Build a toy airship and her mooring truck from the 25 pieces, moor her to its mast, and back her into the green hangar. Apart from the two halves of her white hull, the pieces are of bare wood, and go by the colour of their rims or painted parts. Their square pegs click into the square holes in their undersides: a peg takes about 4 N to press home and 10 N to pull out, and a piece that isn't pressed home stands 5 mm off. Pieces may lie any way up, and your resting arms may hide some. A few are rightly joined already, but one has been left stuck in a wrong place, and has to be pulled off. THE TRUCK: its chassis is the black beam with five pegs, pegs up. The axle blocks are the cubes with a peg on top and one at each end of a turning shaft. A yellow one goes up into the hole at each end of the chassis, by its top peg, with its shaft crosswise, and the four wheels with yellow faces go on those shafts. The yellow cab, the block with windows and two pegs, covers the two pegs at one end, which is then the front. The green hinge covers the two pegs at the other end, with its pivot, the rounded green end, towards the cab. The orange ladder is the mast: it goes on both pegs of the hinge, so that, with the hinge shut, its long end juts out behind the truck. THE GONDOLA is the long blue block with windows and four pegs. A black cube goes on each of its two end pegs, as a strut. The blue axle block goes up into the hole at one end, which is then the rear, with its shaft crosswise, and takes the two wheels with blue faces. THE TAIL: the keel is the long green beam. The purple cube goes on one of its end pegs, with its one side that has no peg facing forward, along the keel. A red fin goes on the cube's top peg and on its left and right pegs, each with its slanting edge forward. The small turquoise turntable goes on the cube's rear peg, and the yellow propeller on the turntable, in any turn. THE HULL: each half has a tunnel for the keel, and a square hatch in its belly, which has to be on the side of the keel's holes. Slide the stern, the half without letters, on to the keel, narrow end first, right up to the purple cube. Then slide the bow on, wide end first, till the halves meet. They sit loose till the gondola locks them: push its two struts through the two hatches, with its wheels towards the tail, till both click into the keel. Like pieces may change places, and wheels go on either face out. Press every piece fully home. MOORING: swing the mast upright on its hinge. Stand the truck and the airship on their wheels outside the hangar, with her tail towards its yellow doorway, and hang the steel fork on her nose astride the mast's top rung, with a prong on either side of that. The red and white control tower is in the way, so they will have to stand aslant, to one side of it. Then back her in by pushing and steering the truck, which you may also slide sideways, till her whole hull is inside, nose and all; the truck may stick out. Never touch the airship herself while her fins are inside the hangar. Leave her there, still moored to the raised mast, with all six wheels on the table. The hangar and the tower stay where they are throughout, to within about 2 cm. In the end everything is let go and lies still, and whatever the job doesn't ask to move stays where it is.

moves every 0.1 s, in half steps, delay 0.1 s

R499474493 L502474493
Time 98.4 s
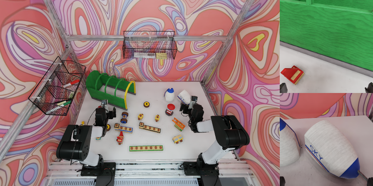C551 R595696386510533594599501490097 L442701377495541591600508502096

R495446485 L502450487
R495404478497498500500 L506410482497502500500
R489376475496496498500 L510388481
R489372472486494496500 L510380478489504499500
R486386465475492495500 L507392468480504501500
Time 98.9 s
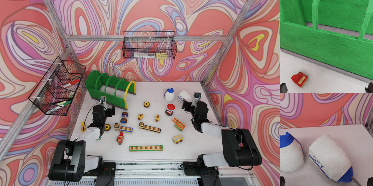C551 R595679384509530595600501490097 L443685375496538592600508501096

R487410451464490494500 L504408455472504501500
R487426438458488494500 L505418444467504502500
R489434423457488492500 L504422434467504502500
R490436411457488492500 L503422426467506502500
R492436399458488494500 L502422416467506499500
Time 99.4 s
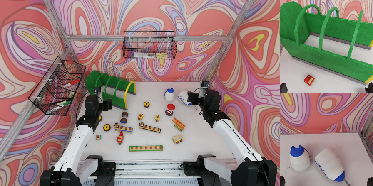C551 R594650375506541591600497495097 L443658368496546589600509500096

R492436392461488494500 L504422410467508499500
R491444382462486496500 L505426401467508499500
R492450373462486496500 L506432395469508500500
R491464376465488496500 L504446397469506500500
R492474386468488496500 L502460401472506501500
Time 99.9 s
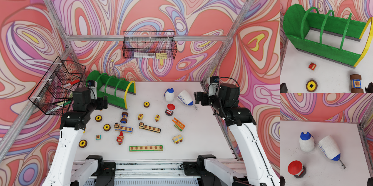C551 R593634359502554584600495501097 L443640355500555583600507496096

R492486399471490496500 L501472412474506501500
R493496424477492498500 L502488435479506500500
R495498436480494498500 L505490444482506500500
R493498443484492500500 L504488449484506500500
R494490447489492499500 L502482453489504499500
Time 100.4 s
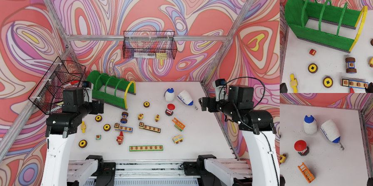C551 R592630345500565576600494505097 L443633342501564577600507493096

R494488456492494499500 L503482461492504499500
R495490460493494501500 L503488466492504499500
R497488466494496500500 L501488470493504501500
R495488470494496500500 L502488475494504500500
R495490473 L502488475
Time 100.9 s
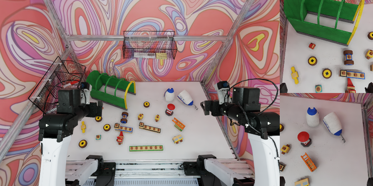C551 R592628338499569573600494508097 L444630337502568574599506491096

R496490474 L501486476497502500500
R498492476497496500500 L500486479
R497492481 L501486483
R497490487 L501492489
R497492490 L501492492
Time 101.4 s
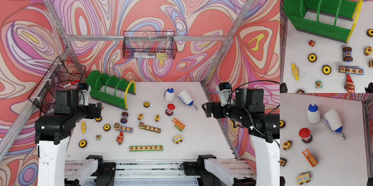C551 R592627335498570571599494509097 L444629334503569572599506491096

R498492491 L500492494
R498492491 L500492494
R498490491 L500492497
R499492496 L500494497
R499494498 L502496499
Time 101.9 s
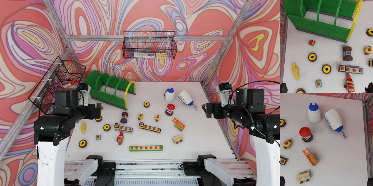C551 R591627334497570571599494509097 L444628333503569573599506491096

hold
hold
hold
R476518499491492505500 L518512503492508497500
R452536502482484513500 L537526503485514492500
R431552499472478516500 L552538503478518487500
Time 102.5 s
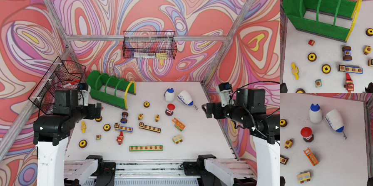C551 R590627334495570571599495512097 L445629333505570572599505489096

R425564498464478520500 L557544499476518484500
R442560500466486516500 L541538496478510487500
R448556492468490514500 L539540493478508487500
R451548486471490512500 L536540490477508488500
R453546482471490512500 L536540490477508488500
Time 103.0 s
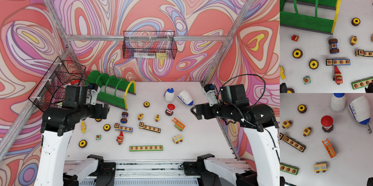C551 R577636335479580556596507526097 L454634334517577562597497477096

R461540486474492509500 L531536490479506491500
R475534490480498507500 L528534489481504493500
R486526493487500503500 L525532489482504494500
R495518494490502501500 L521528487484502493500
R498516494493502501500 L518526487485502495500
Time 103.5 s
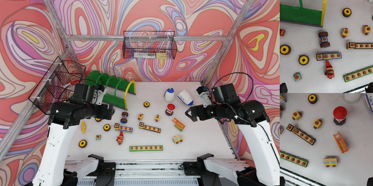C551 R572640333473584547594513530097 L459638333524582553595491472096

R499514496493502501500 L517526489485502495500
R497514497493502501500 L518528490483502496500
R497512497 L518528490483502496500
R499508498 L515526490486500496500
R499506498 L508522491489498496500
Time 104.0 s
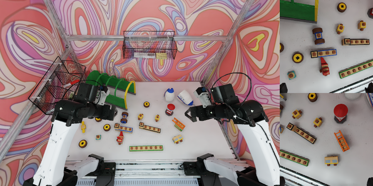C551 R571641333473585545595515529097 L463640332527584548594487469096

L503518492490498498500
L501514492493498498500
L501514492494498500500
L500514494494498500500
L500510494
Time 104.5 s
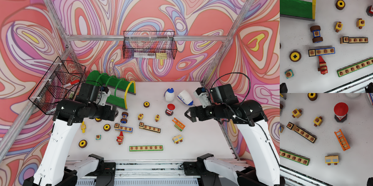C551 R571641333473585544595515529097 L463642332528585545594485470096

L499504496
L499502496
hold
hold
hold
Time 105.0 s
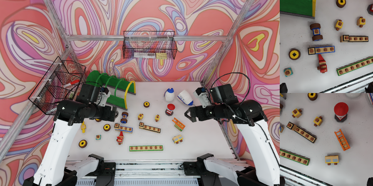C551 R571642333473586544595515529097 L463643331528585544594485471096

hold
hold
R483504520498488494460
R464510538494478487460
R448514553491470484476
R441516561494466481500
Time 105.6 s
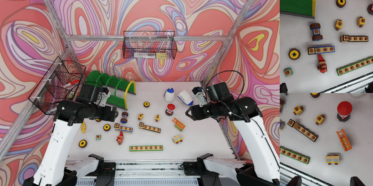C551 R567643335472588539593514535057 L463643331528585544594485471096

R456512548498474486500
R456504540504472486500
R451504544505470488500
R453506543505472488500
R448520541501472486500
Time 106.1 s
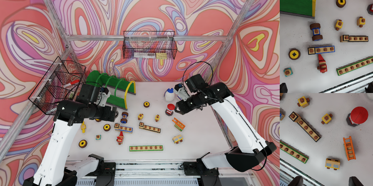C551 R554650345475594525584508553054 L463643331528585544594485471096

R444524540501472486500
R446520538502472487500
R443528535502472487500
R442530534502470487500
R441530532502470487500
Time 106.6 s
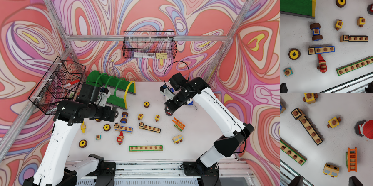C551 R543658350480596517575504566054 L463643331528585544594485471096

R439534531502470487500
R438540526502470487500
R440542522502472487500
R440546519502472487500
R441548517502472487500
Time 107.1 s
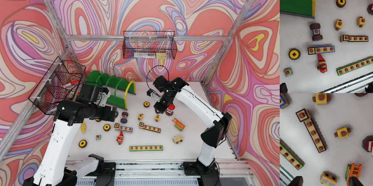C551 R530668353486599509562501579054 L463643331528585544594485471096

R442548515501472489500
R442552512501472489500
R444554508501472489500
R447556506501472489500
R447558503501472489500
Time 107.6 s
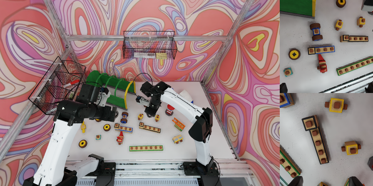C551 R517681353492600504547500588054 L463643331528585544594485471096

R449560502501472489500
R456556501502474490500
R469538503502482493500
R478532505502486496500
R484528506503488497500
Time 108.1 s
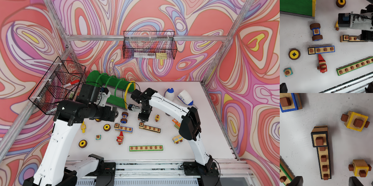C551 R508693351498600501533500594054 L463643331528585544594485471096

R485530505502488496500
R487534500500490494500
R493536498499492493500
R494532500499492493500
R498528501500492494500
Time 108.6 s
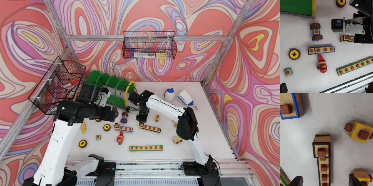C551 R505697351498600501528499596054 L463643331528585544594485471096

R500528500499494493500
R499528498499494493500
R500528497499494493500
R502522499499494493500
R506516500499496493500
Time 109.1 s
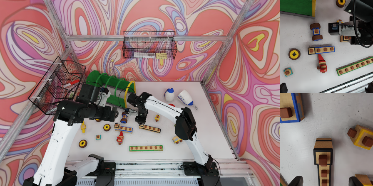C551 R503700350499600501526499597054 L463643331528585544594485471096

R507512502499496493500
R507510502
R507508502
R507508502
R504506502
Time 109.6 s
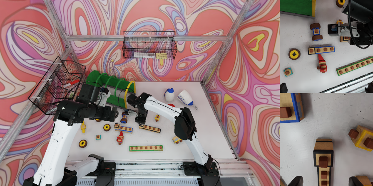C551 R503702350501600501525499597054 L463643331528585544594485471096

hold
hold
R501494502
R500496500
hold
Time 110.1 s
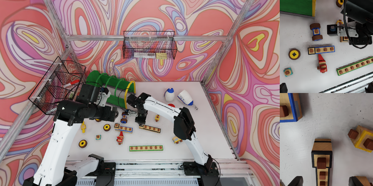C551 R503702351502600501524498597054 L463643331528585544594485471096

hold
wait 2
R500520497500502503500
R500538494
R501544492
R496536495
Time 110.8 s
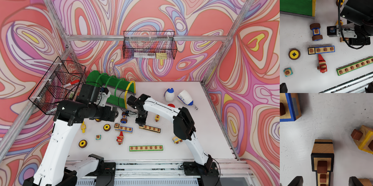C551 R505707350504600500524499597054 L463643331528585544594485471096

R488524502504502507500
R490522501502502506500
R492518499502502506500
R495516497
R496518495
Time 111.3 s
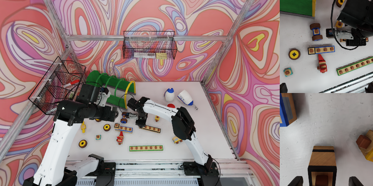C551 R504712350503600501524499597054 L463643331528585544594485471096

R497516497
R497518497
R499520496
R499518496
R499516496
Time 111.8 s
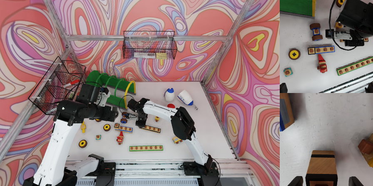C551 R504714350502600501524498597054 L463643331528585544594485471096

R500514494
R502512493
R503512492
R503512492
R502510493
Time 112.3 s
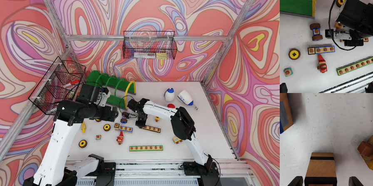C551 R504715350502600502524498597054 L463643331528585544594485471096

R500508494
R499504496
R499502496
hold
hold
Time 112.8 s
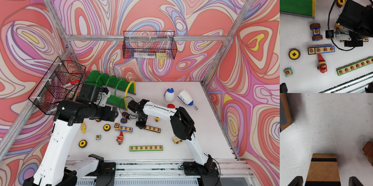C551 R504716350502600501524499597054 L463643331528585544594485471096

hold
hold
hold
R500498500500500500464
R500496500500500500464
R500498500500500500481
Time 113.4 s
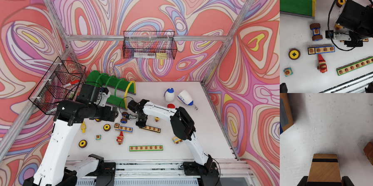C551 R504716349502600500525499597035 L463643331528585544594485471096

R498496501500500500488
R498498501500500500488
R498498501500500500488
R497498503
R497498503
R497498503
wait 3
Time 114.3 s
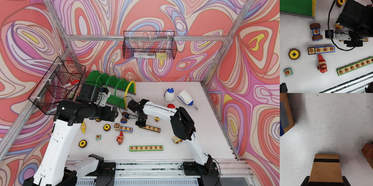C551 R503715350501600501525499597031 L463643331528585544594485471096

hold
hold
hold
hold
hold
hold
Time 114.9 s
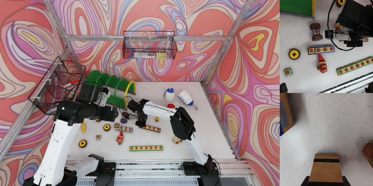C551 R503716350501600500525499597031 L463643331528585544594485471096

hold
R497472503500500503490 L498514501495514504460
R493444501501500507490 L496530501494528508460
R479422503501502520490 L496544501492542509476
R472410501502504533490 L497550497491550508500
R479422500503504529490 L503532495495542504500
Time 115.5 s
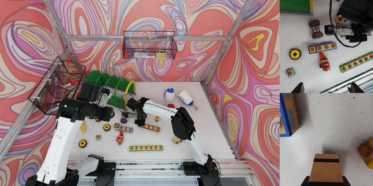C551 R501712350498600500525501597031 L462647332529588538591486462055

R470412499507502539490 L506530492498546501500
R463416497506502544490 L508532491500550497500
R459420495506500553490 L503538492500554494500
R452416496507500557490 L506538492503558492500
R452414496508498562490 L511534491507560486500
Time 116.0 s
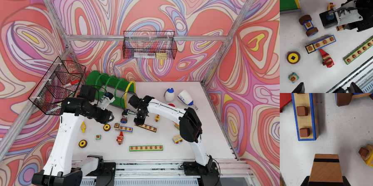C551 R495700346476597499524507597031 L461656331539588527577485438054

R450408500510498565490 L515530490511560482500
R455408499512496566490 L518526490516558479500
R456404498512494566490 L521522490519556476500
R461400494513492568490 L522516492524554472500
R464396491515490566490 L523512496528550471500
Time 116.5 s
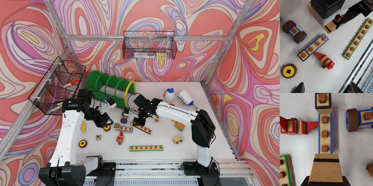C551 R491691342450587499519512598031 L461662330552583518556482419054

R470394486516488568490 L526510496532546467500
R473392484517486567490 L529506494534544466500
R483392477519484568490 L533502493537540463500
R488390473520482567490 L536498493540536463500
R498390467520480567490 L548496485539534459500
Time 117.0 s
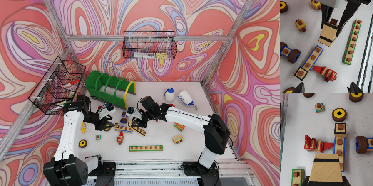C551 R488681336427568496507513599031 L464667329569570516532489406054

R501390467522480566490 L555490482539530459500
R502406477520486554490 L547484484531522466500
R501416483519488544490 L545482485522516473500
R502426487517490538490 L545482485513514478500
R508436488516492534490 L543488482507510481500
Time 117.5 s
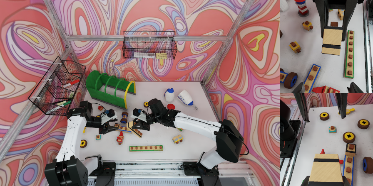C551 R489672329413548492495509599031 L471669326582555515517501402054

R509442489515492530490 L537490484501506483500
R509444492515494527490 L529490488497504484500
R509446495515496527490 L528490489495502485500
R510448494514496525490 L525490489495502485500
R512450495512496524490 L524492485495502485500
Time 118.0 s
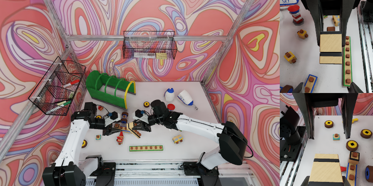C551 R490669326409541489490506599031 L477669324585551512513503401054

R510450497514496522490 L522490486497502487500
R510452499513498521490 L519490489495502488500
R510456499513500518490 L515488493497502490500
R510460502511500517490 L509490495495500491500
R508462503511500517490 L508490494495500491500
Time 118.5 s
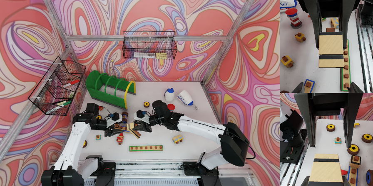C551 R490667325408537487488505599031 L479669323586549512512503401054

R508464503510502515490 L508490491495502491500
R508464503510502515490 L508492491495502491500
R505466503509502513490 L506492492496502493500
R501474504508500512490 L503496492
R500488503505500506490 L502498493
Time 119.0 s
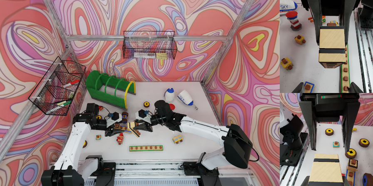C551 R491662325406532489488500599031 L480668323588546511512501401054

L500500494
hold
hold
hold
hold
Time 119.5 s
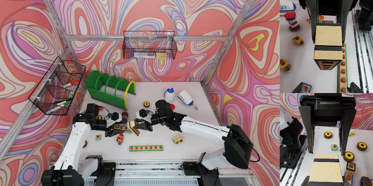C551 R491662325405531489488499599031 L480668322589545510512500401054

hold
L513498502501502504500
L524496503
L532502507
L529512515502496506500
L515516521502492506500
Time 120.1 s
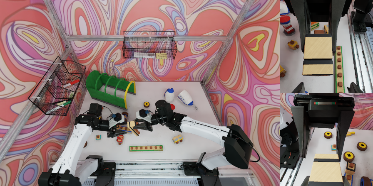C551 R491662325405531489488499599031 L484667320589545506507499400054

L512516527502490506500
L513512528505492506500
L515512524505494506500
L509510523507492505500
L507510523507492505500
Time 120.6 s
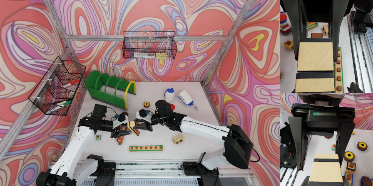C551 R491662325406531489488499599031 L488670320589545505507497400054

L509510523507492505500
L513508521507494505500
L511508522507494505500
L508506522507492505500
L504504523507492505500
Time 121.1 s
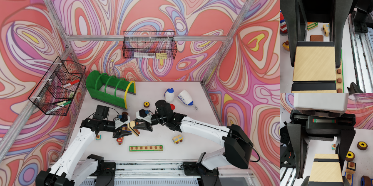C551 R491662325406531489489499599031 L491671320589546505507497400054

L503504521507492505500
L500502521508494503500
L498502520508494503500
L497502518508494503500
L497502518507494505500
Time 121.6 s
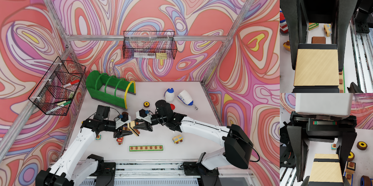C551 R491662325406531490489499599031 L491672321589546506508497400054

L497500515505496503500
L499500511
L501500507
L501500504
hold
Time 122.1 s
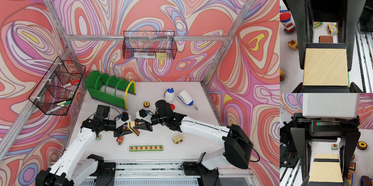C551 R491662325406531490489499599031 L491672323588547509510500401054

hold
L500498500500500500464
L500498500500500500464
L500498500500500500481
L500498497500500500487
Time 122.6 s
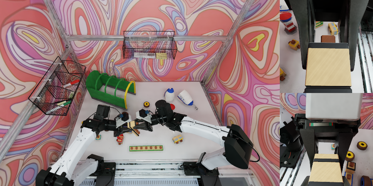C551 R491662325406531489489499599031 L491672323588547509511500401032

L499498498500500500487
L499498498500500500487
L499498498
L499498498
L500498500
hold
R504492507501502502490 L489516499494494508490
R510484515504504505490 L479534500489490515490
R514480517504502505490 L472546498484490519490
R518474518502498506490 L466554497484492524490
R521472519504502502490 L459560493479488531490
R523468520506506498490 L453566488476482536490
R519460523508514503490 L451566486473474533490
R510454515512516511490 L466552487480476520490
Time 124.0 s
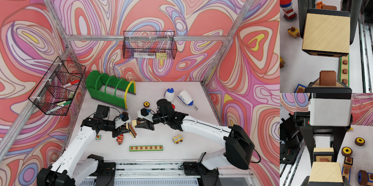C551 R494662327406533492491499600031 L487677323581557510516495401032

R506468513507510515490 L481534493488484505490
R505484515503504516490 L493522501494492492490
R502496509498494510490 L498510504499504493490
R504496505494486505490 L500504503503512495490
R502500499493488495490 L497502497503514500490
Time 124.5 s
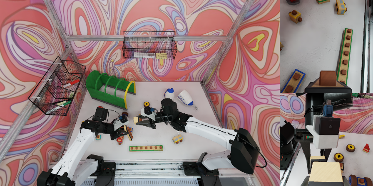C551 R496656329404526497495493600031 L483683322578562512523490403032

R500504497492492488490 L494496492501512507490
R496504495495500488490 L499484496504506502490
R496510495497506490490 L503480497505498496490
R496516495498504494490 L508478501508502488490
R496514493496498498490 L514472504511506482490
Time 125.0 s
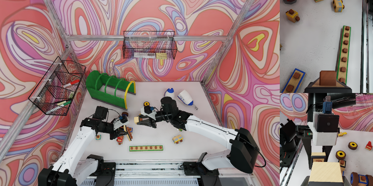C551 R497657329405530495493495600031 L483682322577563510520492402032

R498514491494494500490 L518474509512510480490
R496510493496494501490 L516476507510510481490
R495508491496494501490 L515476505510510481490
R492512488496494501490 L515476503511510482490
R493516485494492500490 L515474503511510482490
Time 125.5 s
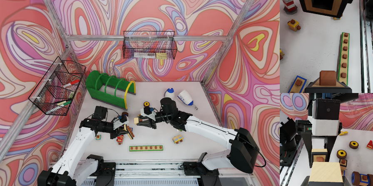C551 R497658328405530495493495600031 L485679322581557511517494402032

R491518484493492498490 L515472503511512482490
R490516482493492498490 L517472501511512482490
R490516485495492497490 L513476502510510487490
R492516488495494497490 L511480504508506488490
R494516492495494497490 L508482503508506491490
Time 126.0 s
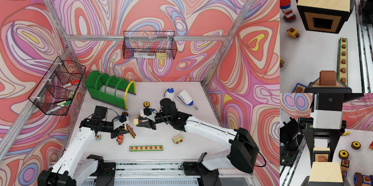C551 R496659327405530493491495600031 L486677322584553509513496401032

R494516492495494497490 L508484503506504492490
R494516492495496497490 L507484502506504492490
R494516492495496497490 L507486502506504492490
R495514494495496497490 L505486503505504493490
R496508495 L504490502503504495490
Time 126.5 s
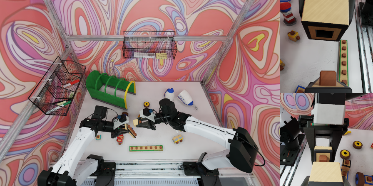C551 R496660327405531492490497599031 L487675322586551509512498401032

R500504497 L501494502
R500500497
hold
hold
hold
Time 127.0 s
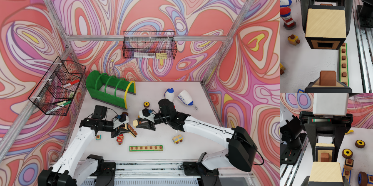C551 R495661326406532490489498599031 L487674323587549509511499401032

hold
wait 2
R524498513500506497490 L487496500500494503490
R549502527500512494490 L474490501498490504490
R568514537501518486490 L469476500498484507490
R580524545502526480490 L472466495497482508490
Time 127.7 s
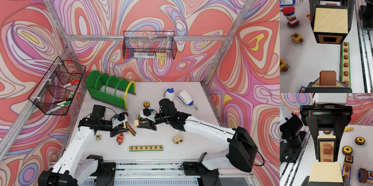C551 R498662328406534492491500600031 L485673324586549512514499401032

R568532534500522479490 L480472488497484508490
R570548533498524473490 L480474488492478509490
R577556535498528470490 L475476490488474510490
R568550531498526473490 L478480493488476510490
R573550527498526470490 L483492496489482509490
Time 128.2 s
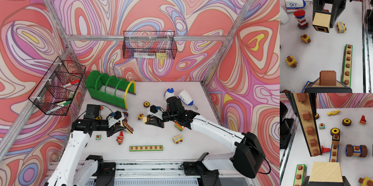C551 R511667335411545504505501600031 L482664323584550522524502403032

R577550526498526467490 L489510496488486508490
R572546523499524472490 L490516498488490508490
R578550518498524470490 L492514499492492506490
R583554514497524466490 L494512500494494505490
R576548512497522469490 L494512500494494505490
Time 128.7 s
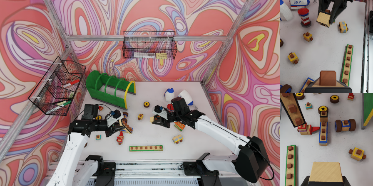C551 R522675339421559514519502598031 L481663323582552524528500404032

R580548508496520467490 L494510500495494504490
R588552501494520465490 L496508498
R581546499496518467490 L499506498
R586548493494518465490 L500506500
R590548489493518464490 L502506499
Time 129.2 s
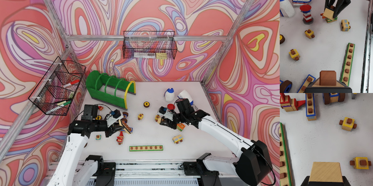C551 R535682340435573521531501595031 L480663323580554526531499405032

R583544490493516467490 L502506499
R588546483490516464490 L502504499
R590546476489514462490
R587542476489514465490
R589542469487512464490
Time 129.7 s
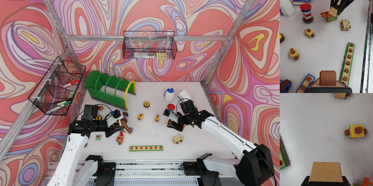C551 R549689339451585522540499592031 L480664323580554526531498405032

R592544463486512462490
R587542463486510465490
R589542456484510463490
R590542452482508463490
R585538451483506465490
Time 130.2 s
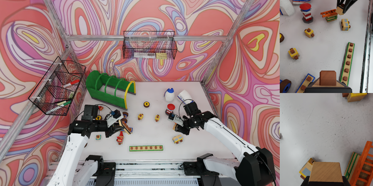C551 R562696334469593518545498589031 L480664323580554525531498405032

R585540446480506464490
R587544442480504464490
R583542443480504467490
R578548441480504467490
R568550444480502470490
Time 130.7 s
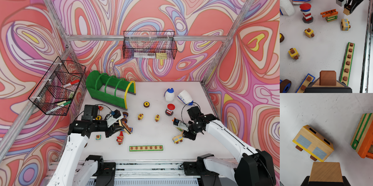C551 R575703327487599509549499587031 L480664323580554525531498405032

R562552447482500473490
R548534461487500479490
R536532472490500485490
R527532479494500490490
R524538479494500490490
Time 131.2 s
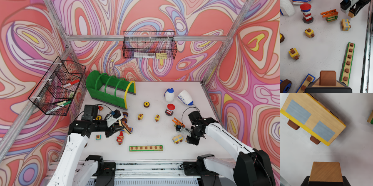C551 R583712320498600502550500587031 L480664323580554526531498405032

R522536479494500490490
R520528483495500491490
R517524489496500493490
R515524490495500494490
R514526488495500494490
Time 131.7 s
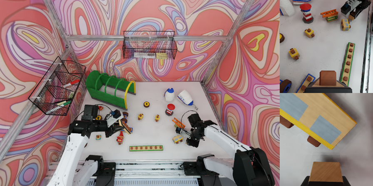C551 R584716319500600501549499587031 L480664323580554526531498405032

R515526487495500494490
R515520487495500494490
R515514487495500494490
R515510487495500494490
R514508486495502494490
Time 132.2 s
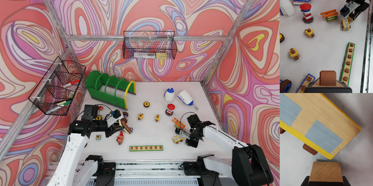C551 R584719319500600501549499587031 L480664323580554526531498405032

R515508484493502495490
R516508481493502495490
R513506484493500495490
R508504488495500497490
R507502489
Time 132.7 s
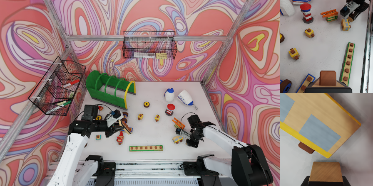C551 R585720319501600501550499587031 L480664323580554526531498405032

R504502489
R504502489
R504502489
R504502489
R502502490
R502502490
R502502490
R502502490
R502502493
R502502493
R502502493
R500502494
R500502494
R499502496
R499502496
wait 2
R499502498500498500519
R499502498500498500519
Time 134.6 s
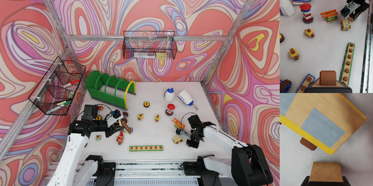C551 R586720318502600499550500587033 L480664323580554526531498405032

R498500501500500500514
R492490528511500504500
R491488536515500503500
R491488536515500503500
R493468535514500504500 L509496513493502498490
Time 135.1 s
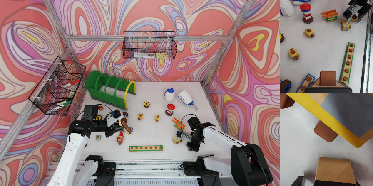C551 R587721315503600494550503587049 L480664323580554526531498405032

R494450526510500502500 L521490527486502493490
R496438514507500502500 L533482545479500491490
R496436498 L539472561477496488490
R493446495501504502500 L546468569477494485490
R487454500506506500500 L550468571474492485490
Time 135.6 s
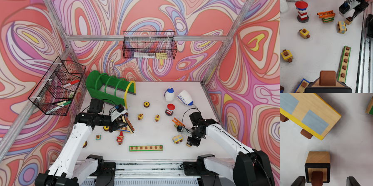C551 R586711321502600503550497587049 L485665329582554516530484406032

R479460515515514503500 L557474570473494486490
R471462530526520506500 L560478570473494486490
R464462544533526511500 L563484567471492488490
R458464552537530516500 L564490566471492488490
R453462559541532520500 L569494565471494488490
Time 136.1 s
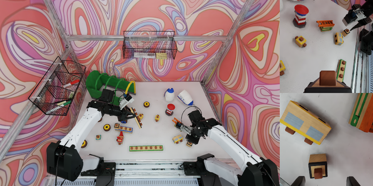C551 R581704324499599515555488583049 L496664341585552507530462412032

R448460563542532525500 L571498565471494491490
R463468550532526520500 L550492547481494493490
R461468547531526524500 L552496542481494493490
R455466546532526528500 L559500542479494491490
R461472538528520524500 L552500537484496493490
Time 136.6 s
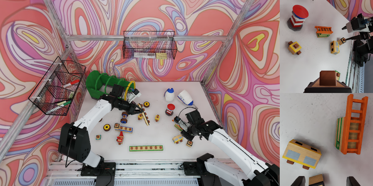C551 R573698331491594534568481571049 L507667350587549499530445422032

R459470538529520528500 L558510537482498494490
R455470536527522532500 L562510539479496494490
R461474531522518526500 L552502537485498495490
R455466533524520532500 L557512533483498496490
R450462534525520536500 L561516532479496497490
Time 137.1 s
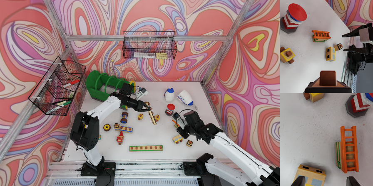C551 R565692335481586548576483562049 L518673355588547492529433432032

R459468529522518532500 L553510528486498496490
R458466531521518534500 L555518521485498497490
R458466531519516534500 L549516521485498497490
R455466528519514534500 L552516524485498497490
R467470526518512527500 L541508520490498498490
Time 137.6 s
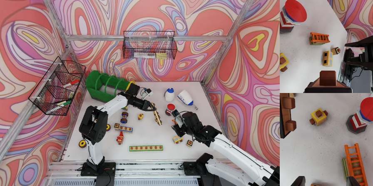C551 R557688338471577556583491555049 L528679358588545486530425442032

R469480529515510524500 L533506517493498498490
R472490532513510521500 L529502515495498497490
R471494530511508519500 L531504515495498497490
R471496527511506517500 L530508514
R474494525511504517500 L526506512496498498490
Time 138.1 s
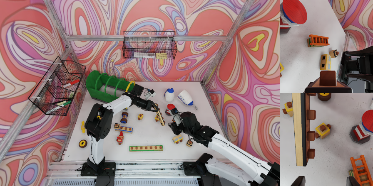C551 R553686342466572561586497552049 L533682359588544483530420448032

R477492525510504515500 L523502515
R477494525510504515500 L524500516499498498490
R475494524509504513500 L524502516499500498490
R479494518509504513500 L522500513
R483492514509502511500 L515498511
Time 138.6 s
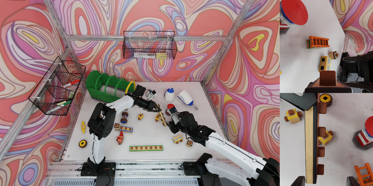C551 R550687344464569563587500550049 L536684359588544482530418451032

R489492512508502509500 L511496509
R491492511506502508500 L509494511
R492494509506502508500 L509494511
R494496508505502506500 L509494511
R494496505505502506500 L508496509
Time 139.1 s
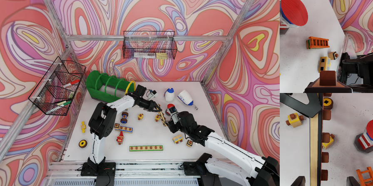C551 R549687345462567564587501550049 L537684359588543481530418451032

R495496504 L505498506
R497496503 L503502503
R500496503
hold
hold
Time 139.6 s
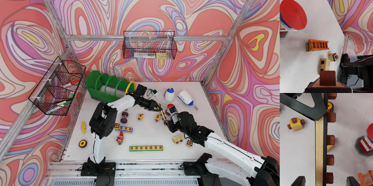C551 R548686346461565565587503549049 L538684360588543482529418450032

hold
R496512511500502497500
R491522521503504497500
R491522518
R493520519
R491510523
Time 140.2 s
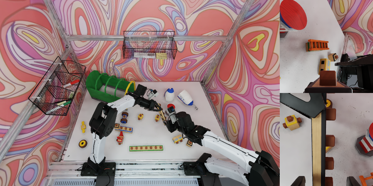C551 R547690348463566566588501548049 L538684360588543482529418450032

R490510525
R493512522
R495506515
R496504514
R497506515
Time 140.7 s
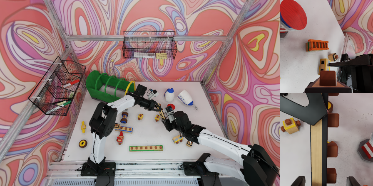C551 R545692351463565567588501548049 L538684360588543482529418450032

R497510515
R497510515
R499506514
R499502511
R502500509
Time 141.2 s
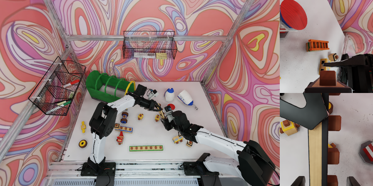C551 R544694353463565567588501548049 L538684360588543482530418450032

R502500506
R502500506
R503502503
R503502503
hold
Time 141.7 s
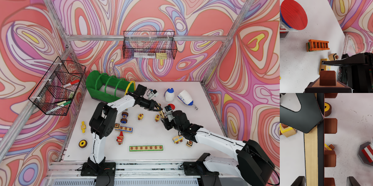C551 R544694354463564567588501547049 L538684360588543482530418450032

R500500500500500500465
R497500500500500500464
R499500498500500500481
R504500502500502497487
R504500502500502497487
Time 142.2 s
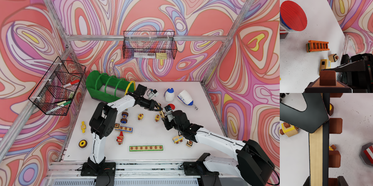C551 R544694353462564567587502549027 L538684361589543482529419450032

R504500502500502497487
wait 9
L499500498497500500519
L499500498497500500519
L499500498497500500514
R489494499501496507490
R484490500502494509490
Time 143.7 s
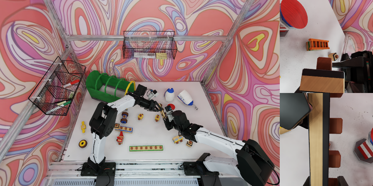C551 R546695354467566567589498546027 L538684360588544481530418451049

R483490499502494509490
R484490500502494509490 L484490506
R487492500501496507490 L468482512503498497500
R492494499502498506490 L444474511501496502500
R496496501 L427466510501496504500
R488494523493502498490 L418462491499492511500
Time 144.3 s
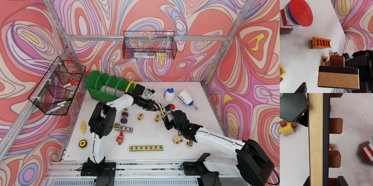C551 R545694354464564567588500547027 L533685362588544482532417454049

R482492544485506495490 L418460475499490517500
R476492568477508488490 L428468462498488520500
R480498575473512486490 L432488458494488524500
R491512560470512486490 L440506464491488523500
R497530552464512483490 L442514466492488525500
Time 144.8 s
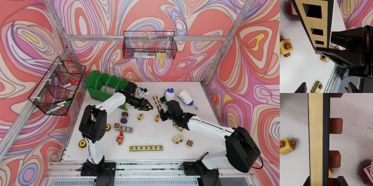C551 R538689367467569565589501545027 L521679358585550486542418460049

R502540551460512481490 L440514464492486525500
R502542551460512481490 L443510464494486524500
R507552549460512481490 L443508464494486524500
R512560545459514480490 L442510463492484525500
R515562540460512481490 L443514464492486525500
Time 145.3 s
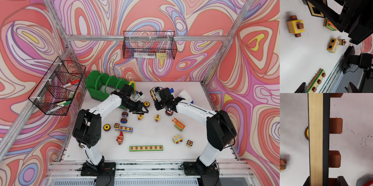C551 R533692385477582553592501538027 L511681352579560489555422468049

R520572536459514483490 L441516461491484526500
R523578530458514481490 L439516460491484526500
R524576522460512481490 L444518459491484526500
R527582514462512483490 L457512471493488519500
R531580500463510484490 L470510483496492514500
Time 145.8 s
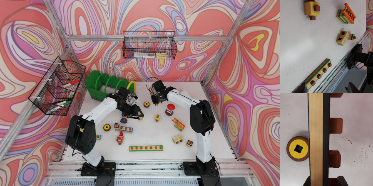C551 R533702397485590541595501532027 L504682346573568490564428476049

R531572497467510486490 L479508491498494510500
R528568489471508488490 L482508491499496508500
R525560484475506490490 L482506491499496508500
R521554482479506491490 L484506490500498506500
R520548483482504491490 L486504493
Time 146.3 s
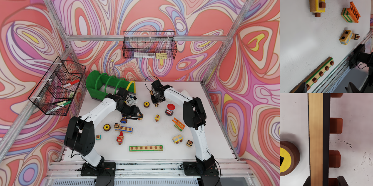C551 R535712400490595531596500528027 L502683345571570491567429478049

R520540483485504492490 L492500497
R520536483486504493490
R520536483486504493490
R518540484486504493490
R517544483488504492490
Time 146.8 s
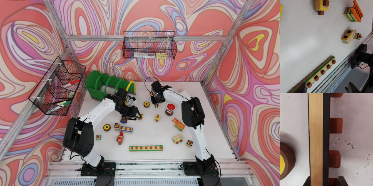C551 R535716400491595529596500528027 L501683344570571491569431479049

R515540484489504493490
R515532484490504495490
R517530483489502493490
R517530480489502493490
R519530479488502492490
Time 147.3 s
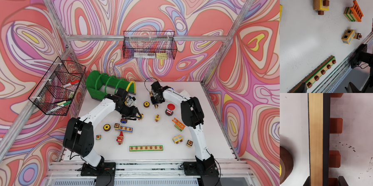C551 R535717401491595529596501527027 L501683344569571491569431478049

R520532477488502492490
R519530479488502492490
R517526480489502493490
R511514485492502497490
R506504492
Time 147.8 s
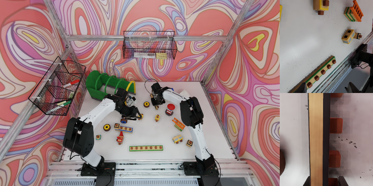C551 R536720399493596526596500527027 L501683344569571491569431478049

R506504492
R506504492
R506504492
R506504492
R506504492
R503504492
R505504493
R503504495
R503504495
R503504495
R503502495
R503502495
R503502495
R503502495
R503502495
R503502495
R503502495
R503502495499500498519
R502502496499500498519
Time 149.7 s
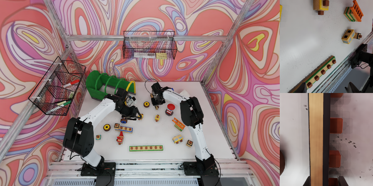C551 R536721399493597525596500526029 L501683344569571491569431478049

R500498500500500500514
R489492512505498503500
R488492510505498503500
R488492510505498503500
R487478506505498503500 L494504490509510508479
R487462500505498503500 L486510480520522514479
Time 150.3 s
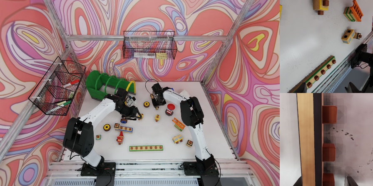C551 R538722397495597522597499526045 L501683344570571491568431477040

R492448497 L478514471528530521488
R490432495505498503500 L470518468533536527500
R489418496508498503500 L466520469533538530500
R484404503515498505500 L461522470532540531500
R477394509519496507500 L460522471532542531500
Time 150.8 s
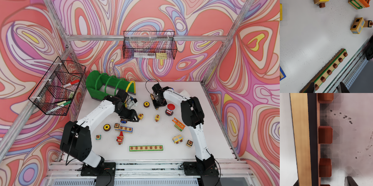C551 R540721393498599516597498526045 L498684340562578492568442455029

R472390511522494507500 L457522468530542532500
R471394509522494507500 L456522469530544532500
R470398508524492506500 L454520471527544532500
R475412514522494507500 L453520472526546533500
R477426519522496507500 L451520471524546532500
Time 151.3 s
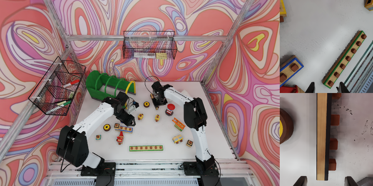C551 R538711390497598518596498529045 L492686335548587494560462429029

R483440523519498507500 L450518469523548533500
R484446524519498507500 L448516470523548533500
R484446524519498507500 L448514473520548533500
R484446524519498507500 L445516473520548533500
R484450524518498509500 L445516473517550533500
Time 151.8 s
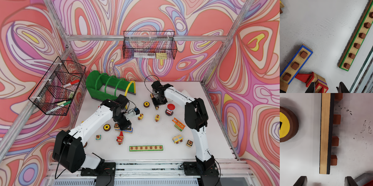C551 R538708390497598520596497529045 L484688330534594496541481411029

R484460521515498505500 L445514473516552534500
R489478515510500505500 L447514474513552534500
R495496507 L445514476513552534500
R500506500 L444514474511550535500
R502508499 L445514476510548533500
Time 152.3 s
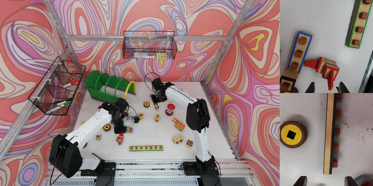C551 R535701393493596528595498530045 L477690326519598498515495401029

R503508497 L456510482508538528500
R503508497 L463514487504530523500
R503508497 L468516490503522519500
R502508496 L471518491503520519500
R503508497 L474516491503518516500
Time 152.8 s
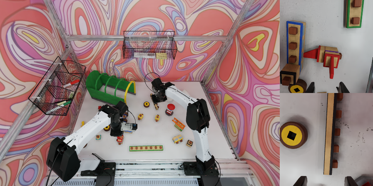C551 R535701393493596528595498530045 L471693323508600499495500400029

R502508496 L478514495505518515500
R503508497 L479514497505516515500
R502506496 L483512499503512513500
R502504499 L487508500503508510500
R502504499 L490504503502506509500
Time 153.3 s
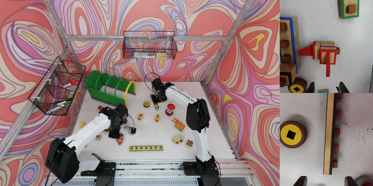C551 R535702393493596528595498530045 L468695321503600499487500401029

L491502502504504507500
L491500502502504509500
L491500502502502509500
L493502501501502507500
L494502500
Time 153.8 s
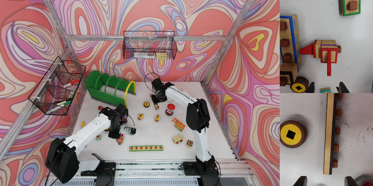C551 R535702393493596528595498530045 L468695322502600501485501401029

hold
hold
hold
hold
L498522494
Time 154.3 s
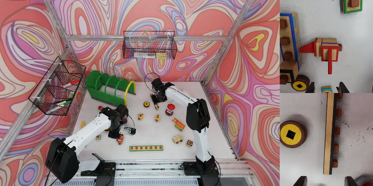C551 R535702393493596528595498530045 L467696322500600501484501401029

L498540494
L498548494
L503544503
L508534512505498496500
L509530513505498496500
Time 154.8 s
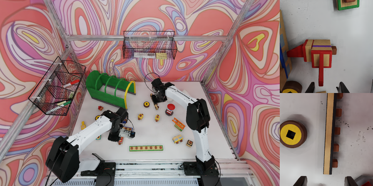C551 R535702393493596528595498530045 L465703319498600498484498401029

L509526513505498496500
L508518512505498496500
L506516510505498496500
L505518509
L504520507
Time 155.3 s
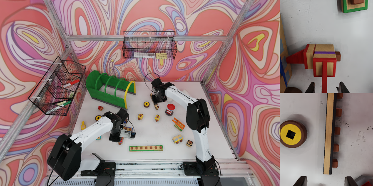C551 R535702393493596528595498530045 L466707320498600499484499401029

L504518507
L504516507
L504512507
L504508505
L505504506
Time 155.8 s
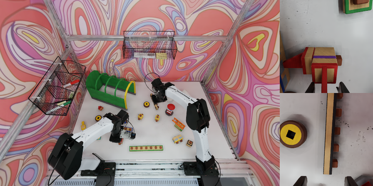C551 R535702393493596528595498530045 L466709320498600499484499401029

L502504506
L501504504
L503504503
L503504503
hold
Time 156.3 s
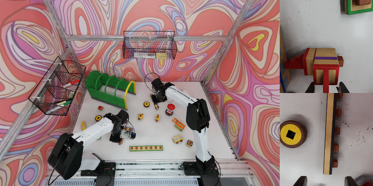C551 R535702393493596528595498530045 L466709320499600500484500401029

hold
L500500500500500500477
L502500499500500500477
L500500497500500500491
hold
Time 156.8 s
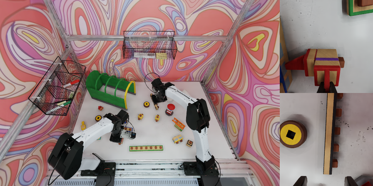C551 R535702393493596528595498530045 L467709321499600501484500401006

hold
hold
L499500498500500500505
hold
hold
hold
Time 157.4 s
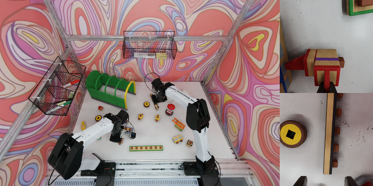C551 R535702393493596528595498530045 L467709321499600501484500401006

L502482499
L504462499500498500500
L516450494500496500500
L530440495502494499500
L540444492502490499500
L540452485500488500500
L544456478500484500500
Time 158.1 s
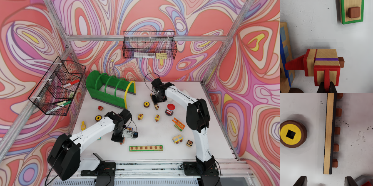C551 R535702393493596527595498530045 L471703319499600500485500401006

L549458474500482500500
L552460472500480500500
L549466471500478500500
L543472474498478501500
L536474477500480500500
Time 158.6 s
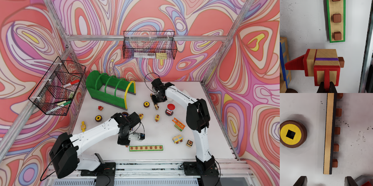C551 R535702393493596527595498530045 L480698313499600500491500400006

L525478489500484500500
L519490494502488499500
L516498497502490499500
L517504496502492499500
L517508496502494499500
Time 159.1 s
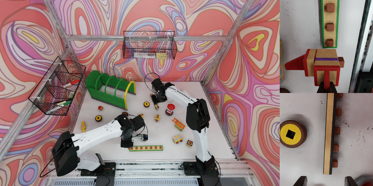C551 R535702393493596527595498530045 L484697309498600500499500400006

L516512497
L516512497
L517512499502496499500
L514508501
L511504504
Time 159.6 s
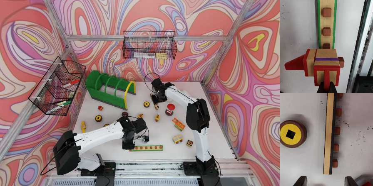C551 R535702393493596527595498530045 L485699307498600500501500400006

L510500505
L510500505
L508500503
L508498503
L505496503
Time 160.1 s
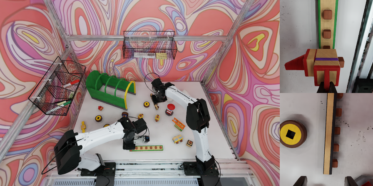C551 R535702393493596527595498530045 L486700308498600500502500400006

L505496503
L504496505
L504496505
L504496505
L503496503
L503496503
L503496503
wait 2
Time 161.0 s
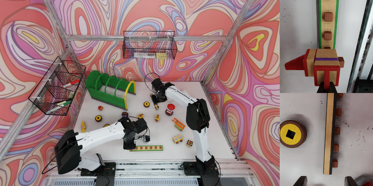C551 R535702393493596527595498530045 L487699308499600500502500400006

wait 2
L497506497
L497512497497502500500
L498518494
L496520493
L494520490
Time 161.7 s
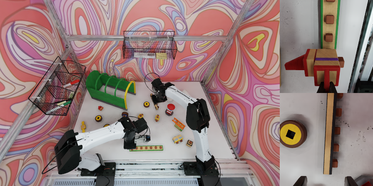C551 R535702393493596527595498530045 L488699308500600501502501400006

L492518491
L492516491
L492514491
L491514489
L491514489
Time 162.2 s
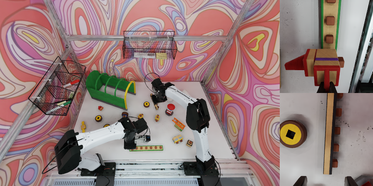C551 R535702393493596527595498530045 L488700308500600501502501400006

L492510491
L498506494
L500502497
hold
hold
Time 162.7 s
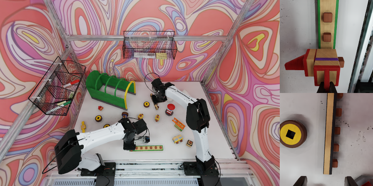C551 R535702393493596527595498530045 L487702308499600500502500400006

hold
L497504500
L497506503
L497504503
hold
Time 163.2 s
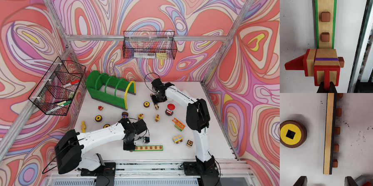C551 R535702393493596527595498530045 L486702307499600499501499400006

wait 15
L500502500
L500504500
L500508500
L500512500
L500510500
L500506500
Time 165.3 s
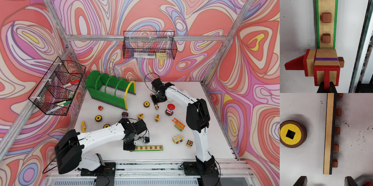C551 R535702392493596527595498530045 L486703307499600499501499400006

L500504500
L499504498
L499504498
L499504498
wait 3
L495508497
L490516495498500504500
L488520495495500507500
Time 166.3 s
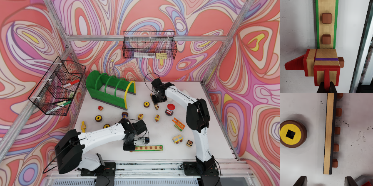C551 R535702392493596527595498530045 L486704307500600499501499400006

L484524493491500508500
L482522491492500506500
L480520488494500505500
L481520487498500507500
L483520486499502508500
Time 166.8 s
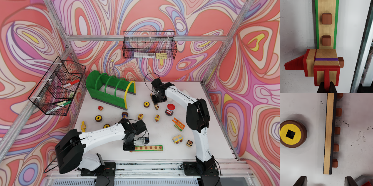C551 R535702392493596527595498530045 L486705307500600499501499400006

L491512492500500506500
L497504500498500504500
L498502501500500503500
L501500502501500502500
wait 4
R509472498500502500509 L501488502
R516446494498506501509 L501476502
R531426481496510501505 L501464502
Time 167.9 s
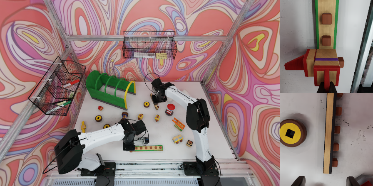C551 R536702391495597525595498530053 L486705307500600499501499400006

R546412474498516504500 L501452502
R558408464498520504500 L504448502
R566408451498524504500 L501458502
R569416442497524505500 L500470500
R569434433494524505500 L499478498
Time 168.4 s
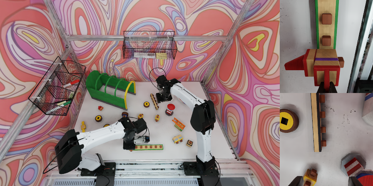C551 R544692386496597523598499521053 L486701308498600498501498400006

R571448429493526504500 L501478502
R568456429493526504500 L504478502503500495500
R566458426495526504500 L505478503503500495500
R544464450498520504500 L505480503503498495500
R544470447498520504500 L504488502
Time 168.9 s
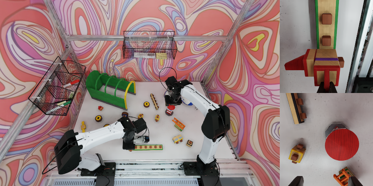C551 R557686373499599516600500506053 L486699307498600498501498400006

R544476444498522504500 L500494500
R558482427495524504500 L500500500
R544474450501520504500
R540478448501520504500
R540486442500520503500
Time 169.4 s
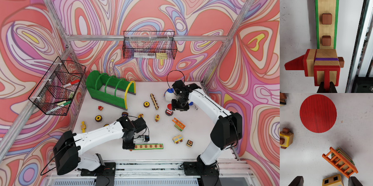C551 R566685362499599512600501494053 L486698308499600499501499400006

R549496424497524503500
R537488448500520503500
R534490447500520503500
R534498442500520503500
R544510423497524503500
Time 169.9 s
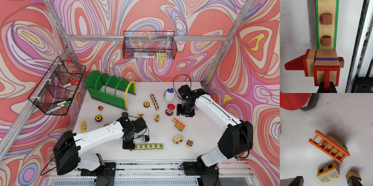C551 R573687351500600508598501482053 L486698308499600499502499400006

R533500446500520503500
R528502450503520503500
R527510445500520503500
R536522425497524503500
R536524425497526503500
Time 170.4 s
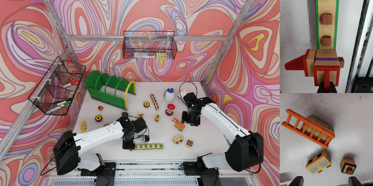C551 R580691338500600503595501470053 L486698308499600499502499400006

R531528426498526501500
R526530435498524501500
R519522455501518502500
R514522470501514502500
R510522478504512502500
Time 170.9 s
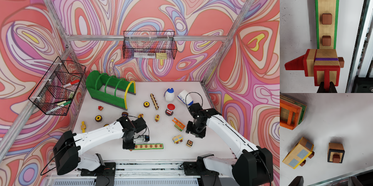C551 R586698323501600498591499458053 L486698308500600499502499400006

R509524479504510502500
R509520482504510502500
R507514489504508502500
R506512492504508502500
R505510493506506500500
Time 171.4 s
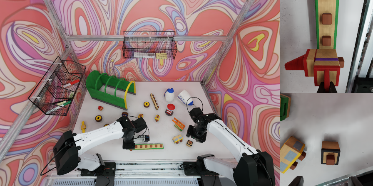C551 R587703319500600497588498453053 L486698308500600499502499400006

R505508493506506500500
R506508492506506500500
R506508492503506500500
R505504493
hold
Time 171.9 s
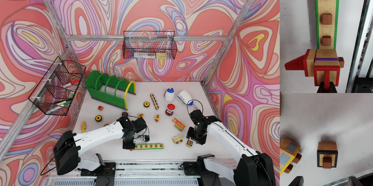C551 R588706317500600496587498451053 L486698308500600499502499400006

hold
R502496499
R502496499
R502496499
hold
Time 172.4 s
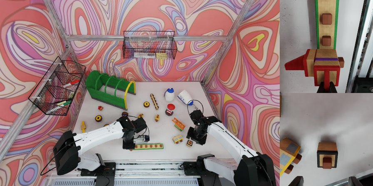C551 R588706317500600498587499450053 L486698308500600499502499400006

hold
hold
hold
R505522496
R508540494
R506546492
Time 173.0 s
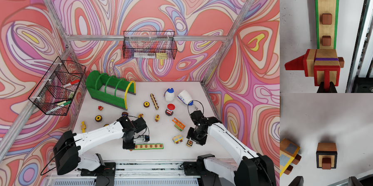C551 R588708316500600498586499449053 L486698308500600499502499400006

R501538504
R499530514507496499500
R497528515504496499500
R499526511
R498516510
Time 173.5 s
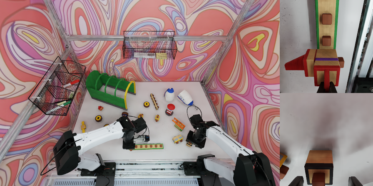C551 R589715315500600497585499448053 L486698308500600499502499400006

R499514508
R499516508
R500520503
R500518503
R501514504
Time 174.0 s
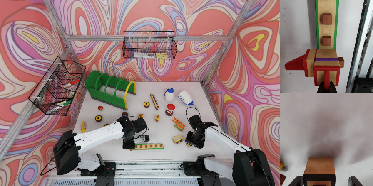C551 R589718315500600497585499448053 L486698308500600499502499400006

R500510506
R500506503
R500504503
hold
hold
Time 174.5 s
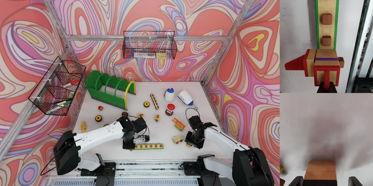C551 R589719316500600498585500448053 L486698308500600499502499400006

hold
R500502500500498497465
R501502502502498499465
R503500500502498499481
R503500500502498499487
R503500500502498499487
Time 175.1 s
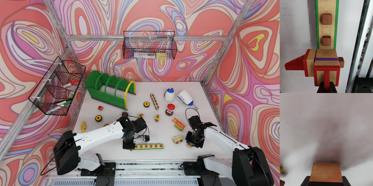C551 R589719316500600498586499448032 L486698308500600499502499400006

R502500499502500499487
R502502499
hold
hold
hold
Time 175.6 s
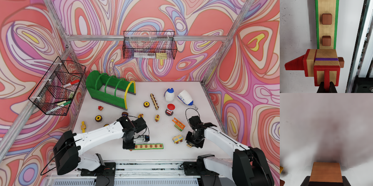C551 R589719316500600499586500449032 L486698308500600499502499400006

hold
R498472504499498498490
R497444508499494498490
R484412527500482500490
R469388544501470502490
R456398548500458503490
R453420537493452501490
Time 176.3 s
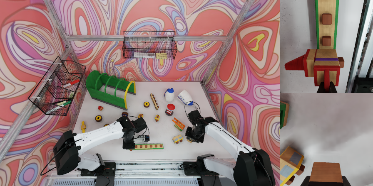C551 R586707322501600503591500458032 L486698308500600499502499400006

R449446530488450502490
R444454532491448502490
R439460539494448502490
R433466541495446504490
R429474543497446505490
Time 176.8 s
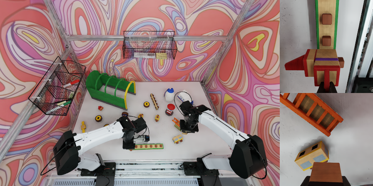C551 R574698332503600500600497492032 L486698308500600499502499400006

R426480542497446505490
R420486539497446505490
R416488537498446507490
R411494534498446507490
R408498534498448507490
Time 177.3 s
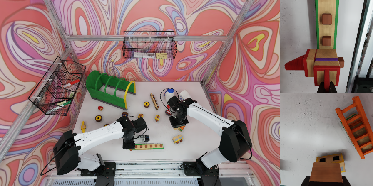C551 R561698339504600499597497523032 L486698308500600499502499400006

R405504531498448507490
R403508528498448507490
R429502518499462508490
R428504517499462508490
R421508515499460508490
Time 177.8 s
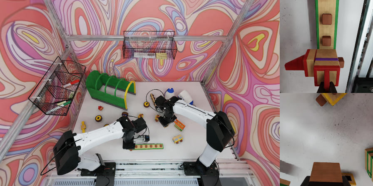C551 R545701344504600499585497552032 L486698308500600499502499400006

R428506514498466507490
R423514508498464507490
R421518506498462507490
R429514506498468507490
R423524502498466507490
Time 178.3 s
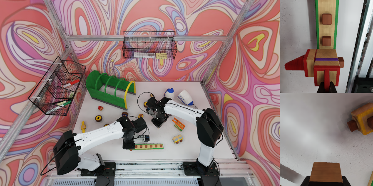C551 R533705345505600500571497570032 L486698308500600499502499400006

R425526501497466508490
R425528501497466508490
R432530500497470508490
R446528499497478508490
R455524499497484508490
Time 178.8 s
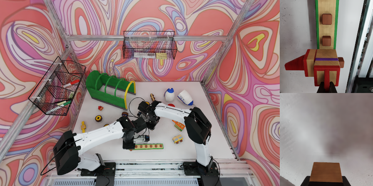C551 R522712344505600500556497583032 L486698308500600499502499400006

R460520500498486510490
R464516501497488508490
R470514502497492508490
R477516501495496507490
R479516500495498507490
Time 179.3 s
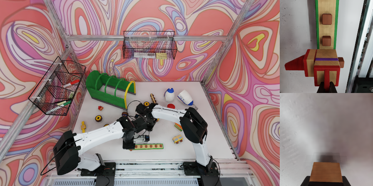C551 R518717344504600501550497587032 L486698308500600499502499400006

R482518497495498507490
R485520495494498505490
R489518493493498504490
R491514492493498504490
R491510492493498504490
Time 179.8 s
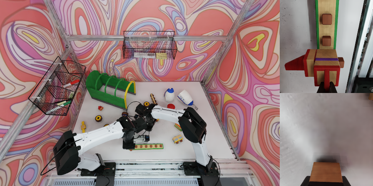C551 R517719345503600502550496587032 L486698308500600499502499400006

R491508492493498504490
R491506492493498504490
R491506492493498504490
R492506494494498502490
R490502495
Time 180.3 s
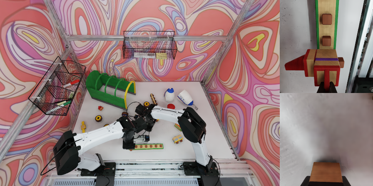C551 R517719344503600502549497587032 L486698308500600499502499400006

R492502497
R492500497
R495500497
R496500498
hold
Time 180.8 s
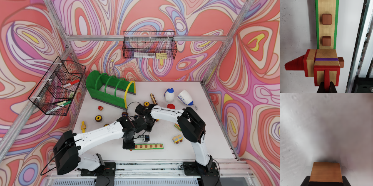C551 R516720344502600500549499587032 L486698308500600499502499400006

hold
hold
hold
R498500501500502500519
R500500500500502500519
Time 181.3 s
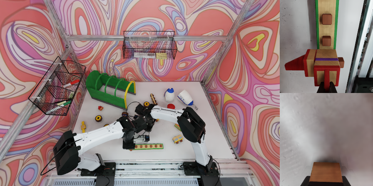C551 R516720344502600500549500587033 L486698308500600499502499400006

R500500500502500499514
R500494503
R501494504
R502494506
R502470506
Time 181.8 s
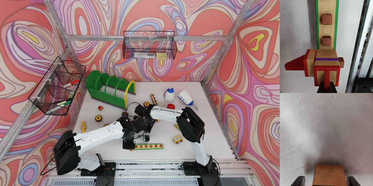C551 R516721343502600498548501587049 L486698308500600499502499400006

R502446506
R505424509503504503500
R512412508503506503500
R525410510502510506500
R530410514504512507500
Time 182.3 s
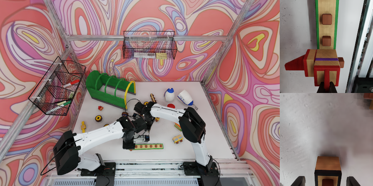C551 R514713344500600499549500587049 L486698308500600499502499400006

R532434512502510506500
R523456509501508504500
R514474501
R508480501
R507480502
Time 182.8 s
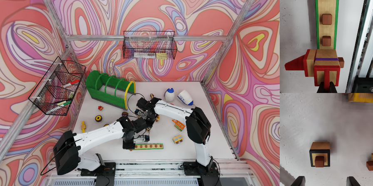C551 R517706346499600501552500585049 L486698308500600499502499400006

R507480502
R507480502
R504484502
R503492500
hold
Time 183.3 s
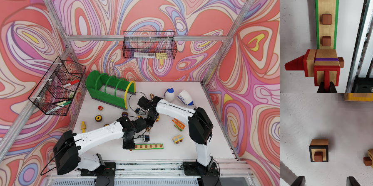C551 R518703346497600501553500585049 L486698308500600499502499400006

R502504499
R500504500
R500504500
R500504500
R500504500
R500504500
R500504500
R500504500
R500504500
R508488509492512506505 L516496513507502489500
R516474515486524514505 L533494527513502478500
R521458524483532520500 L549488542520504468500
R519444526482536526500 L557484549522504461500
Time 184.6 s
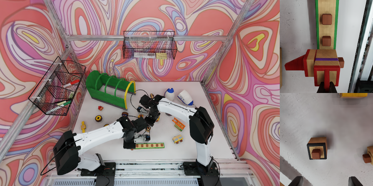C551 R520702348494600497559506580054 L489698309504600502501502400006

R513434518482536528500 L555480553525504458500
R512428514482536531500 L555480553527504458500
R512424511483534533500 L555478553529506460500
R512424511483534533500 L558472556530506458500
R512422511483534533500 L558466559532506457500
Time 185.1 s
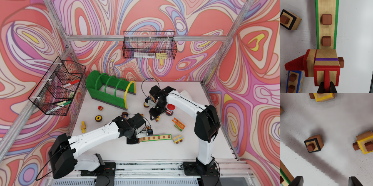C551 R527693354477597490575524561054 L497695318525596515502515401006

R512420511482536534500 L556460560533506456500
R513418510482536534500 L553454560535506457500
R514416507482534534500 L553448560536506456500
R514414504482534534500 L551444559539506456500
R513414502483534536500 L546440558540506458500
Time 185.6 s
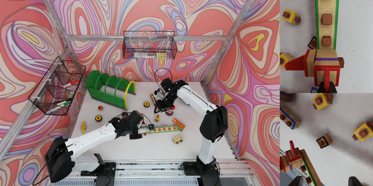C551 R532681358458590487582544537054 L505690327545585529504530405006

R514412501483534536500 L544434557542506457500
R514412501483532536500 L541428557545504457500
R514408501481532537500 L535424554545504457500
R514408498481532537500 L533418551547504457500
R515408493480532538500 L529414549547504457500
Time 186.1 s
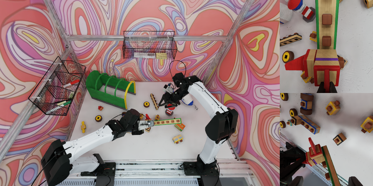C551 R538668360439579490578562511054 L510684335560568542510546412006

R512408490480530538500 L525410547550504457500
R510406487480530538500 L518406543550504457500
R508408485480528538500 L514402538552502459500
R507412481477528538500 L509400532553502457500
R505414478476526539500 L503398529554502459500
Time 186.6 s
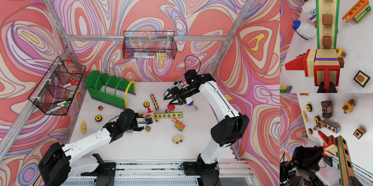C551 R543655359423564496564576485054 L513676342570547553518561423006

R494426468470524536500 L495398522554500459500
R488438461466522534500 L491394518556500460500
R476462463468514527500 L491400511551500464500
R471478472477508519500 L491410508544500468500
R470490483485502513500 L490422503536500475500
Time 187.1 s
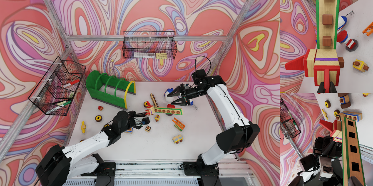C551 R544644353413550499546580461054 L512668345576524561528573437006

R470496486489500509500 L490432501530498477500
R471494485494498508500 L489438499527498479500
R474494485497498508500 L489444499526498481500
R476492484499498508500 L487448500524498482500
R476492484499498508500 L487450500524498482500
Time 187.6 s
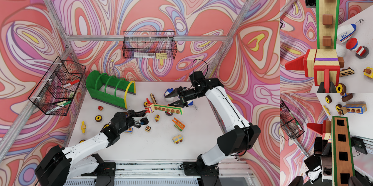C551 R540645350412547497543577452054 L511663346577512562532577445006

R480492488501498507500 L487454500521498485500
R484490493502496506500 L489456499520498486500
R487490498505496506500 L490460498515498487500
R489492496505496506500 L490464498515498487500
R489492496507496505500 L490464498514498488500
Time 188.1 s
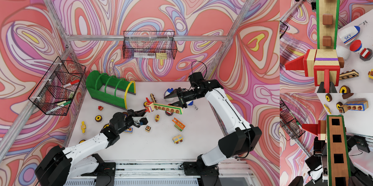C551 R539645349411546496541576450054 L511661346577509563534578447006

R488492495507494505500 L490466498514498488500
R490492495505496503500 L492466499512498490500
R493494495504496505500 L494472500511498491500
R499496498 L497480500508500494500
L498492501
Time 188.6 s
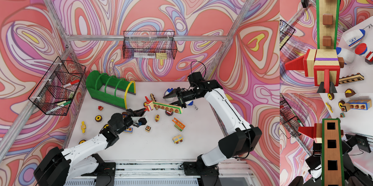C551 R537644349410544496540578452054 L510657346577502563538579452006

hold
hold
L502504499
L502506499
L502506499
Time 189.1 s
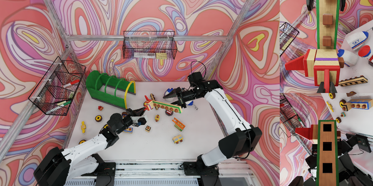C551 R537644349410544495540578453054 L510656346577500563539579453006

L502506499
L500506500
L502506499
L502506499
L501506502
R487514498500502500500 L501506502
R476524497503502500500 L500504500
R477520498 L500504500
R473508505507502502500 L500504500
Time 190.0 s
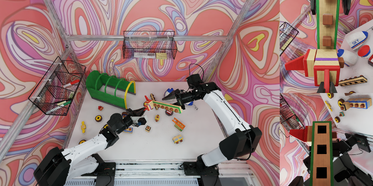C551 R536648347410543494541578452054 L510656346577500563539579453006

R475502514508504501500
R474506509507504499500
R477506509506504498500
R485502510506506498500
R488500510506506498500
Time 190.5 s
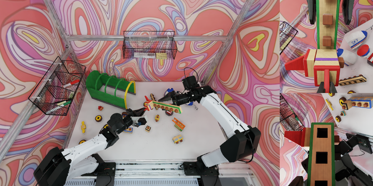C551 R531650347409542494540579453054 L510657346577501563538579452006

R487502509505506496500
R485502507505504496500
R485502507505504496500
R488504508503504497500
R492504509503504497500
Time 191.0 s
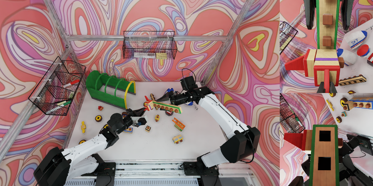C551 R528650348409542494540579453054 L510657346577501563538579452006

R495502510503504497500
R497500508505504496500
R498502507505504496500
R498502507505504496500
R498502507503504497500
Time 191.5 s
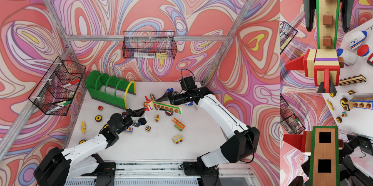C551 R528650348409542494540579453054 L510657346577501563538579452006

R498500507
hold
hold
hold
hold
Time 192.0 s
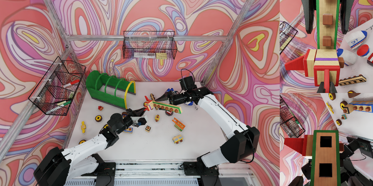C551 R527651349410543496540579453054 L510657346577501563538579452006

R500498497501500502464
R500498497501500502464
R500498497501500502481
R499498498500500500487
R500498500500500500487
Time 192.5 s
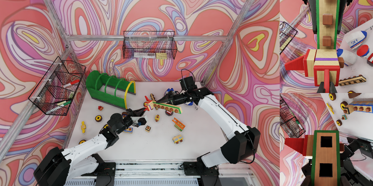C551 R527651349410543497539579453032 L510657346578501563538579452006

R500498500500500500487
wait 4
L501500502500498500519
L501500502500498500519
L501500502500500500512
hold
hold
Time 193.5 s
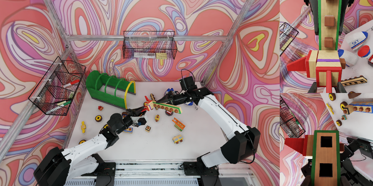C551 R527651349410543497540579453032 L510656346578500563539579453024

L502504499
L479504481
L456504464
L433520473495492512530
L425540495487486524530
L450556509484488527516
R496486493513492502490 L456580519477486535500
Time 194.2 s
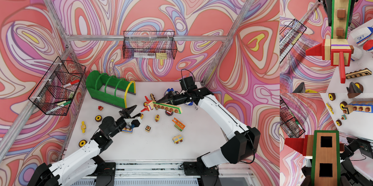C551 R527651349410544497540579453032 L499654343573500568541580457053

R493474485522486505490 L455582525474484538500
R493474485524486506490 L460564524479486531500
R492472481528482508490 L451556526480484532500
R491470477532480510490 L448550528482484534500
R490474479528482508490 L454540523485486529500
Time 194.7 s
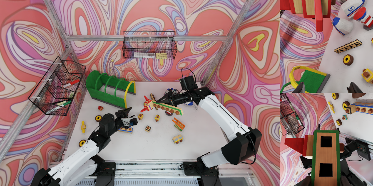C551 R527648347410543496541584464032 L491667348564523574530581449054

R491474477530480511490 L450546522481486530500
R489474475533478511490 L443550520478486532500
R490478479529480509490 L450538516481488527500
R489482478530480511490 L447542511478488529500
R491484477534478513490 L440548507475488532500
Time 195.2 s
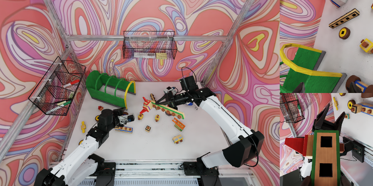C551 R525645344409541494541590483032 L480677353549543576521579442054

R493486480530482511490 L447538506478488527500
R492492478532480512490 L440542501475490529500
R491500477533478511490 L435546495471490530500
R490506479526482509490 L444536495477490525500
R490508479530480511490 L440540488472492526500
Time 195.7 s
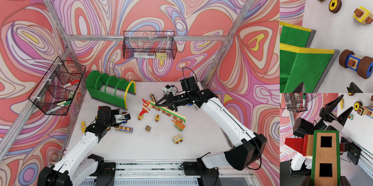C551 R524642341408538492538593502032 L469684355535559573515573434054

R491508477534478513490 L435544482468492527500
R492508481529482512490 L443534486471492522500
R490512479530480514490 L442534476467494523500
R491514477533480514490 L437538467463494524500
R492512481529482512490 L447530472470496520500
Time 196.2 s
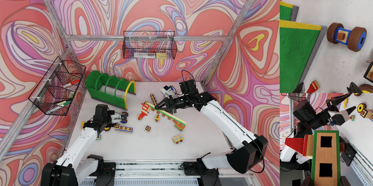C551 R522644338407535488532592522032 L456692354519576563510562422054

R492516478533482514490 L443534461464496520500
R493520477537480516490 L439536453459496519500
R495520478529482512490 L448526460466496516500
R493522477533480514490 L446526449460498515500
R493526477537480516490 L444528437455500515500
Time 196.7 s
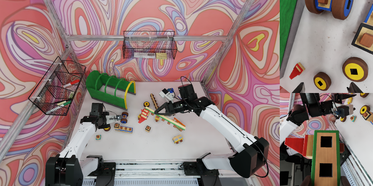C551 R522647334407533486526589538032 L446697349508587549509549413054

R493526477529482512490 L455520447462500511500
R496530474533482514490 L456522435458500509500
R497534471537480516490 L455524425452502509500
R498532473530484514490 L461518436458500507500
R498534473529484515490 L467516434459502504500
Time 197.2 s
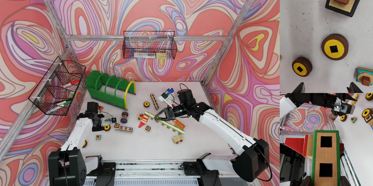C551 R521653330406531483517582555032 L436701342501595530510530405054

R498532476531484515490 L473512431460504502500
R499536472531484515490 L472512430459502501500
R497522479523486512490 L483508443467504499500
R499518480522488513490 L493510451475504498500
R500518482519488513490 L498510457479504497500
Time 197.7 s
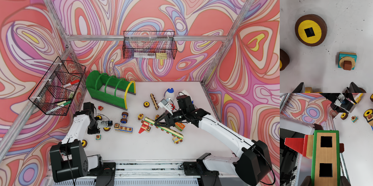C551 R521659326406529481509574567032 L430704335498599514510514401054

R502524477516490510490 L498512460479502497500
R502522480513490510490 L498516457479502497500
R502518480513490510490 L499516456478502495500
R501518483512490508490 L501516455478502495500
R503518482512492508490 L502520453478502495500
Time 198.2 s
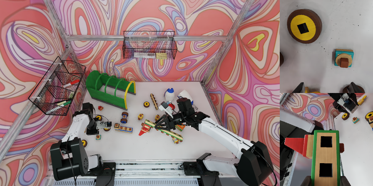C551 R521662324406527480504568573032 L428706333498599510510510401054

R502518480511492507490 L504520452478502495500
R501516483508492506490 L504516455480502496500
R500510487505494506490 L505512459480502496500
R501508492504494505490 L507508462483502496500
R501510492501496504490 L509508464483500496500
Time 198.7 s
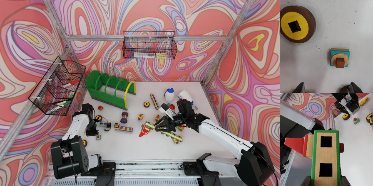C551 R522664322406526479501564576032 L427707332498600507509507401054

R501508492 L509506464483500496500
R501508492 L509506464483500496500
R501506492 L508506467485500495500
R500502494 L506506474489500496500
L503504482492500497500
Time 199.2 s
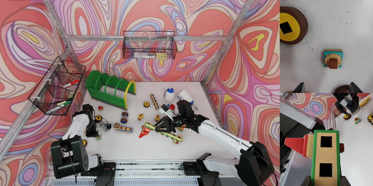C551 R522665322406525478499564577032 L428708329499600503509503400054

L502502490
hold
hold
L501498504
L501498504
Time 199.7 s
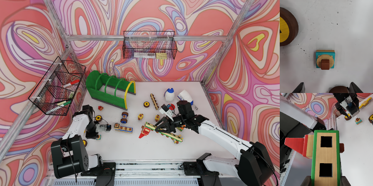C551 R522665321406524478498564577032 L428708327500600499509499400054

L501498504
L501498504
L501498504
L501498504
L501498504
hold
L501520504
L502538506
L502546506
L501546507
L500536513507502502500
L500532513507502502500
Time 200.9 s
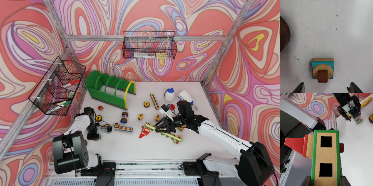C551 R522665321406524478498564577032 L428715326500600497509497400054

L501528510507502502500
L501520510
L501518507
L501520507
L503522503
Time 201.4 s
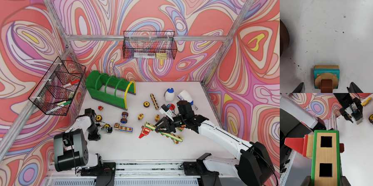C551 R522665321406524478498564577032 L428718327500600499509499400054

L503522503
L501518504
L501514504
L503510503
L501506502
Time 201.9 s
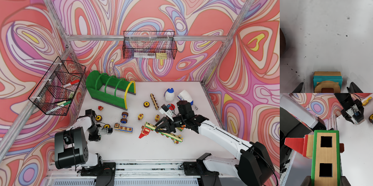C551 R522665321406524478498564577032 L428721327500600500509500400054

L503506500
L503506500
L504506499
L502504499
hold
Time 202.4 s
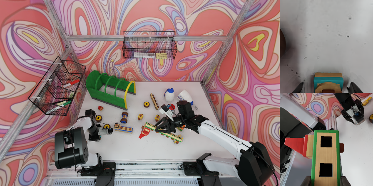C551 R522665321406524477498564577032 L428722327500600500509500400054

hold
L501500502500500500464
L500500500500500500464
L502500499498500501481
L500500500498500501488
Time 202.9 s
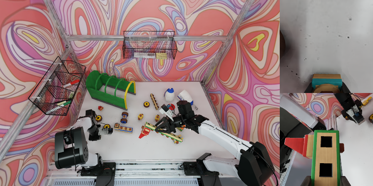C551 R522665321406524477498564577032 L428722328500600500509500400031

L500500500498500501488
L499500498498498501488
hold
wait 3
L506474498499500498490
L516448497500502497490
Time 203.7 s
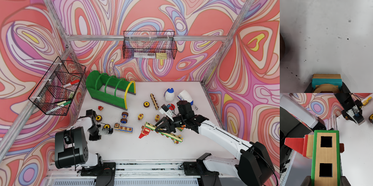C551 R522665321406524477498564577032 L429722327500600500509500400031

L541438489501506492490
L562440484503508485490
L560460478500506484490
L566474467494506481490
L574480463495506478490
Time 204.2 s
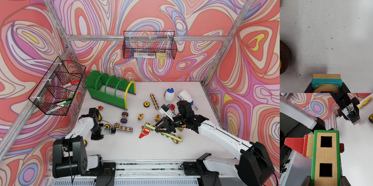C551 R522665321406524478498564577032 L437714325504600500502500400031

L577482461496508477490
L580486453494506474490
L581490444489506472490
L586490440488506471490
L562490455489502478490
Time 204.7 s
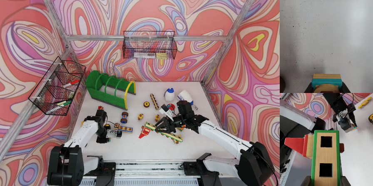C551 R522665321406524478498564577032 L450711319515599497494498400031

L564478467489494475490
L571468476488488471490
L584460481490488467490
L592436503490480461490
L597418525489470457490
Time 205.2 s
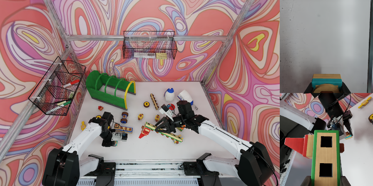C551 R522665321406524478498564577032 L464708312529595490494491401031

L596404547487464454490
L591402554484460453490
L582398559481460453490
L577394560480462454490
L572390557475466453490
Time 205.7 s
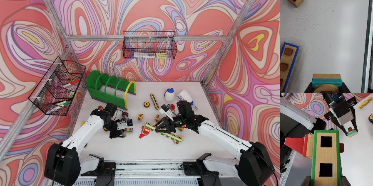C551 R522665321406524478498564577032 L478693323550586493512485402031

L568390549473472452490
L558394532468480451490
L548396519466486450490
L536404496463494450490
L526410481463502450490
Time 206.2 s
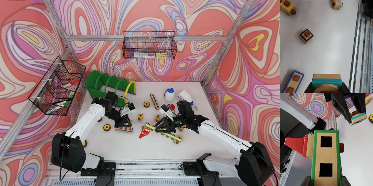C551 R522665321406524478498564577032 L489676332570570489520465409031

L522412468464504449490
L524412464467504446490
L533428464475502455490
L536444472483502465490
L536460480489500472490
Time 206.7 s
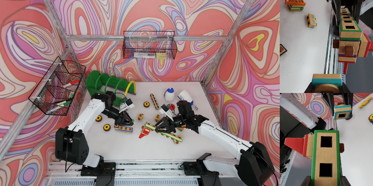C551 R522665321406524478498564577032 L493664326585547475509441420031

L533470480492500478490
L527474485496498483490
L523474491499498483490
L522474492500498484490
L522478492500498484490
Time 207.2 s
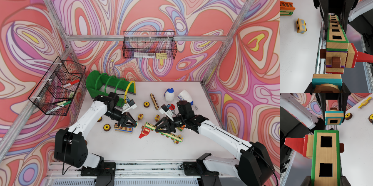C551 R522665321406524478498564577032 L498663323587541472506436424031

L520478493500498484490
L515476495501498486490
L510476499504498486490
L507478499505500488490
L506480498505500488490
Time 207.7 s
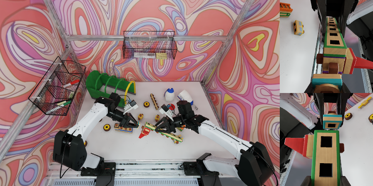C551 R522665321406524478498564577032 L500663322588539472506434425031

L506480498505500488490
L503480497505500488490
L503482497505500490490
L503488500503502492490
L501494502
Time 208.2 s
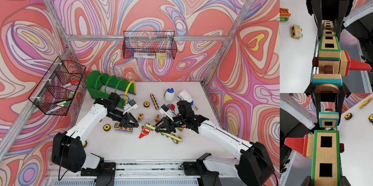C551 R522665321406524478498564577032 L501661322589536473503435424031

hold
hold
hold
hold
hold
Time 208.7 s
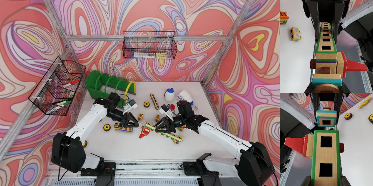C551 R522665321406524478498564577032 L501660322590534472501436423031

hold
hold
hold
hold
hold
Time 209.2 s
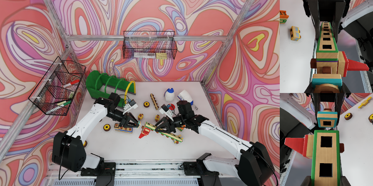C551 R522665321406524478498564577032 L501661322590534472501435424031

L504502499
L509506495
L510508494
L512512490
L508510491
L505506496
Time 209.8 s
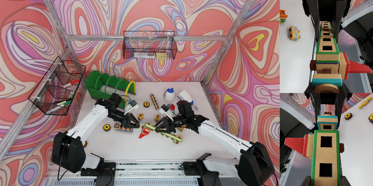C551 R522665321406524478498564577032 L502662321589534471501434424031

hold
L500504497
L499504496
L499504496
L499504496
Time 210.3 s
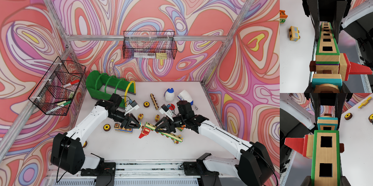C551 R522665321406524478498564577032 L503662321590534472501434425031

hold
hold
hold
hold
L503502500
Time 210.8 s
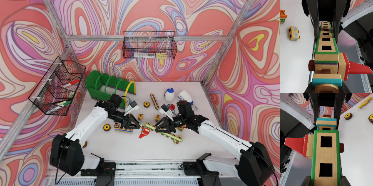C551 R522665321406524478498564577032 L503662321590534472501435424031

L506502498
L506502498
hold
hold
hold
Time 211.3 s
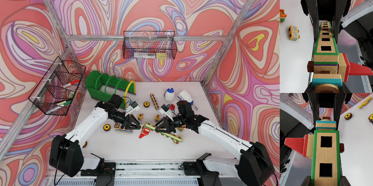C551 R522665321406524478498564577032 L503662320590534472501435424031

hold
hold
hold
L503502500
L504502499501500502490
L506502498
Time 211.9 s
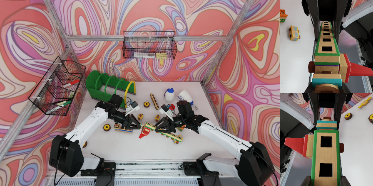C551 R522665321406524478498564577032 L504662320590535472502435424031

L509502498
L506502498
L504502499
hold
hold
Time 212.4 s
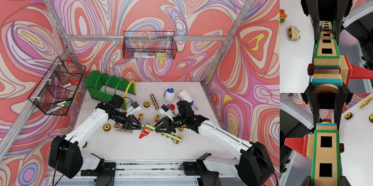C551 R522665321406524477498564576032 L505663320589535472502435424031

hold
R497492505507500502490 L505504496
R494484508511500504490 L509506492498502501490
R492476512516498507490 L511508491496504501490
R490470516521498509490 L514510488494506502490
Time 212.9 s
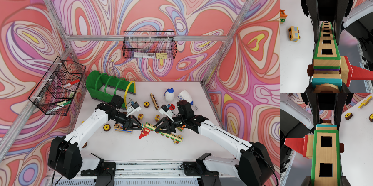C551 R522665321406525477498564577032 L505663319589535472502436424031

R490468516519498510490 L512510490494506500490
R489468518519500510490 L511510488494504500490
R489468518516502510490 L508510491493502501490
R490466516516502510490 L507508489493500501490
R493474514512502508490 L503504495
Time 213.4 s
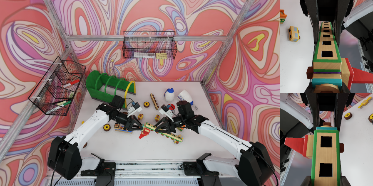C551 R522665321406525477498564577032 L506664319589536473502436423031

R496482511510502505490 L502504499496500501490
R498490510505500503490 L500502500
R499492508504500502490 L498502501
R501496507500500500490 L498500504497500500490
R501502502496500498490 L498498507
R503506500492500497490 L498496507500498500490
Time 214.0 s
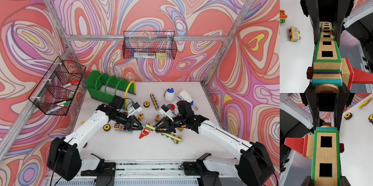C551 R522665321406525478498563577032 L506663319590535473502436423031

R503508497490500495490 L498496507
R505512496490500495490 L497496508
R505512496490500495490 L497496505
R505512496490500495490 L497496505
R505512496490500495490 L497496508
R505512496489500496490 L497494508
R505512496490500495490 L498494507
R505510496490500495490 L498494507
R505510496490500495490 L498494507
R503508497492500497490 L498494507
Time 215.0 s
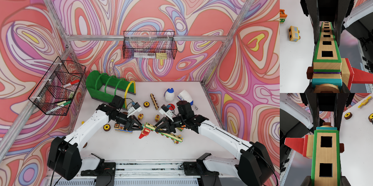C551 R522665321406525477499564577032 L506664319589536473502436424031

R503508497492500497490 L498492507
R503508497492500497490 L497492508
R503508497492500497490 L498492507
R503508497492500497490 L498492507
R503508497492500497490 L498492507
R503508497492500497490 L498492507
R503508497492500497490 L497492508
R503508497492500497490 L497492508
R503508497492500497490 L498492507
R500500500497500500490 L500494503
R496494501501500502490 L503496500499500498490
R497496500 L502496499499500498519
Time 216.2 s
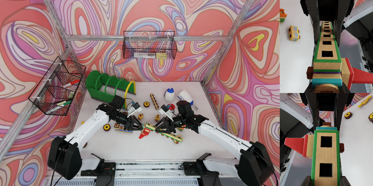C551 R522665321406525477499564577032 L506664319589536472502435424031

R498496501 L502496499499500498519
R500496503 L502498499499500498514
R498494504
R495492504
R495490504505500503490
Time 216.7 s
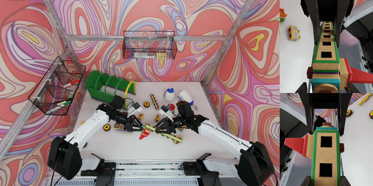C551 R522666320406526477499566575032 L506664319589536472502435424048

R491492511515496503490 L477488509
R487494516528492502490 L450480519500500500500
R483496520535490501490 L431478533498492510506
R482496518540488500490 L425486532493486519506
R486498512531490500490 L447496509491492518500
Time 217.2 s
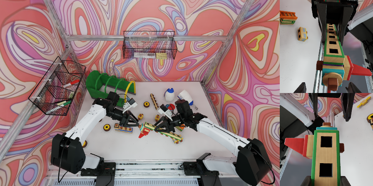C551 R521666323407528477497558581032 L499661326590538479509436424052

R488502510533488498490 L454506508488486523500
R485506510534486500490 L458514515485482529500
R483510511538484499490 L451512532485470531500
R482512510540482498490 L449510538486464533500
R485516510540482498490 L452510539483460533500
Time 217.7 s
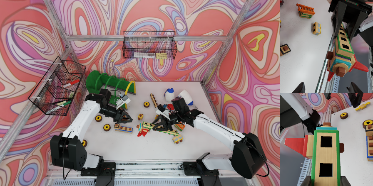C551 R518667325409533475491542590032 L489661332586549489528434430053

R485516510541480499490 L453506540488458532500
R485522507538480499490 L454500545491456529500
R485524507538478499490 L452496549494452526500
R484526506538476499490 L452494551494450524500
R485526507538476499490 L450492553495448522500
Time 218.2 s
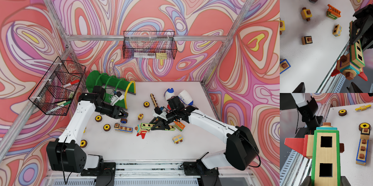C551 R515671326412539473480521596032 L481661339578563505555436447053

R487528503538476499490 L450488553497448518500
R488532502537476500490 L449486551499446517500
R488534502537474500490 L448484547500446516500
R488538502534472500490 L448480544500446516500
R488538502534472500490 L446480541503444516500
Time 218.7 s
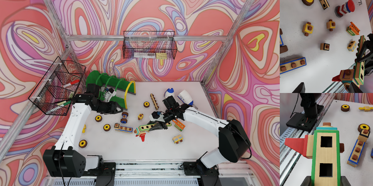C551 R513678328417547470465498594032 L472660346565572526576441473053

R489540499534472500490 L443480538505444515500
R492542497533470501490 L442482531505444515500
R492544497533470501490 L440484525505444515500
R493546495530470501490 L441492514503444516500
R495548494530470501490 L440498507504444517500
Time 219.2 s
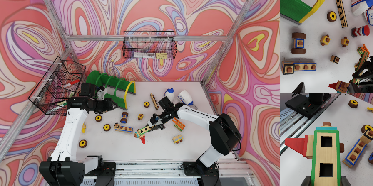C551 R511685328421552466452482586032 L464657350550575543585447496053

R494550492528468502490 L437512488503444521500
R495552491528468502490 L437524475502446527500
R496536493520476502490 L439536460499456533500
R499518493513484500490 L443544451497466537500
R498504494506490500490 L448544455494474536500
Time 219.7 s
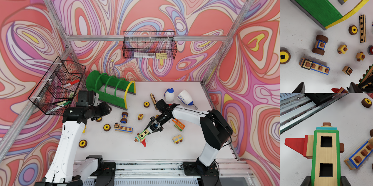C551 R510694327426556463439468573032 L454659344526580555588458520053

R498500494502494499490 L447554450491480539500
R499502493 L447560448489484543500
R499502493 L451556452490486540500
R499502493 L447554466491484545500
R499502496 L438554479492480549500
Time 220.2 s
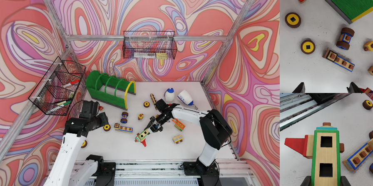C551 R510694327427557463437465570032 L448668333505585552593478528053

R500502497 L434554506494474552500
L434546527497468552500
L444534561506462547500
L454526584514460544500
L463514574519466534500
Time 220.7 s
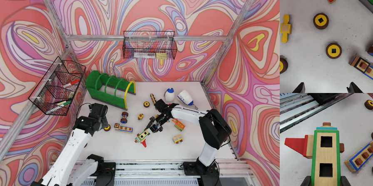C551 R510694326428557461437467570032 L440679335476586545592505540053

L472510579525466529500
L478508582529466525500
L482512587525468523500
L484520590527468522500
L488518591531468521500
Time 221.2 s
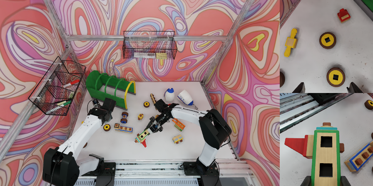C551 R510694326428557461437467570032 L437686349457579543582515556053

L492516596534468518500
L492518596538468517500
L491520594540468516500
L493524587538470517500
L489530583538470517500
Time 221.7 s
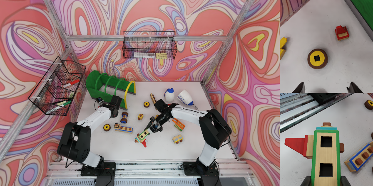C551 R510694326428557462437467570032 L437696364443571542570514570053

L485534578540472519500
L485530568537474519500
L482528560534476518500
L482520552531480515500
L479516544529482515500
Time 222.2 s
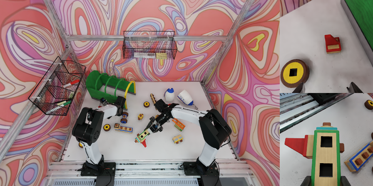C551 R510694326428557462437467570032 L436708375434562543560508580053

L480508532523486515500
L478504527519488513500
L477500522516490513500
L474502519513490512500
L475504514509492513500
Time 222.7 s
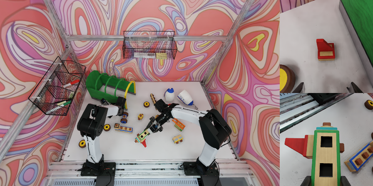C551 R510694326428557462437467570032 L434712380431556545555501583053

L478506511506492513500
L477506509505494515500
L477506509503494513500
L480504507503494513500
L483500504502494514500
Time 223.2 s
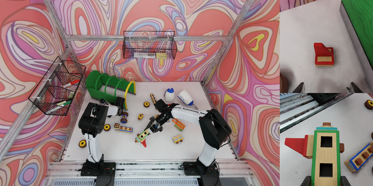C551 R510694326428557462437467570032 L431715383430555545553498585053

L486498502500496513500
L487494500500496513500
L487494500500496513500
L486494499500496513500
L487494498500496513500
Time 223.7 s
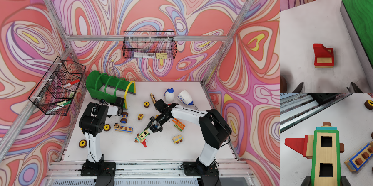C551 R510694326428557462437467570032 L431715383429554545553499585053

L489494499499496511500
L492496499499498508500
L494498500
L497502497
L499504496
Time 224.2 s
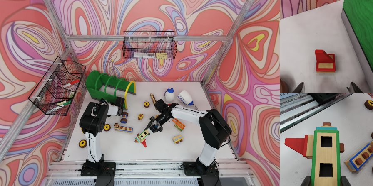C551 R510694326428557462437467570032 L430714384426550545552500585053

L499504496
L500506497
L500506497
L500506497
L500506497
L500506497
L500506497
L483516504
L471526512499498498500
L466528513
L468532512
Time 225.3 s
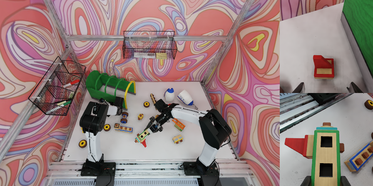C551 R510694326428557462437467570032 L428714386425548545551498586053

L471534509493502498500
L473534505490502498500
L476534502489502499500
L483532496487502498500
L486532496487502498500
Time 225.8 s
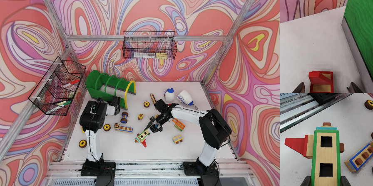C551 R510694326428557462437467570032 L423716389425547547551495586053

L483534496487502498500
L480534496486500499500
L481534493486500499500
L482534491486500499500
L485534489485502497500
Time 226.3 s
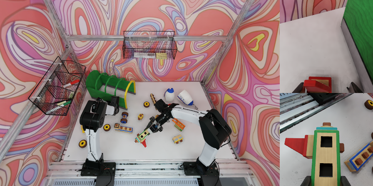C551 R510694326428557462437467570032 L422717391425546547551494586053

L487534488483502499500
L490532485483502499500
L493530485483502499500
L494530484485500497500
L494530484485500497500
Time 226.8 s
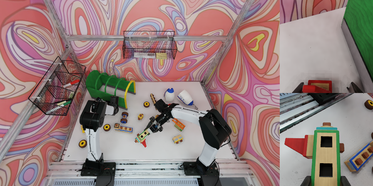C551 R510694326428557462437467570032 L421717391425547548551495586053

L493528485486500499500
L491528484486500499500
L492526481487498500500
L493524482487498500500
L494522481487498503500
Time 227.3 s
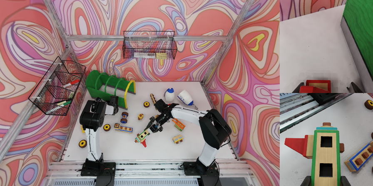C551 R510694326428557462437467570032 L421718392426548548552494585053

L494522481488498502500
L495520478488498502500
L495520478488498502500
L496520480488500502500
L496520480488500502500
L496520480488500502500
L496520480488500502500
L496520480488500502500
L497518481488500502500
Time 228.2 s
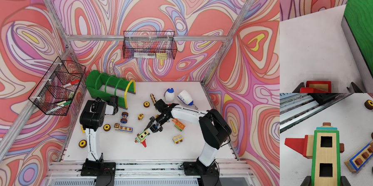C551 R510694326428557462437467570032 L420718392426548547551494586054

L500516484488500502500
L500500500500500500500
L500500500500500500500
L508498509505502496500
L516498518509506489500
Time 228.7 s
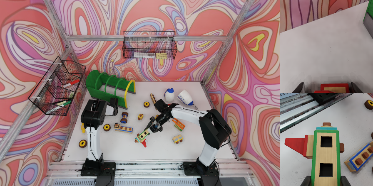C551 R510694326428557462437467570032 L415721385417542536544511589053

L530492519510510484500
L531492521510512484530
L532492522509512482530
L536494533510516481516
L542496543509520477500
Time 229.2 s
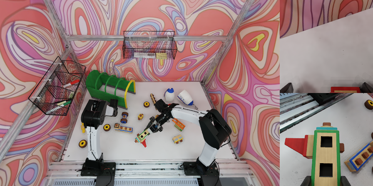C551 R510694326428557462437467570032 L412721382413538531538513591082

L542496543509522477500
L542496543507522478500
L542496543507522478500
L542496543507522478500
L542496543507522478500
L542496543507522478500
L542494543507522478500
L542494543507522478500
L542496543507522478500
L542496543507522478500
L542496543507522478500
L542496543507522478500
L542496543507522478500
L542496543507522478500
L542496543507522478500
L561484535507522478500
L576476527509522477500
L585470522507522478500
L583470524509522479500
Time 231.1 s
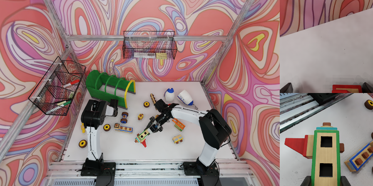C551 R510694326428557462437467570032 L413721381413539530538512592083

L581466528512522480500
L580462532515522477500
L578460536516522479500
L576458537519520476500
L575458541522520476500
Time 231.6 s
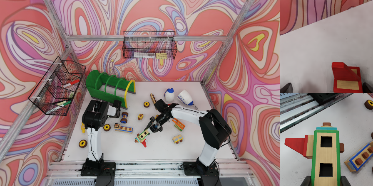C551 R510694326428557462437467570032 L418720377413540529539518590083

L573456543523518475500
L573454546525518476500
L573452548526518475500
L568452552529516475500
L564454556530516474500
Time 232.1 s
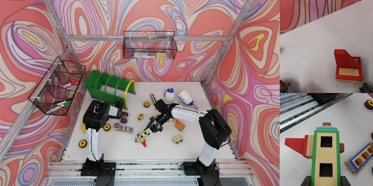C551 R510694326428557462437467570032 L421720374413541529540522589083

L562454560530516474500
L560454562530516474500
L560454562530516474500
L560452562530516474500
L556454563532516476500
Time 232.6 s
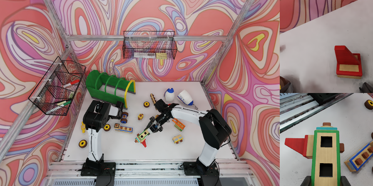C551 R510694326428557462437467570032 L422720374414542530541522588083

L542454559533510480500
L523454551532504488500
L505454543531498497500
L497458534528496499500
L494468524523494502500
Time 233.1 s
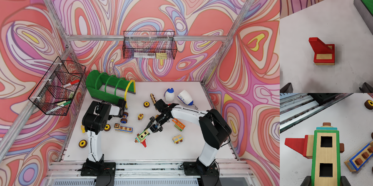C551 R510694326428557462437467570032 L430718378422551538550513586083

L495478515517496504500
L494484508510496505500
L494490502507496505500
L493494498503496503500
L496498498
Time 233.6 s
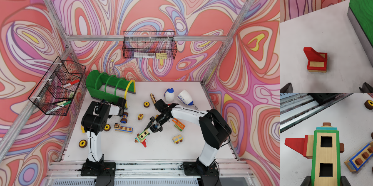C551 R510694326428557462437467570032 L430714381422547541549506587083

hold
hold
L497502497
L499504496
L497504497
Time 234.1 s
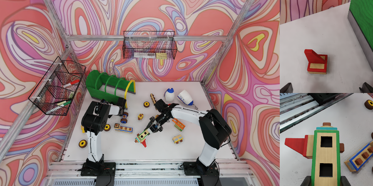C551 R510694326428557462437467570032 L430714382421546541548505587083

L499502498
hold
hold
R501500502 L496502493499502498471
R503500503 L495500485500504494471
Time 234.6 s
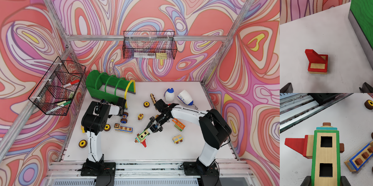C551 R510694326428557462437467570032 L429714381421546541548505588077

R503500503 L493500480500506494484
R504500505500502500490 L496504480499508493500
L495510485499510490500
L497514490499510490500
L494514490499512490500
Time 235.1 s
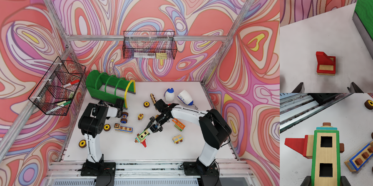C551 R510694326428557462437467570032 L427713378422547542549503587055

L500512494501510492500
L504510499499510493500
L508508503500508494500
L508510501499508496500
L507510499497506497500
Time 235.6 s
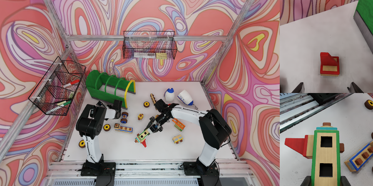C551 R510694326428557462437467570032 L426713377424548544551501586055

L506510498496506495500
L506508498497504497500
L504506499
hold
hold
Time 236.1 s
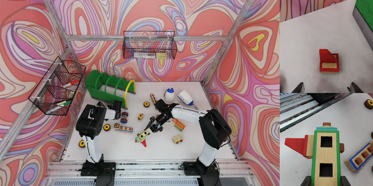C551 R510694326427557462437467570032 L427714377426550545553501585055

hold
hold
L486510512500502500500
L476520521
L471524522
L471530522
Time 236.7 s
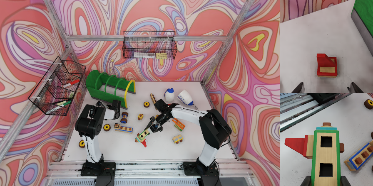C551 R510694326427557462437467570032 L425714379427550546553499585055

L479530518
L479528518
L482524516
L488520513
L490518513
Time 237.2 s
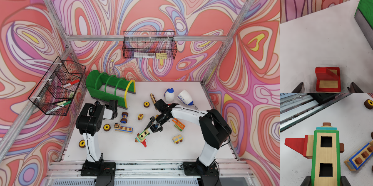C551 R510694326427557462437467570032 L420718381427550546553500585055

L489520512
L485522513
L485520513
L488518513
L495514512
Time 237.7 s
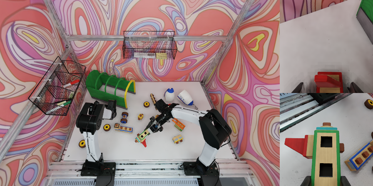C551 R510695326428557462437467570032 L418720382427550546553501584055

L496512511
L498510510
L498510510
L498510510
L498510510
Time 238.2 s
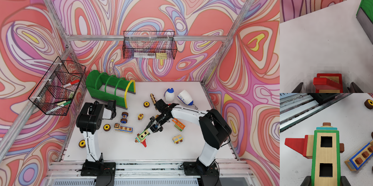C551 R510695326428557462437467570032 L418720383427550546554500584055

L498508507
L498506504
L498506501
L499506498
L500506497
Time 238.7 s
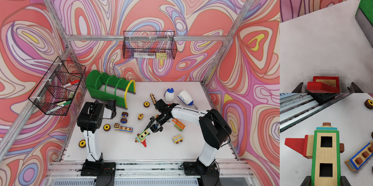C551 R510695326428557462437467570032 L418720384427550546553500584055

L500506497
L500506497
L500506497
L500506497
L500506497
L500506497
L500506497499502498464
L502506496497502500464
L503504497499502498481
L506504498499502498488
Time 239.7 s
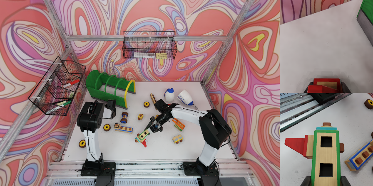C551 R510695326428557462437467570032 L417720384426549546553501585031

L506504498499502498488
L506504498499502498488
L506504498
L503504497
L503504497
L502504496
L503504497
L502504496
L500504497
L502504496
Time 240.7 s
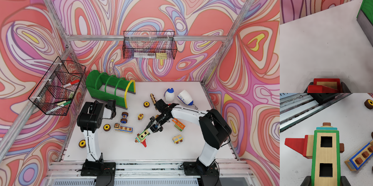C551 R510695326428557462437467570032 L417720384426549546553500585031

L502504496
L502504496
L500504497
L500504497
L500504497
L504476505
L505448509
L510416521499502498490
L513386531504502499490
L513362536511498501490
L513350534514498504490
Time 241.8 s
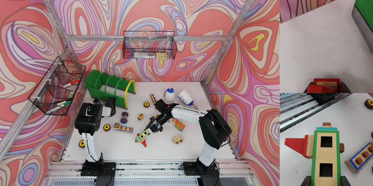C551 R510695326428557462437467570032 L419716385431556545556503582031

L518350521513498502490
L521354509511498501490
L536358499510500497490
L546360490512502492490
L561382482512504490490
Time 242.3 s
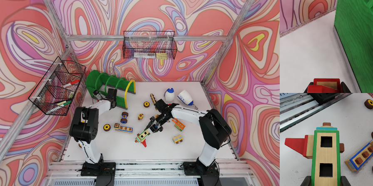C551 R510695326428557462437467570032 L427696388436559549560499580031

L566404475510504487490
L544428481511500491490
L544446484512498490490
L551456486512500487490
L540452492515498490490
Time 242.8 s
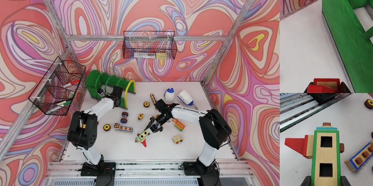C551 R510694326428557462437467570032 L441692382447569550565495575031

L550458494517500489490
L552464493517498486490
L552470493517498486490
L558478488514500486490
L555488482511498485490
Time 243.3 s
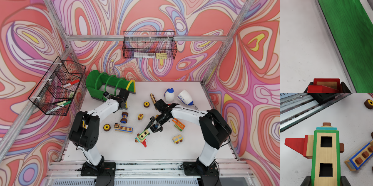C551 R510694326428557462437467570032 L454695378457575550568490573031

L551494480510498487490
L553498476505498485490
L553500473500498484490
L550500476500498487490
L549502468494500487490
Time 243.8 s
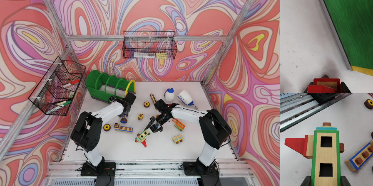C551 R510694326428557462437467570032 L467700371469582548569485571031

L550504463488500486490
L535496473492498491490
L537492469487500490490
L541484465480500488490
L543470458473502486490
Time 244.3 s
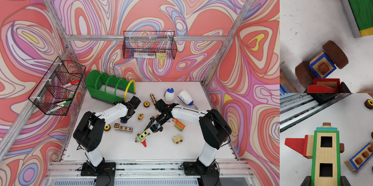C551 R510694326428557462437467570032 L476706361479591535570489571031

L542460454468502488490
L525446452464502489490
L514440449460502490490
L506434442457500489490
L504432434455502491490
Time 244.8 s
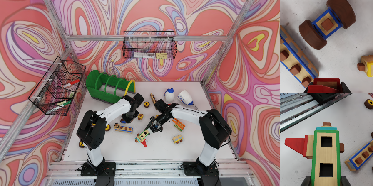C551 R510694326428557462437467570032 L486700349493600507570500571031

L506438427455502491490
L509446424458502491490
L506458437468502493490
L508476448479502497490
L510490463492502499490
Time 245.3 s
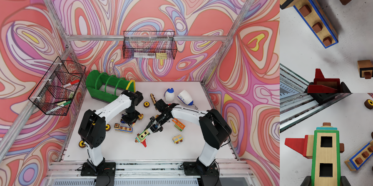C551 R510694326428557462437467570032 L489694337502598481570513570031

L512498471498504501490
L507502478501502504490
L505500490505500503490
L504496499510500502490
L503498500510500502490
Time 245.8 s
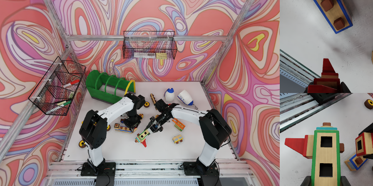C551 R510694326428557462437467570032 L493696329503596472571518568031

L503496503510500502490
L503494503511500501490
L502494506511500501490
L499492508513500502490
L498486513513500502490
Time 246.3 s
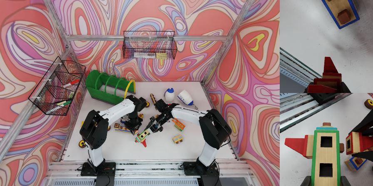C551 R510694326428557462437467570032 L494698327503595470571519568031

L496486514513500502490
L495486515514500504490
L495486515514502504490
L493486516514502504490
L495486515513502502490
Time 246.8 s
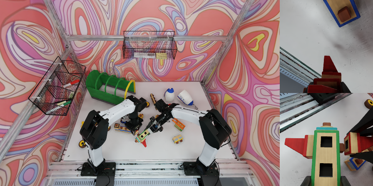C551 R510694326428557462437467570032 L495698326504595470571519568031

L495486515513502502490
L498486513510500499490
L501490510507500499490
L501494507
L502498506
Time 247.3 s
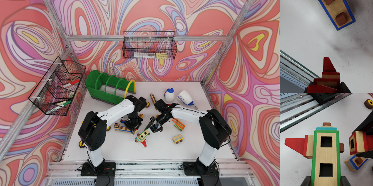C551 R510694326428557462437467570032 L494696328502597475571516569031

hold
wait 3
L504506499502502499490
L508510501504502499490
L508512501
L508512494
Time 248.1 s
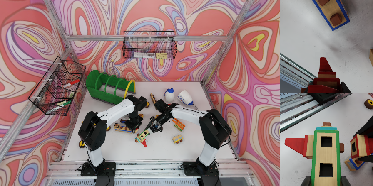C551 R510694326428557462437467570032 L495696329504597477571514569031

L507514486
L503512485
L498512486
L494512490
L492512491
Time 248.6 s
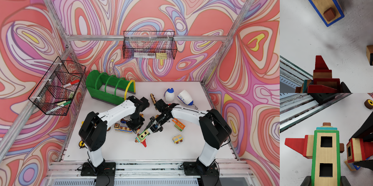C551 R510694326428557462437467570032 L497697329504598479572512569031

L491512489
L492508491
L496504495
hold
hold
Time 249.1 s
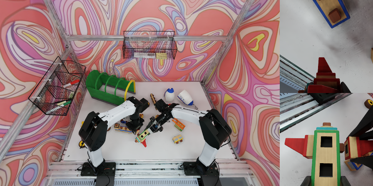C551 R510694326428557462437467570032 L496698328503597477571514569031

L500500497
L500500494
L502500496
L502500496
hold
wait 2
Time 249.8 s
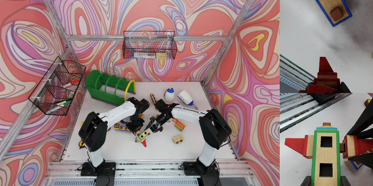C551 R510694326428557462437467570032 L496698327503597477572514568031

hold
L502500499
L503502497
L506504495
L508504494
L506502495
L503502497
hold
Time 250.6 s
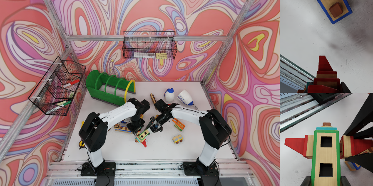C551 R510694326428557462437467570032 L497699326503597478572514568031

hold
R490488513506500508490 L510502487493500495490
R481476527513502515490 L519504473488500492490
R474464540518502518490 L529502463485502489490
R474464538517502520490 L525502465487502490490
R476464536517502520490 L522502468485502492490
R476466536517502520490 L519500470485500492490
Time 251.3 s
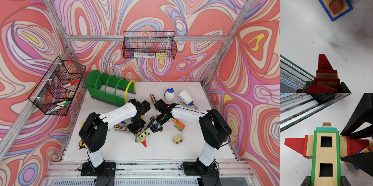C551 R510694326427557462437467570032 L498699325503597478572513568031

R476466536518502518490 L518500472485502492490
R476466536518502518490 L518500472485502492490
R476466536517502520490 L518498472485502492490
R476466536518502518490 L518500472486502493490
R476466536517502517490 L516498473486500493490
R476466536517502517490 L518498474486500493490
R476466536517502517490 L516500473486500493490
R477466535517502517490 L518498474486502493490
R476466536517502517490 L516500473486502493490
R476466536517502517490 L516498473486502493490
R500500500500500500490 L500500500500500500490
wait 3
R499500498 L499500498
R498500494499498498490 L497502500500500503490
R501504489497498497490 L494500505503498503490
R504506486493498495490 L491500508504498505490
R507510481492498494490 L488500513505498506490
R509512477489498491490 L485500516506498508490
R514516473488498489490 L484500519509498508490
R514516470487496488490 L483500520509498508490
R514516470487498488490 L483500520509498508490
R514516470487498488490 L483500520509498508490
R515516471487498488490 L483500520509498508490
R514516470487496488490 L483500520509498508490
R514516470487496488490 L484500519508498506490
R512516474488498489490 L484500519508498506490
R515516477488498489490 L487500516508498506490
R515516477488498489490 L487500516508498506490
R515516477488498489490 L487500516508498506490
R515516477489498491490 L487500516508498506490
R513516478489498491490 L487500516508498506490
R513516478489498491490 L487500516508498506490
R513514478489498491490 L489500515507500505490
R513514478489498491490 L489500515507500505490
R513514478489498491490 L489500515507500505490
R513514478489498491490 L489500515507500505490
R513514478489498491490 L489500515507500505490
R513514478489498491490 L489500515507500505490
R506506492496500495490 L497500503503500503490
R500496506501502502490 L505500493497502500490
R500496506 L505500493497502500519
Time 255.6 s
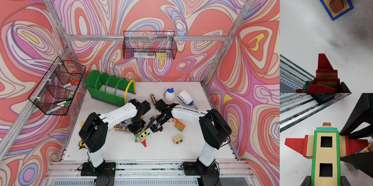C551 R510694326427557462437467570032 L498699325503597478571513569031

R500496506 L503500495497502500519
R498496507 L505500493496502498514
R487492522511502509490 L517498480489500491500
R482490528516502513490 L522496476487500488500
R482490528516502513490 L522496476487500488500
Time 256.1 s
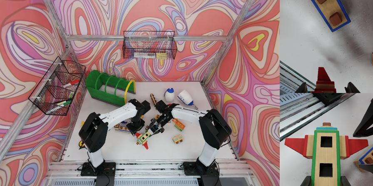C551 R512695324430558458436474572032 L496700327498599483571513569049

R478478527505508509490 L517470486488500489500
R474468519494514505490 L512442498491500492500
R475460516487518503490 L494430524491492489505
R473454518484518503490 L474436540490482488505
R472452516485516505490 L457454542484480490500
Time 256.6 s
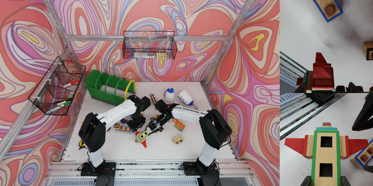C551 R511694326428558461441478577032 L497692330504598481569511572052

R470450515484516506490 L450474540482478489500
R472452511484516506490 L453486540483478486500
R474452509484514506490 L454500539483478486500
R472452511485514507490 L452504539489476483500
R471450512484514509490 L449506538493476480500
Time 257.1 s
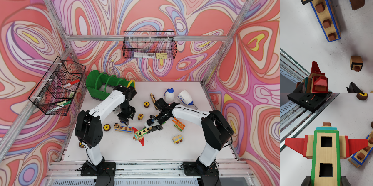C551 R509690327426556462449490586032 L484687341513597477553512584053

R472452511485512507490 L450506534496476480500
R472452511484512509490 L444510521500476479500
R472452511484512509490 L442512512507476478500
R474454509485512510490 L443508507513478478500
R472454508487512509490 L445510500522480479500
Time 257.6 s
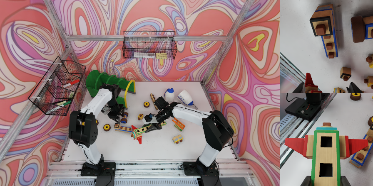C551 R507687328424553463458504591032 L469689345524595478535512593053

R472452508487512509490 L447518493528482481500
R472456508487510509490 L449524486530482483500
R475458508484510509490 L456530482534484484500
R475460508484510509490 L462538480536486487500
R475460508484510509490 L467544473536488490500
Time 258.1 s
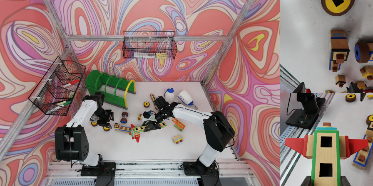C551 R505685329421549463468519593032 L454695336533594496518498598053

R474460509484510509490 L468548478540492495500
R472460508482510510490 L469552485546498498500
R474460506485510510490 L474548494544502499500
R474462506482510510490 L469548503549508505500
R475464505478510508490 L461548512554514511500
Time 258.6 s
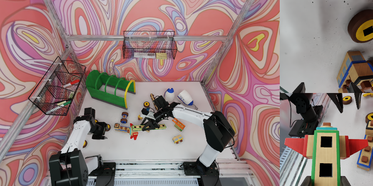C551 R503683330419546463476532592032 L447705327531594514510482598053

R476468502474512506490 L455542518555522519500
R477472501473512505490 L454532526555528524500
R477476498470512505490 L453516537553534531500
R479476500471510506490 L453510540551536535500
R479478500471510506490 L450500543547538539500
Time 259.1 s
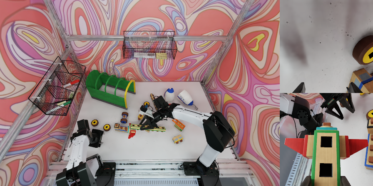C551 R500681330417541462486551585032 L438714325522591535520461590053

R477480501471510506490 L448496541543540542500
R480480501482506507490 L447490543539540543500
R483480501492502509490 L444486542536542545500
R487480503501498510490 L443482541533542548500
R488482502505498512490 L443480538530542551500
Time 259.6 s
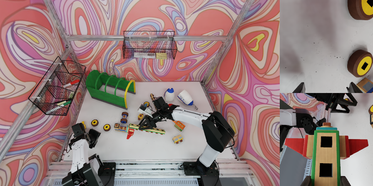C551 R499681330415536462494565575032 L428714328509587549548453574053

R488484502506496510490 L443480535528540552500
R488486502509496511490 L440478535524540553500
R491486502508496509490 L436476533523538554500
R493490504506498508490 L435474535521538558500
R495492504505498506490 L432474534519538560500
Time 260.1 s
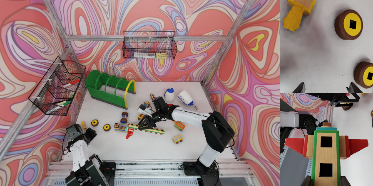C551 R498680330414534461491564576032 L419712331498583556570461561053

R497496503 L431474533518536561500
L429476531514534559500
L435478529514532556500
L445480528512528548500
L453484532511522541500
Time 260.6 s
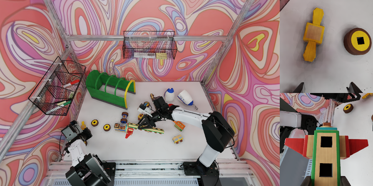C551 R498679330414533461489563577032 L408711333484578560588483545053

L463490534510518533500
L468492533512516529500
L470492533512514527500
L473490533512512524500
L473488533512512524500
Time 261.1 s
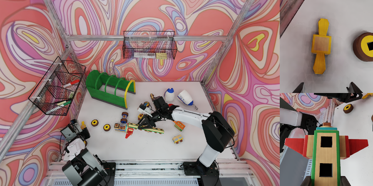C551 R498679330414533461489562577032 L404713335480577561591492540053

L475488532512512524500
L479486528511510519500
L484486524511510517500
L488484523512508514500
L490484522510508512500
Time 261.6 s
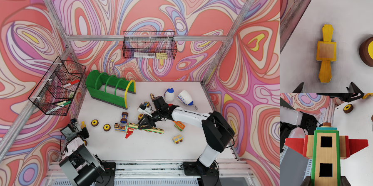C551 R498679330414533461489562577032 L401713336477575561592497538053

L493486519510508512500
L493486519511508509500
L494486518509506508500
L497488515508506506500
L500488513507504505500
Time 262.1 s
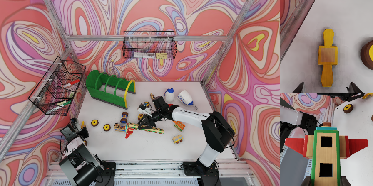C551 R498679330414533461489562577032 L400712338475573564593500536053

L501494507504504502500
L501496504
hold
hold
hold
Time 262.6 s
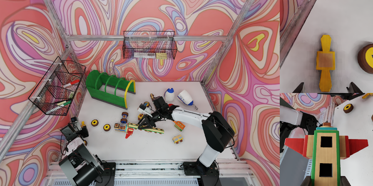C551 R498679330414533461489563577032 L401712339476571566594501534053

hold
L490514513502498499500
L485526526
L482528531
L482514534505496503500
L476502534508494506500
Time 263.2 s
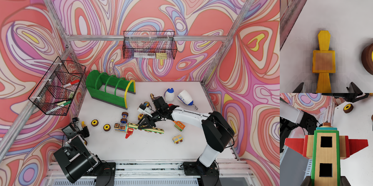C551 R498679330414533461489563577032 L400718341479574564594498533053

L476500531508492506500
L475500526505492506500
L476494521505492506500
L476494521505494506500
L476494521505494506500
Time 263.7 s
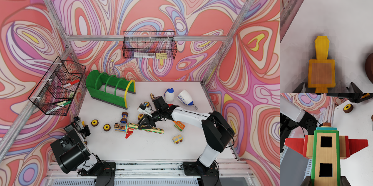C551 R498679330414533461489563577032 L400721344479573565594498533053

L478496521504494505500
L482500518503494503500
L483502514501494502500
L487502509500492500500
L490502503498492501500
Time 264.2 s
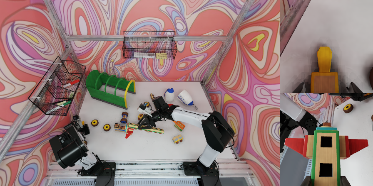C551 R498679330414533461489563577032 L397721347477570567595500533053

L491502502497494500500
L492502499497494500500
L492502499497494500500
L492502499497494500500
L494502500
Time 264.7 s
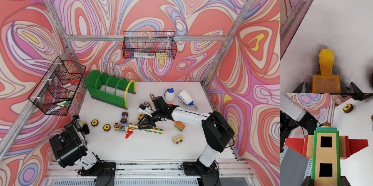C551 R498679330414533461489563577032 L397721348476570567594500534053

hold
hold
L502502499499500498465
L502502499499500498465
L504502499500502497481
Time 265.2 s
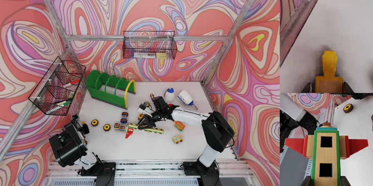C551 R498679330414533461489563577032 L396721348474571566593501536031

L504502499500502497488
L504502499499502498488
L504502499499502498488
L504502499
L504502499
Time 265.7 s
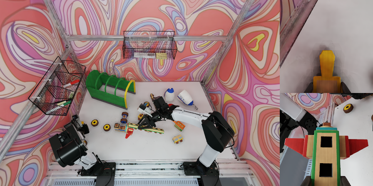C551 R498679330414533461489563577032 L396721348474571566593501536031

L503502497
L504502499
L504502499
L504502499
L504502499
L503502497
L503502497
L503502497
L504502499
L503502497
hold
R498500501500502497490 L503480492500498494490
R500502503 L505456488501498489490
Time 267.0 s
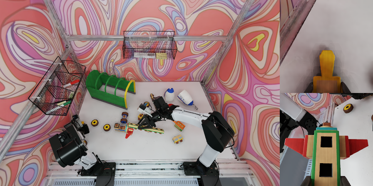C551 R498679330414533461489563577032 L397721348476571566594500535031

L515454477505496475490
L513454476508494467490
L525472471511494457490
L535482470512494453490
L537480476517494452490
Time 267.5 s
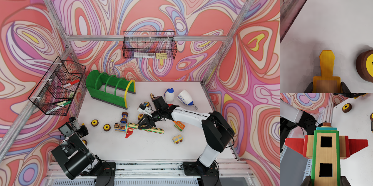C551 R498679330414534462490563577032 L401716341489575565591481537031

L537476482519494452490
L537474484521492453490
L538472486521492453490
L538466489524492454490
L538466489524490454490
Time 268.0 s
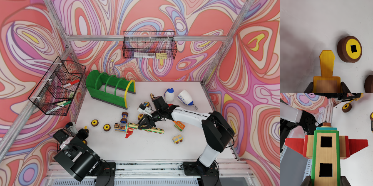C551 R498679330414534462490563577032 L409713336508570571577451540031

L540462492524490454490
L542458493522492452490
L543454498522492452490
L541450499521492451490
L541444502520494449490
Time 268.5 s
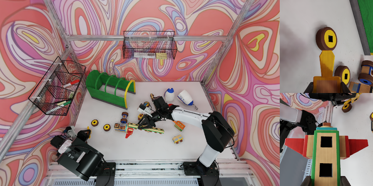C551 R498679330414534462490563577032 L416707333522557579555426538031

L539440503517494449490
L541432507514496449490
L540426510513498450490
L543422511508502448490
L549422511504504446490
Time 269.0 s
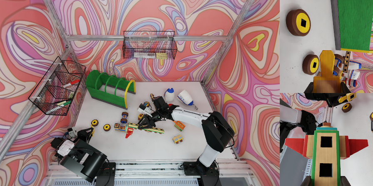C551 R498679330414534462490563577032 L425697333536542584528410533031

L555422509497508447490
L559422508493510448490
L561424503487514451490
L565426500483516452490
L569428494477516454490
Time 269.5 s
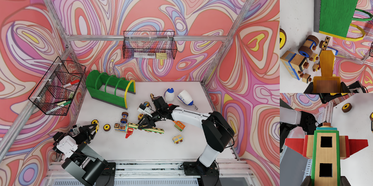C551 R498679330414534462490563577032 L436684334554532578502407537031

L572428489472518458490
L549446490480512470490
L544448486476512478490
L543454482474514485490
L544452481475516492490
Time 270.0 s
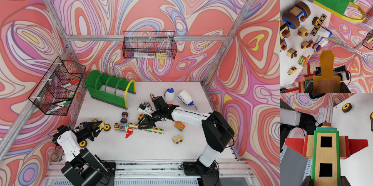C551 R498679330414534462490563577032 L447674332569530566490414550031

L536462477475516505490
L528474474475514514490
L519482476477512519490
L510492481482508518490
L500498482484506527490
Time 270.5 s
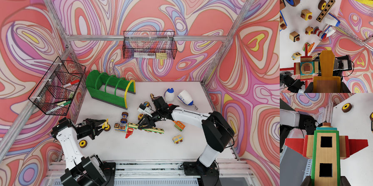C551 R498679330414534462490563577032 L454666329574539555498419559031

L491500484487506537490
L490500488492506533490
L482502491494502534490
L476508494494500534490
L473504496498502538490
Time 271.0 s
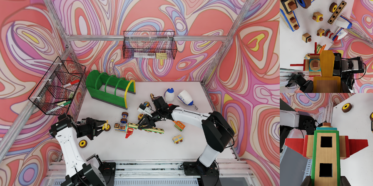C551 R498679330414534462490563577032 L454665326569553549513424563031

L477502498500502534490
L482502500499500524490
L486504502500498516490
L487502503499498511490
L488500505501498510490
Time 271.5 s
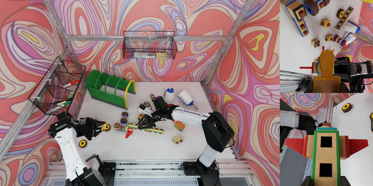C551 R498679330414534462490563577032 L453666325564561548523426564031

L488498505501498510490
L491498505502500509490
L494498505502500506490
L495500504
L495500504
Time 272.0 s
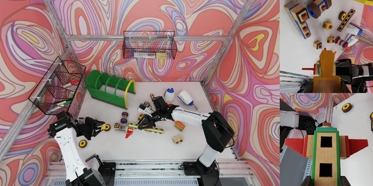C551 R498679330414534462490563577032 L452666325561563547525428564031

L497498503
hold
L517506501
L536514499500500503490
L549518495
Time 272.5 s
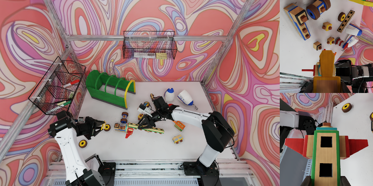C551 R498679330414534462490563577032 L454665326561564548529427562031

L544524496495494497490
L528524505493490495490
L520522512492488494490
L515518511493490495490
L513516510496490495490
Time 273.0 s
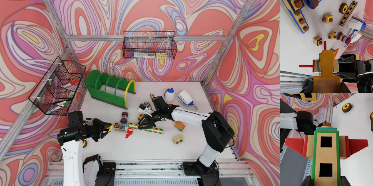C551 R498679330414534462490563577032 L462667323562563547529427561031

L512516508497492497490
L512518505496492498490
L512516505496494498490
L509516508497494500490
L504516507497494500490
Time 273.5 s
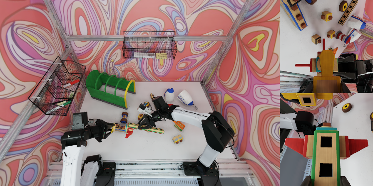C551 R498679330414534462490563577032 L466668323562563547528427562031

L499514508499494498490
L497514508499494498490
L497514505
L498512504
L498512504
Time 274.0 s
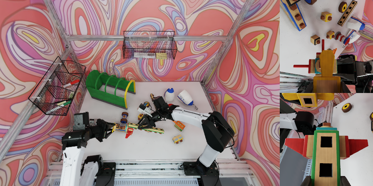C551 R498679330414534462490563577032 L466668324561563548526427563031

L500510503
L498506501
hold
hold
hold
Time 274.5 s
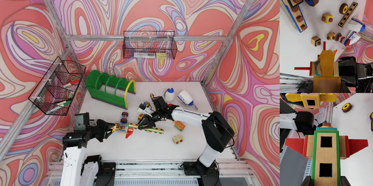C551 R498679330414534462490563577032 L466669324561563548525427563031

L511516509
L520528517
L524532522499500498490
L518522527
L512512529502494499490
L509510526
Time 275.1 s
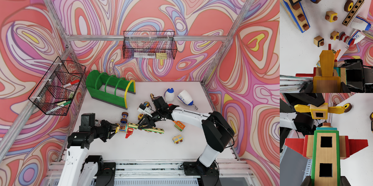C551 R498679330414534462490563577032 L470675326562564546527428564031

L505508522
L509508513
L513504510
L515504505
L515502505
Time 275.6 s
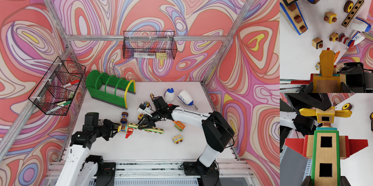C551 R498679330414534462490563577032 L472677328562564546526428564031

L508500506
L504498507
L498498507
L498498504
hold
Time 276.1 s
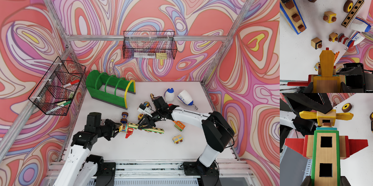C551 R498679330414534462490563577032 L474677328562563547526428564031

hold
L504500502503502500490
L508502501
L506502500
hold
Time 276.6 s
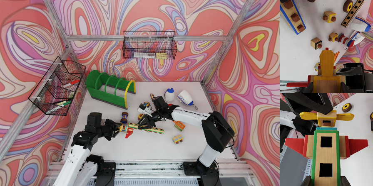C551 R498679330414534462490563577032 L475678328562563547526427564031

hold
hold
hold
L501500502500500503490
L504500502
L507500499
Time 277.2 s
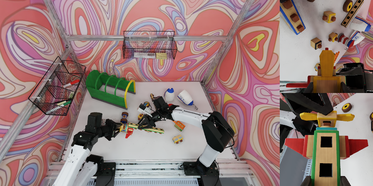C551 R498679330414534462490563577032 L475678328561564547527427563031

L508500501
L507500502
hold
hold
hold
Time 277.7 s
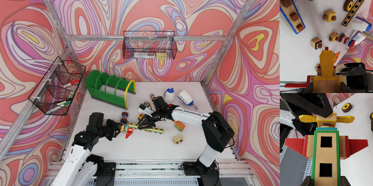C551 R498679330414534462490563577032 L476678328561564547527428563031

hold
R493490501504498505490 L513500494497506497490
R488478502509498511490 L522502486496510493490
R484470506514496514490 L528502481495516491490
R480462507517494517490 L533502474492520488490
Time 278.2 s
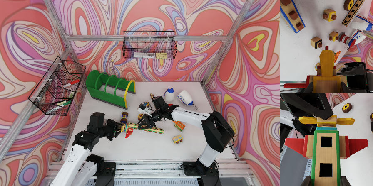C551 R497679330414534462490563577032 L477678328562564546527428563031

R480462507518494518490 L532500473492518488490
R481462506518494521490 L531502471491518487490
R480462504517496520490 L531502471492516488490
R480462504518496518490 L531502471491516489490
R487474503513498515490 L522500479495512494490
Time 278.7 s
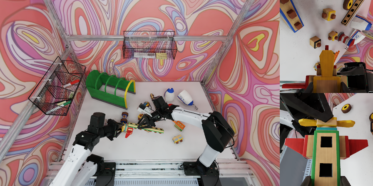C551 R497679331414534462491563577032 L477678329562563547526427563031

R493482504509498511490 L514502486496510495490
R497490503506498508490 L509500489499508498490
R500492503505498506490 L506500492499508498490
R503498500503498503490 L502500496500504500490
R506502500500500500490 L499500498501502502490
R509508498499500498490 L494500502503500503490
R509510498496500498490 L493500504504498505490
R512514498493502495490 L491500505502498506490
R515518495492502494490 L490500506504496507490
R513518494492502494490 L488498508504496505490
R513516494492500494490 L490498506504496505490
R512516492492500494490 L490498506504496505490
R512516492492500494490 L490500506502496506490
R512516492492500494490 L490500506504496505490
R512516492492500494490 L490498506504496505490
R512516492493500495490 L490498506504498505490
R512516492492500494490 L490498506504498505490
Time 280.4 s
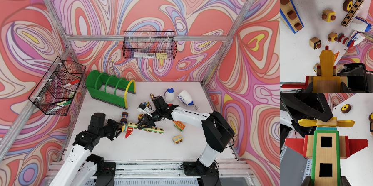C551 R497679331414534462491562578032 L477678329561563547526427564031

R510516494492500494490 L491498505504496505490
R510514494493500495490 L491500505501496504490
R509514495493502495490 L490500506501494504490
R509514495493502495490 L490500506501494504490
R509514495492502494490 L490498506501494504490
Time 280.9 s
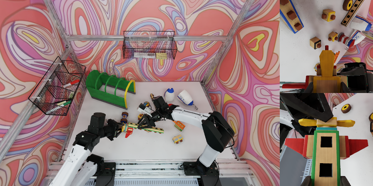C551 R497679331414534462490562578032 L477678329561563547527427563031

R509514495492502494490 L491498508501494504490
R509514495492502494490 L490498506501494504490
R509514495492502494490 L490498506501494504490
R509514495492502494490 L491498508501494504490
R509514495492502494490 L490498506501494504490
R509514495492502494490 L490498506501494504490
R503504495496500498490 L500500500498500501490
R498496494500498503490 L508500494497504500490
R498496494 L506500495497504500519
R499498493 L506500495499504498519
R498498494 L506500495499504498514
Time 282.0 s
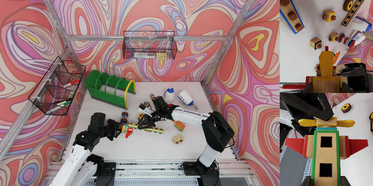C551 R498680330415535461492564576032 L476679329559564549527427563048

R493488501505498506490 L512498490496506495500
R490484503506498508490 L515496487498508494500
R491482505506498508490 L517496489496510493500
R491482505506498508490 L502484480496508493500
R491484505506498508490 L488472473496506495500
R492484506506500508490 L472450479504502499500
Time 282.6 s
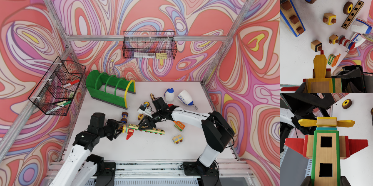C551 R498681329415535461492565576032 L475678329559565548527428564049

R492486506507500505490 L467434486511502504500
R480504504521500503490 L467430499519500510500
R466522497534498500490 L472434508520498514500
R455536496547498499490 L476438515521496516500
R451548497556500497490 L471436525526490518500
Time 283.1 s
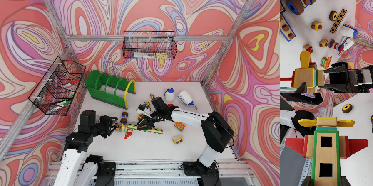C551 R495680329414535462488557581032 L469665330554560559528421555049

R451556505558504498490 L468436530526488518500
R454564508559506495490 L469434534527486519500
R454568508559508495490 L478452527519490513500
R455566509559508495490 L487470519512494508500
R455560509558510498490 L495488510507498505500
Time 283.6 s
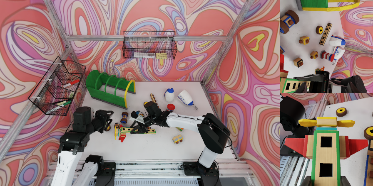C551 R485684326414544472483527595032 L464654335545555570532417545049

R457556511560510499490 L498490507
R457550511561510501490 L500490506
R457546511562512502490 L502490506
R458540509562514505490 L502490506
R458538509562514505490 L501490504
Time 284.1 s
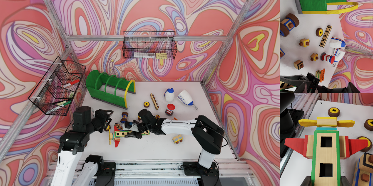C551 R476690322413548487482494598032 L463653335543555571533417545049

R461534510562516505490 L500492503
R461528510562518508490 L501496502
R464526507563520509490
R465524506562520511490
R471528503561522513490
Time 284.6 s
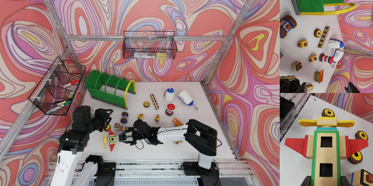C551 R468695317411545504484461591032 L463652336543554572533416543049

R476528502561524513490
R487534509551524514490
R495532515539522512490
R501526523529522512490
R504518523523520512490
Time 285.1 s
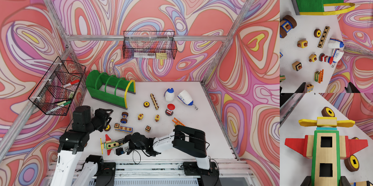C551 R463703312409538518489438577032 L463652336543554572533416543049

R504512517519518510490
R507512515514514507490
R507514515510514505490
R509518516507514505490
R510526515505512503490
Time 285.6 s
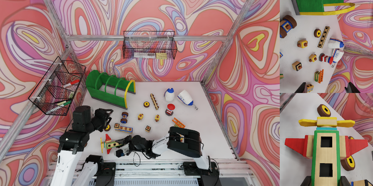C551 R462705313408533523494432573032 L463652336543554572533416543049

R510528512504512502490
R510520512504512502490
R510512512504512502490
R510508512504512502490
R510508512504512502490
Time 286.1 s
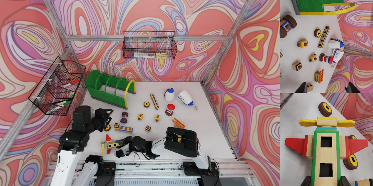C551 R462707313408533523494432573032 L463652336543554572533416543049

R512510511506512500490
R512510511504512499490
R511510509503510500490
R508506509503506500490
R504502507
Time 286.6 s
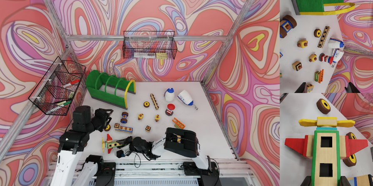C551 R464708314409532527497430572032 L463652336543554572533416543049

R501502504
R501502502
R501502502
hold
hold
R500504500499500498519
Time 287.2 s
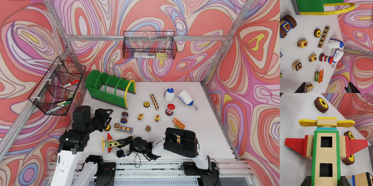C551 R464708314409531529498430571032 L463652336543554572533416543049

R500504500499500498519
R500502500499500498514
R503506500
R502508499
R502508499
R525500492
R548490485
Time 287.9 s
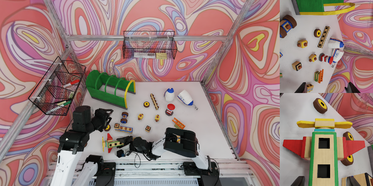C551 R464708314409531529499430571049 L463652336543554572533416543049

R554466486496502498500
R539424490495502504500
R522412505485510505505
R519418513476516499505
R516450518464522491500
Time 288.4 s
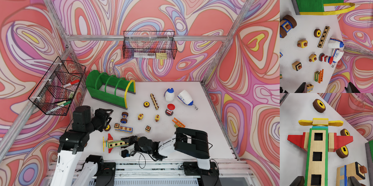C551 R472698313410532529500433574054 L463652336543554572533416543049

R513476521457526487500
R508490528454530486500
R510494531454534486500
R512494532453538488500
R510490533454540489500
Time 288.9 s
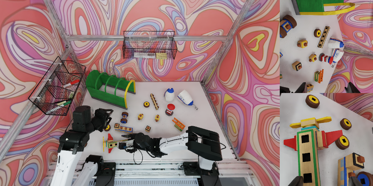C551 R472697316417546532507451587054 L463652336543554572533416543049

R510488533457540492500
R513488534457542492500
R516490534459544493500
R517492533459544493500
R519494531462546493500
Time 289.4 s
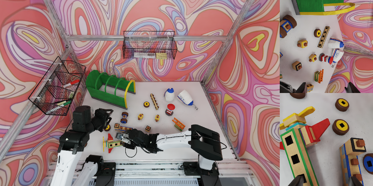C551 R472697321428559536525473593054 L463652336543554572533416543049

R523500530461548491500
R527504529463548490500
R529510528464550489500
R533514527466550487500
R536514524466552487500
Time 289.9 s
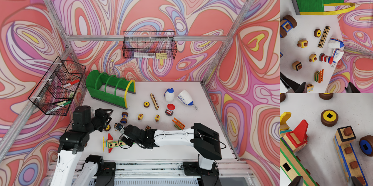C551 R474695326439569539548493587054 L463652336543554572533416543049

R541512523468552488500
R542508525471554488500
R546506524473554486500
R548506522474556488500
R552504521477556488500
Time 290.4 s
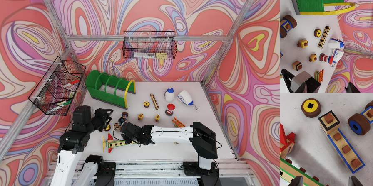C551 R478696329454579541571505570054 L463652336543554572533416543049

R555502519478556487500
R557502517480558486500
R558498516483558486500
R563498515486560486500
R565496515487560485500
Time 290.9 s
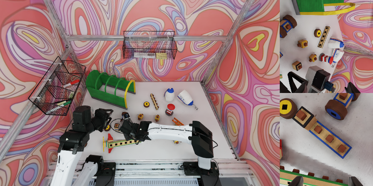C551 R485695331471586542591510541054 L463652336543554572533416543049

R568494515490560485500
R570492514490560485500
R574492513494560484500
R574490513496562483500
R576490512499562483500
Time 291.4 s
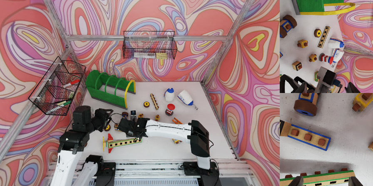C551 R492693332487590542599509511054 L463652336543554572533416543049

R577490513500560482500
R581494512503560482500
R581498515504560480500
R582512517507560481500
R584522518510560481500
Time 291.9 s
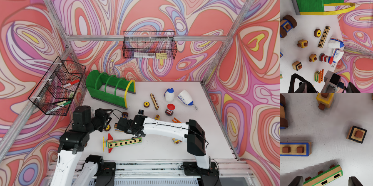C551 R502693333506591541596505474054 L463652336543554572533416543049

R575534517510546481500
R564538516509532482500
R556540513506520482500
R544534512505514485500
R537526513507510486500
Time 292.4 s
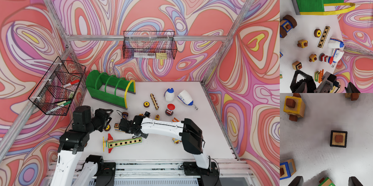C551 R509700334517590541590503456054 L463652336543554572533416543049

R533520511508508488500
R532518512505506488500
R533518511505506488500
R533518511504506486500
R535518510504506486500
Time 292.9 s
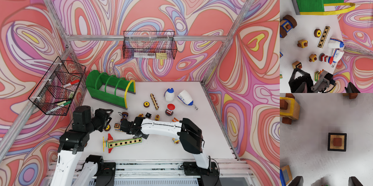C551 R510704335518589541588504453054 L463652336543554572533416543049

R532512510504504486500
R531506508504504486500
R531502508504504486500
R531502505503502485500
R531502505503502485500
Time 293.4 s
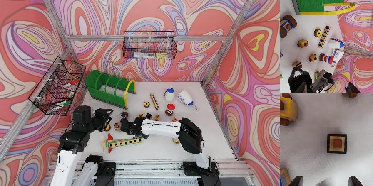C551 R510705335518589541587505452054 L463652336543554572533416543049

R532502507503502485500
R529502504503502485500
R524500501500502487500
R514500498501500492500
R507498499
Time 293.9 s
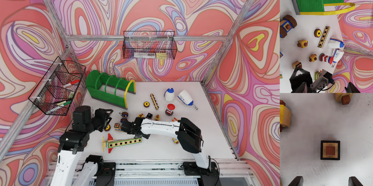C551 R514706336524587542587500451054 L463652336543554572533416543049

hold
hold
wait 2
R506518508
R514532514
R514534517
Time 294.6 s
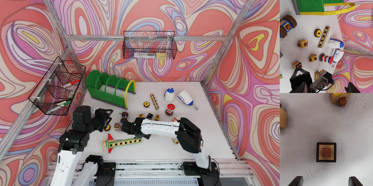C551 R516707336526587542587498450054 L463652336543554572533416543049

R503528521501500507500
R491522521502498509500
R490522519502498509500
R490520516501496507500
R489516512
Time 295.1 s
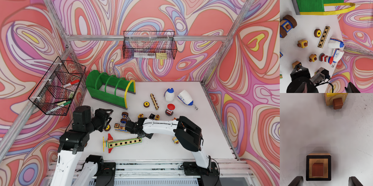C551 R519713339527587542586498449054 L463652336543554572533416543049

R491516511
R492518509
R495520510
R493518511
R493516511
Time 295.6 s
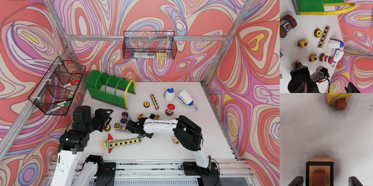C551 R519715341526587542586499449054 L463652336543554572533416543049

R492512506
R493510504
R491508502
R491506502
R493506501
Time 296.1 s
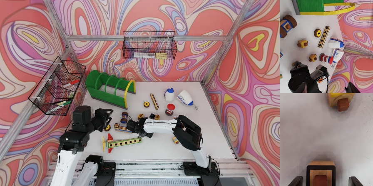C551 R519716342525587542586499450054 L463652336543554572533416543049

R494506502
R496504501
hold
hold
R502502499499502498464
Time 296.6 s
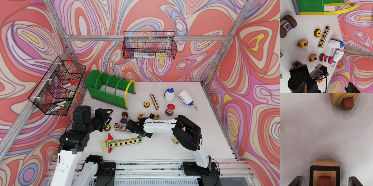C551 R518717342524587543587500451054 L463652336543554572533416543049

R502502499499502498464
R502500499499502498481
R500500497500502500488
R500500497500500500488
R500500497500500500488
R502500499
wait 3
R495478497 L498480501511504509500
R490458495500498500490 L497458505520508520500
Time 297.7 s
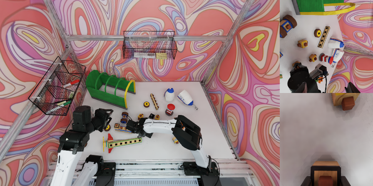C551 R519717342525587543587499451031 L463652336543554572533416543049

R465436499498492501490 L497438508529512528500
R437422506500486503490 L495418510536512533500
R417424505501478504490 L494418508537512534500
R417440495500474500490 L492424506534510534500
R439462487498474494490 L491440505529506528500
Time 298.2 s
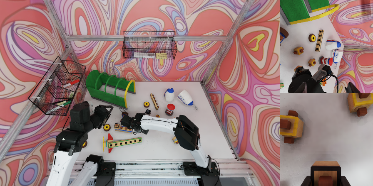C551 R509706344520587544589503454031 L464642337541549577548417527049

R437466485498474494490 L491440505527506529500
R431462487499472496490 L490438503530506529500
R434462488499474498490 L490438503528506526500
R436468484499474498490 L491438502528506526500
R443476480500474497490 L493440501526504525500
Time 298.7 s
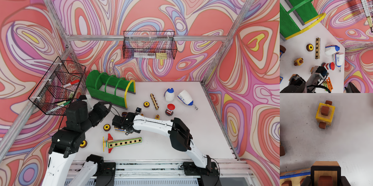C551 R495700343515587546595501468031 L463633338537543582562423512049

R445482481500474497490 L494442500525504523500
R450484482500478500490 L492450499523502520500
R463494487500482500490 L490452501521502519500
R474502491501488502490 L490456501518502518500
R479508491501490502490 L494456500517502514500
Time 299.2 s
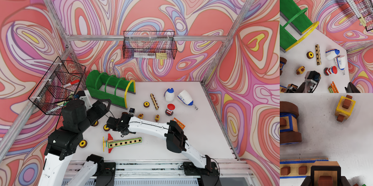C551 R489699341512587547597499477031 L463627338536538585570429502049

R478510493501490504490 L494460500516502513500
R477514491501490504490 L495462497516502513500
R477516491501492504490 L495462497516500513500
R474514491501492504490 L495460497516500513500
R475510492501492504490 L494466500513500510500
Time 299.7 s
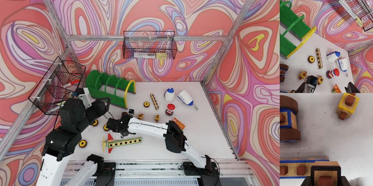C551 R488702341512587547598498479031 L463622337535535587575434496049

R479506494501492504490 L493472501511498507500
R482500494502494506490 L494478500508498503500
R482498494502494506490 L494478500507498502500
R484496493501494504490 L496478498507500502500
R482492494502494506490 L496478498507500502500
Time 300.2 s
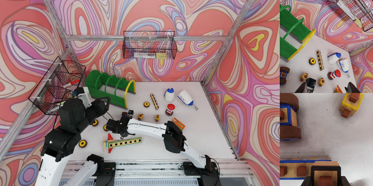C551 R487704340512587547598497480031 L462621337534534588577436495049

R485492495501496504490 L496482498507500502500
R489492496 L499490498
R494492500 L498494501
R496492501 L498494501
R497492503 L499494498
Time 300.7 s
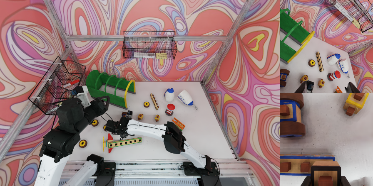C551 R486704339510587548598498482031 L462619337534533588577437494049

R497492503 L500496500
R497494503
R498496501
hold
hold
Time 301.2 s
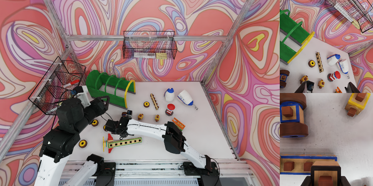C551 R485703340509587548598500482031 L462619337534532589577437493049

hold
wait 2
R503506503
R505510506
R508516506501502502490
R511518507
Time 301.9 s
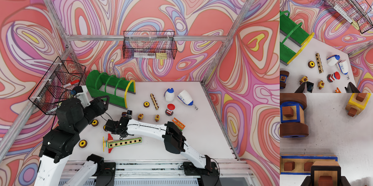C551 R485704340509587548598500482031 L462619337533531589577437493049

R511512504
R505498506
R505494506
R507494505
R508494503
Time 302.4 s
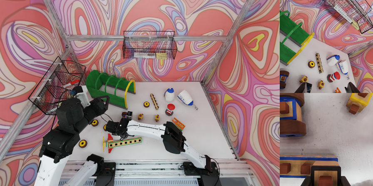C551 R485706340509587548598500482031 L462619337533531589577437493049

R510494505
R510492502
R508492503
R505494503
R503492503
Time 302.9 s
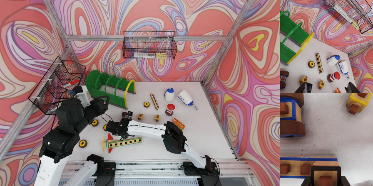C551 R485707340508587548598500482031 L462619337533531589577437493049

R501492502
R500492500
R500494500
hold
hold
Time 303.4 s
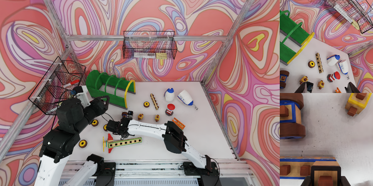C551 R486706340508587548598501482031 L462619337533532589577437493049

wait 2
R499502498
R500504497500500497490
R499506498
R499508498
R496508498
R496508498
R494506500
R494506500
R494506500
R494506500
R494506500
R496508501
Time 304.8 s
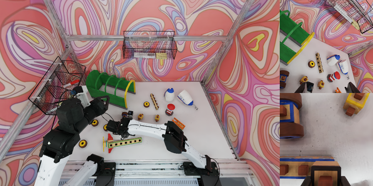C551 R486705340509587548598500482031 L462619337533532589577437493049

R498510501
R500512500
R500512500
R501512502
R501510502
R501506502
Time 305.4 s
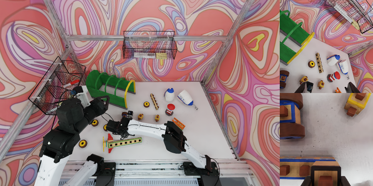C551 R486706340509587548598500482031 L462619337533532589577437493049

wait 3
R499500496
R495500491
R496500493
R495500494
R498500494
R499498493
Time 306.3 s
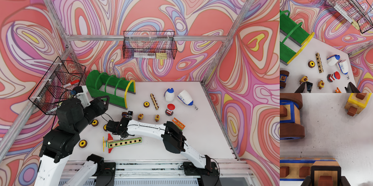C551 R486707341509587548598500481031 L462619337533532589577437493049

R499498493
R499498493
R499498493
R499498496
hold
hold
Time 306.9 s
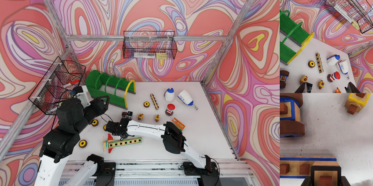C551 R485706340509587548598499482031 L462619337533532589577437493049

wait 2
R504502505
R506502508497500500490
R506502508
R505502506
R503502503
R503502503
R503502503
R503502503
R503502503
R503502503
R503502503
hold
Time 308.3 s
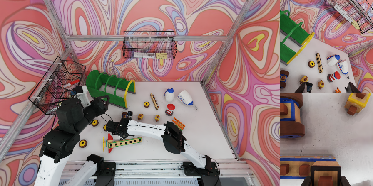C551 R486706340510587548598499482031 L462619337533532589577437493049

hold
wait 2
R499502496
R496504493503500500490
R495506494
R496510495
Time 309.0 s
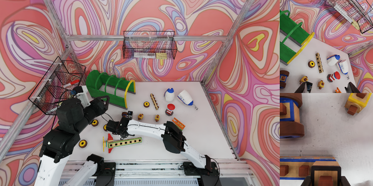C551 R486707340509588547598499482031 L462619337533532589577437493049

R499506498
R499506498
hold
hold
hold
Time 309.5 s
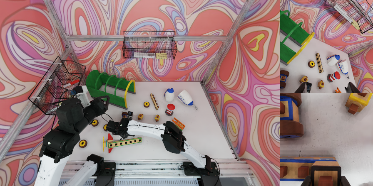C551 R486708340509588547598499482031 L462619337533532589577437493049

hold
R503520492496500495490
R507538484492500494490
R514554480484500490490
R519568476478500487490
R516568473480500486490
R515570469481498484490
R514564467483498486490
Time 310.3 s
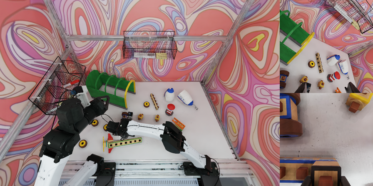C551 R486709340510588547598499482031 L462619337533532589577437493049

R517566470486498486490
R510540487494500492490
R504514502499500498490
R502504506498500501490
R500498503498500501490
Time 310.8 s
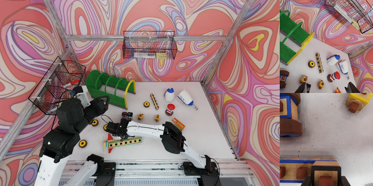C551 R486709340510587548598499482031 L462619337533532589577437493049

R500500503
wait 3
R498500501498500501519
R500500503498500501519
R500500503498500501514
R500500503
R500498500
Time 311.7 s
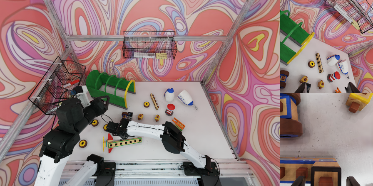C551 R486709340510587548598499482049 L462619337533532589577437493049

hold
R497486487 L500500500500500500525
R495472478 L500500500500500500525
R492458472 L500500500500500500513
R489446472
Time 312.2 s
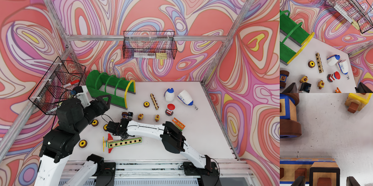C551 R486709340510587547598498482049 L462619337533532589577437493073

R489440472500498503500
R496440474
R513440484496502498500
R522440489493504498500
R536444496487506498500
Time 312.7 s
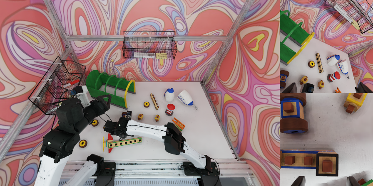C551 R485701337510588547598498483049 L462619337533532589577437493073

R548450501483506496500
R570460511476508497500
R583462521473508499500
R566466512480506501500
R562482505479504503500 L505522512494502505500
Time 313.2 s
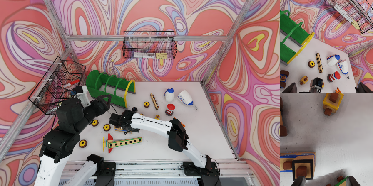C551 R496698340516592534597492478049 L462619337533532589577437493073

R562500499474502504500 L509544523488502510500
R553504494476500502500 L511546525486502512500
R550502500477502507500 L516562531483504517500
R545500501479504510500 L517570533483504520500
R549504493479504510500 L516578531483504523500
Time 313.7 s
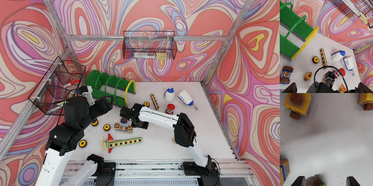C551 R509701342520596519596485476049 L464626341533540585580440497073

R548506491479504513500 L514580532483504523500
R546508490479504513500 L514580532484504524500
R544510486480504514500 L514576532487504524500
R542510485479504515500 L516578528488506526500
R543512479479504515500 L514578525488506526500
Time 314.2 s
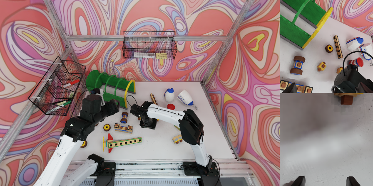C551 R522707340519598503595483473049 L468644346530557577588452502073

R540512479480504517500 L512576524488506526500
R539512475480506517500 L510578521488506526500
R538514473482506518500 L510580518488506526500
R535512473482506518500 L507578515489508528500
R518502482487504516500 L508582512489508528500
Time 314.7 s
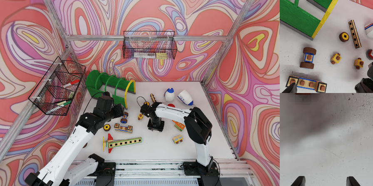C551 R534714336513598487594483470049 L471662349523570567594466502073

R498492491496500514500 L505584512489508528500
R487486498501498510500 L505584509489508528500
R489484496502498509500 L502584509489510528500
R493484495501498507500 L501584507489510528500
R495484494 L500582506491510526500
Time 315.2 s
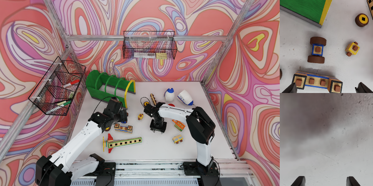C551 R535715335508598483594487470049 L472682349514581557599483499073

R496486495 L500582506491510523500
R499492496 L498574507493508522500
R502500496 L497558508494506518500
R502502496 L495548510497506515500
L492540509499504511500
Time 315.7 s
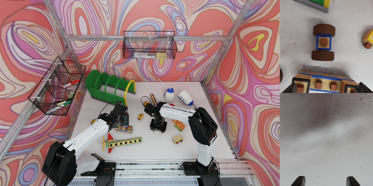C551 R535713334506598483595489470049 L472696349508586550600494495073

L491538508499504511500
L492528506499502508500
L494522508501502507500
L494520508501500507500
L494524508500500506500
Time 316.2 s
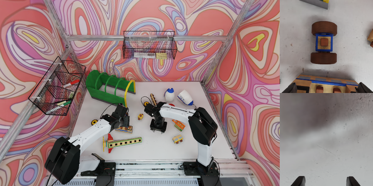C551 R535713334506598483595489470049 L473701350507586550600497492073

L491526508498500507500
L490526506498500507500
L490526506498500507500
L491520505
L490514503
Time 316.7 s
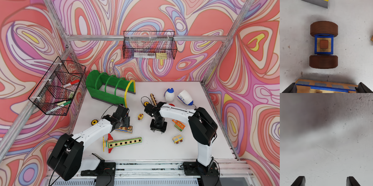C551 R535713334506598483595489470049 L473704351506586550600498491073

L490510503
L490510501
L489510499
L487510498497498505500
L490510498
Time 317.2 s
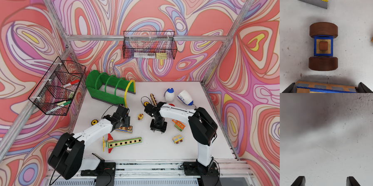C551 R535713334506598483595489470049 L473705351506586550600498491073

L492506497
L495504497
L496502498
hold
hold
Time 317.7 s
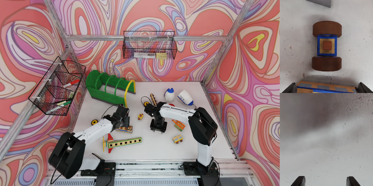C551 R535713334506598483595489470049 L471706351504587550600500492073

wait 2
L501520507
L501536517
L503540521501500502500
L506538519
L505534512
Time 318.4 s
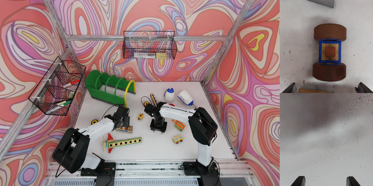C551 R535713334506598483595489470049 L471710354502587550600502492073

L505532509
L505526509
L505522503
L506522500
L507524499496500495500
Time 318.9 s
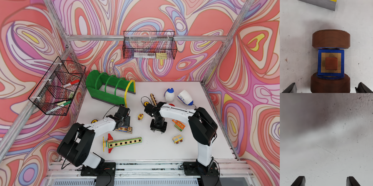C551 R535713334506598483595489470049 L471714357501586551600503492073

L507526499495500494500
L506524498493500495500
L505524496493500495500
L504522489492500497500
L504522486492500497500
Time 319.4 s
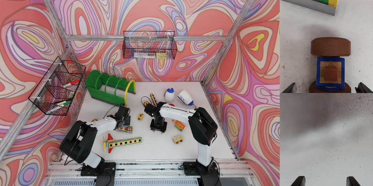C551 R535713334506598483595489470049 L471715360502585553600503492073

L503520482489500496500
L503520482489502496500
L503520482489502496500
L503520482489500496500
L501520483490500498500
L501518483490500498500
L502518480490500498500
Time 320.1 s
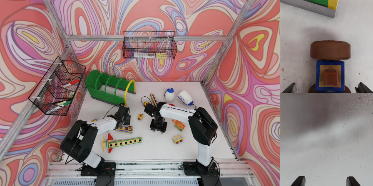C551 R535713334506598483595489470049 L472715360502584554600502492073

L502518480490500498500
L502518480490500498500
L502518480490500498500
L502518480490500498500
L502518480490500498500
L502518480490500498500
L502518480490500498500
L502518480490500498465
L502518480490500498465
L501514483493500498481
L501510486494500500488
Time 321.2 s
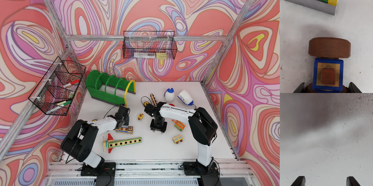C551 R535713334506598483595489470049 L472716360503585553600502492051

L501510486494500500488
L501510486494500500488
L500510487494500500490
L500510487494500500490
L500510487493500498490
L501510486494500500490
L501510486494500500490
L501510486494500500490
L500510487494500500490
L500510487494500500490
L501510486494500500490
L501510486494500500490
L501510486494500500490
L500510487494500500490
L500510487494500500490
R494494508503508510505 L504494486495500497490
R487486516508516522505 L510478487495500497490
R480480523513520534500 L517470489497500490490
R478470524515524542500 L525462495499498483490
R474462528516524547500 L534456503505498478490
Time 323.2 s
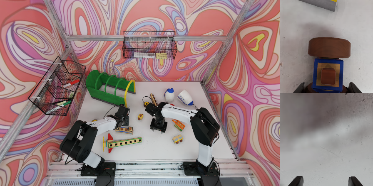C551 R534713336499599486594496465053 L472716358504586550600500494051

R469460529516524550500 L542450512509496474490
R468458530516522550500 L548444519514496470490
R469456529516522550500 L553438526517496467490
R469450529516520550500 L563426531520496459490
R471446530517518551500 L571416537525496452490
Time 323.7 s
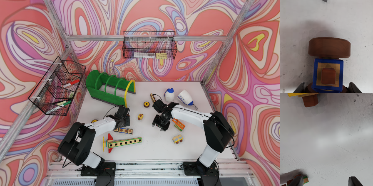C551 R532707339474597496586521453053 L476715355513588546599486498051

R472442532520518551500 L578402542530494446490
R473438531521516553500 L583392548534492442490
R475434529521514553500 L586384548535492439490
R476428528523512554500 L586376548535494436490
R478424527525510555500 L584370544534496435490
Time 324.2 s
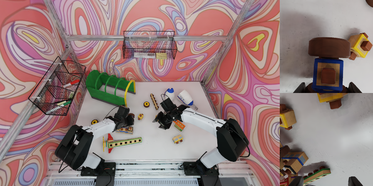C551 R531700343451587509571546447053 L487710354534582546592460504051

R481420524525508555500 L583366542532496436490
R484416521528506555500 L582362535531500434490
R486412520530504553500 L583358529529500433490
R489408512530502553500 L579354522529502433490
R486424512525500542500 L562368526531502447490
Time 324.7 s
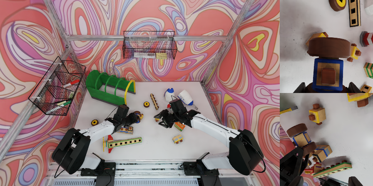C551 R531690345432570523552568449053 L498701353556568547574433509051

R489422509528498542500 L559364523531504447490
R494420502529496543500 L558358516529506444490
R502414496533496548500 L565348505526508438490
R499422498530496538500 L553360510530508448490
R498416494532494538500 L549356503528510447490
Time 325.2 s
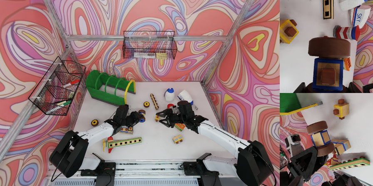C551 R532681345420551531536582456053 L506692350572554543555417511051

R501414489537492540500 L549352495527512445490
R509412477539490543500 L551342483525516440490
R504424480534490534500 L542354491528512450490
R503418476537490534500 L540352485527514448490
R505418469541488536500 L536350475526518447490
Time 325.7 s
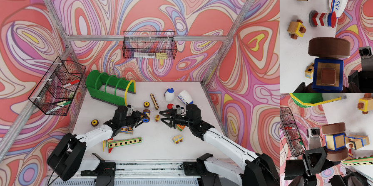C551 R533672343412532536521592468053 L512682345585538536536408513051

R511416457545486538500 L536342462523522441490
R507426468539488530500 L529356473527516451490
R495434475534488524500 L522364479529514457490
R487446485528490518500 L515374484530510464490
R486458483524492516500 L511382485531510466490
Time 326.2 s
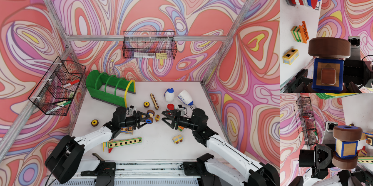C551 R534664339408514536508598482053 L517673339594523525519403518051

R486466483522492513500 L510388487531508468490
R486470483520494512500 L511392488532506470490
R487472488520494512500 L509394489532506470490
R487472488520496512500 L508392488533504471490
R490474488518496511500 L507394489533504471490
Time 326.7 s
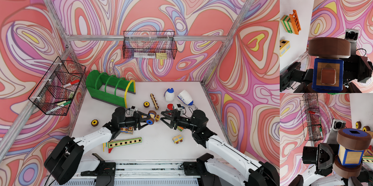C551 R532661338406508534504599488053 L518669335597517519513403520051

R494474490516496510500 L505398493535502473490
R498476491516498510500 L504402499535500476490
R499478493515498508500 L504408502536498477490
R498480491514498507500 L503410503536498477490
R498480491514498507500 L503410503536498477490
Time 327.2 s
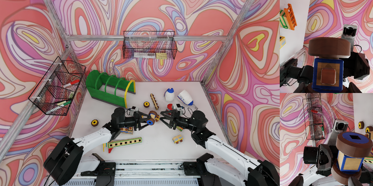C551 R531660337406506534502599490053 L518668334597514517511403521051

R498482491512498505500 L503412503536498480490
R500484494510498505500 L503418503533496480490
R500484497508498503500 L502432506528496484490
R500488497505498503500 L503448510522496489490
R500494497 L502464512515496493490
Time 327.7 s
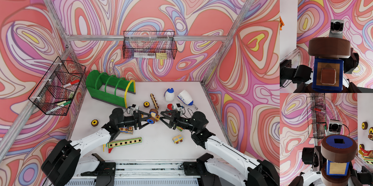C551 R531659337406502533500600494053 L519660333598506517504401511051

L501476510512496495490
L500490506506498498490
hold
hold
hold
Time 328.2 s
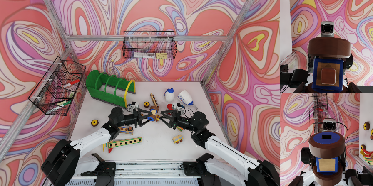C551 R531658337406501533499600496053 L519656334598502519501400505051

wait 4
R488504502503502495500
R476504502508506491500
R465504509508506491500
R466500519508506494500
R475494529507508496500
R479482528508508501500
R486472520511506504500
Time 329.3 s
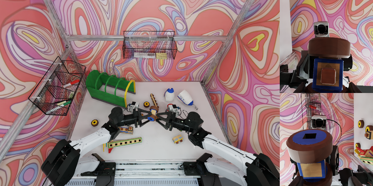C551 R525662336405506532505600494053 L519656334598502519501400504051

R484468519511506504500
R482470518511506504500
R479472518510504502500
R482476518510504502500
R485478516510504502500
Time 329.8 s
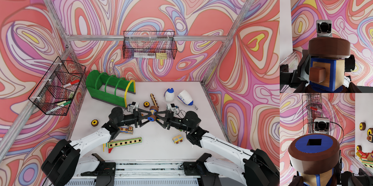C551 R522661338406505533504600496053 L519657334598502519501400505051

R489480515510504502500
R490480513507504502500
R492480512507504502500
R493480511507504502500
R493480511507502502500
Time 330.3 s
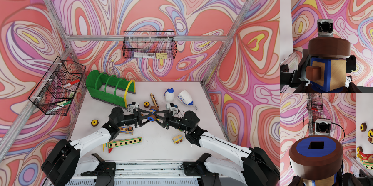C551 R521661338406505534504600496053 L519657334598503519502400505051

R493480511507502502500
R495482510507502502500
R497486505506502500500
R500492503
hold
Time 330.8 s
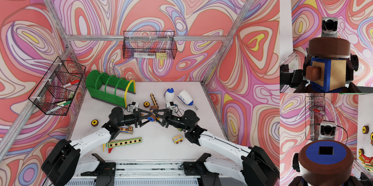C551 R521658340406503535503600499053 L519657334598503519502400505051

hold
R500502500500500500465
R500502500500500500465
R502500499500500500477
R502502499500500500477
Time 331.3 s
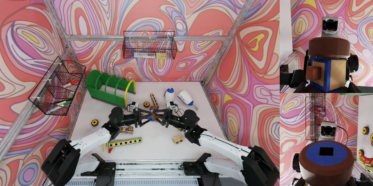C551 R521658340406503535503600499042 L519656334598502519501400505051

R502502499500500500477
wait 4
R502502499500500500530
R502502499500500500530
R502502499500500500523
hold
hold
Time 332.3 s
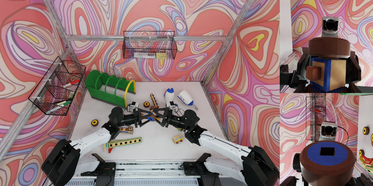C551 R521658340406503535503600500070 L519656334598502519501400505051

hold
hold
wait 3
R519498492
R538500486
R547500484
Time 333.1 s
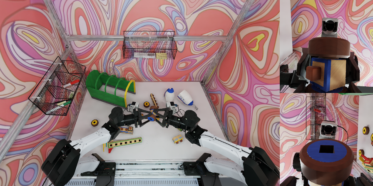C551 R522658339406502535503600500070 L519656334598502519501400505051

R532506488
R522516486493496495500
R518522487492494494500
R522520489492496494500
R521516490493496495500
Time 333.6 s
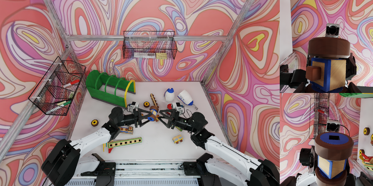C551 R529656337407500536502600503070 L519656334598502519501400505051

R518516490492496497500
R516518491492496497500
R513518491492498497500
R513516491492498497500
R508514494492498497500
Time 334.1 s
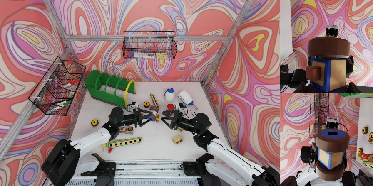C551 R533656335407501536502600503070 L519656334598502519501400505051

R504514499492498497500
R500516500492498497500
R501514502492498497500
R501514502492498497500
R501514502493498498500
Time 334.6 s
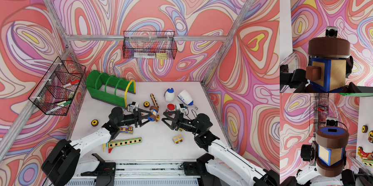C551 R534657334406502535502600502070 L519656334598502519501400505051

R500510503
R500506503
R498504501
hold
hold
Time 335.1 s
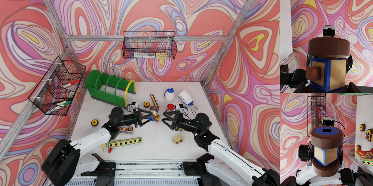C551 R534658335406503534503600500070 L519656334598502519501400505051

hold
R489494515492502488500 L504504502505496512490
R479488528486504475500 L508508506509492523490
R475482532484506463500 L507508502514490535490
R475484526485504458500 L504508499518492540490
R485506513483504452500 L494518492519492544490
R492524506479502447500 L488532489516494550490
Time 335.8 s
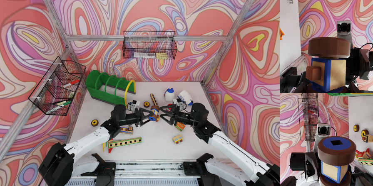C551 R529652340408519534517598493070 L521656334597513523514401499051

R501528492480500446500 L481538484514496551490
R504526483483498449500 L479534481515500548490
R507524481488496458500 L479530481512500539490
R504526483490496467500 L479526481512502532490
R500526487494496474500 L480520483509504526490
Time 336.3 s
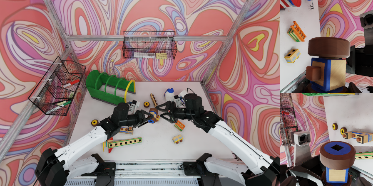C551 R528654340416546530542589483070 L519660332590535526538408492051

R494520490496496477500 L481512484509504523490
R491512492499496480500 L483504483511504522490
R490502495501496483500 L484500482511504519490
R495498497504498489500 L487498488509504513490
R499496498505500493500 L491498492506502510490
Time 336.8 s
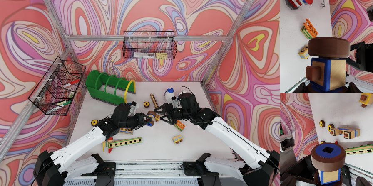C551 R527658338422557525553582479070 L516662329586545526549414488051

R500494500505500496500 L495498497505502506490
R498492501505498496500 L497494497504502505490
R497492500505498496500 L497492497
R497490500 L497492497
R497494500 L499492498
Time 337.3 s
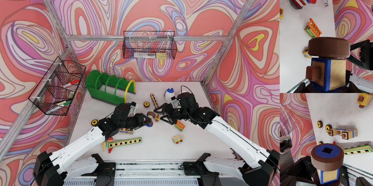C551 R527658338423559526555581480070 L515663329584547526552415487051

L499496498
L499496498
hold
hold
hold
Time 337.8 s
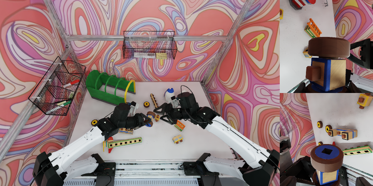C551 R527657338424559526556581481070 L515662329584548526552416485051

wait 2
R499494493496490498500 L492498491507506496490
R497486487490478495500 L482498482516512494490
R495480478486470493500 L475502471523516493490
R495484470485468495500 L474514470523518493490
R503496466485472495500 L483520477517516496490
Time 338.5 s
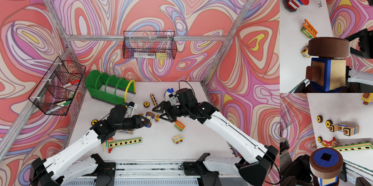C551 R525654337423561518559579485070 L512659325587542526549416476051

R500506466483478496500 L490518485515514495490
R498510473487482498500 L494516487513512497490
R492510478489486499500 L494516487510510497490
R489508481490486501500 L491516487510510497490
R486504483490488501500 L492516488510510497490
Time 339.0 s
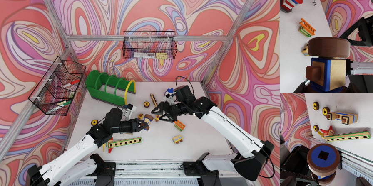C551 R524654334424564506563576488070 L510660322589538525545418464051

R486502483491488502500 L494518490509508498490
R491500484494490502500 L496518493504508499490
R497500487494494502500 L499518496
R498500488494496502500 L499518498
R499500490494496502500 L500518500
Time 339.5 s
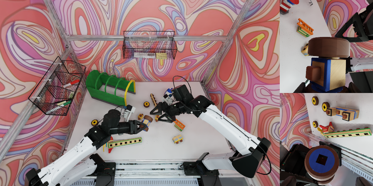C551 R522654333424565501564576489070 L509660321590536523543419459051

R498500491494496502500 L500518500
R499500493 L500518500
R499500496 L500516500
L500512500
L501506502
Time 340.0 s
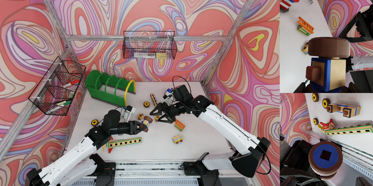C551 R522654332423564498564576488070 L508662320591536522542419459051

hold
hold
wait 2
R491510502504506499500
R481520503506510500500
R473528505506510500500
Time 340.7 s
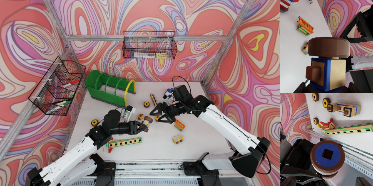C551 R520655331423564498563576488070 L509662321591536522542419459051

R474530506506508500500
R478518511506508500500
R481516511506508500500
R488516510503508500500
R489522509502506499500
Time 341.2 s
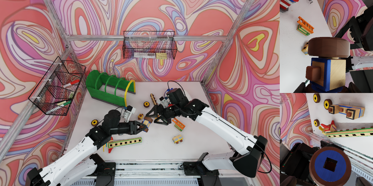C551 R516658331422563500563577489070 L509662321591536522542419459051

R489524509500506497500
R485526507
R487528506
R490526506
R495522507
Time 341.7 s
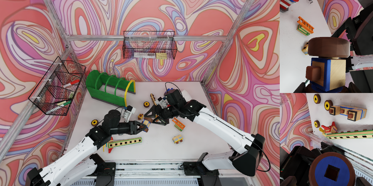C551 R514659331422563501563577489070 L509662321591536522542419459051

R497518505
R498518504
R498520504
R500520503
R500516503
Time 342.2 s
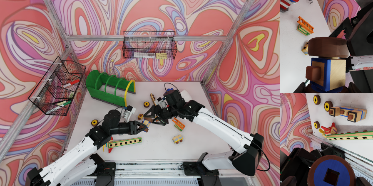C551 R513660332423563502563577488070 L509662321591536522542419459051

R500508503
hold
hold
hold
R500500500500500500468
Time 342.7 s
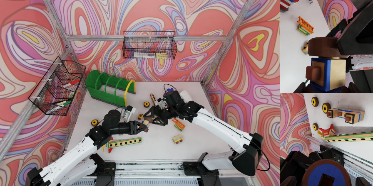C551 R513662332423564503563577487070 L509662321591536522542419459051

R502500499500500500468
R502500499500500500483
R500500497500498500488
R499498498500498500488
R499498498500498500488
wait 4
L500498500500498500519
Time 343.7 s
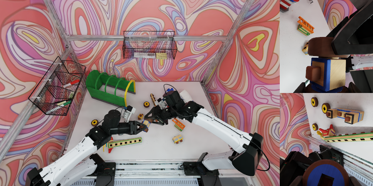C551 R513662332423564503563576487051 L508662321591536522542419459051

L500498500500498500519
L500498500500500500514
R500492500
R500492500
R498490501
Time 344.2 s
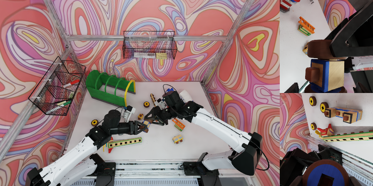C551 R514663332424565502564576487051 L508662321590536522543419459069

R518486509505506503490 L477488491
R537482516510510502490 L451478486
R557478520514514501490 L426478487502502506485
R572480520517518499490 L416482485505508515485
R571492516515516495490 L428490483504514520492
R580504513513520491490 L442504481505520530500
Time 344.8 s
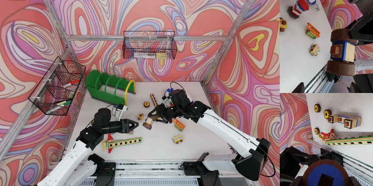C551 R520658334423562510562578489051 L496658323588538529547421460054

R590508516514522488490 L456520482504526536500
R576512512511520488490 L472524482503524531500
R580508508514520488490 L480528486504526533500
R585510504514522486490 L484530487506526535500
R576516503512520487490 L486518493509522529500
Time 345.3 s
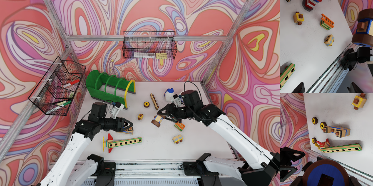C551 R533655336426563524563577490051 L489661324581554522557433453054

R582514501514522486490 L486520499510522531500
R587518500513522484490 L486530502510522536500
R574520500511520485490 L487520503509520529500
R548518498507514489490 L488524505509522532500
R523520499501508492490 L488530505510526536500
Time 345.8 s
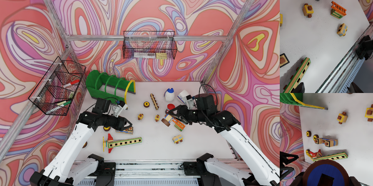C551 R547654336434564539566575490051 L487665326572567516563446444054

R517522504498506494490 L491534508509530542500
R514520504498506494490 L491536508511532543500
R512520505498506494490 L487536509511534543500
R512520505498506494490 L485536507511534543500
R511516504497504497490 L485536507508536543500
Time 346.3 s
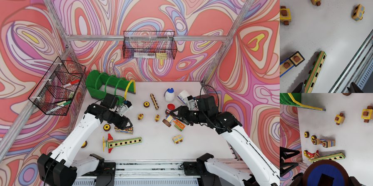C551 R549655336435565540567573489051 L487672329557582509562465430054

R508508503 L487536506508536543500
R504502502 L487534506508538543500
L485534505507538542500
L484532506507540542500
L484530506505540540500
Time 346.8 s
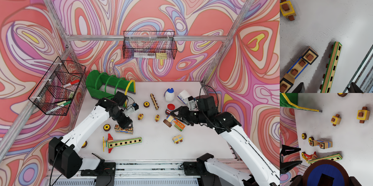C551 R550657336437566541568572487051 L486679332537593504551483416054

L484530506504540541500
L484528506504540541500
L483528504501542541500
L483528504501542541500
L481526503500542540500
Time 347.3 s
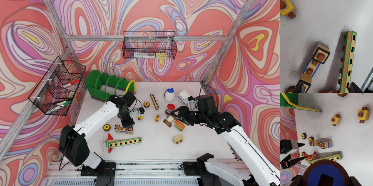C551 R550657336437566540568572487051 L486685335516599502532497405054

L481526503500544540500
L481526503498544541500
L481526503497544542500
L481528503497544542500
L479528503495544544500
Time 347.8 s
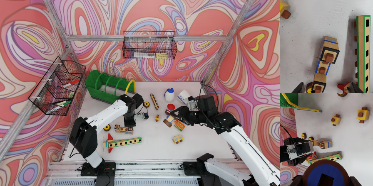C551 R550657336437566541568572487051 L486691338496600504507504400054

L476526499494536536500
L476522497493528529500
L478518495495520522500
L479518494494516518500
L482522491491514518500
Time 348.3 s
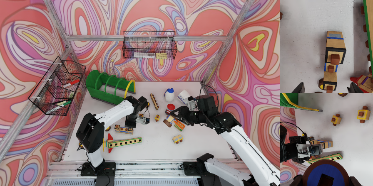C551 R550657336437566540568572488051 L485696340483598507489505401054

L480528488490514519500
L480530486490514519500
L481524484490512516500
L484516485490508513500
L484512485492506512500
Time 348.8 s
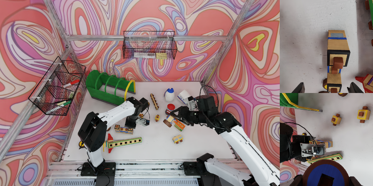C551 R550657336437566540568572488051 L484698341479597508483504402054

L484510482491504511500
L484510482491504511500
L484510482491504511500
L484510482491504511500
L487506485492502509500
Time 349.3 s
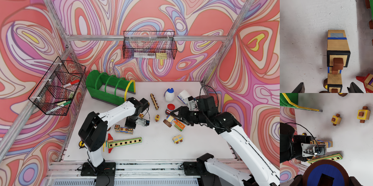C551 R550657336437566540568572488051 L484699341477597508482503402054

L488502489494502505500
L492498494
L497498497
hold
hold
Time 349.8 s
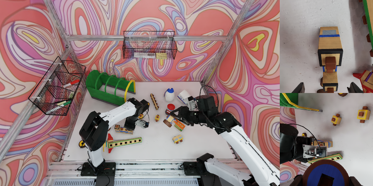C551 R550657336437566540568572488051 L482700339474596505480499402054

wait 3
L502508496502492499500
L501518492503486497500
L492546494503486497500
L489562499503490497500
L492562509506492495500
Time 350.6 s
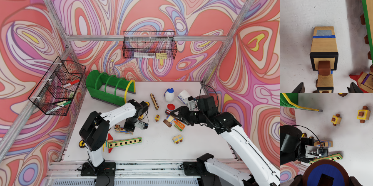C551 R550657336437566540568572488051 L480704337472596502483497402054

L497554518508494494500
L500546521508494494500
L501542520508496494500
L503536516506498495500
L502530514505498496500
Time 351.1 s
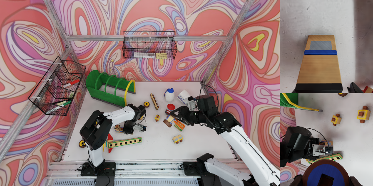C551 R550657336437566540568572488051 L478713337472596502485498401054

L503522513
L500520513
L498522510
L497524508
L497524508
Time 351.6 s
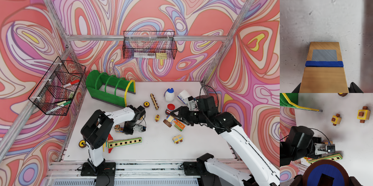C551 R550657336437566540568572488051 L478716337473596503486499401054

L498520510
L501514510
L499512508
L501510507
L500508506
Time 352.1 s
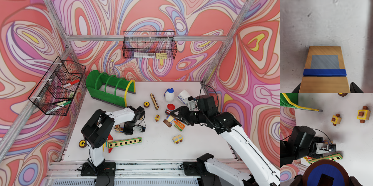C551 R550657336437566540568572488051 L477718338473596503486499401054

L500508506
L500508506
L498506504
L498504504
hold
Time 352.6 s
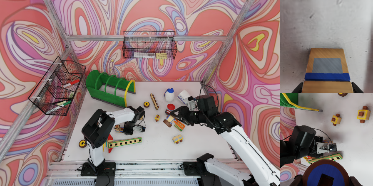C551 R550657336437566540568572488051 L477719338474596504486500401054

hold
hold
L500500500500500500464
L500500500500500500464
L500500500500500500481
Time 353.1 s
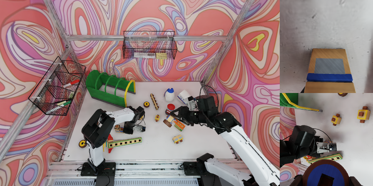C551 R550657336437566540568572488051 L477719338474596504486500401035

L500500500500500500487
L500500500500500500487
L500500500500500500487
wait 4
L504476499499500493490
L509454495495500485490
L519442492494498471490
L531432490493498458490
R480506501500488503490 L542430491494500447490
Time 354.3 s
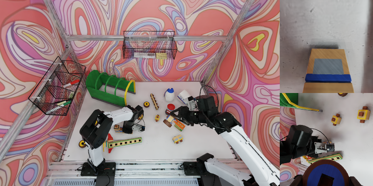C551 R550657336437566540568572488051 L477716338479598502487499401032

R457512502501474507490 L546436487492502444490
R443520504499464511490 L548440483493504443490
R436522505499458514490 L550444481493506443490
R435516500501456517490 L550442481495508441490
R434510496506454519490 L552438487499510440490
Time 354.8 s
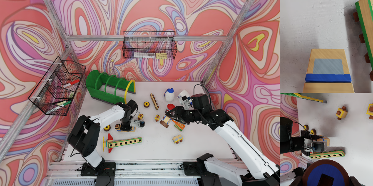C551 R543661338428564528565576497051 L483706336511599498488499401032

R434508493505454522490 L552434487502510438490
R434508490507452523490 L553430489505512438490
R437508488505452525490 L553424489508514435490
R437508485506454526490 L553420491511514436490
R440506482506454529490 L551416488514516436490
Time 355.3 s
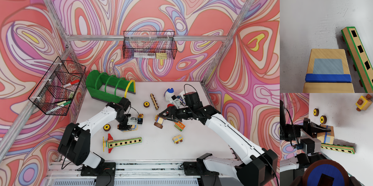C551 R533664339417555512556582511051 L487699335537593498486503401032

R441506480506454529490 L548412488515516437490
R445504479505456530490 L545408488518518438490
R445504476506456532490 L542404488519520436490
R448502473504458533490 L540404485521520438490
R451502473505460530490 L537406484522520442490
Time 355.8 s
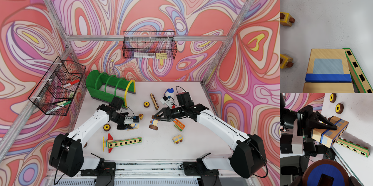C551 R524667338410542493539589525051 L491688333563578501483514402032

R459498477504468526490 L532418486520518449490
R462492480503474521490 L528428487518516456490
R466490482501480517490 L524436488516514463490
R466492484499484514490 L522440489515514469490
R469496485495486510490 L519442492515512471490
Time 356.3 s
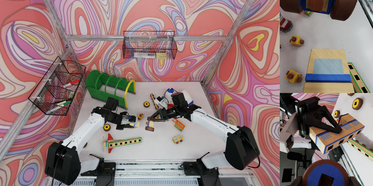C551 R516666336407530481523591534051 L494680331577563502482525405032

R471498488494488508490 L518446490515512471490
R473500486492488506490 L516446491514510473490
R474498488492490506490 L515448490514510473490
R475498490494490505490 L515448490513510476490
R481500490493492504490 L513454491513510478490
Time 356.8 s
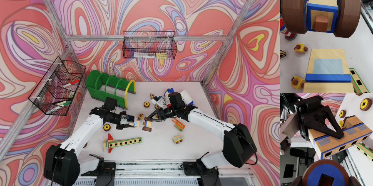C551 R513666335406527478518592535051 L494677331581558502482528406032

R487502490493492501490 L515458493512508480490
R489502491493494501490 L513462494510508481490
R491500489493494501490 L513464494510508484490
R491500489493494501490 L512464495510508484490
R491502489493494501490 L512464495510506484490
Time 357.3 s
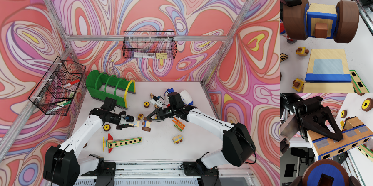C551 R512666335406527477518592535051 L494676331583556502481530407032

R492502491496494501490 L512466495508506485490
R495500497 L507474496505504490490
R497496500 L506488498500502494490
R498494501 L503494500
R498494501
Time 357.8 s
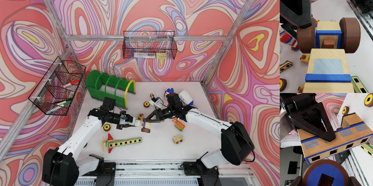C551 R511667334407526474516593532051 L496671330587550501481535408032

R498496501
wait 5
R496500501
R488498502502502499490
R484496503503504497490
R485496507503506497490
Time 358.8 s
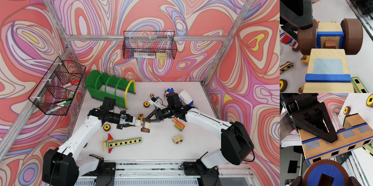C551 R510666333407525473516593533051 L496671330587550501481535408032

R491498511505508496490
R496500514503508497490
R498500513503508497490
R499500511503506497490
R498500510503506497490
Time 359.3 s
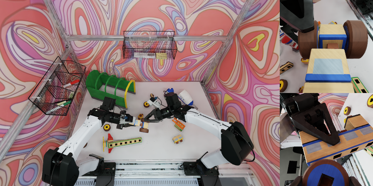C551 R508665333407526473517593533051 L496671330587550501481535408032

R499500508
R500500506
hold
hold
hold
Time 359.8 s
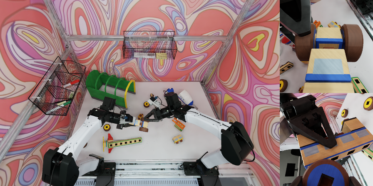C551 R508666335407528476519592534051 L496671330587550501481535408032

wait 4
R501496502
R504494505500498503490
R504494505
R504498502
R503502497
R503504497
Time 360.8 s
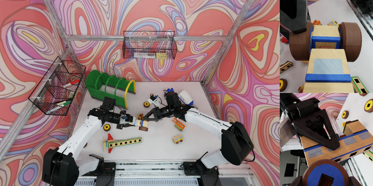C551 R508664335407527476518592535051 L496671330586550502481535408032

R503504497
R503504497
R504504499
R503506500
R503506500
R504506502
R503504500
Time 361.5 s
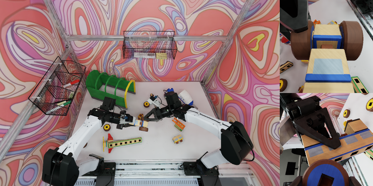C551 R508665335407526475517592534051 L496671330586550501481535408032

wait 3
R497502497
R495502497
R493502498
R492502497
R494502500
R494500500
R494500500
R494500500
R494502500
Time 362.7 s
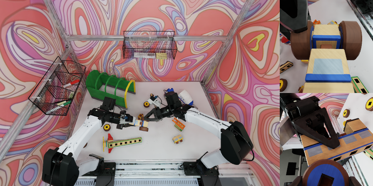C551 R508665335407526475517593534051 L496671330586550502481535408032

R494502500
R497504500
R498504501
R500504500
hold
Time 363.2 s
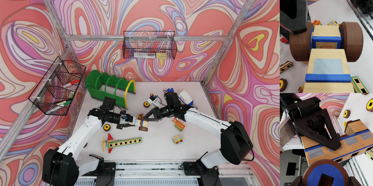C551 R507664335407526475517593534051 L496671330586550502481535408032

hold
hold
hold
hold
hold
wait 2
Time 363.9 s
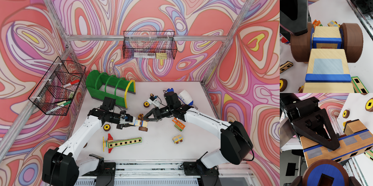C551 R507665335407526475517593534051 L496671330586550502481535408032

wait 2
R497498500
R496498501
R493496501
R490494503
R491496505
R491494505
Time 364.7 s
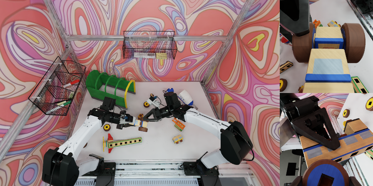C551 R507665335407527475518593533051 L496671330586550502481535408032

R493494504
R493492504
R493492504
R493492504
R493492504
R493492504
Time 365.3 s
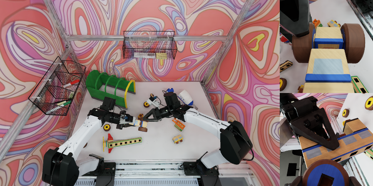C551 R507666335407527475518593532051 L496671330586551502481534408032

R494490502
R496490501
R496490501
R500494500
R504500499
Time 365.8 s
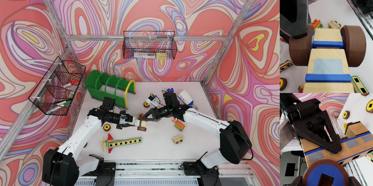C551 R505665335407527476518592534051 L495671330586551502482534408032

R504500499
R504500499
R504500499
hold
hold
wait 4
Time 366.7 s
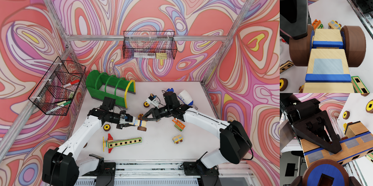C551 R506665335407527476517592534051 L496671330586550502482535408032

R494492500501498502490 L502502496499502498490
R487484500505498506490 L506504492497504500490
R483476504509496508490 L508504491497506500490
R478470505513496510490 L509506489496508498490
R477468507515498508490 L509504489497506500490
R477468504515498508490 L507504489
R477468504515500508490 L505504488
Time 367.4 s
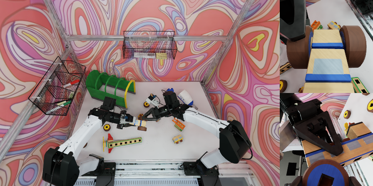C551 R505664335407526475517593533051 L496671330587550501481535408032

R477468504516500510490 L505506488497502500490
R483478504512500508490 L503504492
R487484503510500505490 L500504494498500501490
R490492503505500503490 L497504497
R493494504 L496504498
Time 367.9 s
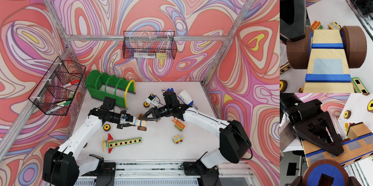C551 R505664335407526475517593533051 L496671330587550501481535408032

R494500502503502500490 L494502500501498502490
R498504501499502498490 L493502501
R498508501 L491502502
R500510500497502497490 L491500502
R501512502495502497490 L493500501501496502490
R500512500 L493500501
R500512500 L493500501
R500510500 L493502501
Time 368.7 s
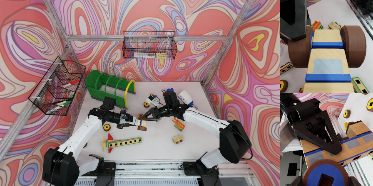C551 R506664335407526475518593532051 L496671330587550501481535408032

R500510500 L493502501
R500510500 L493502501
R500510500 L493502501
R500510500 L496504501
R499512498 L497504500
R499512498 L497506500
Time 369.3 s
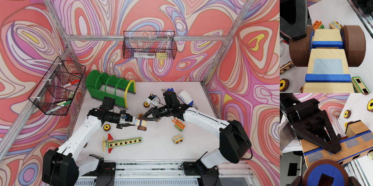C551 R506664335407526475517593532051 L496670331587550502482536409032

R500512497 L497506500
R502512499 L499504498
R502510499
R500506500
R500506500
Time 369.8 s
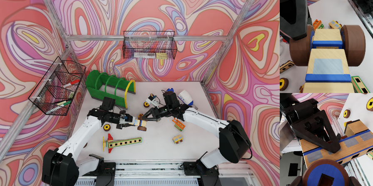C551 R506665335407526475518593531051 L495671330587550503482536408032

R500504500
R502504499
R500504497
R502504499
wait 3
R494488500508498503490 L508502494499504498490
R489472499516496510490 L514504488496508498490
R480464501520494512490 L517504486496512498490
R474454504524492516490 L517506486495514497490
R474450504523494515490 L517504486496512498490
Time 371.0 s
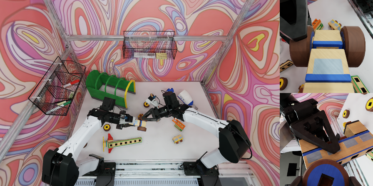C551 R505665335407527475518593533051 L495672330586551502481534408032

R474444506522496513490 L515500487497510500490
R477442507523500515490 L515496487499506498490
R478442508521502516490 L515496487500504497490
R488456510517502514490 L510494494
R492464509515502511490 L509496498500504494490
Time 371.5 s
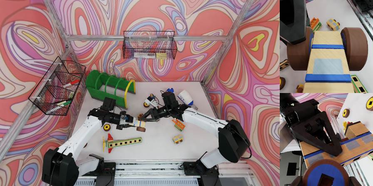C551 R504665335407527475519593532051 L495672330585552502481534408032

R497474508511500509490 L507496499500506494490
R501480507508500506490 L506496500500504494490
R501480507508500506490 L506496500500504494490
R502484506507500505490 L506494500500504494490
R505490506503500503490 L503494503502504496490
R508496503501502502490 L501494504
R508496503 L501492504
R508498501500500500490 L501492504
R508500501497500500490 L500492506502502496490
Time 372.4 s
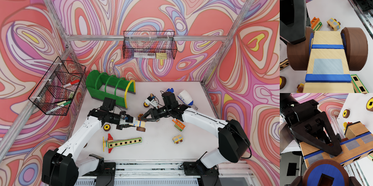C551 R504666335407527475518593532051 L495672330585552502482534408032

R510500499 L500490506
R508498501 L500490506
R508498501 L500490506
R508498501 L500490506
R508498501 L500490506
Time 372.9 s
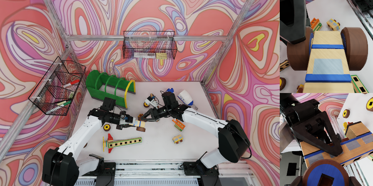C551 R504666335407527475518593532051 L495672330586551501481534408032

R508498501 L501490504
R508500501 L501492504
R508500501 L501492504
R508500501 L501492504
R508500501 L501492504
R508500501 L501492504
R508500501 L501492504
R508500501 L501492504
R503494500500500500490 L504494502
R499488498504500502490 L507496499502502499490
R500488500504500502519 L507496499
R500488500504500502519 L507496499
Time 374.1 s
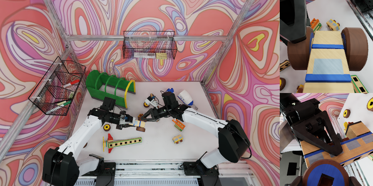C551 R504665335407527474518593532053 L495672330586551501481534408032

R498488501504500502514 L507496499
R497480505508500506500 L508504491
R495480507511500507500 L507506489
R495480507511500507500 L508506488
R520474514511502507500 L508498503485492497490
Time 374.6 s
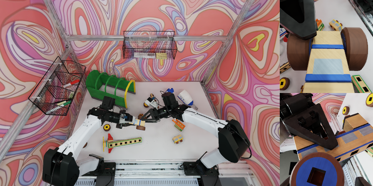C551 R505667334408528473519593530069 L495670331586551503482536409032

R545468522510502505500 L510492521474480494490
R565452521510502502485 L510486531465474493490
R573442511509500498485 L511482535464472491490
R559446495506496498492 L510484531468478493490
R522478461507498496500 L509486526469480492490
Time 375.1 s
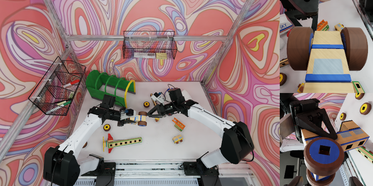C551 R514660340407529479520592535055 L497668335587548506494523403032

R487512432506502495500 L508488528469478492490
R469528427508508494500 L508488528469478492490
R453522445510522499500 L509484535467476492490
R447508474512538508500 L509478542463472490490
R453492501510550515500 L508476546460470487490
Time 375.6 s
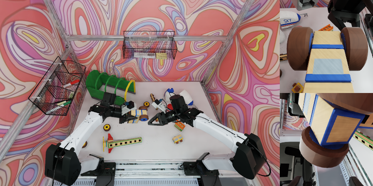C551 R513663325408533480523589539054 L498665340589545509507505400032

R460470521507556520500 L508476546457468487490
R471452543505560525500 L506476547456470485490
R479446547502560527500 L509474548456470485490
R489446549498558528500 L507474549457470484490
R496446548496556529500 L508474546457470484490
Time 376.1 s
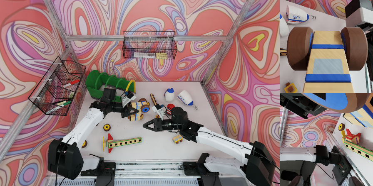C551 R507662324403524509526591533054 L500659348590540514526474407032

R502444548495556531500 L506472547459470483490
R509444548493554532500 L506470550458470481490
R515444548493554532500 L506470550458472481490
R520444548492552533500 L506470550458472481490
R523444546492552533500 L505470549458474481490
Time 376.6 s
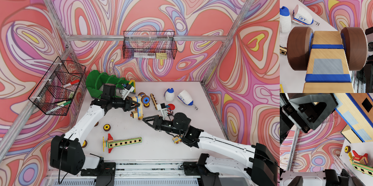C551 R508656329406513532522594524054 L501655354592536518535449421032

R529446543490550535500 L505468549459474480490
R532448541489550536500 L505468549459474480490
R535450541488548539500 L505468549459474480490
R538454541488546539500 L503466550458476478490
R539458540487546540500 L503466550459476477490
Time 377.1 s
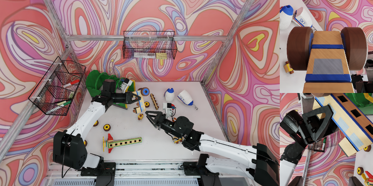C551 R512649335417502555511598515054 L503649361593530521537425445032

R539460540487544540500 L502466548459476477490
R537462540488542542500 L503466547459476477490
R534472550487542543500 L502464548459478477490
R531480558487542543500 L500462550461478476490
R517488557489532536500 L501470544469482479490
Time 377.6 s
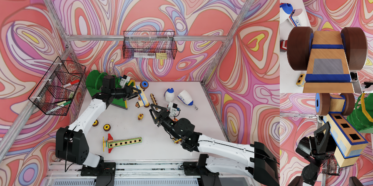C551 R517644343435491575493600506054 L504643368594523525529407476032

R509486550493522529500 L499476535477484485490
R501478541498514525500 L499482530485488489490
R501470538501512523500 L499484527491488492490
R499470530503510519500 L499486527495490494490
R499474527501508517500 L498490525498490494490
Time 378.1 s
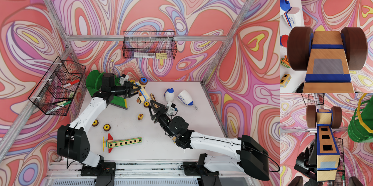C551 R516646349441489580486599503054 L504640370594520526523403491032

R498478525502508514500 L498490525499490496490
R499480527502508514500 L498490525500490497490
R498482525500506513500 L498492525500490497490
R498482520500506513500 L498492525502492499490
R502480514502504512500 L497494524504492499490
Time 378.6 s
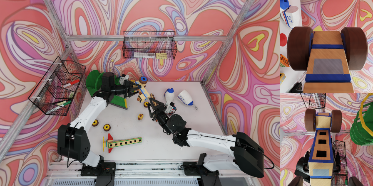C551 R516646353443488582483599503054 L504639371595519526521402496032

R501480510502504512500 L495496522506492500490
R502482509501504510500 L497498521506492500490
R502484509501504510500 L498498520508492501490
R502484509502504509500 L497498518507492502490
R502486509501504507500 L497498515506492500490
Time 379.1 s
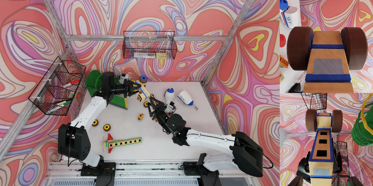C551 R515645354444486582481598504054 L504638372595518527520402496032

R502490506501504504500 L496500511504494502490
R503494503 L498500507
L498504504
hold
R497504500
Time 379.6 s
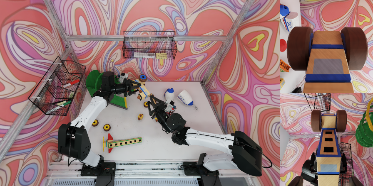C551 R516643354446484582478598505054 L504638374594518530520402495032

hold
hold
hold
hold
hold
R496500514
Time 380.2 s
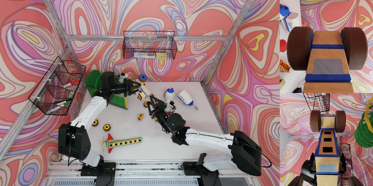C551 R516644355446484583479598505054 L504638374594518530521402495032

R492500528500500497500
R492500528
R490498525
R486498520
R483498523
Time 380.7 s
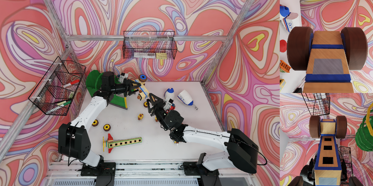C551 R515643359448484584479598505054 L504638374594518530521402494032

R483500520
R489502512
R491504511
R489506512
R489506515
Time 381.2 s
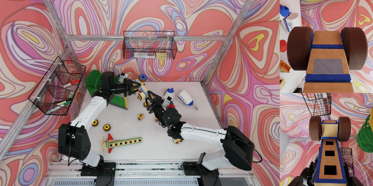C551 R512642363448484584479598506054 L504638374594518530521402494032

R488506513
R491504511
R492506506
R495508504
R497510503
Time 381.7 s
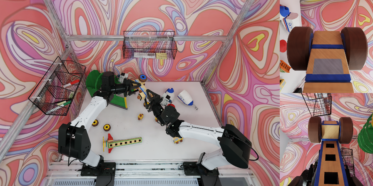C551 R511641364447483583479598506054 L504638374594518530521402494032

R497510503
R497510503
R497510503
R497508503
R498504501
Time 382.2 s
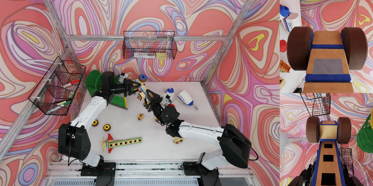C551 R511642365447484583479598505054 L504638374594518530521402494032

hold
hold
hold
hold
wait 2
R500498500500502500464
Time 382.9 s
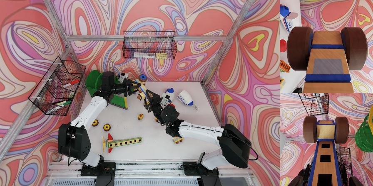C551 R511643365446485583480598504054 L504638374594518530521402494032

R500498500500500500464
R500498500500500500481
R502500499500500500487
R502500499500500500487
R502500499500502500487
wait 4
L502500499500500500519
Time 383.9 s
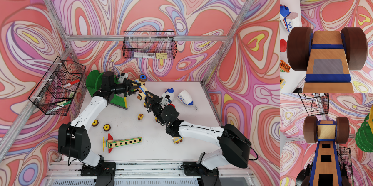C551 R511643365446485583480598504032 L503638374594518530521402494032

L500500500500500500519
L500500500500500500514
R502490499
R502488499
R502488499
R502488499 L482498494
R502488499 L464494489
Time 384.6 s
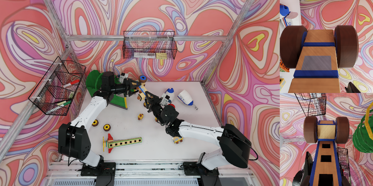C551 R511644365446488583482598503032 L503638374594518530521402494049

R502488499 L438490479
R502490499 L423488465
R500494500 L445496466
R489506496501496486490 L449492468495502504500
R478516495502494469490 L446490470495498507500
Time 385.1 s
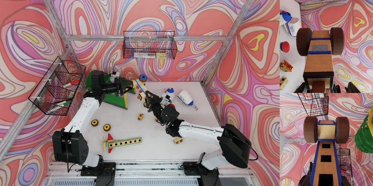C551 R511643365447486583481598504032 L491634373593516533520402492049

R479518497501496470490 L455492478494498505500
R474520494500494463490 L464462486502488509500
R469526492501490457490 L478444493505482512500
R464532489500488448490 L482430500507474515500
R466536487502486443490 L483428504509468516500
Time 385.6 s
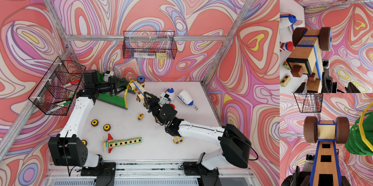C551 R509646365444495583499600506032 L484629371590520539524403493049

R467540483500486442490 L480434504507462515500
R470542481500484442490 L477440507503460513500
R475544480499482440490 L483464504499468508500
R478544477500482442490 L488484505497478505500
R482542476500480442490 L493504504493486504500
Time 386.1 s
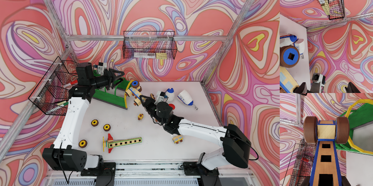C551 R505652363440512579530595508032 L480615372580522556533406489049

R484542472500480442490 L495508504491492502500
R488540471502478443490 L498504501493494501500
R490540469502476443490 L500502500494496500500
R496542467502476443490
R497540466500474445490
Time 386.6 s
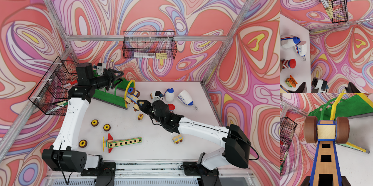C551 R502658360438531572558580515032 L480616373577524559534406493049

R500538463500472445490
R503538461500472448490
R507538459500470448490
R509540455500470448490
R512536456498468449490
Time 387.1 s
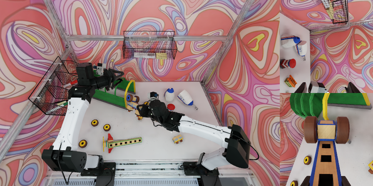C551 R502664355440549563576559527032 L480616373577524559534406494049

R514534454498468449490
R518532453497466450490
R521536451497466450490
R526538447494464450490
R530540446494464450490
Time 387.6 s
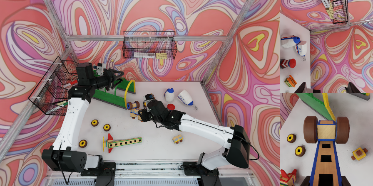C551 R504668349445564553583536542032 L480616373577524559534406494049

R531536444493462451490
R533536443493462451490
R537536442491460452490
R539536441490460451490
R543538440488460452490
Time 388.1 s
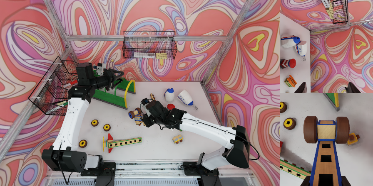C551 R508672342452577542578516560032 L480616373577524559534406494049

R543536437487458451490
R549538434485458452490
R551536433484456453490
R555536432482456455490
R557536431481456456490
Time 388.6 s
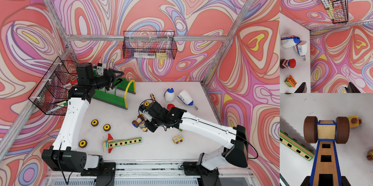C551 R513676334463588530563500577032 L480616373577524559534406494049

R560538428478456456490
R561540427478454456490
R564548427476454457490
R565552429475456458490
R556546439479466466490
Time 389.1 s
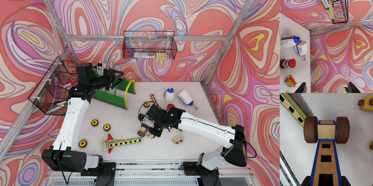C551 R519681326475595517541494591032 L480616373577524559534406494049

R554556446480476470490
R548560451479484473490
R545560457482488476490
R536552462483490480490
R533544464486492483490
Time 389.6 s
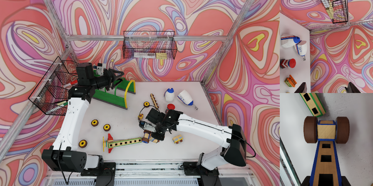C551 R523688321483598510527495596032 L480616373577524559534406494049

R530540467487494485490
R529538470487496485490
R528536471486498486490
R526536472486500486490
R529536473486500486490
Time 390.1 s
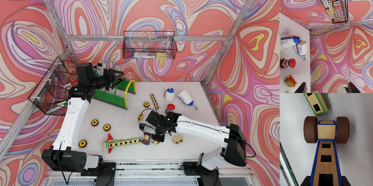C551 R523692320483598510525495597032 L480616373577524559534406494049

R529532473487500485490
R531526471487500485490
R529520473487500485490
R531520471486500483490
R533522471486500483490
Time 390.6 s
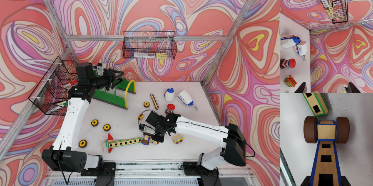C551 R522693321482598510525495597032 L480616373577524559534406494049

R533522471486500483490
R532518473487500485490
R529514475488500486490
R521508482491500489490
R514504488495500494490
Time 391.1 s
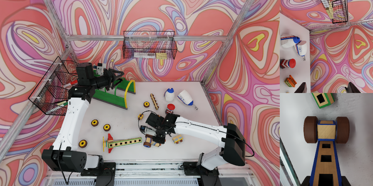C551 R525696318487599506525498597032 L480616373577524559534406494049

R506502495
R505502496
R505502496
R503502497
R503502497
R502502499499502498519
R502500499499502498519
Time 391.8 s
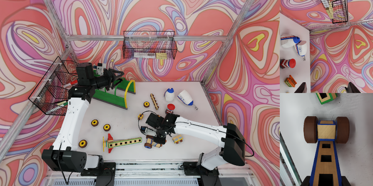C551 R526696317488599504525499597035 L480616373577524559534406494049

R502500499500502500514
R498500504
R497500505
R495498504
R500472506
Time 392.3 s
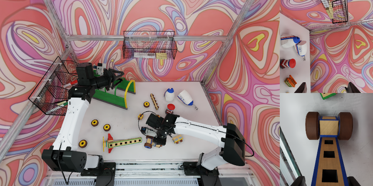C551 R527696316490599503525500597049 L480616373577524559534406494049

R504448507
R505428512503504503500
R501414520504506505500
R500428534504514505500
R502444548504522502500
R497466568503530500500
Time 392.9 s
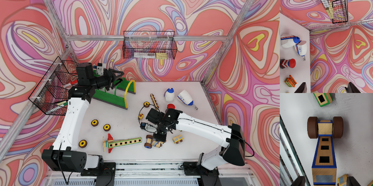C551 R526685319488599505528499596049 L480616373577524559534406494049

R493482582502536499500
R493494593504540499500
R494496597506540500500
R495492580507534502500
R496494585507534502500
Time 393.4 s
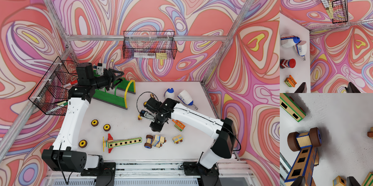C551 R524684334489599507548500588049 L480616373577524559534406494049

R498498591508534503500
R499500595508534503500
R505506601508536503500
R506508603510536505500
R506508603511536504500
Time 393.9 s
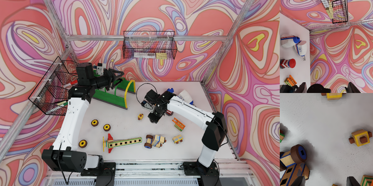C551 R524686350489599510567500574049 L480616373577524559534406494049

R510510604511536504500
R513512605511536504500
R517514606511536504500
R523518604511536504500
R526520604511536504500
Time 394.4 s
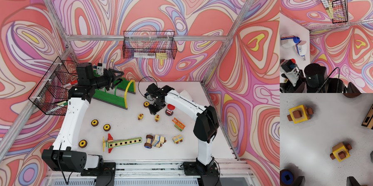C551 R527691365490599513580500560049 L480616373577524559534406494049

R527520603513536502500
R530524603513536502500
R533526601513534502500
R534526592513532502500
R528518576511524501500
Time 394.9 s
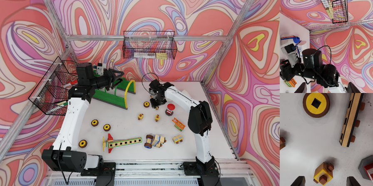C551 R532697381492598517591500541049 L480616373577524559534406494049

R520516564511520501500
R515516555511514501500
R514518551511512501500
R517516548510512499500
R518516545508512501500
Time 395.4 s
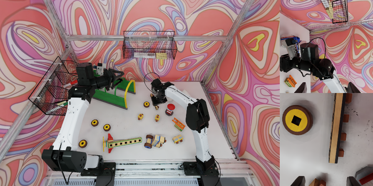C551 R535702388493598520595500533049 L480616373577524559534406494049

R517514541507510499500
R515510540507508499500
R512508539510508499500
R512506539510508499500
R513504536510508499500
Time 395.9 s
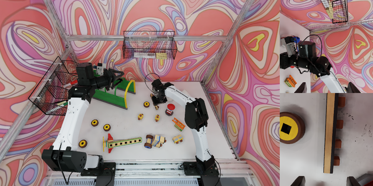C551 R536706391493598520596501529049 L480616373577524559534406494049

R513504531507506499500
R513502528506506498500
R514500525506506498500
R511498525506504498500
R512498524506504498500
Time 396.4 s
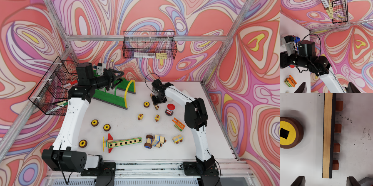C551 R536707392493597521596501528049 L480616373577524559534406494049

R510498521506504498500
R509498513
R504498507
R498498504
hold
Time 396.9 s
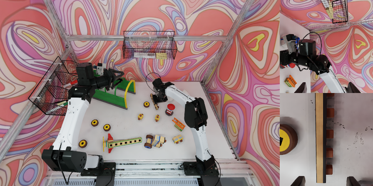C551 R538706395495597524597499526049 L480616373577524559534406494049

hold
hold
hold
R495522504
R494538508
R493548511500498500500
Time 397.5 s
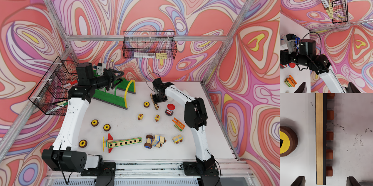C551 R538707396494597524597499526049 L480616373577524559534406494049

R495548507
R497542505
R498538501
R502534499
R503528495
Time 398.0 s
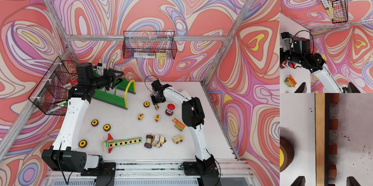C551 R536714399494596526597499526049 L480616373577524559534406494049

R503526495
R503528495
R505530493
R505530493
R506528492
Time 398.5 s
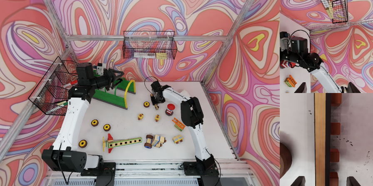C551 R536716400494596526597499526049 L480616373577524559534406494049

R506524492
R507520489
R507518489
R508516488495498497500
R507516489495498497500
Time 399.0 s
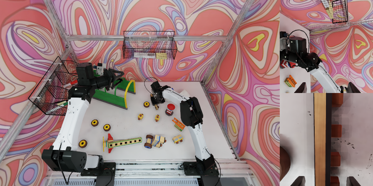C551 R535718400493596526597499526049 L480616373577524559534406494049

R508516488495498497500
R507514489
R506510492
R503504495
R502502496
hold
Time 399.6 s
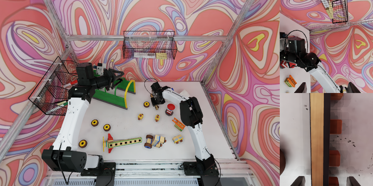C551 R536720399495597524596499526049 L480616373577524559534406494049

hold
hold
R500498500500500500464
R500498500500500500464
R500498500500500500481
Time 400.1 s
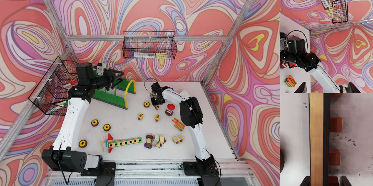C551 R536720399495597524596499527030 L480616373577524559534406494049

R500498500500500500488
R500498500500500500488
R500498500500500500488
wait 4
R492470497502496499490 L500500500500500500505
R486444493502494496490 L500500500500500500505
R475428477505482488490
R464418470510474481490
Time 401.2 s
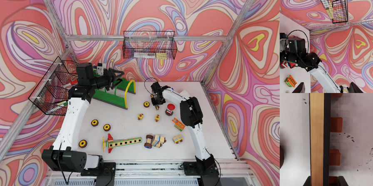C551 R537718398497597522596496528027 L480616373577524559534406494054

R451422455512464474490 L505510503484500500500
R447416453516458473490 L514520507467502499500
R454412458519458473490 L519530507453502498500
R463414463522458473490 L521536506446500496500
R470424462521460472490 L519546494442500497500
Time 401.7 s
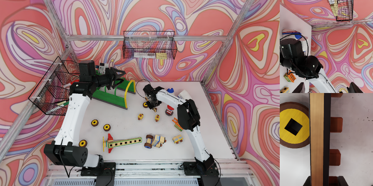C551 R528712388508597524585481549027 L482617374578530554534406504054

R474434457519460470490 L518548490438498498500
R475442453518458469490 L518548487438498498500
R475444453518458469490 L518550484436498499500
R477442454519458470490 L517556480435496500500
R476440457519460470490 L515556477436496502500
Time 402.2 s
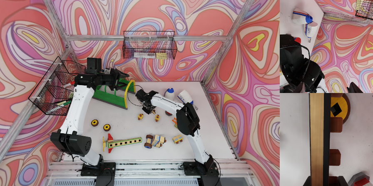C551 R522707378519592533563463568027 L486625374579545541533411532054

R479438457521460469490 L514558473434496503500
R481438459522460471490 L512558471436494505500
R484440456521460469490 L512560468434494506500
R485438458522460471490 L511562467434494509500
R483438459522462471490 L510564465434494509500
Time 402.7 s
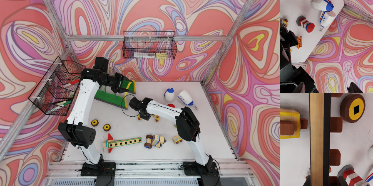C551 R517702368526585545533448578027 L490634371579557524535427559054

R485438458522462471490 L509568464435494510500
R483438459524462472490 L507574462434492512500
R486438456524462469490 L506578464435492513500
R488438458525462471490 L504586465436492515500
R486436459525462471490 L502594462436492515500
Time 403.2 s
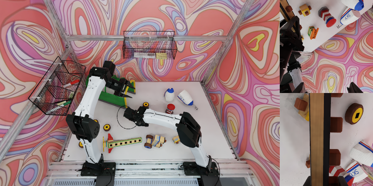C551 R512697357530574561497437578027 L493647366575566503537454581054

R494444474521474482490 L500578466448494513500
R492442475521474482490 L499580462446494514500
R492442472523474481490 L501582457446494514500
R492446475521476485490 L501572457451494513500
R490446469521474485490 L500576450448494516500
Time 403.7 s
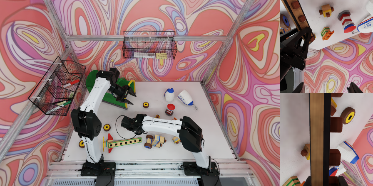C551 R511694350529565570475434571027 L494659362572568489538474589054

R491444468521474482490 L500576445448494516500
R494446474521478485490 L499568446450494516500
R491446471523476483490 L498568439450496516500
R494446471523476483490 L498562439453496516500
R495446470521476485490 L498562436453496516500
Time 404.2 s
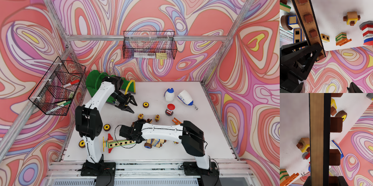C551 R509691344525557579455435561027 L495672353568568474538497592054

R494450481519484492490 L497540453464494513500
R495452485517486496490 L498530460471494512500
R497456487517488496490 L499526462472494511500
R497456484517488496490 L499526456472496511500
R496456483516488497490 L501520457474496509500
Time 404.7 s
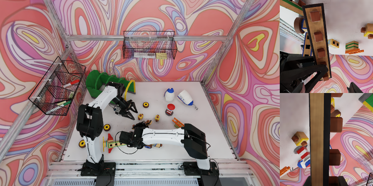C551 R508688340522550584444436552027 L496681346565567464538512592054

R497458487514490498490 L499512464478496508500
R501460489513492500490 L498508467480496507500
R501460492514492501490 L498504467480496507500
R499462490514492501490 L498502467480496507500
R498460488514492501490 L499502464480494507500
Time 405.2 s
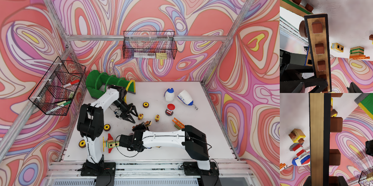C551 R508687337519546587438438547027 L497685343564566460538518591054

R497462490513494502490 L497498469480494507500
R499464493511494504490 L497494471481494506500
R502464496510496505490 L497488479485496505500
R502466496510496505490 L496488477485496505500
R500466497508498506490 L496486477484496506500
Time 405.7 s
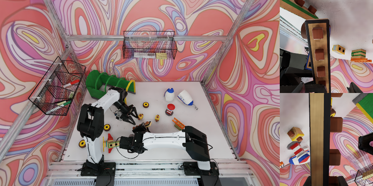C551 R507687336518545588436438545027 L497687342563566460537519591054

R500466497508498506490 L496486477484496506500
R500470497508498506490 L496488477485496505500
R499480498505498503490 L496490480487498503500
R500494500 L495492485488498502500
L497496490493500501500
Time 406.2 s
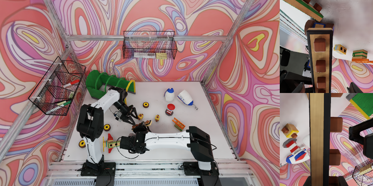C551 R507682336516542589437434542027 L497686340563566458536524590054

R500504500 L499498496
hold
hold
L501502504
L501502504
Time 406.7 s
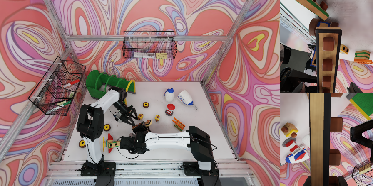C551 R507682336516541590437435542027 L496685338562565456535527590054

L501502504
L500502503
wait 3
L510508497
L521514490504500499500
L527522485
L527524485
L523516493
L520512499504496499500
L513506500
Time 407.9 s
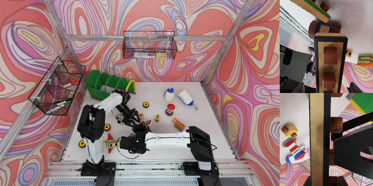C551 R507682336516541590437435542027 L500689335561565455537527589054

L512506498
L512506495
L513508494
L513506494
L513504497
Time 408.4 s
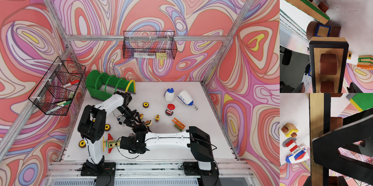C551 R507682336516541590437435542027 L502691334561565455537527589054

L509500498
L506498500
L503496500
L503496500
L502496499
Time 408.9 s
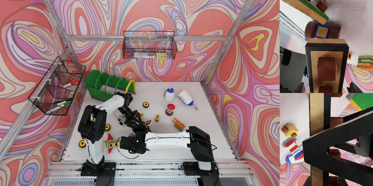C551 R507682336516541590437435542027 L503692334562565456536527589054

hold
hold
hold
L503502500500500500464
L500502500500500500464
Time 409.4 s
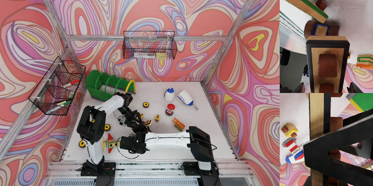C551 R507682336516541590437435542027 L503692334562565457535525590046

L500502500500500500481
L500502500500500500487
L500502500500500500487
L500502500500500500487
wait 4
R500502500501500502519
R500502500501500502519
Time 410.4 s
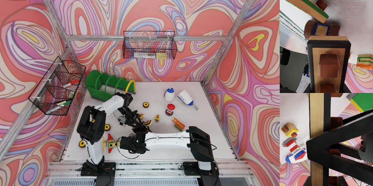C551 R507682336516541590436435542029 L503692334563565457535526590032

R500502500500500500514
hold
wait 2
R499492477 L502508512508506512490
R494482456 L507516523515512521490
R517460459497508503500 L510520536522518529490
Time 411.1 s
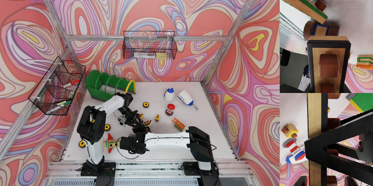C551 R507682335516541590437434541045 L504692334561567457536524590032

R546444474494516505500 L508528543523518533490
R560450493493518504500 L496528532515512530490
R576450509492522506500 L492528528515510530490
R586444521491522511500 L493526529515510530490
R590442526492524512500 L498524531516510528490
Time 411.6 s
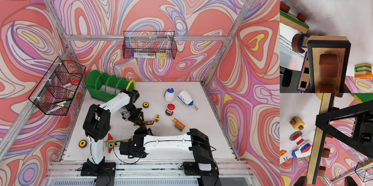C551 R512676331521545587441435548045 L507695340546581463543517589032

R597448525492522512500 L500524534519512528490
R599458521491522508500 L497524537519512531490
R594468517491520508500 L497522537519510528490
R595470516489520509500 L497524539520510530490
R600472512491522511500 L496524538520510530490
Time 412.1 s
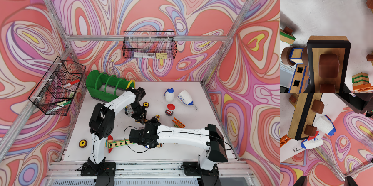C551 R528668336529550582453433558045 L509697346532590470548512587032

R594474509491520511500 L497522539522510529490
R596476505491520511500 L500522540522510529490
R599480502491520511500 L499522543525510529490
R597484499491518511500 L499522543523508527490
R598486495491518511500 L501522544525508529490
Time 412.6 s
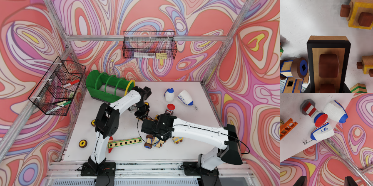C551 R544664339535555576465433565045 L512700351520596480552507585032

R594490491492516512500 L501522547526508528490
R587494489492516512500 L503522547525508526490
R562496489494510508500 L497518537520506520490
R551498488494510508500 L493524532516504518490
R546502487494508505500 L492526528513502515490
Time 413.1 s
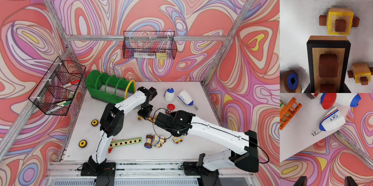C551 R559662339539560570477432570045 L514702356508599491556503583032

R549504487494510505500 L496530527513502512490
R546500487495508507500 L499532527512502511490
R539500488497506505500 L501530526511502509490
R535500489497506505500 L497532521509502511490
R532500488497504505500 L496532520508502509490
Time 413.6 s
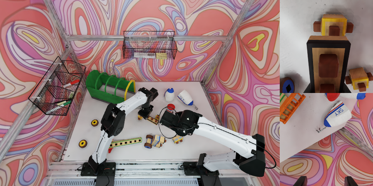C551 R565662338540562567482433572045 L514704358505600495557501582032

R532500491497506505500 L497530518508502509490
R531500490497506505500 L496532517508502509490
R526500491498504504500 L496530517508502509490
R521502490 L495528515506502510490
R518502493 L495524515505500509490
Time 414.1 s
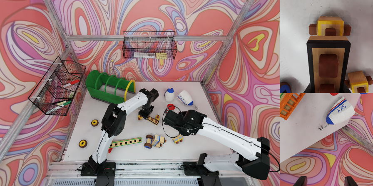C551 R569662337541563566485433573045 L514706359504600497557500582032

R513500494 L493522514505500509490
R513500494 L495520515504500507490
R513500494 L495518515504500507490
R513500494 L495516512505500506490
R509500495 L499506511
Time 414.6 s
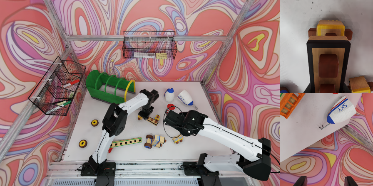C551 R570662337541563566485434573045 L514709359501600497557502582032

R505500496 L501496510
L500496503
L500496500
L502496499
L502496499
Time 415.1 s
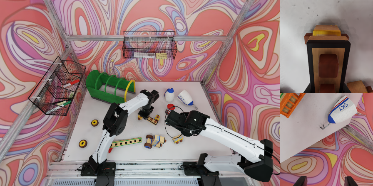C551 R570662336541564565486434574045 L514709361500600500557500582032

L502496499
L502496499
L502496499
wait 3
L502502499
L502508499
L502512499
L500512497
L499512496
L499510496
L499506496
L497506497
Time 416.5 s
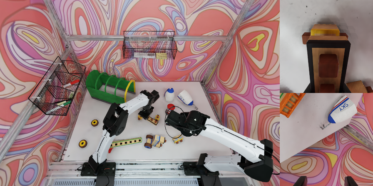C551 R570662336541564565486434574045 L514710361500600500557499582032

L497506497
L497506497
hold
hold
hold
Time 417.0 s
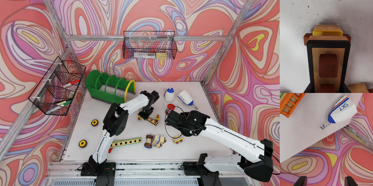C551 R570662336541564565486434574045 L514711360500600500557500582032

hold
hold
L500502500
L500506500
L500506500
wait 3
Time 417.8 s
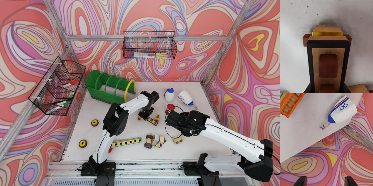C551 R570662336541564565486434574045 L514712360500600500557500582032

hold
L499504498
L499508498
L500510500
L501506502
L501504502
L500504500
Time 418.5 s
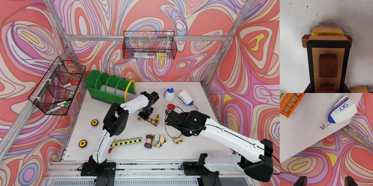C551 R570662336541564565486434574045 L514713360500600500557500582032

hold
hold
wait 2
L500516494496500498490
L500528487492500499490
L497538484487500500490
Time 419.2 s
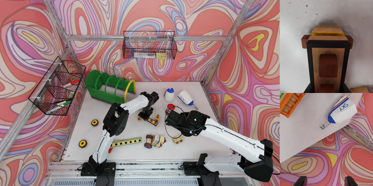C551 R570662336541564565486434574045 L514714360500600500557500582032

L492544481481500503490
L492544478483500501490
L492546478484500500490
L493544477488500502490
L495544475490500503490
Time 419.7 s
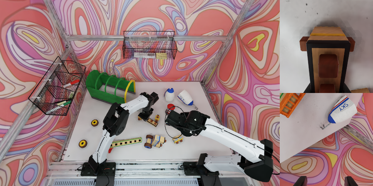C551 R570662336541564565486434574045 L514715360501600499557500582032

L495526488494500505490
L494510502498500504490
L494504505
L497498508500500503490
L500498506
L500500506
L498500504
L498502504
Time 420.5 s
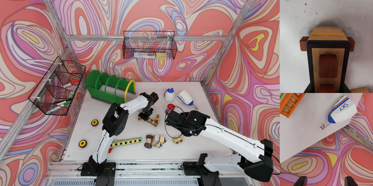C551 R570662336541564565486434574045 L514714360502600500557499582032

L498500504
L498500504
L497502503
L496504501
L496504501
L497500503
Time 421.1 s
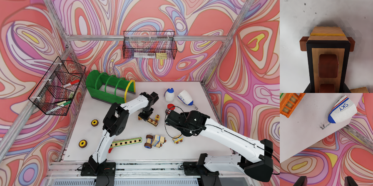C551 R570662336541564565486434574045 L514715360501600499557500582032

L497498503
hold
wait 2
L494486500507506505490
L493472495511510509490
L486474493517518517490
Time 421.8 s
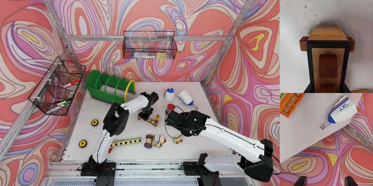C551 R570662336541564565486434574045 L513715361500600500557500582032

L481476493522526523490
L481484493524528525490
L480490496524528522490
L487492503521522516490
L494494508518514509490
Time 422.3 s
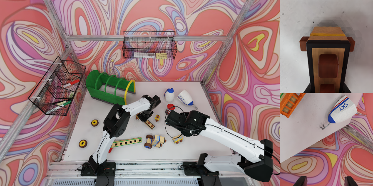C551 R570662336541564565486434574045 L509716359485598509568504574032

L502492509514508501490
L505496506512506498490
L507500502510504497490
L507502502507504496490
L507502502507504496490
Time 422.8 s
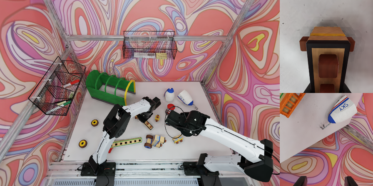C551 R570662336541564565486434574045 L508717359482597514570503571032

L508502501505504496490
L508502501505504496490
L508500501505504496490
L510500499505504496490
L510502499505504496490
L508500501505502496490
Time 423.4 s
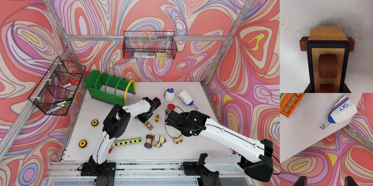C551 R570662336541564565486434574045 L508717360482597515571502571032

L507500502
L507500502
L507500502
L506500500
L504500499
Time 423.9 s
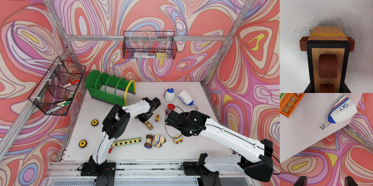C551 R570662336541564565486434574045 L508717360484597517572500570032

hold
hold
L500500497500498500519
L500500497500498500519
L499500498498498501514
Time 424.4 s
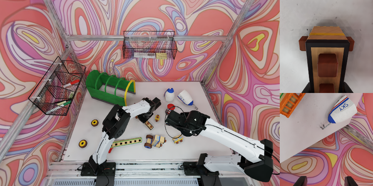C551 R570662336541564565486434574045 L509717360485597518572499570042

L492498499
L489500499
L492500499
L496474493
L502448490
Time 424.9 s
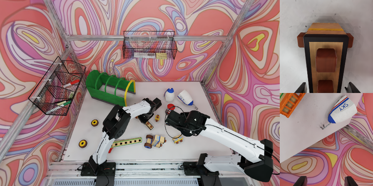C551 R570662336541564565486434574045 L509717359484597517572500570049

L509432489497512500500
L509428489496522501500
L508438485493538504505
L508446485490548503505
L505456488488554505500
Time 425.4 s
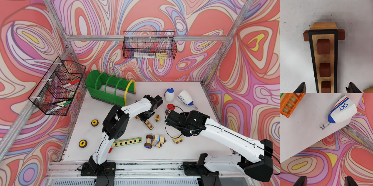C551 R570662336541564565486434574045 L510709359483597516577503564052

L503464492487556503500
L505466493488558502500
L508468494487560500500
L510468494487560500500
L513466497489562499500
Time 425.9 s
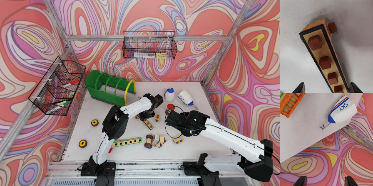C551 R570662336541564565486434574045 L510707357483598513593511536053

L513468497490562498500
L509474495489562499500
L509474495489562499500
L510472497490560498500
L513470500490560495500
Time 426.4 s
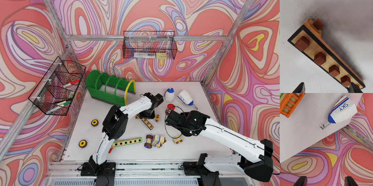C551 R570662336541564565486434574045 L511705356484598511599516502053

L513472500490560495500
L511472501490560495500
L510472502490560495500
L510472502492560494500
L510474502492560494500
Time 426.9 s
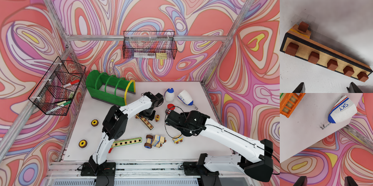C551 R570662336541564565486434574045 L511704355486599509593516468053

L510474502492560494500
L510472502492562494500
L511472504494560492500
L511472504494560492500
L511474504494560492500
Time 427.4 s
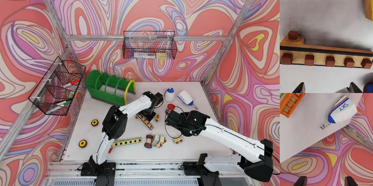C551 R570662336541564565486434574045 L511703354487599507576514437053

L511472504495560491500
L512472505494560490500
L511472504494560490500
L514472504494562490500
L514472504494562490500
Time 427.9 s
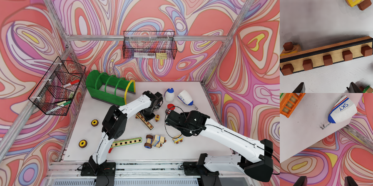C551 R570662336541564565486434574045 L511703354488599506551511414053

L515472503495562488500
L514474501495560488500
L513476502495560488500
L513476502495560488500
L513476502494560487500
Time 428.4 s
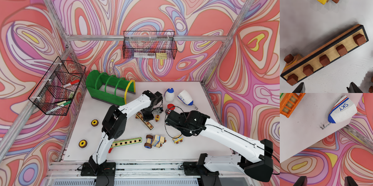C551 R570662336541564565486434574045 L511703354490599504518506402053

L514476501494560487500
L514476501494562487500
L516476500495562485500
L516478500495562485500
L516480500495560485500
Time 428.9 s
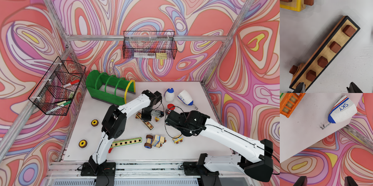C551 R570662336541564565486434574045 L511703354492600502484501401053

L516482500495560485500
L516482500495560485500
L516486500495562485500
L516490500495562485500
L516496500497552484500
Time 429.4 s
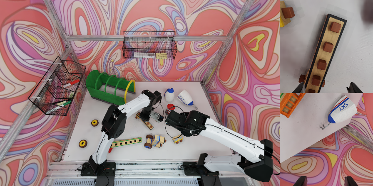C551 R570662336541564565486434574045 L512703354494600501452498413053

L514502498497540484500
L513506500498530486500
L514504501498526486500
L517502501500524484500
L516500500498520486500
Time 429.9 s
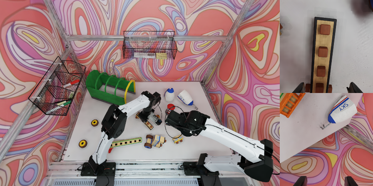C551 R570662336541564565486434574045 L511706354495600500433497425053

L514496501498514486500
L515488503498510486500
L514488501498506486500
L513488500498504486500
L513488500500504487500
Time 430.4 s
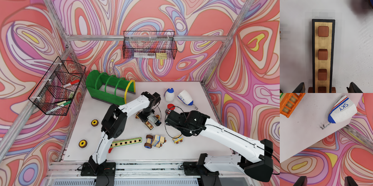C551 R570662336541564565486434574045 L512707354496600500430497429053

L510488499499502490500
L507490499499502493500
L504496499
hold
hold
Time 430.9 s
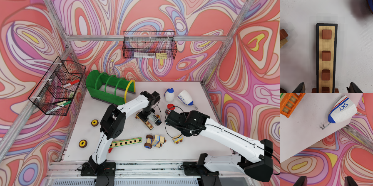C551 R570662336541564565486434574045 L513706354502600499429500430053

hold
hold
L500522500
L501540502
L501544502
L505544503
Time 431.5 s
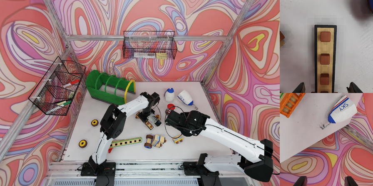C551 R570662336541564565486434574045 L513709353502600498429500430053

L508542503
L507542502
L506542500
L506536500
L504538499
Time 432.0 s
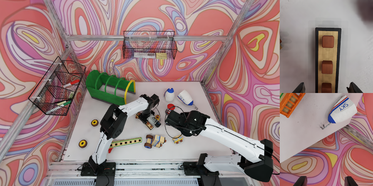C551 R570662336541564565486434574045 L514712354503600500429502430053

L503540497
L500544494497502505500
L500546494495502507500
L500544494495502507500
L500540494495502507500
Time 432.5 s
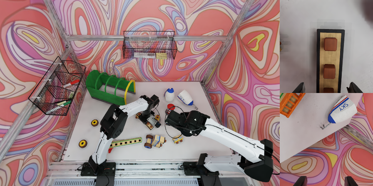C551 R570662336541564565486434574045 L514714354504600501429504430053

L500536494495502507500
L499534493495500507500
L499534493495500507500
L499532493495500507500
L498532491495500507500
L498528494497500505500
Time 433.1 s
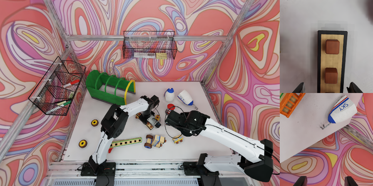C551 R570662336541564565486434574045 L514716354504600500429503430053

L497516497
L502504499
hold
L500498500500500500465
L498498501500500500465
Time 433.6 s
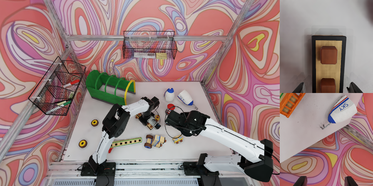C551 R570662336541564565486434574045 L514719354502600499428501430037

L498498501500500500481
L498500501500500500487
L498500501500500500487
L498498501500500500487
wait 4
L502472506499494498490
L506446513499488496490
L519432526495476488490
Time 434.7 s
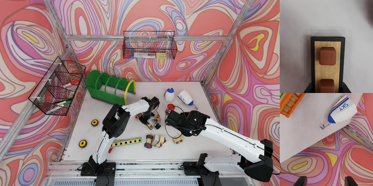C551 R570662336541564565486434574045 L514718354502600499429500430032

L530432538491464484490
L530446538486456480490
L527462532480452480490
L525472523477452480490
L525474520479456481490
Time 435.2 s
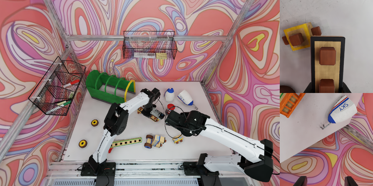C551 R570662336541564565486434574045 L520708363512599499445506417032

L523476515482464482490
L518488509484472485490
L514500504487480488490
L512506505489484491490
L512508508492486491490
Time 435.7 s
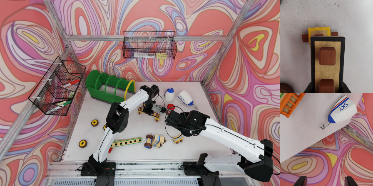C551 R570662336541564565486434574045 L523707365520598494461502408032

L515506511495488488490
L516504515497488487490
L516504515498490488490
L512504511498492491490
L509504508496494493490
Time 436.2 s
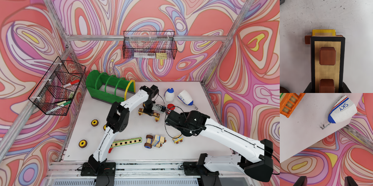C551 R570662336541564565486434574045 L524709366522597493467500406032

L508498506498496491490
L508498506499496493490
L508496506499496493490
L507498505498498494490
L504498502
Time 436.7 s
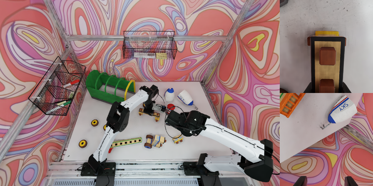C551 R570662336541564565486434574045 L525709367524597492468500405032

hold
L504498502
L504496502
L503496503
L501496502
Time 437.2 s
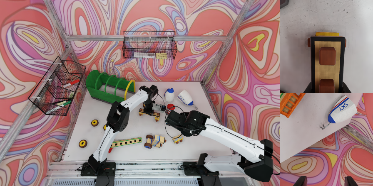C551 R570662336541564565486434574045 L525709367525596491469500405032

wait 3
L503504497503500500490
L505508496
L505514493504502499490
L502516490
L501510492
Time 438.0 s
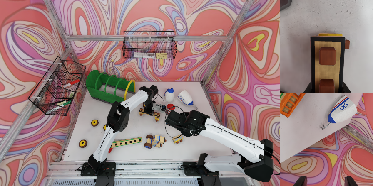C551 R570662336541564565486434574045 L525711367526596492469500405032

L505494496
L503492495
L500492494
L500492494
L499492493
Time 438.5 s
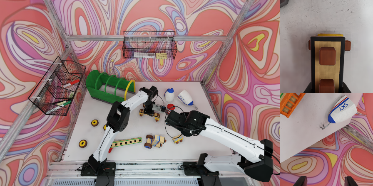C551 R570662336541564565486434574045 L525712367526596492469501405032

L500492494
L500492494
L498492501
L495492504
L497492505
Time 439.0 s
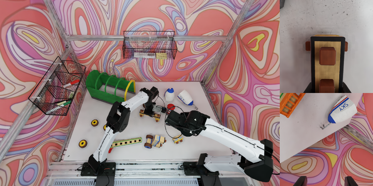C551 R570662336541564565486434574045 L526712366526596492468501405032

L497496505
L498498504
hold
hold
L500502500
L500504500
L502504499
L502504499
L500504500
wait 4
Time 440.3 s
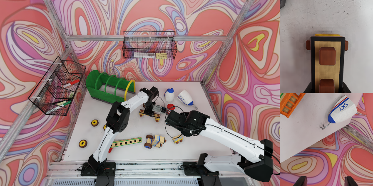C551 R570662336541564565486434574045 L526712366526596493468502405032

hold
L501500502
L500502500
L500506500
L500510500
L500508500
L500506500
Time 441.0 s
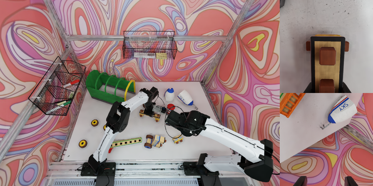C551 R570662336541564565486434574045 L526713366526596493468502405032

L501502502
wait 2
L492520497497500508490
L482538491495500515490
L471554491490498519490
L461568488487498524490
L461570486486498520490
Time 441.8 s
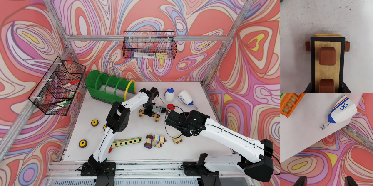C551 R570662336541564565486434574045 L525713366524597494468502405032

L460574481486498520490
L463570479488500520490
L466566476490500522490
L484536487493500511490
L499512498494500502490
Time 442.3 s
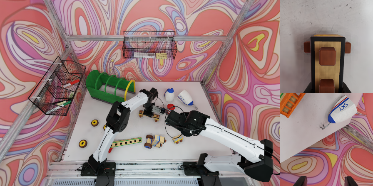C551 R570662336541564565486434574045 L524715366524597494469502405032

L501504502497500500490
L508496503497500497490
L508498503
L507498502
L507502499
L506504498
L506504498
L504504499
L504504499
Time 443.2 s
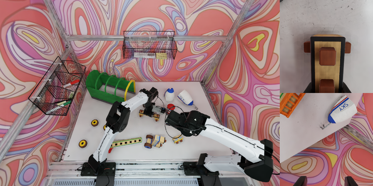C551 R570662336541564565486434574045 L525714367525597495469503405032

L503506497
L502510496
L499514496
L497514497
L499508498
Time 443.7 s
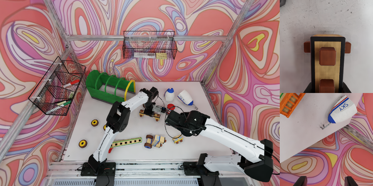C551 R570662336541564565486434574045 L526714367526596493468502405032

hold
hold
hold
L500500500501500502519
L500500500500500500519
L500500500500500500514
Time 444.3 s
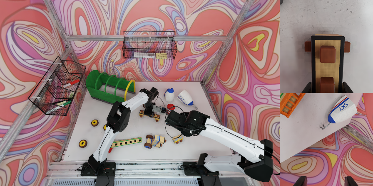C551 R570662336541564565486434574045 L526714367526596493468501405049

hold
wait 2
R508510501491508508509 L493478501
R518518500483516514509 L487456503
R521526497477522522505 L483438504506502500500
R515530495474522528500 L480426504508504501500
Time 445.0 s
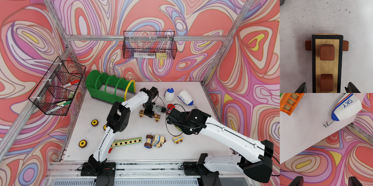C551 R575664337544568558495437578053 L525711367526596493469501405049

R506530495472522532500 L482426494520510502500
R500530494472522535500 L487416490533518498500
R496530495473520536500 L488418486544522499500
R492532497474518538500 L491430487551524498500
R487532498478518539500 L497446490555524500500
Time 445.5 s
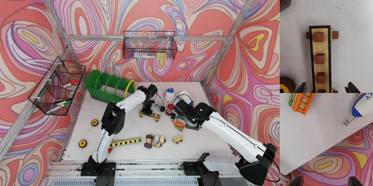C551 R580669336541582541518449584053 L522702364525597501463510408049

R483530501480518541500 L495454494557522499500
R480528507482518544500 L490456498561520498500
R478528511484518546500 L489452499564518495500
R475526514486518546500 L485450497566516494500
R472526516489516546500 L486448499564516492500
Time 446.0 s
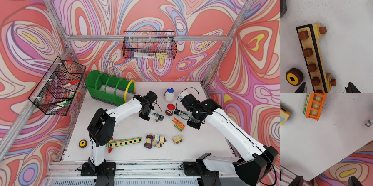C551 R582674336527593525542465584053 L518698356526594522451532419049

R470528520491516547500 L480452496564514492500
R470532526492516549500 L478454493566512491500
R469542529493516551500 L471458488566508491500
R468550530495516549500 L467458486567506490500
R466564534496516548500 L463460487566504488500
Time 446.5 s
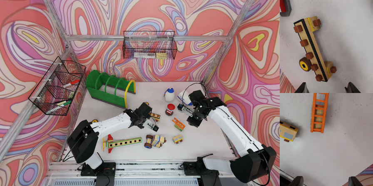C551 R583680340506598517564483575053 L510695347532582548443557440049

R464568538501514544500 L463462490562502487500
R466562537502510540500 L470462499555500487500
R465552530505506530500 L477462504546498487500
R467540526507502523500 L484462506539496488500
R467538520506500519500 L483468504535496489500
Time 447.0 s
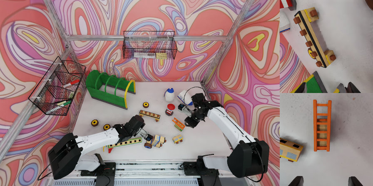C551 R580691344491598516571495570053 L503695342536567564443571458049

R472534516503500516500 L484470503531496490500
R475530514503500513500 L485474505526496491500
R476526512503500513500 L488474505525496492500
R477524509502498512500 L488474505522496492500
R478524508500498513500 L488476502522496492500
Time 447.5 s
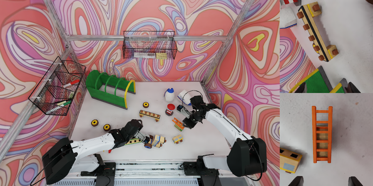C551 R579696345489598518572495569053 L501695341538561569445575464049

R478524508500498513500 L486478502522496492500
R478522505499498511500 L488478502519496492500
R480514504501498510500 L491478505518494493500
R480510504501498510500 L497476508515494493500
R481508503501498510500 L497478508513496494500
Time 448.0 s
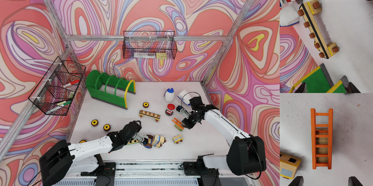C551 R579699346488598519572496569053 L499695340539558572445577468049

R483508501498498510500 L495480507513496494500
R482506500498498510500 L495480507512496495500
R484506500498498507500 L495482507510496494500
R489504499 L500486506507496496500
R492504499 L500494503
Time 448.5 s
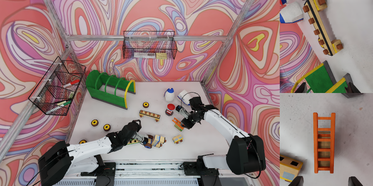C551 R577699346485597518572498569053 L499693341539553575447580470049

R497502500
hold
hold
L499504498
L499504498
L499504498
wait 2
R498522504
R495538507
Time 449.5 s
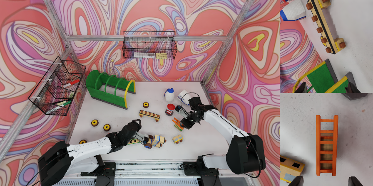C551 R576700346484597518572499569053 L499692341538552577448581472049

R494544508
R493538514
R493526519506502500500
R493522519506502500500
R495520515506502500500
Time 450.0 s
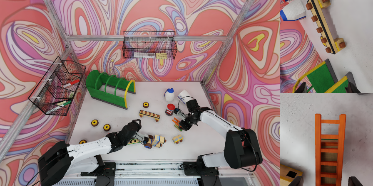C551 R575708346484597516572501570053 L499692341538552577448581471049

R496512514
R496510511
R496510511
R497514508
R498514507
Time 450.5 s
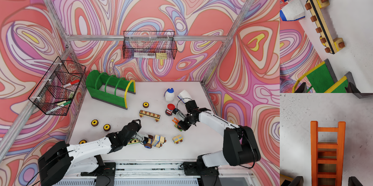C551 R575712348483597517572500570053 L498692341538552576448580471049

R497512508
R498506507
R498504507
R500502503
R500500503
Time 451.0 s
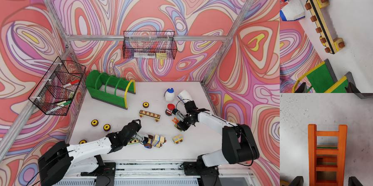C551 R574713348483597518572500570053 L498692341538552576448580471049

R501500502502500499465
R500500503502500499465
R500500503502500499481
R501500502502500499488
R501500502502500499488
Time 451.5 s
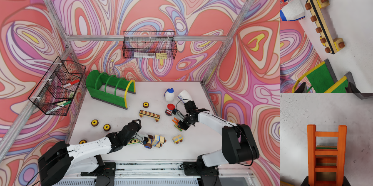C551 R574713348484597518572499570031 L498692341538552576448580471049

R500500503502500499488
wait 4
R500472503
R500446506
R495416504498500491490
R492394506495502485490
R494402500494502484490
R498420486489504472490
R502436475482506460490
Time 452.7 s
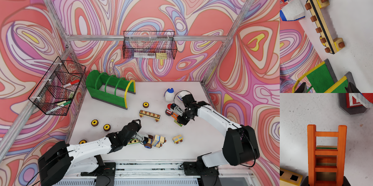C551 R571699351489598518570495571031 L498692341538552576448580471049

R487436485484502453490
R482438500488502449490
R476442512495500460490
R474444519498500470490
R474446525502498480490
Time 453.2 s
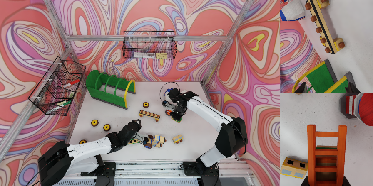C551 R562688353511598514564483574031 L498692341538552576448580471049

R464448528502496490490
R457452529502492496490
R452454530500490500490
R448456531501490504490
R444456530501488507490
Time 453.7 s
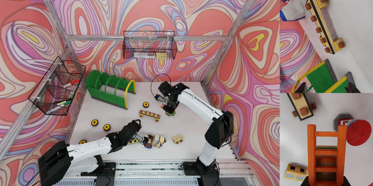C551 R550680361512598518560478577031 L498692341538552576448580471049

R442460528501486510490
R437460528499482514490
R433462526499480517490
R431464524500480518490
R429466521498478520490
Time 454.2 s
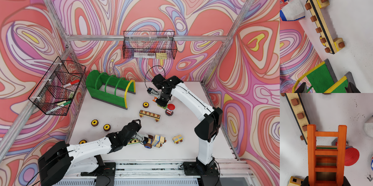C551 R536672370502597524555479581031 L498692341538552576448580471049

R425468520500476521490
R425472520500474521490
R422488514498472523490
R418500512495470522490
R423508511497470521490
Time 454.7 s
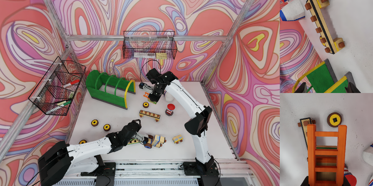C551 R521668375486596525547484587031 L498692341538552576448580471049

R430530507494472518490
R442548502490476513490
R447558503491478511490
R460572500490482506490
R475576495488486502490
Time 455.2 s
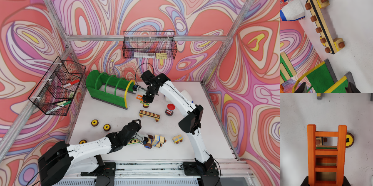C551 R509676376476595518536491593031 L498692341538552576448580471049

R484566493488490502490
R486544499494492505490
R489534499497494505490
R493530498497494503490
R494520500498494504490
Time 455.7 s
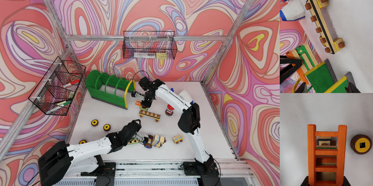C551 R508690374479597510532497595031 L498692341538552576448580471049

R493510501500496506490
R494510500500496506490
R497506497500496506490
R497504497500496506490
R496498498500496506490
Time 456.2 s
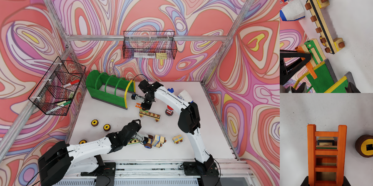C551 R509697374480598508532499595031 L498692341538552576448580471049

R494488500501496507490
R494482500501496507490
R496482498501496507490
R497482497500496506490
R497482497500496506490
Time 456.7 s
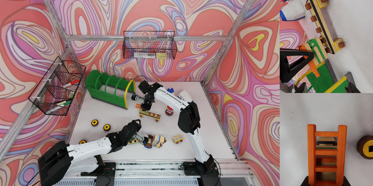C551 R508697374480598508532499595031 L498692341538552576448580471049

R497482497500496506490
R499482498
R500482500
R501482502
R501484502
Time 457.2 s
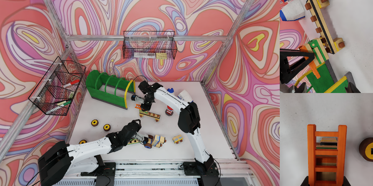C551 R508697373478597506530501595031 L498692341538552576448580471049

R500484503
R500484503
R498486504
R500492503
hold
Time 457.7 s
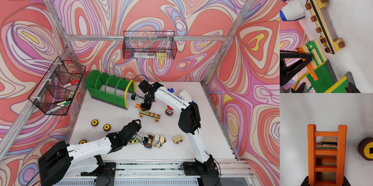C551 R507695373477597507530500596031 L498692341538552576448580471049

R503504500
R502504499
R502504499
R502504499
R502504499
R502504499
R502504499
R500504500
R500504500
R504510502
R507514505
R508518506
R508516512
R507514515
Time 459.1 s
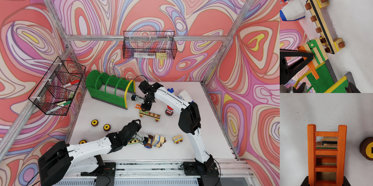C551 R508697373478597506530501596031 L498692341538552576448580471049

R505508515
R502504512
R499502508
R501502507
R500502506
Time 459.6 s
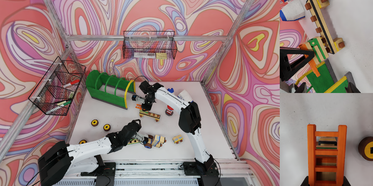C551 R509698374478597507530500595031 L498692341538552576448580471049

R502502506
R501502504
R503502503
hold
hold
hold
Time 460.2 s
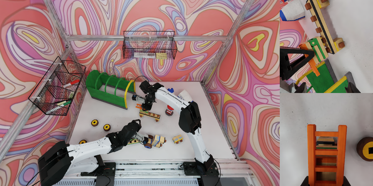C551 R509698374477597507530500595031 L498692341538552576448580471049

hold
R495498497
R491496492
R491496492
R492496494
R495496497
R495496497
R495496497
R495496497
R495496497
R495496497
R495496497
R495496497
R496498498
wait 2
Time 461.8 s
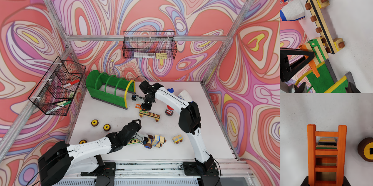C551 R508698374477597507530500595031 L498692341538552576448580471049

hold
R501504502
R500508500
R500508500
R500508500
R500508500
R500508500
R500508500
R500508500
R502508499
R502508499
R502504499
hold
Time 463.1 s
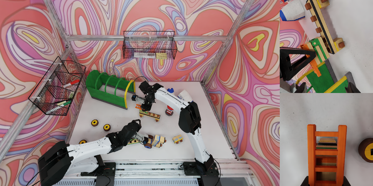C551 R508699374477597507530500595031 L498692341538552576448580471049

hold
R500504500
R501506502
R500510500
R501510502
R501508502
R501504502
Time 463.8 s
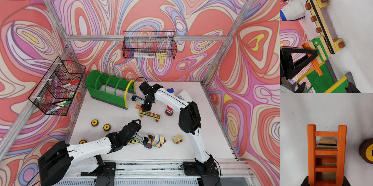C551 R508700374477597507530500595031 L498692341538552576448580471049

hold
hold
R512528490494502492490
R523554481487502485490
R524558479487502485490
R539580472478502477490
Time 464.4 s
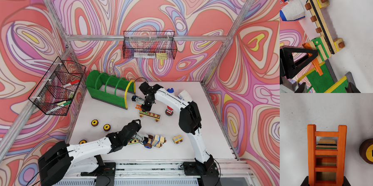C551 R508700374477597508530500595031 L498692341538552576448580471049

R554604465470502468490
R552608459470502465490
R549612456470502462490
R549610453472502464490
R551606449473502468490
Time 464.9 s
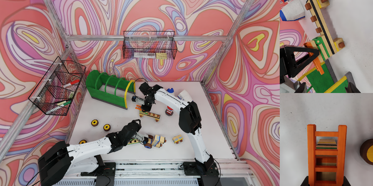C551 R508701374477597508530500595032 L498692341538552576448580471049

R541584462478502474490
R532564476482502482490
R521544487487500488490
R510526497492500494490
R505512503496500495490
R501498507500500500490
R502500506
R501500507
R501500507
R501500507
R501500507
R501500507
R501502507
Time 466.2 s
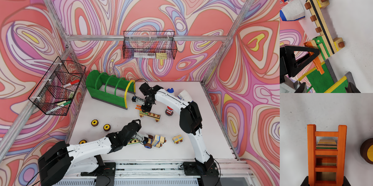C551 R508701374477597509531499595032 L498692341538552576448580471049

R501504504
R503510500
R503514497
R502512499
R502512499
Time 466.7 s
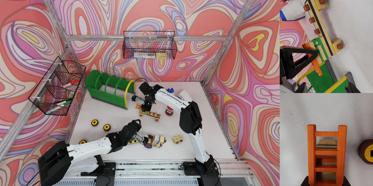C551 R508700374476597509530498595032 L498692341538552576448580471049

R502508499
hold
hold
hold
R500500500498502501519
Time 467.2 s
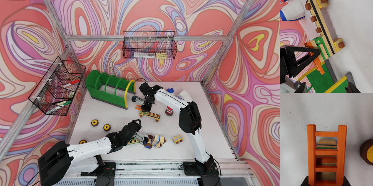C551 R508701374477597508530499595032 L498692341538552576448580471049

R500500500498500501519
R500500500500500500514
hold
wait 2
R507472499
R516446497
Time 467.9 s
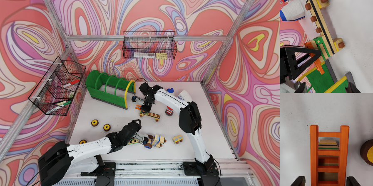C551 R508701374477597508530499595049 L498692341538552576448580471049

R544430484493512495537
R571426469489522491537
R590442452483532486519
R597452444483536486500
R578470449486532486500
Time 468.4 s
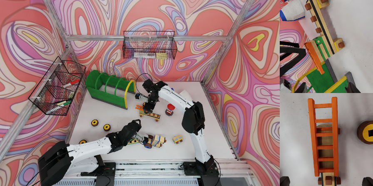C551 R516693371480598505539503592086 L498692341538552576448580471049

R577488448484532485500
R577496448484534482500
R570496453487530485500
R573492453489534483500
R575492449490536482500
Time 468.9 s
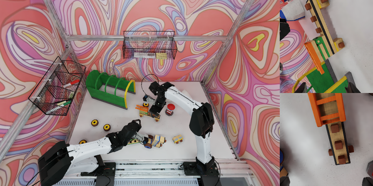C551 R530693362489599496555509583086 L498692341538552576448580471049

R569492452491532484500
R572496446491532484500
R574498442490534482500
R571500445492530481500
R570502443492532481500
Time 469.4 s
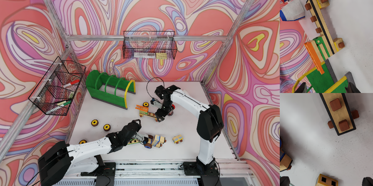C551 R542695353496599489571510570086 L498692341538552576448580471049

R572504439490532479500
R570506438490532479500
R572508436492532481500
R570512435493530480500
R569514436493528480500
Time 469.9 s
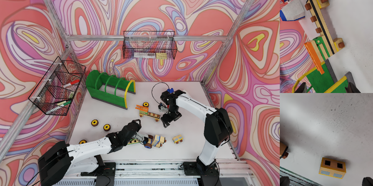C551 R554698342503598481583508555086 L498692341538552576448580471049

R549508456497522484500
R540512466498518486500
R533516471501514489500
R532518470501512489500
R530514474501510489500
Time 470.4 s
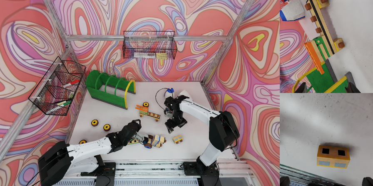C551 R561703333508597475589504545086 L498692341538552576448580471049

R526510481502508490500
R524508482502508493500
R524506482502508493500
R524504482502506493500
R524504482501506492500
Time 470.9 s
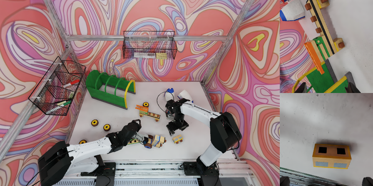C551 R564706331508596475591503541086 L498692341538552576448580471049

R523504483501506492500
R520502486501504492500
R518498487502502493500
R517496489502502493500
R517494489502502493500
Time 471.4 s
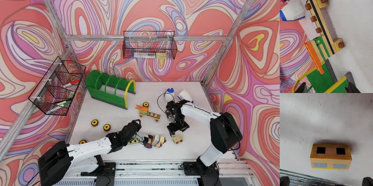C551 R564707330509596474592502540086 L498692341538552576448580471049

R515494490502502493500
R515494490500502494500
R513494491
R511496491
R509498492
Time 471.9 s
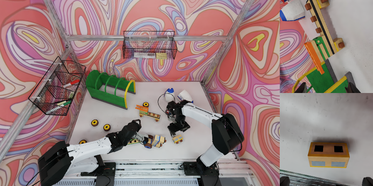C551 R566707329510597476592500539086 L498692341538552576448580471049

R506500495
R503500497
hold
hold
hold
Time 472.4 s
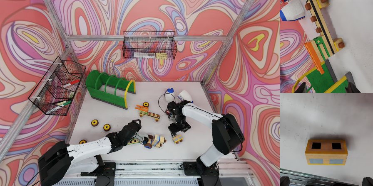C551 R567706328511596475592500539086 L498692341538552576448580471049

R502522496
R503540492
R503548492
R498544501
R492540509505498503500
R492538509505498503500
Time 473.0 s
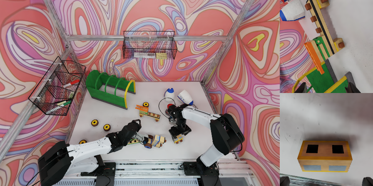C551 R568712325512595473592499539086 L498692341538552576448580471049

R492534506
R492526506
R494526505
R493526504
R496528501
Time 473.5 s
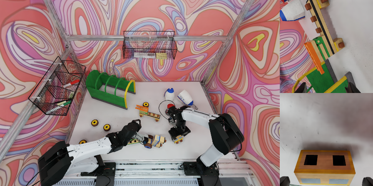C551 R568716325511596475592500539086 L498692341538552576448580471049

R496526501
R494524502
R494520502
R494516502
R494514502
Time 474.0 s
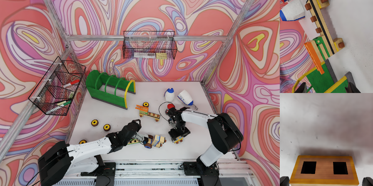C551 R569718325511596475592500538086 L498692341538552576448580471049

R494512502
R494512502
R496512501
R496510501
R497506503
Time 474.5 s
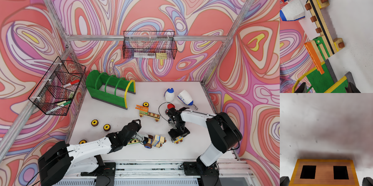C551 R568719325511596475592499539086 L498692341538552576448580471049

hold
hold
hold
hold
R499500498499498498464
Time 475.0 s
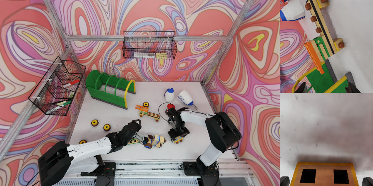C551 R568720325511596475592500539086 L498692341538552576448580471049

R499500498499498498465
R499498498500498500481
R500498500500500500488
R500498500500500500487
R500498500500500500487
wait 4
R495470504 L500496487498504501505
R491442508 L499492474496506501505
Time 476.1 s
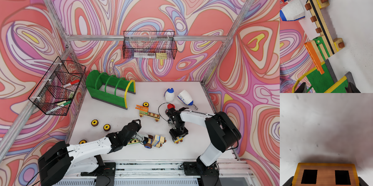C551 R568720325511596474592499539064 L498692341538552576448580471050

R475420516500506506490 L496490461494508502500
R462410520502510512490 L494490456494508505500
R456408514499514514490 L491494455491506508500
R443420507494518518490 L484498453491506511500
R431432506490522522490 L478494453491504511500
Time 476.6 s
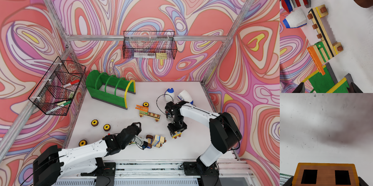C551 R562707330507597476593502537064 L499690334543555572445579473054

R423442505490526525490 L475488453492504509500
R415460505485528526490 L479496466494504508500
R409472504482528526490 L482506479493504511500
R409478507482526526490 L485514489493502511500
R403480509482528528490 L491512492497502508500
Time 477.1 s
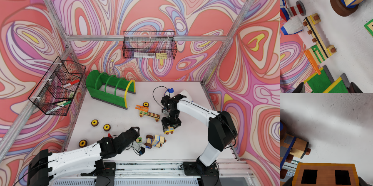C551 R546698333489595470596518523064 L496690326543560568440575472054

R400480512482528531490 L496506495
R405482512483526530490 L497502497
R400484515482524531490 L497502497
R394486514480524532490 L499502496
R400486515482522531490 L499502496
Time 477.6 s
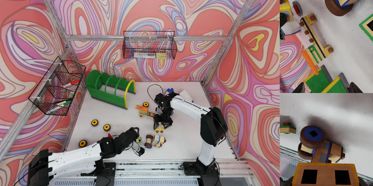C551 R532697334474589463595531508064 L495691326543560567439574472054

R403488512481522530490 L499502496
R405486512481520530490
R410486511481518530490
R414486510482516528490
R426486508482514526490
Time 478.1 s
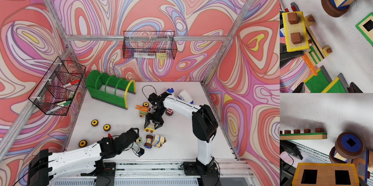C551 R516698334459580456590543494064 L495692325542561567438573472054

R430486510484512524490 L501496502
R434486509485510523490 L501496502
R436488508485510523490 L501496502
R451486507490508519490 L501496502
R454486508490506519490 L501496502
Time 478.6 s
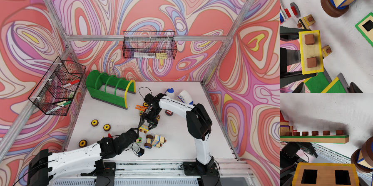C551 R507698333450572451586548484064 L495692325542562567438573472054

R457486508491506518490 L501496502
R455486509491504518490 L501496502
R464490507492504515490 L501496502
R467490507493504514490 L501496502
R467488507495504515490
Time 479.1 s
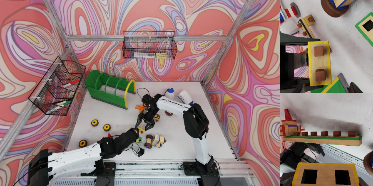C551 R502698333446567449584551479064 L495691325542561567438573472054

R464486507493504516490
R464488507493502516490
R467488507493502516490
R472488508496502514490
R478486508498502513490
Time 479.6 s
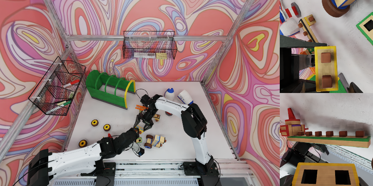C551 R499699332444564447582551475064 L495691326542561567438573472054

R481486508499502511490
R482486510499500511490
R482488510499500511490
R482488510500500513490
R487490506501500510490
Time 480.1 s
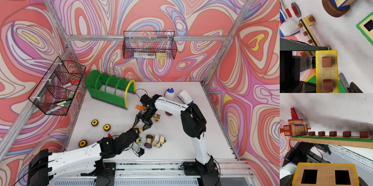C551 R498698333443562447581553475064 L495691326542561567438573472054

R493494504501500507490
R497496503
hold
hold
hold
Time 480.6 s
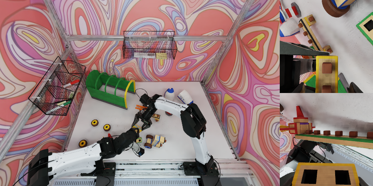C551 R496697333440560447579556475064 L495691326542561567438573472054

hold
L505508509
L507516518500500497500
L512524524
L514528525
L513532518
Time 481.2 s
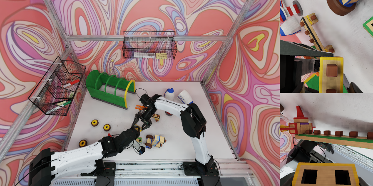C551 R496697333440560447579556475064 L497691328543560568439575472054

L509534513
L502530506
L500530506
L500530506
L499532508
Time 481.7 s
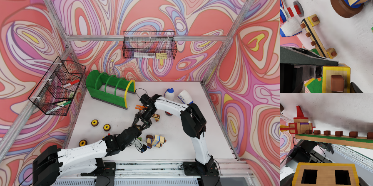C551 R496697333440560447579556475064 L499693331544559568440575473054

L501532507
L500530506
L497528503
L494524500
L493522498
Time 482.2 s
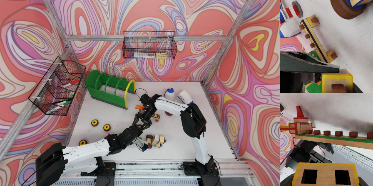C551 R496697333440560447579556475064 L500695333544559568440575473054

L493522498
L493522498
L492520497
L493514498
L496508498
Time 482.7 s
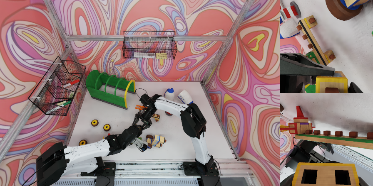C551 R496697333440560447579556475064 L500697333544560567439575473054

L497504500
L499504498
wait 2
L499502498500500500464
L499500498500500500464
L500500500500500500481
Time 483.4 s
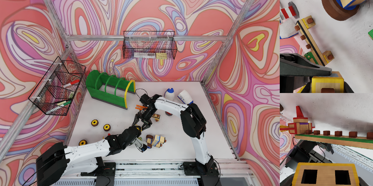C551 R496697333441560447579556475064 L499698333543561567439574472032

L500500500500500500487
L500500500500500500487
L500498500500500500487
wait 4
R500500500500500500519
R500500500500500500519
R500500500500500500514
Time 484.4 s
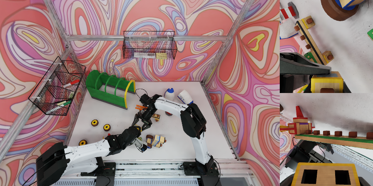C551 R496697333441560447579556475074 L499698333543561567439574472032

hold
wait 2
R508492509
R517484517
R522476523
R525472529
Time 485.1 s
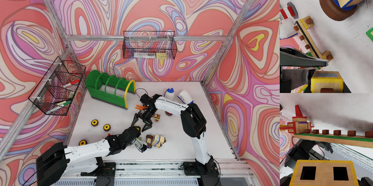C551 R497696333441560446579556475081 L499698333543561567438574472032

R526472528
R525478523499502498500
R527482522
R529484522499502496500
R529486522
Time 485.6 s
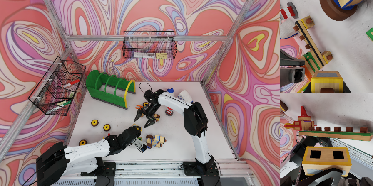C551 R502691339440560448578556474081 L499698333543561567439574472032

R531488521500502494500
R535492520499504493500
R537496519499504493500
R542494522501506492500 L505472503
R545490522502506493500 L511446507
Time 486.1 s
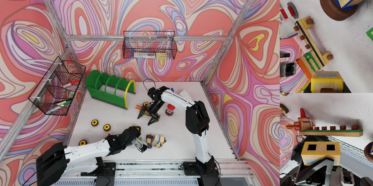C551 R509690342440561449579554472081 L499698332543561567438574472032

R545488519502508493500 L519420510493498498490
R547486515502506493500 L522414510489498499490
R542484509502506493500 L515430505484498503490
R551486507503506492500 L522456507471498506490
R561490506502508490500 L532476512459500511490
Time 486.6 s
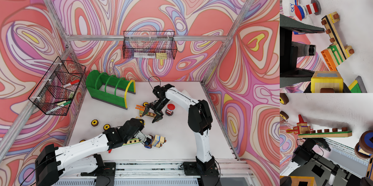C551 R515689346440564452579552468081 L505678336546559566443577471032

R554490504501508492500 L530492511461500510490
R565492505501512489500 L536508511458498507490
R576496503501514486500 L540526510454498505490
R568496500501512489500 L535532510459498504490
R575498499501512486500 L539530514459496501490
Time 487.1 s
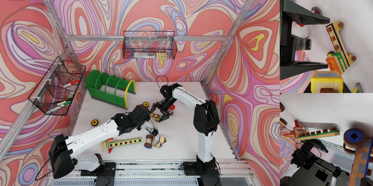C551 R527689348439567457579547462081 L514673341544573553442568455032

R580502495501512486500 L541528515456496498490
R567504493501510486500 L540524516462496498490
R575504489500514484500 L540528519461494497490
R576508485500514484500 L540532516456494498490
R565506484500512487500 L533526514462496498490
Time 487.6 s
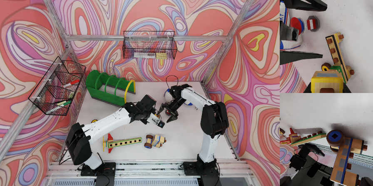C551 R541690347441571462579541455081 L522675347543581539446558439032

R569510486501514486500 L531530515459494498490
R573514480501516483500 L529532512455492499490
R561512482501512486500 L526528509462494501490
R564514480500514484500 L523532509459492501490
R566518475500516484500 L519536507453492501490
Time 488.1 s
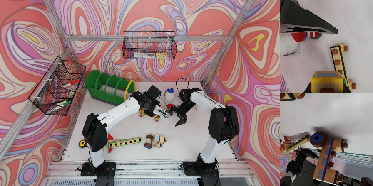C551 R555692343443576468577535446081 L530677354544586523451545425032

R557518475498514486500 L516532507459492501490
R561520469499516483500 L514536507456490501490
R562522468499516483500 L511540501452490502490
R555522469497516484500 L512534498457492499490
R557524465496518483500 L507546502455490499490
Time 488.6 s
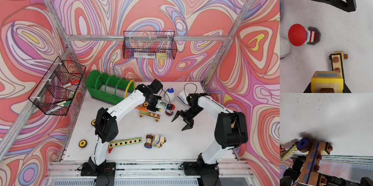C551 R565696336446579471573528438081 L535678360546588511458533415032

R557528459497518481500 L503554497450488500490
R550524460496516483500 L506548498457490499490
R534514479497510487500 L505566496459490501490
R516506497499504493500 L502574490459492501490
R508504501499504496500 L505576493462492498490
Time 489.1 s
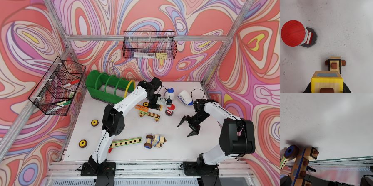C551 R573700330449582475570522432081 L536686364547588496466515407032

R509504498499504496500 L502566493467494499490
R509502498496504495500 L502556490476496499490
R507502496496504495500 L504550486483500499490
R506500498 L504550486486500499490
R503500497 L500556484486500502490
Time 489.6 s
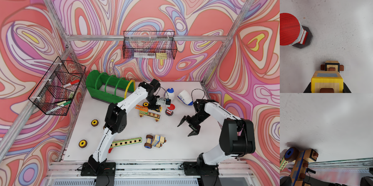C551 R574701330450583476570522432081 L537692365548587490469507405032

L501548486487500500490
L501544489487502500490
L500544487487502500490
L498546486487502500490
L497548484487502500490
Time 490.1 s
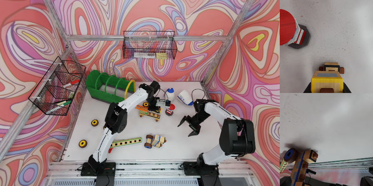C551 R574701330451583475569520431081 L537696365549587490470506405032

L495542485488502502490
L497532487488502502490
L498526488490502501490
L497526487488502502490
L497526487488502502490
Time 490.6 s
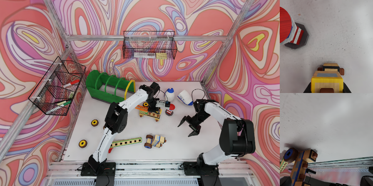C551 R574701329451583475569520431081 L537698364549587489469505405032

L495526488488500502490
L495524488491500502490
L495516491494500502490
L499506496
hold
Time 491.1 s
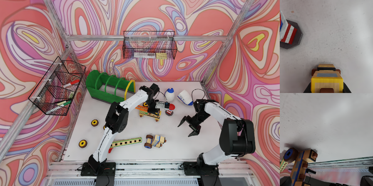C551 R574701329451583475569520431081 L536702363548586485469500405032

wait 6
L500504500
L502510499503502503490
L500516497
L500520497504504505490
L499520498
L496518498
L496516498
L496514498
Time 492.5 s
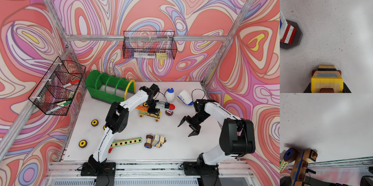C551 R574701329451583475569520431081 L537703363548586485469500405032

L496514498
L496514498
L496512498
L499508498
L500504497
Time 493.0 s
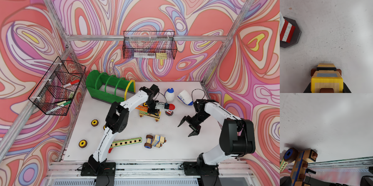C551 R574701329451583475569520431081 L536704363547587485469501405032

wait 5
L498500504499498498490
L497502508
L497504508
L498504504
L498504504
L498504504
L498504501
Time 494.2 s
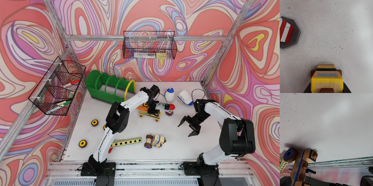C551 R574701329451583475569520431081 L536705363546587486468502405032

L497504503
L497502503
hold
hold
hold
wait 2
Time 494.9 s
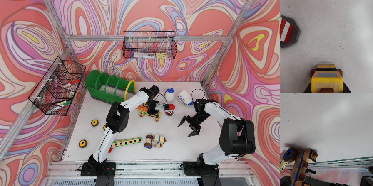C551 R574701329451583475569520431081 L536705363547587485468501405032

L500502500499500498490
L500504500
L502508499
L503512497
L502512496
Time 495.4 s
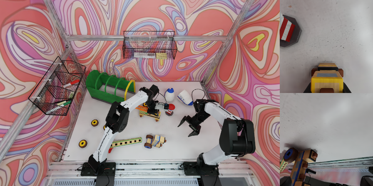C551 R574701329451583475569520431081 L536705364547587485469501405032

L502512496
L500512494
L500512494
L500512494
L499512496
L499512496
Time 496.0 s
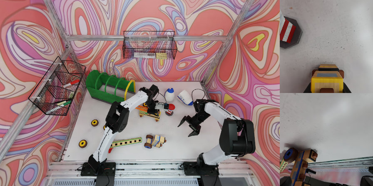C551 R574701329451583475569520431081 L536705364548586485469501405032

L499512496
L499512496
L499512496
L497512497
L497512497
L497512497
L499498496
L499486496
L497486497
L499486498
L499488498
L500490497
L499490498
L499492498
L499492498
L500492497
L500492497
L499492498
L498492501
L498492501
L501492502
L503492503
L504492505
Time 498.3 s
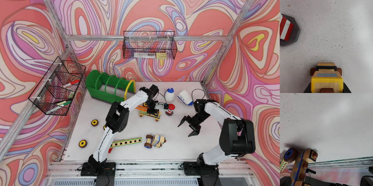C551 R574701330451583475569520431081 L535705363547587485469500405032

L505492503
L505494503
L503498500
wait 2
L505500496
L508500491502502499490
L507502489
L505502490
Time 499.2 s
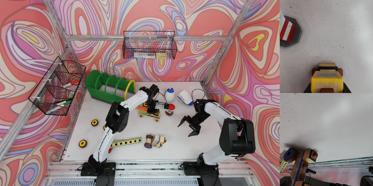C551 R574701330451583475569520431081 L536704364547587485468501405032

L501502492
L498500494
L498500494
L498500494
L497496497
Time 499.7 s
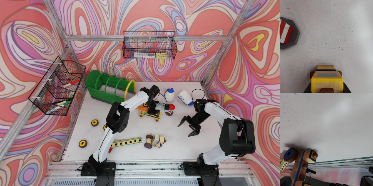C551 R574701330451583475569520431081 L537705363547587485468501405032

L497494497
L499494496
L500496497
L499494498
L499494498
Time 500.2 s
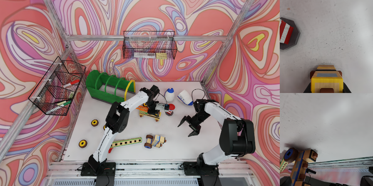C551 R574701330451583475569520431081 L537705363547587485468501405032

L500494500
L497494503
L492494506499498498490
L492494506
L492496506
L495498504
L495498504
L495498504
L495498504
L495498504
L495498504
L495498504
L497498503
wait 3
L500502500
L502506499
L502506499
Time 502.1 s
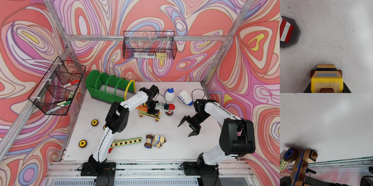C551 R574701330451583475569520431081 L536705363548587485468501405032

L500506500
L500504500
L500504500
L500504500
L500506500
L500504500
L500504500
L500504500
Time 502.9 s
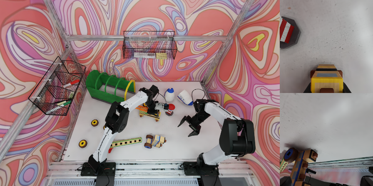C551 R574701330451583475569520431081 L536706363548586485468501405032

L500504500
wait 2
L500504500
L500508500
L500510500
L500510500
L500508500
L500506500
L501506502
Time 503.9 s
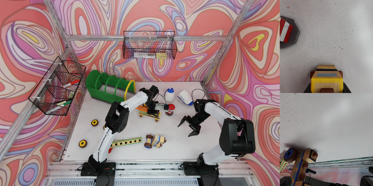C551 R574701330451583475569520431081 L536706363548586485468501405032

L501506502
L501504502
L501504502
L500504500
L500504500
L500504500
L500504500
hold
L500504500
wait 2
L488532495495500510490
L477558491491500518490
L475562490493500519490
L463584484486500527490
L449610478481498537490
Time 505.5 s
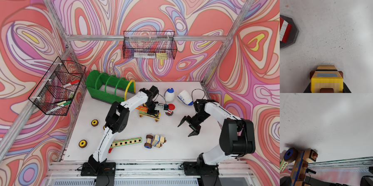C551 R574701330451583475569520431081 L536707363548586484468501405032

L449608478480498535490
L445606473483498536490
L442612468483498536490
L443612467486498536490
L445612463487500537490
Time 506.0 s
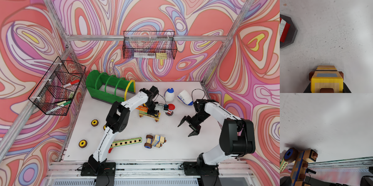C551 R574701330451583475569520431081 L536708363548586483468500405032

L457588474489498530490
L466568484491498523490
L476546494493498516490
L489526499497498508490
L498512501498500504490
L504498505503500500490
L502498506
L502498506
L502498506
L502498506
L502498506
L502498506
L504498505
L502498506
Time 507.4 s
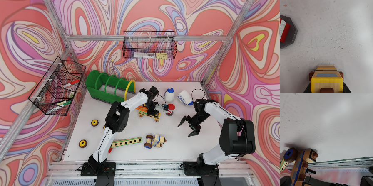C551 R574701330451583475569520431081 L536708363548586484468500405032

L502498506
L501500504
hold
hold
hold
L500500503501500502519
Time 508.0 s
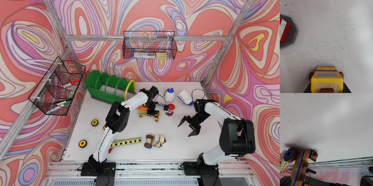C551 R574701330451583475569520431081 L536708363548586484468500405032

L500500503501500502519
L501498502500500500513
L502500496
L502500493
L502500493
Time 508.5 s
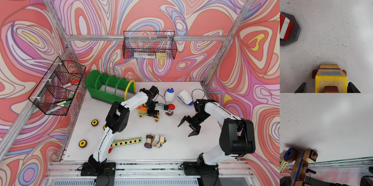C551 R574701330451583475569520431081 L536708364547587486468502405049

R495500510510486502473 L490482498
R490500519520474502473 L480464501
R485498529529464504485 L471442503
R483500533532458504500 L464424507
R483502533534456503500 L462406508497500497525
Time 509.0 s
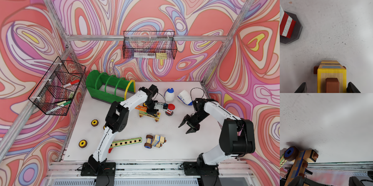C551 R573700332451584477575527439055 L534705365546587486468502405049

R484504534534456503500 L468392506499500498525
R490506525524464501500 L476412497497502497513
R491508526524466501500 L465426490494500502500
R491508526523466499500 L447442484491498508500
R490510525521468497500 L447442490492496506500
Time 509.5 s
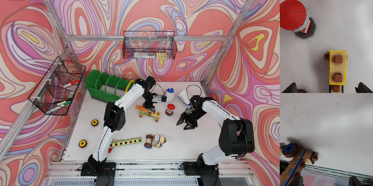C551 R570699337453587482584538461054 L530689369548587489469506405073

R488510526523466499500 L432446495497494508500
R486510527526466499500 L421452494496494511500
R488510526523468499500 L424454491498494513500
R486510530523466499500 L417444495505492512500
R485508531524464498500 L410440493508492512500
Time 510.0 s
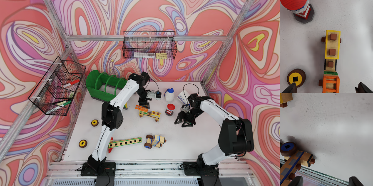C551 R567698342455588487589543484054 L518682371544589489474501403073

R485508529523468499500 L414446489508492512500
R482508528523466499500 L407456490507490515500
R483508530526466499500 L403470488506490516500
R483508530524468498500 L412478486503492516500
R481508530524466498500 L408478484506490516500
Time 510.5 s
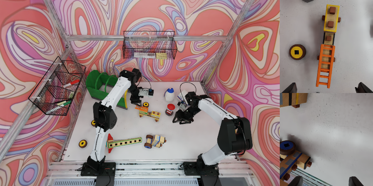C551 R564697345456589490590544505054 L502677372537593495481502402073

R480506532526464499500 L405480481506490516500
R482506531523468499500 L415480478506492513500
R479506531524466498500 L415478483509492513500
R476506531526464496500 L412484483510492515500
R478506529524468498500 L423488481507492515500
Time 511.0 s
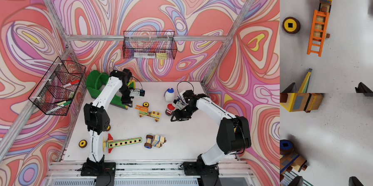C551 R560696349457590494586543527054 L486676369529596498487501401073

R478506529524468498500 L418490478507492515500
R478506532527466498500 L415492475507492515500
R476506531524468498500 L424494473506494513500
R475506532524466498500 L422496470507492515500
R473504533527466498500 L420500465507492515500
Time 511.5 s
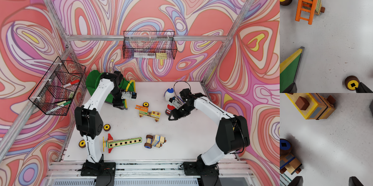C551 R557695352458591498580539545054 L473677366522598500493501400073

R473506531524468498500 L425502464505494515500
R472504529526468499500 L422504464505494515500
R470504533527466498500 L424510463506494516500
R472504532524470498500 L431512459505494515500
R469504532527468498500 L432518458505494515500
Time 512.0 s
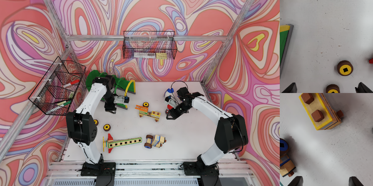C551 R552694356457590502571532563054 L459681360514599500499500400073

R468504533527466498500 L432526458505494515500
R469504532526470496500 L438528461502494514500
R466502531527468498500 L443538464502494514500
R465502533530466498500 L449548468505496515500
R466504531527470498500 L455548465505496512500
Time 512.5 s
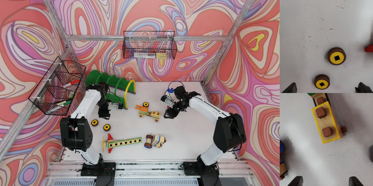C551 R546692359457590507557521580054 L447689351506600499504498400073

R465504533527470498500 L461550473506496510500
R465506530526472496500 L469546485508498509500
R467506529524472498500 L474546485506498508500
R471506527521478497500 L478536490505500506500
R471510527520480499500 L482530491507500505500
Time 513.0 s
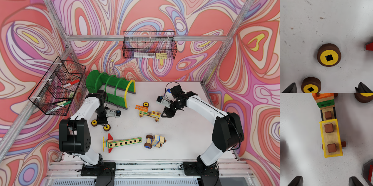C551 R541691361456589511545512589054 L443700347502600498506497400073

R472512526517482499500 L486524493507500505500
R471514525517484499500 L489522491505500503500
R473514523514486498500 L492516491
R474514522514488498500 L491514489
R476514521513488500500 L491514489
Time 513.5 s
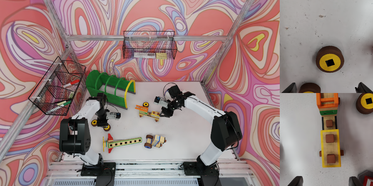C551 R538692363455588513537506593054 L442705347501600499506499400073

R476514521513488500500 L491514487
R477514519513488500500 L491514487
R480514517510492499500 L491510487
R485512516509494498500 L492504488
R488512513507496499500 L492500488
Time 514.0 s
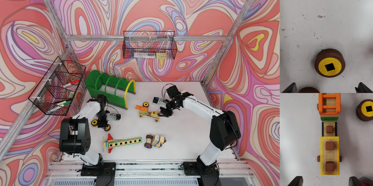C551 R536692364454588514533502594054 L442708347501600501505500400073

R490514513504496499500 L491500487
R489514512504496499500 L493500485
R491512511 L493500485
R494504508 L494498487
R497498505 L495496494
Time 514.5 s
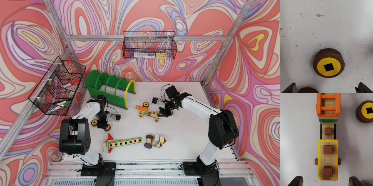C551 R534694365455588515531500595054 L441709346501600500506500400073

R498496504 L496496495
L499500496
L499500496
hold
hold
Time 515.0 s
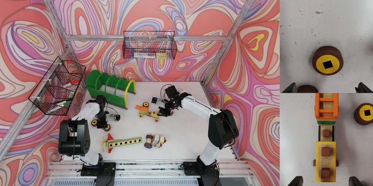C551 R534694366454588516531499595054 L440708345500600501506501400073

hold
R491516502 L505524496
R483532504 L507548496
R483530504 L507544499
R483538504 L506546510
R483540504 L504548520
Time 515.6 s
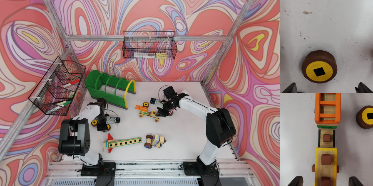C551 R531697366454587516529498596054 L440713343500600499506499400073

R487538503 L506544516
R489542499 L505536515
R492540497 L505524515
R492538497 L505522515
R493538495 L505522509
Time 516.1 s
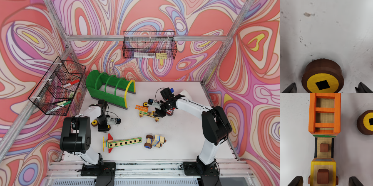C551 R528701368454587517529497596054 L440718344500600501506501400073

R498530494 L504520507
R500528494 L505518506
R499528493 L505518506
R499532493 L504520505
R499532490494502500500 L505518503
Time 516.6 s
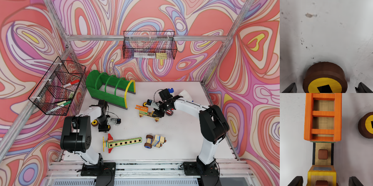C551 R526704369453587517530497595054 L441720345500600501506501400073

R502530490494502500500 L505516503
R504526489494502500500 L505514503
R504522489494502500500 L504514505
R504520489494502500500 L505512503
R505518488493502498500 L505512503
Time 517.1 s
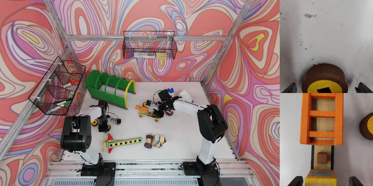C551 R525706370453587517529497596054 L440720345500600501506501400073

R504518486493502498500 L505510503
R505516488493502498500 L503506503
R502510490
R502504496
hold
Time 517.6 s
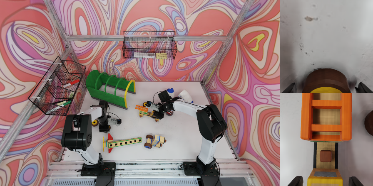C551 R526708368454587516530499595054 L441722345500600501506501400073

R500500497500500500464 L502500499499500498465
R500500497500500500464 L502500499499500498465
R500500497500500500481 L502500499499500498481
R500500500500500500487 L502500499499500498487
R500500500500500500487 L502500499499500498487
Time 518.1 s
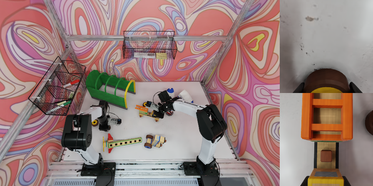C551 R526708368454588515531499595032 L441722345500600501506501400052

R500498500500500500488 L502500499499500498487
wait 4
L501472502
L501444504498500501490
L504416505500502506490
L508398503502504509490
L509396495502504512490
R497480497498498501490 L515400477497508524490
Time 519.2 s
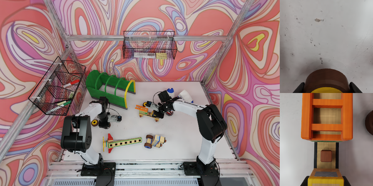C551 R526708368454588515531499595032 L443712346500600500504500400052

R493462495497494503490 L519404463494512536490
R480456488492486506490 L522424458496514545490
R469454485488476513490 L516438460500514550490
R454456484486470520490 L508456467507512552490
R450464482484466524490 L507464478513514552490
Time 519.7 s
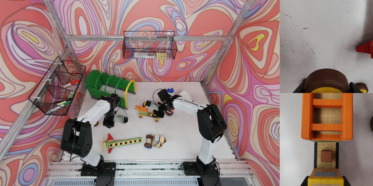C551 R525705366454588508526505596032 L451700341481598497491495400052

R451470476482466526490 L511464488522514550490
R450470475482466528490 L513462494526516549490
R450466475483466533490 L516460497532516547490
R448462476483466536490 L518458500535516544490
R450460475483468538490 L524454503538518539490
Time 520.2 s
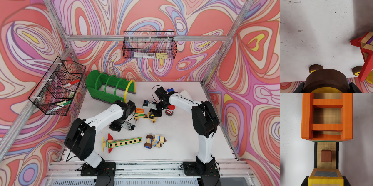C551 R518704363445583489509519598032 L459696336456589511476500403052

R451458476481470540490 L527450504543518535490
R451456476483472541490 L532444504546520529490
R452454478481472542490 L538440504549522527490
R453450479481474545490 L545436504551522522490
R456448479481476545490 L547434502552524518490
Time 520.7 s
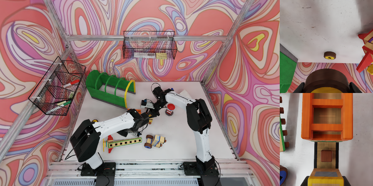C551 R510702360436571471490530595032 L468691333446576536459513410052

R459446483479480547490 L550432500553524513490
R464444486478484548490 L550430497553526510490
R465442490478486551490 L551432496552528506490
R467442492479488549490 L549436495551530504490
R475448495483492541490 L531446502541522502490
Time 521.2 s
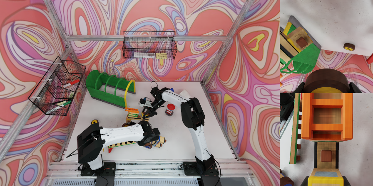C551 R504698358427553457474536589032 L480684329452561563441531425052

R483454496488496532490 L528452505539522503490
R492458497491500523490 L528456505537524503490
R494462500493500519490 L527460504535524504490
R496466501495500515490 L510472512529520507490
R496468501495500515490 L495484522523514509490
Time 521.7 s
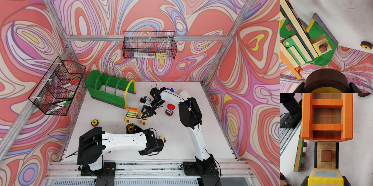C551 R502696357424544453468538587032 L487680327462550578432541440052

R495472504496502514490 L492488528521512509490
R496482501495502510490 L495486528518510506490
R498490501497502505490 L496484529518510506490
R500496503 L495484528517510504490
L494484526517512504490
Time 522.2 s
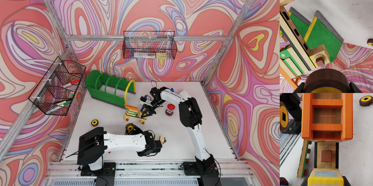C551 R501692356421538452465537586032 L485682329462544581427539444052

L495478522517510501490
L500474518516508500490
L503472516514506498490
L502472514514506498490
L499472514514504498490
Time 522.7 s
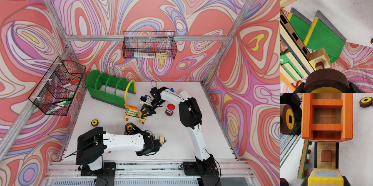C551 R501692356421538452465537586032 L485683331463542583424538447052

L499472514514504498490
L499476511512504498490
L498482507510504499490
L498492504
hold
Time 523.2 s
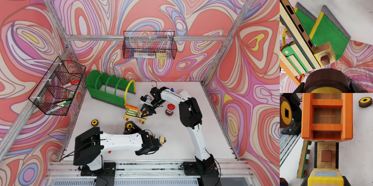C551 R501692357421538452465537586031 L485680332466538586424542451052

hold
hold
hold
hold
L496508511500498494490
L494512521502496490490
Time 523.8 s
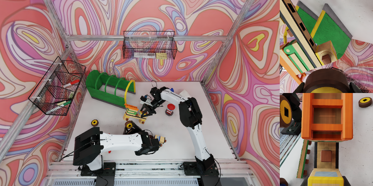C551 R501692357421538452466537586031 L485680333466537587424543452052

L494514526504496486490
L501510526504498486490
L505508522504500486490
L507506520504500489490
L506506519503502492490
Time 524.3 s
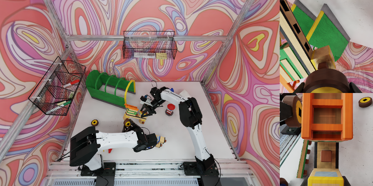C551 R501692357421538452466537586031 L482682337465538586428548450052

L506506519
L504506517
L507502515
L508500509
L510498505
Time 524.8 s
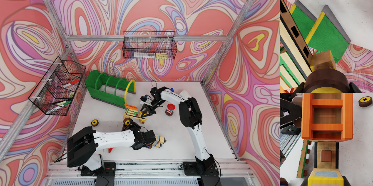C551 R501692357421538452466537586031 L481684340466538586428549450052

L507498502
L506498500
L504498502
L504498502
hold
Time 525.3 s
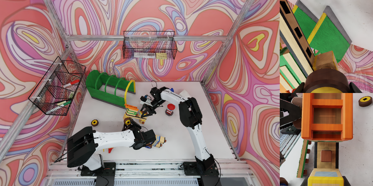C551 R501692357421538452466537586031 L482684340467538586428550451052

hold
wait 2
L498500501
L497502500502498496490
L497504503
L495504504
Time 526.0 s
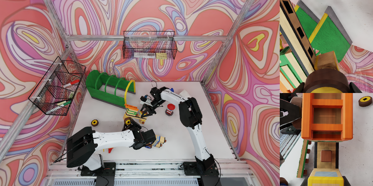C551 R501692357421538452466537586031 L482684341467538587429551451052

L498502504
hold
hold
hold
L498502504
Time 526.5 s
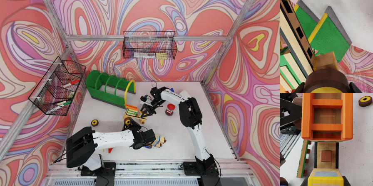C551 R501692357421538452466537586031 L482684341467538587430552451052

L497502505
L495504507
L497504508
L498504507
L498502504
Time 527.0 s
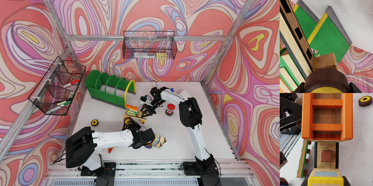C551 R501692357421538452466538586031 L482684342467538587430552451052

hold
hold
hold
R494490487497496503490 L495504504
R491482474495494504490 L491508508498498501490
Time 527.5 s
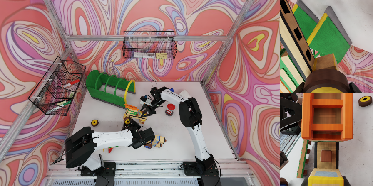C551 R501692357421538452466538586031 L481685342467538587430552451052

R487474466492492506490 L488510510497496503490
R488466461492492509490 L483512511495494504490
R486466459489490509490 L483512511495496504490
R486466459489490509490 L484512509
R488468461488490508490 L488512505498498504490
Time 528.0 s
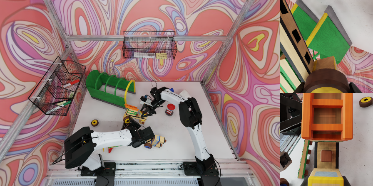C551 R501692357421537452466538586032 L481685343467538587430552451052

R488468461488492508490 L491512505
R492478472493494504490 L494510502
R496486483495496504490 L497508503498498501490
R498492491497498503490 L498506501
R499496496498498501490 L500506500
R500500500500500500490 L503504500
R501504504502500499490 L503504500498500501490
R501506507504502499490 L504502499
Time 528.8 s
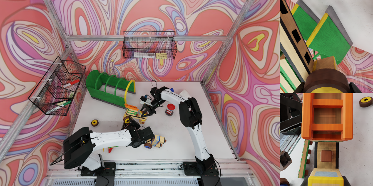C551 R501691357421537452466538586031 L481685343468537587430553452052

R501510510 L507502499500502500490
R501510510 L506502498
R503512513505502496490 L507500499
R504514517506502495490 L509500498
R504514517506502495490 L509500498
R504514517506502495490 L507500499
R504514517506502495490 L507500499
R504514517506502495490 L507500499
R504514517506502495490 L507500499
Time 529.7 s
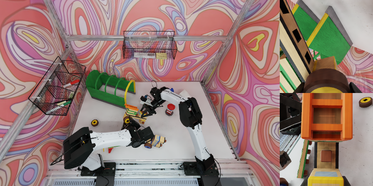C551 R501692357421538452465537586031 L481685343468538587430553452052

R505514515505502496490 L506500500
R503514513 L504498499
R503512513 L504496499
R503512513 L504496499
R502512512 L504496499
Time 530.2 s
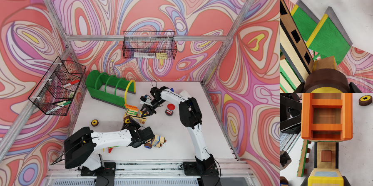C551 R501692357422539452466537586031 L481685344468538587430552451052

R502510512 L504494499
R502510512 L504494499
R502510512 L504494499
R502510512 L504496499
R502510512 L504496499
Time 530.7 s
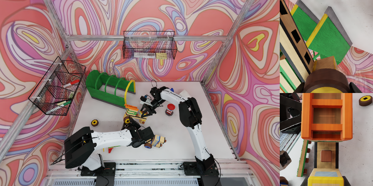C551 R501692357421539452465537586032 L481685344467538587430552451052

R503510513 L504496499
R502510512 L504496499
R503510510 L504496499
R503510510 L504496499
R500504500500502500490 L498498501
R495496488498498501490 L495502504500498500490
R495496488 L495502504500498500519
R497498490 L495502504500498500519
R495496488 L495502504500498500514
R492484475491496505490 L494504502
R486476465488494508490 L493506501
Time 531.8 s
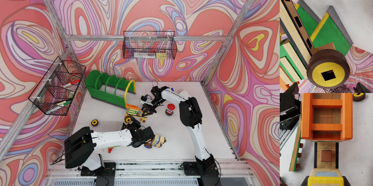C551 R503695361422543456468534589032 L482685344468537587430553452069

R483474462487494509490 L493506501
R483474470483504504490 L505494475
R479478478477514501490 L515484450497498497500
R478472490476522499490 L509468458501490486500
R475450508483528504490 L489460475503478476500
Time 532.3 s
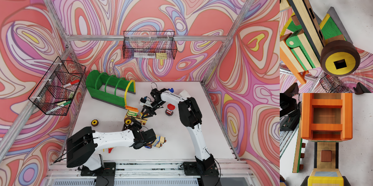C551 R502700357422543454476547585032 L486682339470538588431555453069

R473432518488530508490 L462460498504468468505
R472428516487530509490 L458464507504466465505
R472430513485528510490 L455466512504466462500
R474432509483526511490 L458464512506468458500
R477428507483526514490 L458460515509468455500
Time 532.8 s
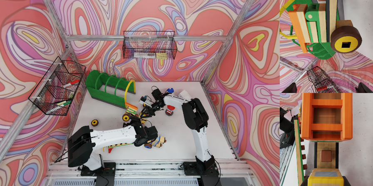C551 R501698359416541464494559581032 L481674341462539584452570446073

R478422505485526516490 L460462515509468455500
R480414501484524519490 L460462518511470457500
R479408500486522520490 L460464518511470457500
R482406494485520523490 L456462516512470456500
R487404490485518523490 L456462516514472454500
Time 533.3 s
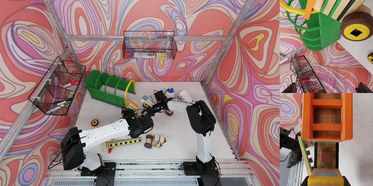C551 R501695358411536473510574567032 L474666346456541580483584448073

R490402485485516526490 L458464515515472456500
R493398482486516527490 L458468515515472456500
R496396477486514527490 L463474518514470454500
R499394472488512529490 L462478517512470453500
R502400469489510530490 L465486517514470451500
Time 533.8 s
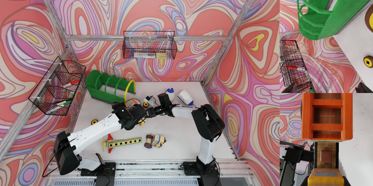C551 R503688353406526480515587546032 L464658350450544575514589457073

R504408465489510530490 L466492516514472451500
R509434461489508530490 L469500516511470451500
R510452460490508532490 L474504519513470450500
R508480467501506528490 L480510520511470448500
R503500476509504526490 L484518521510472450500
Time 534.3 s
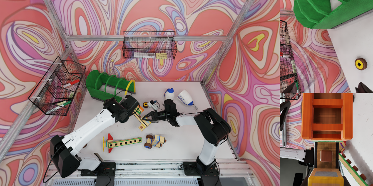C551 R506687345402514483510597524032 L455657353446551567543585469073

R498500488517502523490 L493516516507480459500
R496486495521502519490 L496524520505480459500
R494460500526502518490 L495530522505476456500
R493450504528502518490 L492538528504472455500
R494458502526502515490 L496542527502474456500
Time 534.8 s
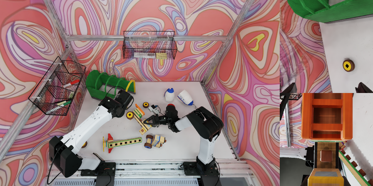C551 R507692342402509484506598518032 L450661356447560559564575482073

R494462502524500513490 L504540523503480461500
R494464502523502512490 L508534519503484466500
R496468501520502512490 L510528518502486472500
R496472501519502510490 L510530515499488474500
R498476504515502508490 L507526515501490476500
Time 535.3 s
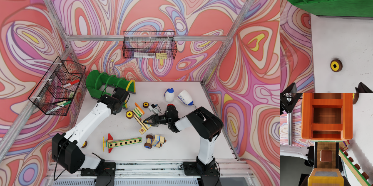C551 R507690342402507484503597523032 L448667358449569552577563492073

R498484504510502505490 L507522515502490477500
R500490503507502502490 L507520515502492477500
R500494503 L509520513500494482500
R500496503 L510516512501496486500
L512512511501498489500
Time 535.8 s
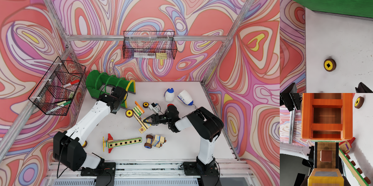C551 R507687342401505484500596529032 L447670359452573548582557496073

L511510509502500490500
L511508509502500490500
L509506508501500492500
L508508506501500492500
L508506506500500494500
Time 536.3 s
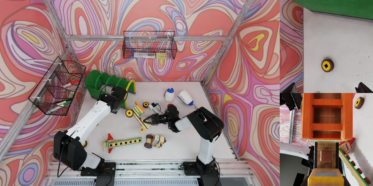C551 R507687342401505484500596529032 L448670360453574548584554497073

L507504505
L503504503
L501500502
hold
L494520505498490488500
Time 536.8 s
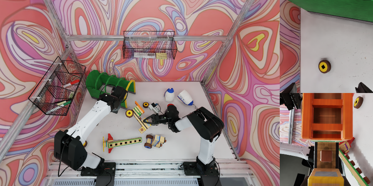C551 R507688342401505485501596529032 L449671361455575549585553497073

L488542510495480478500
L485562513491470468500
L489572512490468464500
L497576508489468462500
L498578504489468462500
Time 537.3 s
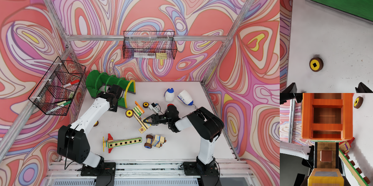C551 R507688342401505485501596529032 L445679363459583538591540510073

L500582500488468461500
L500582494486466462500
L501580492486464462500
L501576492484464463500
L500572487486462465500
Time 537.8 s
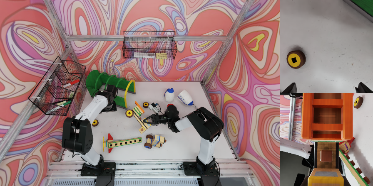C551 R507688342401505485501596529032 L443693365472593524593520529073

L500570487486462465500
L500566484487460466500
L500562482486460468500
L499558480485458470500
L499556480485458470500
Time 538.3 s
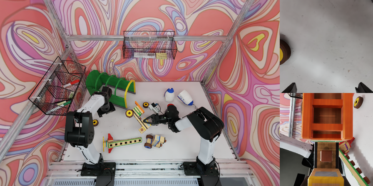C551 R507688342401505485501596529032 L441704365487598513585504553074

L499552477485456473500
L498548476484456475500
L496542474483454477500
L495538475483452477500
L494532474483450483500
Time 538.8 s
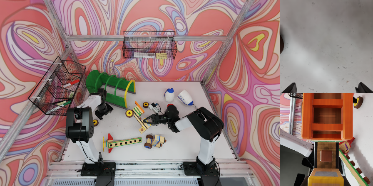C551 R507688342401505485501596529032 L439712365499600506566496575074

L494528474483450486500
L491520474484450490500
L486512475482448494500
L481500474483448501500
L479490476482448507500
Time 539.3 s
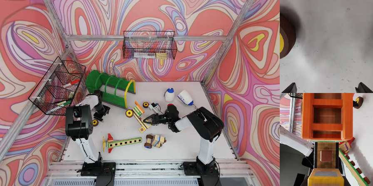C551 R507688343401505485501596529032 L435715364505600501536498593074

L478476477486450514500
L474468475487452522500
L468462469488452529500
L466456469490454532500
L463452469492454533500
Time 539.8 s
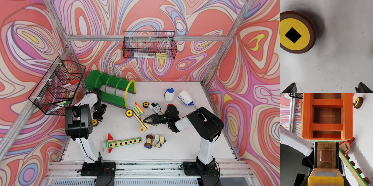C551 R507688343401505485501596529032 L431712364497600498509502600074

L467452470496460532500
L473458471496468527500
L475472471495476522500
L479484473496482517500
L481490474495486515500
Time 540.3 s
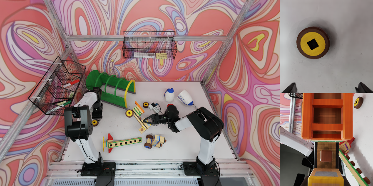C551 R507688343401505485501596529032 L425708362484599496486501599074

L481496474496488514500
L481500474496490514500
L481504474496490514500
L484500475495492512500
L488496476495496510500
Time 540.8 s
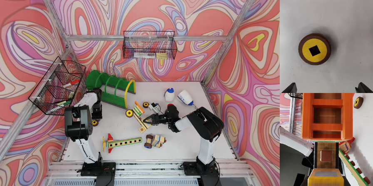C551 R507688343401505485501596529031 L423709362479598496478499598074

L491496477494498508500
L492496475492500506500
L492496475491500505500
L494496474493502504500
L495496475493502504500
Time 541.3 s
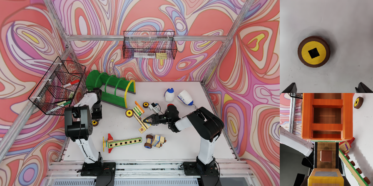C551 R507687343401505485500596529031 L422709362477597496477498597074

L496496480494502502500
L497494487
L499498493
L500500494
hold
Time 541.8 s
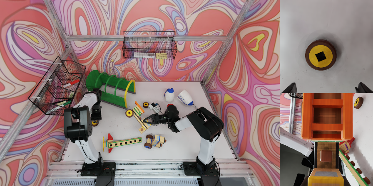C551 R507687343401505485500596529031 L421708359475597494477500597074

hold
hold
hold
L491506489
L482514479
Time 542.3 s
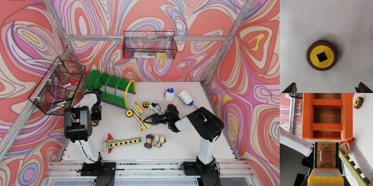C551 R507687343401505485500596529031 L421708358475597493477501597074

L479530484
L482538500
L487542516507502502500
L493532519507502502500
L493530519
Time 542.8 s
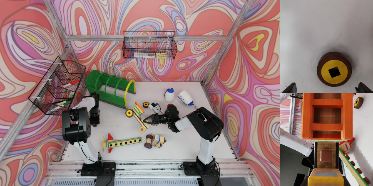C551 R507687343401505485500596529031 L418713354476597492477502597074

L492534515
L491538511
L492532509
L493530511
L493530511
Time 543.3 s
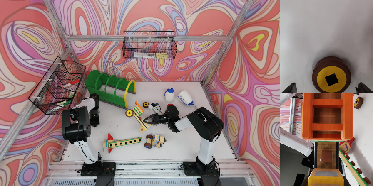C551 R507687343401505485500596529031 L417716354475597494477501597074

L494534508
L494532508
L494530508
L495524510
L497522508
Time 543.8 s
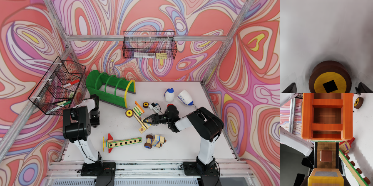C551 R507687343401505485500596529031 L416719355475597494478500597074

L498518507
L498518507
L498518504
L498518504
L498514504
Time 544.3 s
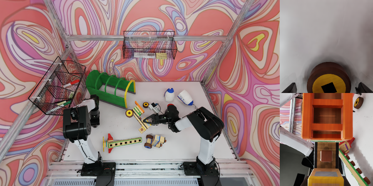C551 R507687343401505485500596529031 L416720355475597494478500597074

L498508504
L498502504
hold
hold
hold
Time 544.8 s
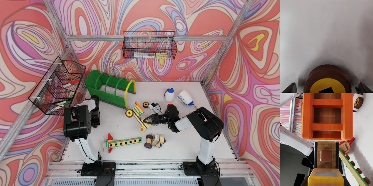C551 R507687343401505485500596529031 L416721355475597494478500597074

L500500500500500500464
L500500500500500500464
L500500500500500500481
L500500500500500500487
L500500500500500500487
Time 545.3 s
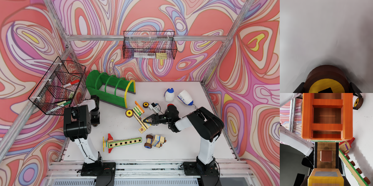C551 R507687343401505485500596529031 L416721355475597494478500597052

L500500500500500500487
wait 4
R502508506489502499490 L507478505500502500490
R506518510478502495490 L513456510500506500490
R506526513468502493490 L527440519502512499490
R506536513464502491490 L539432527504518499490
R507544515460502490490 L553432528506524498490
R509548516457502489490 L557432527505526496490
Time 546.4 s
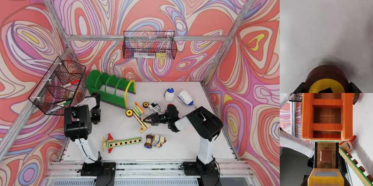C551 R507689343401505485502598517031 L419716358475597495483500598052

R509546513457502489490 L563432528505528496490
R509546513457502489490 L569432528505528496490
R508536509469502492490 L576432525506530495490
R505528506479500494490 L579430522505532493490
R505520503486500496490 L580430516505532493490
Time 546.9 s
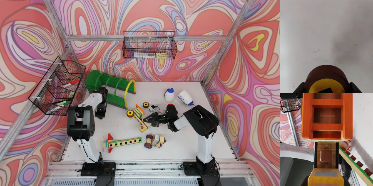C551 R507694345401506485507600497031 L430707365474597501501499600052

R505520503489500496490 L584430515506532492490
R507522502492500497490 L587432507506534492490
R507522502492500497490 L590432504505534490490
R504518502495500497490 L565444502505524490490
R503512500 L565444500505524490490
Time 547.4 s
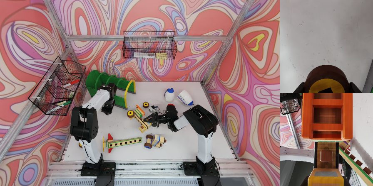C551 R508696346401507485508599493032 L445699368477597508522497598052

R502504499 L571442494505526490490
L574440495506528492490
L586434493508532491490
L586434487507532489490
L576438488505528490490
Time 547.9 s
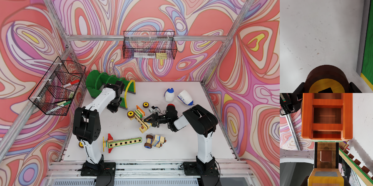C551 R508697345401507485509599492032 L458692369480597513538495592052

L579436482505530490490
L581436475505532490490
L577440474504532489490
L581438468504532489490
L580436464504532489490
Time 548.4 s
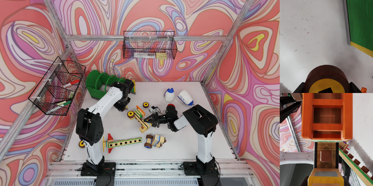C551 R508697345401507485509599492032 L472685367485597518555493583052

L580436461504534489490
L580438453504536489490
L578438449504536489490
L574438448504534489490
L573438443504534489490
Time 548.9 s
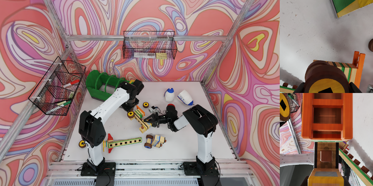C551 R508697345401507485509599492031 L488677359491597522573491568052

L570440438502534487490
L562444437501534489490
L561446430501534489490
L559450424499536490490
L553454426499534490490
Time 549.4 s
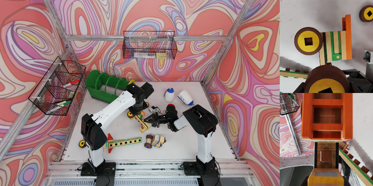C551 R508697345401507485509599492031 L499673350497597523585491552052

L548464420498534491490
L539474419496532493490
L533482419495532494490
L521488438495522494490
L507504452495514497490
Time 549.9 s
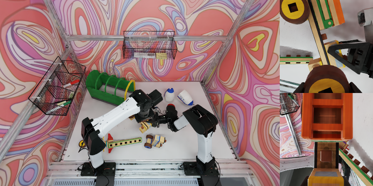C551 R508697345401507485509599492031 L508670337501598521594491533052

L499512462495510497490
L499514464495508497490
L507508471498508494490
L510502475499506490490
L512500477499506490490
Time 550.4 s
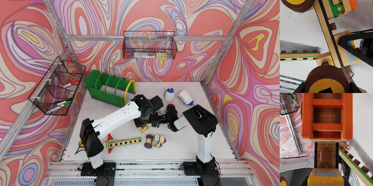C551 R508697345401507485509599492031 L506676332497598517596498529052

L510498478499504490490
L510496478499504490490
L510498478499504490490
L509496479499504490490
L511490482499504490490
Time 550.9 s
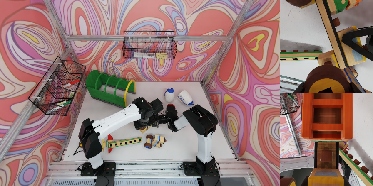C551 R508697345401507485509599492031 L506679330496599517596499528052

L511486485499502490490
L511484485499502490490
L511484485499502490490
L511484485499502490490
L511484485499502490490
L509486489499502490490
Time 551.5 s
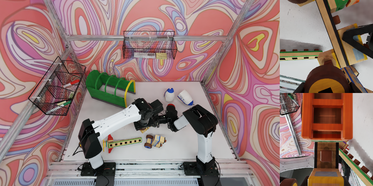C551 R508697345401507485509599492031 L506679329497599517596498527052

L505490493499500493490
L503496497
hold
hold
hold
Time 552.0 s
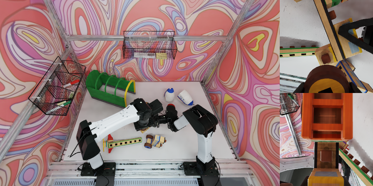C551 R508697345401507485509599492031 L507677328501599516596495526052

hold
L496512511
L493520519
L491526523
L491524526497500500490
L494520524
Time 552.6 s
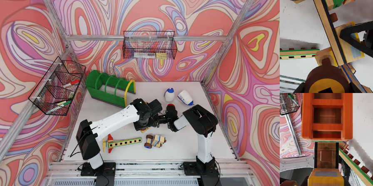C551 R508697345401507485509599492031 L506680330501599516596494528052

L497514515
L499518508
L501522504
L501526502
L501526502
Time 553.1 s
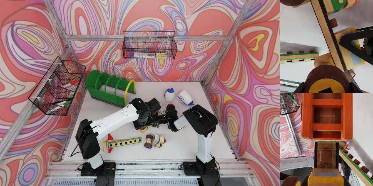C551 R508697345401507485509599492031 L506682331502599515596493528052

L501520502
L501514502
L503510503
L500508503
L498508501
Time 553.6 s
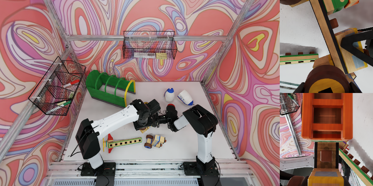C551 R508697345401507485509599492031 L507683331503599516596493528052

L498508501
L500508500
L500506500
L500506500
hold
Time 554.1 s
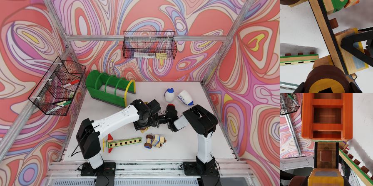C551 R508697345401507485509599492031 L507684331502599515596494527052

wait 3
L497502503
L494504505501498502490
L495504504
L497504505
L498502507
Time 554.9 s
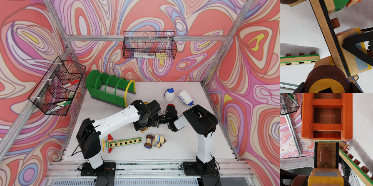C551 R508697345401507485509599492031 L506685331501599515596495527052

L497500505
L497498505
L497498505
L497498505
L497498505
L497498505
L497498505
hold
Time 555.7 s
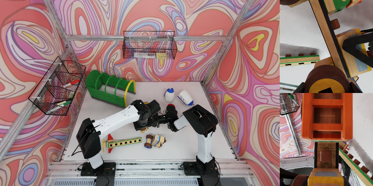C551 R508697345401507485509599492031 L506685332501599515596495527052

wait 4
L505500496
L509500492499502498490
L509500492
L508500494
L506500495
L506500495
L506500495
L506500495
L506500495
L506500495
L506500495
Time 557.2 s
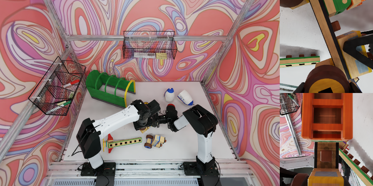C551 R508697345401507485509599492031 L506685332501599515596495527052

L505500496
L503500497
hold
hold
hold
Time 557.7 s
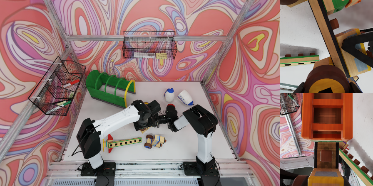C551 R508697345401507485509599492031 L507686331501599515596495526052

hold
L497502503501498502490
L495504507
L497506503
L498510501
L497510500
L494510500
L494510500
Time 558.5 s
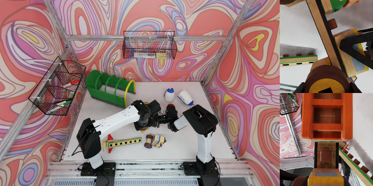C551 R508697345401507485509599492031 L507686332502599515596494527052

L494510500
L494510500
L494510500
L494510500
L494508500
R497496500 L494506500
R497494500 L494504500
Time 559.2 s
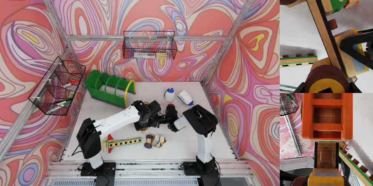C551 R508698345401508485509599491032 L507686332502599516596494527052

R497494500 L495504497
R497494500 L495504497
R499496498 L496504498
R499494498 L497502497
R497494500 L497502497
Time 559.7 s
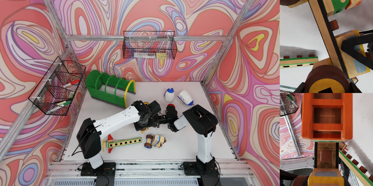C551 R508698346401508485510599492032 L507686332501599516596494527052

R497494500 L497502497
R499494498 L497502497
R499494498
R498494501
R498494501 L495502497498502501490
R500496503503502500490 L493504498498504501490
R500496503 L492504497498508501490
R500496503 L492502497498510501490
R501496504 L493500495498512501490
R501498504 L488494495498512501490
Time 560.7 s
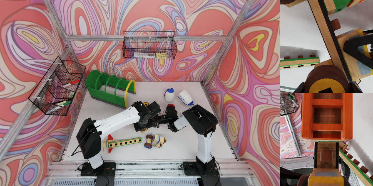C551 R508697345401508485509599492032 L506688331501599516597495526052

R501498504 L486494493498512501490
R502498506 L485492492498514501490
R502500506 L482490491498514501490
R502500506 L479490491497514503490
R501498502 L485492492498510501490
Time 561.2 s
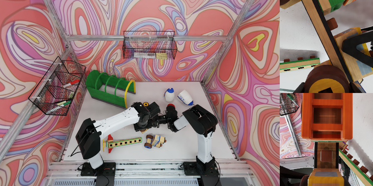C551 R508697345401508485509599492032 L507689331502599516598495519052

R500498500500500500490 L492492494498508501490
R497498497 L496492495
R497496497 L496492495
R499496498 L496492495
R499496498 L496492495
R499496498 L495492497
R499496498 L495492497
R497496497 L495492497
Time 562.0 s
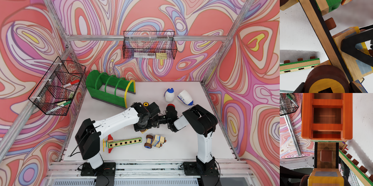C551 R508698345401508485509599492032 L507689331503599516598495517052

R499496498 L496492495
L496492495
L496492495
L496494495
L497496497
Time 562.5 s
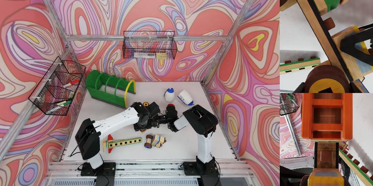C551 R508697345401508485509599492032 L506689331502599516599495516052

L497498497
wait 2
R498488501504500502490 L493504495497498500490
R497476505508498506490 L491512492493498501490
R497464505512498508490 L488522486490498503490
R495454507515498511490 L484534482485500507490
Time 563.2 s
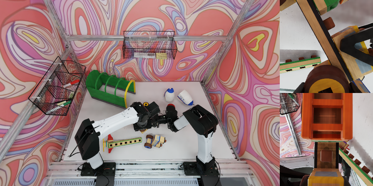C551 R508696345401507485509599493032 L506688331503599516599494516052

R495454510515498511490 L485538479485500507490
R495454510514500514490 L483540477485498507490
R495452510513498512490 L485540476487500509490
R497454508513498512490 L485540476488500510490
R497472505509500508490 L490532485491500508490
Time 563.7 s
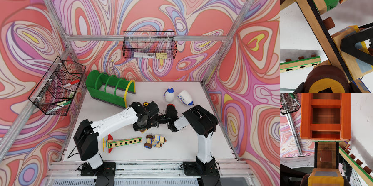C551 R508696345401507485508599493032 L506687331504599516599493516052

R500486506507500505490 L492524494495498507490
R501496504504500502490 L493518501498498504490
R501498504 L494516502
R501506502502500499490 L495512504500498503490
R501512502500502497490 L500508506501498502490
R503516500499502496490 L501504507503498500490
R503522500496502495490 L502500509504498499490
R503522500496502495490 L502500509
R504526499495502494490 L502496512506498498490
R506532498494502492490 L505492515507496496490
R505532496494502492490 L505492515507496496490
R506532498494502492490 L505494515507496496490
R505532496494502492490 L505494515507496496490
R505532496494502492490 L505494515507496496490
R506532498494502492490 L505494515507496496490
R505532496494502492490 L505492515507496496490
R505530496494502492490 L503494513507496496490
R505530496494500492490 L503494513507498496490
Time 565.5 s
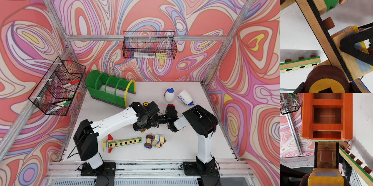C551 R508696345401507484508599493032 L506687331504599516599493516052

R505530496492500494490 L503494513507498496490
R505528496492500494490 L503490513507498496490
R505526496492500494490 L503490513507498496490
R505524496492500494490 L503490513507498496490
R505524496490500495490 L503488513507498496490
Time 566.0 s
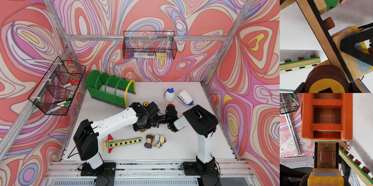C551 R508696345401508485509599494032 L506688331504599516598493516052

R505522496490500495490 L503488513507498496490
R505522496490500495490 L505488512506498498490
R505522496490500495490 L505488512506498498490
R503520497493500495490 L503488510506498498490
R503520497493500495490 L503488510506500498490
R502520496493500495490 L503488510
R502520496493500495490 L503488510
R502520496493500495490 L503488510
R503520495493500495490 L502490509
R503520495493500495490 L504490507
R503520495493500495490 L504490507
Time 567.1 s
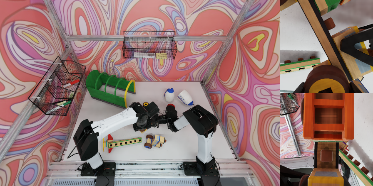C551 R508697345401508485509599493032 L506688331504598517598493516052

R503520495492500497490 L502490506
R502522493492500497490 L502490506
R503524492490498495490 L503492503
R504526489489498493490 L501496502
R502528487488496492490 L503496500
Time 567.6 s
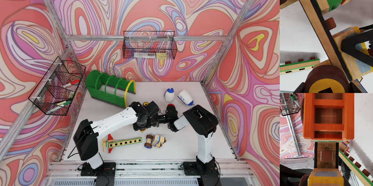C551 R508696346401507487508600495032 L506687332504598518598493517052

R502528487488496492490 L503496500
R502528487489496493490 L503496500
R502526487489498493490
R504526489489498493490
R502528487489496493490
R502528487489496493490
R502528487489496493490
R501516489492496497490 L501506492497500500490
R501506492494496500490 L500514484494502502490
R501506492494496500490 L501514486494502502519
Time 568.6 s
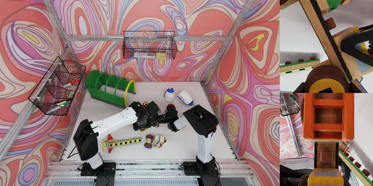C551 R508696346401507487508600495032 L506687332504598518598493516052

R501506492494496500490 L501514486494502502519
R501506492493496498490 L500518484491502502514
R494482500501496504490 L497552469479504510500
R491464505511496509490 L492582460470504517500
R492458506512496511490 L492584460469504519500
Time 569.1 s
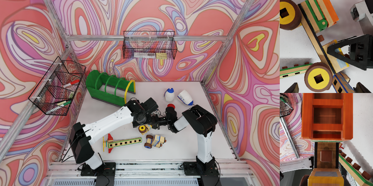C551 R509702344402512486514598487031 L507679336510595528597485516069

R498450525513504510490 L498544460473504512500
R506440544516512510490 L505488469483502504500
R515432561518518506490 L521442487495502494505
R520428567518522503490 L539420503501502486505
R519432565517524501490 L543426508501500486500
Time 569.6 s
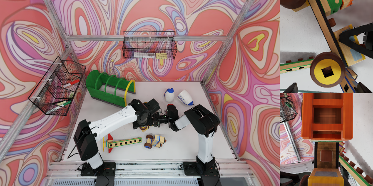C551 R512697351401511493512599490031 L509678334508597522598488515073

R521438561517524499490 L541434507501502489500
R525444557516524497490 L541436505501502489500
R529442559516526497490 L541432505502504487500
R532436559516526497490 L539428509505506485500
R534434558517526496490 L536428514505508485500
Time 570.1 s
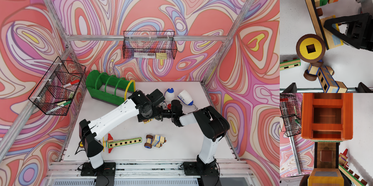C551 R517691360401514507513599492031 L517664338517595528597478514073

R535434557517526496490 L534430516505510485500
R542430559518528493490 L533450532507520489500
R551426559519530492490 L530472548509532495500
R540434547518526493490 L519492544507530499500
R541436542518524493490 L509526542502532506500
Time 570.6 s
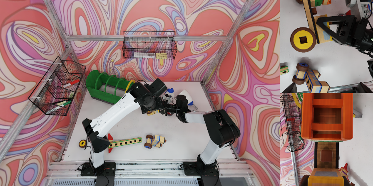C551 R527682371405519526518598495031 L523653347527590533595470503073

R541438536515522493490 L504550536501534510500
R545436538515524493490 L505562540501534510500
R550428537518526493490 L501578541499536511500
R551424532519524492490 L501580544499538508500
R552426530518524490490 L499578545501538507500
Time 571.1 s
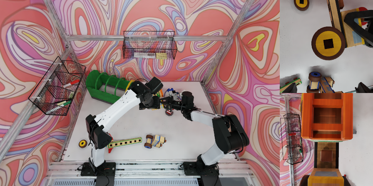C551 R536676375411524539524597494031 L519664353523593527597480486073

R555426527519524489490 L499576548504540505500
R556426523518526487490 L500574550506542500500
R555430519517524489490 L499570548506542500500
R561428516517526486490 L498566557509544498500
R566424512517528486490 L499564561512546495500
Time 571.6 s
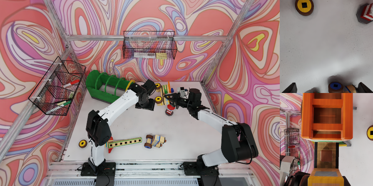C551 R547669379420529553531595494031 L514679362522595523593486467073

R557430509515524487490 L503554553512542495500
R564426504517526486490 L504546560516544494500
R571426500517526483490 L506540569521548490500
R557434499514522486490 L507530557516538491500
R560430493515524484490 L504534563519538492500
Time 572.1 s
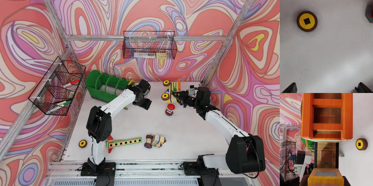C551 R559663378432534564537592491031 L510688371527593524584489448073

R564430485514524483490 L507536567522542492500
R555438487514522486490 L508530556519536492500
R559434483514522483490 L505542559520536493500
R554438480513522484490 L510546555520534493500
R554440477513522484490 L513546552519532492500
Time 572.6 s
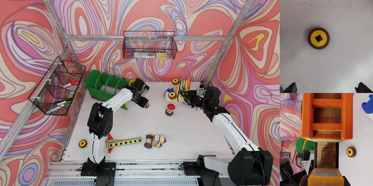C551 R570657375444540573545588486031 L507695382532591528573495432073

R549442477513520484490 L516548544515526493500
R540446482512516487490 L520542533512520492500
R532450486512512490490 L524536525509516492500
R528452489511510491490 L521530519508512491500
R522452492513510491490 L519526516505510490500
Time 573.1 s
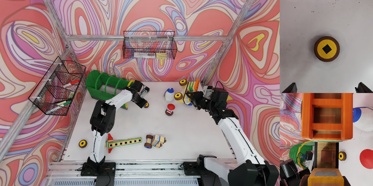C551 R578654370455544578550585481031 L507703389534589530565501424073

R518448493515508493490 L517524514503508492500
R516448494516508494490 L517524514503506492500
R517448496516508494490 L515524511501506492500
R519446497516508494490 L515524511501506492500
R516446497516506494490 L513522510501506492500
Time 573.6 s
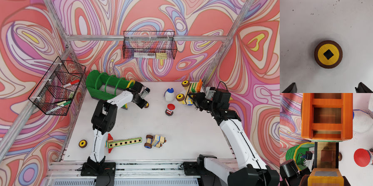C551 R581654368459547578551583478031 L508707390535588531564502423073

R511446501517504496490 L512516508501506492500
R507448502517504496490 L512510505501506492500
R505450503517504496490 L511508504501504492500
R504450505517502496490 L511508501499504493500
R504448505519502497490 L511510501499504493500
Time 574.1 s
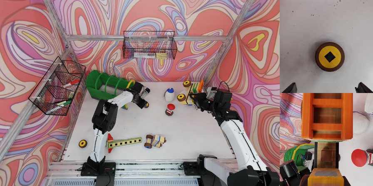C551 R582653367461547579552582477031 L509708391536588532563502422073

R501454504517502499490 L508508501499504493500
R501468504513502500490 L506506500
R502482506507500499490 L503502500
R501492507
R500498506
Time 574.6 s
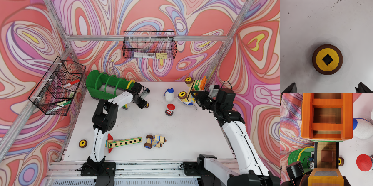C551 R583647367462542583553583482031 L510709391540586531562500421073

R498502504
R500506503
R500508503
R498506501
R498504501
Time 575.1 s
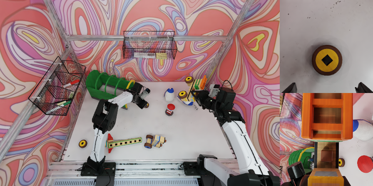C551 R583647368462542583553583483031 L510709391540586531562499421073

hold
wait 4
L511518507
L522532510
L527538514
L527528519
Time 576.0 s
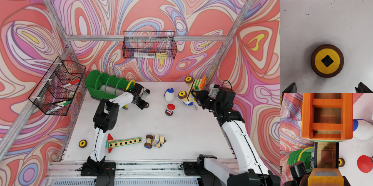C551 R583647368462542583553583482031 L510714391539587529561498421073

L529510522507498499500
L526500525509498498500
L522498523509498498500
L516498518506496498500
L514498517506496498500
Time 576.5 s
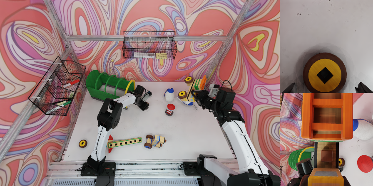C551 R583647368462542583553583483031 L513719393539588528560499420073

L516498518506496498500
L518498518506496498500
L517498517506496498500
L517498514504496499500
L513496512
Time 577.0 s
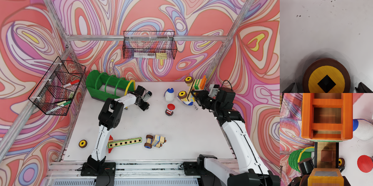C551 R583647368462542583553583483031 L514721394539587529561499420073

L512496511
L509496508
L508496506
L508496506
L508496506
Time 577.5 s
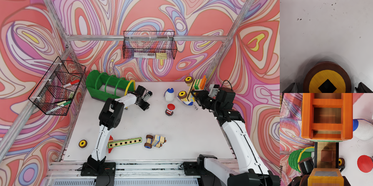C551 R583647368462542583553583483031 L515721395539587530561499421073

L507496505
L504496505
L503496503
L501496504
L500496503
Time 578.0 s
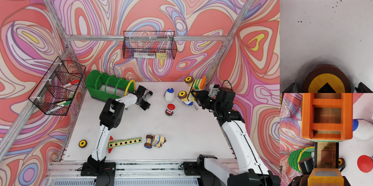C551 R583647368462542583553583483031 L515721395539587530562500422073

hold
hold
L500498500502502499465
L500498500502502499465
L500498500502502499481
L499500498500502500488
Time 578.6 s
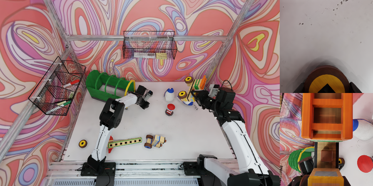C551 R583647368462542583553583483031 L516721396539587531562500422052

L500500497500500500488
L497500497500500500488
hold
hold
L499502496
L499500496
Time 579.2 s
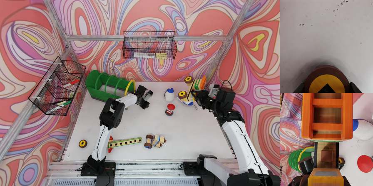C551 R583647368462542583553583483031 L516721396539586531562500422052

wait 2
L500478494500502503490
L502458490501504504490
L508440472503508513490
L515422459510512521490
L521410448515516527490
L520410443517518530490
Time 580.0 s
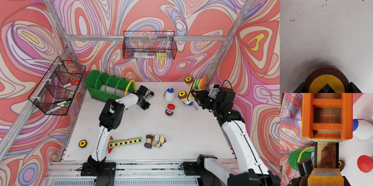C551 R583647368462542583553583483031 L517717391535589530559504419052

L508422441519518534490
L495436439517518538490
R475496505489492509490 L487442438518518540490
R449494512479484518490 L482444436518518540490
R429492513470480526490 L478444437518518540490
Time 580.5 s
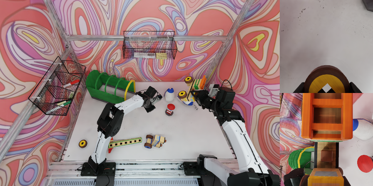C551 R582647369461543581553583482031 L522704378524590536544522413052

R419494506463476531490 L476442441521518540490
R421502497459478532490 L472442442521518540490
R423506492455478533490 L470442444521518540490
R420512489451480532490 L469440445521518540490
R417514486449480530490 L467440446522518539490
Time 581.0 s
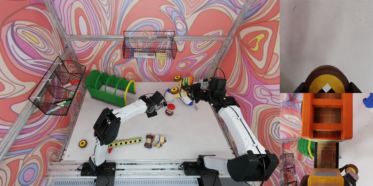C551 R566645374441549564541586471031 L522694365510589544522541412052

R419516482448480528490 L463440447522518539490
R421518478447480530490 L460440447522518539490
R421520475444480527490 L458438451524516537490
R420520471443482525490 L457436453525518539490
R420520468443482525490 L455436457527518538490
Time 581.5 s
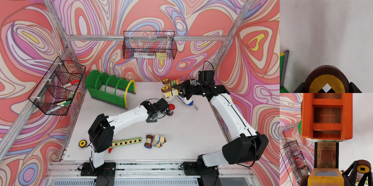C551 R553647375429554545534583455031 L519686354502584554503554416052

R420522465441482524490 L455436460527518538490
R424524463440482522490 L452434462528518536490
R422526461437482519490 L453434464528518536490
R423528456436484518490 L452432465530518538490
R424528451435484516490 L452430468531516537490
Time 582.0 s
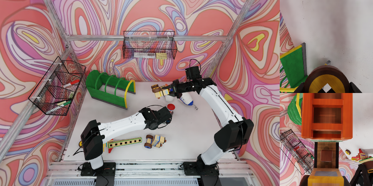C551 R537650373419554522531572437031 L515676345496576565480564425052

R427528449432484516490 L451430471531516537490
R430528449431484514490 L448430473533518535490
R431530446431486512490 L448428476533518535490
R432532442430486510490 L448428476533518535490
R432532439428486508490 L451426479534516534490
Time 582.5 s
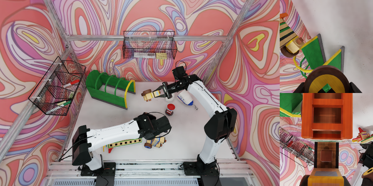C551 R523656370414552498533553422032 L509666337495563577459569441052

R435530439427486507490 L449428480535516535490
R440530438429488506490 L449432486534514534490
R448526439433490505490 L451436492533512532490
R459520443439490502490 L455442496529510528490
R470512449446492501490 L461452507525506523490
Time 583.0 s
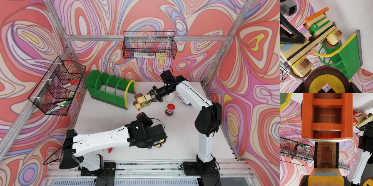C551 R510663364414546478539530413032 L502656333497549587442570458052

R477508454450494500490 L465460514521504519490
R484508453453494501490 L472464519519502513490
R485506455457496499490 L476468521516500510490
R486506459457496499490 L477468522515498508490
R486506459459496498490 L478470521514498507490
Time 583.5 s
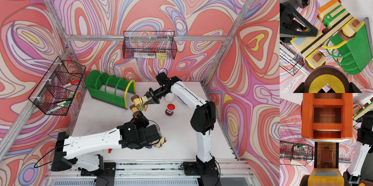C551 R506665361415542470541518411032 L498652334498542591434568467052

R486510462459494498490 L479472518514498507490
R489510462462494498490 L480472517512498505490
R494504463465496499490 L483474514511496504490
R500500463467498499490 L488478510510494502490
R501498465469498500490 L488480508508494501490
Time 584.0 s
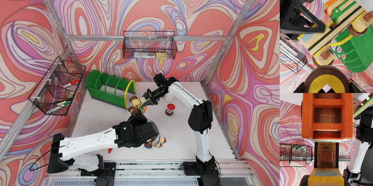C551 R503667360415541466542513410032 L496650336499540592432567470052

R501498465470498499490 L488482508508494501490
R501498465470496499490 L488482508508494501490
R504500468472496498490 L488484508508494501490
R504504473477498498490 L490486506506494500490
R504506483485500497490 L493488504
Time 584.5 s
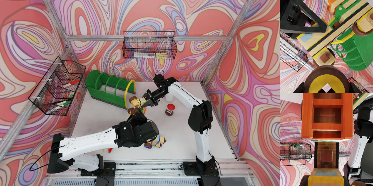C551 R503666357415537462543507410032 L496649337497538593432567471052

R503508492492500497490 L496492501
R503502497 L497494500
L497494500
L500494500
R498498504 L500494500
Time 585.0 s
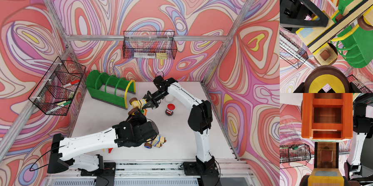C551 R504667355416536460543500410032 L495648337496536593431567471052

R498498504 L503496500
R498498504
R498498504
hold
hold
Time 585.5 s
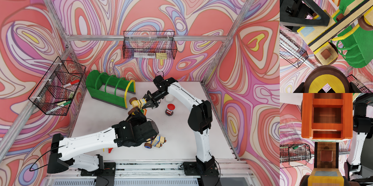C551 R503666355416536460543501410032 L495648337496536593432568471052

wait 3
L512516508
L520526514500498500490
L528534518
L530538517500498500490
L524536513
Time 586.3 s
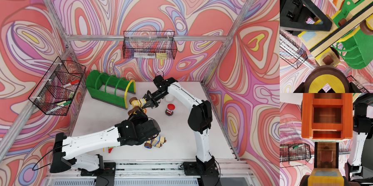C551 R503666355416536460543501410032 L497649339494536593434569470052

L520532512
L516530510500500503490
L512526505
L506524508
L499520511
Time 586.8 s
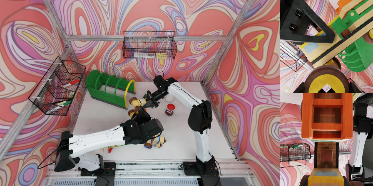C551 R503666355416536460543501410032 L500652341494535593436570469052

L495518515
L498516510
L503514503
L503512497
L503514497
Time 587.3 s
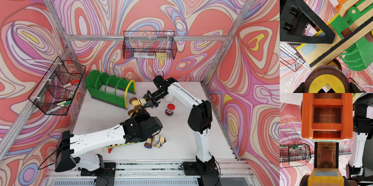C551 R503666355416536460543501410032 L499653344492535593435569469052

L502514496
L502514496
L500512497
L500504497
hold
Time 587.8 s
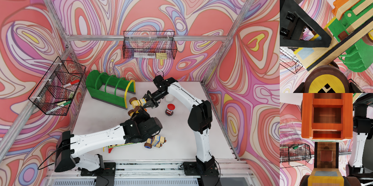C551 R503666355416536460543501410032 L499655344493536593433568469052

hold
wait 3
L498502501
L497502503503500500490
L498502504
L497500505
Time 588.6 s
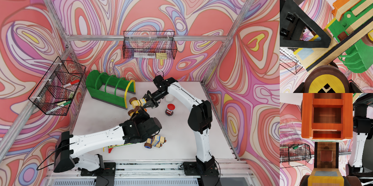C551 R503666355416536460543501410032 L499655343494536593433568470052

L500498506
L497498505
L497498503
L497498503
L497498503
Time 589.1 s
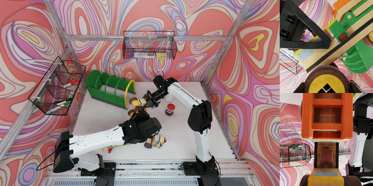C551 R503666355416536460543501410032 L499655344494535593433568470052

L497498503
L497498503
hold
hold
hold
L500498500
L502498496501500502490
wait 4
L497500503
L495500507
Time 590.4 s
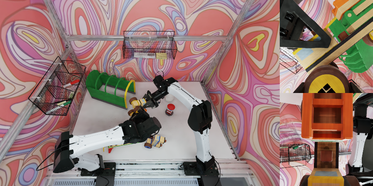C551 R503666355416536460543501410032 L499655344493535594433568470052

L495500510
L495500510
L495502510
L497502508
L498500507
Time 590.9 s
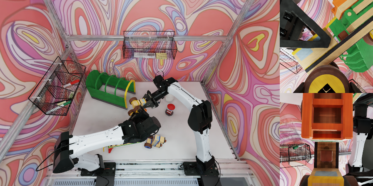C551 R503666355416536461543502410032 L499655345493534594433568470052

L498500504
hold
hold
hold
hold
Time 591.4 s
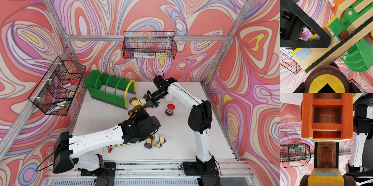C551 R503666355416536460543502410032 L498655345493534594433568470052

hold
hold
hold
R501498492497498500490 L491496508503496500490
R500496482496496501490 L480492514505492503490
R498492473494494502490 L473488518507488502490
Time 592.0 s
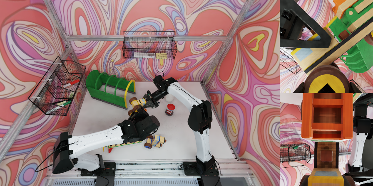C551 R503666355416536460543501410031 L498655346494534594433568470052

R497488466494492502490 L466484521508484503490
R499490464493490501490 L464484520510484505490
R499490464491490502490 L466484519510486505490
R500490463490492501490 L467484517511486507490
R500490463487492498490 L470484515511486507490
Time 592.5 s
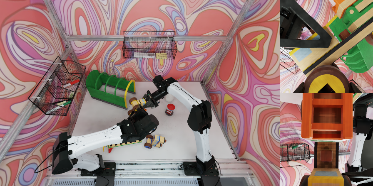C551 R503666355416536460544503410032 L497655347494534594433568471052

R502492475490496498490 L481488511508488503490
R503496485492498499490 L488492508506492500490
R503498492494500500490 L494494505503494500490
R505500496497502500490 L497496503503496500490
R505500503 L503498500502498499490
R506502508499504498490 L507500499499502498490
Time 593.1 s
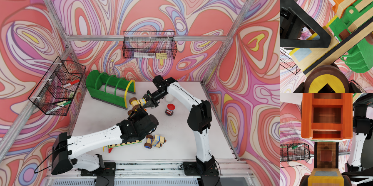C551 R503666355416536460544502410031 L497655347494534594432568471052

R507502515502504499490 L512502495497504497490
R506502513 L512502495
R505504515502504499490 L516504494497506497490
R506504519503506497490 L519506492495506497490
R506504516503506497490 L518506493495506497490
R506504516503506497490 L516504494496506495490
R506504516503506497490 L516504494496506498490
R506504516504506499490 L516504494496506498490
R506504516503506497490 L516504494496506498490
R506502516 L516504494497506497490
R506500516504504499490 L516502494
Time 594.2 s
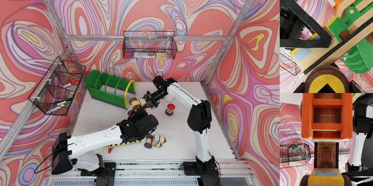C551 R503667355416536460543501410032 L497655347494535593432567471052

R506500516504504499490 L515500495
R506500516504504499490 L515500495
R506500516504504499490 L515500495
R505500515504504499490 L512500495
R505500515504504499490 L512500495
R505498515504504499490 L512498495
R505500515506504500490 L512500495
R505498515506504500490 L512500495
R505498515506504500490 L512498495
R505498515506504500490 L512498495
R501496504503500500490 L503496500500500497490
R499494493503498500490 L495492507504494499490
R499494496 L497492505504496499519
R499494496 L497494505503496497519
R499492493 L497494505502496499514
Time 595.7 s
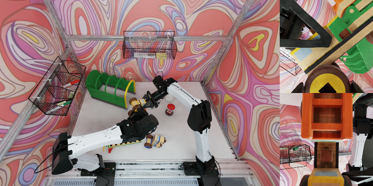C551 R503668356416537461542501409032 L498656346495535594433568471062

R496488483498494504490 L488494508503494500500
R494484474497492505490 L487494509503492503500
R494484471494492505490 L487496509503492503500
R488458486502492509490 L490490488503494503500
R484434503510492512490 L493486464501496504500
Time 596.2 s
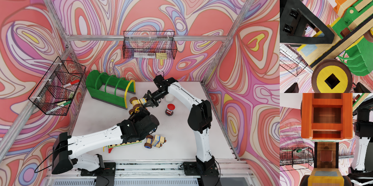C551 R504668358416539463541501409032 L499655346496535594434569471069

R482410518524492519490 L478492450495494507500
R484414521530492519490 L462504446489490509500
R491448511519494513490 L450512463489486512500
R495464510522492510490 L432532482482484516505
R497472508526492509490 L415544496477480517505
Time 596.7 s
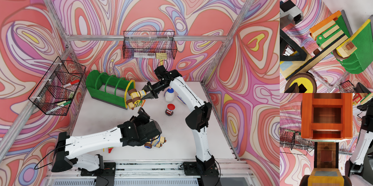C551 R502651362413538468542523412032 L498653338495540592435568467070

R495480510523492509490 L426540500479484515500
R499482508531492508490 L419546498475484514500
R502484514536492509490 L415556493469486513500
R502492514531492505490 L427550494473490512500
R503492519536492506490 L424556491471488509500
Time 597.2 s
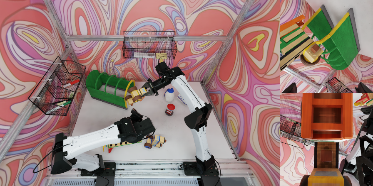C551 R502645363412538471544540419032 L486659339484551585437561452073

R507494520542492506490 L421560491470486508500
R507502518534494503490 L431552490474488506500
R508500519539494503490 L430550489474484504500
R510492521546492505490 L426552487474480501500
R509490523555490506490 L414556489476472497500
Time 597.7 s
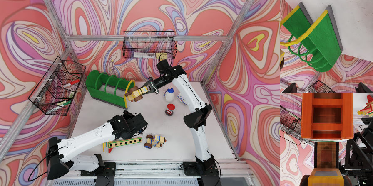C551 R503643365412541475546556431032 L474667339476562574445554437073

R511484525562490508490 L412554486478470495500
R514486525563488506490 L419550482482468491500
R514484525566488507490 L423546481484468490500
R517476523570488506490 L427546479487466490500
R515472521573486506490 L428544477487466490500
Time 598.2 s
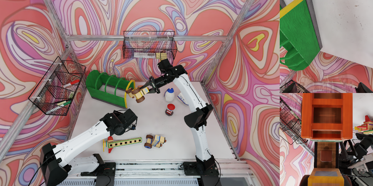C551 R505645369413545480549572450032 L460673339467570564463552423073

R517470520573486506490 L432542476488464489500
R517470523575486505490 L432540476491464489500
R518476524574486503490 L435540474492464488500
R518478527575484502490 L436540471492464488500
R519480528575484502490 L440536470494464490500
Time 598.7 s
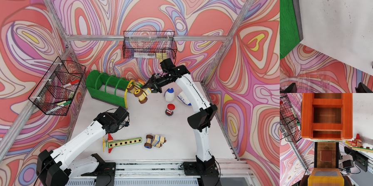C551 R507645372414550488551583479032 L448679338459574553487553416073

R518482527575484502490 L443536470495464488500
R518482527575482502490 L446536470497464490500
R515476530577482500490 L446536467498462488500
R512474532578480502490 L450534469498462488500
R510478531577480500490 L452534468500462487500
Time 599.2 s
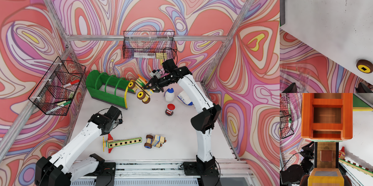C551 R510647376416554496553583515032 L437683334453578542514554417073

R509480529575480502490 L453532466501462489500
R508480530575480502490 L455532465501464489500
R505474525562486502490 L470526471499474493500
R504470526561488503490 L474526472499476493500
R502468524558488503490 L475526474499478493500
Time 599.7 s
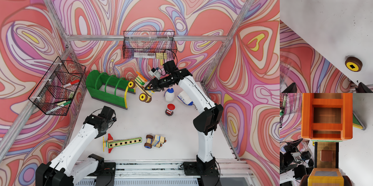C551 R511650379417556501551575541032 L431686331450579535534555423073

R502468524555488503490 L470526471498476494500
R501466523548490504490 L478522474496482495500
R503468521542492503490 L484522475497486497500
R503470519541492505490 L484522475497486497500
R503472519542492503490 L479524473497484497500
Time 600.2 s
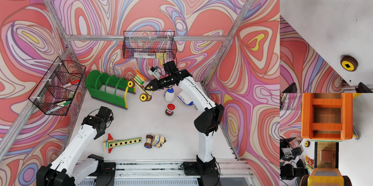C551 R511650381417555505548567557031 L427687329449580531544555429073

R503472519542492503490 L479522473496482495500
R501470520542492503490 L481522474496484495500
R501464517538496504490 L486520478495488497500
R502462514531498505490 L490518479496494498500
R502460512528500505490 L494516481494496500500
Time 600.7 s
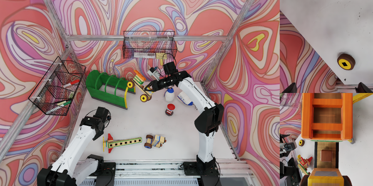C551 R511652382417555507545560566031 L425689328448581528552556435073

R502458512525500505490 L494516481494498500500
R503460510522500505490 L494516481493498501500
R503462510522500505490 L494516481493498501500
R502464509520500504490 L496514483493498501500
R501472507514500504490 L497508487
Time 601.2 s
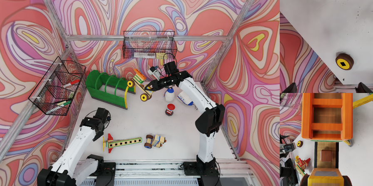C551 R511648383416553511544555571031 L424690326448581527552555435073

R500488506507500502490 L498504491
R500502506 L499502496
R500506503 L499502496
R500506503
R500506503
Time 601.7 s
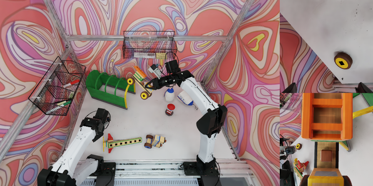C551 R512646384415552513543553573031 L424690326448581526553554435073

R498506501
R498506501
R498506501
R498506501
R498506501
R498506501
R498512507513494500490 L489504493503490497500
R496516511527488498490 L479510484506478495500
R493524516540484498490 L471514478509468492500
R493528516547480497490 L472514479512466492500
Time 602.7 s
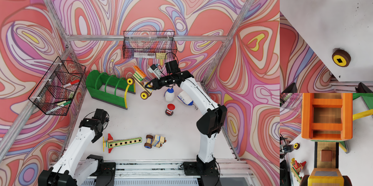C551 R511647385415551514541548577032 L422692323447582522558554438073

R489524515551478498490 L473512481513464491500
R485514510555476500490 L474514482515464493500
R482508510558476503490 L477512483515464493500
R482506507558474503490 L479514484515464493500
R480502504559474505490 L479512484516464494500
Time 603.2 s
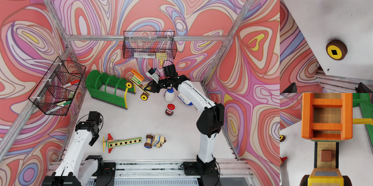C551 R510655388415549516532525591032 L416695317446583512573553457073

R480498501561474506490 L479512484516464494500
R476502497559472508490 L480512483518464493500
R475500492559472508490 L480512483519464494500
R472494489559470510490 L482514482517464496500
R470496483559468510490 L483514483517464496500
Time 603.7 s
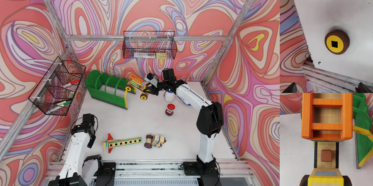C551 R507660391412543520519492598032 L411699311447585504584552484073

R468498478557468512490 L486514483516464494500
R465504475557468512490 L486512483517464496500
R464508470554468511490 L486512483517464496500
R464508470556468513490 L486514483517464496500
R466510469556468513490 L487514485517464496500
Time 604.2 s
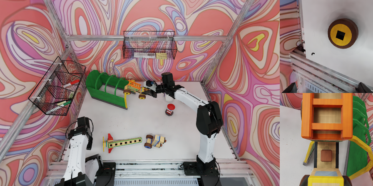C551 R504663389408535519506465593032 L408701305450587497586550507073

R469518466554468511490 L490514485517464496500
R469526463552468511490 L491512487519464494500
R469534461550468513490 L491512487519464494500
R471542457549470511490 L491512487519466494500
R474544454549470511490 L492514488519466494500
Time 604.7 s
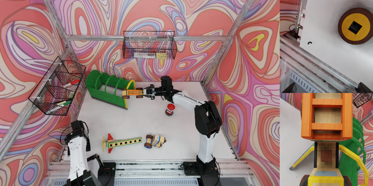C551 R500666384403522513494434575032 L407705299456589491583544535073

R475542453549472511490 L495514491519468494500
R477538451550472513490 L496512495519468492500
R482540447550472513490 L497510503522470489500
R485542445549474511490 L497508508524472488500
R488544442549474511490 L499500527527484482500
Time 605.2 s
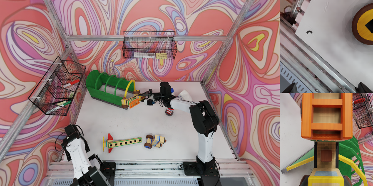C551 R498671377401514505490415552032 L406707296463592490575536556073

R488544439547476512490 L502492543530498480500
R489546438549476514490 L502480561530512480500
R492548436547476512490 L498470578533524483500
R495546436547478512490 L495468583532530486500
R498542439544480512490 L495474578531530487500
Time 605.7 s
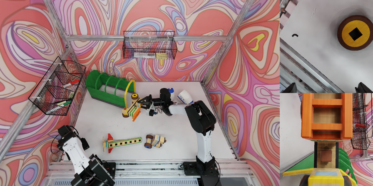C551 R498678367400506494493402519032 L408707303478597505578515561073

R498538449535484510490 L493478566526526491500
R498538457525488508490 L490488556522522495500
R497538463518490506490 L488494547518518500500
R498538467513492502490 L487496543517516501500
R497538469508494501490 L486498539515514503500
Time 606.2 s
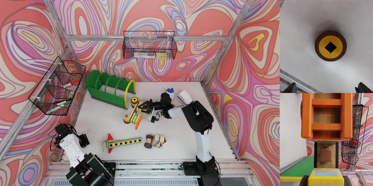C551 R498682361401502488498400499031 L409707309487598514583504555073

R498538470506494500490 L489502533513512502500
R497540471504496499490 L489504530511512504500
R497544471502496499490 L492508528510512502500
R496542474500496497490 L492508525508512501500
R497536479 L494504521507510502500
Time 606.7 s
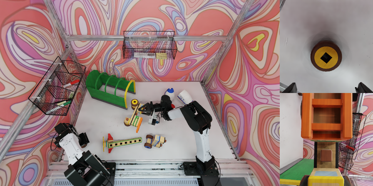C551 R499684358401500485501400490031 L408708313488597519585501552073

R496530483495498497490 L494498518507508502500
R497528484492500497490 L495498515505508503500
R495530485490500495490 L496498514505508503500
R495532485488500495490 L496498514505508503500
R495528488488500495490 L498498510504506502500
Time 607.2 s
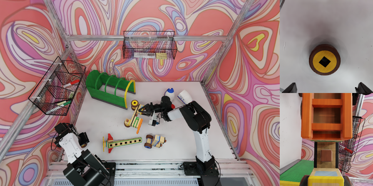C551 R499685357401500483502401488031 L408709314488597521586500551073

R498518494490502495490 L498498507
R498506501495502497490 L501500504
L500500503
R500498503
R500496503
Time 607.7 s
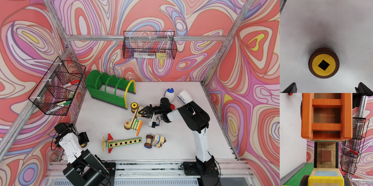C551 R499689355402501482500400492031 L407709315488597523587500549073

R500496503
R500494503
R501492502
R500492500
R498492501
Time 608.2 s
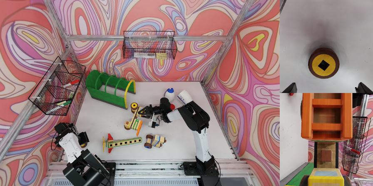C551 R499689355401502483499400494031 L407709315488597523587500549073

R500492503
R500492500
R500492500
R500492500
R500492503 L494520500
R501492502 L490538501
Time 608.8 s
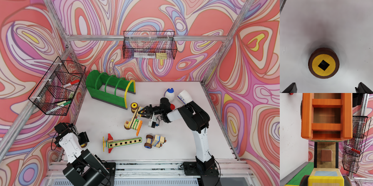C551 R499689355401502483499400494032 L407709315488597523587500549073

R500492500 L489544499
R500492500 L488540505
R500492503 L485528510504500507500
R498494501 L488526513504500507500
R500496500 L489522512
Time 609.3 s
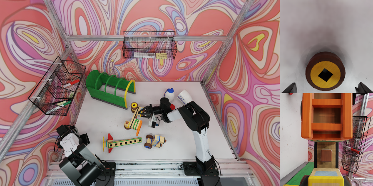C551 R498689355401502483499400493032 L406717315489597521587499549073

R500496500 L489514509
L490512506
L491514505
L495518504
L497518503
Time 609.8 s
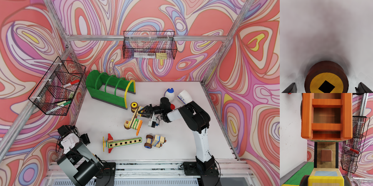C551 R498688356401502483500400493032 L405720316488597522587500548073

L494514502
L496510501
L496506501
L496504498
L497504497
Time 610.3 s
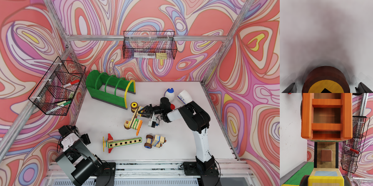C551 R498688356401502483500400493032 L405721317488597523588500548073

L499504496
L499504496
L499502496
hold
L500500497500500500465
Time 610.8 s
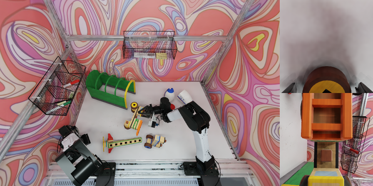C551 R498688356401502483500400493032 L405722317487597522587500549073

L500500500500500500465
L500500500500500500482
L500500500500500500487
L500500500500500500487
L500500500500500500487
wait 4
R491494489 L503472503500502500490
R483484480501498502490 L507444505501506502490
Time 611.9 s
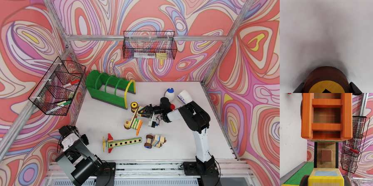C551 R498688356401502483500400493032 L405722317487597522587501549052

R483486480 L525424510505516506490
R488490486 L538414517511526509490
R498498494 L541442507507524505490
L552458500504528505490
L562464502505536506490
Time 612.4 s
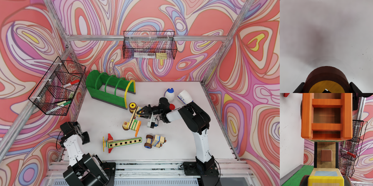C551 R496686353402501481501400490032 L410711319484594529592503540052

L570454511511544509490
L569454510513546510490
L560448512512542508490
L555436519512542508490
L540440519511532507490
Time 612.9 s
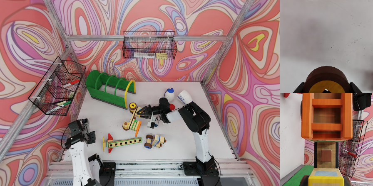C551 R496686353402501482501400491032 L422702322486590541599508515052

L532426525512528505490
L529420525515526505490
L530412529515528505490
L532406531518528506490
L533406530517526504490
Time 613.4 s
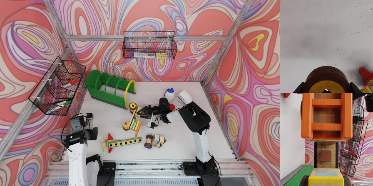C551 R496686353402501482500400492032 L428689326490586550599512498052

L535406528515526503490
L533406527514524501490
L533406527514524501490
L535406525514524501490
L536406524514524501490
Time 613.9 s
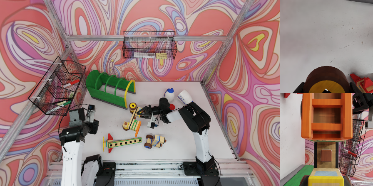C551 R496686353402501482500400492032 L433673332496581558598515485052

L538406523514524501490
L539406522516524500490
L544408521514528501490
L550410518511530501490
L552414518510532502490
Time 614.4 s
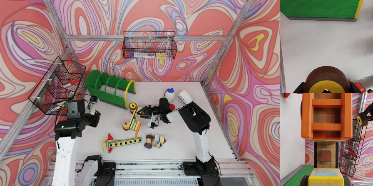C551 R496686353402501482500400492032 L440656337504576565595518473052

L563424515505538503490
L572436510502544506490
L554456504501534504490
L551478498497534505490
L554496496491538508490
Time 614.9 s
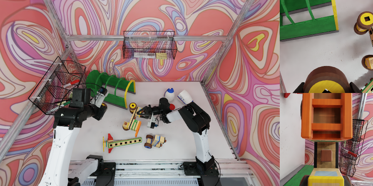C551 R496686353402501482500400492032 L452645341516576562586521453052

L563506491488546510490
L563516491485546510490
L555532482482544513490
L554540477480544514490
L549546474480546514490
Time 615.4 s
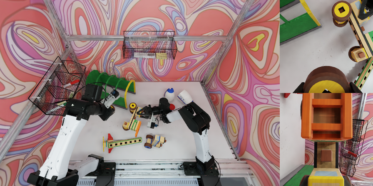C551 R496686353402501482500400492032 L462651340524585547569519431052

L545556470478544514490
L540566466475544514490
L538566465476542512490
L531550471482534510490
L522542479488526505490
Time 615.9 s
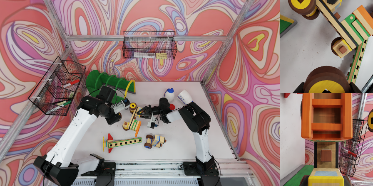C551 R496686353402501482500400492032 L470663335524593527548513413052

L515536484491518502490
L512534490494514500490
L515528493496514498490
L514520498499512496490
L514516498499512496490
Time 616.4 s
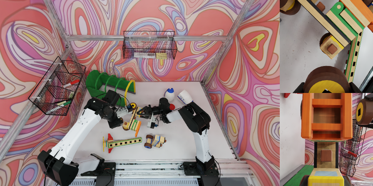C551 R496686353402501482500400492032 L471671332521596519540509409052

L514514498499510496490
L516514497499510496490
L516514497499510496490
L513512497499510496490
L512506498499508496490
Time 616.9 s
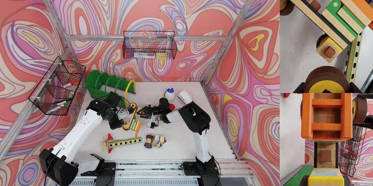C551 R496686353402501482500400492032 L472675332521596518537509408052

L512500498499506496490
L512498498499506496490
L510498497499506496490
L509498498499506496490
L509498498499504496490
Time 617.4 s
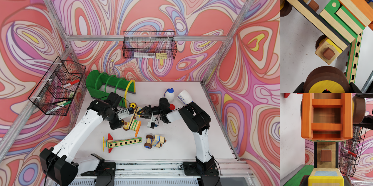C551 R496686353402501482500400492032 L473676332522596517536509407052

L507498499
L504498499
hold
hold
hold
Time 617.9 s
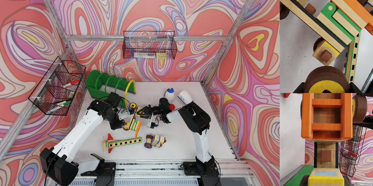C551 R496686353402501482500400492032 L473676332524596516535507407052

hold
L514502507501502502490
L524504513
L531504518
L527498522503498500490
L521492522506496500490
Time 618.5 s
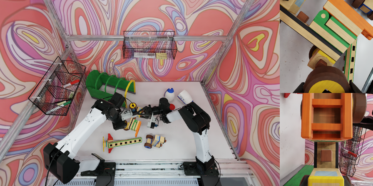C551 R496686353402501482500400492032 L477678332523596513531506405052

L514490520506494500490
L504496517506494500490
L499502517504492502490
L495508515504492502490
L493512514504492502490
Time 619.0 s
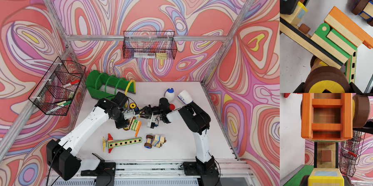C551 R496686353402501482500400492032 L481678334525596515530507405052

L491512511503492503490
L490512506501494504490
L490506506501494504490
L490506503501494504490
L490508503501494504490
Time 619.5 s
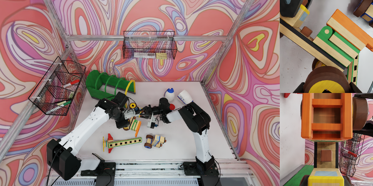C551 R496686353402501482500400492032 L481678334525595515530507405052

L490508503501494504490
L490506503500494503490
L493502504
L494500502
L496500501
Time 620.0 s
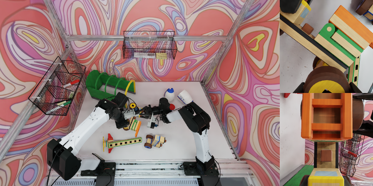C551 R496686353402501482500400492032 L480679335524596516532508406052

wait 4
L503502497
L506504495497502500490
L507504496
L506502498
L506502498
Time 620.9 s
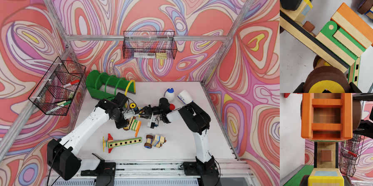C551 R496686353402501482500400492032 L480680335523596516533507406052

L506502498
L506502498
L506502498
L506502498
L504500499
L504500499
L504498499
L504498499
L503498497
hold
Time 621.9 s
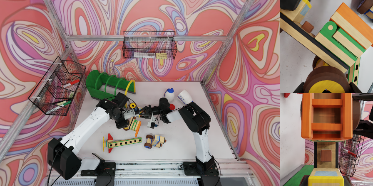C551 R496686353402501482501400492032 L480680335523596515533507406052

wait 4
L498500501
L497502503503500500490
L495506504
L495508504
L497508503
L496508501
L496508501
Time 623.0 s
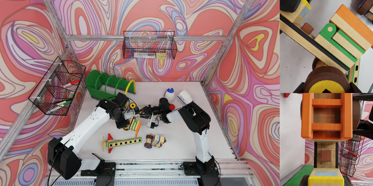C551 R496686353402501482500400492032 L480681335523596515533507406052

L496508501
L496508501
L496506501
L497504503
hold
hold
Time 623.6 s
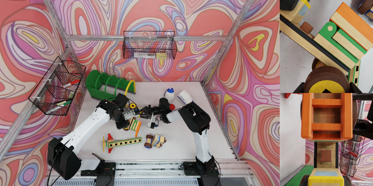C551 R496686353402501482500400492032 L480682335523596515532507406052

hold
R497482500504498505490 L492510497497500503490
R496466498509498508490 L488522492495498507490
R496450498515496511490 L483532486489498509490
R495434497519496513490 L479540481483498514490
R495432497519496516490 L477538480483498514490
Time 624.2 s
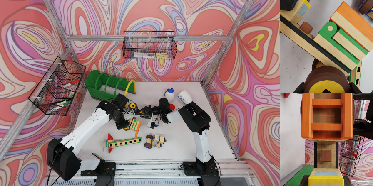C551 R496686353402501482500400492032 L480683335524596516532508406052

R494434500517496517490 L477538480483498511490
R496434498516496515490 L479536478485498513490
R496436495516496515490 L481538477486500514490
R499456498511496509490 L487528482489500512490
R498472501506498508490 L492520488491500508490
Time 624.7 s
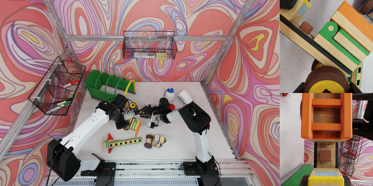C551 R496686353402501483501400491032 L480683335524595517533508406052

R500484503504500505490 L496514493494500505490
R501490504503500503490 L498512494494500505490
R501498504500500500490 L499508496495500504490
R503504503499500498490 L500504497497500503490
R501510502497502497490 L503500500498500501490
R501516502496502495490 L504498502500500500490
R501520502495502497490 L507496502
R503526500493500495490 L508492503500500497490
R502532499492500494490 L510488505502500496490
R502532499492500494490 L510488505
R503532500492500494490 L510490505
R503532500492500494490 L510490505
R502532499492500494490 L510488505
R503532500492502494490 L510488505
R503532500492502494490 L510490505
R502532499492500494490 L510490505
R502530499492500494490 L510490505
R502530499492500494490 L510490505
R502530499492500494490 L508490506505500496490
R503528500492502494490 L508490506505500496490
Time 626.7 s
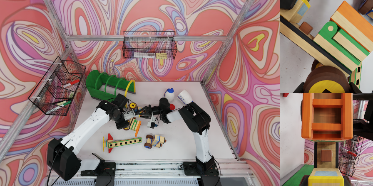C551 R496686353402501482501400492032 L480683335524596516532508406052

R503526500492502494490 L506488508506500495490
R503526500493502495490 L506488508506500495490
R501524502495502494490 L506488508506500495490
R501522502496502495490 L506490508506500495490
R501520502496502495490 L506490508506500495490
R501520502496502495490 L506490508505500496490
R501520502496502495490 L506490508505500496490
R501520502496502495490 L506490508505500496490
R501520502496502495490 L506490508505500496490
R501520502496502495490 L505490506505500496490
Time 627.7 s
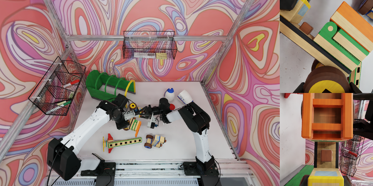C551 R497686353402501482500400493032 L480683335524596516533508406052

R500520500 L505490506
R499514498 L504496505
R496468498509498508490 L482538482486500512490
R491436502519496513490 L467566468474498522490
R493436501520496514490 L467562468476498521490
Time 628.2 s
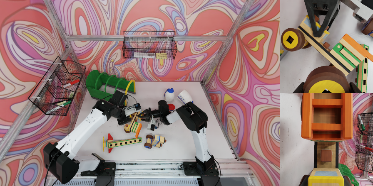C551 R498697353401508485492400503031 L485676340534590526533514407052

R493438501517496514490 L471546472482498518490
R493446501516496513490 L476526481489498515490
R494464500509496508490 L484510490495500510490
R497486497 L490506495497500505490
L496502498
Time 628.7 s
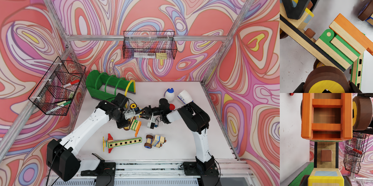C551 R497689354401503485498400494031 L482681336527595518532509406052

R502506499
R500506500
R500506500
R501506502
R501506502
R501506502
R501506502
R501506502
R500504500
R500504500
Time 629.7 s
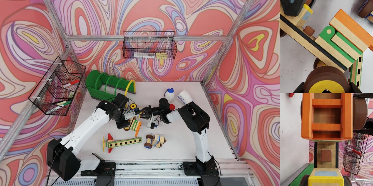C551 R497689354401503484498400495031 L481681336526595517532509406052

hold
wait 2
R497488497503498503490 L496488495498498501490
R495474494508496506490 L492478491497498505490
R495474494508496506490 L492478491497498505490
R496474495508498506490 L492484494
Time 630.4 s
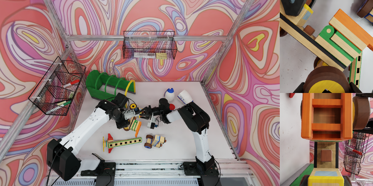C551 R497689353401503483498400495031 L481680335525595517532508406052

R497476497507498505490 L492498494495498504490
R497476497507498505490 L495502494
R497478497507498505490 L495502497
R497480497507498505490 L496500498
R499482498505498503490 L496500498
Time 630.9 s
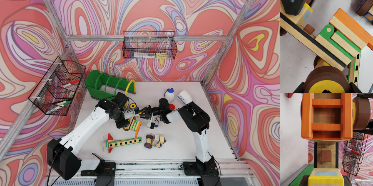C551 R496688353401502483499400494031 L480679335524596516532508405052

R499486498 L497500497
R500492500 L497500497
L497500497
L496500498
L496500498
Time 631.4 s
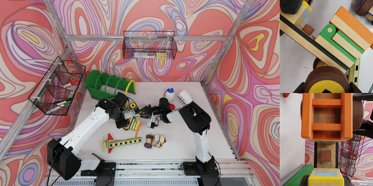C551 R496686353402501482500400492031 L480679335524596516532507405052

L496500498
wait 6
L498500501500502500490
L497502503499504498490
hold
hold
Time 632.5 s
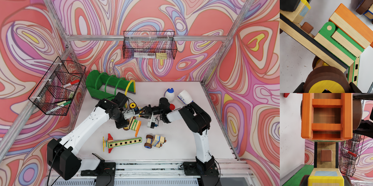C551 R496686353402501482500400492032 L480680335523596515532507406052

hold
hold
hold
hold
hold
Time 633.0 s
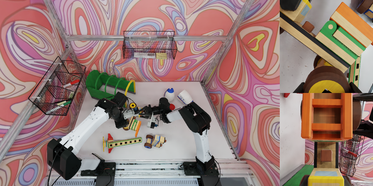C551 R496686353402501482500400492032 L479680335524596515531507405052

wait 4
L502500499
L503500497
L503500497
L503500497
L503500497
hold
L500504500
L498506501
L498506501
L498506501
L500506500
L500506500
L500506500
L500504500
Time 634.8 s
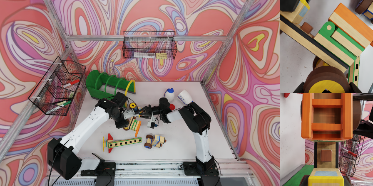C551 R496686353402501482500400492032 L480680335524596514530506405052

hold
hold
L498506501
L498508501
L498506501
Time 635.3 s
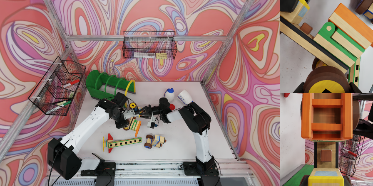C551 R496686353402501482500400492032 L480681335525596514530506405052

hold
hold
hold
R497484500504498505490 L493512495498500504490
R496468498508498509490 L488524492494498508490
R497452497513496512490 L484532487489498512490
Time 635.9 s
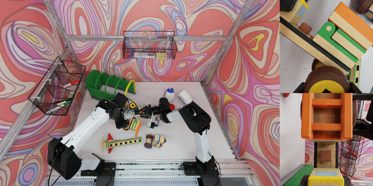C551 R496686353402501482500400492032 L480682335525596514530506405052

R496434495519494516490 L477538483486498514490
R495436497519496516490 L479536481485498513490
R495436497517496517490 L477536480486498512490
R496436495516496515490 L479536478488500513490
R496434495516496515490 L481534477488500513490
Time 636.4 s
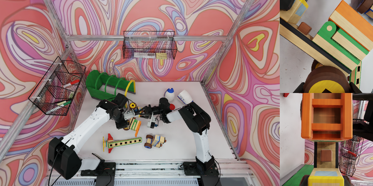C551 R496686353402501482500400492032 L480683335524596514530506405052

R499450498512498511490 L487522485492500509490
R500466500509500508490 L491512489494500505490
R501480504507500505490 L495508494495500504490
R501484504505502503490 L496504495497500503490
R501492504501502502490 L500500497498500501490
R504500505 L500498497500500500490
R504506505499502498490 L502494499
R504512505 L503492500503500497490
R503516503497502497490 L504488502
R503520503496502495490 L507486505505500496490
R504526502493504495490 L508482506506500495490
R504528502493504495490 L508482506506500495490
R504526502493504495490 L508482506506500495490
R504526502493502495490 L508482506506502495490
R503526500493502495490 L508482506506502495490
R503526500495502494490 L508482506506502495490
R503526500495504494490 L508484506506502495490
R503526500495504494490 L508484506506502495490
R503526500495502494490 L508484506506502495490
R503526500495502494490 L508486506505502496490
R504526499493502495490 L508486506505502496490
R503526500493502495490 L507486505505500496490
R503526500493502495490 L507486505505500496490
R503526500492502494490 L507488505505500496490
R503526500492502494490 L505488506505500496490
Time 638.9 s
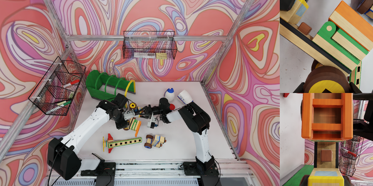C551 R496686353402501482501400492031 L480683335525596515530507405052

R503524500493502495490 L505488506505500496490
R503524500495502494490 L505490506505500496490
R503524500493502495490 L505490506505500496490
R503524500493502495490 L505490506505500496490
R503524500495502494490 L505490506505500496490
R503526500495502494490 L505492506
R502526499494502492490 L505492506
R503526500494502492490 L505492506
R503526500494502492490 L505494506
R502526499494502492490 L505494506
R502528499494502492490 L505494506
R502528499492502494490 L505494506
R502528499492502494490 L505496506
R503528497494502492490 L505496503
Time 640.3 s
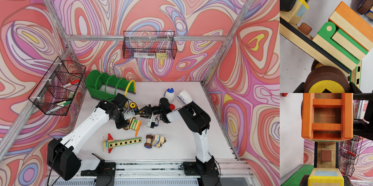C551 R496685353402500482501400491032 L480682335525596516530508405052

R502530499494502492490 L505498503
R503530497494502492490 L505498503
R502532496494502492490 L504498502
R502532496494502492490 L504498502
R502532496494502492490 L504498502
R500532497494502492490 L504498502
R500532497494502492490 L504498502
R502532496494502492490 L504500502
R500532497494502492490
R500532497494502492490
R500532497494502492490
R502532499492502491490
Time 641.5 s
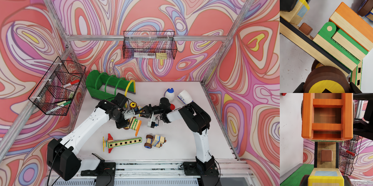C551 R497685354402500483502400491032 L481681336526595517531508405052

R500532497492502491490
R498518494496500495490 L496508495496500501490
R495504491499498498490 L491518492492500506490
R495504491 L491518492492500506519
R495506491 L491518492492500506519
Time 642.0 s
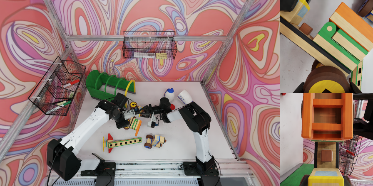C551 R497685354401500483501400491032 L481681336527595518530509405056

R495504491 L487520488491500508514
R494476492507496505490 L459564464473496523500
R490452495512494511490 L448588455462494532500
R489448493513494512490 L450582453465496533500
R490448495513494512490 L447542456472496526500
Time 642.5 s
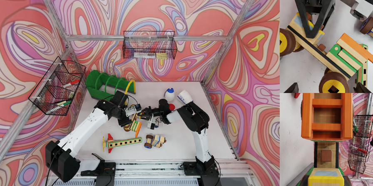C551 R497692354401505485495400498032 L485677340534591523530513405069

R493450495513494512490 L451496461482496518500
R496454498513496510490 L458456460486498514485
R498462501509498508490 L467426458490500513485
R506468513494506500490 L477440439490502522491
R512476524478516493490 L479470413486502533500
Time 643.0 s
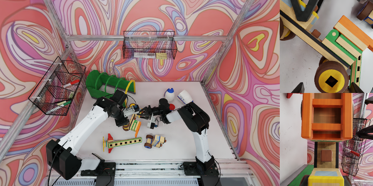C551 R496686353402501483500400493032 L481672337526595519531511405055

R517484533464524486490 L481512398484500543500
R520494536453528482490 L475528403488494547500
R527510540448532479490 L470538415498490547500
R530516545444536477490 L464552418501490547500
R536506551445542479490 L456564417502490548500
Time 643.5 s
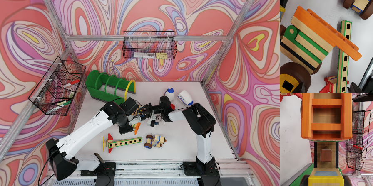C551 R497682354401505488494401511032 L484675323510598518523516404055

R540504547448542479490 L456556433512490545500
R540522534445538479490 L457544450524490537500
R540538526441536477490 L458538460530492532500
R544546523438536477490 L460532471535494525500
R548544522441538477490 L461528478539496522500
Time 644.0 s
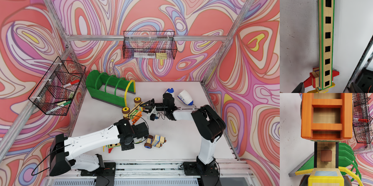C551 R502677361401513507491408538032 L482688309488596525515527405055

R551540520442538478490 L463524487540500516500
R553540516445538479490 L464522491543502513500
R554544511446536480490 L466518500543502508500
R556546507446536480490 L470516505544504505500
R559550502446538480490 L471514512544506499500
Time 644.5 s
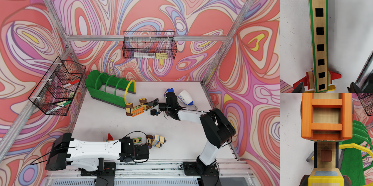C551 R508678365405525520493423563032 L479696303484588545507547412055

R562550499446538480490 L473514515544508496500
R564550495448538482490 L475520529543510495500
R566550494448538482490 L478528542540508495500
R568552487448540482490 L483514538531506497500
R569554483448540482490 L491498529521504497500
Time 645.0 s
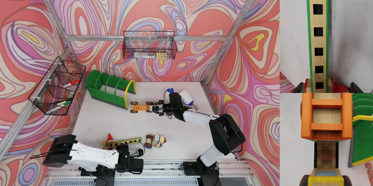C551 R517680365413539531503443582032 L475705305490577563502563422055

R571556479450540482490 L497484521516502500500
R573556477450540482490 L490484516512502505500
R574558473452540481490 L482486516511500509500
R576558469452540481490 L478486514509500511500
R578558465452540481490 L478488511509500511500
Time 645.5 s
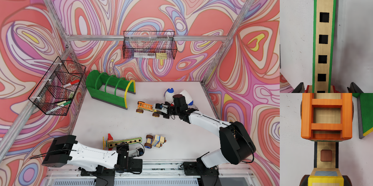C551 R528684362425554538520464591032 L477705307495575566505567426055

R580560461452542481490 L482490507506502510500
R580562455453542479490 L485494505504502507500
R582562451455542481490 L490498501
R584564447455542481490 L494500500
R585564446456544479490
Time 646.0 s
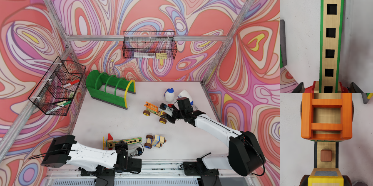C551 R540688357439568541540482590032 L474703308492572569502569428055

R586564440456544479490
R581564441458540478490
R568558450466532482490
R557558456470526483490
R549558458474522485490
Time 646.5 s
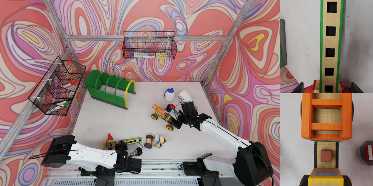C551 R552694349454580539559494580032 L474703308492572569502570428055

R545556464477518485490
R541550468481516487490
R535544473482512489490
R529542478487508490490
R523542483488504492490
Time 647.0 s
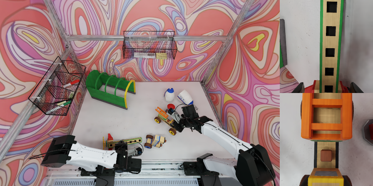C551 R556699345461584537567498574032 L474703308492572569501570428055

R518544484491502492490
R517544489492502494490
R513544491494502492490
R513538494494500492490
R513534494494500492490
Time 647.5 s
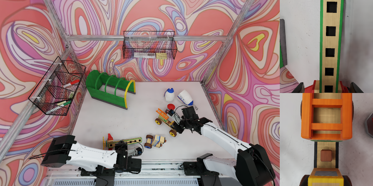C551 R557702344462585536568499573032 L474703308492572569502569428055

R512532492492500494490
R513532491492500494490
R512532490492500494490
R514532488491500492490
R512528490492500494490
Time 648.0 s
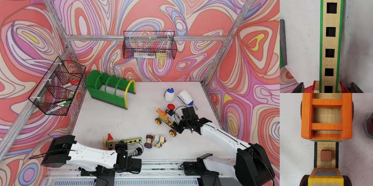C551 R558704344463586536568499573032 L474703308492572569502569428055

R510518494495498494490
R505508496
R503502497
hold
hold
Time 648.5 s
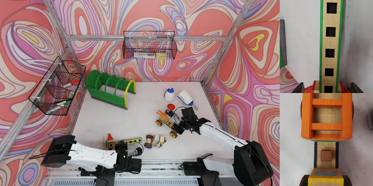C551 R559706344465587534568499573032 L474703308492572569502569428055

L503518510
L505532522499502498500
L507534523
L512528524
L518522521500506494500
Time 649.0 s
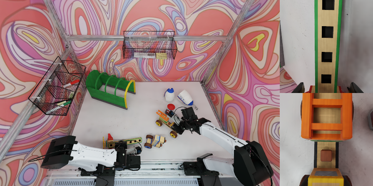C551 R559706344465587534568499574032 L473708311491572568501569427055

L514520522502504496500
L511518519
L513510515
L512508514
L509510513
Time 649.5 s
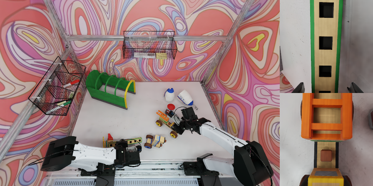C551 R559706343465587534567499574032 L474712314493573568501569427055

L505512515
L505510515
L506508513
L508506509
L505504506
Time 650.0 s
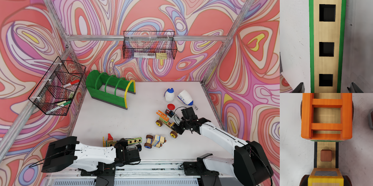C551 R559706343465587534567499574032 L474713316493572569501569427055

L504502505
L503500503
L503500503
hold
hold
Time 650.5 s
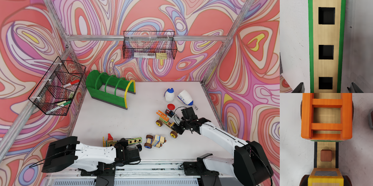C551 R559706343465587534567499574032 L474714316494572569501569428055

L501500502500500500464
L501500502500500500464
L501500502500500500481
L502502499499500498487
L502502499499500498487
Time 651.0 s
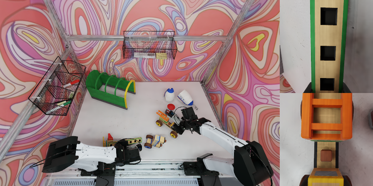C551 R559706343465587533567499574031 L474713317494572569501569428032

L500502500499500498487
hold
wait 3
R500500500500502500519
R500500500500502500519
R497500500500500503514
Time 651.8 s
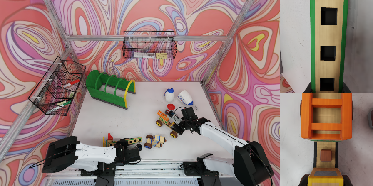C551 R559706343466588534568498574042 L474713317494572569501569428032

hold
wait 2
R507476489 L502482499
R517450480 L502464499
R531418481500504500500 L509438508497498500490
R538400486500508497500 L517414517
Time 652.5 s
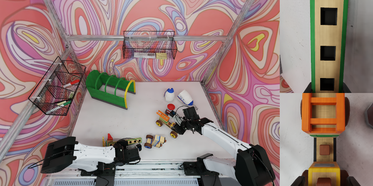C551 R561701343465587535569499572049 L474713316494573568501568427032

R533422511495520494540 L525414542498496501490
R527452532489530491540 L522428557498498504490
R522486529487528490529 L512454548497500508490
R519498544488534489509 L515470555499506508490
R518494558494540490500 L524478569500508506490
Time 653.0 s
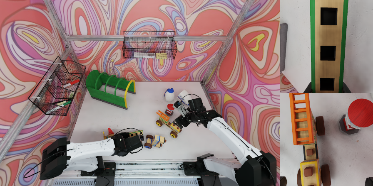C551 R565686349471587540578497563094 L477703323492576564507564424032

R514490556498534491500 L525478566503506503490
R512488566502538493500 L532476578506508498490
R510490573505542493500 L534476586509510495490
R506492566505536493500 L528476579509508495490
R504492576509538495500 L526476586513510494490
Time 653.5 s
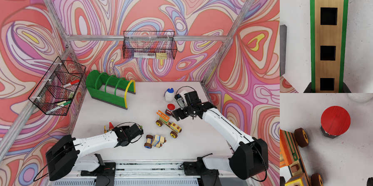C551 R567684362484589544591495542096 L475706336488579560506561421032

R503490581512540495500 L524476593516510494490
R501492572512534495500 L522474584515508495490
R500494577513538497500 L517478588516508497490
R499496582516542497500 L514478593519510497490
R498496572514536498500 L511474587520506496490
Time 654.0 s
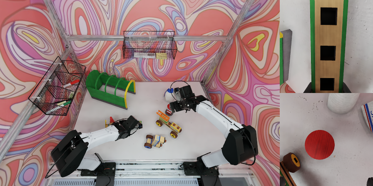C551 R567683373494587549597493524096 L474708346489579560505561421032

R498498578517538499500 L510478583520508496490
R498500584520542499500 L511484580521508497490
R497498571517534499500 L509484569519506497490
R494502576518538500500 L510494552517506499490
R495504580521542500500 L514502538514506498490
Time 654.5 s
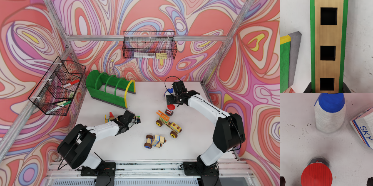C551 R566684386505584555600493503096 L472711357490576564504565424032

R496502569520534499500 L512502529513504500490
R496512572521536500500 L511502525510502499490
R497514568521536500500 L511498522512502498490
R496510569521534500500 L508502519510500499490
R499514561518528500500 L507500515507500499490
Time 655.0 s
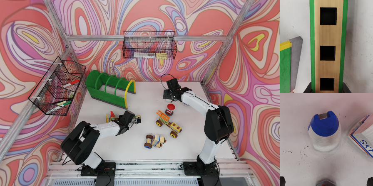C551 R564687400516578560598496480096 L473713359492573568502568427032

R506516550516522500500 L508498512
R508514546514520498500 L505498509
R508514540513516497500 L505498509
R509514535510514497500 L505498509
R510512531510512497500 L505498506
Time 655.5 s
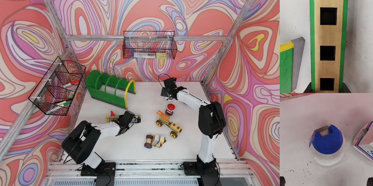C551 R563690406519575563596499471096 L473714360491572569503569428032

R509510529509512495500 L504498505
R509510529509512495500 L504498505
R511512528509512495500 L504498505
R512512524507510496500 L505498503
R511510519506508495500
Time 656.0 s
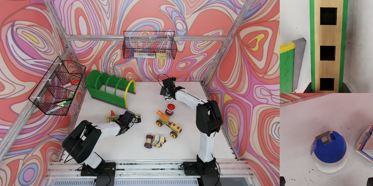C551 R563692409521574564595501468096 L473713361491572569502569428032

R511506517506508495500
R512504514505508493500
R513504512503506495500
R512506511503506495500
R512508511503506495500
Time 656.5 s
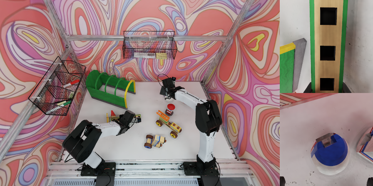C551 R563692410522573565594501467096 L473713361491572569502569428032

R512508508503506495500
R510504505502504496500
R507498505
R503496503
hold
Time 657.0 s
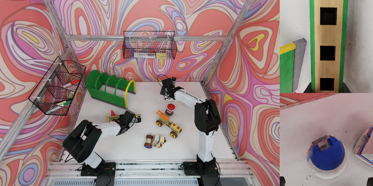C551 R565692411525572565594499465096 L473713361491572569503569428032

hold
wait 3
R505520515
R511534528
R514542535
R512534527
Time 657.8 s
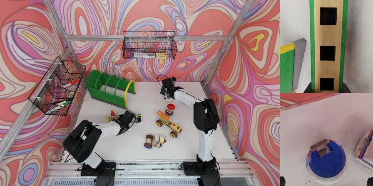C551 R566696413526572565593499463096 L473714361491572569503569428032

R504522523
R497512524
R495510525500494503500
R497512521
R498510513
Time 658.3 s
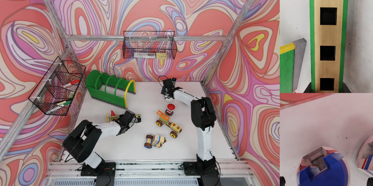C551 R568701418527571564593499462096 L473714361491572569503569428032

R498512507
R497514508
R496514511
R496514511
R497510508
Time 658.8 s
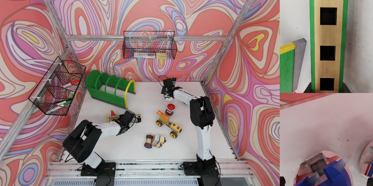C551 R569703420527572564593498462096 L473714361491572569503569428032

R495506507
R494502505
R493502504
R493502504
R494502502
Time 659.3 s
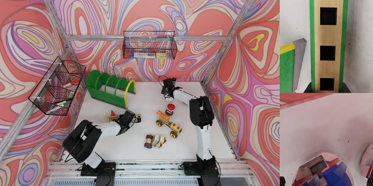C551 R569704421527572564593498463096 L473714361491572569503569428032

R496502501
hold
R497500500501498502465
R499500498500500500465
R499502498500500500482
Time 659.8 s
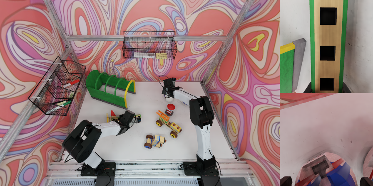C551 R569704421525572564594499465076 L473714361491572569503569428032

R500502497500500500490
R502502499500500500490
R500502497500500500490
hold
hold
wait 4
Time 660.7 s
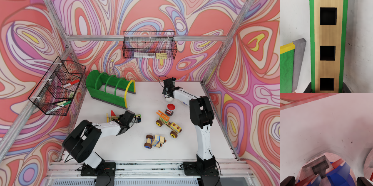C551 R568704421525572565594499465072 L473714361491572569503569428032

R502502496
R502502496
R502502496
R500502497
R502502496
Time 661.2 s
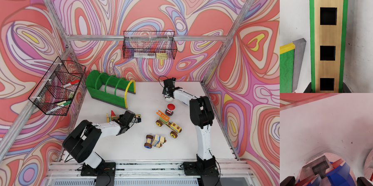C551 R569704421525572565594500465072 L473714361491572569503569428032

R502502496
R500502497
L500500500500500500519
L500500500500500500519
L500500500500500500514
R500502497
hold
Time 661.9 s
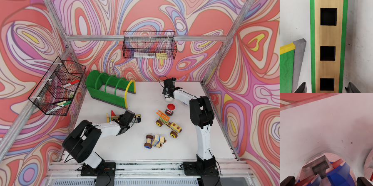C551 R569704421525572565594500465072 L473713361492572569503569428049

hold
R488480495497500505490 L503484485
R475458490495498510490 L506468466
R449448480493496522490 L521448463509502495540
R428438474493492535490 L530442464516502491540
R433440480498492531490 L516468476512498495528
R418434478497490537490 L517480489516498491509
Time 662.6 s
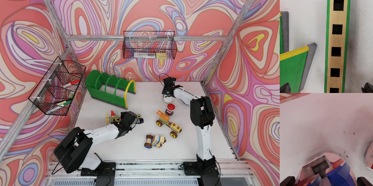C551 R566703418519578559593505464072 L480704357499568573503573432090

R411428479498492541490 L520486496519498489505
R424430488501494536490 L516490500518498490500
R419424482501494538490 L529474507524498482500
R415418478499494543490 L534464513530498477500
R430418486504496536490 L528472511526498481500
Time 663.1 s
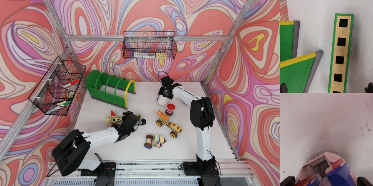C551 R554702411502586550592518464072 L485701355505561579506579439096

R423410481504496539490 L529466509529498478500
R418408475501496541490 L530460511532500476500
R429414484503496534490 L525468508526500478500
R424410478500496537490 L524464506527500477500
R422410470497496539490 L528458505530500474500
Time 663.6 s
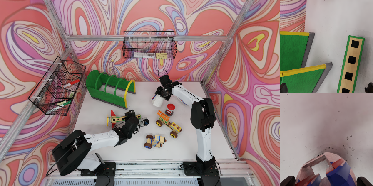C551 R544698404486590541586532461072 L491696356515548587515586450096

R434416475500496534490 L523466502524500479500
R429410466497496537490 L523462502526500478500
R425406461494496539490 L521460500526498475500
R436410471500496534490 L516472497523498481500
R432408463496496535490 L515466495523500478500
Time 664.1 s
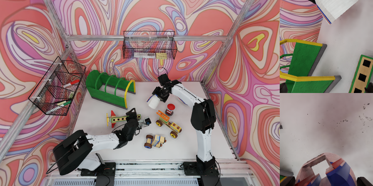C551 R534693395469590530579541454072 L498688356524531592527589463096

R430406455493496538490 L513460497525500474500
R438414464494496534490 L510466497523500478500
R439412460493496532490 L510464497522500476500
R441410461493496532490 L509462498522500476500
R442410460493496532490 L507462496520500477500
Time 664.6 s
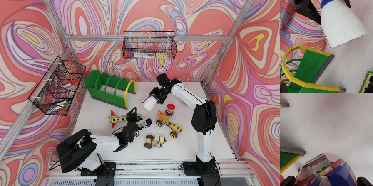C551 R527688387458589519572545448072 L500682355528518594538588472096

R453418472499496527490 L505474496515498484500
R458420475502496524490 L502482506512498487500
R462424480503496521490 L502488514509498489500
R463424481503496521490 L503492519509498492500
R463424481505494522490 L504490520508498494500
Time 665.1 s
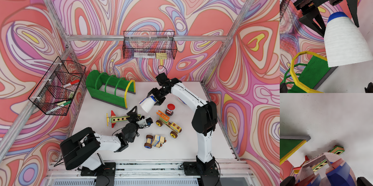C551 R522684380451586511567546442072 L502678356530508595546586478096

R466428484507494520490 L504484520509498492500
R467430486508494519490 L507480520508500491500
R467432486507494518490 L508480519508500491500
R467432486507494518490 L508482519508502491500
R470432489510494518490 L509486516508502494500
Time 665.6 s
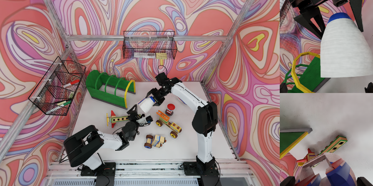C551 R520682377447584507564546438072 L503677358530505595548585481096

R474436494513494515490 L506490513506500495500
R477438498514494514490 L505490509506500495500
R477442498514492514490 L506488508506500495500
R477444498513492512490 L504488507505500496500
R477446498513492512490 L504488507505500496500
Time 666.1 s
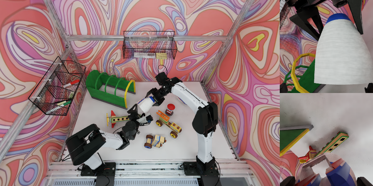C551 R519680376445583506563546438072 L503677359530504595549585481096

R479448500513492512490 L505488506505500496500
R482462497511494509490 L505492503
R485480497505494506490 L504496502
R493498504
R502506512 L499506498
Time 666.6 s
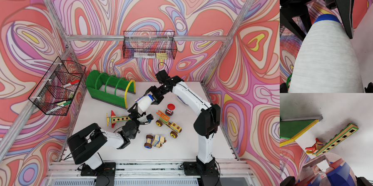C551 R516673374440580508562553443072 L504675360530501595551584483096

R508512512 L497508500
R508516512 L497508500
R506516510 L497508500
R504514507 L497508500
R504514507 L497506500
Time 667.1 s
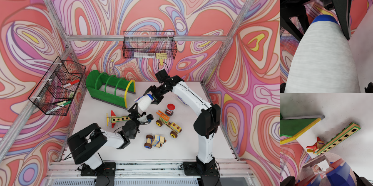C551 R515672375439579508563554444072 L504675360530500595551584484096

R504514507 L497506500
R504514507 L497506500
R504510505 L497506500
R503504503 L499506498
L499506498
L499504498
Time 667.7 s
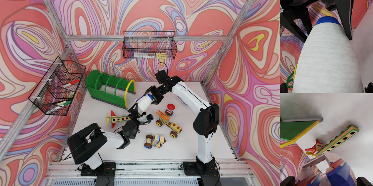C551 R516674376441580508563553443072 L504675360530501595551584483096

hold
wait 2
L500502513501496502500
L502502524503492503500
L507500536504492502500
L511484538505496496500
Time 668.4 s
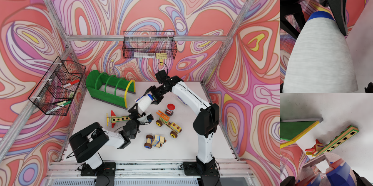C551 R516674376441580509563553443072 L504679362528504596547586483096

R497498497 L511478535506498495500
R497498497 L512478529505500493500
R497498497 L514482520505502496500
R497498497 L516484518505502496500
R497498497 L516484518505502496500
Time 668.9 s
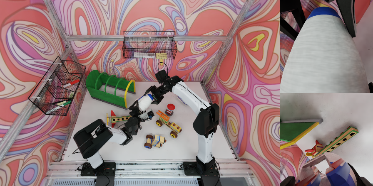C551 R516674376441580509563553443072 L504678367526503597548586485096

L514484522503502495500
L513482521503502495500
L513484518503504495500
L513486512503504495500
L512490508
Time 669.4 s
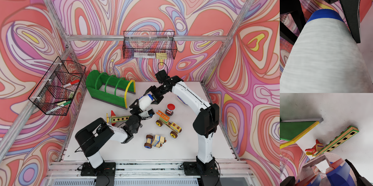C551 R516674376441580508563553443072 L505677370526502597549586485096

L511488507
L511486507503502495500
L509484508503502495500
L508484506
L504490505
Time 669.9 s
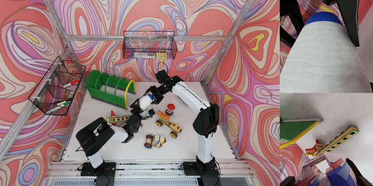C551 R516674376441580508563553443072 L506676371527501596549586485096

L501496502
hold
hold
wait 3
L500498500502500499469
L500498500500500500469
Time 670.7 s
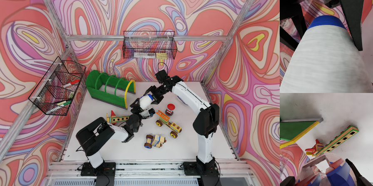C551 R516674376441580508563553443072 L507676371527501596550585485082

L500500500500500500483
L500500500500500500486
L500500500500500500486
L500498500500500500485
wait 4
R500500500501500502519
R500500500501500502519
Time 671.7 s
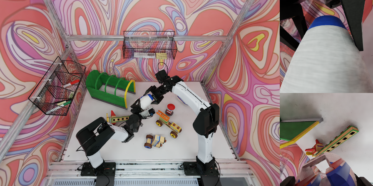C551 R516674376441580508563553443074 L507676371527501596550585485080

R500500500500500500513
hold
R503502500
R504502499
R517488499
R527474498502502499500
R543452495
R554432493
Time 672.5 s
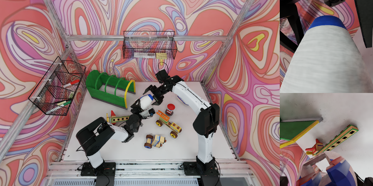C551 R517673376441580508562552442089 L507676371527501596550585485080

R531432468499494498500 L511510488488504492490
R505442441493486498500 L522522476474508482490
R495466441492486497500 L527534464464510476490
R493484451493488498500 L529538454457510471490
R500492469496492498500 L524548451453508472490
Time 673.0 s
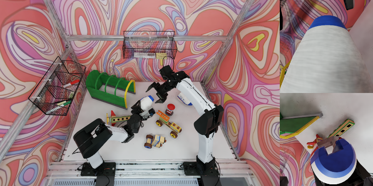C551 R521665373441581505564551442089 L508679368530509595556579475080

R503490482 L518556450451504473490
R503488485 L510560447448500476490
R501488486 L507560444448498476490
R501488489 L501558439446494477490
R501488492 L494556437446492477490
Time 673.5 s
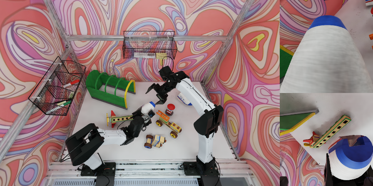C551 R521665370442581503565549442089 L511687359535530589567558454080

R499492493 L485556434446488480490
R497498497 L480558430446484483490
L472558427447480484490
L466558424447478487490
R501504502 L456556424448474489490
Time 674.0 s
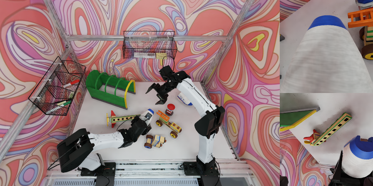C551 R521663369441581503566550444089 L509695345535553577578529445080

R501504502 L449556422448472492490
R501504502 L441556422451468495490
R501504502 L434556420451466497490
R501504502 L427556420453464501490
R501504502 L424554426459464504490
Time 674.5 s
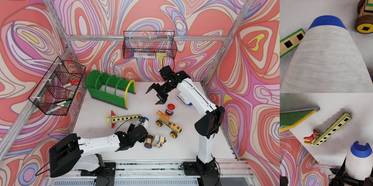C551 R521663369441581503566550444089 L503701333529570566588508453080

R500504503 L432548439467470507490
L436550449475476511490
L440552457479480513490
L442550460483484514490
L446546464486486514490
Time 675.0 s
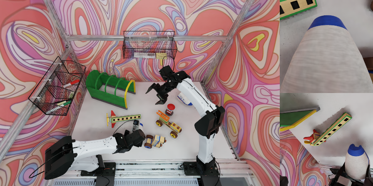C551 R521663369441581503566550444089 L496706325521579557594498467080

L454540471489490512490
L461538478492494512490
L466538482495496512490
L470538486496498514490
L474540488499500514490
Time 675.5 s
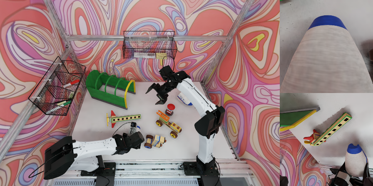C551 R521663369441581503566550444089 L492710322518582554596497473080

L475542490499502514490
L475536490499502514490
L477528491500502513490
L479522491499502511490
L477522491500502513490
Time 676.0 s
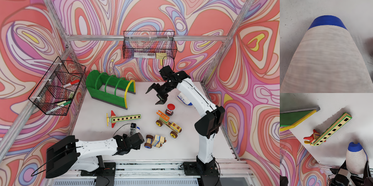C551 R521663369441581503566550444089 L492712322518583553596497473080

L475524490499502514490
L474524491499502514490
L477520491500502513490
L483512496501500510490
L489506499501500507490
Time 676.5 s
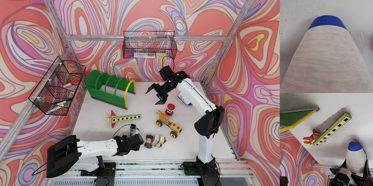C551 R521664369441581503566550443089 L491715321516583553596499472080

L487506500501500507490
L487506500500500506490
L487506500
L489506499
L490504498
L490504498
L493504498
L493504498
L493504498
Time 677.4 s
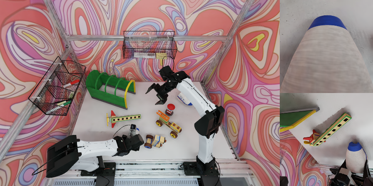C551 R521664369441581503566550443089 L490715321515583554596501472080

L493504498
L495504497
L495504497
L495504497
L495504497
L495504497
L495504497
L496504498
L496504498
L496504498500498503518
L496504498500498503518
L500500500500500500514
L523482509504500489500
L533476511505500485500
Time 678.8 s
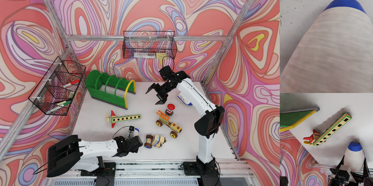C551 R521664369441581503566550443089 L485718319508586551596508472096

L533476511505500485500
R518502511503504497500 L528458499505500485500
R534504524507508496500 L522440486504500486500
R554506536512512495500 L508432472502498490500
R573510543516514491500 L490438464
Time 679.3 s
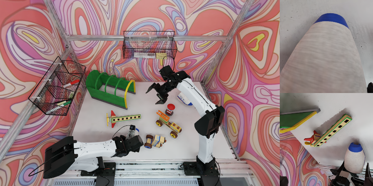C551 R522664371441581504565550443089 L489712319515583553596502471096

R586506542519516489500 L479446463498496504500
R588492541527514488500 L476446465497494508500
R565482526523510491500 L478464477498494507500
R566482525523510491500 L484462485497494505460
R573490527524510488500 L490458488495494504460
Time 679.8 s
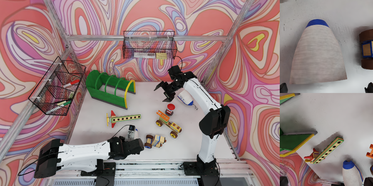C551 R536668380447583516561550439089 L490700313517583553596499471086

R564494519519508489500 L497462490496496501460
R572492523521510487500 L511456491492492494474
R578490523522512486500 L515458490487490490483
R563488515519508489500 L513468491488492492500
R574488516521510487500 L532472491480490483500
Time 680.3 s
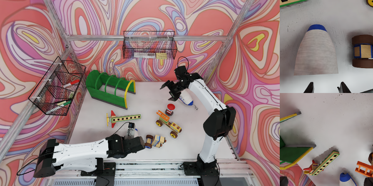C551 R547670384453585526560552438089 L492691312519583552597494475031

R578490518521512485500 L543480492473488478500
R566490510518510487500 L539484493476490481500
R573488511520512486500 L554482499475490474500
R580490511521512485500 L565486502473490468500
R566490507517508486500 L558488503478492471500
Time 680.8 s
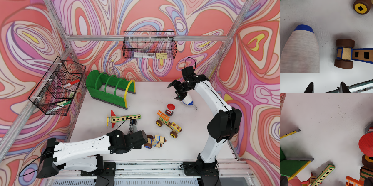C551 R561671388461585536558553437089 L500686313526586544597479485031

R576488509518512484500 L569484510477494464500
R580490508518512482500 L578482515476494460500
R567490501515510484500 L568484515480494467500
R577488500517512483500 L578480520480496462500
R582490501518512482500 L585476525481496456500
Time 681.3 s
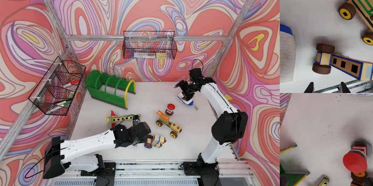C551 R573672389470585543556552436089 L508685317537585537593463494031

R568490497515510484500 L572478523483496462500
R548486498512506487500 L578474530484498456500
R520482499512502490500 L584468536483500452500
R512484495509500492500 L571470534486500459500
R508484494508500494500 L575464539486502456500
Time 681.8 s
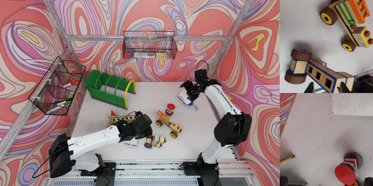C551 R582673390477585548555552435090 L519684324551580532584445504031

R509484492508500494500 L580458545487504451500
R505486493506500495500 L568462539489504457500
R505492496 L567462545491506452500
L570456551491508447500
R500506500 L559462544494508456500
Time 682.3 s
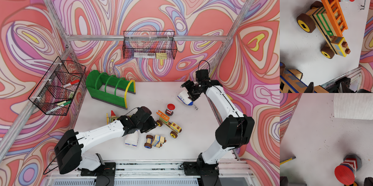C551 R583670389479583551557553437090 L527681333566570529570429510031

R500506500 L554464551494510453500
L554458554494512447500
L545458572496514440500
L536460577498516439500
L520464570501522436500
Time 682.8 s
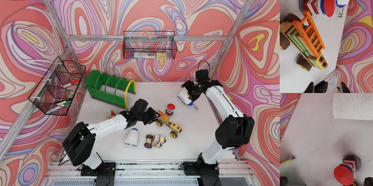C551 R583671389480584551557552437090 L533679347581552527550415516031

L507470560505526435500
L485484547511532438500
L471490537513536441500
L460502521518540448500
L457510505524540454500
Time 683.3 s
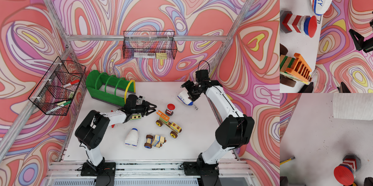C551 R583671389480584551557552437090 L529681364595524521521403515031

L471500485523536465500
L482508473522532473500
L490510469523530478500
L488524471520526483500
L491534474514520488500
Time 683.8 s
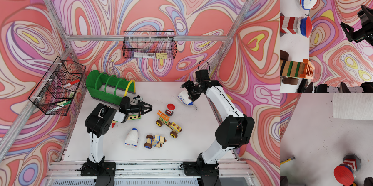C551 R583671389480584551557552437090 L524686367599506510505400506031

L498524473511516491500
L504518473512514492500
L502516475509514495500
L506516476507512496500
L507518478505510496500
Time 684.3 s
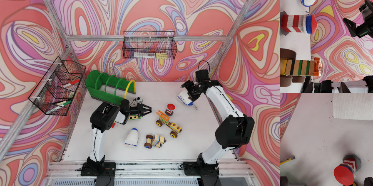C551 R583671389480584551557552437090 L523691366600502507502400502031

L509520479503510497500
L512522480503510497500
L513518481503508497500
L511512482506508498500
L510506487506508498500
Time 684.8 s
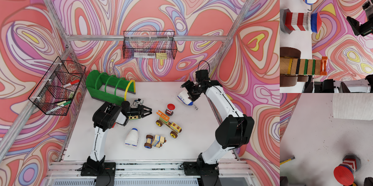C551 R583671389480584551557552436090 L524694365600502505501400502031

L505502488506506498500
L505502488506506498500
L505502488506506498500
L505502488506506498500
L505504490504506499500
L502502493
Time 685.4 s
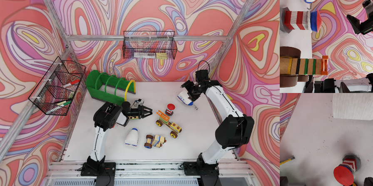C551 R583671389480584551557552436090 L525695364600501505501400501031

L500500494
L500498497
hold
hold
hold
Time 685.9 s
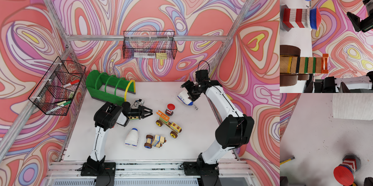C551 R583671389480584551557552436090 L525695363600500503500400500031

hold
hold
L521502497
L539502496
L547502494497496500500
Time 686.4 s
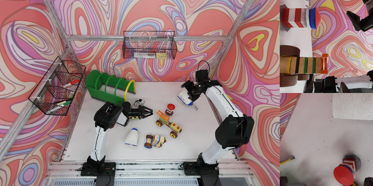C551 R583671389480584551557552436090 L526694363600500501500400499031

L543504501497494500500
L532506510496492501500
L527504516496490501500
L523504515494492502500
L515506511494492502500
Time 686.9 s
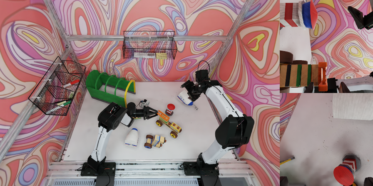C551 R583671389480584551557552436090 L535694361600499500499400497031

L512508511494494502500
L513510510494494502500
L516508510494494502500
L516506507494494502500
L514506507494494502500
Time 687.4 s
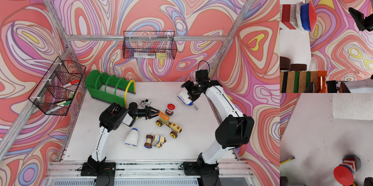C551 R583671389480584551557552436090 L538694361600499501499400497031

L508508509494494502500
L503508510494494502500
L502508509494494502500
L502506509494496502500
L501506507494496502500
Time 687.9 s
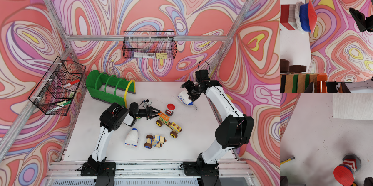C551 R583671389480584551557552436090 L539694362600499502499400497031

L501506507494496502500
L501504504
hold
hold
hold
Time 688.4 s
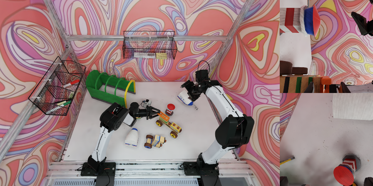C551 R583671389480584551557552436090 L539695363600501504501400499031

L499498498500500500475
L499498498500500500475
L499498498500500500489
hold
hold
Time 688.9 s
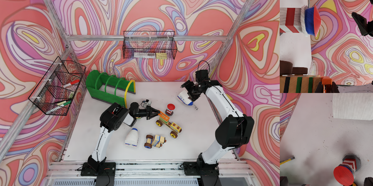C551 R583671389480584551557552436090 L539695363600501504501400500010

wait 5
L502488496512500511491
L506480492521500522491
L509474489530500532491
L511470488535500535491
L512474487540500537491
L514478488541500539491
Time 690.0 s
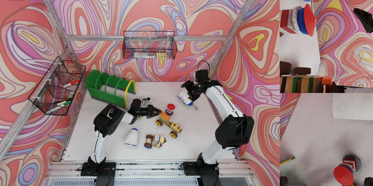C551 R583671389480584551557552436090 L540691361599514506515402488010

L517478489539502540491
L517476489541502539491
L517474489541502539491
L515476487541500539491
L517478489542500540491
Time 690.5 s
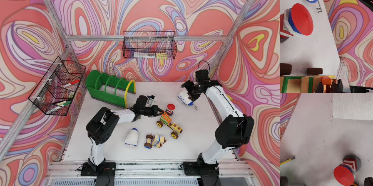C551 R583671389480584551557552436090 L544688357593535510537413467010

L515478487542500540491
L515482490541498542491
L512482490541498542491
L511486491541496542491
L508488494542496543491
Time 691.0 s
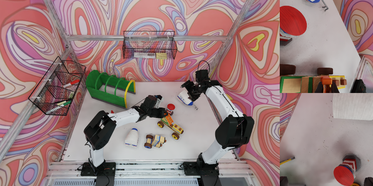C551 R583671389480584551557552436090 L550685353583553519554433449010

L508492494542496543491
L506492495542496543491
L505496496542496543491
L507500496542496543491
L509502498541496542491
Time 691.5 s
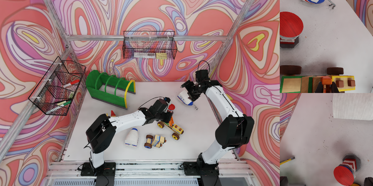C551 R583671389480584551557552436090 L554684347567566534568464436010

L511502504537496537492
L506504508532496531492
L505506509527496529491
L503506510526496528491
L506506510526496528491
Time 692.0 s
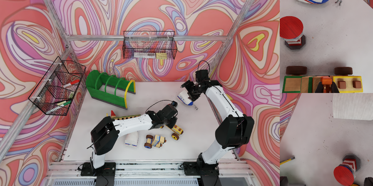C551 R583671389480584551557552436090 L556685345556570544572485432010

L503506510525496526491
L500506513520498520491
L496504517514498514491
L494502518511498509491
L496502517508498506491
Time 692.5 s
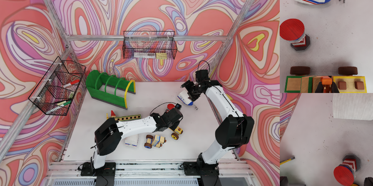C551 R583671389480584551557552436090 L557685344549571551573498431010

L500502516507498505491
L500502516507498505491
L500502513505498503491
L502500509
L502500509
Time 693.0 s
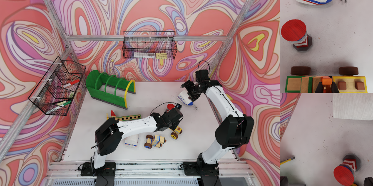C551 R583671389480584551557552436090 L557685344548571552573501431010

L501500507
L500502506
L500502506
L500502503
L500502503
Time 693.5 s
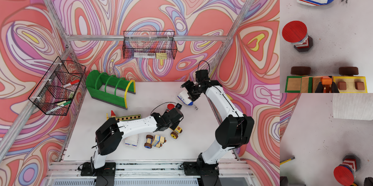C551 R583671389480584551557552436090 L557685345548570552573502431010

hold
hold
hold
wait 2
L497502500498500501519
L498502501498500501519
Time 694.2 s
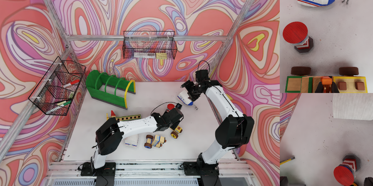C551 R583671389480584551557552436090 L558685345547570554573503432011

L499502498498502501515
L502494493
L503492492495504497500
L503492492495504497500
L489474478495502497500
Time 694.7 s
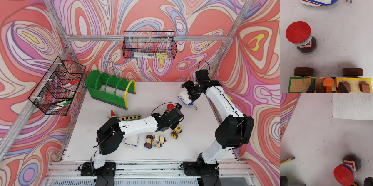C551 R583671389480584551557552436090 L557687346546570555574505433027

L475456464496502495500
L450444469492496494500
L429436479489490491500
L419454498482482489527
L411478516478476490527
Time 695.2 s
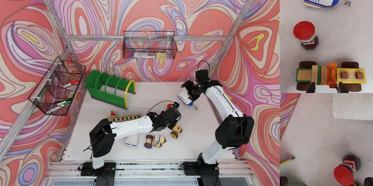C551 R583671389480584551557552436090 L551678344547569554575501434034

L426500518478478493514
L428508517477478491500
L427506513477478488500
L434502509480482488500
L429496513480478483500
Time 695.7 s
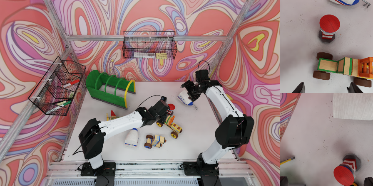C551 R583671389480584551557552436090 L536678350543573554584490447054

L428496511479476481500
L434500509480478483500
L430500510479476481500
L427504507477474480500
L438506501479478481500
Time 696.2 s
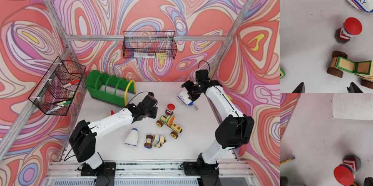C551 R583671389480584551557552436090 L522677356541574553590478462054

L435504500477476480500
L432506497476474478500
L442506494480480483500
L435508492480476480500
L433510489478474477500
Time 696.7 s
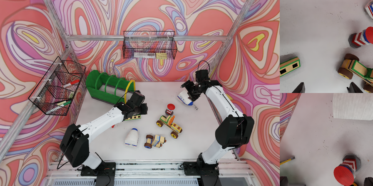C551 R583671389480584551557552436090 L508678360539576552592464483054

L444508487480478480500
L441506490482476479500
L440508485479474476500
L426516481477468473500
L421514481477464470500
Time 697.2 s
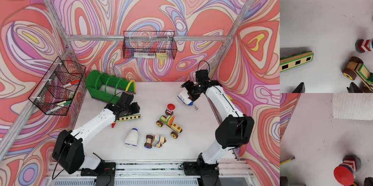C551 R583671389480584551557552436090 L492681361538577552588452506054

L428514474477466467500
L433516473477466467500
L438516471479466466500
L443518470477468464500
L447518469479468463500
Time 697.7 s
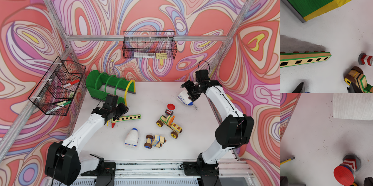C551 R583671389480584551557552436090 L477683359538576552575441531054

L450516469482466463500
L456518464483466462500
L460518466483466462500
L463518469485466460500
L466518469486468462500
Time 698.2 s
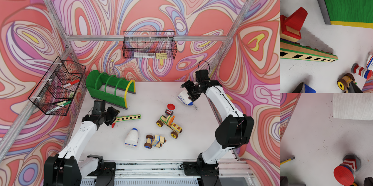C551 R583671389480584551557552436090 L464688354539574554552433554054

L470520468488468461500
L474520470489468459500
L489512478492478470500
L494512481492480470500
L495512485494480471500
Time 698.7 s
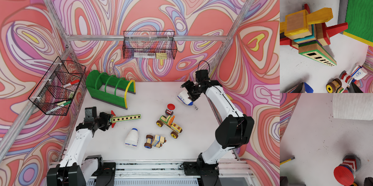C551 R583671389480584551557552436090 L455692349540571558525431567054

L491516484494480471500
L500518487495484475500
L505514493497488479500
L509514498499490480500
L507514499499490483500
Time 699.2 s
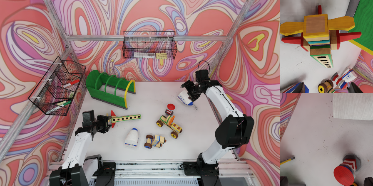C551 R583671389480584551557552436090 L453696348541568561507431572054

L507514499499490483500
L506516500497490484500
L507514499498492486500
L507508499498496488500
L507504496498498491500
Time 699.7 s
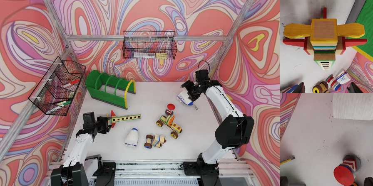C551 R583671389480584551557552436090 L453698348541566563500431572054

L507502496499500493500
L506502495498500494500
L508504494498500494500
L506504495
L506504495
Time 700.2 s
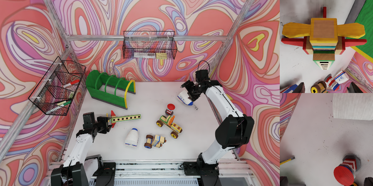C551 R583671389480584551557552436090 L453698348542565563498431573054

L503500497
hold
hold
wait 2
L508516512
L514528522
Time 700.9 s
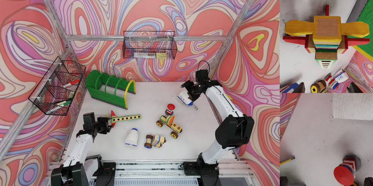C551 R583671389480584551557552436090 L454699348543565563497432573054

L516534528
L512526532
L507514536507496505500
L503510534508496506500
L503512529507496505500
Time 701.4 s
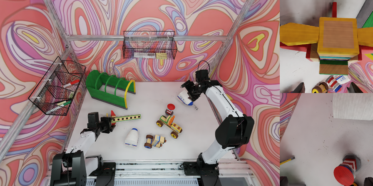C551 R583671389480584551557552436090 L457705351545566561497433574054

L500508521504496505500
L500510518503496503500
L500510518
L501512517
L501512517
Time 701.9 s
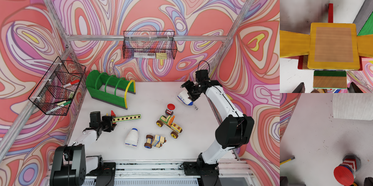C551 R583671389480584551557552436090 L458707354545565562497432573054

L500510516
L499508511
L498504510
L498504507
L497504505
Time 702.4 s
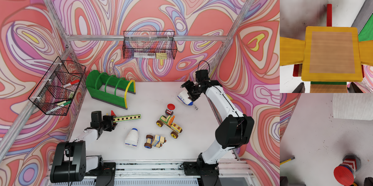C551 R583671389480584551557552436090 L459707356545564562497432573054

L498506504
L497504503
L497502503
hold
hold
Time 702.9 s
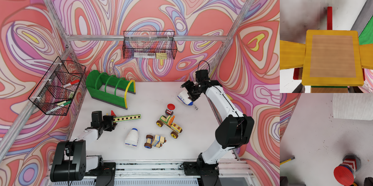C551 R583671389480584551557552436090 L459708356543565562497432573054

hold
L501498502501500502464
L501498502501500502464
L501498502501500502481
L500502497499502498487
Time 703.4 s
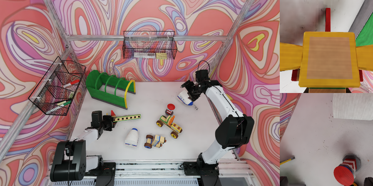C551 R583671389480584551557552436090 L458708357542565563497431572032

L500502497499502498487
L502502496499502498487
L505502496
L502502496
hold
L503502497
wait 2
R469502498496494501507
R439506497492490499507
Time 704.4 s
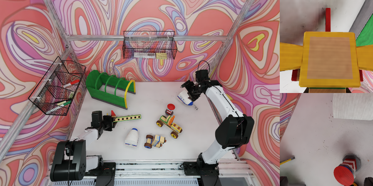C551 R583671389480584551557552436091 L459708356543565563498431573032

R435506498492490499500
R427512494489490499500
R430516489486492499500
R431516490486492496500
R423516484486490496500
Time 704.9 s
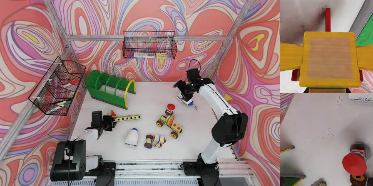C551 R569672389475586544562550439096 L459708356543565563498431572032

R424518478485492495500
R425518477484492493500
R424520473485492492500
R427522470485492492500
R429522466484492490500
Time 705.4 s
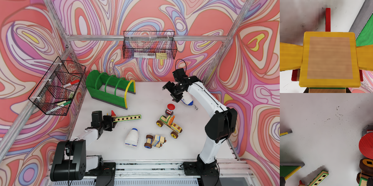C551 R551674385472589535568544442096 L459708356543565563498431572032

R430520465485492489500
R431522462487492488500
R434524456487492488500
R436524452487492488500
R437524454487492488500
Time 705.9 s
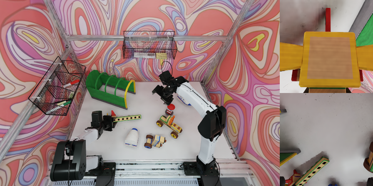C551 R533676377473593525576536446096 L459708356543565563498431572032

R440524454488492486500
R442524450488492486500
R444526443489492483500
R446524443489492483500
R448526439490492482500
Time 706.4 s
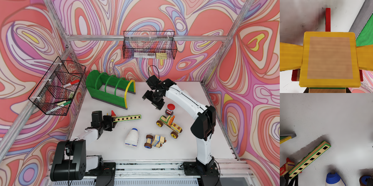C551 R519679369476595518582530451096 L459708356543565563498431572032

R451528437490492482500
R457528437492492481500
R458528436492492481500
R460528434493492480500
R463528435493492480500
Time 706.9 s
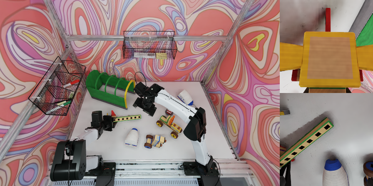C551 R506682356481597511588522457096 L459708356543565563498431572032

R466530429495492478500
R469530427495490478500
R473530428496492480500
R476532426497490479500
R480532427499492477500
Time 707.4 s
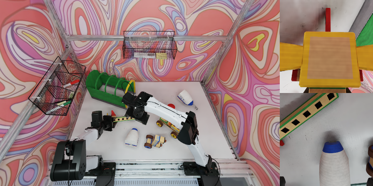C551 R495686340488599507593514466096 L459708356543565563498431572032

R485532434499492477500
R494526453500496482500
R503528463500498482500
R509528471500498482500
R511530472501498483500
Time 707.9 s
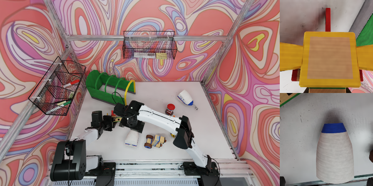C551 R490689331493600505595508471096 L459708356543565563498431572032

R511530472501498483500
R510528475500498484500
R514530480500498484500
R514532483501498483500
R516532481501498483500
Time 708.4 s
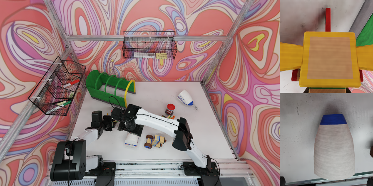C551 R489691326495600505596506473096 L459708356543565563498431572032

R516532481501498483500
R515532484500498484500
R516528491501500486500
R517526496501500486500
R517524496501500486500
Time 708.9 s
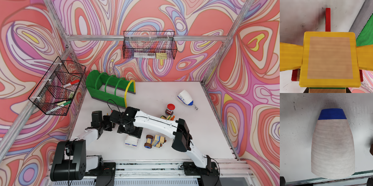C551 R488693324497600505597504475096 L459708356543565563498431572032

R517524496501500486500
R517522496500500487500
R517518496501500489500
R515512495501500492500
R509504498
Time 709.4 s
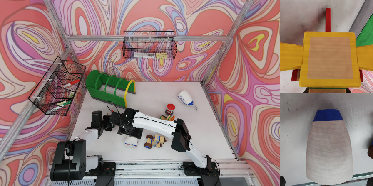C551 R490695324501600505597500475096 L459708356543565563498431572032

hold
hold
hold
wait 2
R500518503498498501500
R500538506497496503500
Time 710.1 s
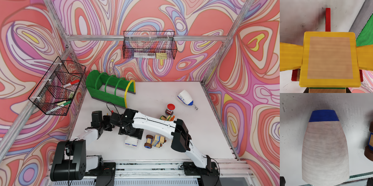C551 R491696323503600506597498475096 L459708356543565563498431572032

R500554506495492504500
R491550508497490508500
R481528508498490513500
R481518508499494514500
R487516509498496513500
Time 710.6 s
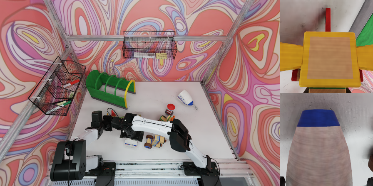C551 R492706323506600504598495479096 L459708356543565563498431572032

R491518508498498510500
R489512509498498510500
R487502509498500510500
R489504509498500510500
R494508508497500508500
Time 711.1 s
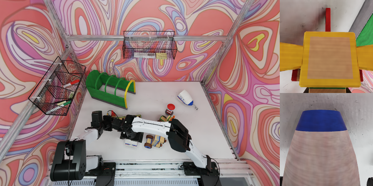C551 R491711323504600504598497480096 L459708356543565563498431572032

R495512507497500508500
R494510508498500507500
R492506509498500507500
R491502508498500507500
R495500507497500505500
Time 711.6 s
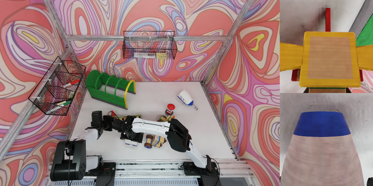C551 R491713323504600504598497479096 L459708356543565563498431572032

R497500505497500505500
R497500505497500505500
R497500505497498505500
R497498505
R498496504
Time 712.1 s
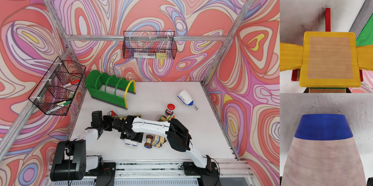C551 R491714324502600504598498479096 L459708356543565563498431572032

R497496500
R499494498
R497492500
R498492501
R498492501
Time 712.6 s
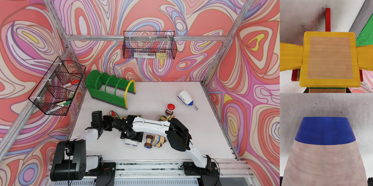C551 R491714324502600503598499480096 L459708356543565563498431572032

R498492501
R498492501501502502468
R498492501501502502468
R498492501501502502483
R500492500501502502487
R500494500501500502487
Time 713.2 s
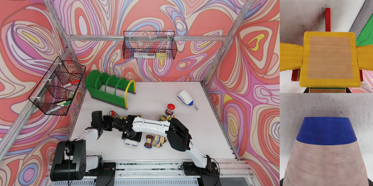C551 R491714324501600503598499480078 L459708356543565563498431572032

R500494500501500502487
R500494500
R500496500
hold
hold
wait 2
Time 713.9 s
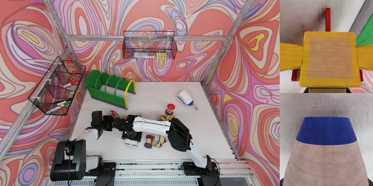C551 R491713324501600503598500480078 L459708356543565563498431572032

hold
R497476503 L504478499504506505490
R495450504 L508456501509512508490
R495424512498496504490 L514446504518520511490
R494408521499494508490 L520440512526528515490
R503420521497492505490 L521438522533530517490
R512422529495486510490 L522434529540532516490
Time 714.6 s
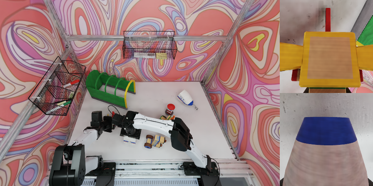C551 R489703326497600504598504481078 L461707353546567558505433574032

R513424536493480516490 L523428530544534518490
R513434534493478516490 L520428533546530516490
R509432542497472524490 L524422535550534518490
R505432549499468530490 L527418535555538519490
R502450533499472524490 L523422536550530515490
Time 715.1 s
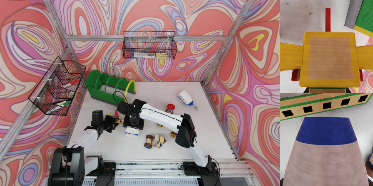C551 R492689335486599501599514490078 L465703352552564556523426563032

R500454540504470526490 L524420535554532517490
R499458543506466529490 L525416536557534517490
R502456551509462532490 L530410535562540521490
R505450561514462535490 L531408534565542521490
R505448564520462538490 L532406531568542521490
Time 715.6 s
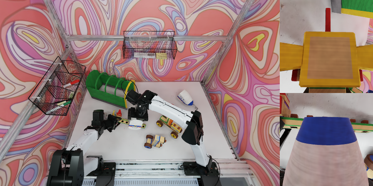C551 R496682344474596501596526504078 L468700351557561555538421547032

R504450560522460539490 L533406530569542520490
R501452557527460538490 L533406527572542520490
R500450558530460538490 L533404527572542520490
R500452558533460535490 L533404527574540519490
R502450558535460535490 L534404524574540519490
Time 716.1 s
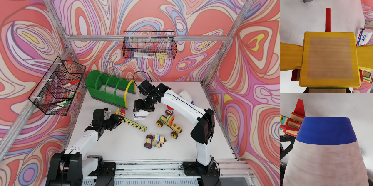C551 R503674357455589507587542526079 L474694350565554553555418516032

R504452557540460534490 L532406522575540517490
R507452554541462533490 L532406520577540519490
R507450554546464532490 L534406518577538519490
R507446554547464531490 L534406516577538519490
R510446552549464529490 L533408514578538518490
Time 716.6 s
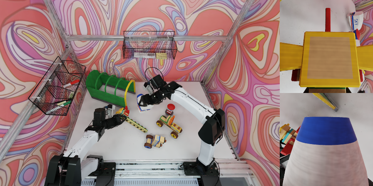C551 R509669366444581514577545545079 L479689348572547551561422486032

R512446551550464528490 L530410514577536516490
R515448548552466527490 L530410511578536515490
R515450545553466526490 L529410509580534516490
R515448542556468523490 L528410508581534515490
R518446540558468522490 L528410508581532515490
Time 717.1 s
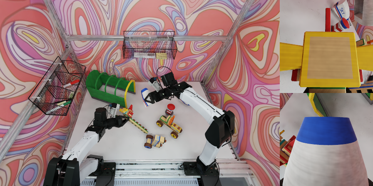C551 R517664374434571524565539565079 L484684346579540546560434455032

R518446537558470519490 L525410508583532514490
R520446536558470519490 L525408508584530512490
R523448533560470518490 L525406508586530511490
R525450529560470515490 L525404508588528511490
R525450526561472513490 L525404505589528509490
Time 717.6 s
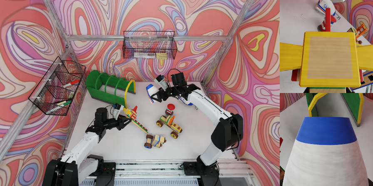C551 R526660379427560533555523580079 L488681342585535540553453429032

R524448522563472512490 L525402502589528509490
R526448518563474509490 L526400499589530506490
R527448516565474508490 L526400496588530504490
R529450515565476505490 L526398494589530503490
R529454512564476504490 L526398491591530502490
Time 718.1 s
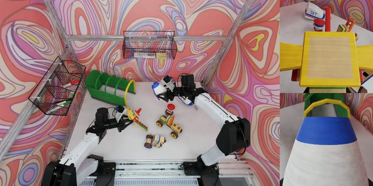C551 R535656382423548542547499588079 L491677339589530535542480411032

R529456509564478504490 L525398489591530499490
R529458507564478501490 L524400488591530499490
R530458501564478498490 L522402486588528499490
R530456501564478498490 L523404483588528499490
R531458497566480497490 L521404482590528497490
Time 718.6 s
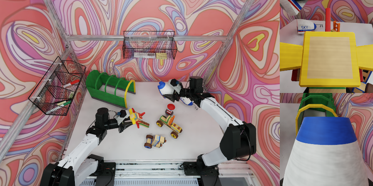C551 R544654382421537549541472587079 L494673335593523528526510404032

R530462495564480495490 L521406482588528496490
R529466491563480494490 L520406480590526494490
R528466489563482491490 L519406479590526494490
R530468485563482491490 L517406477591526493490
R530470483563484488490 L516410476590526492490
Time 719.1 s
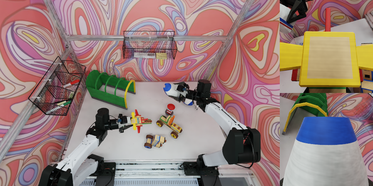C551 R552652380421527555534445576079 L497668331596518520511540409032

R528470481562484487490 L516410476589524490490
R527472479562484487490 L516410473589524490490
R526474478561484485490 L515412471589524490490
R526478478559486483490 L512416471587524489490
R526480475558486482490 L512416471589522487490
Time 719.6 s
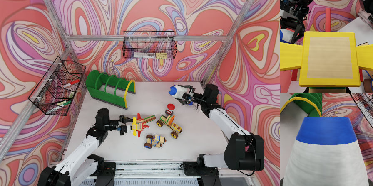C551 R560651376421517558526423558079 L499664326599513511499567425032

R524482472560488481490 L511416470588522486490
R524486469560488481490 L510416468589522484490
R522488468558488479490 L510420468586522484490
R519488470556490479490 L508424469584520484490
R516486473551490480490 L507426471578518484490
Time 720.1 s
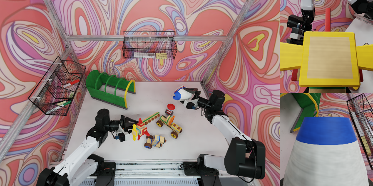C551 R566651370421509561516408535079 L501661321600508501493587451032

R512488477545490482490 L503428476572514483490
R505488485534490487490 L503432482559510483490
R504490486529492488490 L503436485554508486490
R504492486527492488490 L503438485552508487490
R507494484527494488490 L501440483554508486490
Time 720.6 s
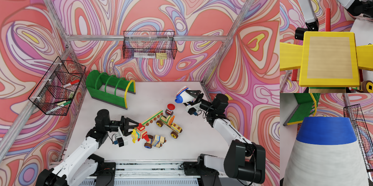C551 R568651367421504561508402517079 L502658317600505495494595471032

R508496485527494488490 L501440483551510486490
R507498486525494489490 L503440485549508487490
R505496490519494492490 L502442487544506486490
R500494494515494495490 L501442492539504488490
R499494496510494497490 L500444494534502487490
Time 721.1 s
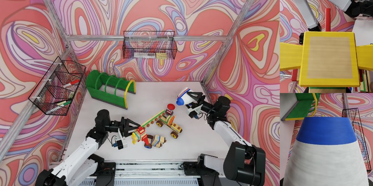C551 R570651364421502561503400507079 L502657315600504491494598482032

R499496498509494498490 L500444497532502488490
R499496498509494498490 L500444497532502488490
R499496498509494498490 L500446497529502488490
R500500500504496499490 L500452497526502491490
R501504502 L500468497519500492490
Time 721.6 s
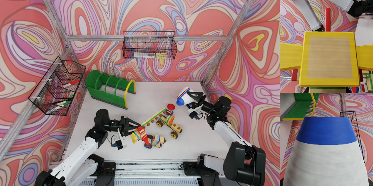C551 R570650363420500560501400502079 L502653315600502490497599490032

R501506504 L502484499510500497490
R501506504 L500496500
R501504502
hold
hold
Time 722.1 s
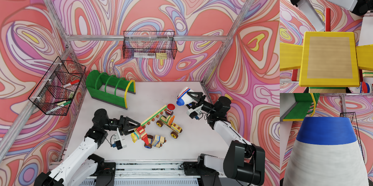C551 R570650364419500559501400502079 L502650315599500490499600498032

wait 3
R489500493 L509502511
R481500487 L517500517
R480498486 L518500518
R477494485 L518500518
R478494487 L516502518
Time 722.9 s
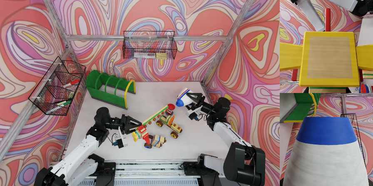C551 R568651362419501559501400503079 L504650316599501488498600495032

R478498487 L514496517505496496490
R481498487 L516494518505496496490
R481496487 L517494517503496497490
R482498489 L517494517
R486498493 L512494514
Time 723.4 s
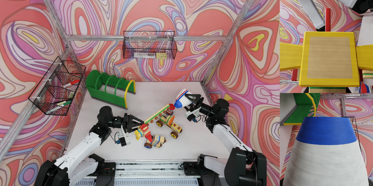C551 R565650359419500559501400502079 L507651318599501488498600496032

R492498497 L506496510
R494498500 L504496507
R493498498 L502496506
R493498498 L502496506
R493496498 L502496506
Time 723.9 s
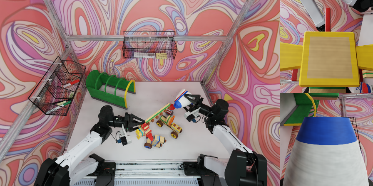C551 R565651359419501559501400502079 L508651319599501489499600496032

R495496497 L503498503
hold
hold
hold
hold
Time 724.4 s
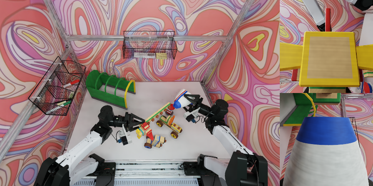C551 R564650359419501559501400502079 L508650320599500490499600497032

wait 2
R495500497
R490500495
R487500490500502500490
R487498490502506499490
R491498492500506497490
R496500498
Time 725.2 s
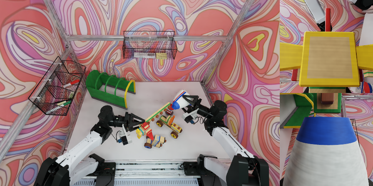C551 R561650357420501559501400503079 L508650320600500490499600496032

R503502503
R502504506
R503500503
hold
hold
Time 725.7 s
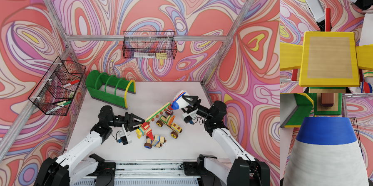C551 R561650357421502561501400504079 L508650320600500490499600496032

hold
hold
R501496502501494502490 L500500500
R501496502501490502490 L501500502
R498496501501490502490 L503500503
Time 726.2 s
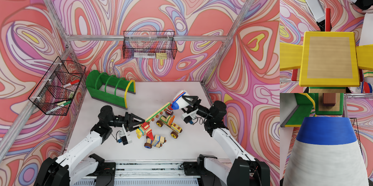C551 R561651357420502560500400504079 L508650320600500490499600496032

R496490498501492502490 L504500505
R496484495504494502490 L504498505
R496482495504496502490 L505496506
R495482494504496502490 L505494506
R495482494 L505492506
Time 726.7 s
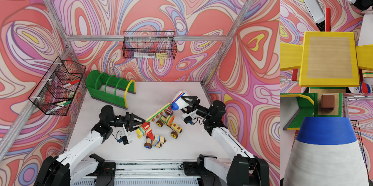C551 R560652357419503558500400505079 L509651320599501490499600495032

R494482492 L506490508
R492484491 L506488508506498498490
R494486492 L506486508506498498490
R496488495 L504484507507498496490
R497492497 L502482506507500496490
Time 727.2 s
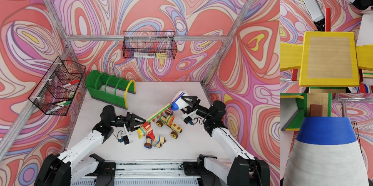C551 R560651356419502558500400504079 L510653321599502490498600493032

R497492497 L501482504507500496490
R497492497 L501482504507500496490
R496492495 L501484504507500496490
R496492495 L500486503506500498490
R496494495 L500490503
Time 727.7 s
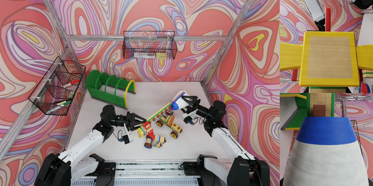C551 R560650356419502559501400504079 L510651321599501490498600495032

R496496495 L498492501
R495498494 L500494500
hold
L499506498
L500506500
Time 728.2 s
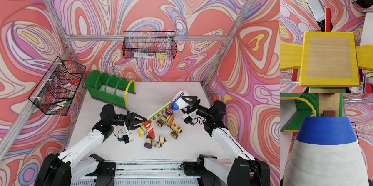C551 R559650355418501557501400504079 L510650321599500490500600497032

L500506500
L500506497
L500506500
L500506500
L500504500
L500504500
R497496500503500500490 L501502502
R494492500506500500490 L504500505500500500490
R490492498 L507500505
R486494499 L509500508
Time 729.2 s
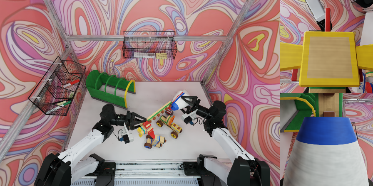C551 R559650356418501558501400503079 L510650322600500490500600498032

R485494497 L511500507
R489496499 L510496505
R496496501 L510496505
R497496500 L510496505
R499498498 L510496505
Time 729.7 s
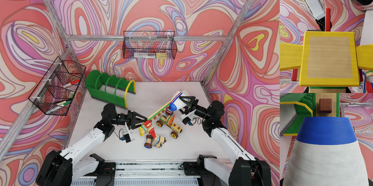C551 R556649354416500555501400502079 L511650323600500490499600499032

R500500500 L510496505
R500502500 L508498506
R500504500 L508498506
R500506497 L507500505
R502508496 L508500503
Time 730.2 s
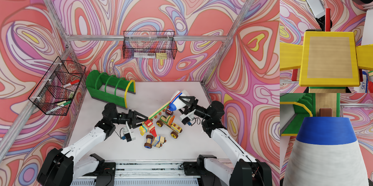C551 R555648354417499555501400500079 L512650324599500490500600500032

R503510497 L505500503
R503512500 L505502503493500501490
R503514500 L504504502493500501490
R503514500 L504504502493500501490
R503512500 L504502502494500502490
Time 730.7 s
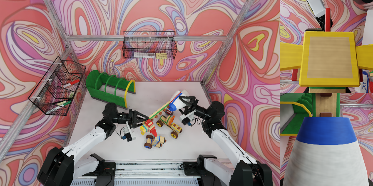C551 R555648353417499555501400500079 L513650324599500490500600500032

R503506503
hold
hold
hold
hold
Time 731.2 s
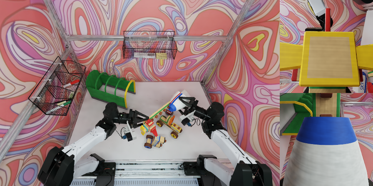C551 R555649353417500556501400501079 L513650324600500490499600498032

hold
hold
R497502497502500499509
R494502492502502499500
R491502489
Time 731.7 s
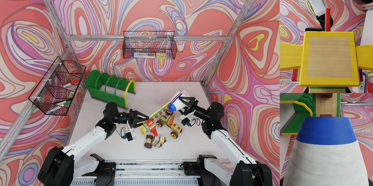C551 R555649353418500557501400501079 L513650324599501490499600497032

R490498488
R494498492
R496500495
hold
hold
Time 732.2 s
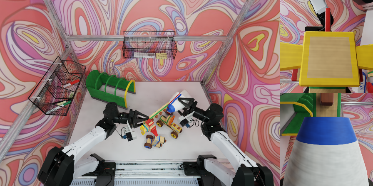C551 R554649352418499558501400500079 L514650324600501490499600497032

hold
hold
hold
hold
R492500491 L505500506
R484500485502496499500 L513500512
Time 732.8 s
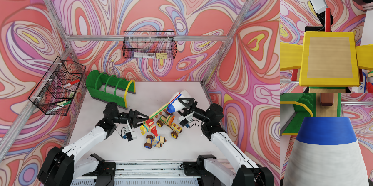C551 R554649352418499558501400500079 L514650324599501490499600497032

R479500481 L518500518
R480500483 L523500520
R476498481 L523500520
R476498478 L523498520
R477496480 L523498520
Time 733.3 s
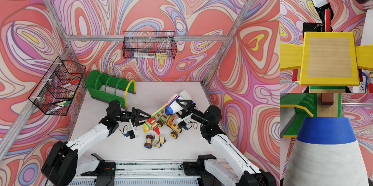C551 R550650349419500558501400501079 L517650327599501489499600498032

R477496480 L523498520
R477496480 L522498523
R479498481 L522498523
R481498484 L522498523
R481498487 L522498523
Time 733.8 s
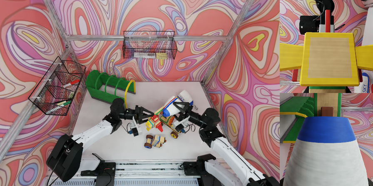C551 R545649344417500556500400500079 L521650330599501488499600498032

R482498489 L522498523
R482498489 L522498523
R488496492 L517498520
R493496495 L513498515
R496496498 L510496515
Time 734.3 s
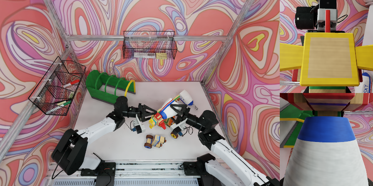C551 R541649341417500556500400500079 L525651333599501488498600498032

R495496497 L510498515499496498490
R492496494501498502500 L509498516499494498490
R491496489501496502500 L509498516499494498490
R490496488501494502500 L507498518499492498490
R487496485501492502500 L508498519500492500490
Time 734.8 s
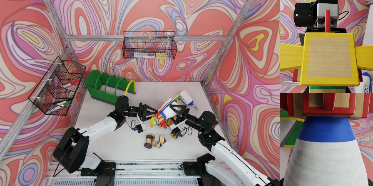C551 R541649340418500557500400501079 L526651334599501489499600497032

R487494485501490502500 L507496520500492500490
R487496485501490502500 L507498520500492500490
R490496488501490502500 L506498516500492500490
R492498494501492502500 L503498510500494500490
R496498498501496502500 L502498509500496500490
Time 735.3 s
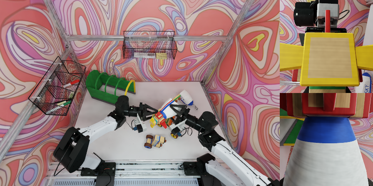C551 R541649341419500558500400500079 L526651334599501488499600497032

R500498503501498502500 L501498504
L501498504500498500490
L501498504
L501498504
L501498504
L501498504
L501498504
L503498503
R499496498 L501498502
hold
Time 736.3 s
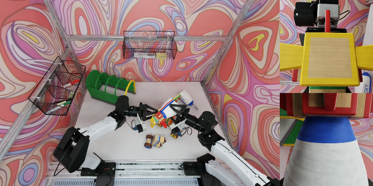C551 R541649341419500558500400500079 L526651334599501489499600497032

hold
hold
hold
R500498497500500500518
R500498497500500500518
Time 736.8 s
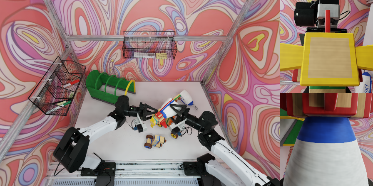C551 R541649341418499557501400500082 L526650335599501489499600497032

R501500502500502500511
R504502505 L499496498
R505504506497506500500 L499494496
R505504506497506500500 L499494496
R527504488 L488492489500504497490
R548506473 L477490483497504497490
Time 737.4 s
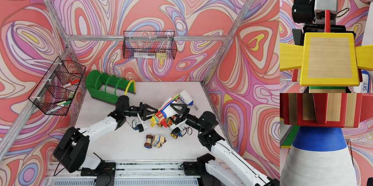C551 R541648340417498556501400498096 L526651335600502491498600496032

R568508460494502500500 L469490473495506497490
R573514456489498499500 L462492464493506498490
R562522458483494499500 L463500463492508499490
R545516482469494503500 L458504454488510502490
R535508510454496508500 L452506446486512502490
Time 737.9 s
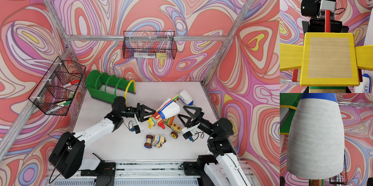C551 R556645334422495563502400494096 L522648331599500488500600494032

R530490535448502513500 L460508456488508502490
R532478547449508517500 L474512470490506503490
R533484554449512517500 L487516485490504503490
R534490558447516518500 L492522494491502505490
R536494564447518518500 L490520495493502504490
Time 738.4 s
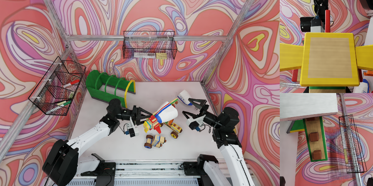C551 R563641343426507566509403521096 L518646326599498484500600492032

R539498567447522518500 L490520495493500504490
R541504570448524516500 L493516495494500502490
R543508571448524516500 L496508495
R544514573448526516500
R544518573449526514500
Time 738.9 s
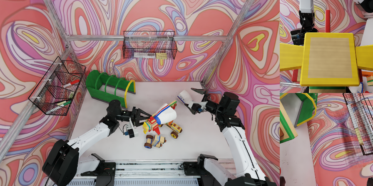C551 R570639359433521571523415547096 L517649325599499484499599488032

R544526573448528513500
R544530573448528513500
R545538572449528512500
R546544569448528510500
R547552568448528510500
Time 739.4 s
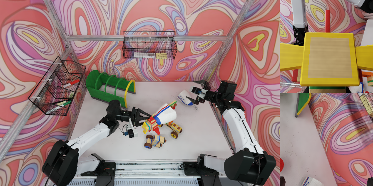C551 R577642375442537572537432564096 L517649325599499484499599488032

R547556568448528510500
R545562562447528509500
R541568560447528509500
R541572554448528507500
R540578550450528506500
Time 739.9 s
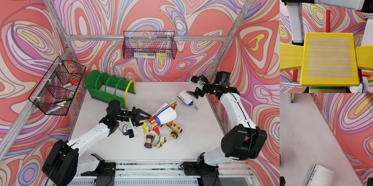C551 R586653392452556567552457573096 L517649325599499484499599488032

R529562531461520504500
R529564528460520502500
R527568529460520502500
R525558529466518503500
R524574525463518503500
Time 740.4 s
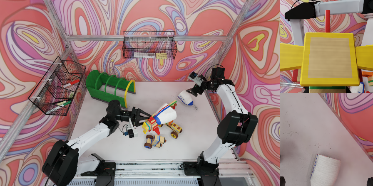C551 R591662400459568561561471574096 L517648325599499484499599489032

R525582520460520502500
R523570520464518501500
R524580519463518500500
R521584516463518500500
R521582516465516499500
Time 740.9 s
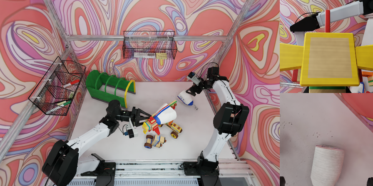C551 R596675407466579551570485570096 L517648325599499484499599489032

R513580510467514499500
R508570503473510499500
R500558500477508501500
R496548501483506501500
R494542502486504502500
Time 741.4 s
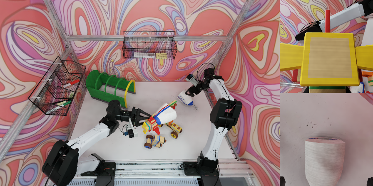C551 R600686410471586543576493565096 L517648325599499484499599489032

R493538501487502500500
R494536502487500500500
R494536502487500500500
R494536502488500502500
R493536498487500500500
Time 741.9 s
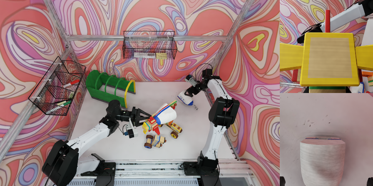C551 R600690412473587541578495563096 L517648325599499484499599489032

R493530495488500502500
R493524495490498501500
R492520494491498502500
R492520494491498502500
R492520494491498502500
R492520494491498502500
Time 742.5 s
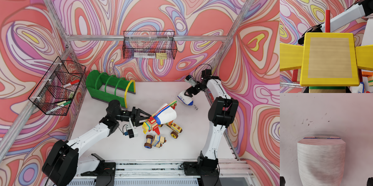C551 R600692412473588539578496562096 L517648325599499484499599489032

R492518494491498502500
R492512494494498502500
R496504495
hold
hold
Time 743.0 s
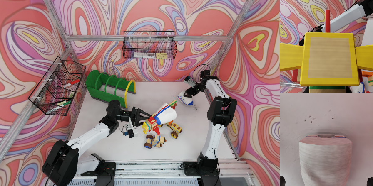C551 R599695411472589536578499563096 L517648325599499484499599489032

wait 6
R492518509
R486540520
R480558525
R477570525
R482564518
R487552516
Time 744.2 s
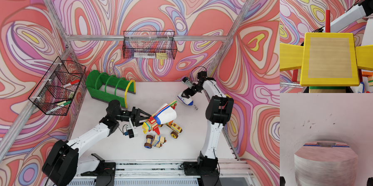C551 R596701414471589536577499564096 L517648325599499484499599489032

R492544515
R492540512
R492540509
R495534504
R497532503
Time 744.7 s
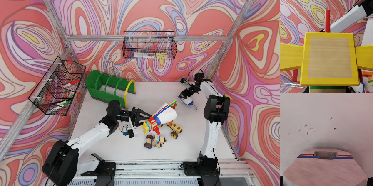C551 R594706417471588537577499564096 L517648325599499484499599489032

R497532503
R494536502
R494538502494502500500
R494536500494502500500
R497528500
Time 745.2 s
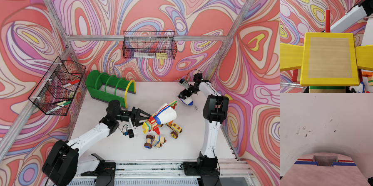C551 R593709418471588536577499564096 L517648325599499484499599489032

R498518501
R498514501
R500512503
R498512501
R500514500
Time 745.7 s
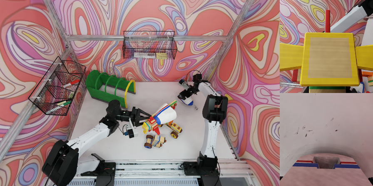C551 R593710418470589536577500564096 L517648325599499484499599489032

R502510499
R503508497
R503508497
R502506496
R502506496
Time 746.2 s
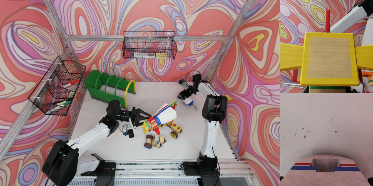C551 R593711419471589536578500563096 L517648325599499484499599489032

R502504496
hold
R500502497500500500468
R502500499500500500468
R500498500500500500483
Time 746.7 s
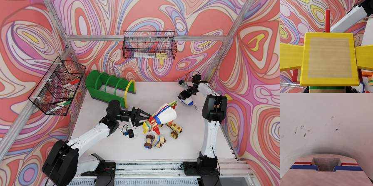C551 R593712418471589535578500563079 L517648325599499484499599489032

R500498500500500500487
R500498500500500500487
R500498500500500500487
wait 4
R503470500504498499490
R503442500508496501490
R499410498521488503490
R493378498534480506490
R486354496546474505490
R484336503558470506490
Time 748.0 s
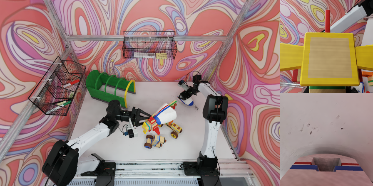C551 R592709416469588535575499567079 L517648325599499484499599489032

R487336506565468505490
R485346505568466505490
R485358497566466504490
R482364494565466502490
R481362490568466500490
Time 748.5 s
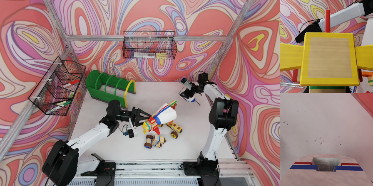C551 R588691411458575551561482577079 L517648325599499484499599489032

R481358487570466498490
R482360479571466497490
R482360476573468496490
R481366469574468495490
R480370467574468492490
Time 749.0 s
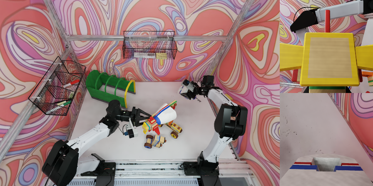C551 R584679405450561561549462578079 L517648325599499484499599489032

R479374463574468492490
R479376457575468489490
R478380450575468489490
R477382446576468488490
R473386441576468485490
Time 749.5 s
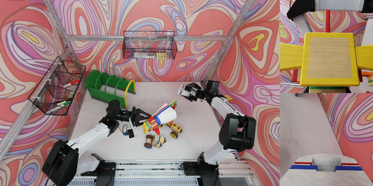C551 R580669394441545567536439571079 L517648325599499484499599489032

R472392437576468485490
R471398432575470483490
R473404428577470482490
R468410422575472480490
R465414419575472480490
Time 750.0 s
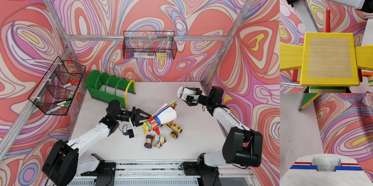C551 R575661380432528568521419554079 L517648325599499484499599489032

R463422416574472479490
R462428422570474480490
R470434437561478482490
R470440447552484487490
R470446455545486488490
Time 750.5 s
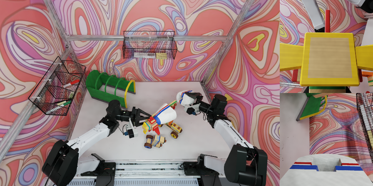C551 R569657366426515566509406532079 L517648325599499484499599489032

R469452458539488490490
R476452465535492491490
R480454470533494493490
R484456475530494492490
R486458478529496494490
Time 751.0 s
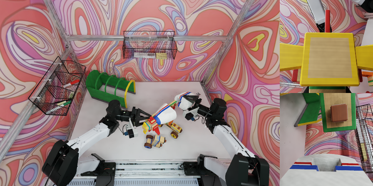C551 R565656360423511563505403523079 L517648325599499484499599489032

R487458479529498494490
R486460478528498492490
R489460483526498494490
R494460490525500495490
R498466494522500495490
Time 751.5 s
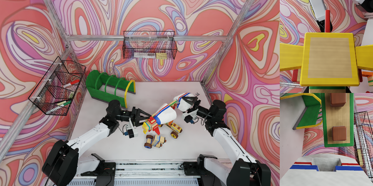C551 R562654357422510562503402519079 L517648325599499484499599489032

R500466494522502495490
R500464494522500495490
R500464494520500496490
R499468496519500497490
R500476497514500498490
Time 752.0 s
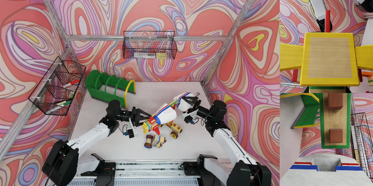C551 R562653356422508562502401515079 L517649325599499484499599489032

R500486500510500499490
R500492500
hold
hold
hold
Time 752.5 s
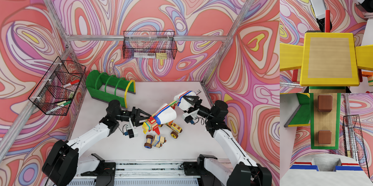C551 R562650356422505563501400509079 L517649325599499484499599489032

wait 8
R495502497
R491502492
R488500489500500497490
R488500489
R491502492
R496506498
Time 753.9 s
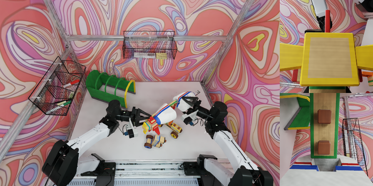C551 R559649353421504561501400508079 L517649325599499484499599489032

R500510503
R502510506
R501508504
R503508503
R501508502
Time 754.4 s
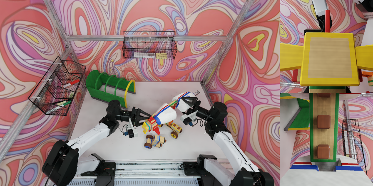C551 R559649353421505562501400509079 L517649325599499484499599489032

R501506502
R501504502
hold
hold
hold
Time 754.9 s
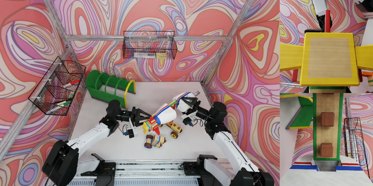C551 R559650353422506562500400510079 L517649325599499484499599489032

hold
R500500500501496502490 L503500500
R500500500501494502490 L504502499
R496498498501494502490 L506500500
R493498495501494502490 L507498502
R492494494 L507498502
R494494492 L508496503
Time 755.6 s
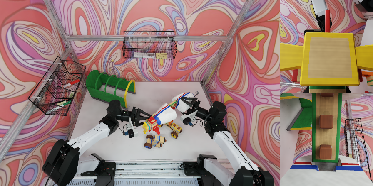C551 R559651353421506561500401510079 L517649325599500484498599488032

R495494494 L507492502
R495494494 L506490500
R494492492 L506488500
R494492492 L506488500
R494492492 L506488500
R495492494 L506488500
R494492492504496502490 L506488500
R494494492 L504490499
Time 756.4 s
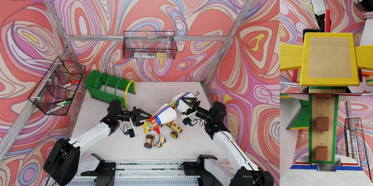C551 R559651354422506562500400510079 L517650326599500484498599487032

R494496492500494503490 L503492500
R492500494498494501490 L502494499
R492500494498494501490 L502494499
R492502494498494501490 L502496499
R492502494498494501490 L502496499
R492502494497494500490 L502496499
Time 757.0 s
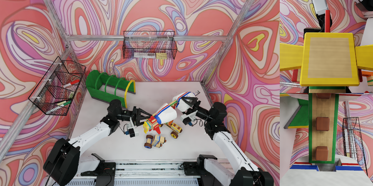C551 R559650354422505563500400508079 L518649326599500484499599488032

R492502494497494500490
R492502494497494500490
R492502494497494500490
R494502492497494500490
R492502494497494500490
R492502494497494500490
R494506500496492501490 L499498498
R497510505496492501490 L496498498
R498512510496492501490 L493500498
R499510511496492501490 L493500498
R507502515 L492502499
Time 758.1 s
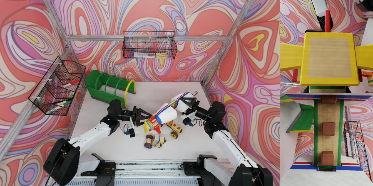C551 R558651353419505558501401510079 L518649326599499484499599487032

R511498517 L493502498
R510496512502506499490 L496500498
R508498512502506499490 L499500498
R510498515502510499490
R509498513502510499490 L500500500
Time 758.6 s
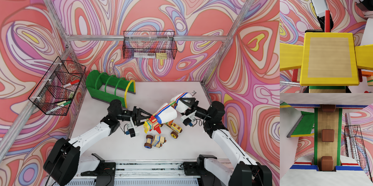C551 R557652353417505555501401511079 L518649326599499485499599487032

R508498512502510499490 L501500502
R506498513502510499490
R508498512503510497490
R506498510503510497490
R509498511503510497490
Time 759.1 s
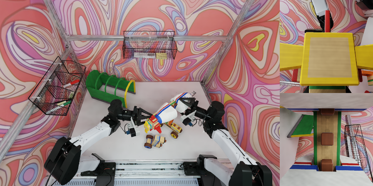C551 R557652353417505556502401511079 L519649327599499485499599487032

R509498511503510497490
R509500511503508497490
R509502511500508497490
R509502511500508497490
R508502509500506497490
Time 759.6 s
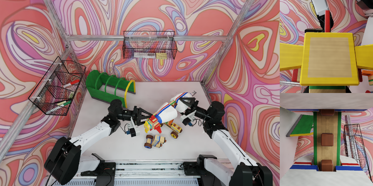C551 R557651353418505557501401510079 L519649327599499485499599488032

R508502509502506499490
R508500509
R506500508
R505500506
R505500506
R505500506
R505500506
R505500506
R504500505
R502500506
R504500505
R503500503
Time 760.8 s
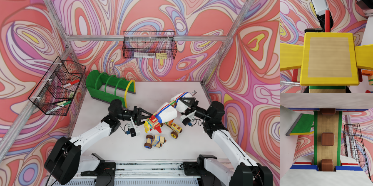C551 R557651353418505558501400509079 L519649327599499485499599488032

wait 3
R497500497 L503500500
R493500495500496500490 L504500505
R492500494 L507500505
R491500492 L508502506
R489498491 L509502508
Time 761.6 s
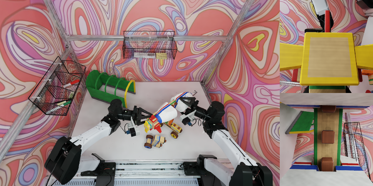C551 R557651354419505559501400509079 L519649327599499485499599488032

R490498488 L511502507
R488498486 L510502505
R487498485500494500490 L508502503
R487498485500494500490 L507500502
R486498483500492500490 L507500502
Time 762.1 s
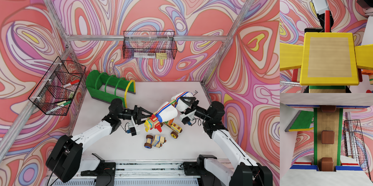C551 R558651355421505561501400509079 L519649328599499485499599489032

R486500483498492501490 L507502502
R484500485498492501490 L507502502
R487500485498492501490 L506502500
R491502489498494501490 L506502500
R494504492 L504504499
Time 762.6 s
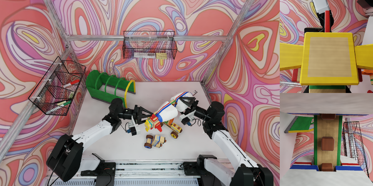C551 R557651354420505560501400508079 L520649328599499485499599489032

R495504494 L503504500
R495504494
R496504495
R496502495
R496502495
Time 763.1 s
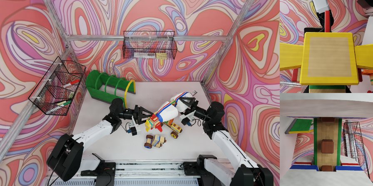C551 R556651353420505559501400509079 L520649328599499485499599489032

R497502497
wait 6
R497500497 L501500502
R495500494502496499490 L504500502
R495500494 L507502505
R492500494 L508502506
R489498491 L511500509
R488498489 L512500511
R489496491 L511498509
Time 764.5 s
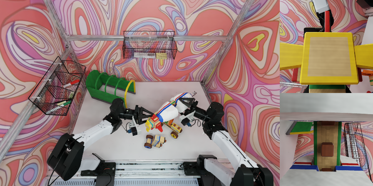C551 R556652353419505559501400510079 L521650328599499484499599488032

R496494493 L506496508
R498492494 L504496507
R498492494 L504496507
R498492494 L504496507
R496492495 L504496507
R496494495 L501496507
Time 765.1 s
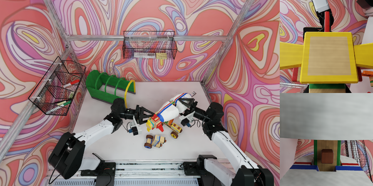C551 R555652352419505559501401510079 L521650329599499484499599488032

R496496495 L500498506
R496496495 L500498506
R495496497 L500498506
R495496497 L500498506
R496496498 L500498506
R496496498 L498498504
R496496498 L500498503
R496496498
R497496497
R497498497
L503500503
R500500497500494500490 L504500505
R498500494500494500490 L507502505
R494500492498494501490 L508502506
R491502489498494501490 L509502508
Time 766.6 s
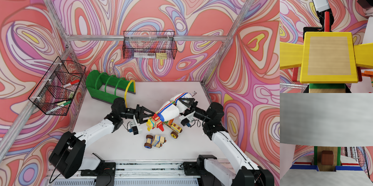C551 R556651352420505559500400509079 L522650329599499483499599488032

R490500488498494501490 L509502508
R490500488498492501490 L508502506
R491500487498494501490 L507502505
R492500488501494502490 L505502503
R494498490501494502490 L504502502
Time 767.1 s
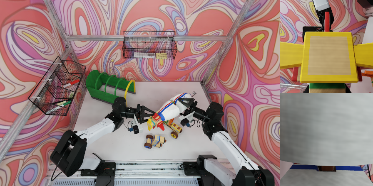C551 R555651352419506559500400510079 L523650330599499483499599488032

R494500490501494502490 L504502502
R494500490501494502490 L504502502
R494498490501494502490 L504502502
R494500490501494502490 L504502502
R495500491
R495500491
R495502491
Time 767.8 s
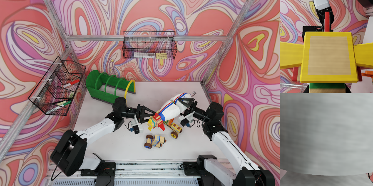C551 R555651352419505559500400509079 L523650330599499484499599489032

R495502491
R495502491
R495502491
R495500494500498500509
R493498495500500500500
R491500492
R506504508497512500500 L497504503
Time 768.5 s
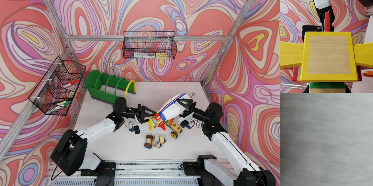C551 R551650348415504552500400507079 L524649330599499484500599490032

R522510526496522498500 L494506502
R527512532494526500500 L494508502
R526514533494526500500 L496508501
R527514535494526500500 L496508501
R527512535494526500500 L496508501
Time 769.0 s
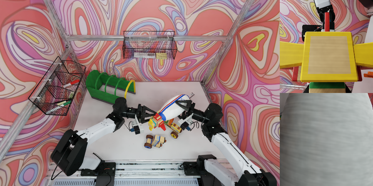C551 R549649346413503549500400506079 L524649330599498483500600490032

R527510535496526498500 L496506501
R527510535496526498500 L497506500
R527508535496524498500 L497504500
R527508535496524498500 L497504500
R524506532499522498500 L497504500
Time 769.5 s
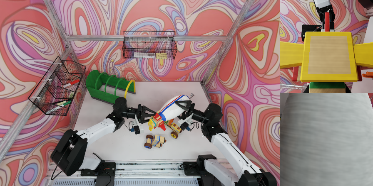C551 R549650346413504549500400508079 L524650330599499483499599489032

R522504529499520498500
R521502527499518498500
R517502523499516498500
R514502517499512498500
R506500510500506500500
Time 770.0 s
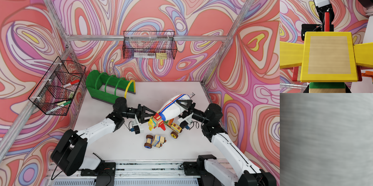C551 R551651349417505555500400509079 L524650330599499484499599489032

R505498506
hold
hold
R499496498
R497496497
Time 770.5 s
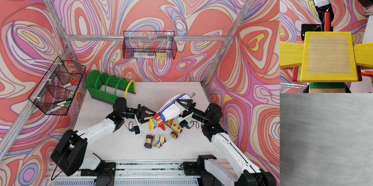C551 R552651350418505557500400509079 L524650330599500484499599488032

R497496497
R496496498
R496496498
R497496497
R497496497
R497498497
R492496494 L504500505
R489496491 L506502508500498500490
R487496488 L508502509
R487496488 L510502512
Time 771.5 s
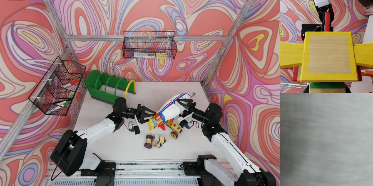C551 R552651350418505558500400509079 L523650330599499484499599489032

R484498485 L513504512
R482500482498494501500 L514504514
R479502478498490501500 L517506517
R475502471498486501500 L517506520497496503490
R473502468498484501500 L518506521495496504490
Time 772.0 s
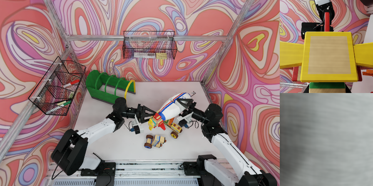C551 R552650351421504561500400508079 L524650331599499484500600490032

R469500463498480501500 L517506523494494502490
R469502463498480501500 L515506524494494502490
R469502463498480501500 L515506524495494504490
R471502467498482501500 L514506520495496504490
R475502471498484501500 L513504515
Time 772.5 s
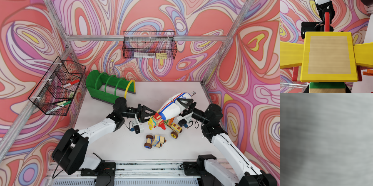C551 R553650351422504562500400508079 L524650331599498484500600490032

R479504476497486500500 L512504511497498503490
R485506479497488500500 L509504508497500503490
R483506480497488500500 L509504508
R483506480497488500500 L509504508
R483504480497488500500 L511504507
R483504480497488500500 L511504507
R483504480497488500500 L509504508
R483504480498488501500 L509504508
R482504479500488500500 L507502505
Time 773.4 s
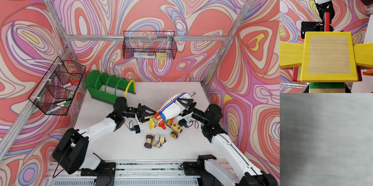C551 R553650351422505562501400509079 L524650331599499484500599490032

R486502480500490500500 L505502503
R502502496
R504500502
R505500503
R505500503
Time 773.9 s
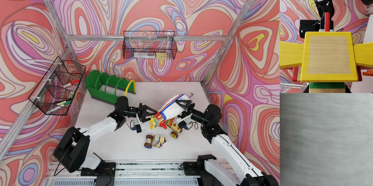C551 R550651348418505557500400510079 L525650332599499484499599489032

R505500503
R503500503
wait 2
R503498503
hold
R501498502503500500490 L499500498500500500519
L499500498500500500519
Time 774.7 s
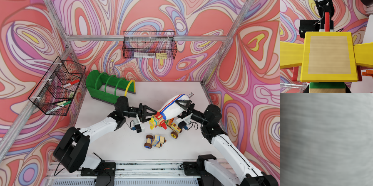C551 R550651348418505557500400510079 L525651332599500484499599488034

R501496502 L499500498500500500514
R502494506
R502494506
R502494506
R511480509 L471504503
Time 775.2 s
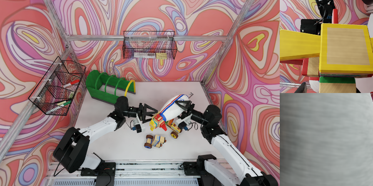C551 R550651348418505556500400508079 L525650332599499485499599489049

R516466513 L442504510
R524442516 L431522512484500506505
R527426514 L439544505468502512505
R531414508 L465566493452506517500
R531418502496496498490 L478578493442504521500
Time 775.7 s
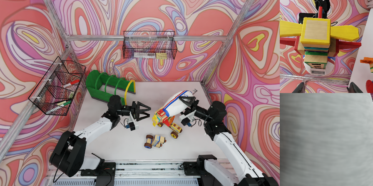C551 R555643350419503559500400506079 L516651336599500489499599486054

R532422494492494499490 L488578489439504521500
R531428490489494499490 L491580492437500522500
R518458487487494500490 L494566492449502517500
R504486489487494500490 L495568491447500518500
R495510491486494502490 L497576490444500521500
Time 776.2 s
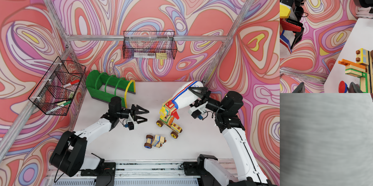C551 R561626351419502559499400502079 L514659335599506489490591461054

R496512495487496503490 L497586487439498523500
R499508498490498501490 L497592487435496526500
R499506498491500502490 L496594483434496527500
R500504500493500501490 L496592480434496527500
L496590474434496527500
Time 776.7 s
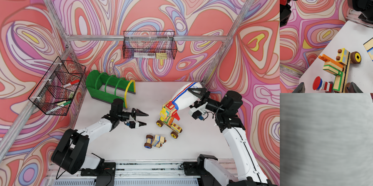C551 R561628350418505557500400507079 L513670334598514489482575437054

R500496500 L497590469435496529500
R500494500 L494590465435494529500
R500496500 L494590463435494529500
L493590461437494530500
L493588458437496530500
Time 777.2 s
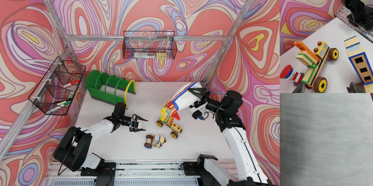C551 R561628350418505557500400509079 L513682330596524487476549416054

L495586454439496531500
L495582451442496528500
L495568457453496525500
L501556465462496520500
L505548469468496514500
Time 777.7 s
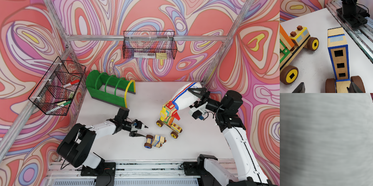C551 R561628350418505557500400509079 L513692324592534482474521406054

L508546469472498513500
L508540475475498511500
L507532481481498508500
L506532482482500507500
L506532479482500507500
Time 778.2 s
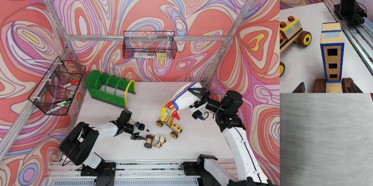C551 R561628350418505557500400509079 L515697321591537480475509404054

L506532479482500507500
L504528480487500506500
L500524484488500505500
L497520487490500503500
L497520487490502503500
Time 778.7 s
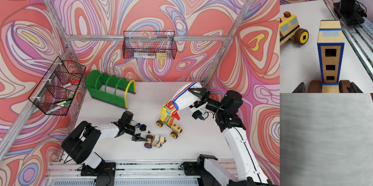C551 R561628350418505557500400509079 L517699319590538479476505403054

L495520485490502503500
L495520485491502502500
L497516487491502502500
L498506491
L502498496
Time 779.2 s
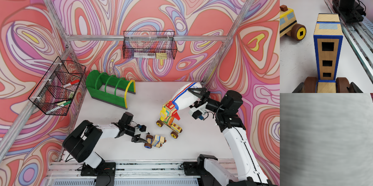C551 R561628350418505557500400509079 L516702318589539478476501403054

L500496497
L500496497
L500496497
hold
hold
hold
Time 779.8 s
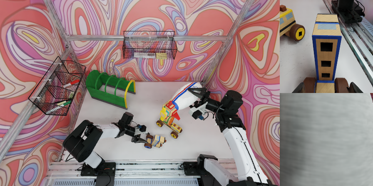C551 R561628350418505557500400508079 L516701318589539477475500403054

hold
hold
L520508496
L536514493
L543516495
L541514505504496499500
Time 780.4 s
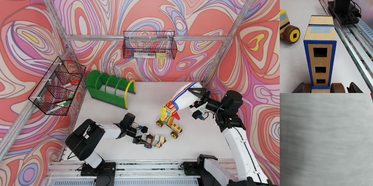C551 R561628350418505557500400508079 L520703314588538472471497404054

L536508514506492498500
L531506515509492498500
L529504515509492498500
L521500516509492498500
L520502517509492498500
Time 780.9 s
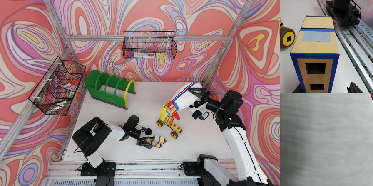C551 R561628350418505557500400508079 L524705313588538472471497404054

L520502517507492499500
L521504516507492499500
L520502514507492499500
L521500516509492498500
L517498517509492498500
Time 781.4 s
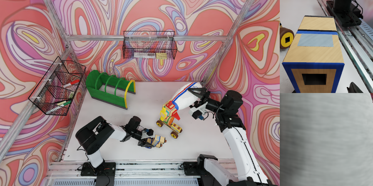C551 R561628350418505557500400508079 L527707313588538473472497404054

L513498518507492499500
L508496519507494499500
L508496519507494499500
L508496519507494499500
L507496518507494499500
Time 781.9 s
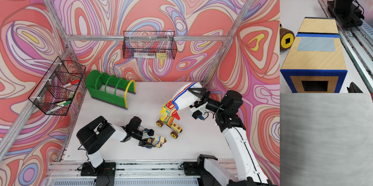C551 R561628350418505557500400508079 L528707313589538473472497404054

L507498515507494499500
L505498512504496499500
L504498507
L503498503
hold
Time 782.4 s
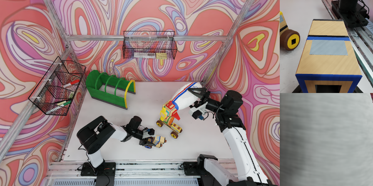C551 R561628350418505557500400508079 L528706315589538477475500403054

hold
L499500498500500500464
L499500498500500500464
L499500498500500500481
L499500498500500500487
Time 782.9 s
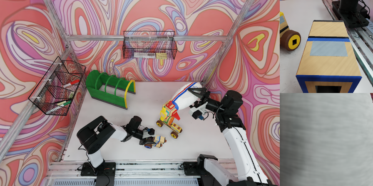C551 R561628350418505557500400508079 L529706315590538477475500403032

L499500498500500500487
L499500498500500500487
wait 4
R489500496487498509490 L498482501
R481498493473498518490 L497462505503500497490
R477500488461496525490 L491440511513498494490
R474500485457496529490 L490420516524500488490
R474500485453498532490 L486416520533500483490
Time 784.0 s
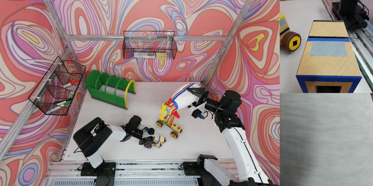C551 R559627349417505555507402519079 L528702315590538478475502403032

R474504485451498532490 L481424521535500483490
R476508487448498531490 L480434520537500484490
R478516490445498531490 L477440517538502486490
R478520490445498531490 L476446512538502486490
R478522490445498531490 L474450509540500485490
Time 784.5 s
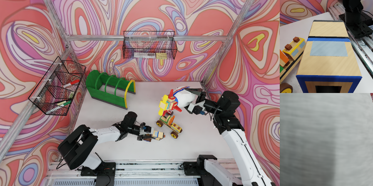C551 R554625347415504552523413544079 L525689319594532486478524405032

R480524488444498530490 L472452508541500486490
R480524488444498530490 L472452508541500486490
R480524488445498528490 L473450512544498486490
R478526487445498528490 L472452511544498486490
R478526487445498528490 L472456508542498488490
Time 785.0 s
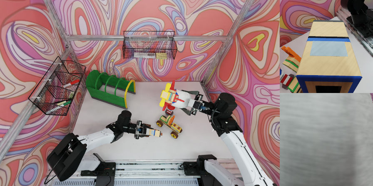C551 R550626344412505548535438571079 L520680321596526495483549414032

R480526488445498528490 L471458506542498488490
R480524488447498527490 L473458505543498489490
R480524488447498527490 L473458505543496489490
R481524487447498527490 L473458505545496491490
R481524487448498526490 L473460505545496491490
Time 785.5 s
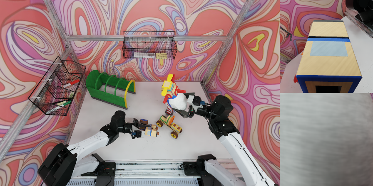C551 R546629341410505544540466585079 L516673322598521502488566426032

R481524487448498526490 L473464505545494491490
R480522486448496526490 L471466503543494492490
R483524486448496526490 L471464503545494491490
R483522486450498524490 L473458505548494491490
R483522486449498523490 L476460502548494491490
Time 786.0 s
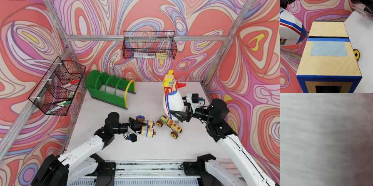C551 R542632338408505539539505592079 L510667322598514510494583445032

R483522483451498523490 L476460502549492493490
R484522485451498523490 L477462501549492493490
R484526485451498523490 L476462502549490493490
R484524485451496523490 L476462502547490494490
R484522485453496522490 L476462502547490494490
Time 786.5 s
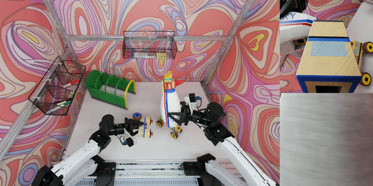C551 R539636335406505535534536587079 L507663322598508515498593464032

R486520483453498522490 L477462501549488495490
R486520483454498520490 L479466500549488495490
R487520482454498520490 L483468499549488495490
R487522482454496520490 L483466499547488497490
R487522482454496520490 L487466500547488497490
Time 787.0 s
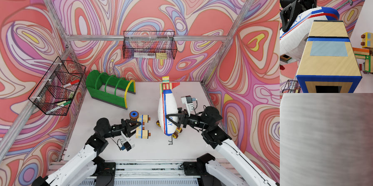C551 R536641331405504530525566570079 L503658320598502521501599488032

R487522482454496520490 L489462499549486495490
R487520482457498521490 L508468501543488495490
R490516482463498518490 L524472501536488496490
R491512487472500516490 L530470501530490495490
R492510488472500516490 L516474510522488495490
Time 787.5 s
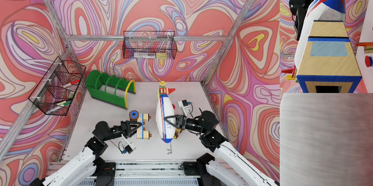C551 R533646327403504526516587546079 L505655318597496523502600509032

R492510488475500516490 L500472516518488493490
R495512488476498515490 L493468514516490491490
R498506491486500512490 L494468508515492493490
R498504491491500511490 L495470504515494493490
R497504490491500511490 L495472504513496494490
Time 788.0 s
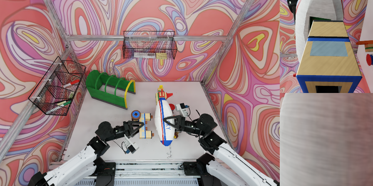C551 R532650324403503524509596526079 L507655320596496527501599512032

R495506488488498510490 L495474504510496494490
R495510488485498510490 L497480500509498495490
R496506493492500509490 L499484498505498496490
R499502496499500508490 L500490500
R502498499505502506490 L500496500
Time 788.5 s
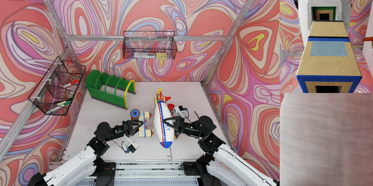C551 R531652322402502522506599514079 L506652320596492528503598517032

R502494499510502505490 L501498502
R502496499511502504490
R500496500511502504490
R500498500510502502490
R500496500508500501490
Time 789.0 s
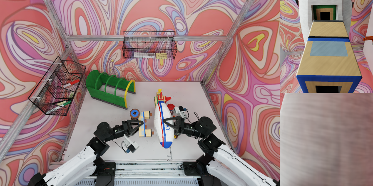C551 R531652322403501523504599514079 L506652321595492529503598517032

R500496500507500502490
hold
hold
hold
hold
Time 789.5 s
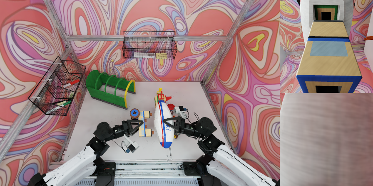C551 R531651322403499523503598518079 L506651321595491529504598518032

hold
L505500493494502502490
L508498488487504503490
L508502491485502505490
L509508498488500505490
L511512504491498505490
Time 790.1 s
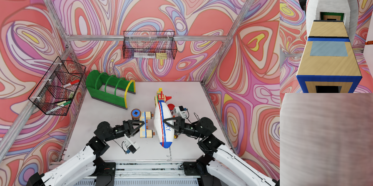C551 R531651322403499523503598518079 L508650319596492526504599515032

L515514505493496504490
L512510505494496502490
L505510506496496501490
L499504508
L497500505
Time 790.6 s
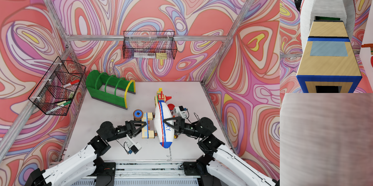C551 R531651322403499523503598518079 L510652319596495526502599512032

L498500504
hold
hold
hold
hold
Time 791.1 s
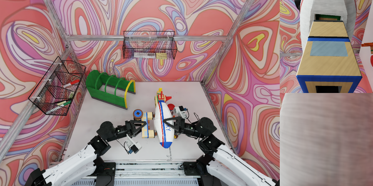C551 R531651322403499523503598518079 L510651319596495527502599511032

hold
hold
L498498501505500503490
L497494503511500507490
L498496501511500507490
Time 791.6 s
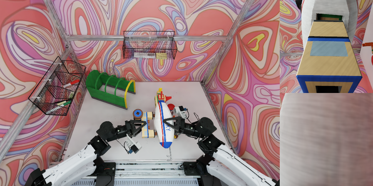C551 R531651322403499523503598518079 L510651319596494528502599512032

L498496501510500505490
L500500500505500503490
hold
hold
L500502497
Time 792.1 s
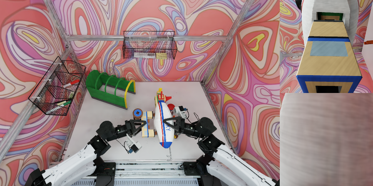C551 R531651322403499523503598518079 L510650320596494528501599515032

L502502496
L503502497
L503500497
L504500499
L504500499
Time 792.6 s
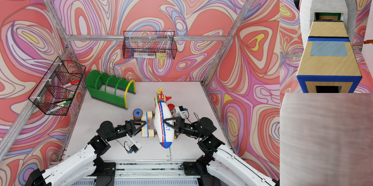C551 R531651322403499523503598518079 L510651320596495528500599517032

L507500499
L508498501
L508498501
L508496501
L507492499
L504492499
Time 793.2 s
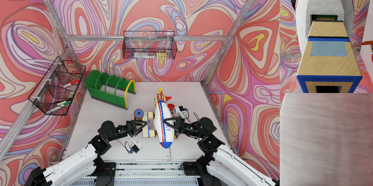C551 R531651322403499523503598518079 L511652319596496527499599515032

L503490500
L501490502
L503490500
L503492500
L502494499
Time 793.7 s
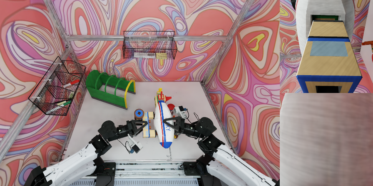C551 R531651322403499523503598518079 L512651320596496528499599516032

L500496500
hold
L503498500
L504500499
L507500499
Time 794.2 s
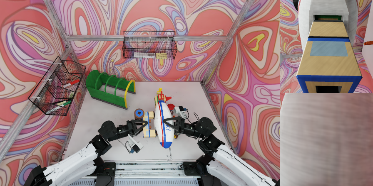C551 R531651322403499523503598518079 L512651319596495528500599516032

L508500501
L507498502
L504498502
hold
hold
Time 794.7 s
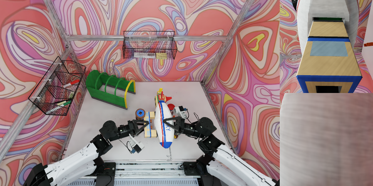C551 R531651322403499523503598518079 L513651319596495528500599516032

hold
R496502493499496498490 L508500494498504501490
R493504485499490498490 L514502486500508503490
R490506479497486497490 L519504479500512503490
R487508472497482497490 L520506475498516504490
R486508465497478497490 L522502468500520506490
R485510460496476495490 L520496459501524507490
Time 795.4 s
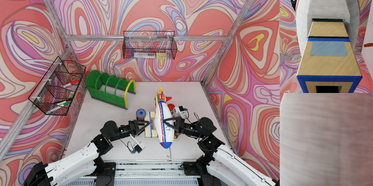C551 R531651322402499522503598518079 L514651319596496527499599516032

R486510462497476497490 L516504463498522501490
R486510462496476495490 L514514467496522495490
R486510462496476495490 L516510466498522501490
R486510462496476495490 L514500461500520506490
R484512463496476495490 L513506466498520501490
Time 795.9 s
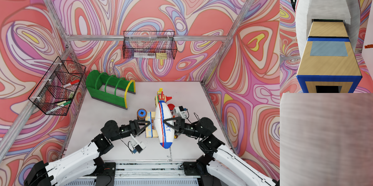C551 R531651322402499522503598518079 L515650319596496527499599516032

R486512462496476495490 L512514468497522497490
R490508482497488497490 L508508485497510500490
R497504500499500498490 L502496499500498503490
R496506501 L501496502
R496506498 L504506502497500500490
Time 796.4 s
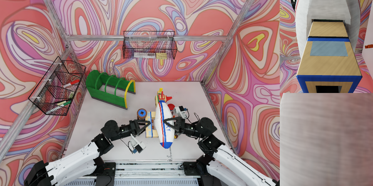C551 R531651322402498522502598518079 L515650319596496527499599517032

R496506498 L504512499496502493490
R496506498 L503506497499502498490
R496508498 L503498495500500503490
R495508497 L502502496497502500490
R496506498 L503512500496502495490
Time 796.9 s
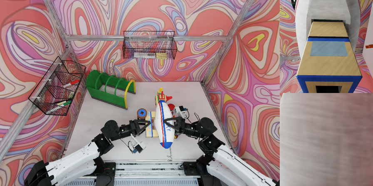C551 R531650322402498522502598519079 L515650319596496527500599517032

R497506497 L502510499497502497490
R499506496 L497502497500502500490
R501504502499502498490 L494500500500498500490
R502504509497506497490 L492504506498496501490
R505504515499508498490 L491504511498492501490
R506502513499508498490 L489502512500492500490
R506502516499510498490 L488502513499490498490
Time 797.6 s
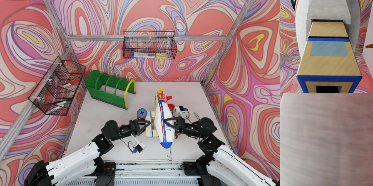C551 R531651322403498523502598519079 L515650319596495527500599517032

R506500513499508498490 L489502512499492498490
R505500512499508498490 L489502512500492500490
R505500512499508498490 L489502512500492500490
R505502512499508498490 L489502512500492500490
R505502512499508498490 L489502512500492500490
R505502512499508498490 L489502512500492500490
R505500512499508498490 L491502511499492498490
R505500512500508500490 L491502511499492498490
R505500512500506500490 L491500511499492498490
R505498512500506500490 L491500511500494497490
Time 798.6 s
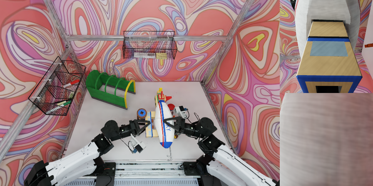C551 R531651322403498523503598518079 L515650320596496528499599516032

R505498512500506500490 L491500511502492499490
R505498512500506500490 L491500511500494497490
R505498512500506500490 L491500511500494497490
R500502503499502498490 L497500503500498500490
R496504495499496498490 L502502493500502500490
R496504495 L500502494500502500519
R496502495 L502502496500502500519
R496502495 L502502493500504500514
R496494493 L506510492497506503500
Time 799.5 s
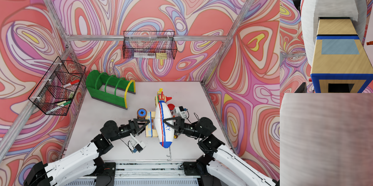C551 R531652323403500524504599516079 L514649320595495530500598517049

R495492491504494502490 L507510489497508503500
R495492491504494502490 L508510488497508503500
R495492491504494502490 L487512485497508503500
R496492493504494502490 L469512482497506503500
R498492494504496502490 L458494481496504501500
R498492494 L461476478494506502500
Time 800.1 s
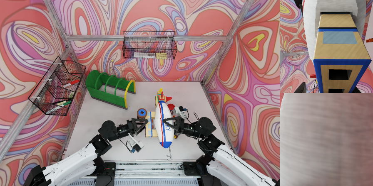C551 R531652322403500523504598517079 L510649320595494531500598518050

R500496497 L479452484487506503540
L497428490480506507540
R502492499 L509460492472506511527
R502486499505500503490 L520494502459502519508
R502486499505500503490 L526518509447500524500
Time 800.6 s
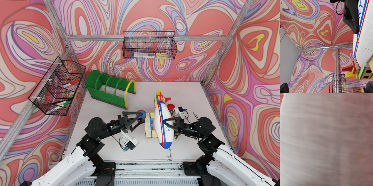C551 R531653322403502522505599515079 L505628318594488532506598521096

R502486499505500503490 L530512514443496525500
R502486499505500503490 L527508516443490525500
R482472510506496495490 L527522514441488527500
R463460521507494486490 L527534514441486529500
R438466532508488475490 L524546513444484530500
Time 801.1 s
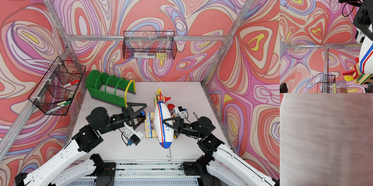C551 R529652323402503522506599516079 L510619319594500535500600501096

R426486534507486468490 L520552512448484528500
R437514528502486469490 L514554507454486526500
R437540525500486463490 L511554504458486525500
R437550525502486462490 L511552501460486527500
R442540521503486466490 L509548498463488524500
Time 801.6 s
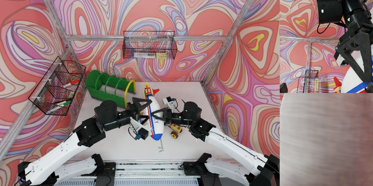C551 R516649331403518515521595522079 L514619322589517542492597479096

R445534528510486465490 L507548496464486525500
R449532536514488461490 L503556495462482527500
R460524527512488468490 L503554492467486526500
R468526530516490466490 L499560493468484527500
R475532535516490460490 L495566494465480530500
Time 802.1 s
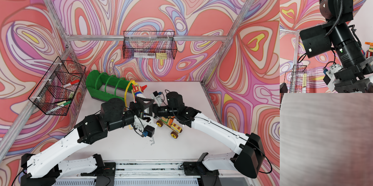C551 R504654340408537512539587530079 L516620321584529546487593465096

R478532551519490455490 L495582488465476533500
R487532559522490452490 L492598488466474534500
R506534553521490451490 L488620489472476532500
R518534545518488450490 L485630495476478528500
R522532526510490460490 L486616496481484524500
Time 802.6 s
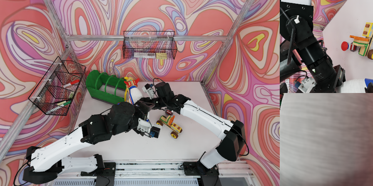C551 R499655353419556517557568546079 L516629320574545551482585451096

R532532525509490461490 L489610493486490517500
R539530527507490459490 L491602492491494511500
R535526523504492465490 L494590490492498509500
R542526527506492461490 L499560490492500506500
R550528525506490455490 L505530490494500502500
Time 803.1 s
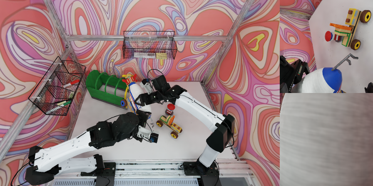C551 R502656362431569523567548556079 L513647320566553553478581446096

R559530529507486449490 L504524489494500502500
R569536528506484448490 L501530489492502506500
R579544519502482443490 L498534488492502509500
R584552512499482440490 L498536488492502509500
R584558502495480441490 L498534488492502509500
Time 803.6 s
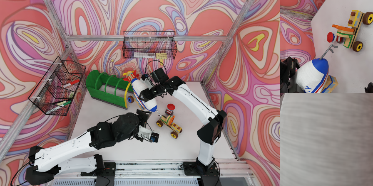C551 R510657374451581531572518567079 L514647320567551553480582446096

R583562495492480444490 L498526491494502508500
R568554484486484456490 L498516494495502507500
R560554481484488463490 L497512497
R549550477485490470490 L499508498
R544550478485492473490 L502504499
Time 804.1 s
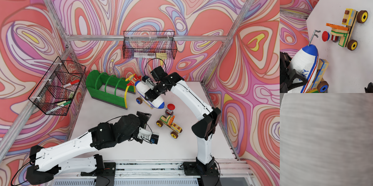C551 R518662377466589531567500574079 L513649319566555552478580444096

R539548478483494477490
R536552475480498480490
R533558471479500484490 L502496499
R531564468477502485490 L500496500
R529560470478502487490 L500496500
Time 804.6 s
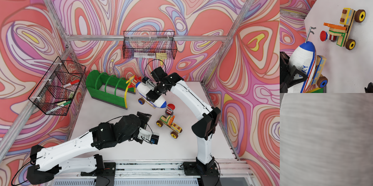C551 R520665378471590531564494577079 L513650319565556551476579444096

R526544472482502489490 L500496500
R525530476486504493490 L500496500
R523524475486504493490 L501496502
R525520474485504495490 L501496502
R527512469485504495490 L501496502
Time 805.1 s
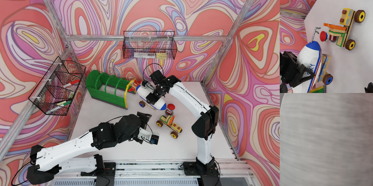C551 R521671378473592529563494577079 L513650319565556551476579444096

R527512469485504495490 L500496500
R525512468484504493490 L500496500
R527512467484504493490 L500496500
R525510468485504495490 L501496502
R522508471486502493490 L501496502
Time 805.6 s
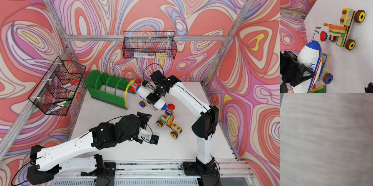C551 R521672378474592528563494577079 L513650319565556551476579444096

R515502474489502496490 L500496500
R507494481494502500490 L500496500
R501490489 L501496502
R499492496 L501496502
hold
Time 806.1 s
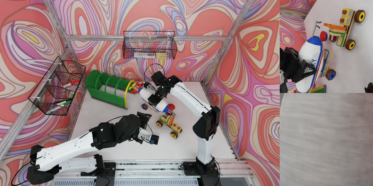C551 R524672375476594524565497576079 L513650319565556551476579444096

R497506500
R497506500
R497506500
R497506500
R498506501
R498506501
R498506501
R498504501
R500504503
R500502503
R498502501
R497502503
R496508498
R496514495
R496518493499498498490
R498508494
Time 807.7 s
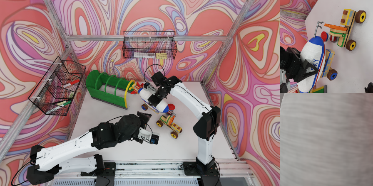C551 R525675374477595522565498576079 L513650319566555551477579444096

R496500498
R494502500
R494506500
R496500498
R494490500
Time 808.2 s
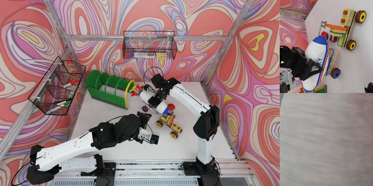C551 R525678374478595521565498576079 L513650319566555551477579444096

R494486500505498503490
R494486500505498503490
R496486498
R496486495
R496486495
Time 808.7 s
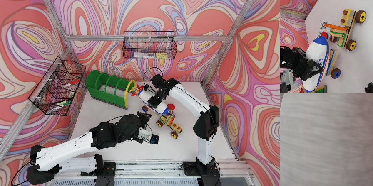C551 R524678374478595522565498576079 L513650319566555551477579444096

R497486497
R499488498
R500494500
hold
hold
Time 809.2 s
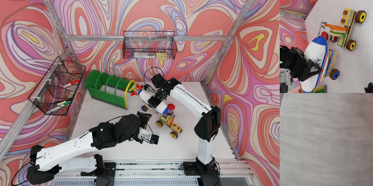C551 R524676374476594523564497577079 L513650319566555551477579444096

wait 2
R503502503
R507502505
R507506505
R505512503
R504518502
R503518503
R502514506
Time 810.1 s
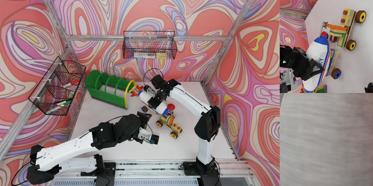C551 R524679373477595522564497577079 L513650319566555551477579444096

R502510509
R504508507
R502508506
R501510504500500500490
R498512504499500498490
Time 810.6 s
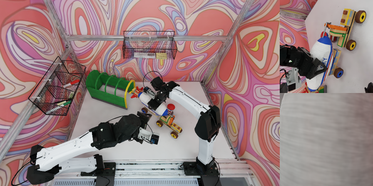C551 R524682373477595522564497577079 L513650319566555551477579444096

R500516506495500494490
R500522506492502491490
R501522504492502491490
R501530504490502488490
R503540503487502485490
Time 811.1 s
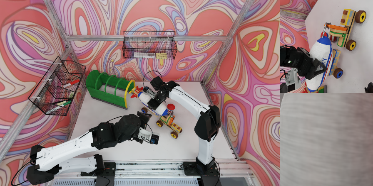C551 R524682373477595522564497577079 L513650319566555551477579444096

R503542503487502485490
R504542502487502485490
R506540500487502485490
R506536500488502486490
R507534502488502486490
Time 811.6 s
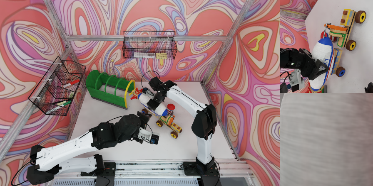C551 R524685374481596518563498577079 L513650319566555551477579444096

R507530499490502488490
R506528500491502489490
R507528499492502491490
R506526500492502491490
R506524500492502491490
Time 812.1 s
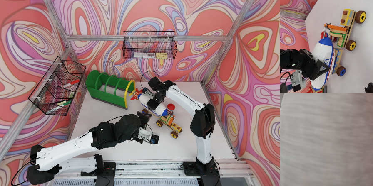C551 R524686374483597517564498577079 L513650319566555551477579444096

R504518499495502494490
R503506497
hold
hold
hold
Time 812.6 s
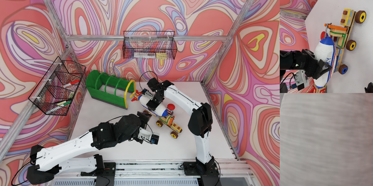C551 R524689374486598514564498577079 L513650319566555551477579444096

R502500499500500500519
R502500499500500500519
R502502499500500500513
R506506492
R508506488496500495500
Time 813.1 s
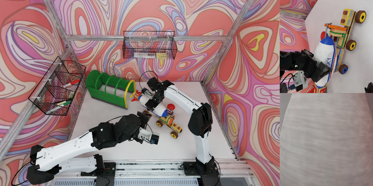C551 R523688375485597516564497577096 L513650319566555551477579444096

R508506488496500495500
R510484487495500497500 L492500515500494500500
R512460487495500497500 L485498529500488500500
R513436491 L475498548500482500500
R513424497 L468496558500478500500
R512438498496500498500 L461496565500476500500
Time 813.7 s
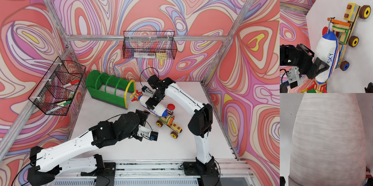C551 R523680375484597518564497577096 L511650324562555555480579443096

R510456497493500495500 L458494565500476500500
R504478507493498501460 L454494566500474500500
R501492517494498505460 L452494564500476500500
R504492523494496518476 L450496561500476500500
R509482532498494531500 L447498558500476500500
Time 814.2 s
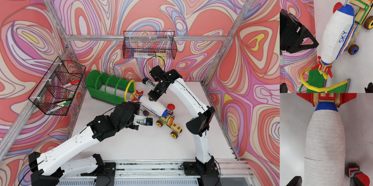C551 R523663376477594524564496577056 L501648338550555567492580440096

R519482531501490541500 L466498537500486500500
R522474526506488550500 L486498517
R528474526511490556500
R527474538516492562500
R534494550515498561500
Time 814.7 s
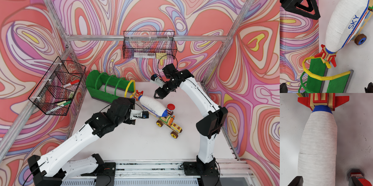C551 R532661379454586522563514576054 L496648344543555571497580440096

R539510558512502558500
R527508550510500546500
R529510546509502542500
R535508544508504540500
R542514537506508537500
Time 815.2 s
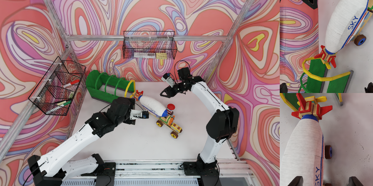C551 R541667386437572527563528572054 L496648344544555571497580440096

R560518536504512536500
R565518526503512534500
R568516521504512536500
R570508506508510530500
R572504489511508525500
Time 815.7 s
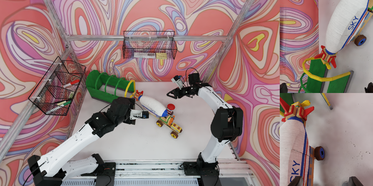C551 R556674391428561533565541564054 L496648344544555571497580440096

R573498477514506520500
R548490483514502514500
R543490471515500508500
R543494458515498505500
R554500441515498503500
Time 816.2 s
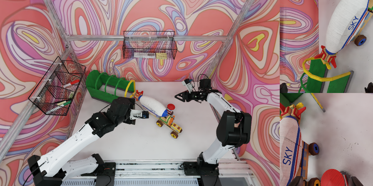C551 R569675386427555541566544560054 L496648344544555571497580440096

R545498457513498502500
R535502449513496500500
R528506437512494495500
R532510417510496494500
R528504440509498495500
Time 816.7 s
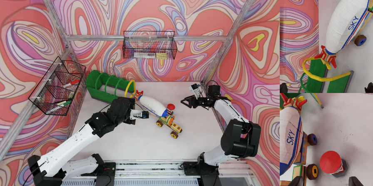C551 R577674375429553547569537562054 L496648344544555571497580440096

R521508438509494495500
R516516429508492491500
R520524412507494489500
R513518431505494493500
R508520433505494490500
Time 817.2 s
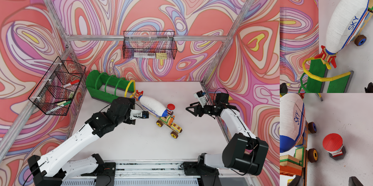C551 R582674362434555551572527565054 L496648344544555571497580440096

R505530425505492488500
R504536410504492486500
R503528432502494487500
R500534435502492487500
R494544429500492487500
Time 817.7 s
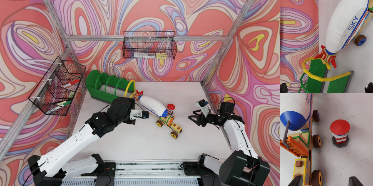C551 R583676348438558553572515568054 L496648344544555571497580440096

R493554414500492484500
R492540436498494488500
R490544442498492488500
R488548449497492490500
R486554446495494491500
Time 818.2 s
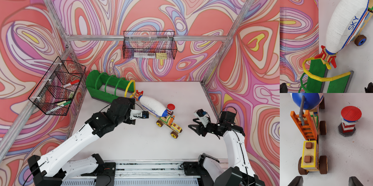C551 R581682336442562553570505571054 L496648344544555571497580440096

R491540458495496494500
R489538472496496495500
R487538482494496500500
R484540487494498500500
R486530493
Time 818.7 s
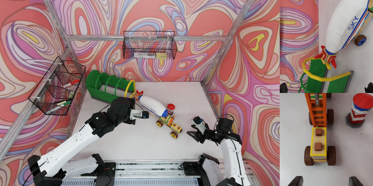C551 R579688330444564552568500573054 L496648344544555571497580440096

R489524496497500500500
R493524498
R490526498
R489526496494500502500
R492522497
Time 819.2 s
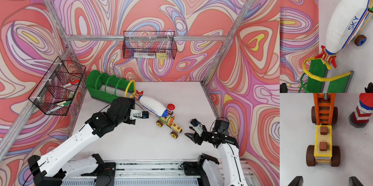C551 R577691329445565553567497574054 L496648344544555571497580440096

R496516498
R500514500
R499512498
R497512497
R497514497495500504500
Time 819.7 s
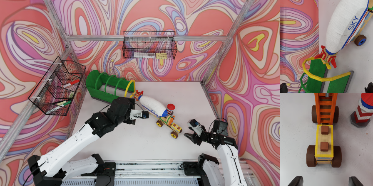C551 R576692329445565553567496574054 L496648344544555571497580440096

R497512497
R499506498
hold
hold
R498496501
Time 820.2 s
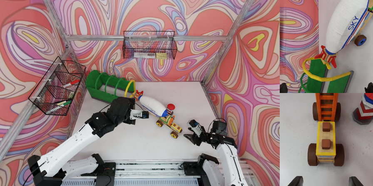C551 R576694328445566551567499574054 L496648344544555571497580440096

R497496500
R497496500
R498496501
hold
hold
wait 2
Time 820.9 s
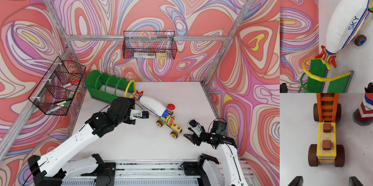C551 R576694328444565551567499574054 L496648344544555571497580440096

R488512513
R477524522
R474532525
R485532529499508498500
R494526534500512497500
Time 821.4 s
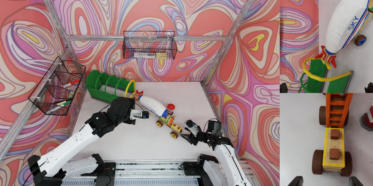C551 R571697330440564549563500577054 L496648344544555571497580440096

R498522531502512496500
R499518527502510496500
R504512523502510496500
R504512520502510496500
R501516517500508494500
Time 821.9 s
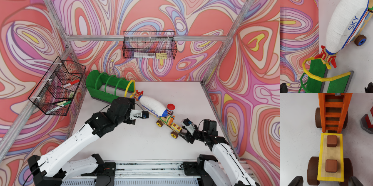C551 R569699334441563550565500576054 L496648344544555571497580440096

R499518514500506494500
R499518514499506496500
R502514514500508494500
R505510512500508494500
R506508510502508496500
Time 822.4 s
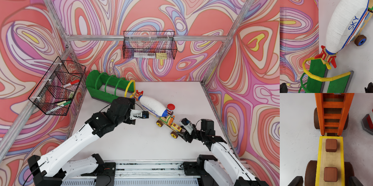C551 R567702335441564549565501576054 L496648344544555571497580440096

R509508508502506496500
R508508506499506496500
R507508505499506496500
R505508503499504496500
R504506502
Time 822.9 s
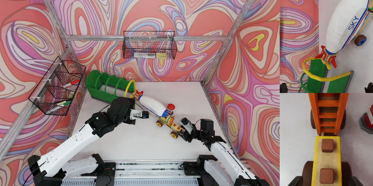C551 R567702336443564551567500575054 L496648344544555571497580440096

R503504500
hold
hold
R500500500500500500464
R500500500500500500464
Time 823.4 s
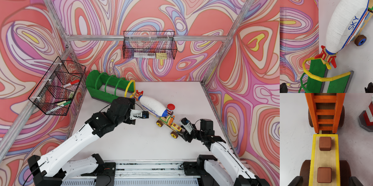C551 R568703336444565551567500574046 L496648344544555571497580440096

R500500500500500500481
R500500500500500500488
R500500500500500500488
R499500498500500500488
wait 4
R497500503
R494500505
R489498509
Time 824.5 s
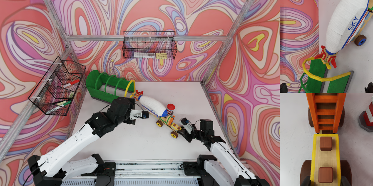C551 R568703336444565551567499574031 L496648344544555571497580440096

R486498512
R482498518
R477496522
R473494531
R476494536501502502490
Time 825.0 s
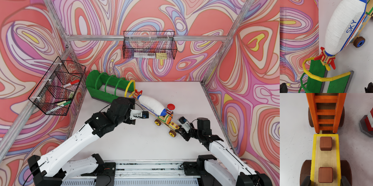C551 R564703339444565552567499574031 L496648344544555571497580440096

R477494541
R481494542
R490496535500506500490
R496498529499508498490
R498498528499508498490
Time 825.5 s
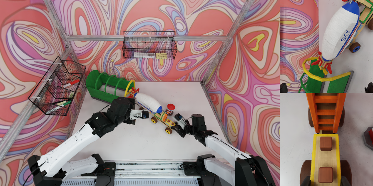C551 R559703344442564550565500576031 L496648344544555571497580440096

R499498530499508498490
R502498527500508497490
R504498526500510497490
R503498529500510497490
R505498527499510496490
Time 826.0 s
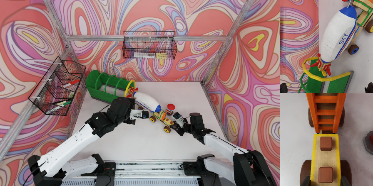C551 R557703346441563550565501576031 L496648344544555571497580440096

R506498526499510496490
R509498526500510494490
R509498523502510496490
R511498522502508496490
R513500521502508496490
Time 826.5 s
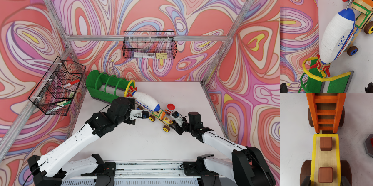C551 R555703347441564549565502576031 L496648344544555571497580440096

R514500520502508496490
R513500518500508494490
R513500518500508494490
R511500517500508494490
R512500514502508496490
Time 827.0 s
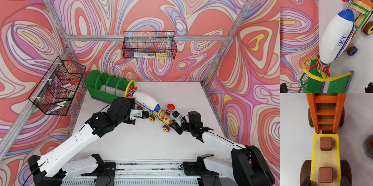C551 R555703348441564550566502575031 L496648344544555571497580440096

R511500509502506496490
R508500506
R507498505
R505498503
hold
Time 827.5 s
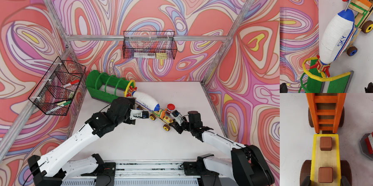C551 R556703349444565551568500574031 L496648344544555571497580440096

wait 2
R496498498
R496498498
R496498498
R496498498
R496498498
R496498498
R498498504 L495500515498490501500
R501498510500502503490 L489498530497480500500
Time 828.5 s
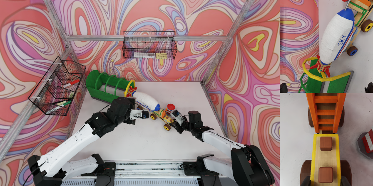C551 R557703350445565552568500573031 L496648344544555571497580440096

R497498515500500503490 L485498544497470500500
R493498516 L480498551499464498500
R490498525 L478496551499462498500
R486500530 L475496550502462499500
R480498538 L472494550502462499500
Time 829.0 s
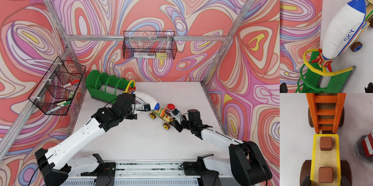C551 R556703352444565551568501573031 L495648353532556576507579439096

R475500542 L472494550503462497500
R471500543504504499490 L477494535503472497500
R469500544504506499490 L484494519502482499500
R470500542504508499490 L490494506502490499500
R473498539502508499490 L494494505502492499500
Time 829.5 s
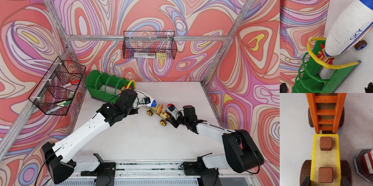C551 R550703360444565551568501573031 L492648360519556581517579442096

R479500528503508500490 L494498502
R482500526503506500490 L494500502
R484500521
R484500521
R487500516
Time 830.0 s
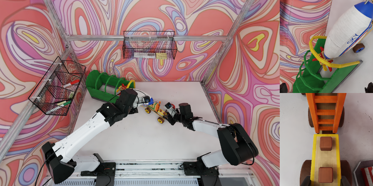C551 R547703365445565552569501572031 L491647360517555582519580443096

R486500514
R486500514
R486500514
R488500513
R489500512
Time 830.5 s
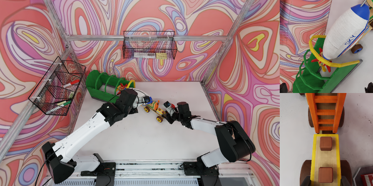C551 R545703367445565552569501572031 L491648360517555582519579442096

R489500509
R492500506
R494500505
R494500505
R494500505
R494500505
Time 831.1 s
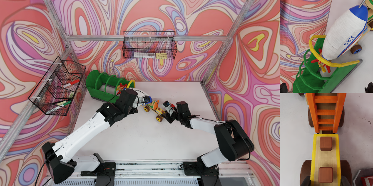C551 R545703367445565553570501572031 L491648360517555582519579442096

R497500503
hold
hold
hold
R497500503 L499498514500492500500
R494500505500496500490 L498498528497482500500
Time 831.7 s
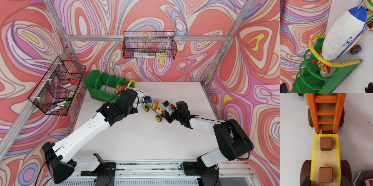C551 R544703368446565553570500571031 L491648360517555582519579442096

R489500509 L493498541499472498500
R488500513500494500490 L487500543499466498500
R483498514500490500490 L478502542500462500500
R479500518500488500490 L477500544500462500500
R474500522500484500490 L475500542502462499500
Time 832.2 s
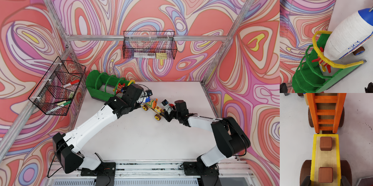C551 R542703371444564553569501572031 L492647368504556583527579445096

R470498526500482500490 L475502542503460500500
R465498527499480498490 L478502527503470500500
R464498525499478498490 L479504513501480502500
R463500521499478498490 L480502501501488502500
R463500516500480500490 L484498500501492502500
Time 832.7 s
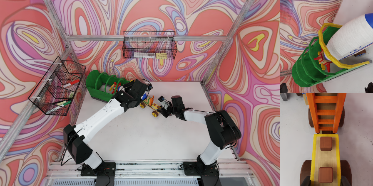C551 R537703379442565549564500577031 L490648374491556583536579451096

R471500506500482500490 L487498500
R474500504500484500490 L487498500
R477500501499484498490 L490498501
R477500501499484498490 L494498500
R482500497499486498490
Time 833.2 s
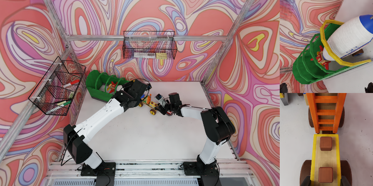C551 R532703383439565546560499580031 L489648374488555582537580452096

R480500496498486501490
R480500496498486501490
R482500494498486501490
R482500494500488500490
R482500491500488500490
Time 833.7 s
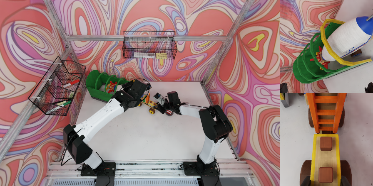C551 R531703385438565545558499581031 L489648374488555582537580452096

R484500490498488501490
R487500490497488500490
R488500489497488500490
R490500488498490501490
R490500485498490501490
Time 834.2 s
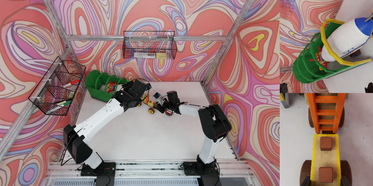C551 R530703386438565544558499582031 L489648374488555582537580452096

R490500485498490501490
R491500487498490501490
R491500487498492501490
R492500488496494501490
R492500488496496501490
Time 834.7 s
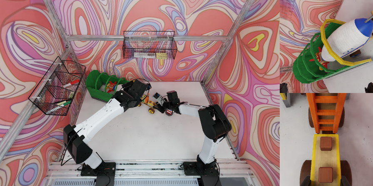C551 R530703385437565544556498583031 L489648374488555582537580452096

R494502490
R495500491
R495500494
R496500495
R496500495
R496500495
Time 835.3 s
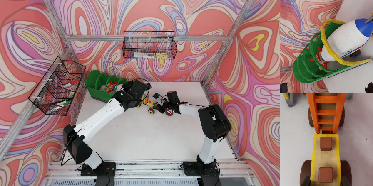C551 R529703385437565542554499584031 L489648374488555582537580452096

R496500495
hold
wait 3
R497500500
R494500500500498500490
R487500500
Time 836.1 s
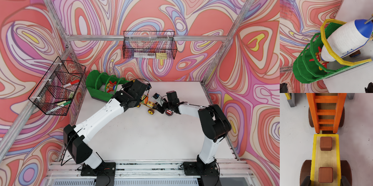C551 R529703384436565541554499584031 L489648374488555582537580452096

R483500499500496500490
R476500502500494500490
R471500503501494502490
R468502514501494502490
R466502521501494502490
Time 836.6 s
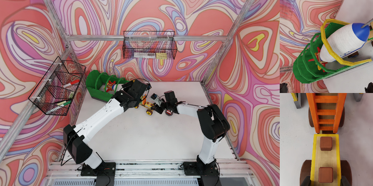C551 R524703383435566538551500586031 L489648374488555583537580452096

R471502537
R478502542501496502490
R490502540
R491502536503498500490
R493502532
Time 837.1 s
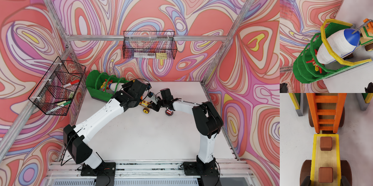C551 R518703387433566534546501589031 L489648374488555583537580452096

R493502532
R495502528506502500490
R495502528
R495502531
R496502529
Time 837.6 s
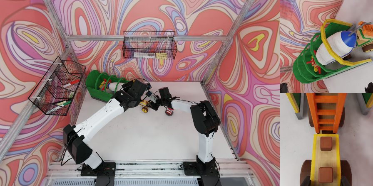C551 R516703389432566533545501589031 L489648374488555583537580452096

R498502528504502499490
R499502527
R502502524
R504502523506504500490
R507502520506504500490
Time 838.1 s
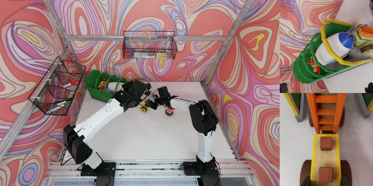C551 R514703390432566532544501590031 L489648374488555583537580452096

R507502520506504500490
R507502520506506500490
R507502520506504500490
R507502520504504502490
R507502520504504499490
R506500516503506500490
R506500513
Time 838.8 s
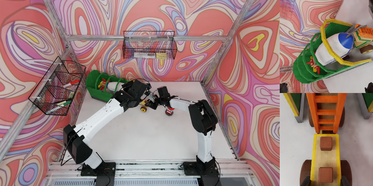C551 R513703390431565532543501590031 L489648374488555583537580452096

R508500512503506497490
R508500512503506497490
R508500512
R506500510
R505500509
R505500506
R504498505
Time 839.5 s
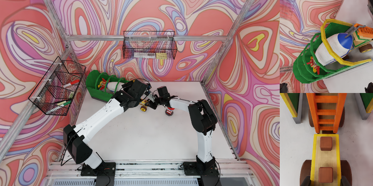C551 R513703391431565533544500590031 L489648374488555583537580452096

R503498503
hold
hold
hold
hold
hold
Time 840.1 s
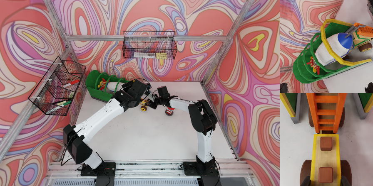C551 R514703392432565534545500589031 L489648374488555583537580452096

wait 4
R496498498
R493500498
R487500500
R481500503
R474500506
R467500507498496501490
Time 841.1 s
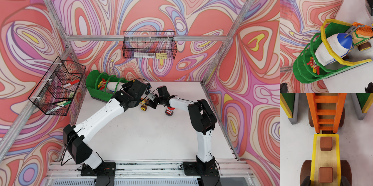C551 R513703393433565535545499589031 L489648374488555583537580452096

R461498512
R458500515
R464500507
R466500500
R467500499
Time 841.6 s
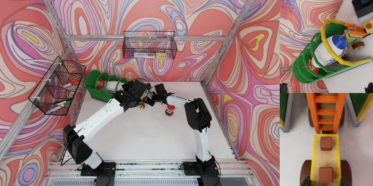C551 R510703399433565535546499589031 L489648374488555583537580452096

R467500499498494501490
R469500495498494501490
R471500493498494501490
R471500493498494501490
R469500492498494501490
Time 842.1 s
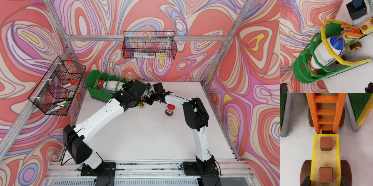C551 R507703401433565535546499589031 L489648374488555583537580452096

R471500491
R472500489
R474500488
R477500485
R480500486
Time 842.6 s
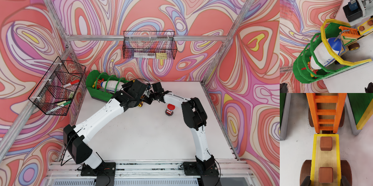C551 R505703402433565535545499589031 L489648374488555583537580452096

R480500486
R479500484
R479500484
R480500486
R483500486
R486502486500494503490
R490502488500494503490
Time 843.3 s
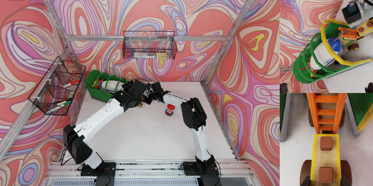C551 R504703402433565535546499589031 L489648374488555583537580452096

R492502491
R495500491
R495500491
R495500491
R496500493
R498500494
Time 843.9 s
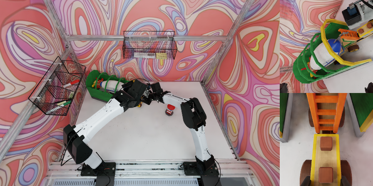C551 R503703402432565535545499589031 L489648374488555583537580452096

R498500494
R498500494
R499500496
hold
hold
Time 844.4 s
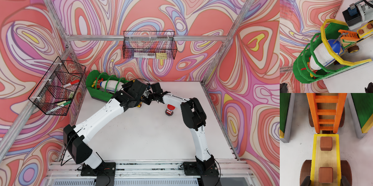C551 R503703401431564534544499590031 L489648374488555583537580452096

hold
hold
hold
R502500499499500498519
R502500499499500498519
R503502500499502498513
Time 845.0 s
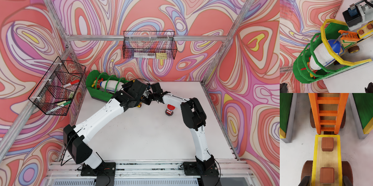C551 R502703400430564532542500591042 L489648374488555583537580452096

R512504508500506494500
R515504511500506494500
R515504511500506494500
R532488507502506496500
R548472501502506496500
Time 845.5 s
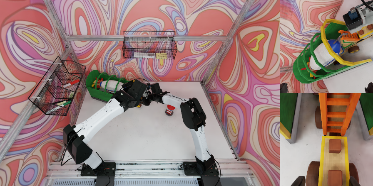C551 R501703399430564531541501591049 L489648374488555583537580452096

R553456491
R556434492504504499500
R547418494508502501500
R542414491508500503500
R545408482505498503500
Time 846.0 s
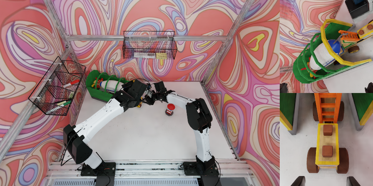C551 R509697397432566532544501590049 L489648374488555583537580452096

R555402475
R543424479
R527450485
R511480491
R505494493
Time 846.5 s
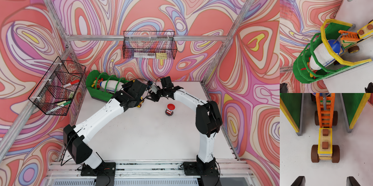C551 R516683395432565534544500590049 L489648374488555583537580452096

R503492497
R503490500
R504490502
R503490503
R503490503
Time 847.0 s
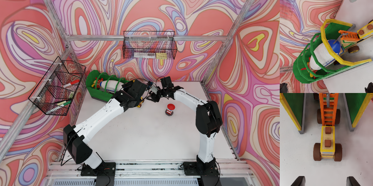C551 R516684394431565532543501590049 L489648374488555583537580452096

R501492502
R501492502
R500494500
hold
hold
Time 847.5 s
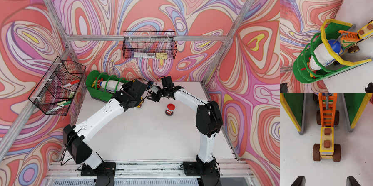C551 R517682394431565533543500590049 L489648374488555583537580452096

hold
hold
hold
hold
hold
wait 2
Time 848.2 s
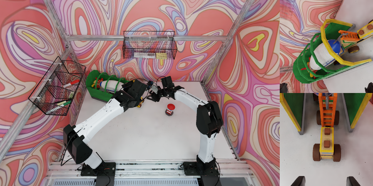C551 R517683394431565533543500590049 L489648374488555583537580452096

hold
hold
hold
hold
hold
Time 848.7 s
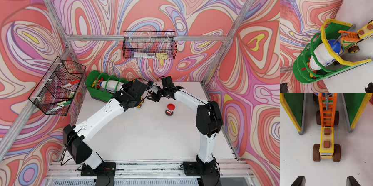C551 R517683394431564533543500590049 L489648374488555583537580452096

hold
hold
hold
hold
hold
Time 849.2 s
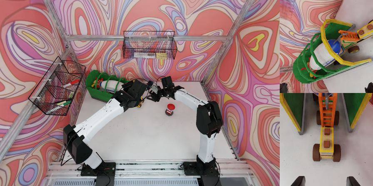C551 R517683394431564533543500590049 L489648374488555583537580452096

done
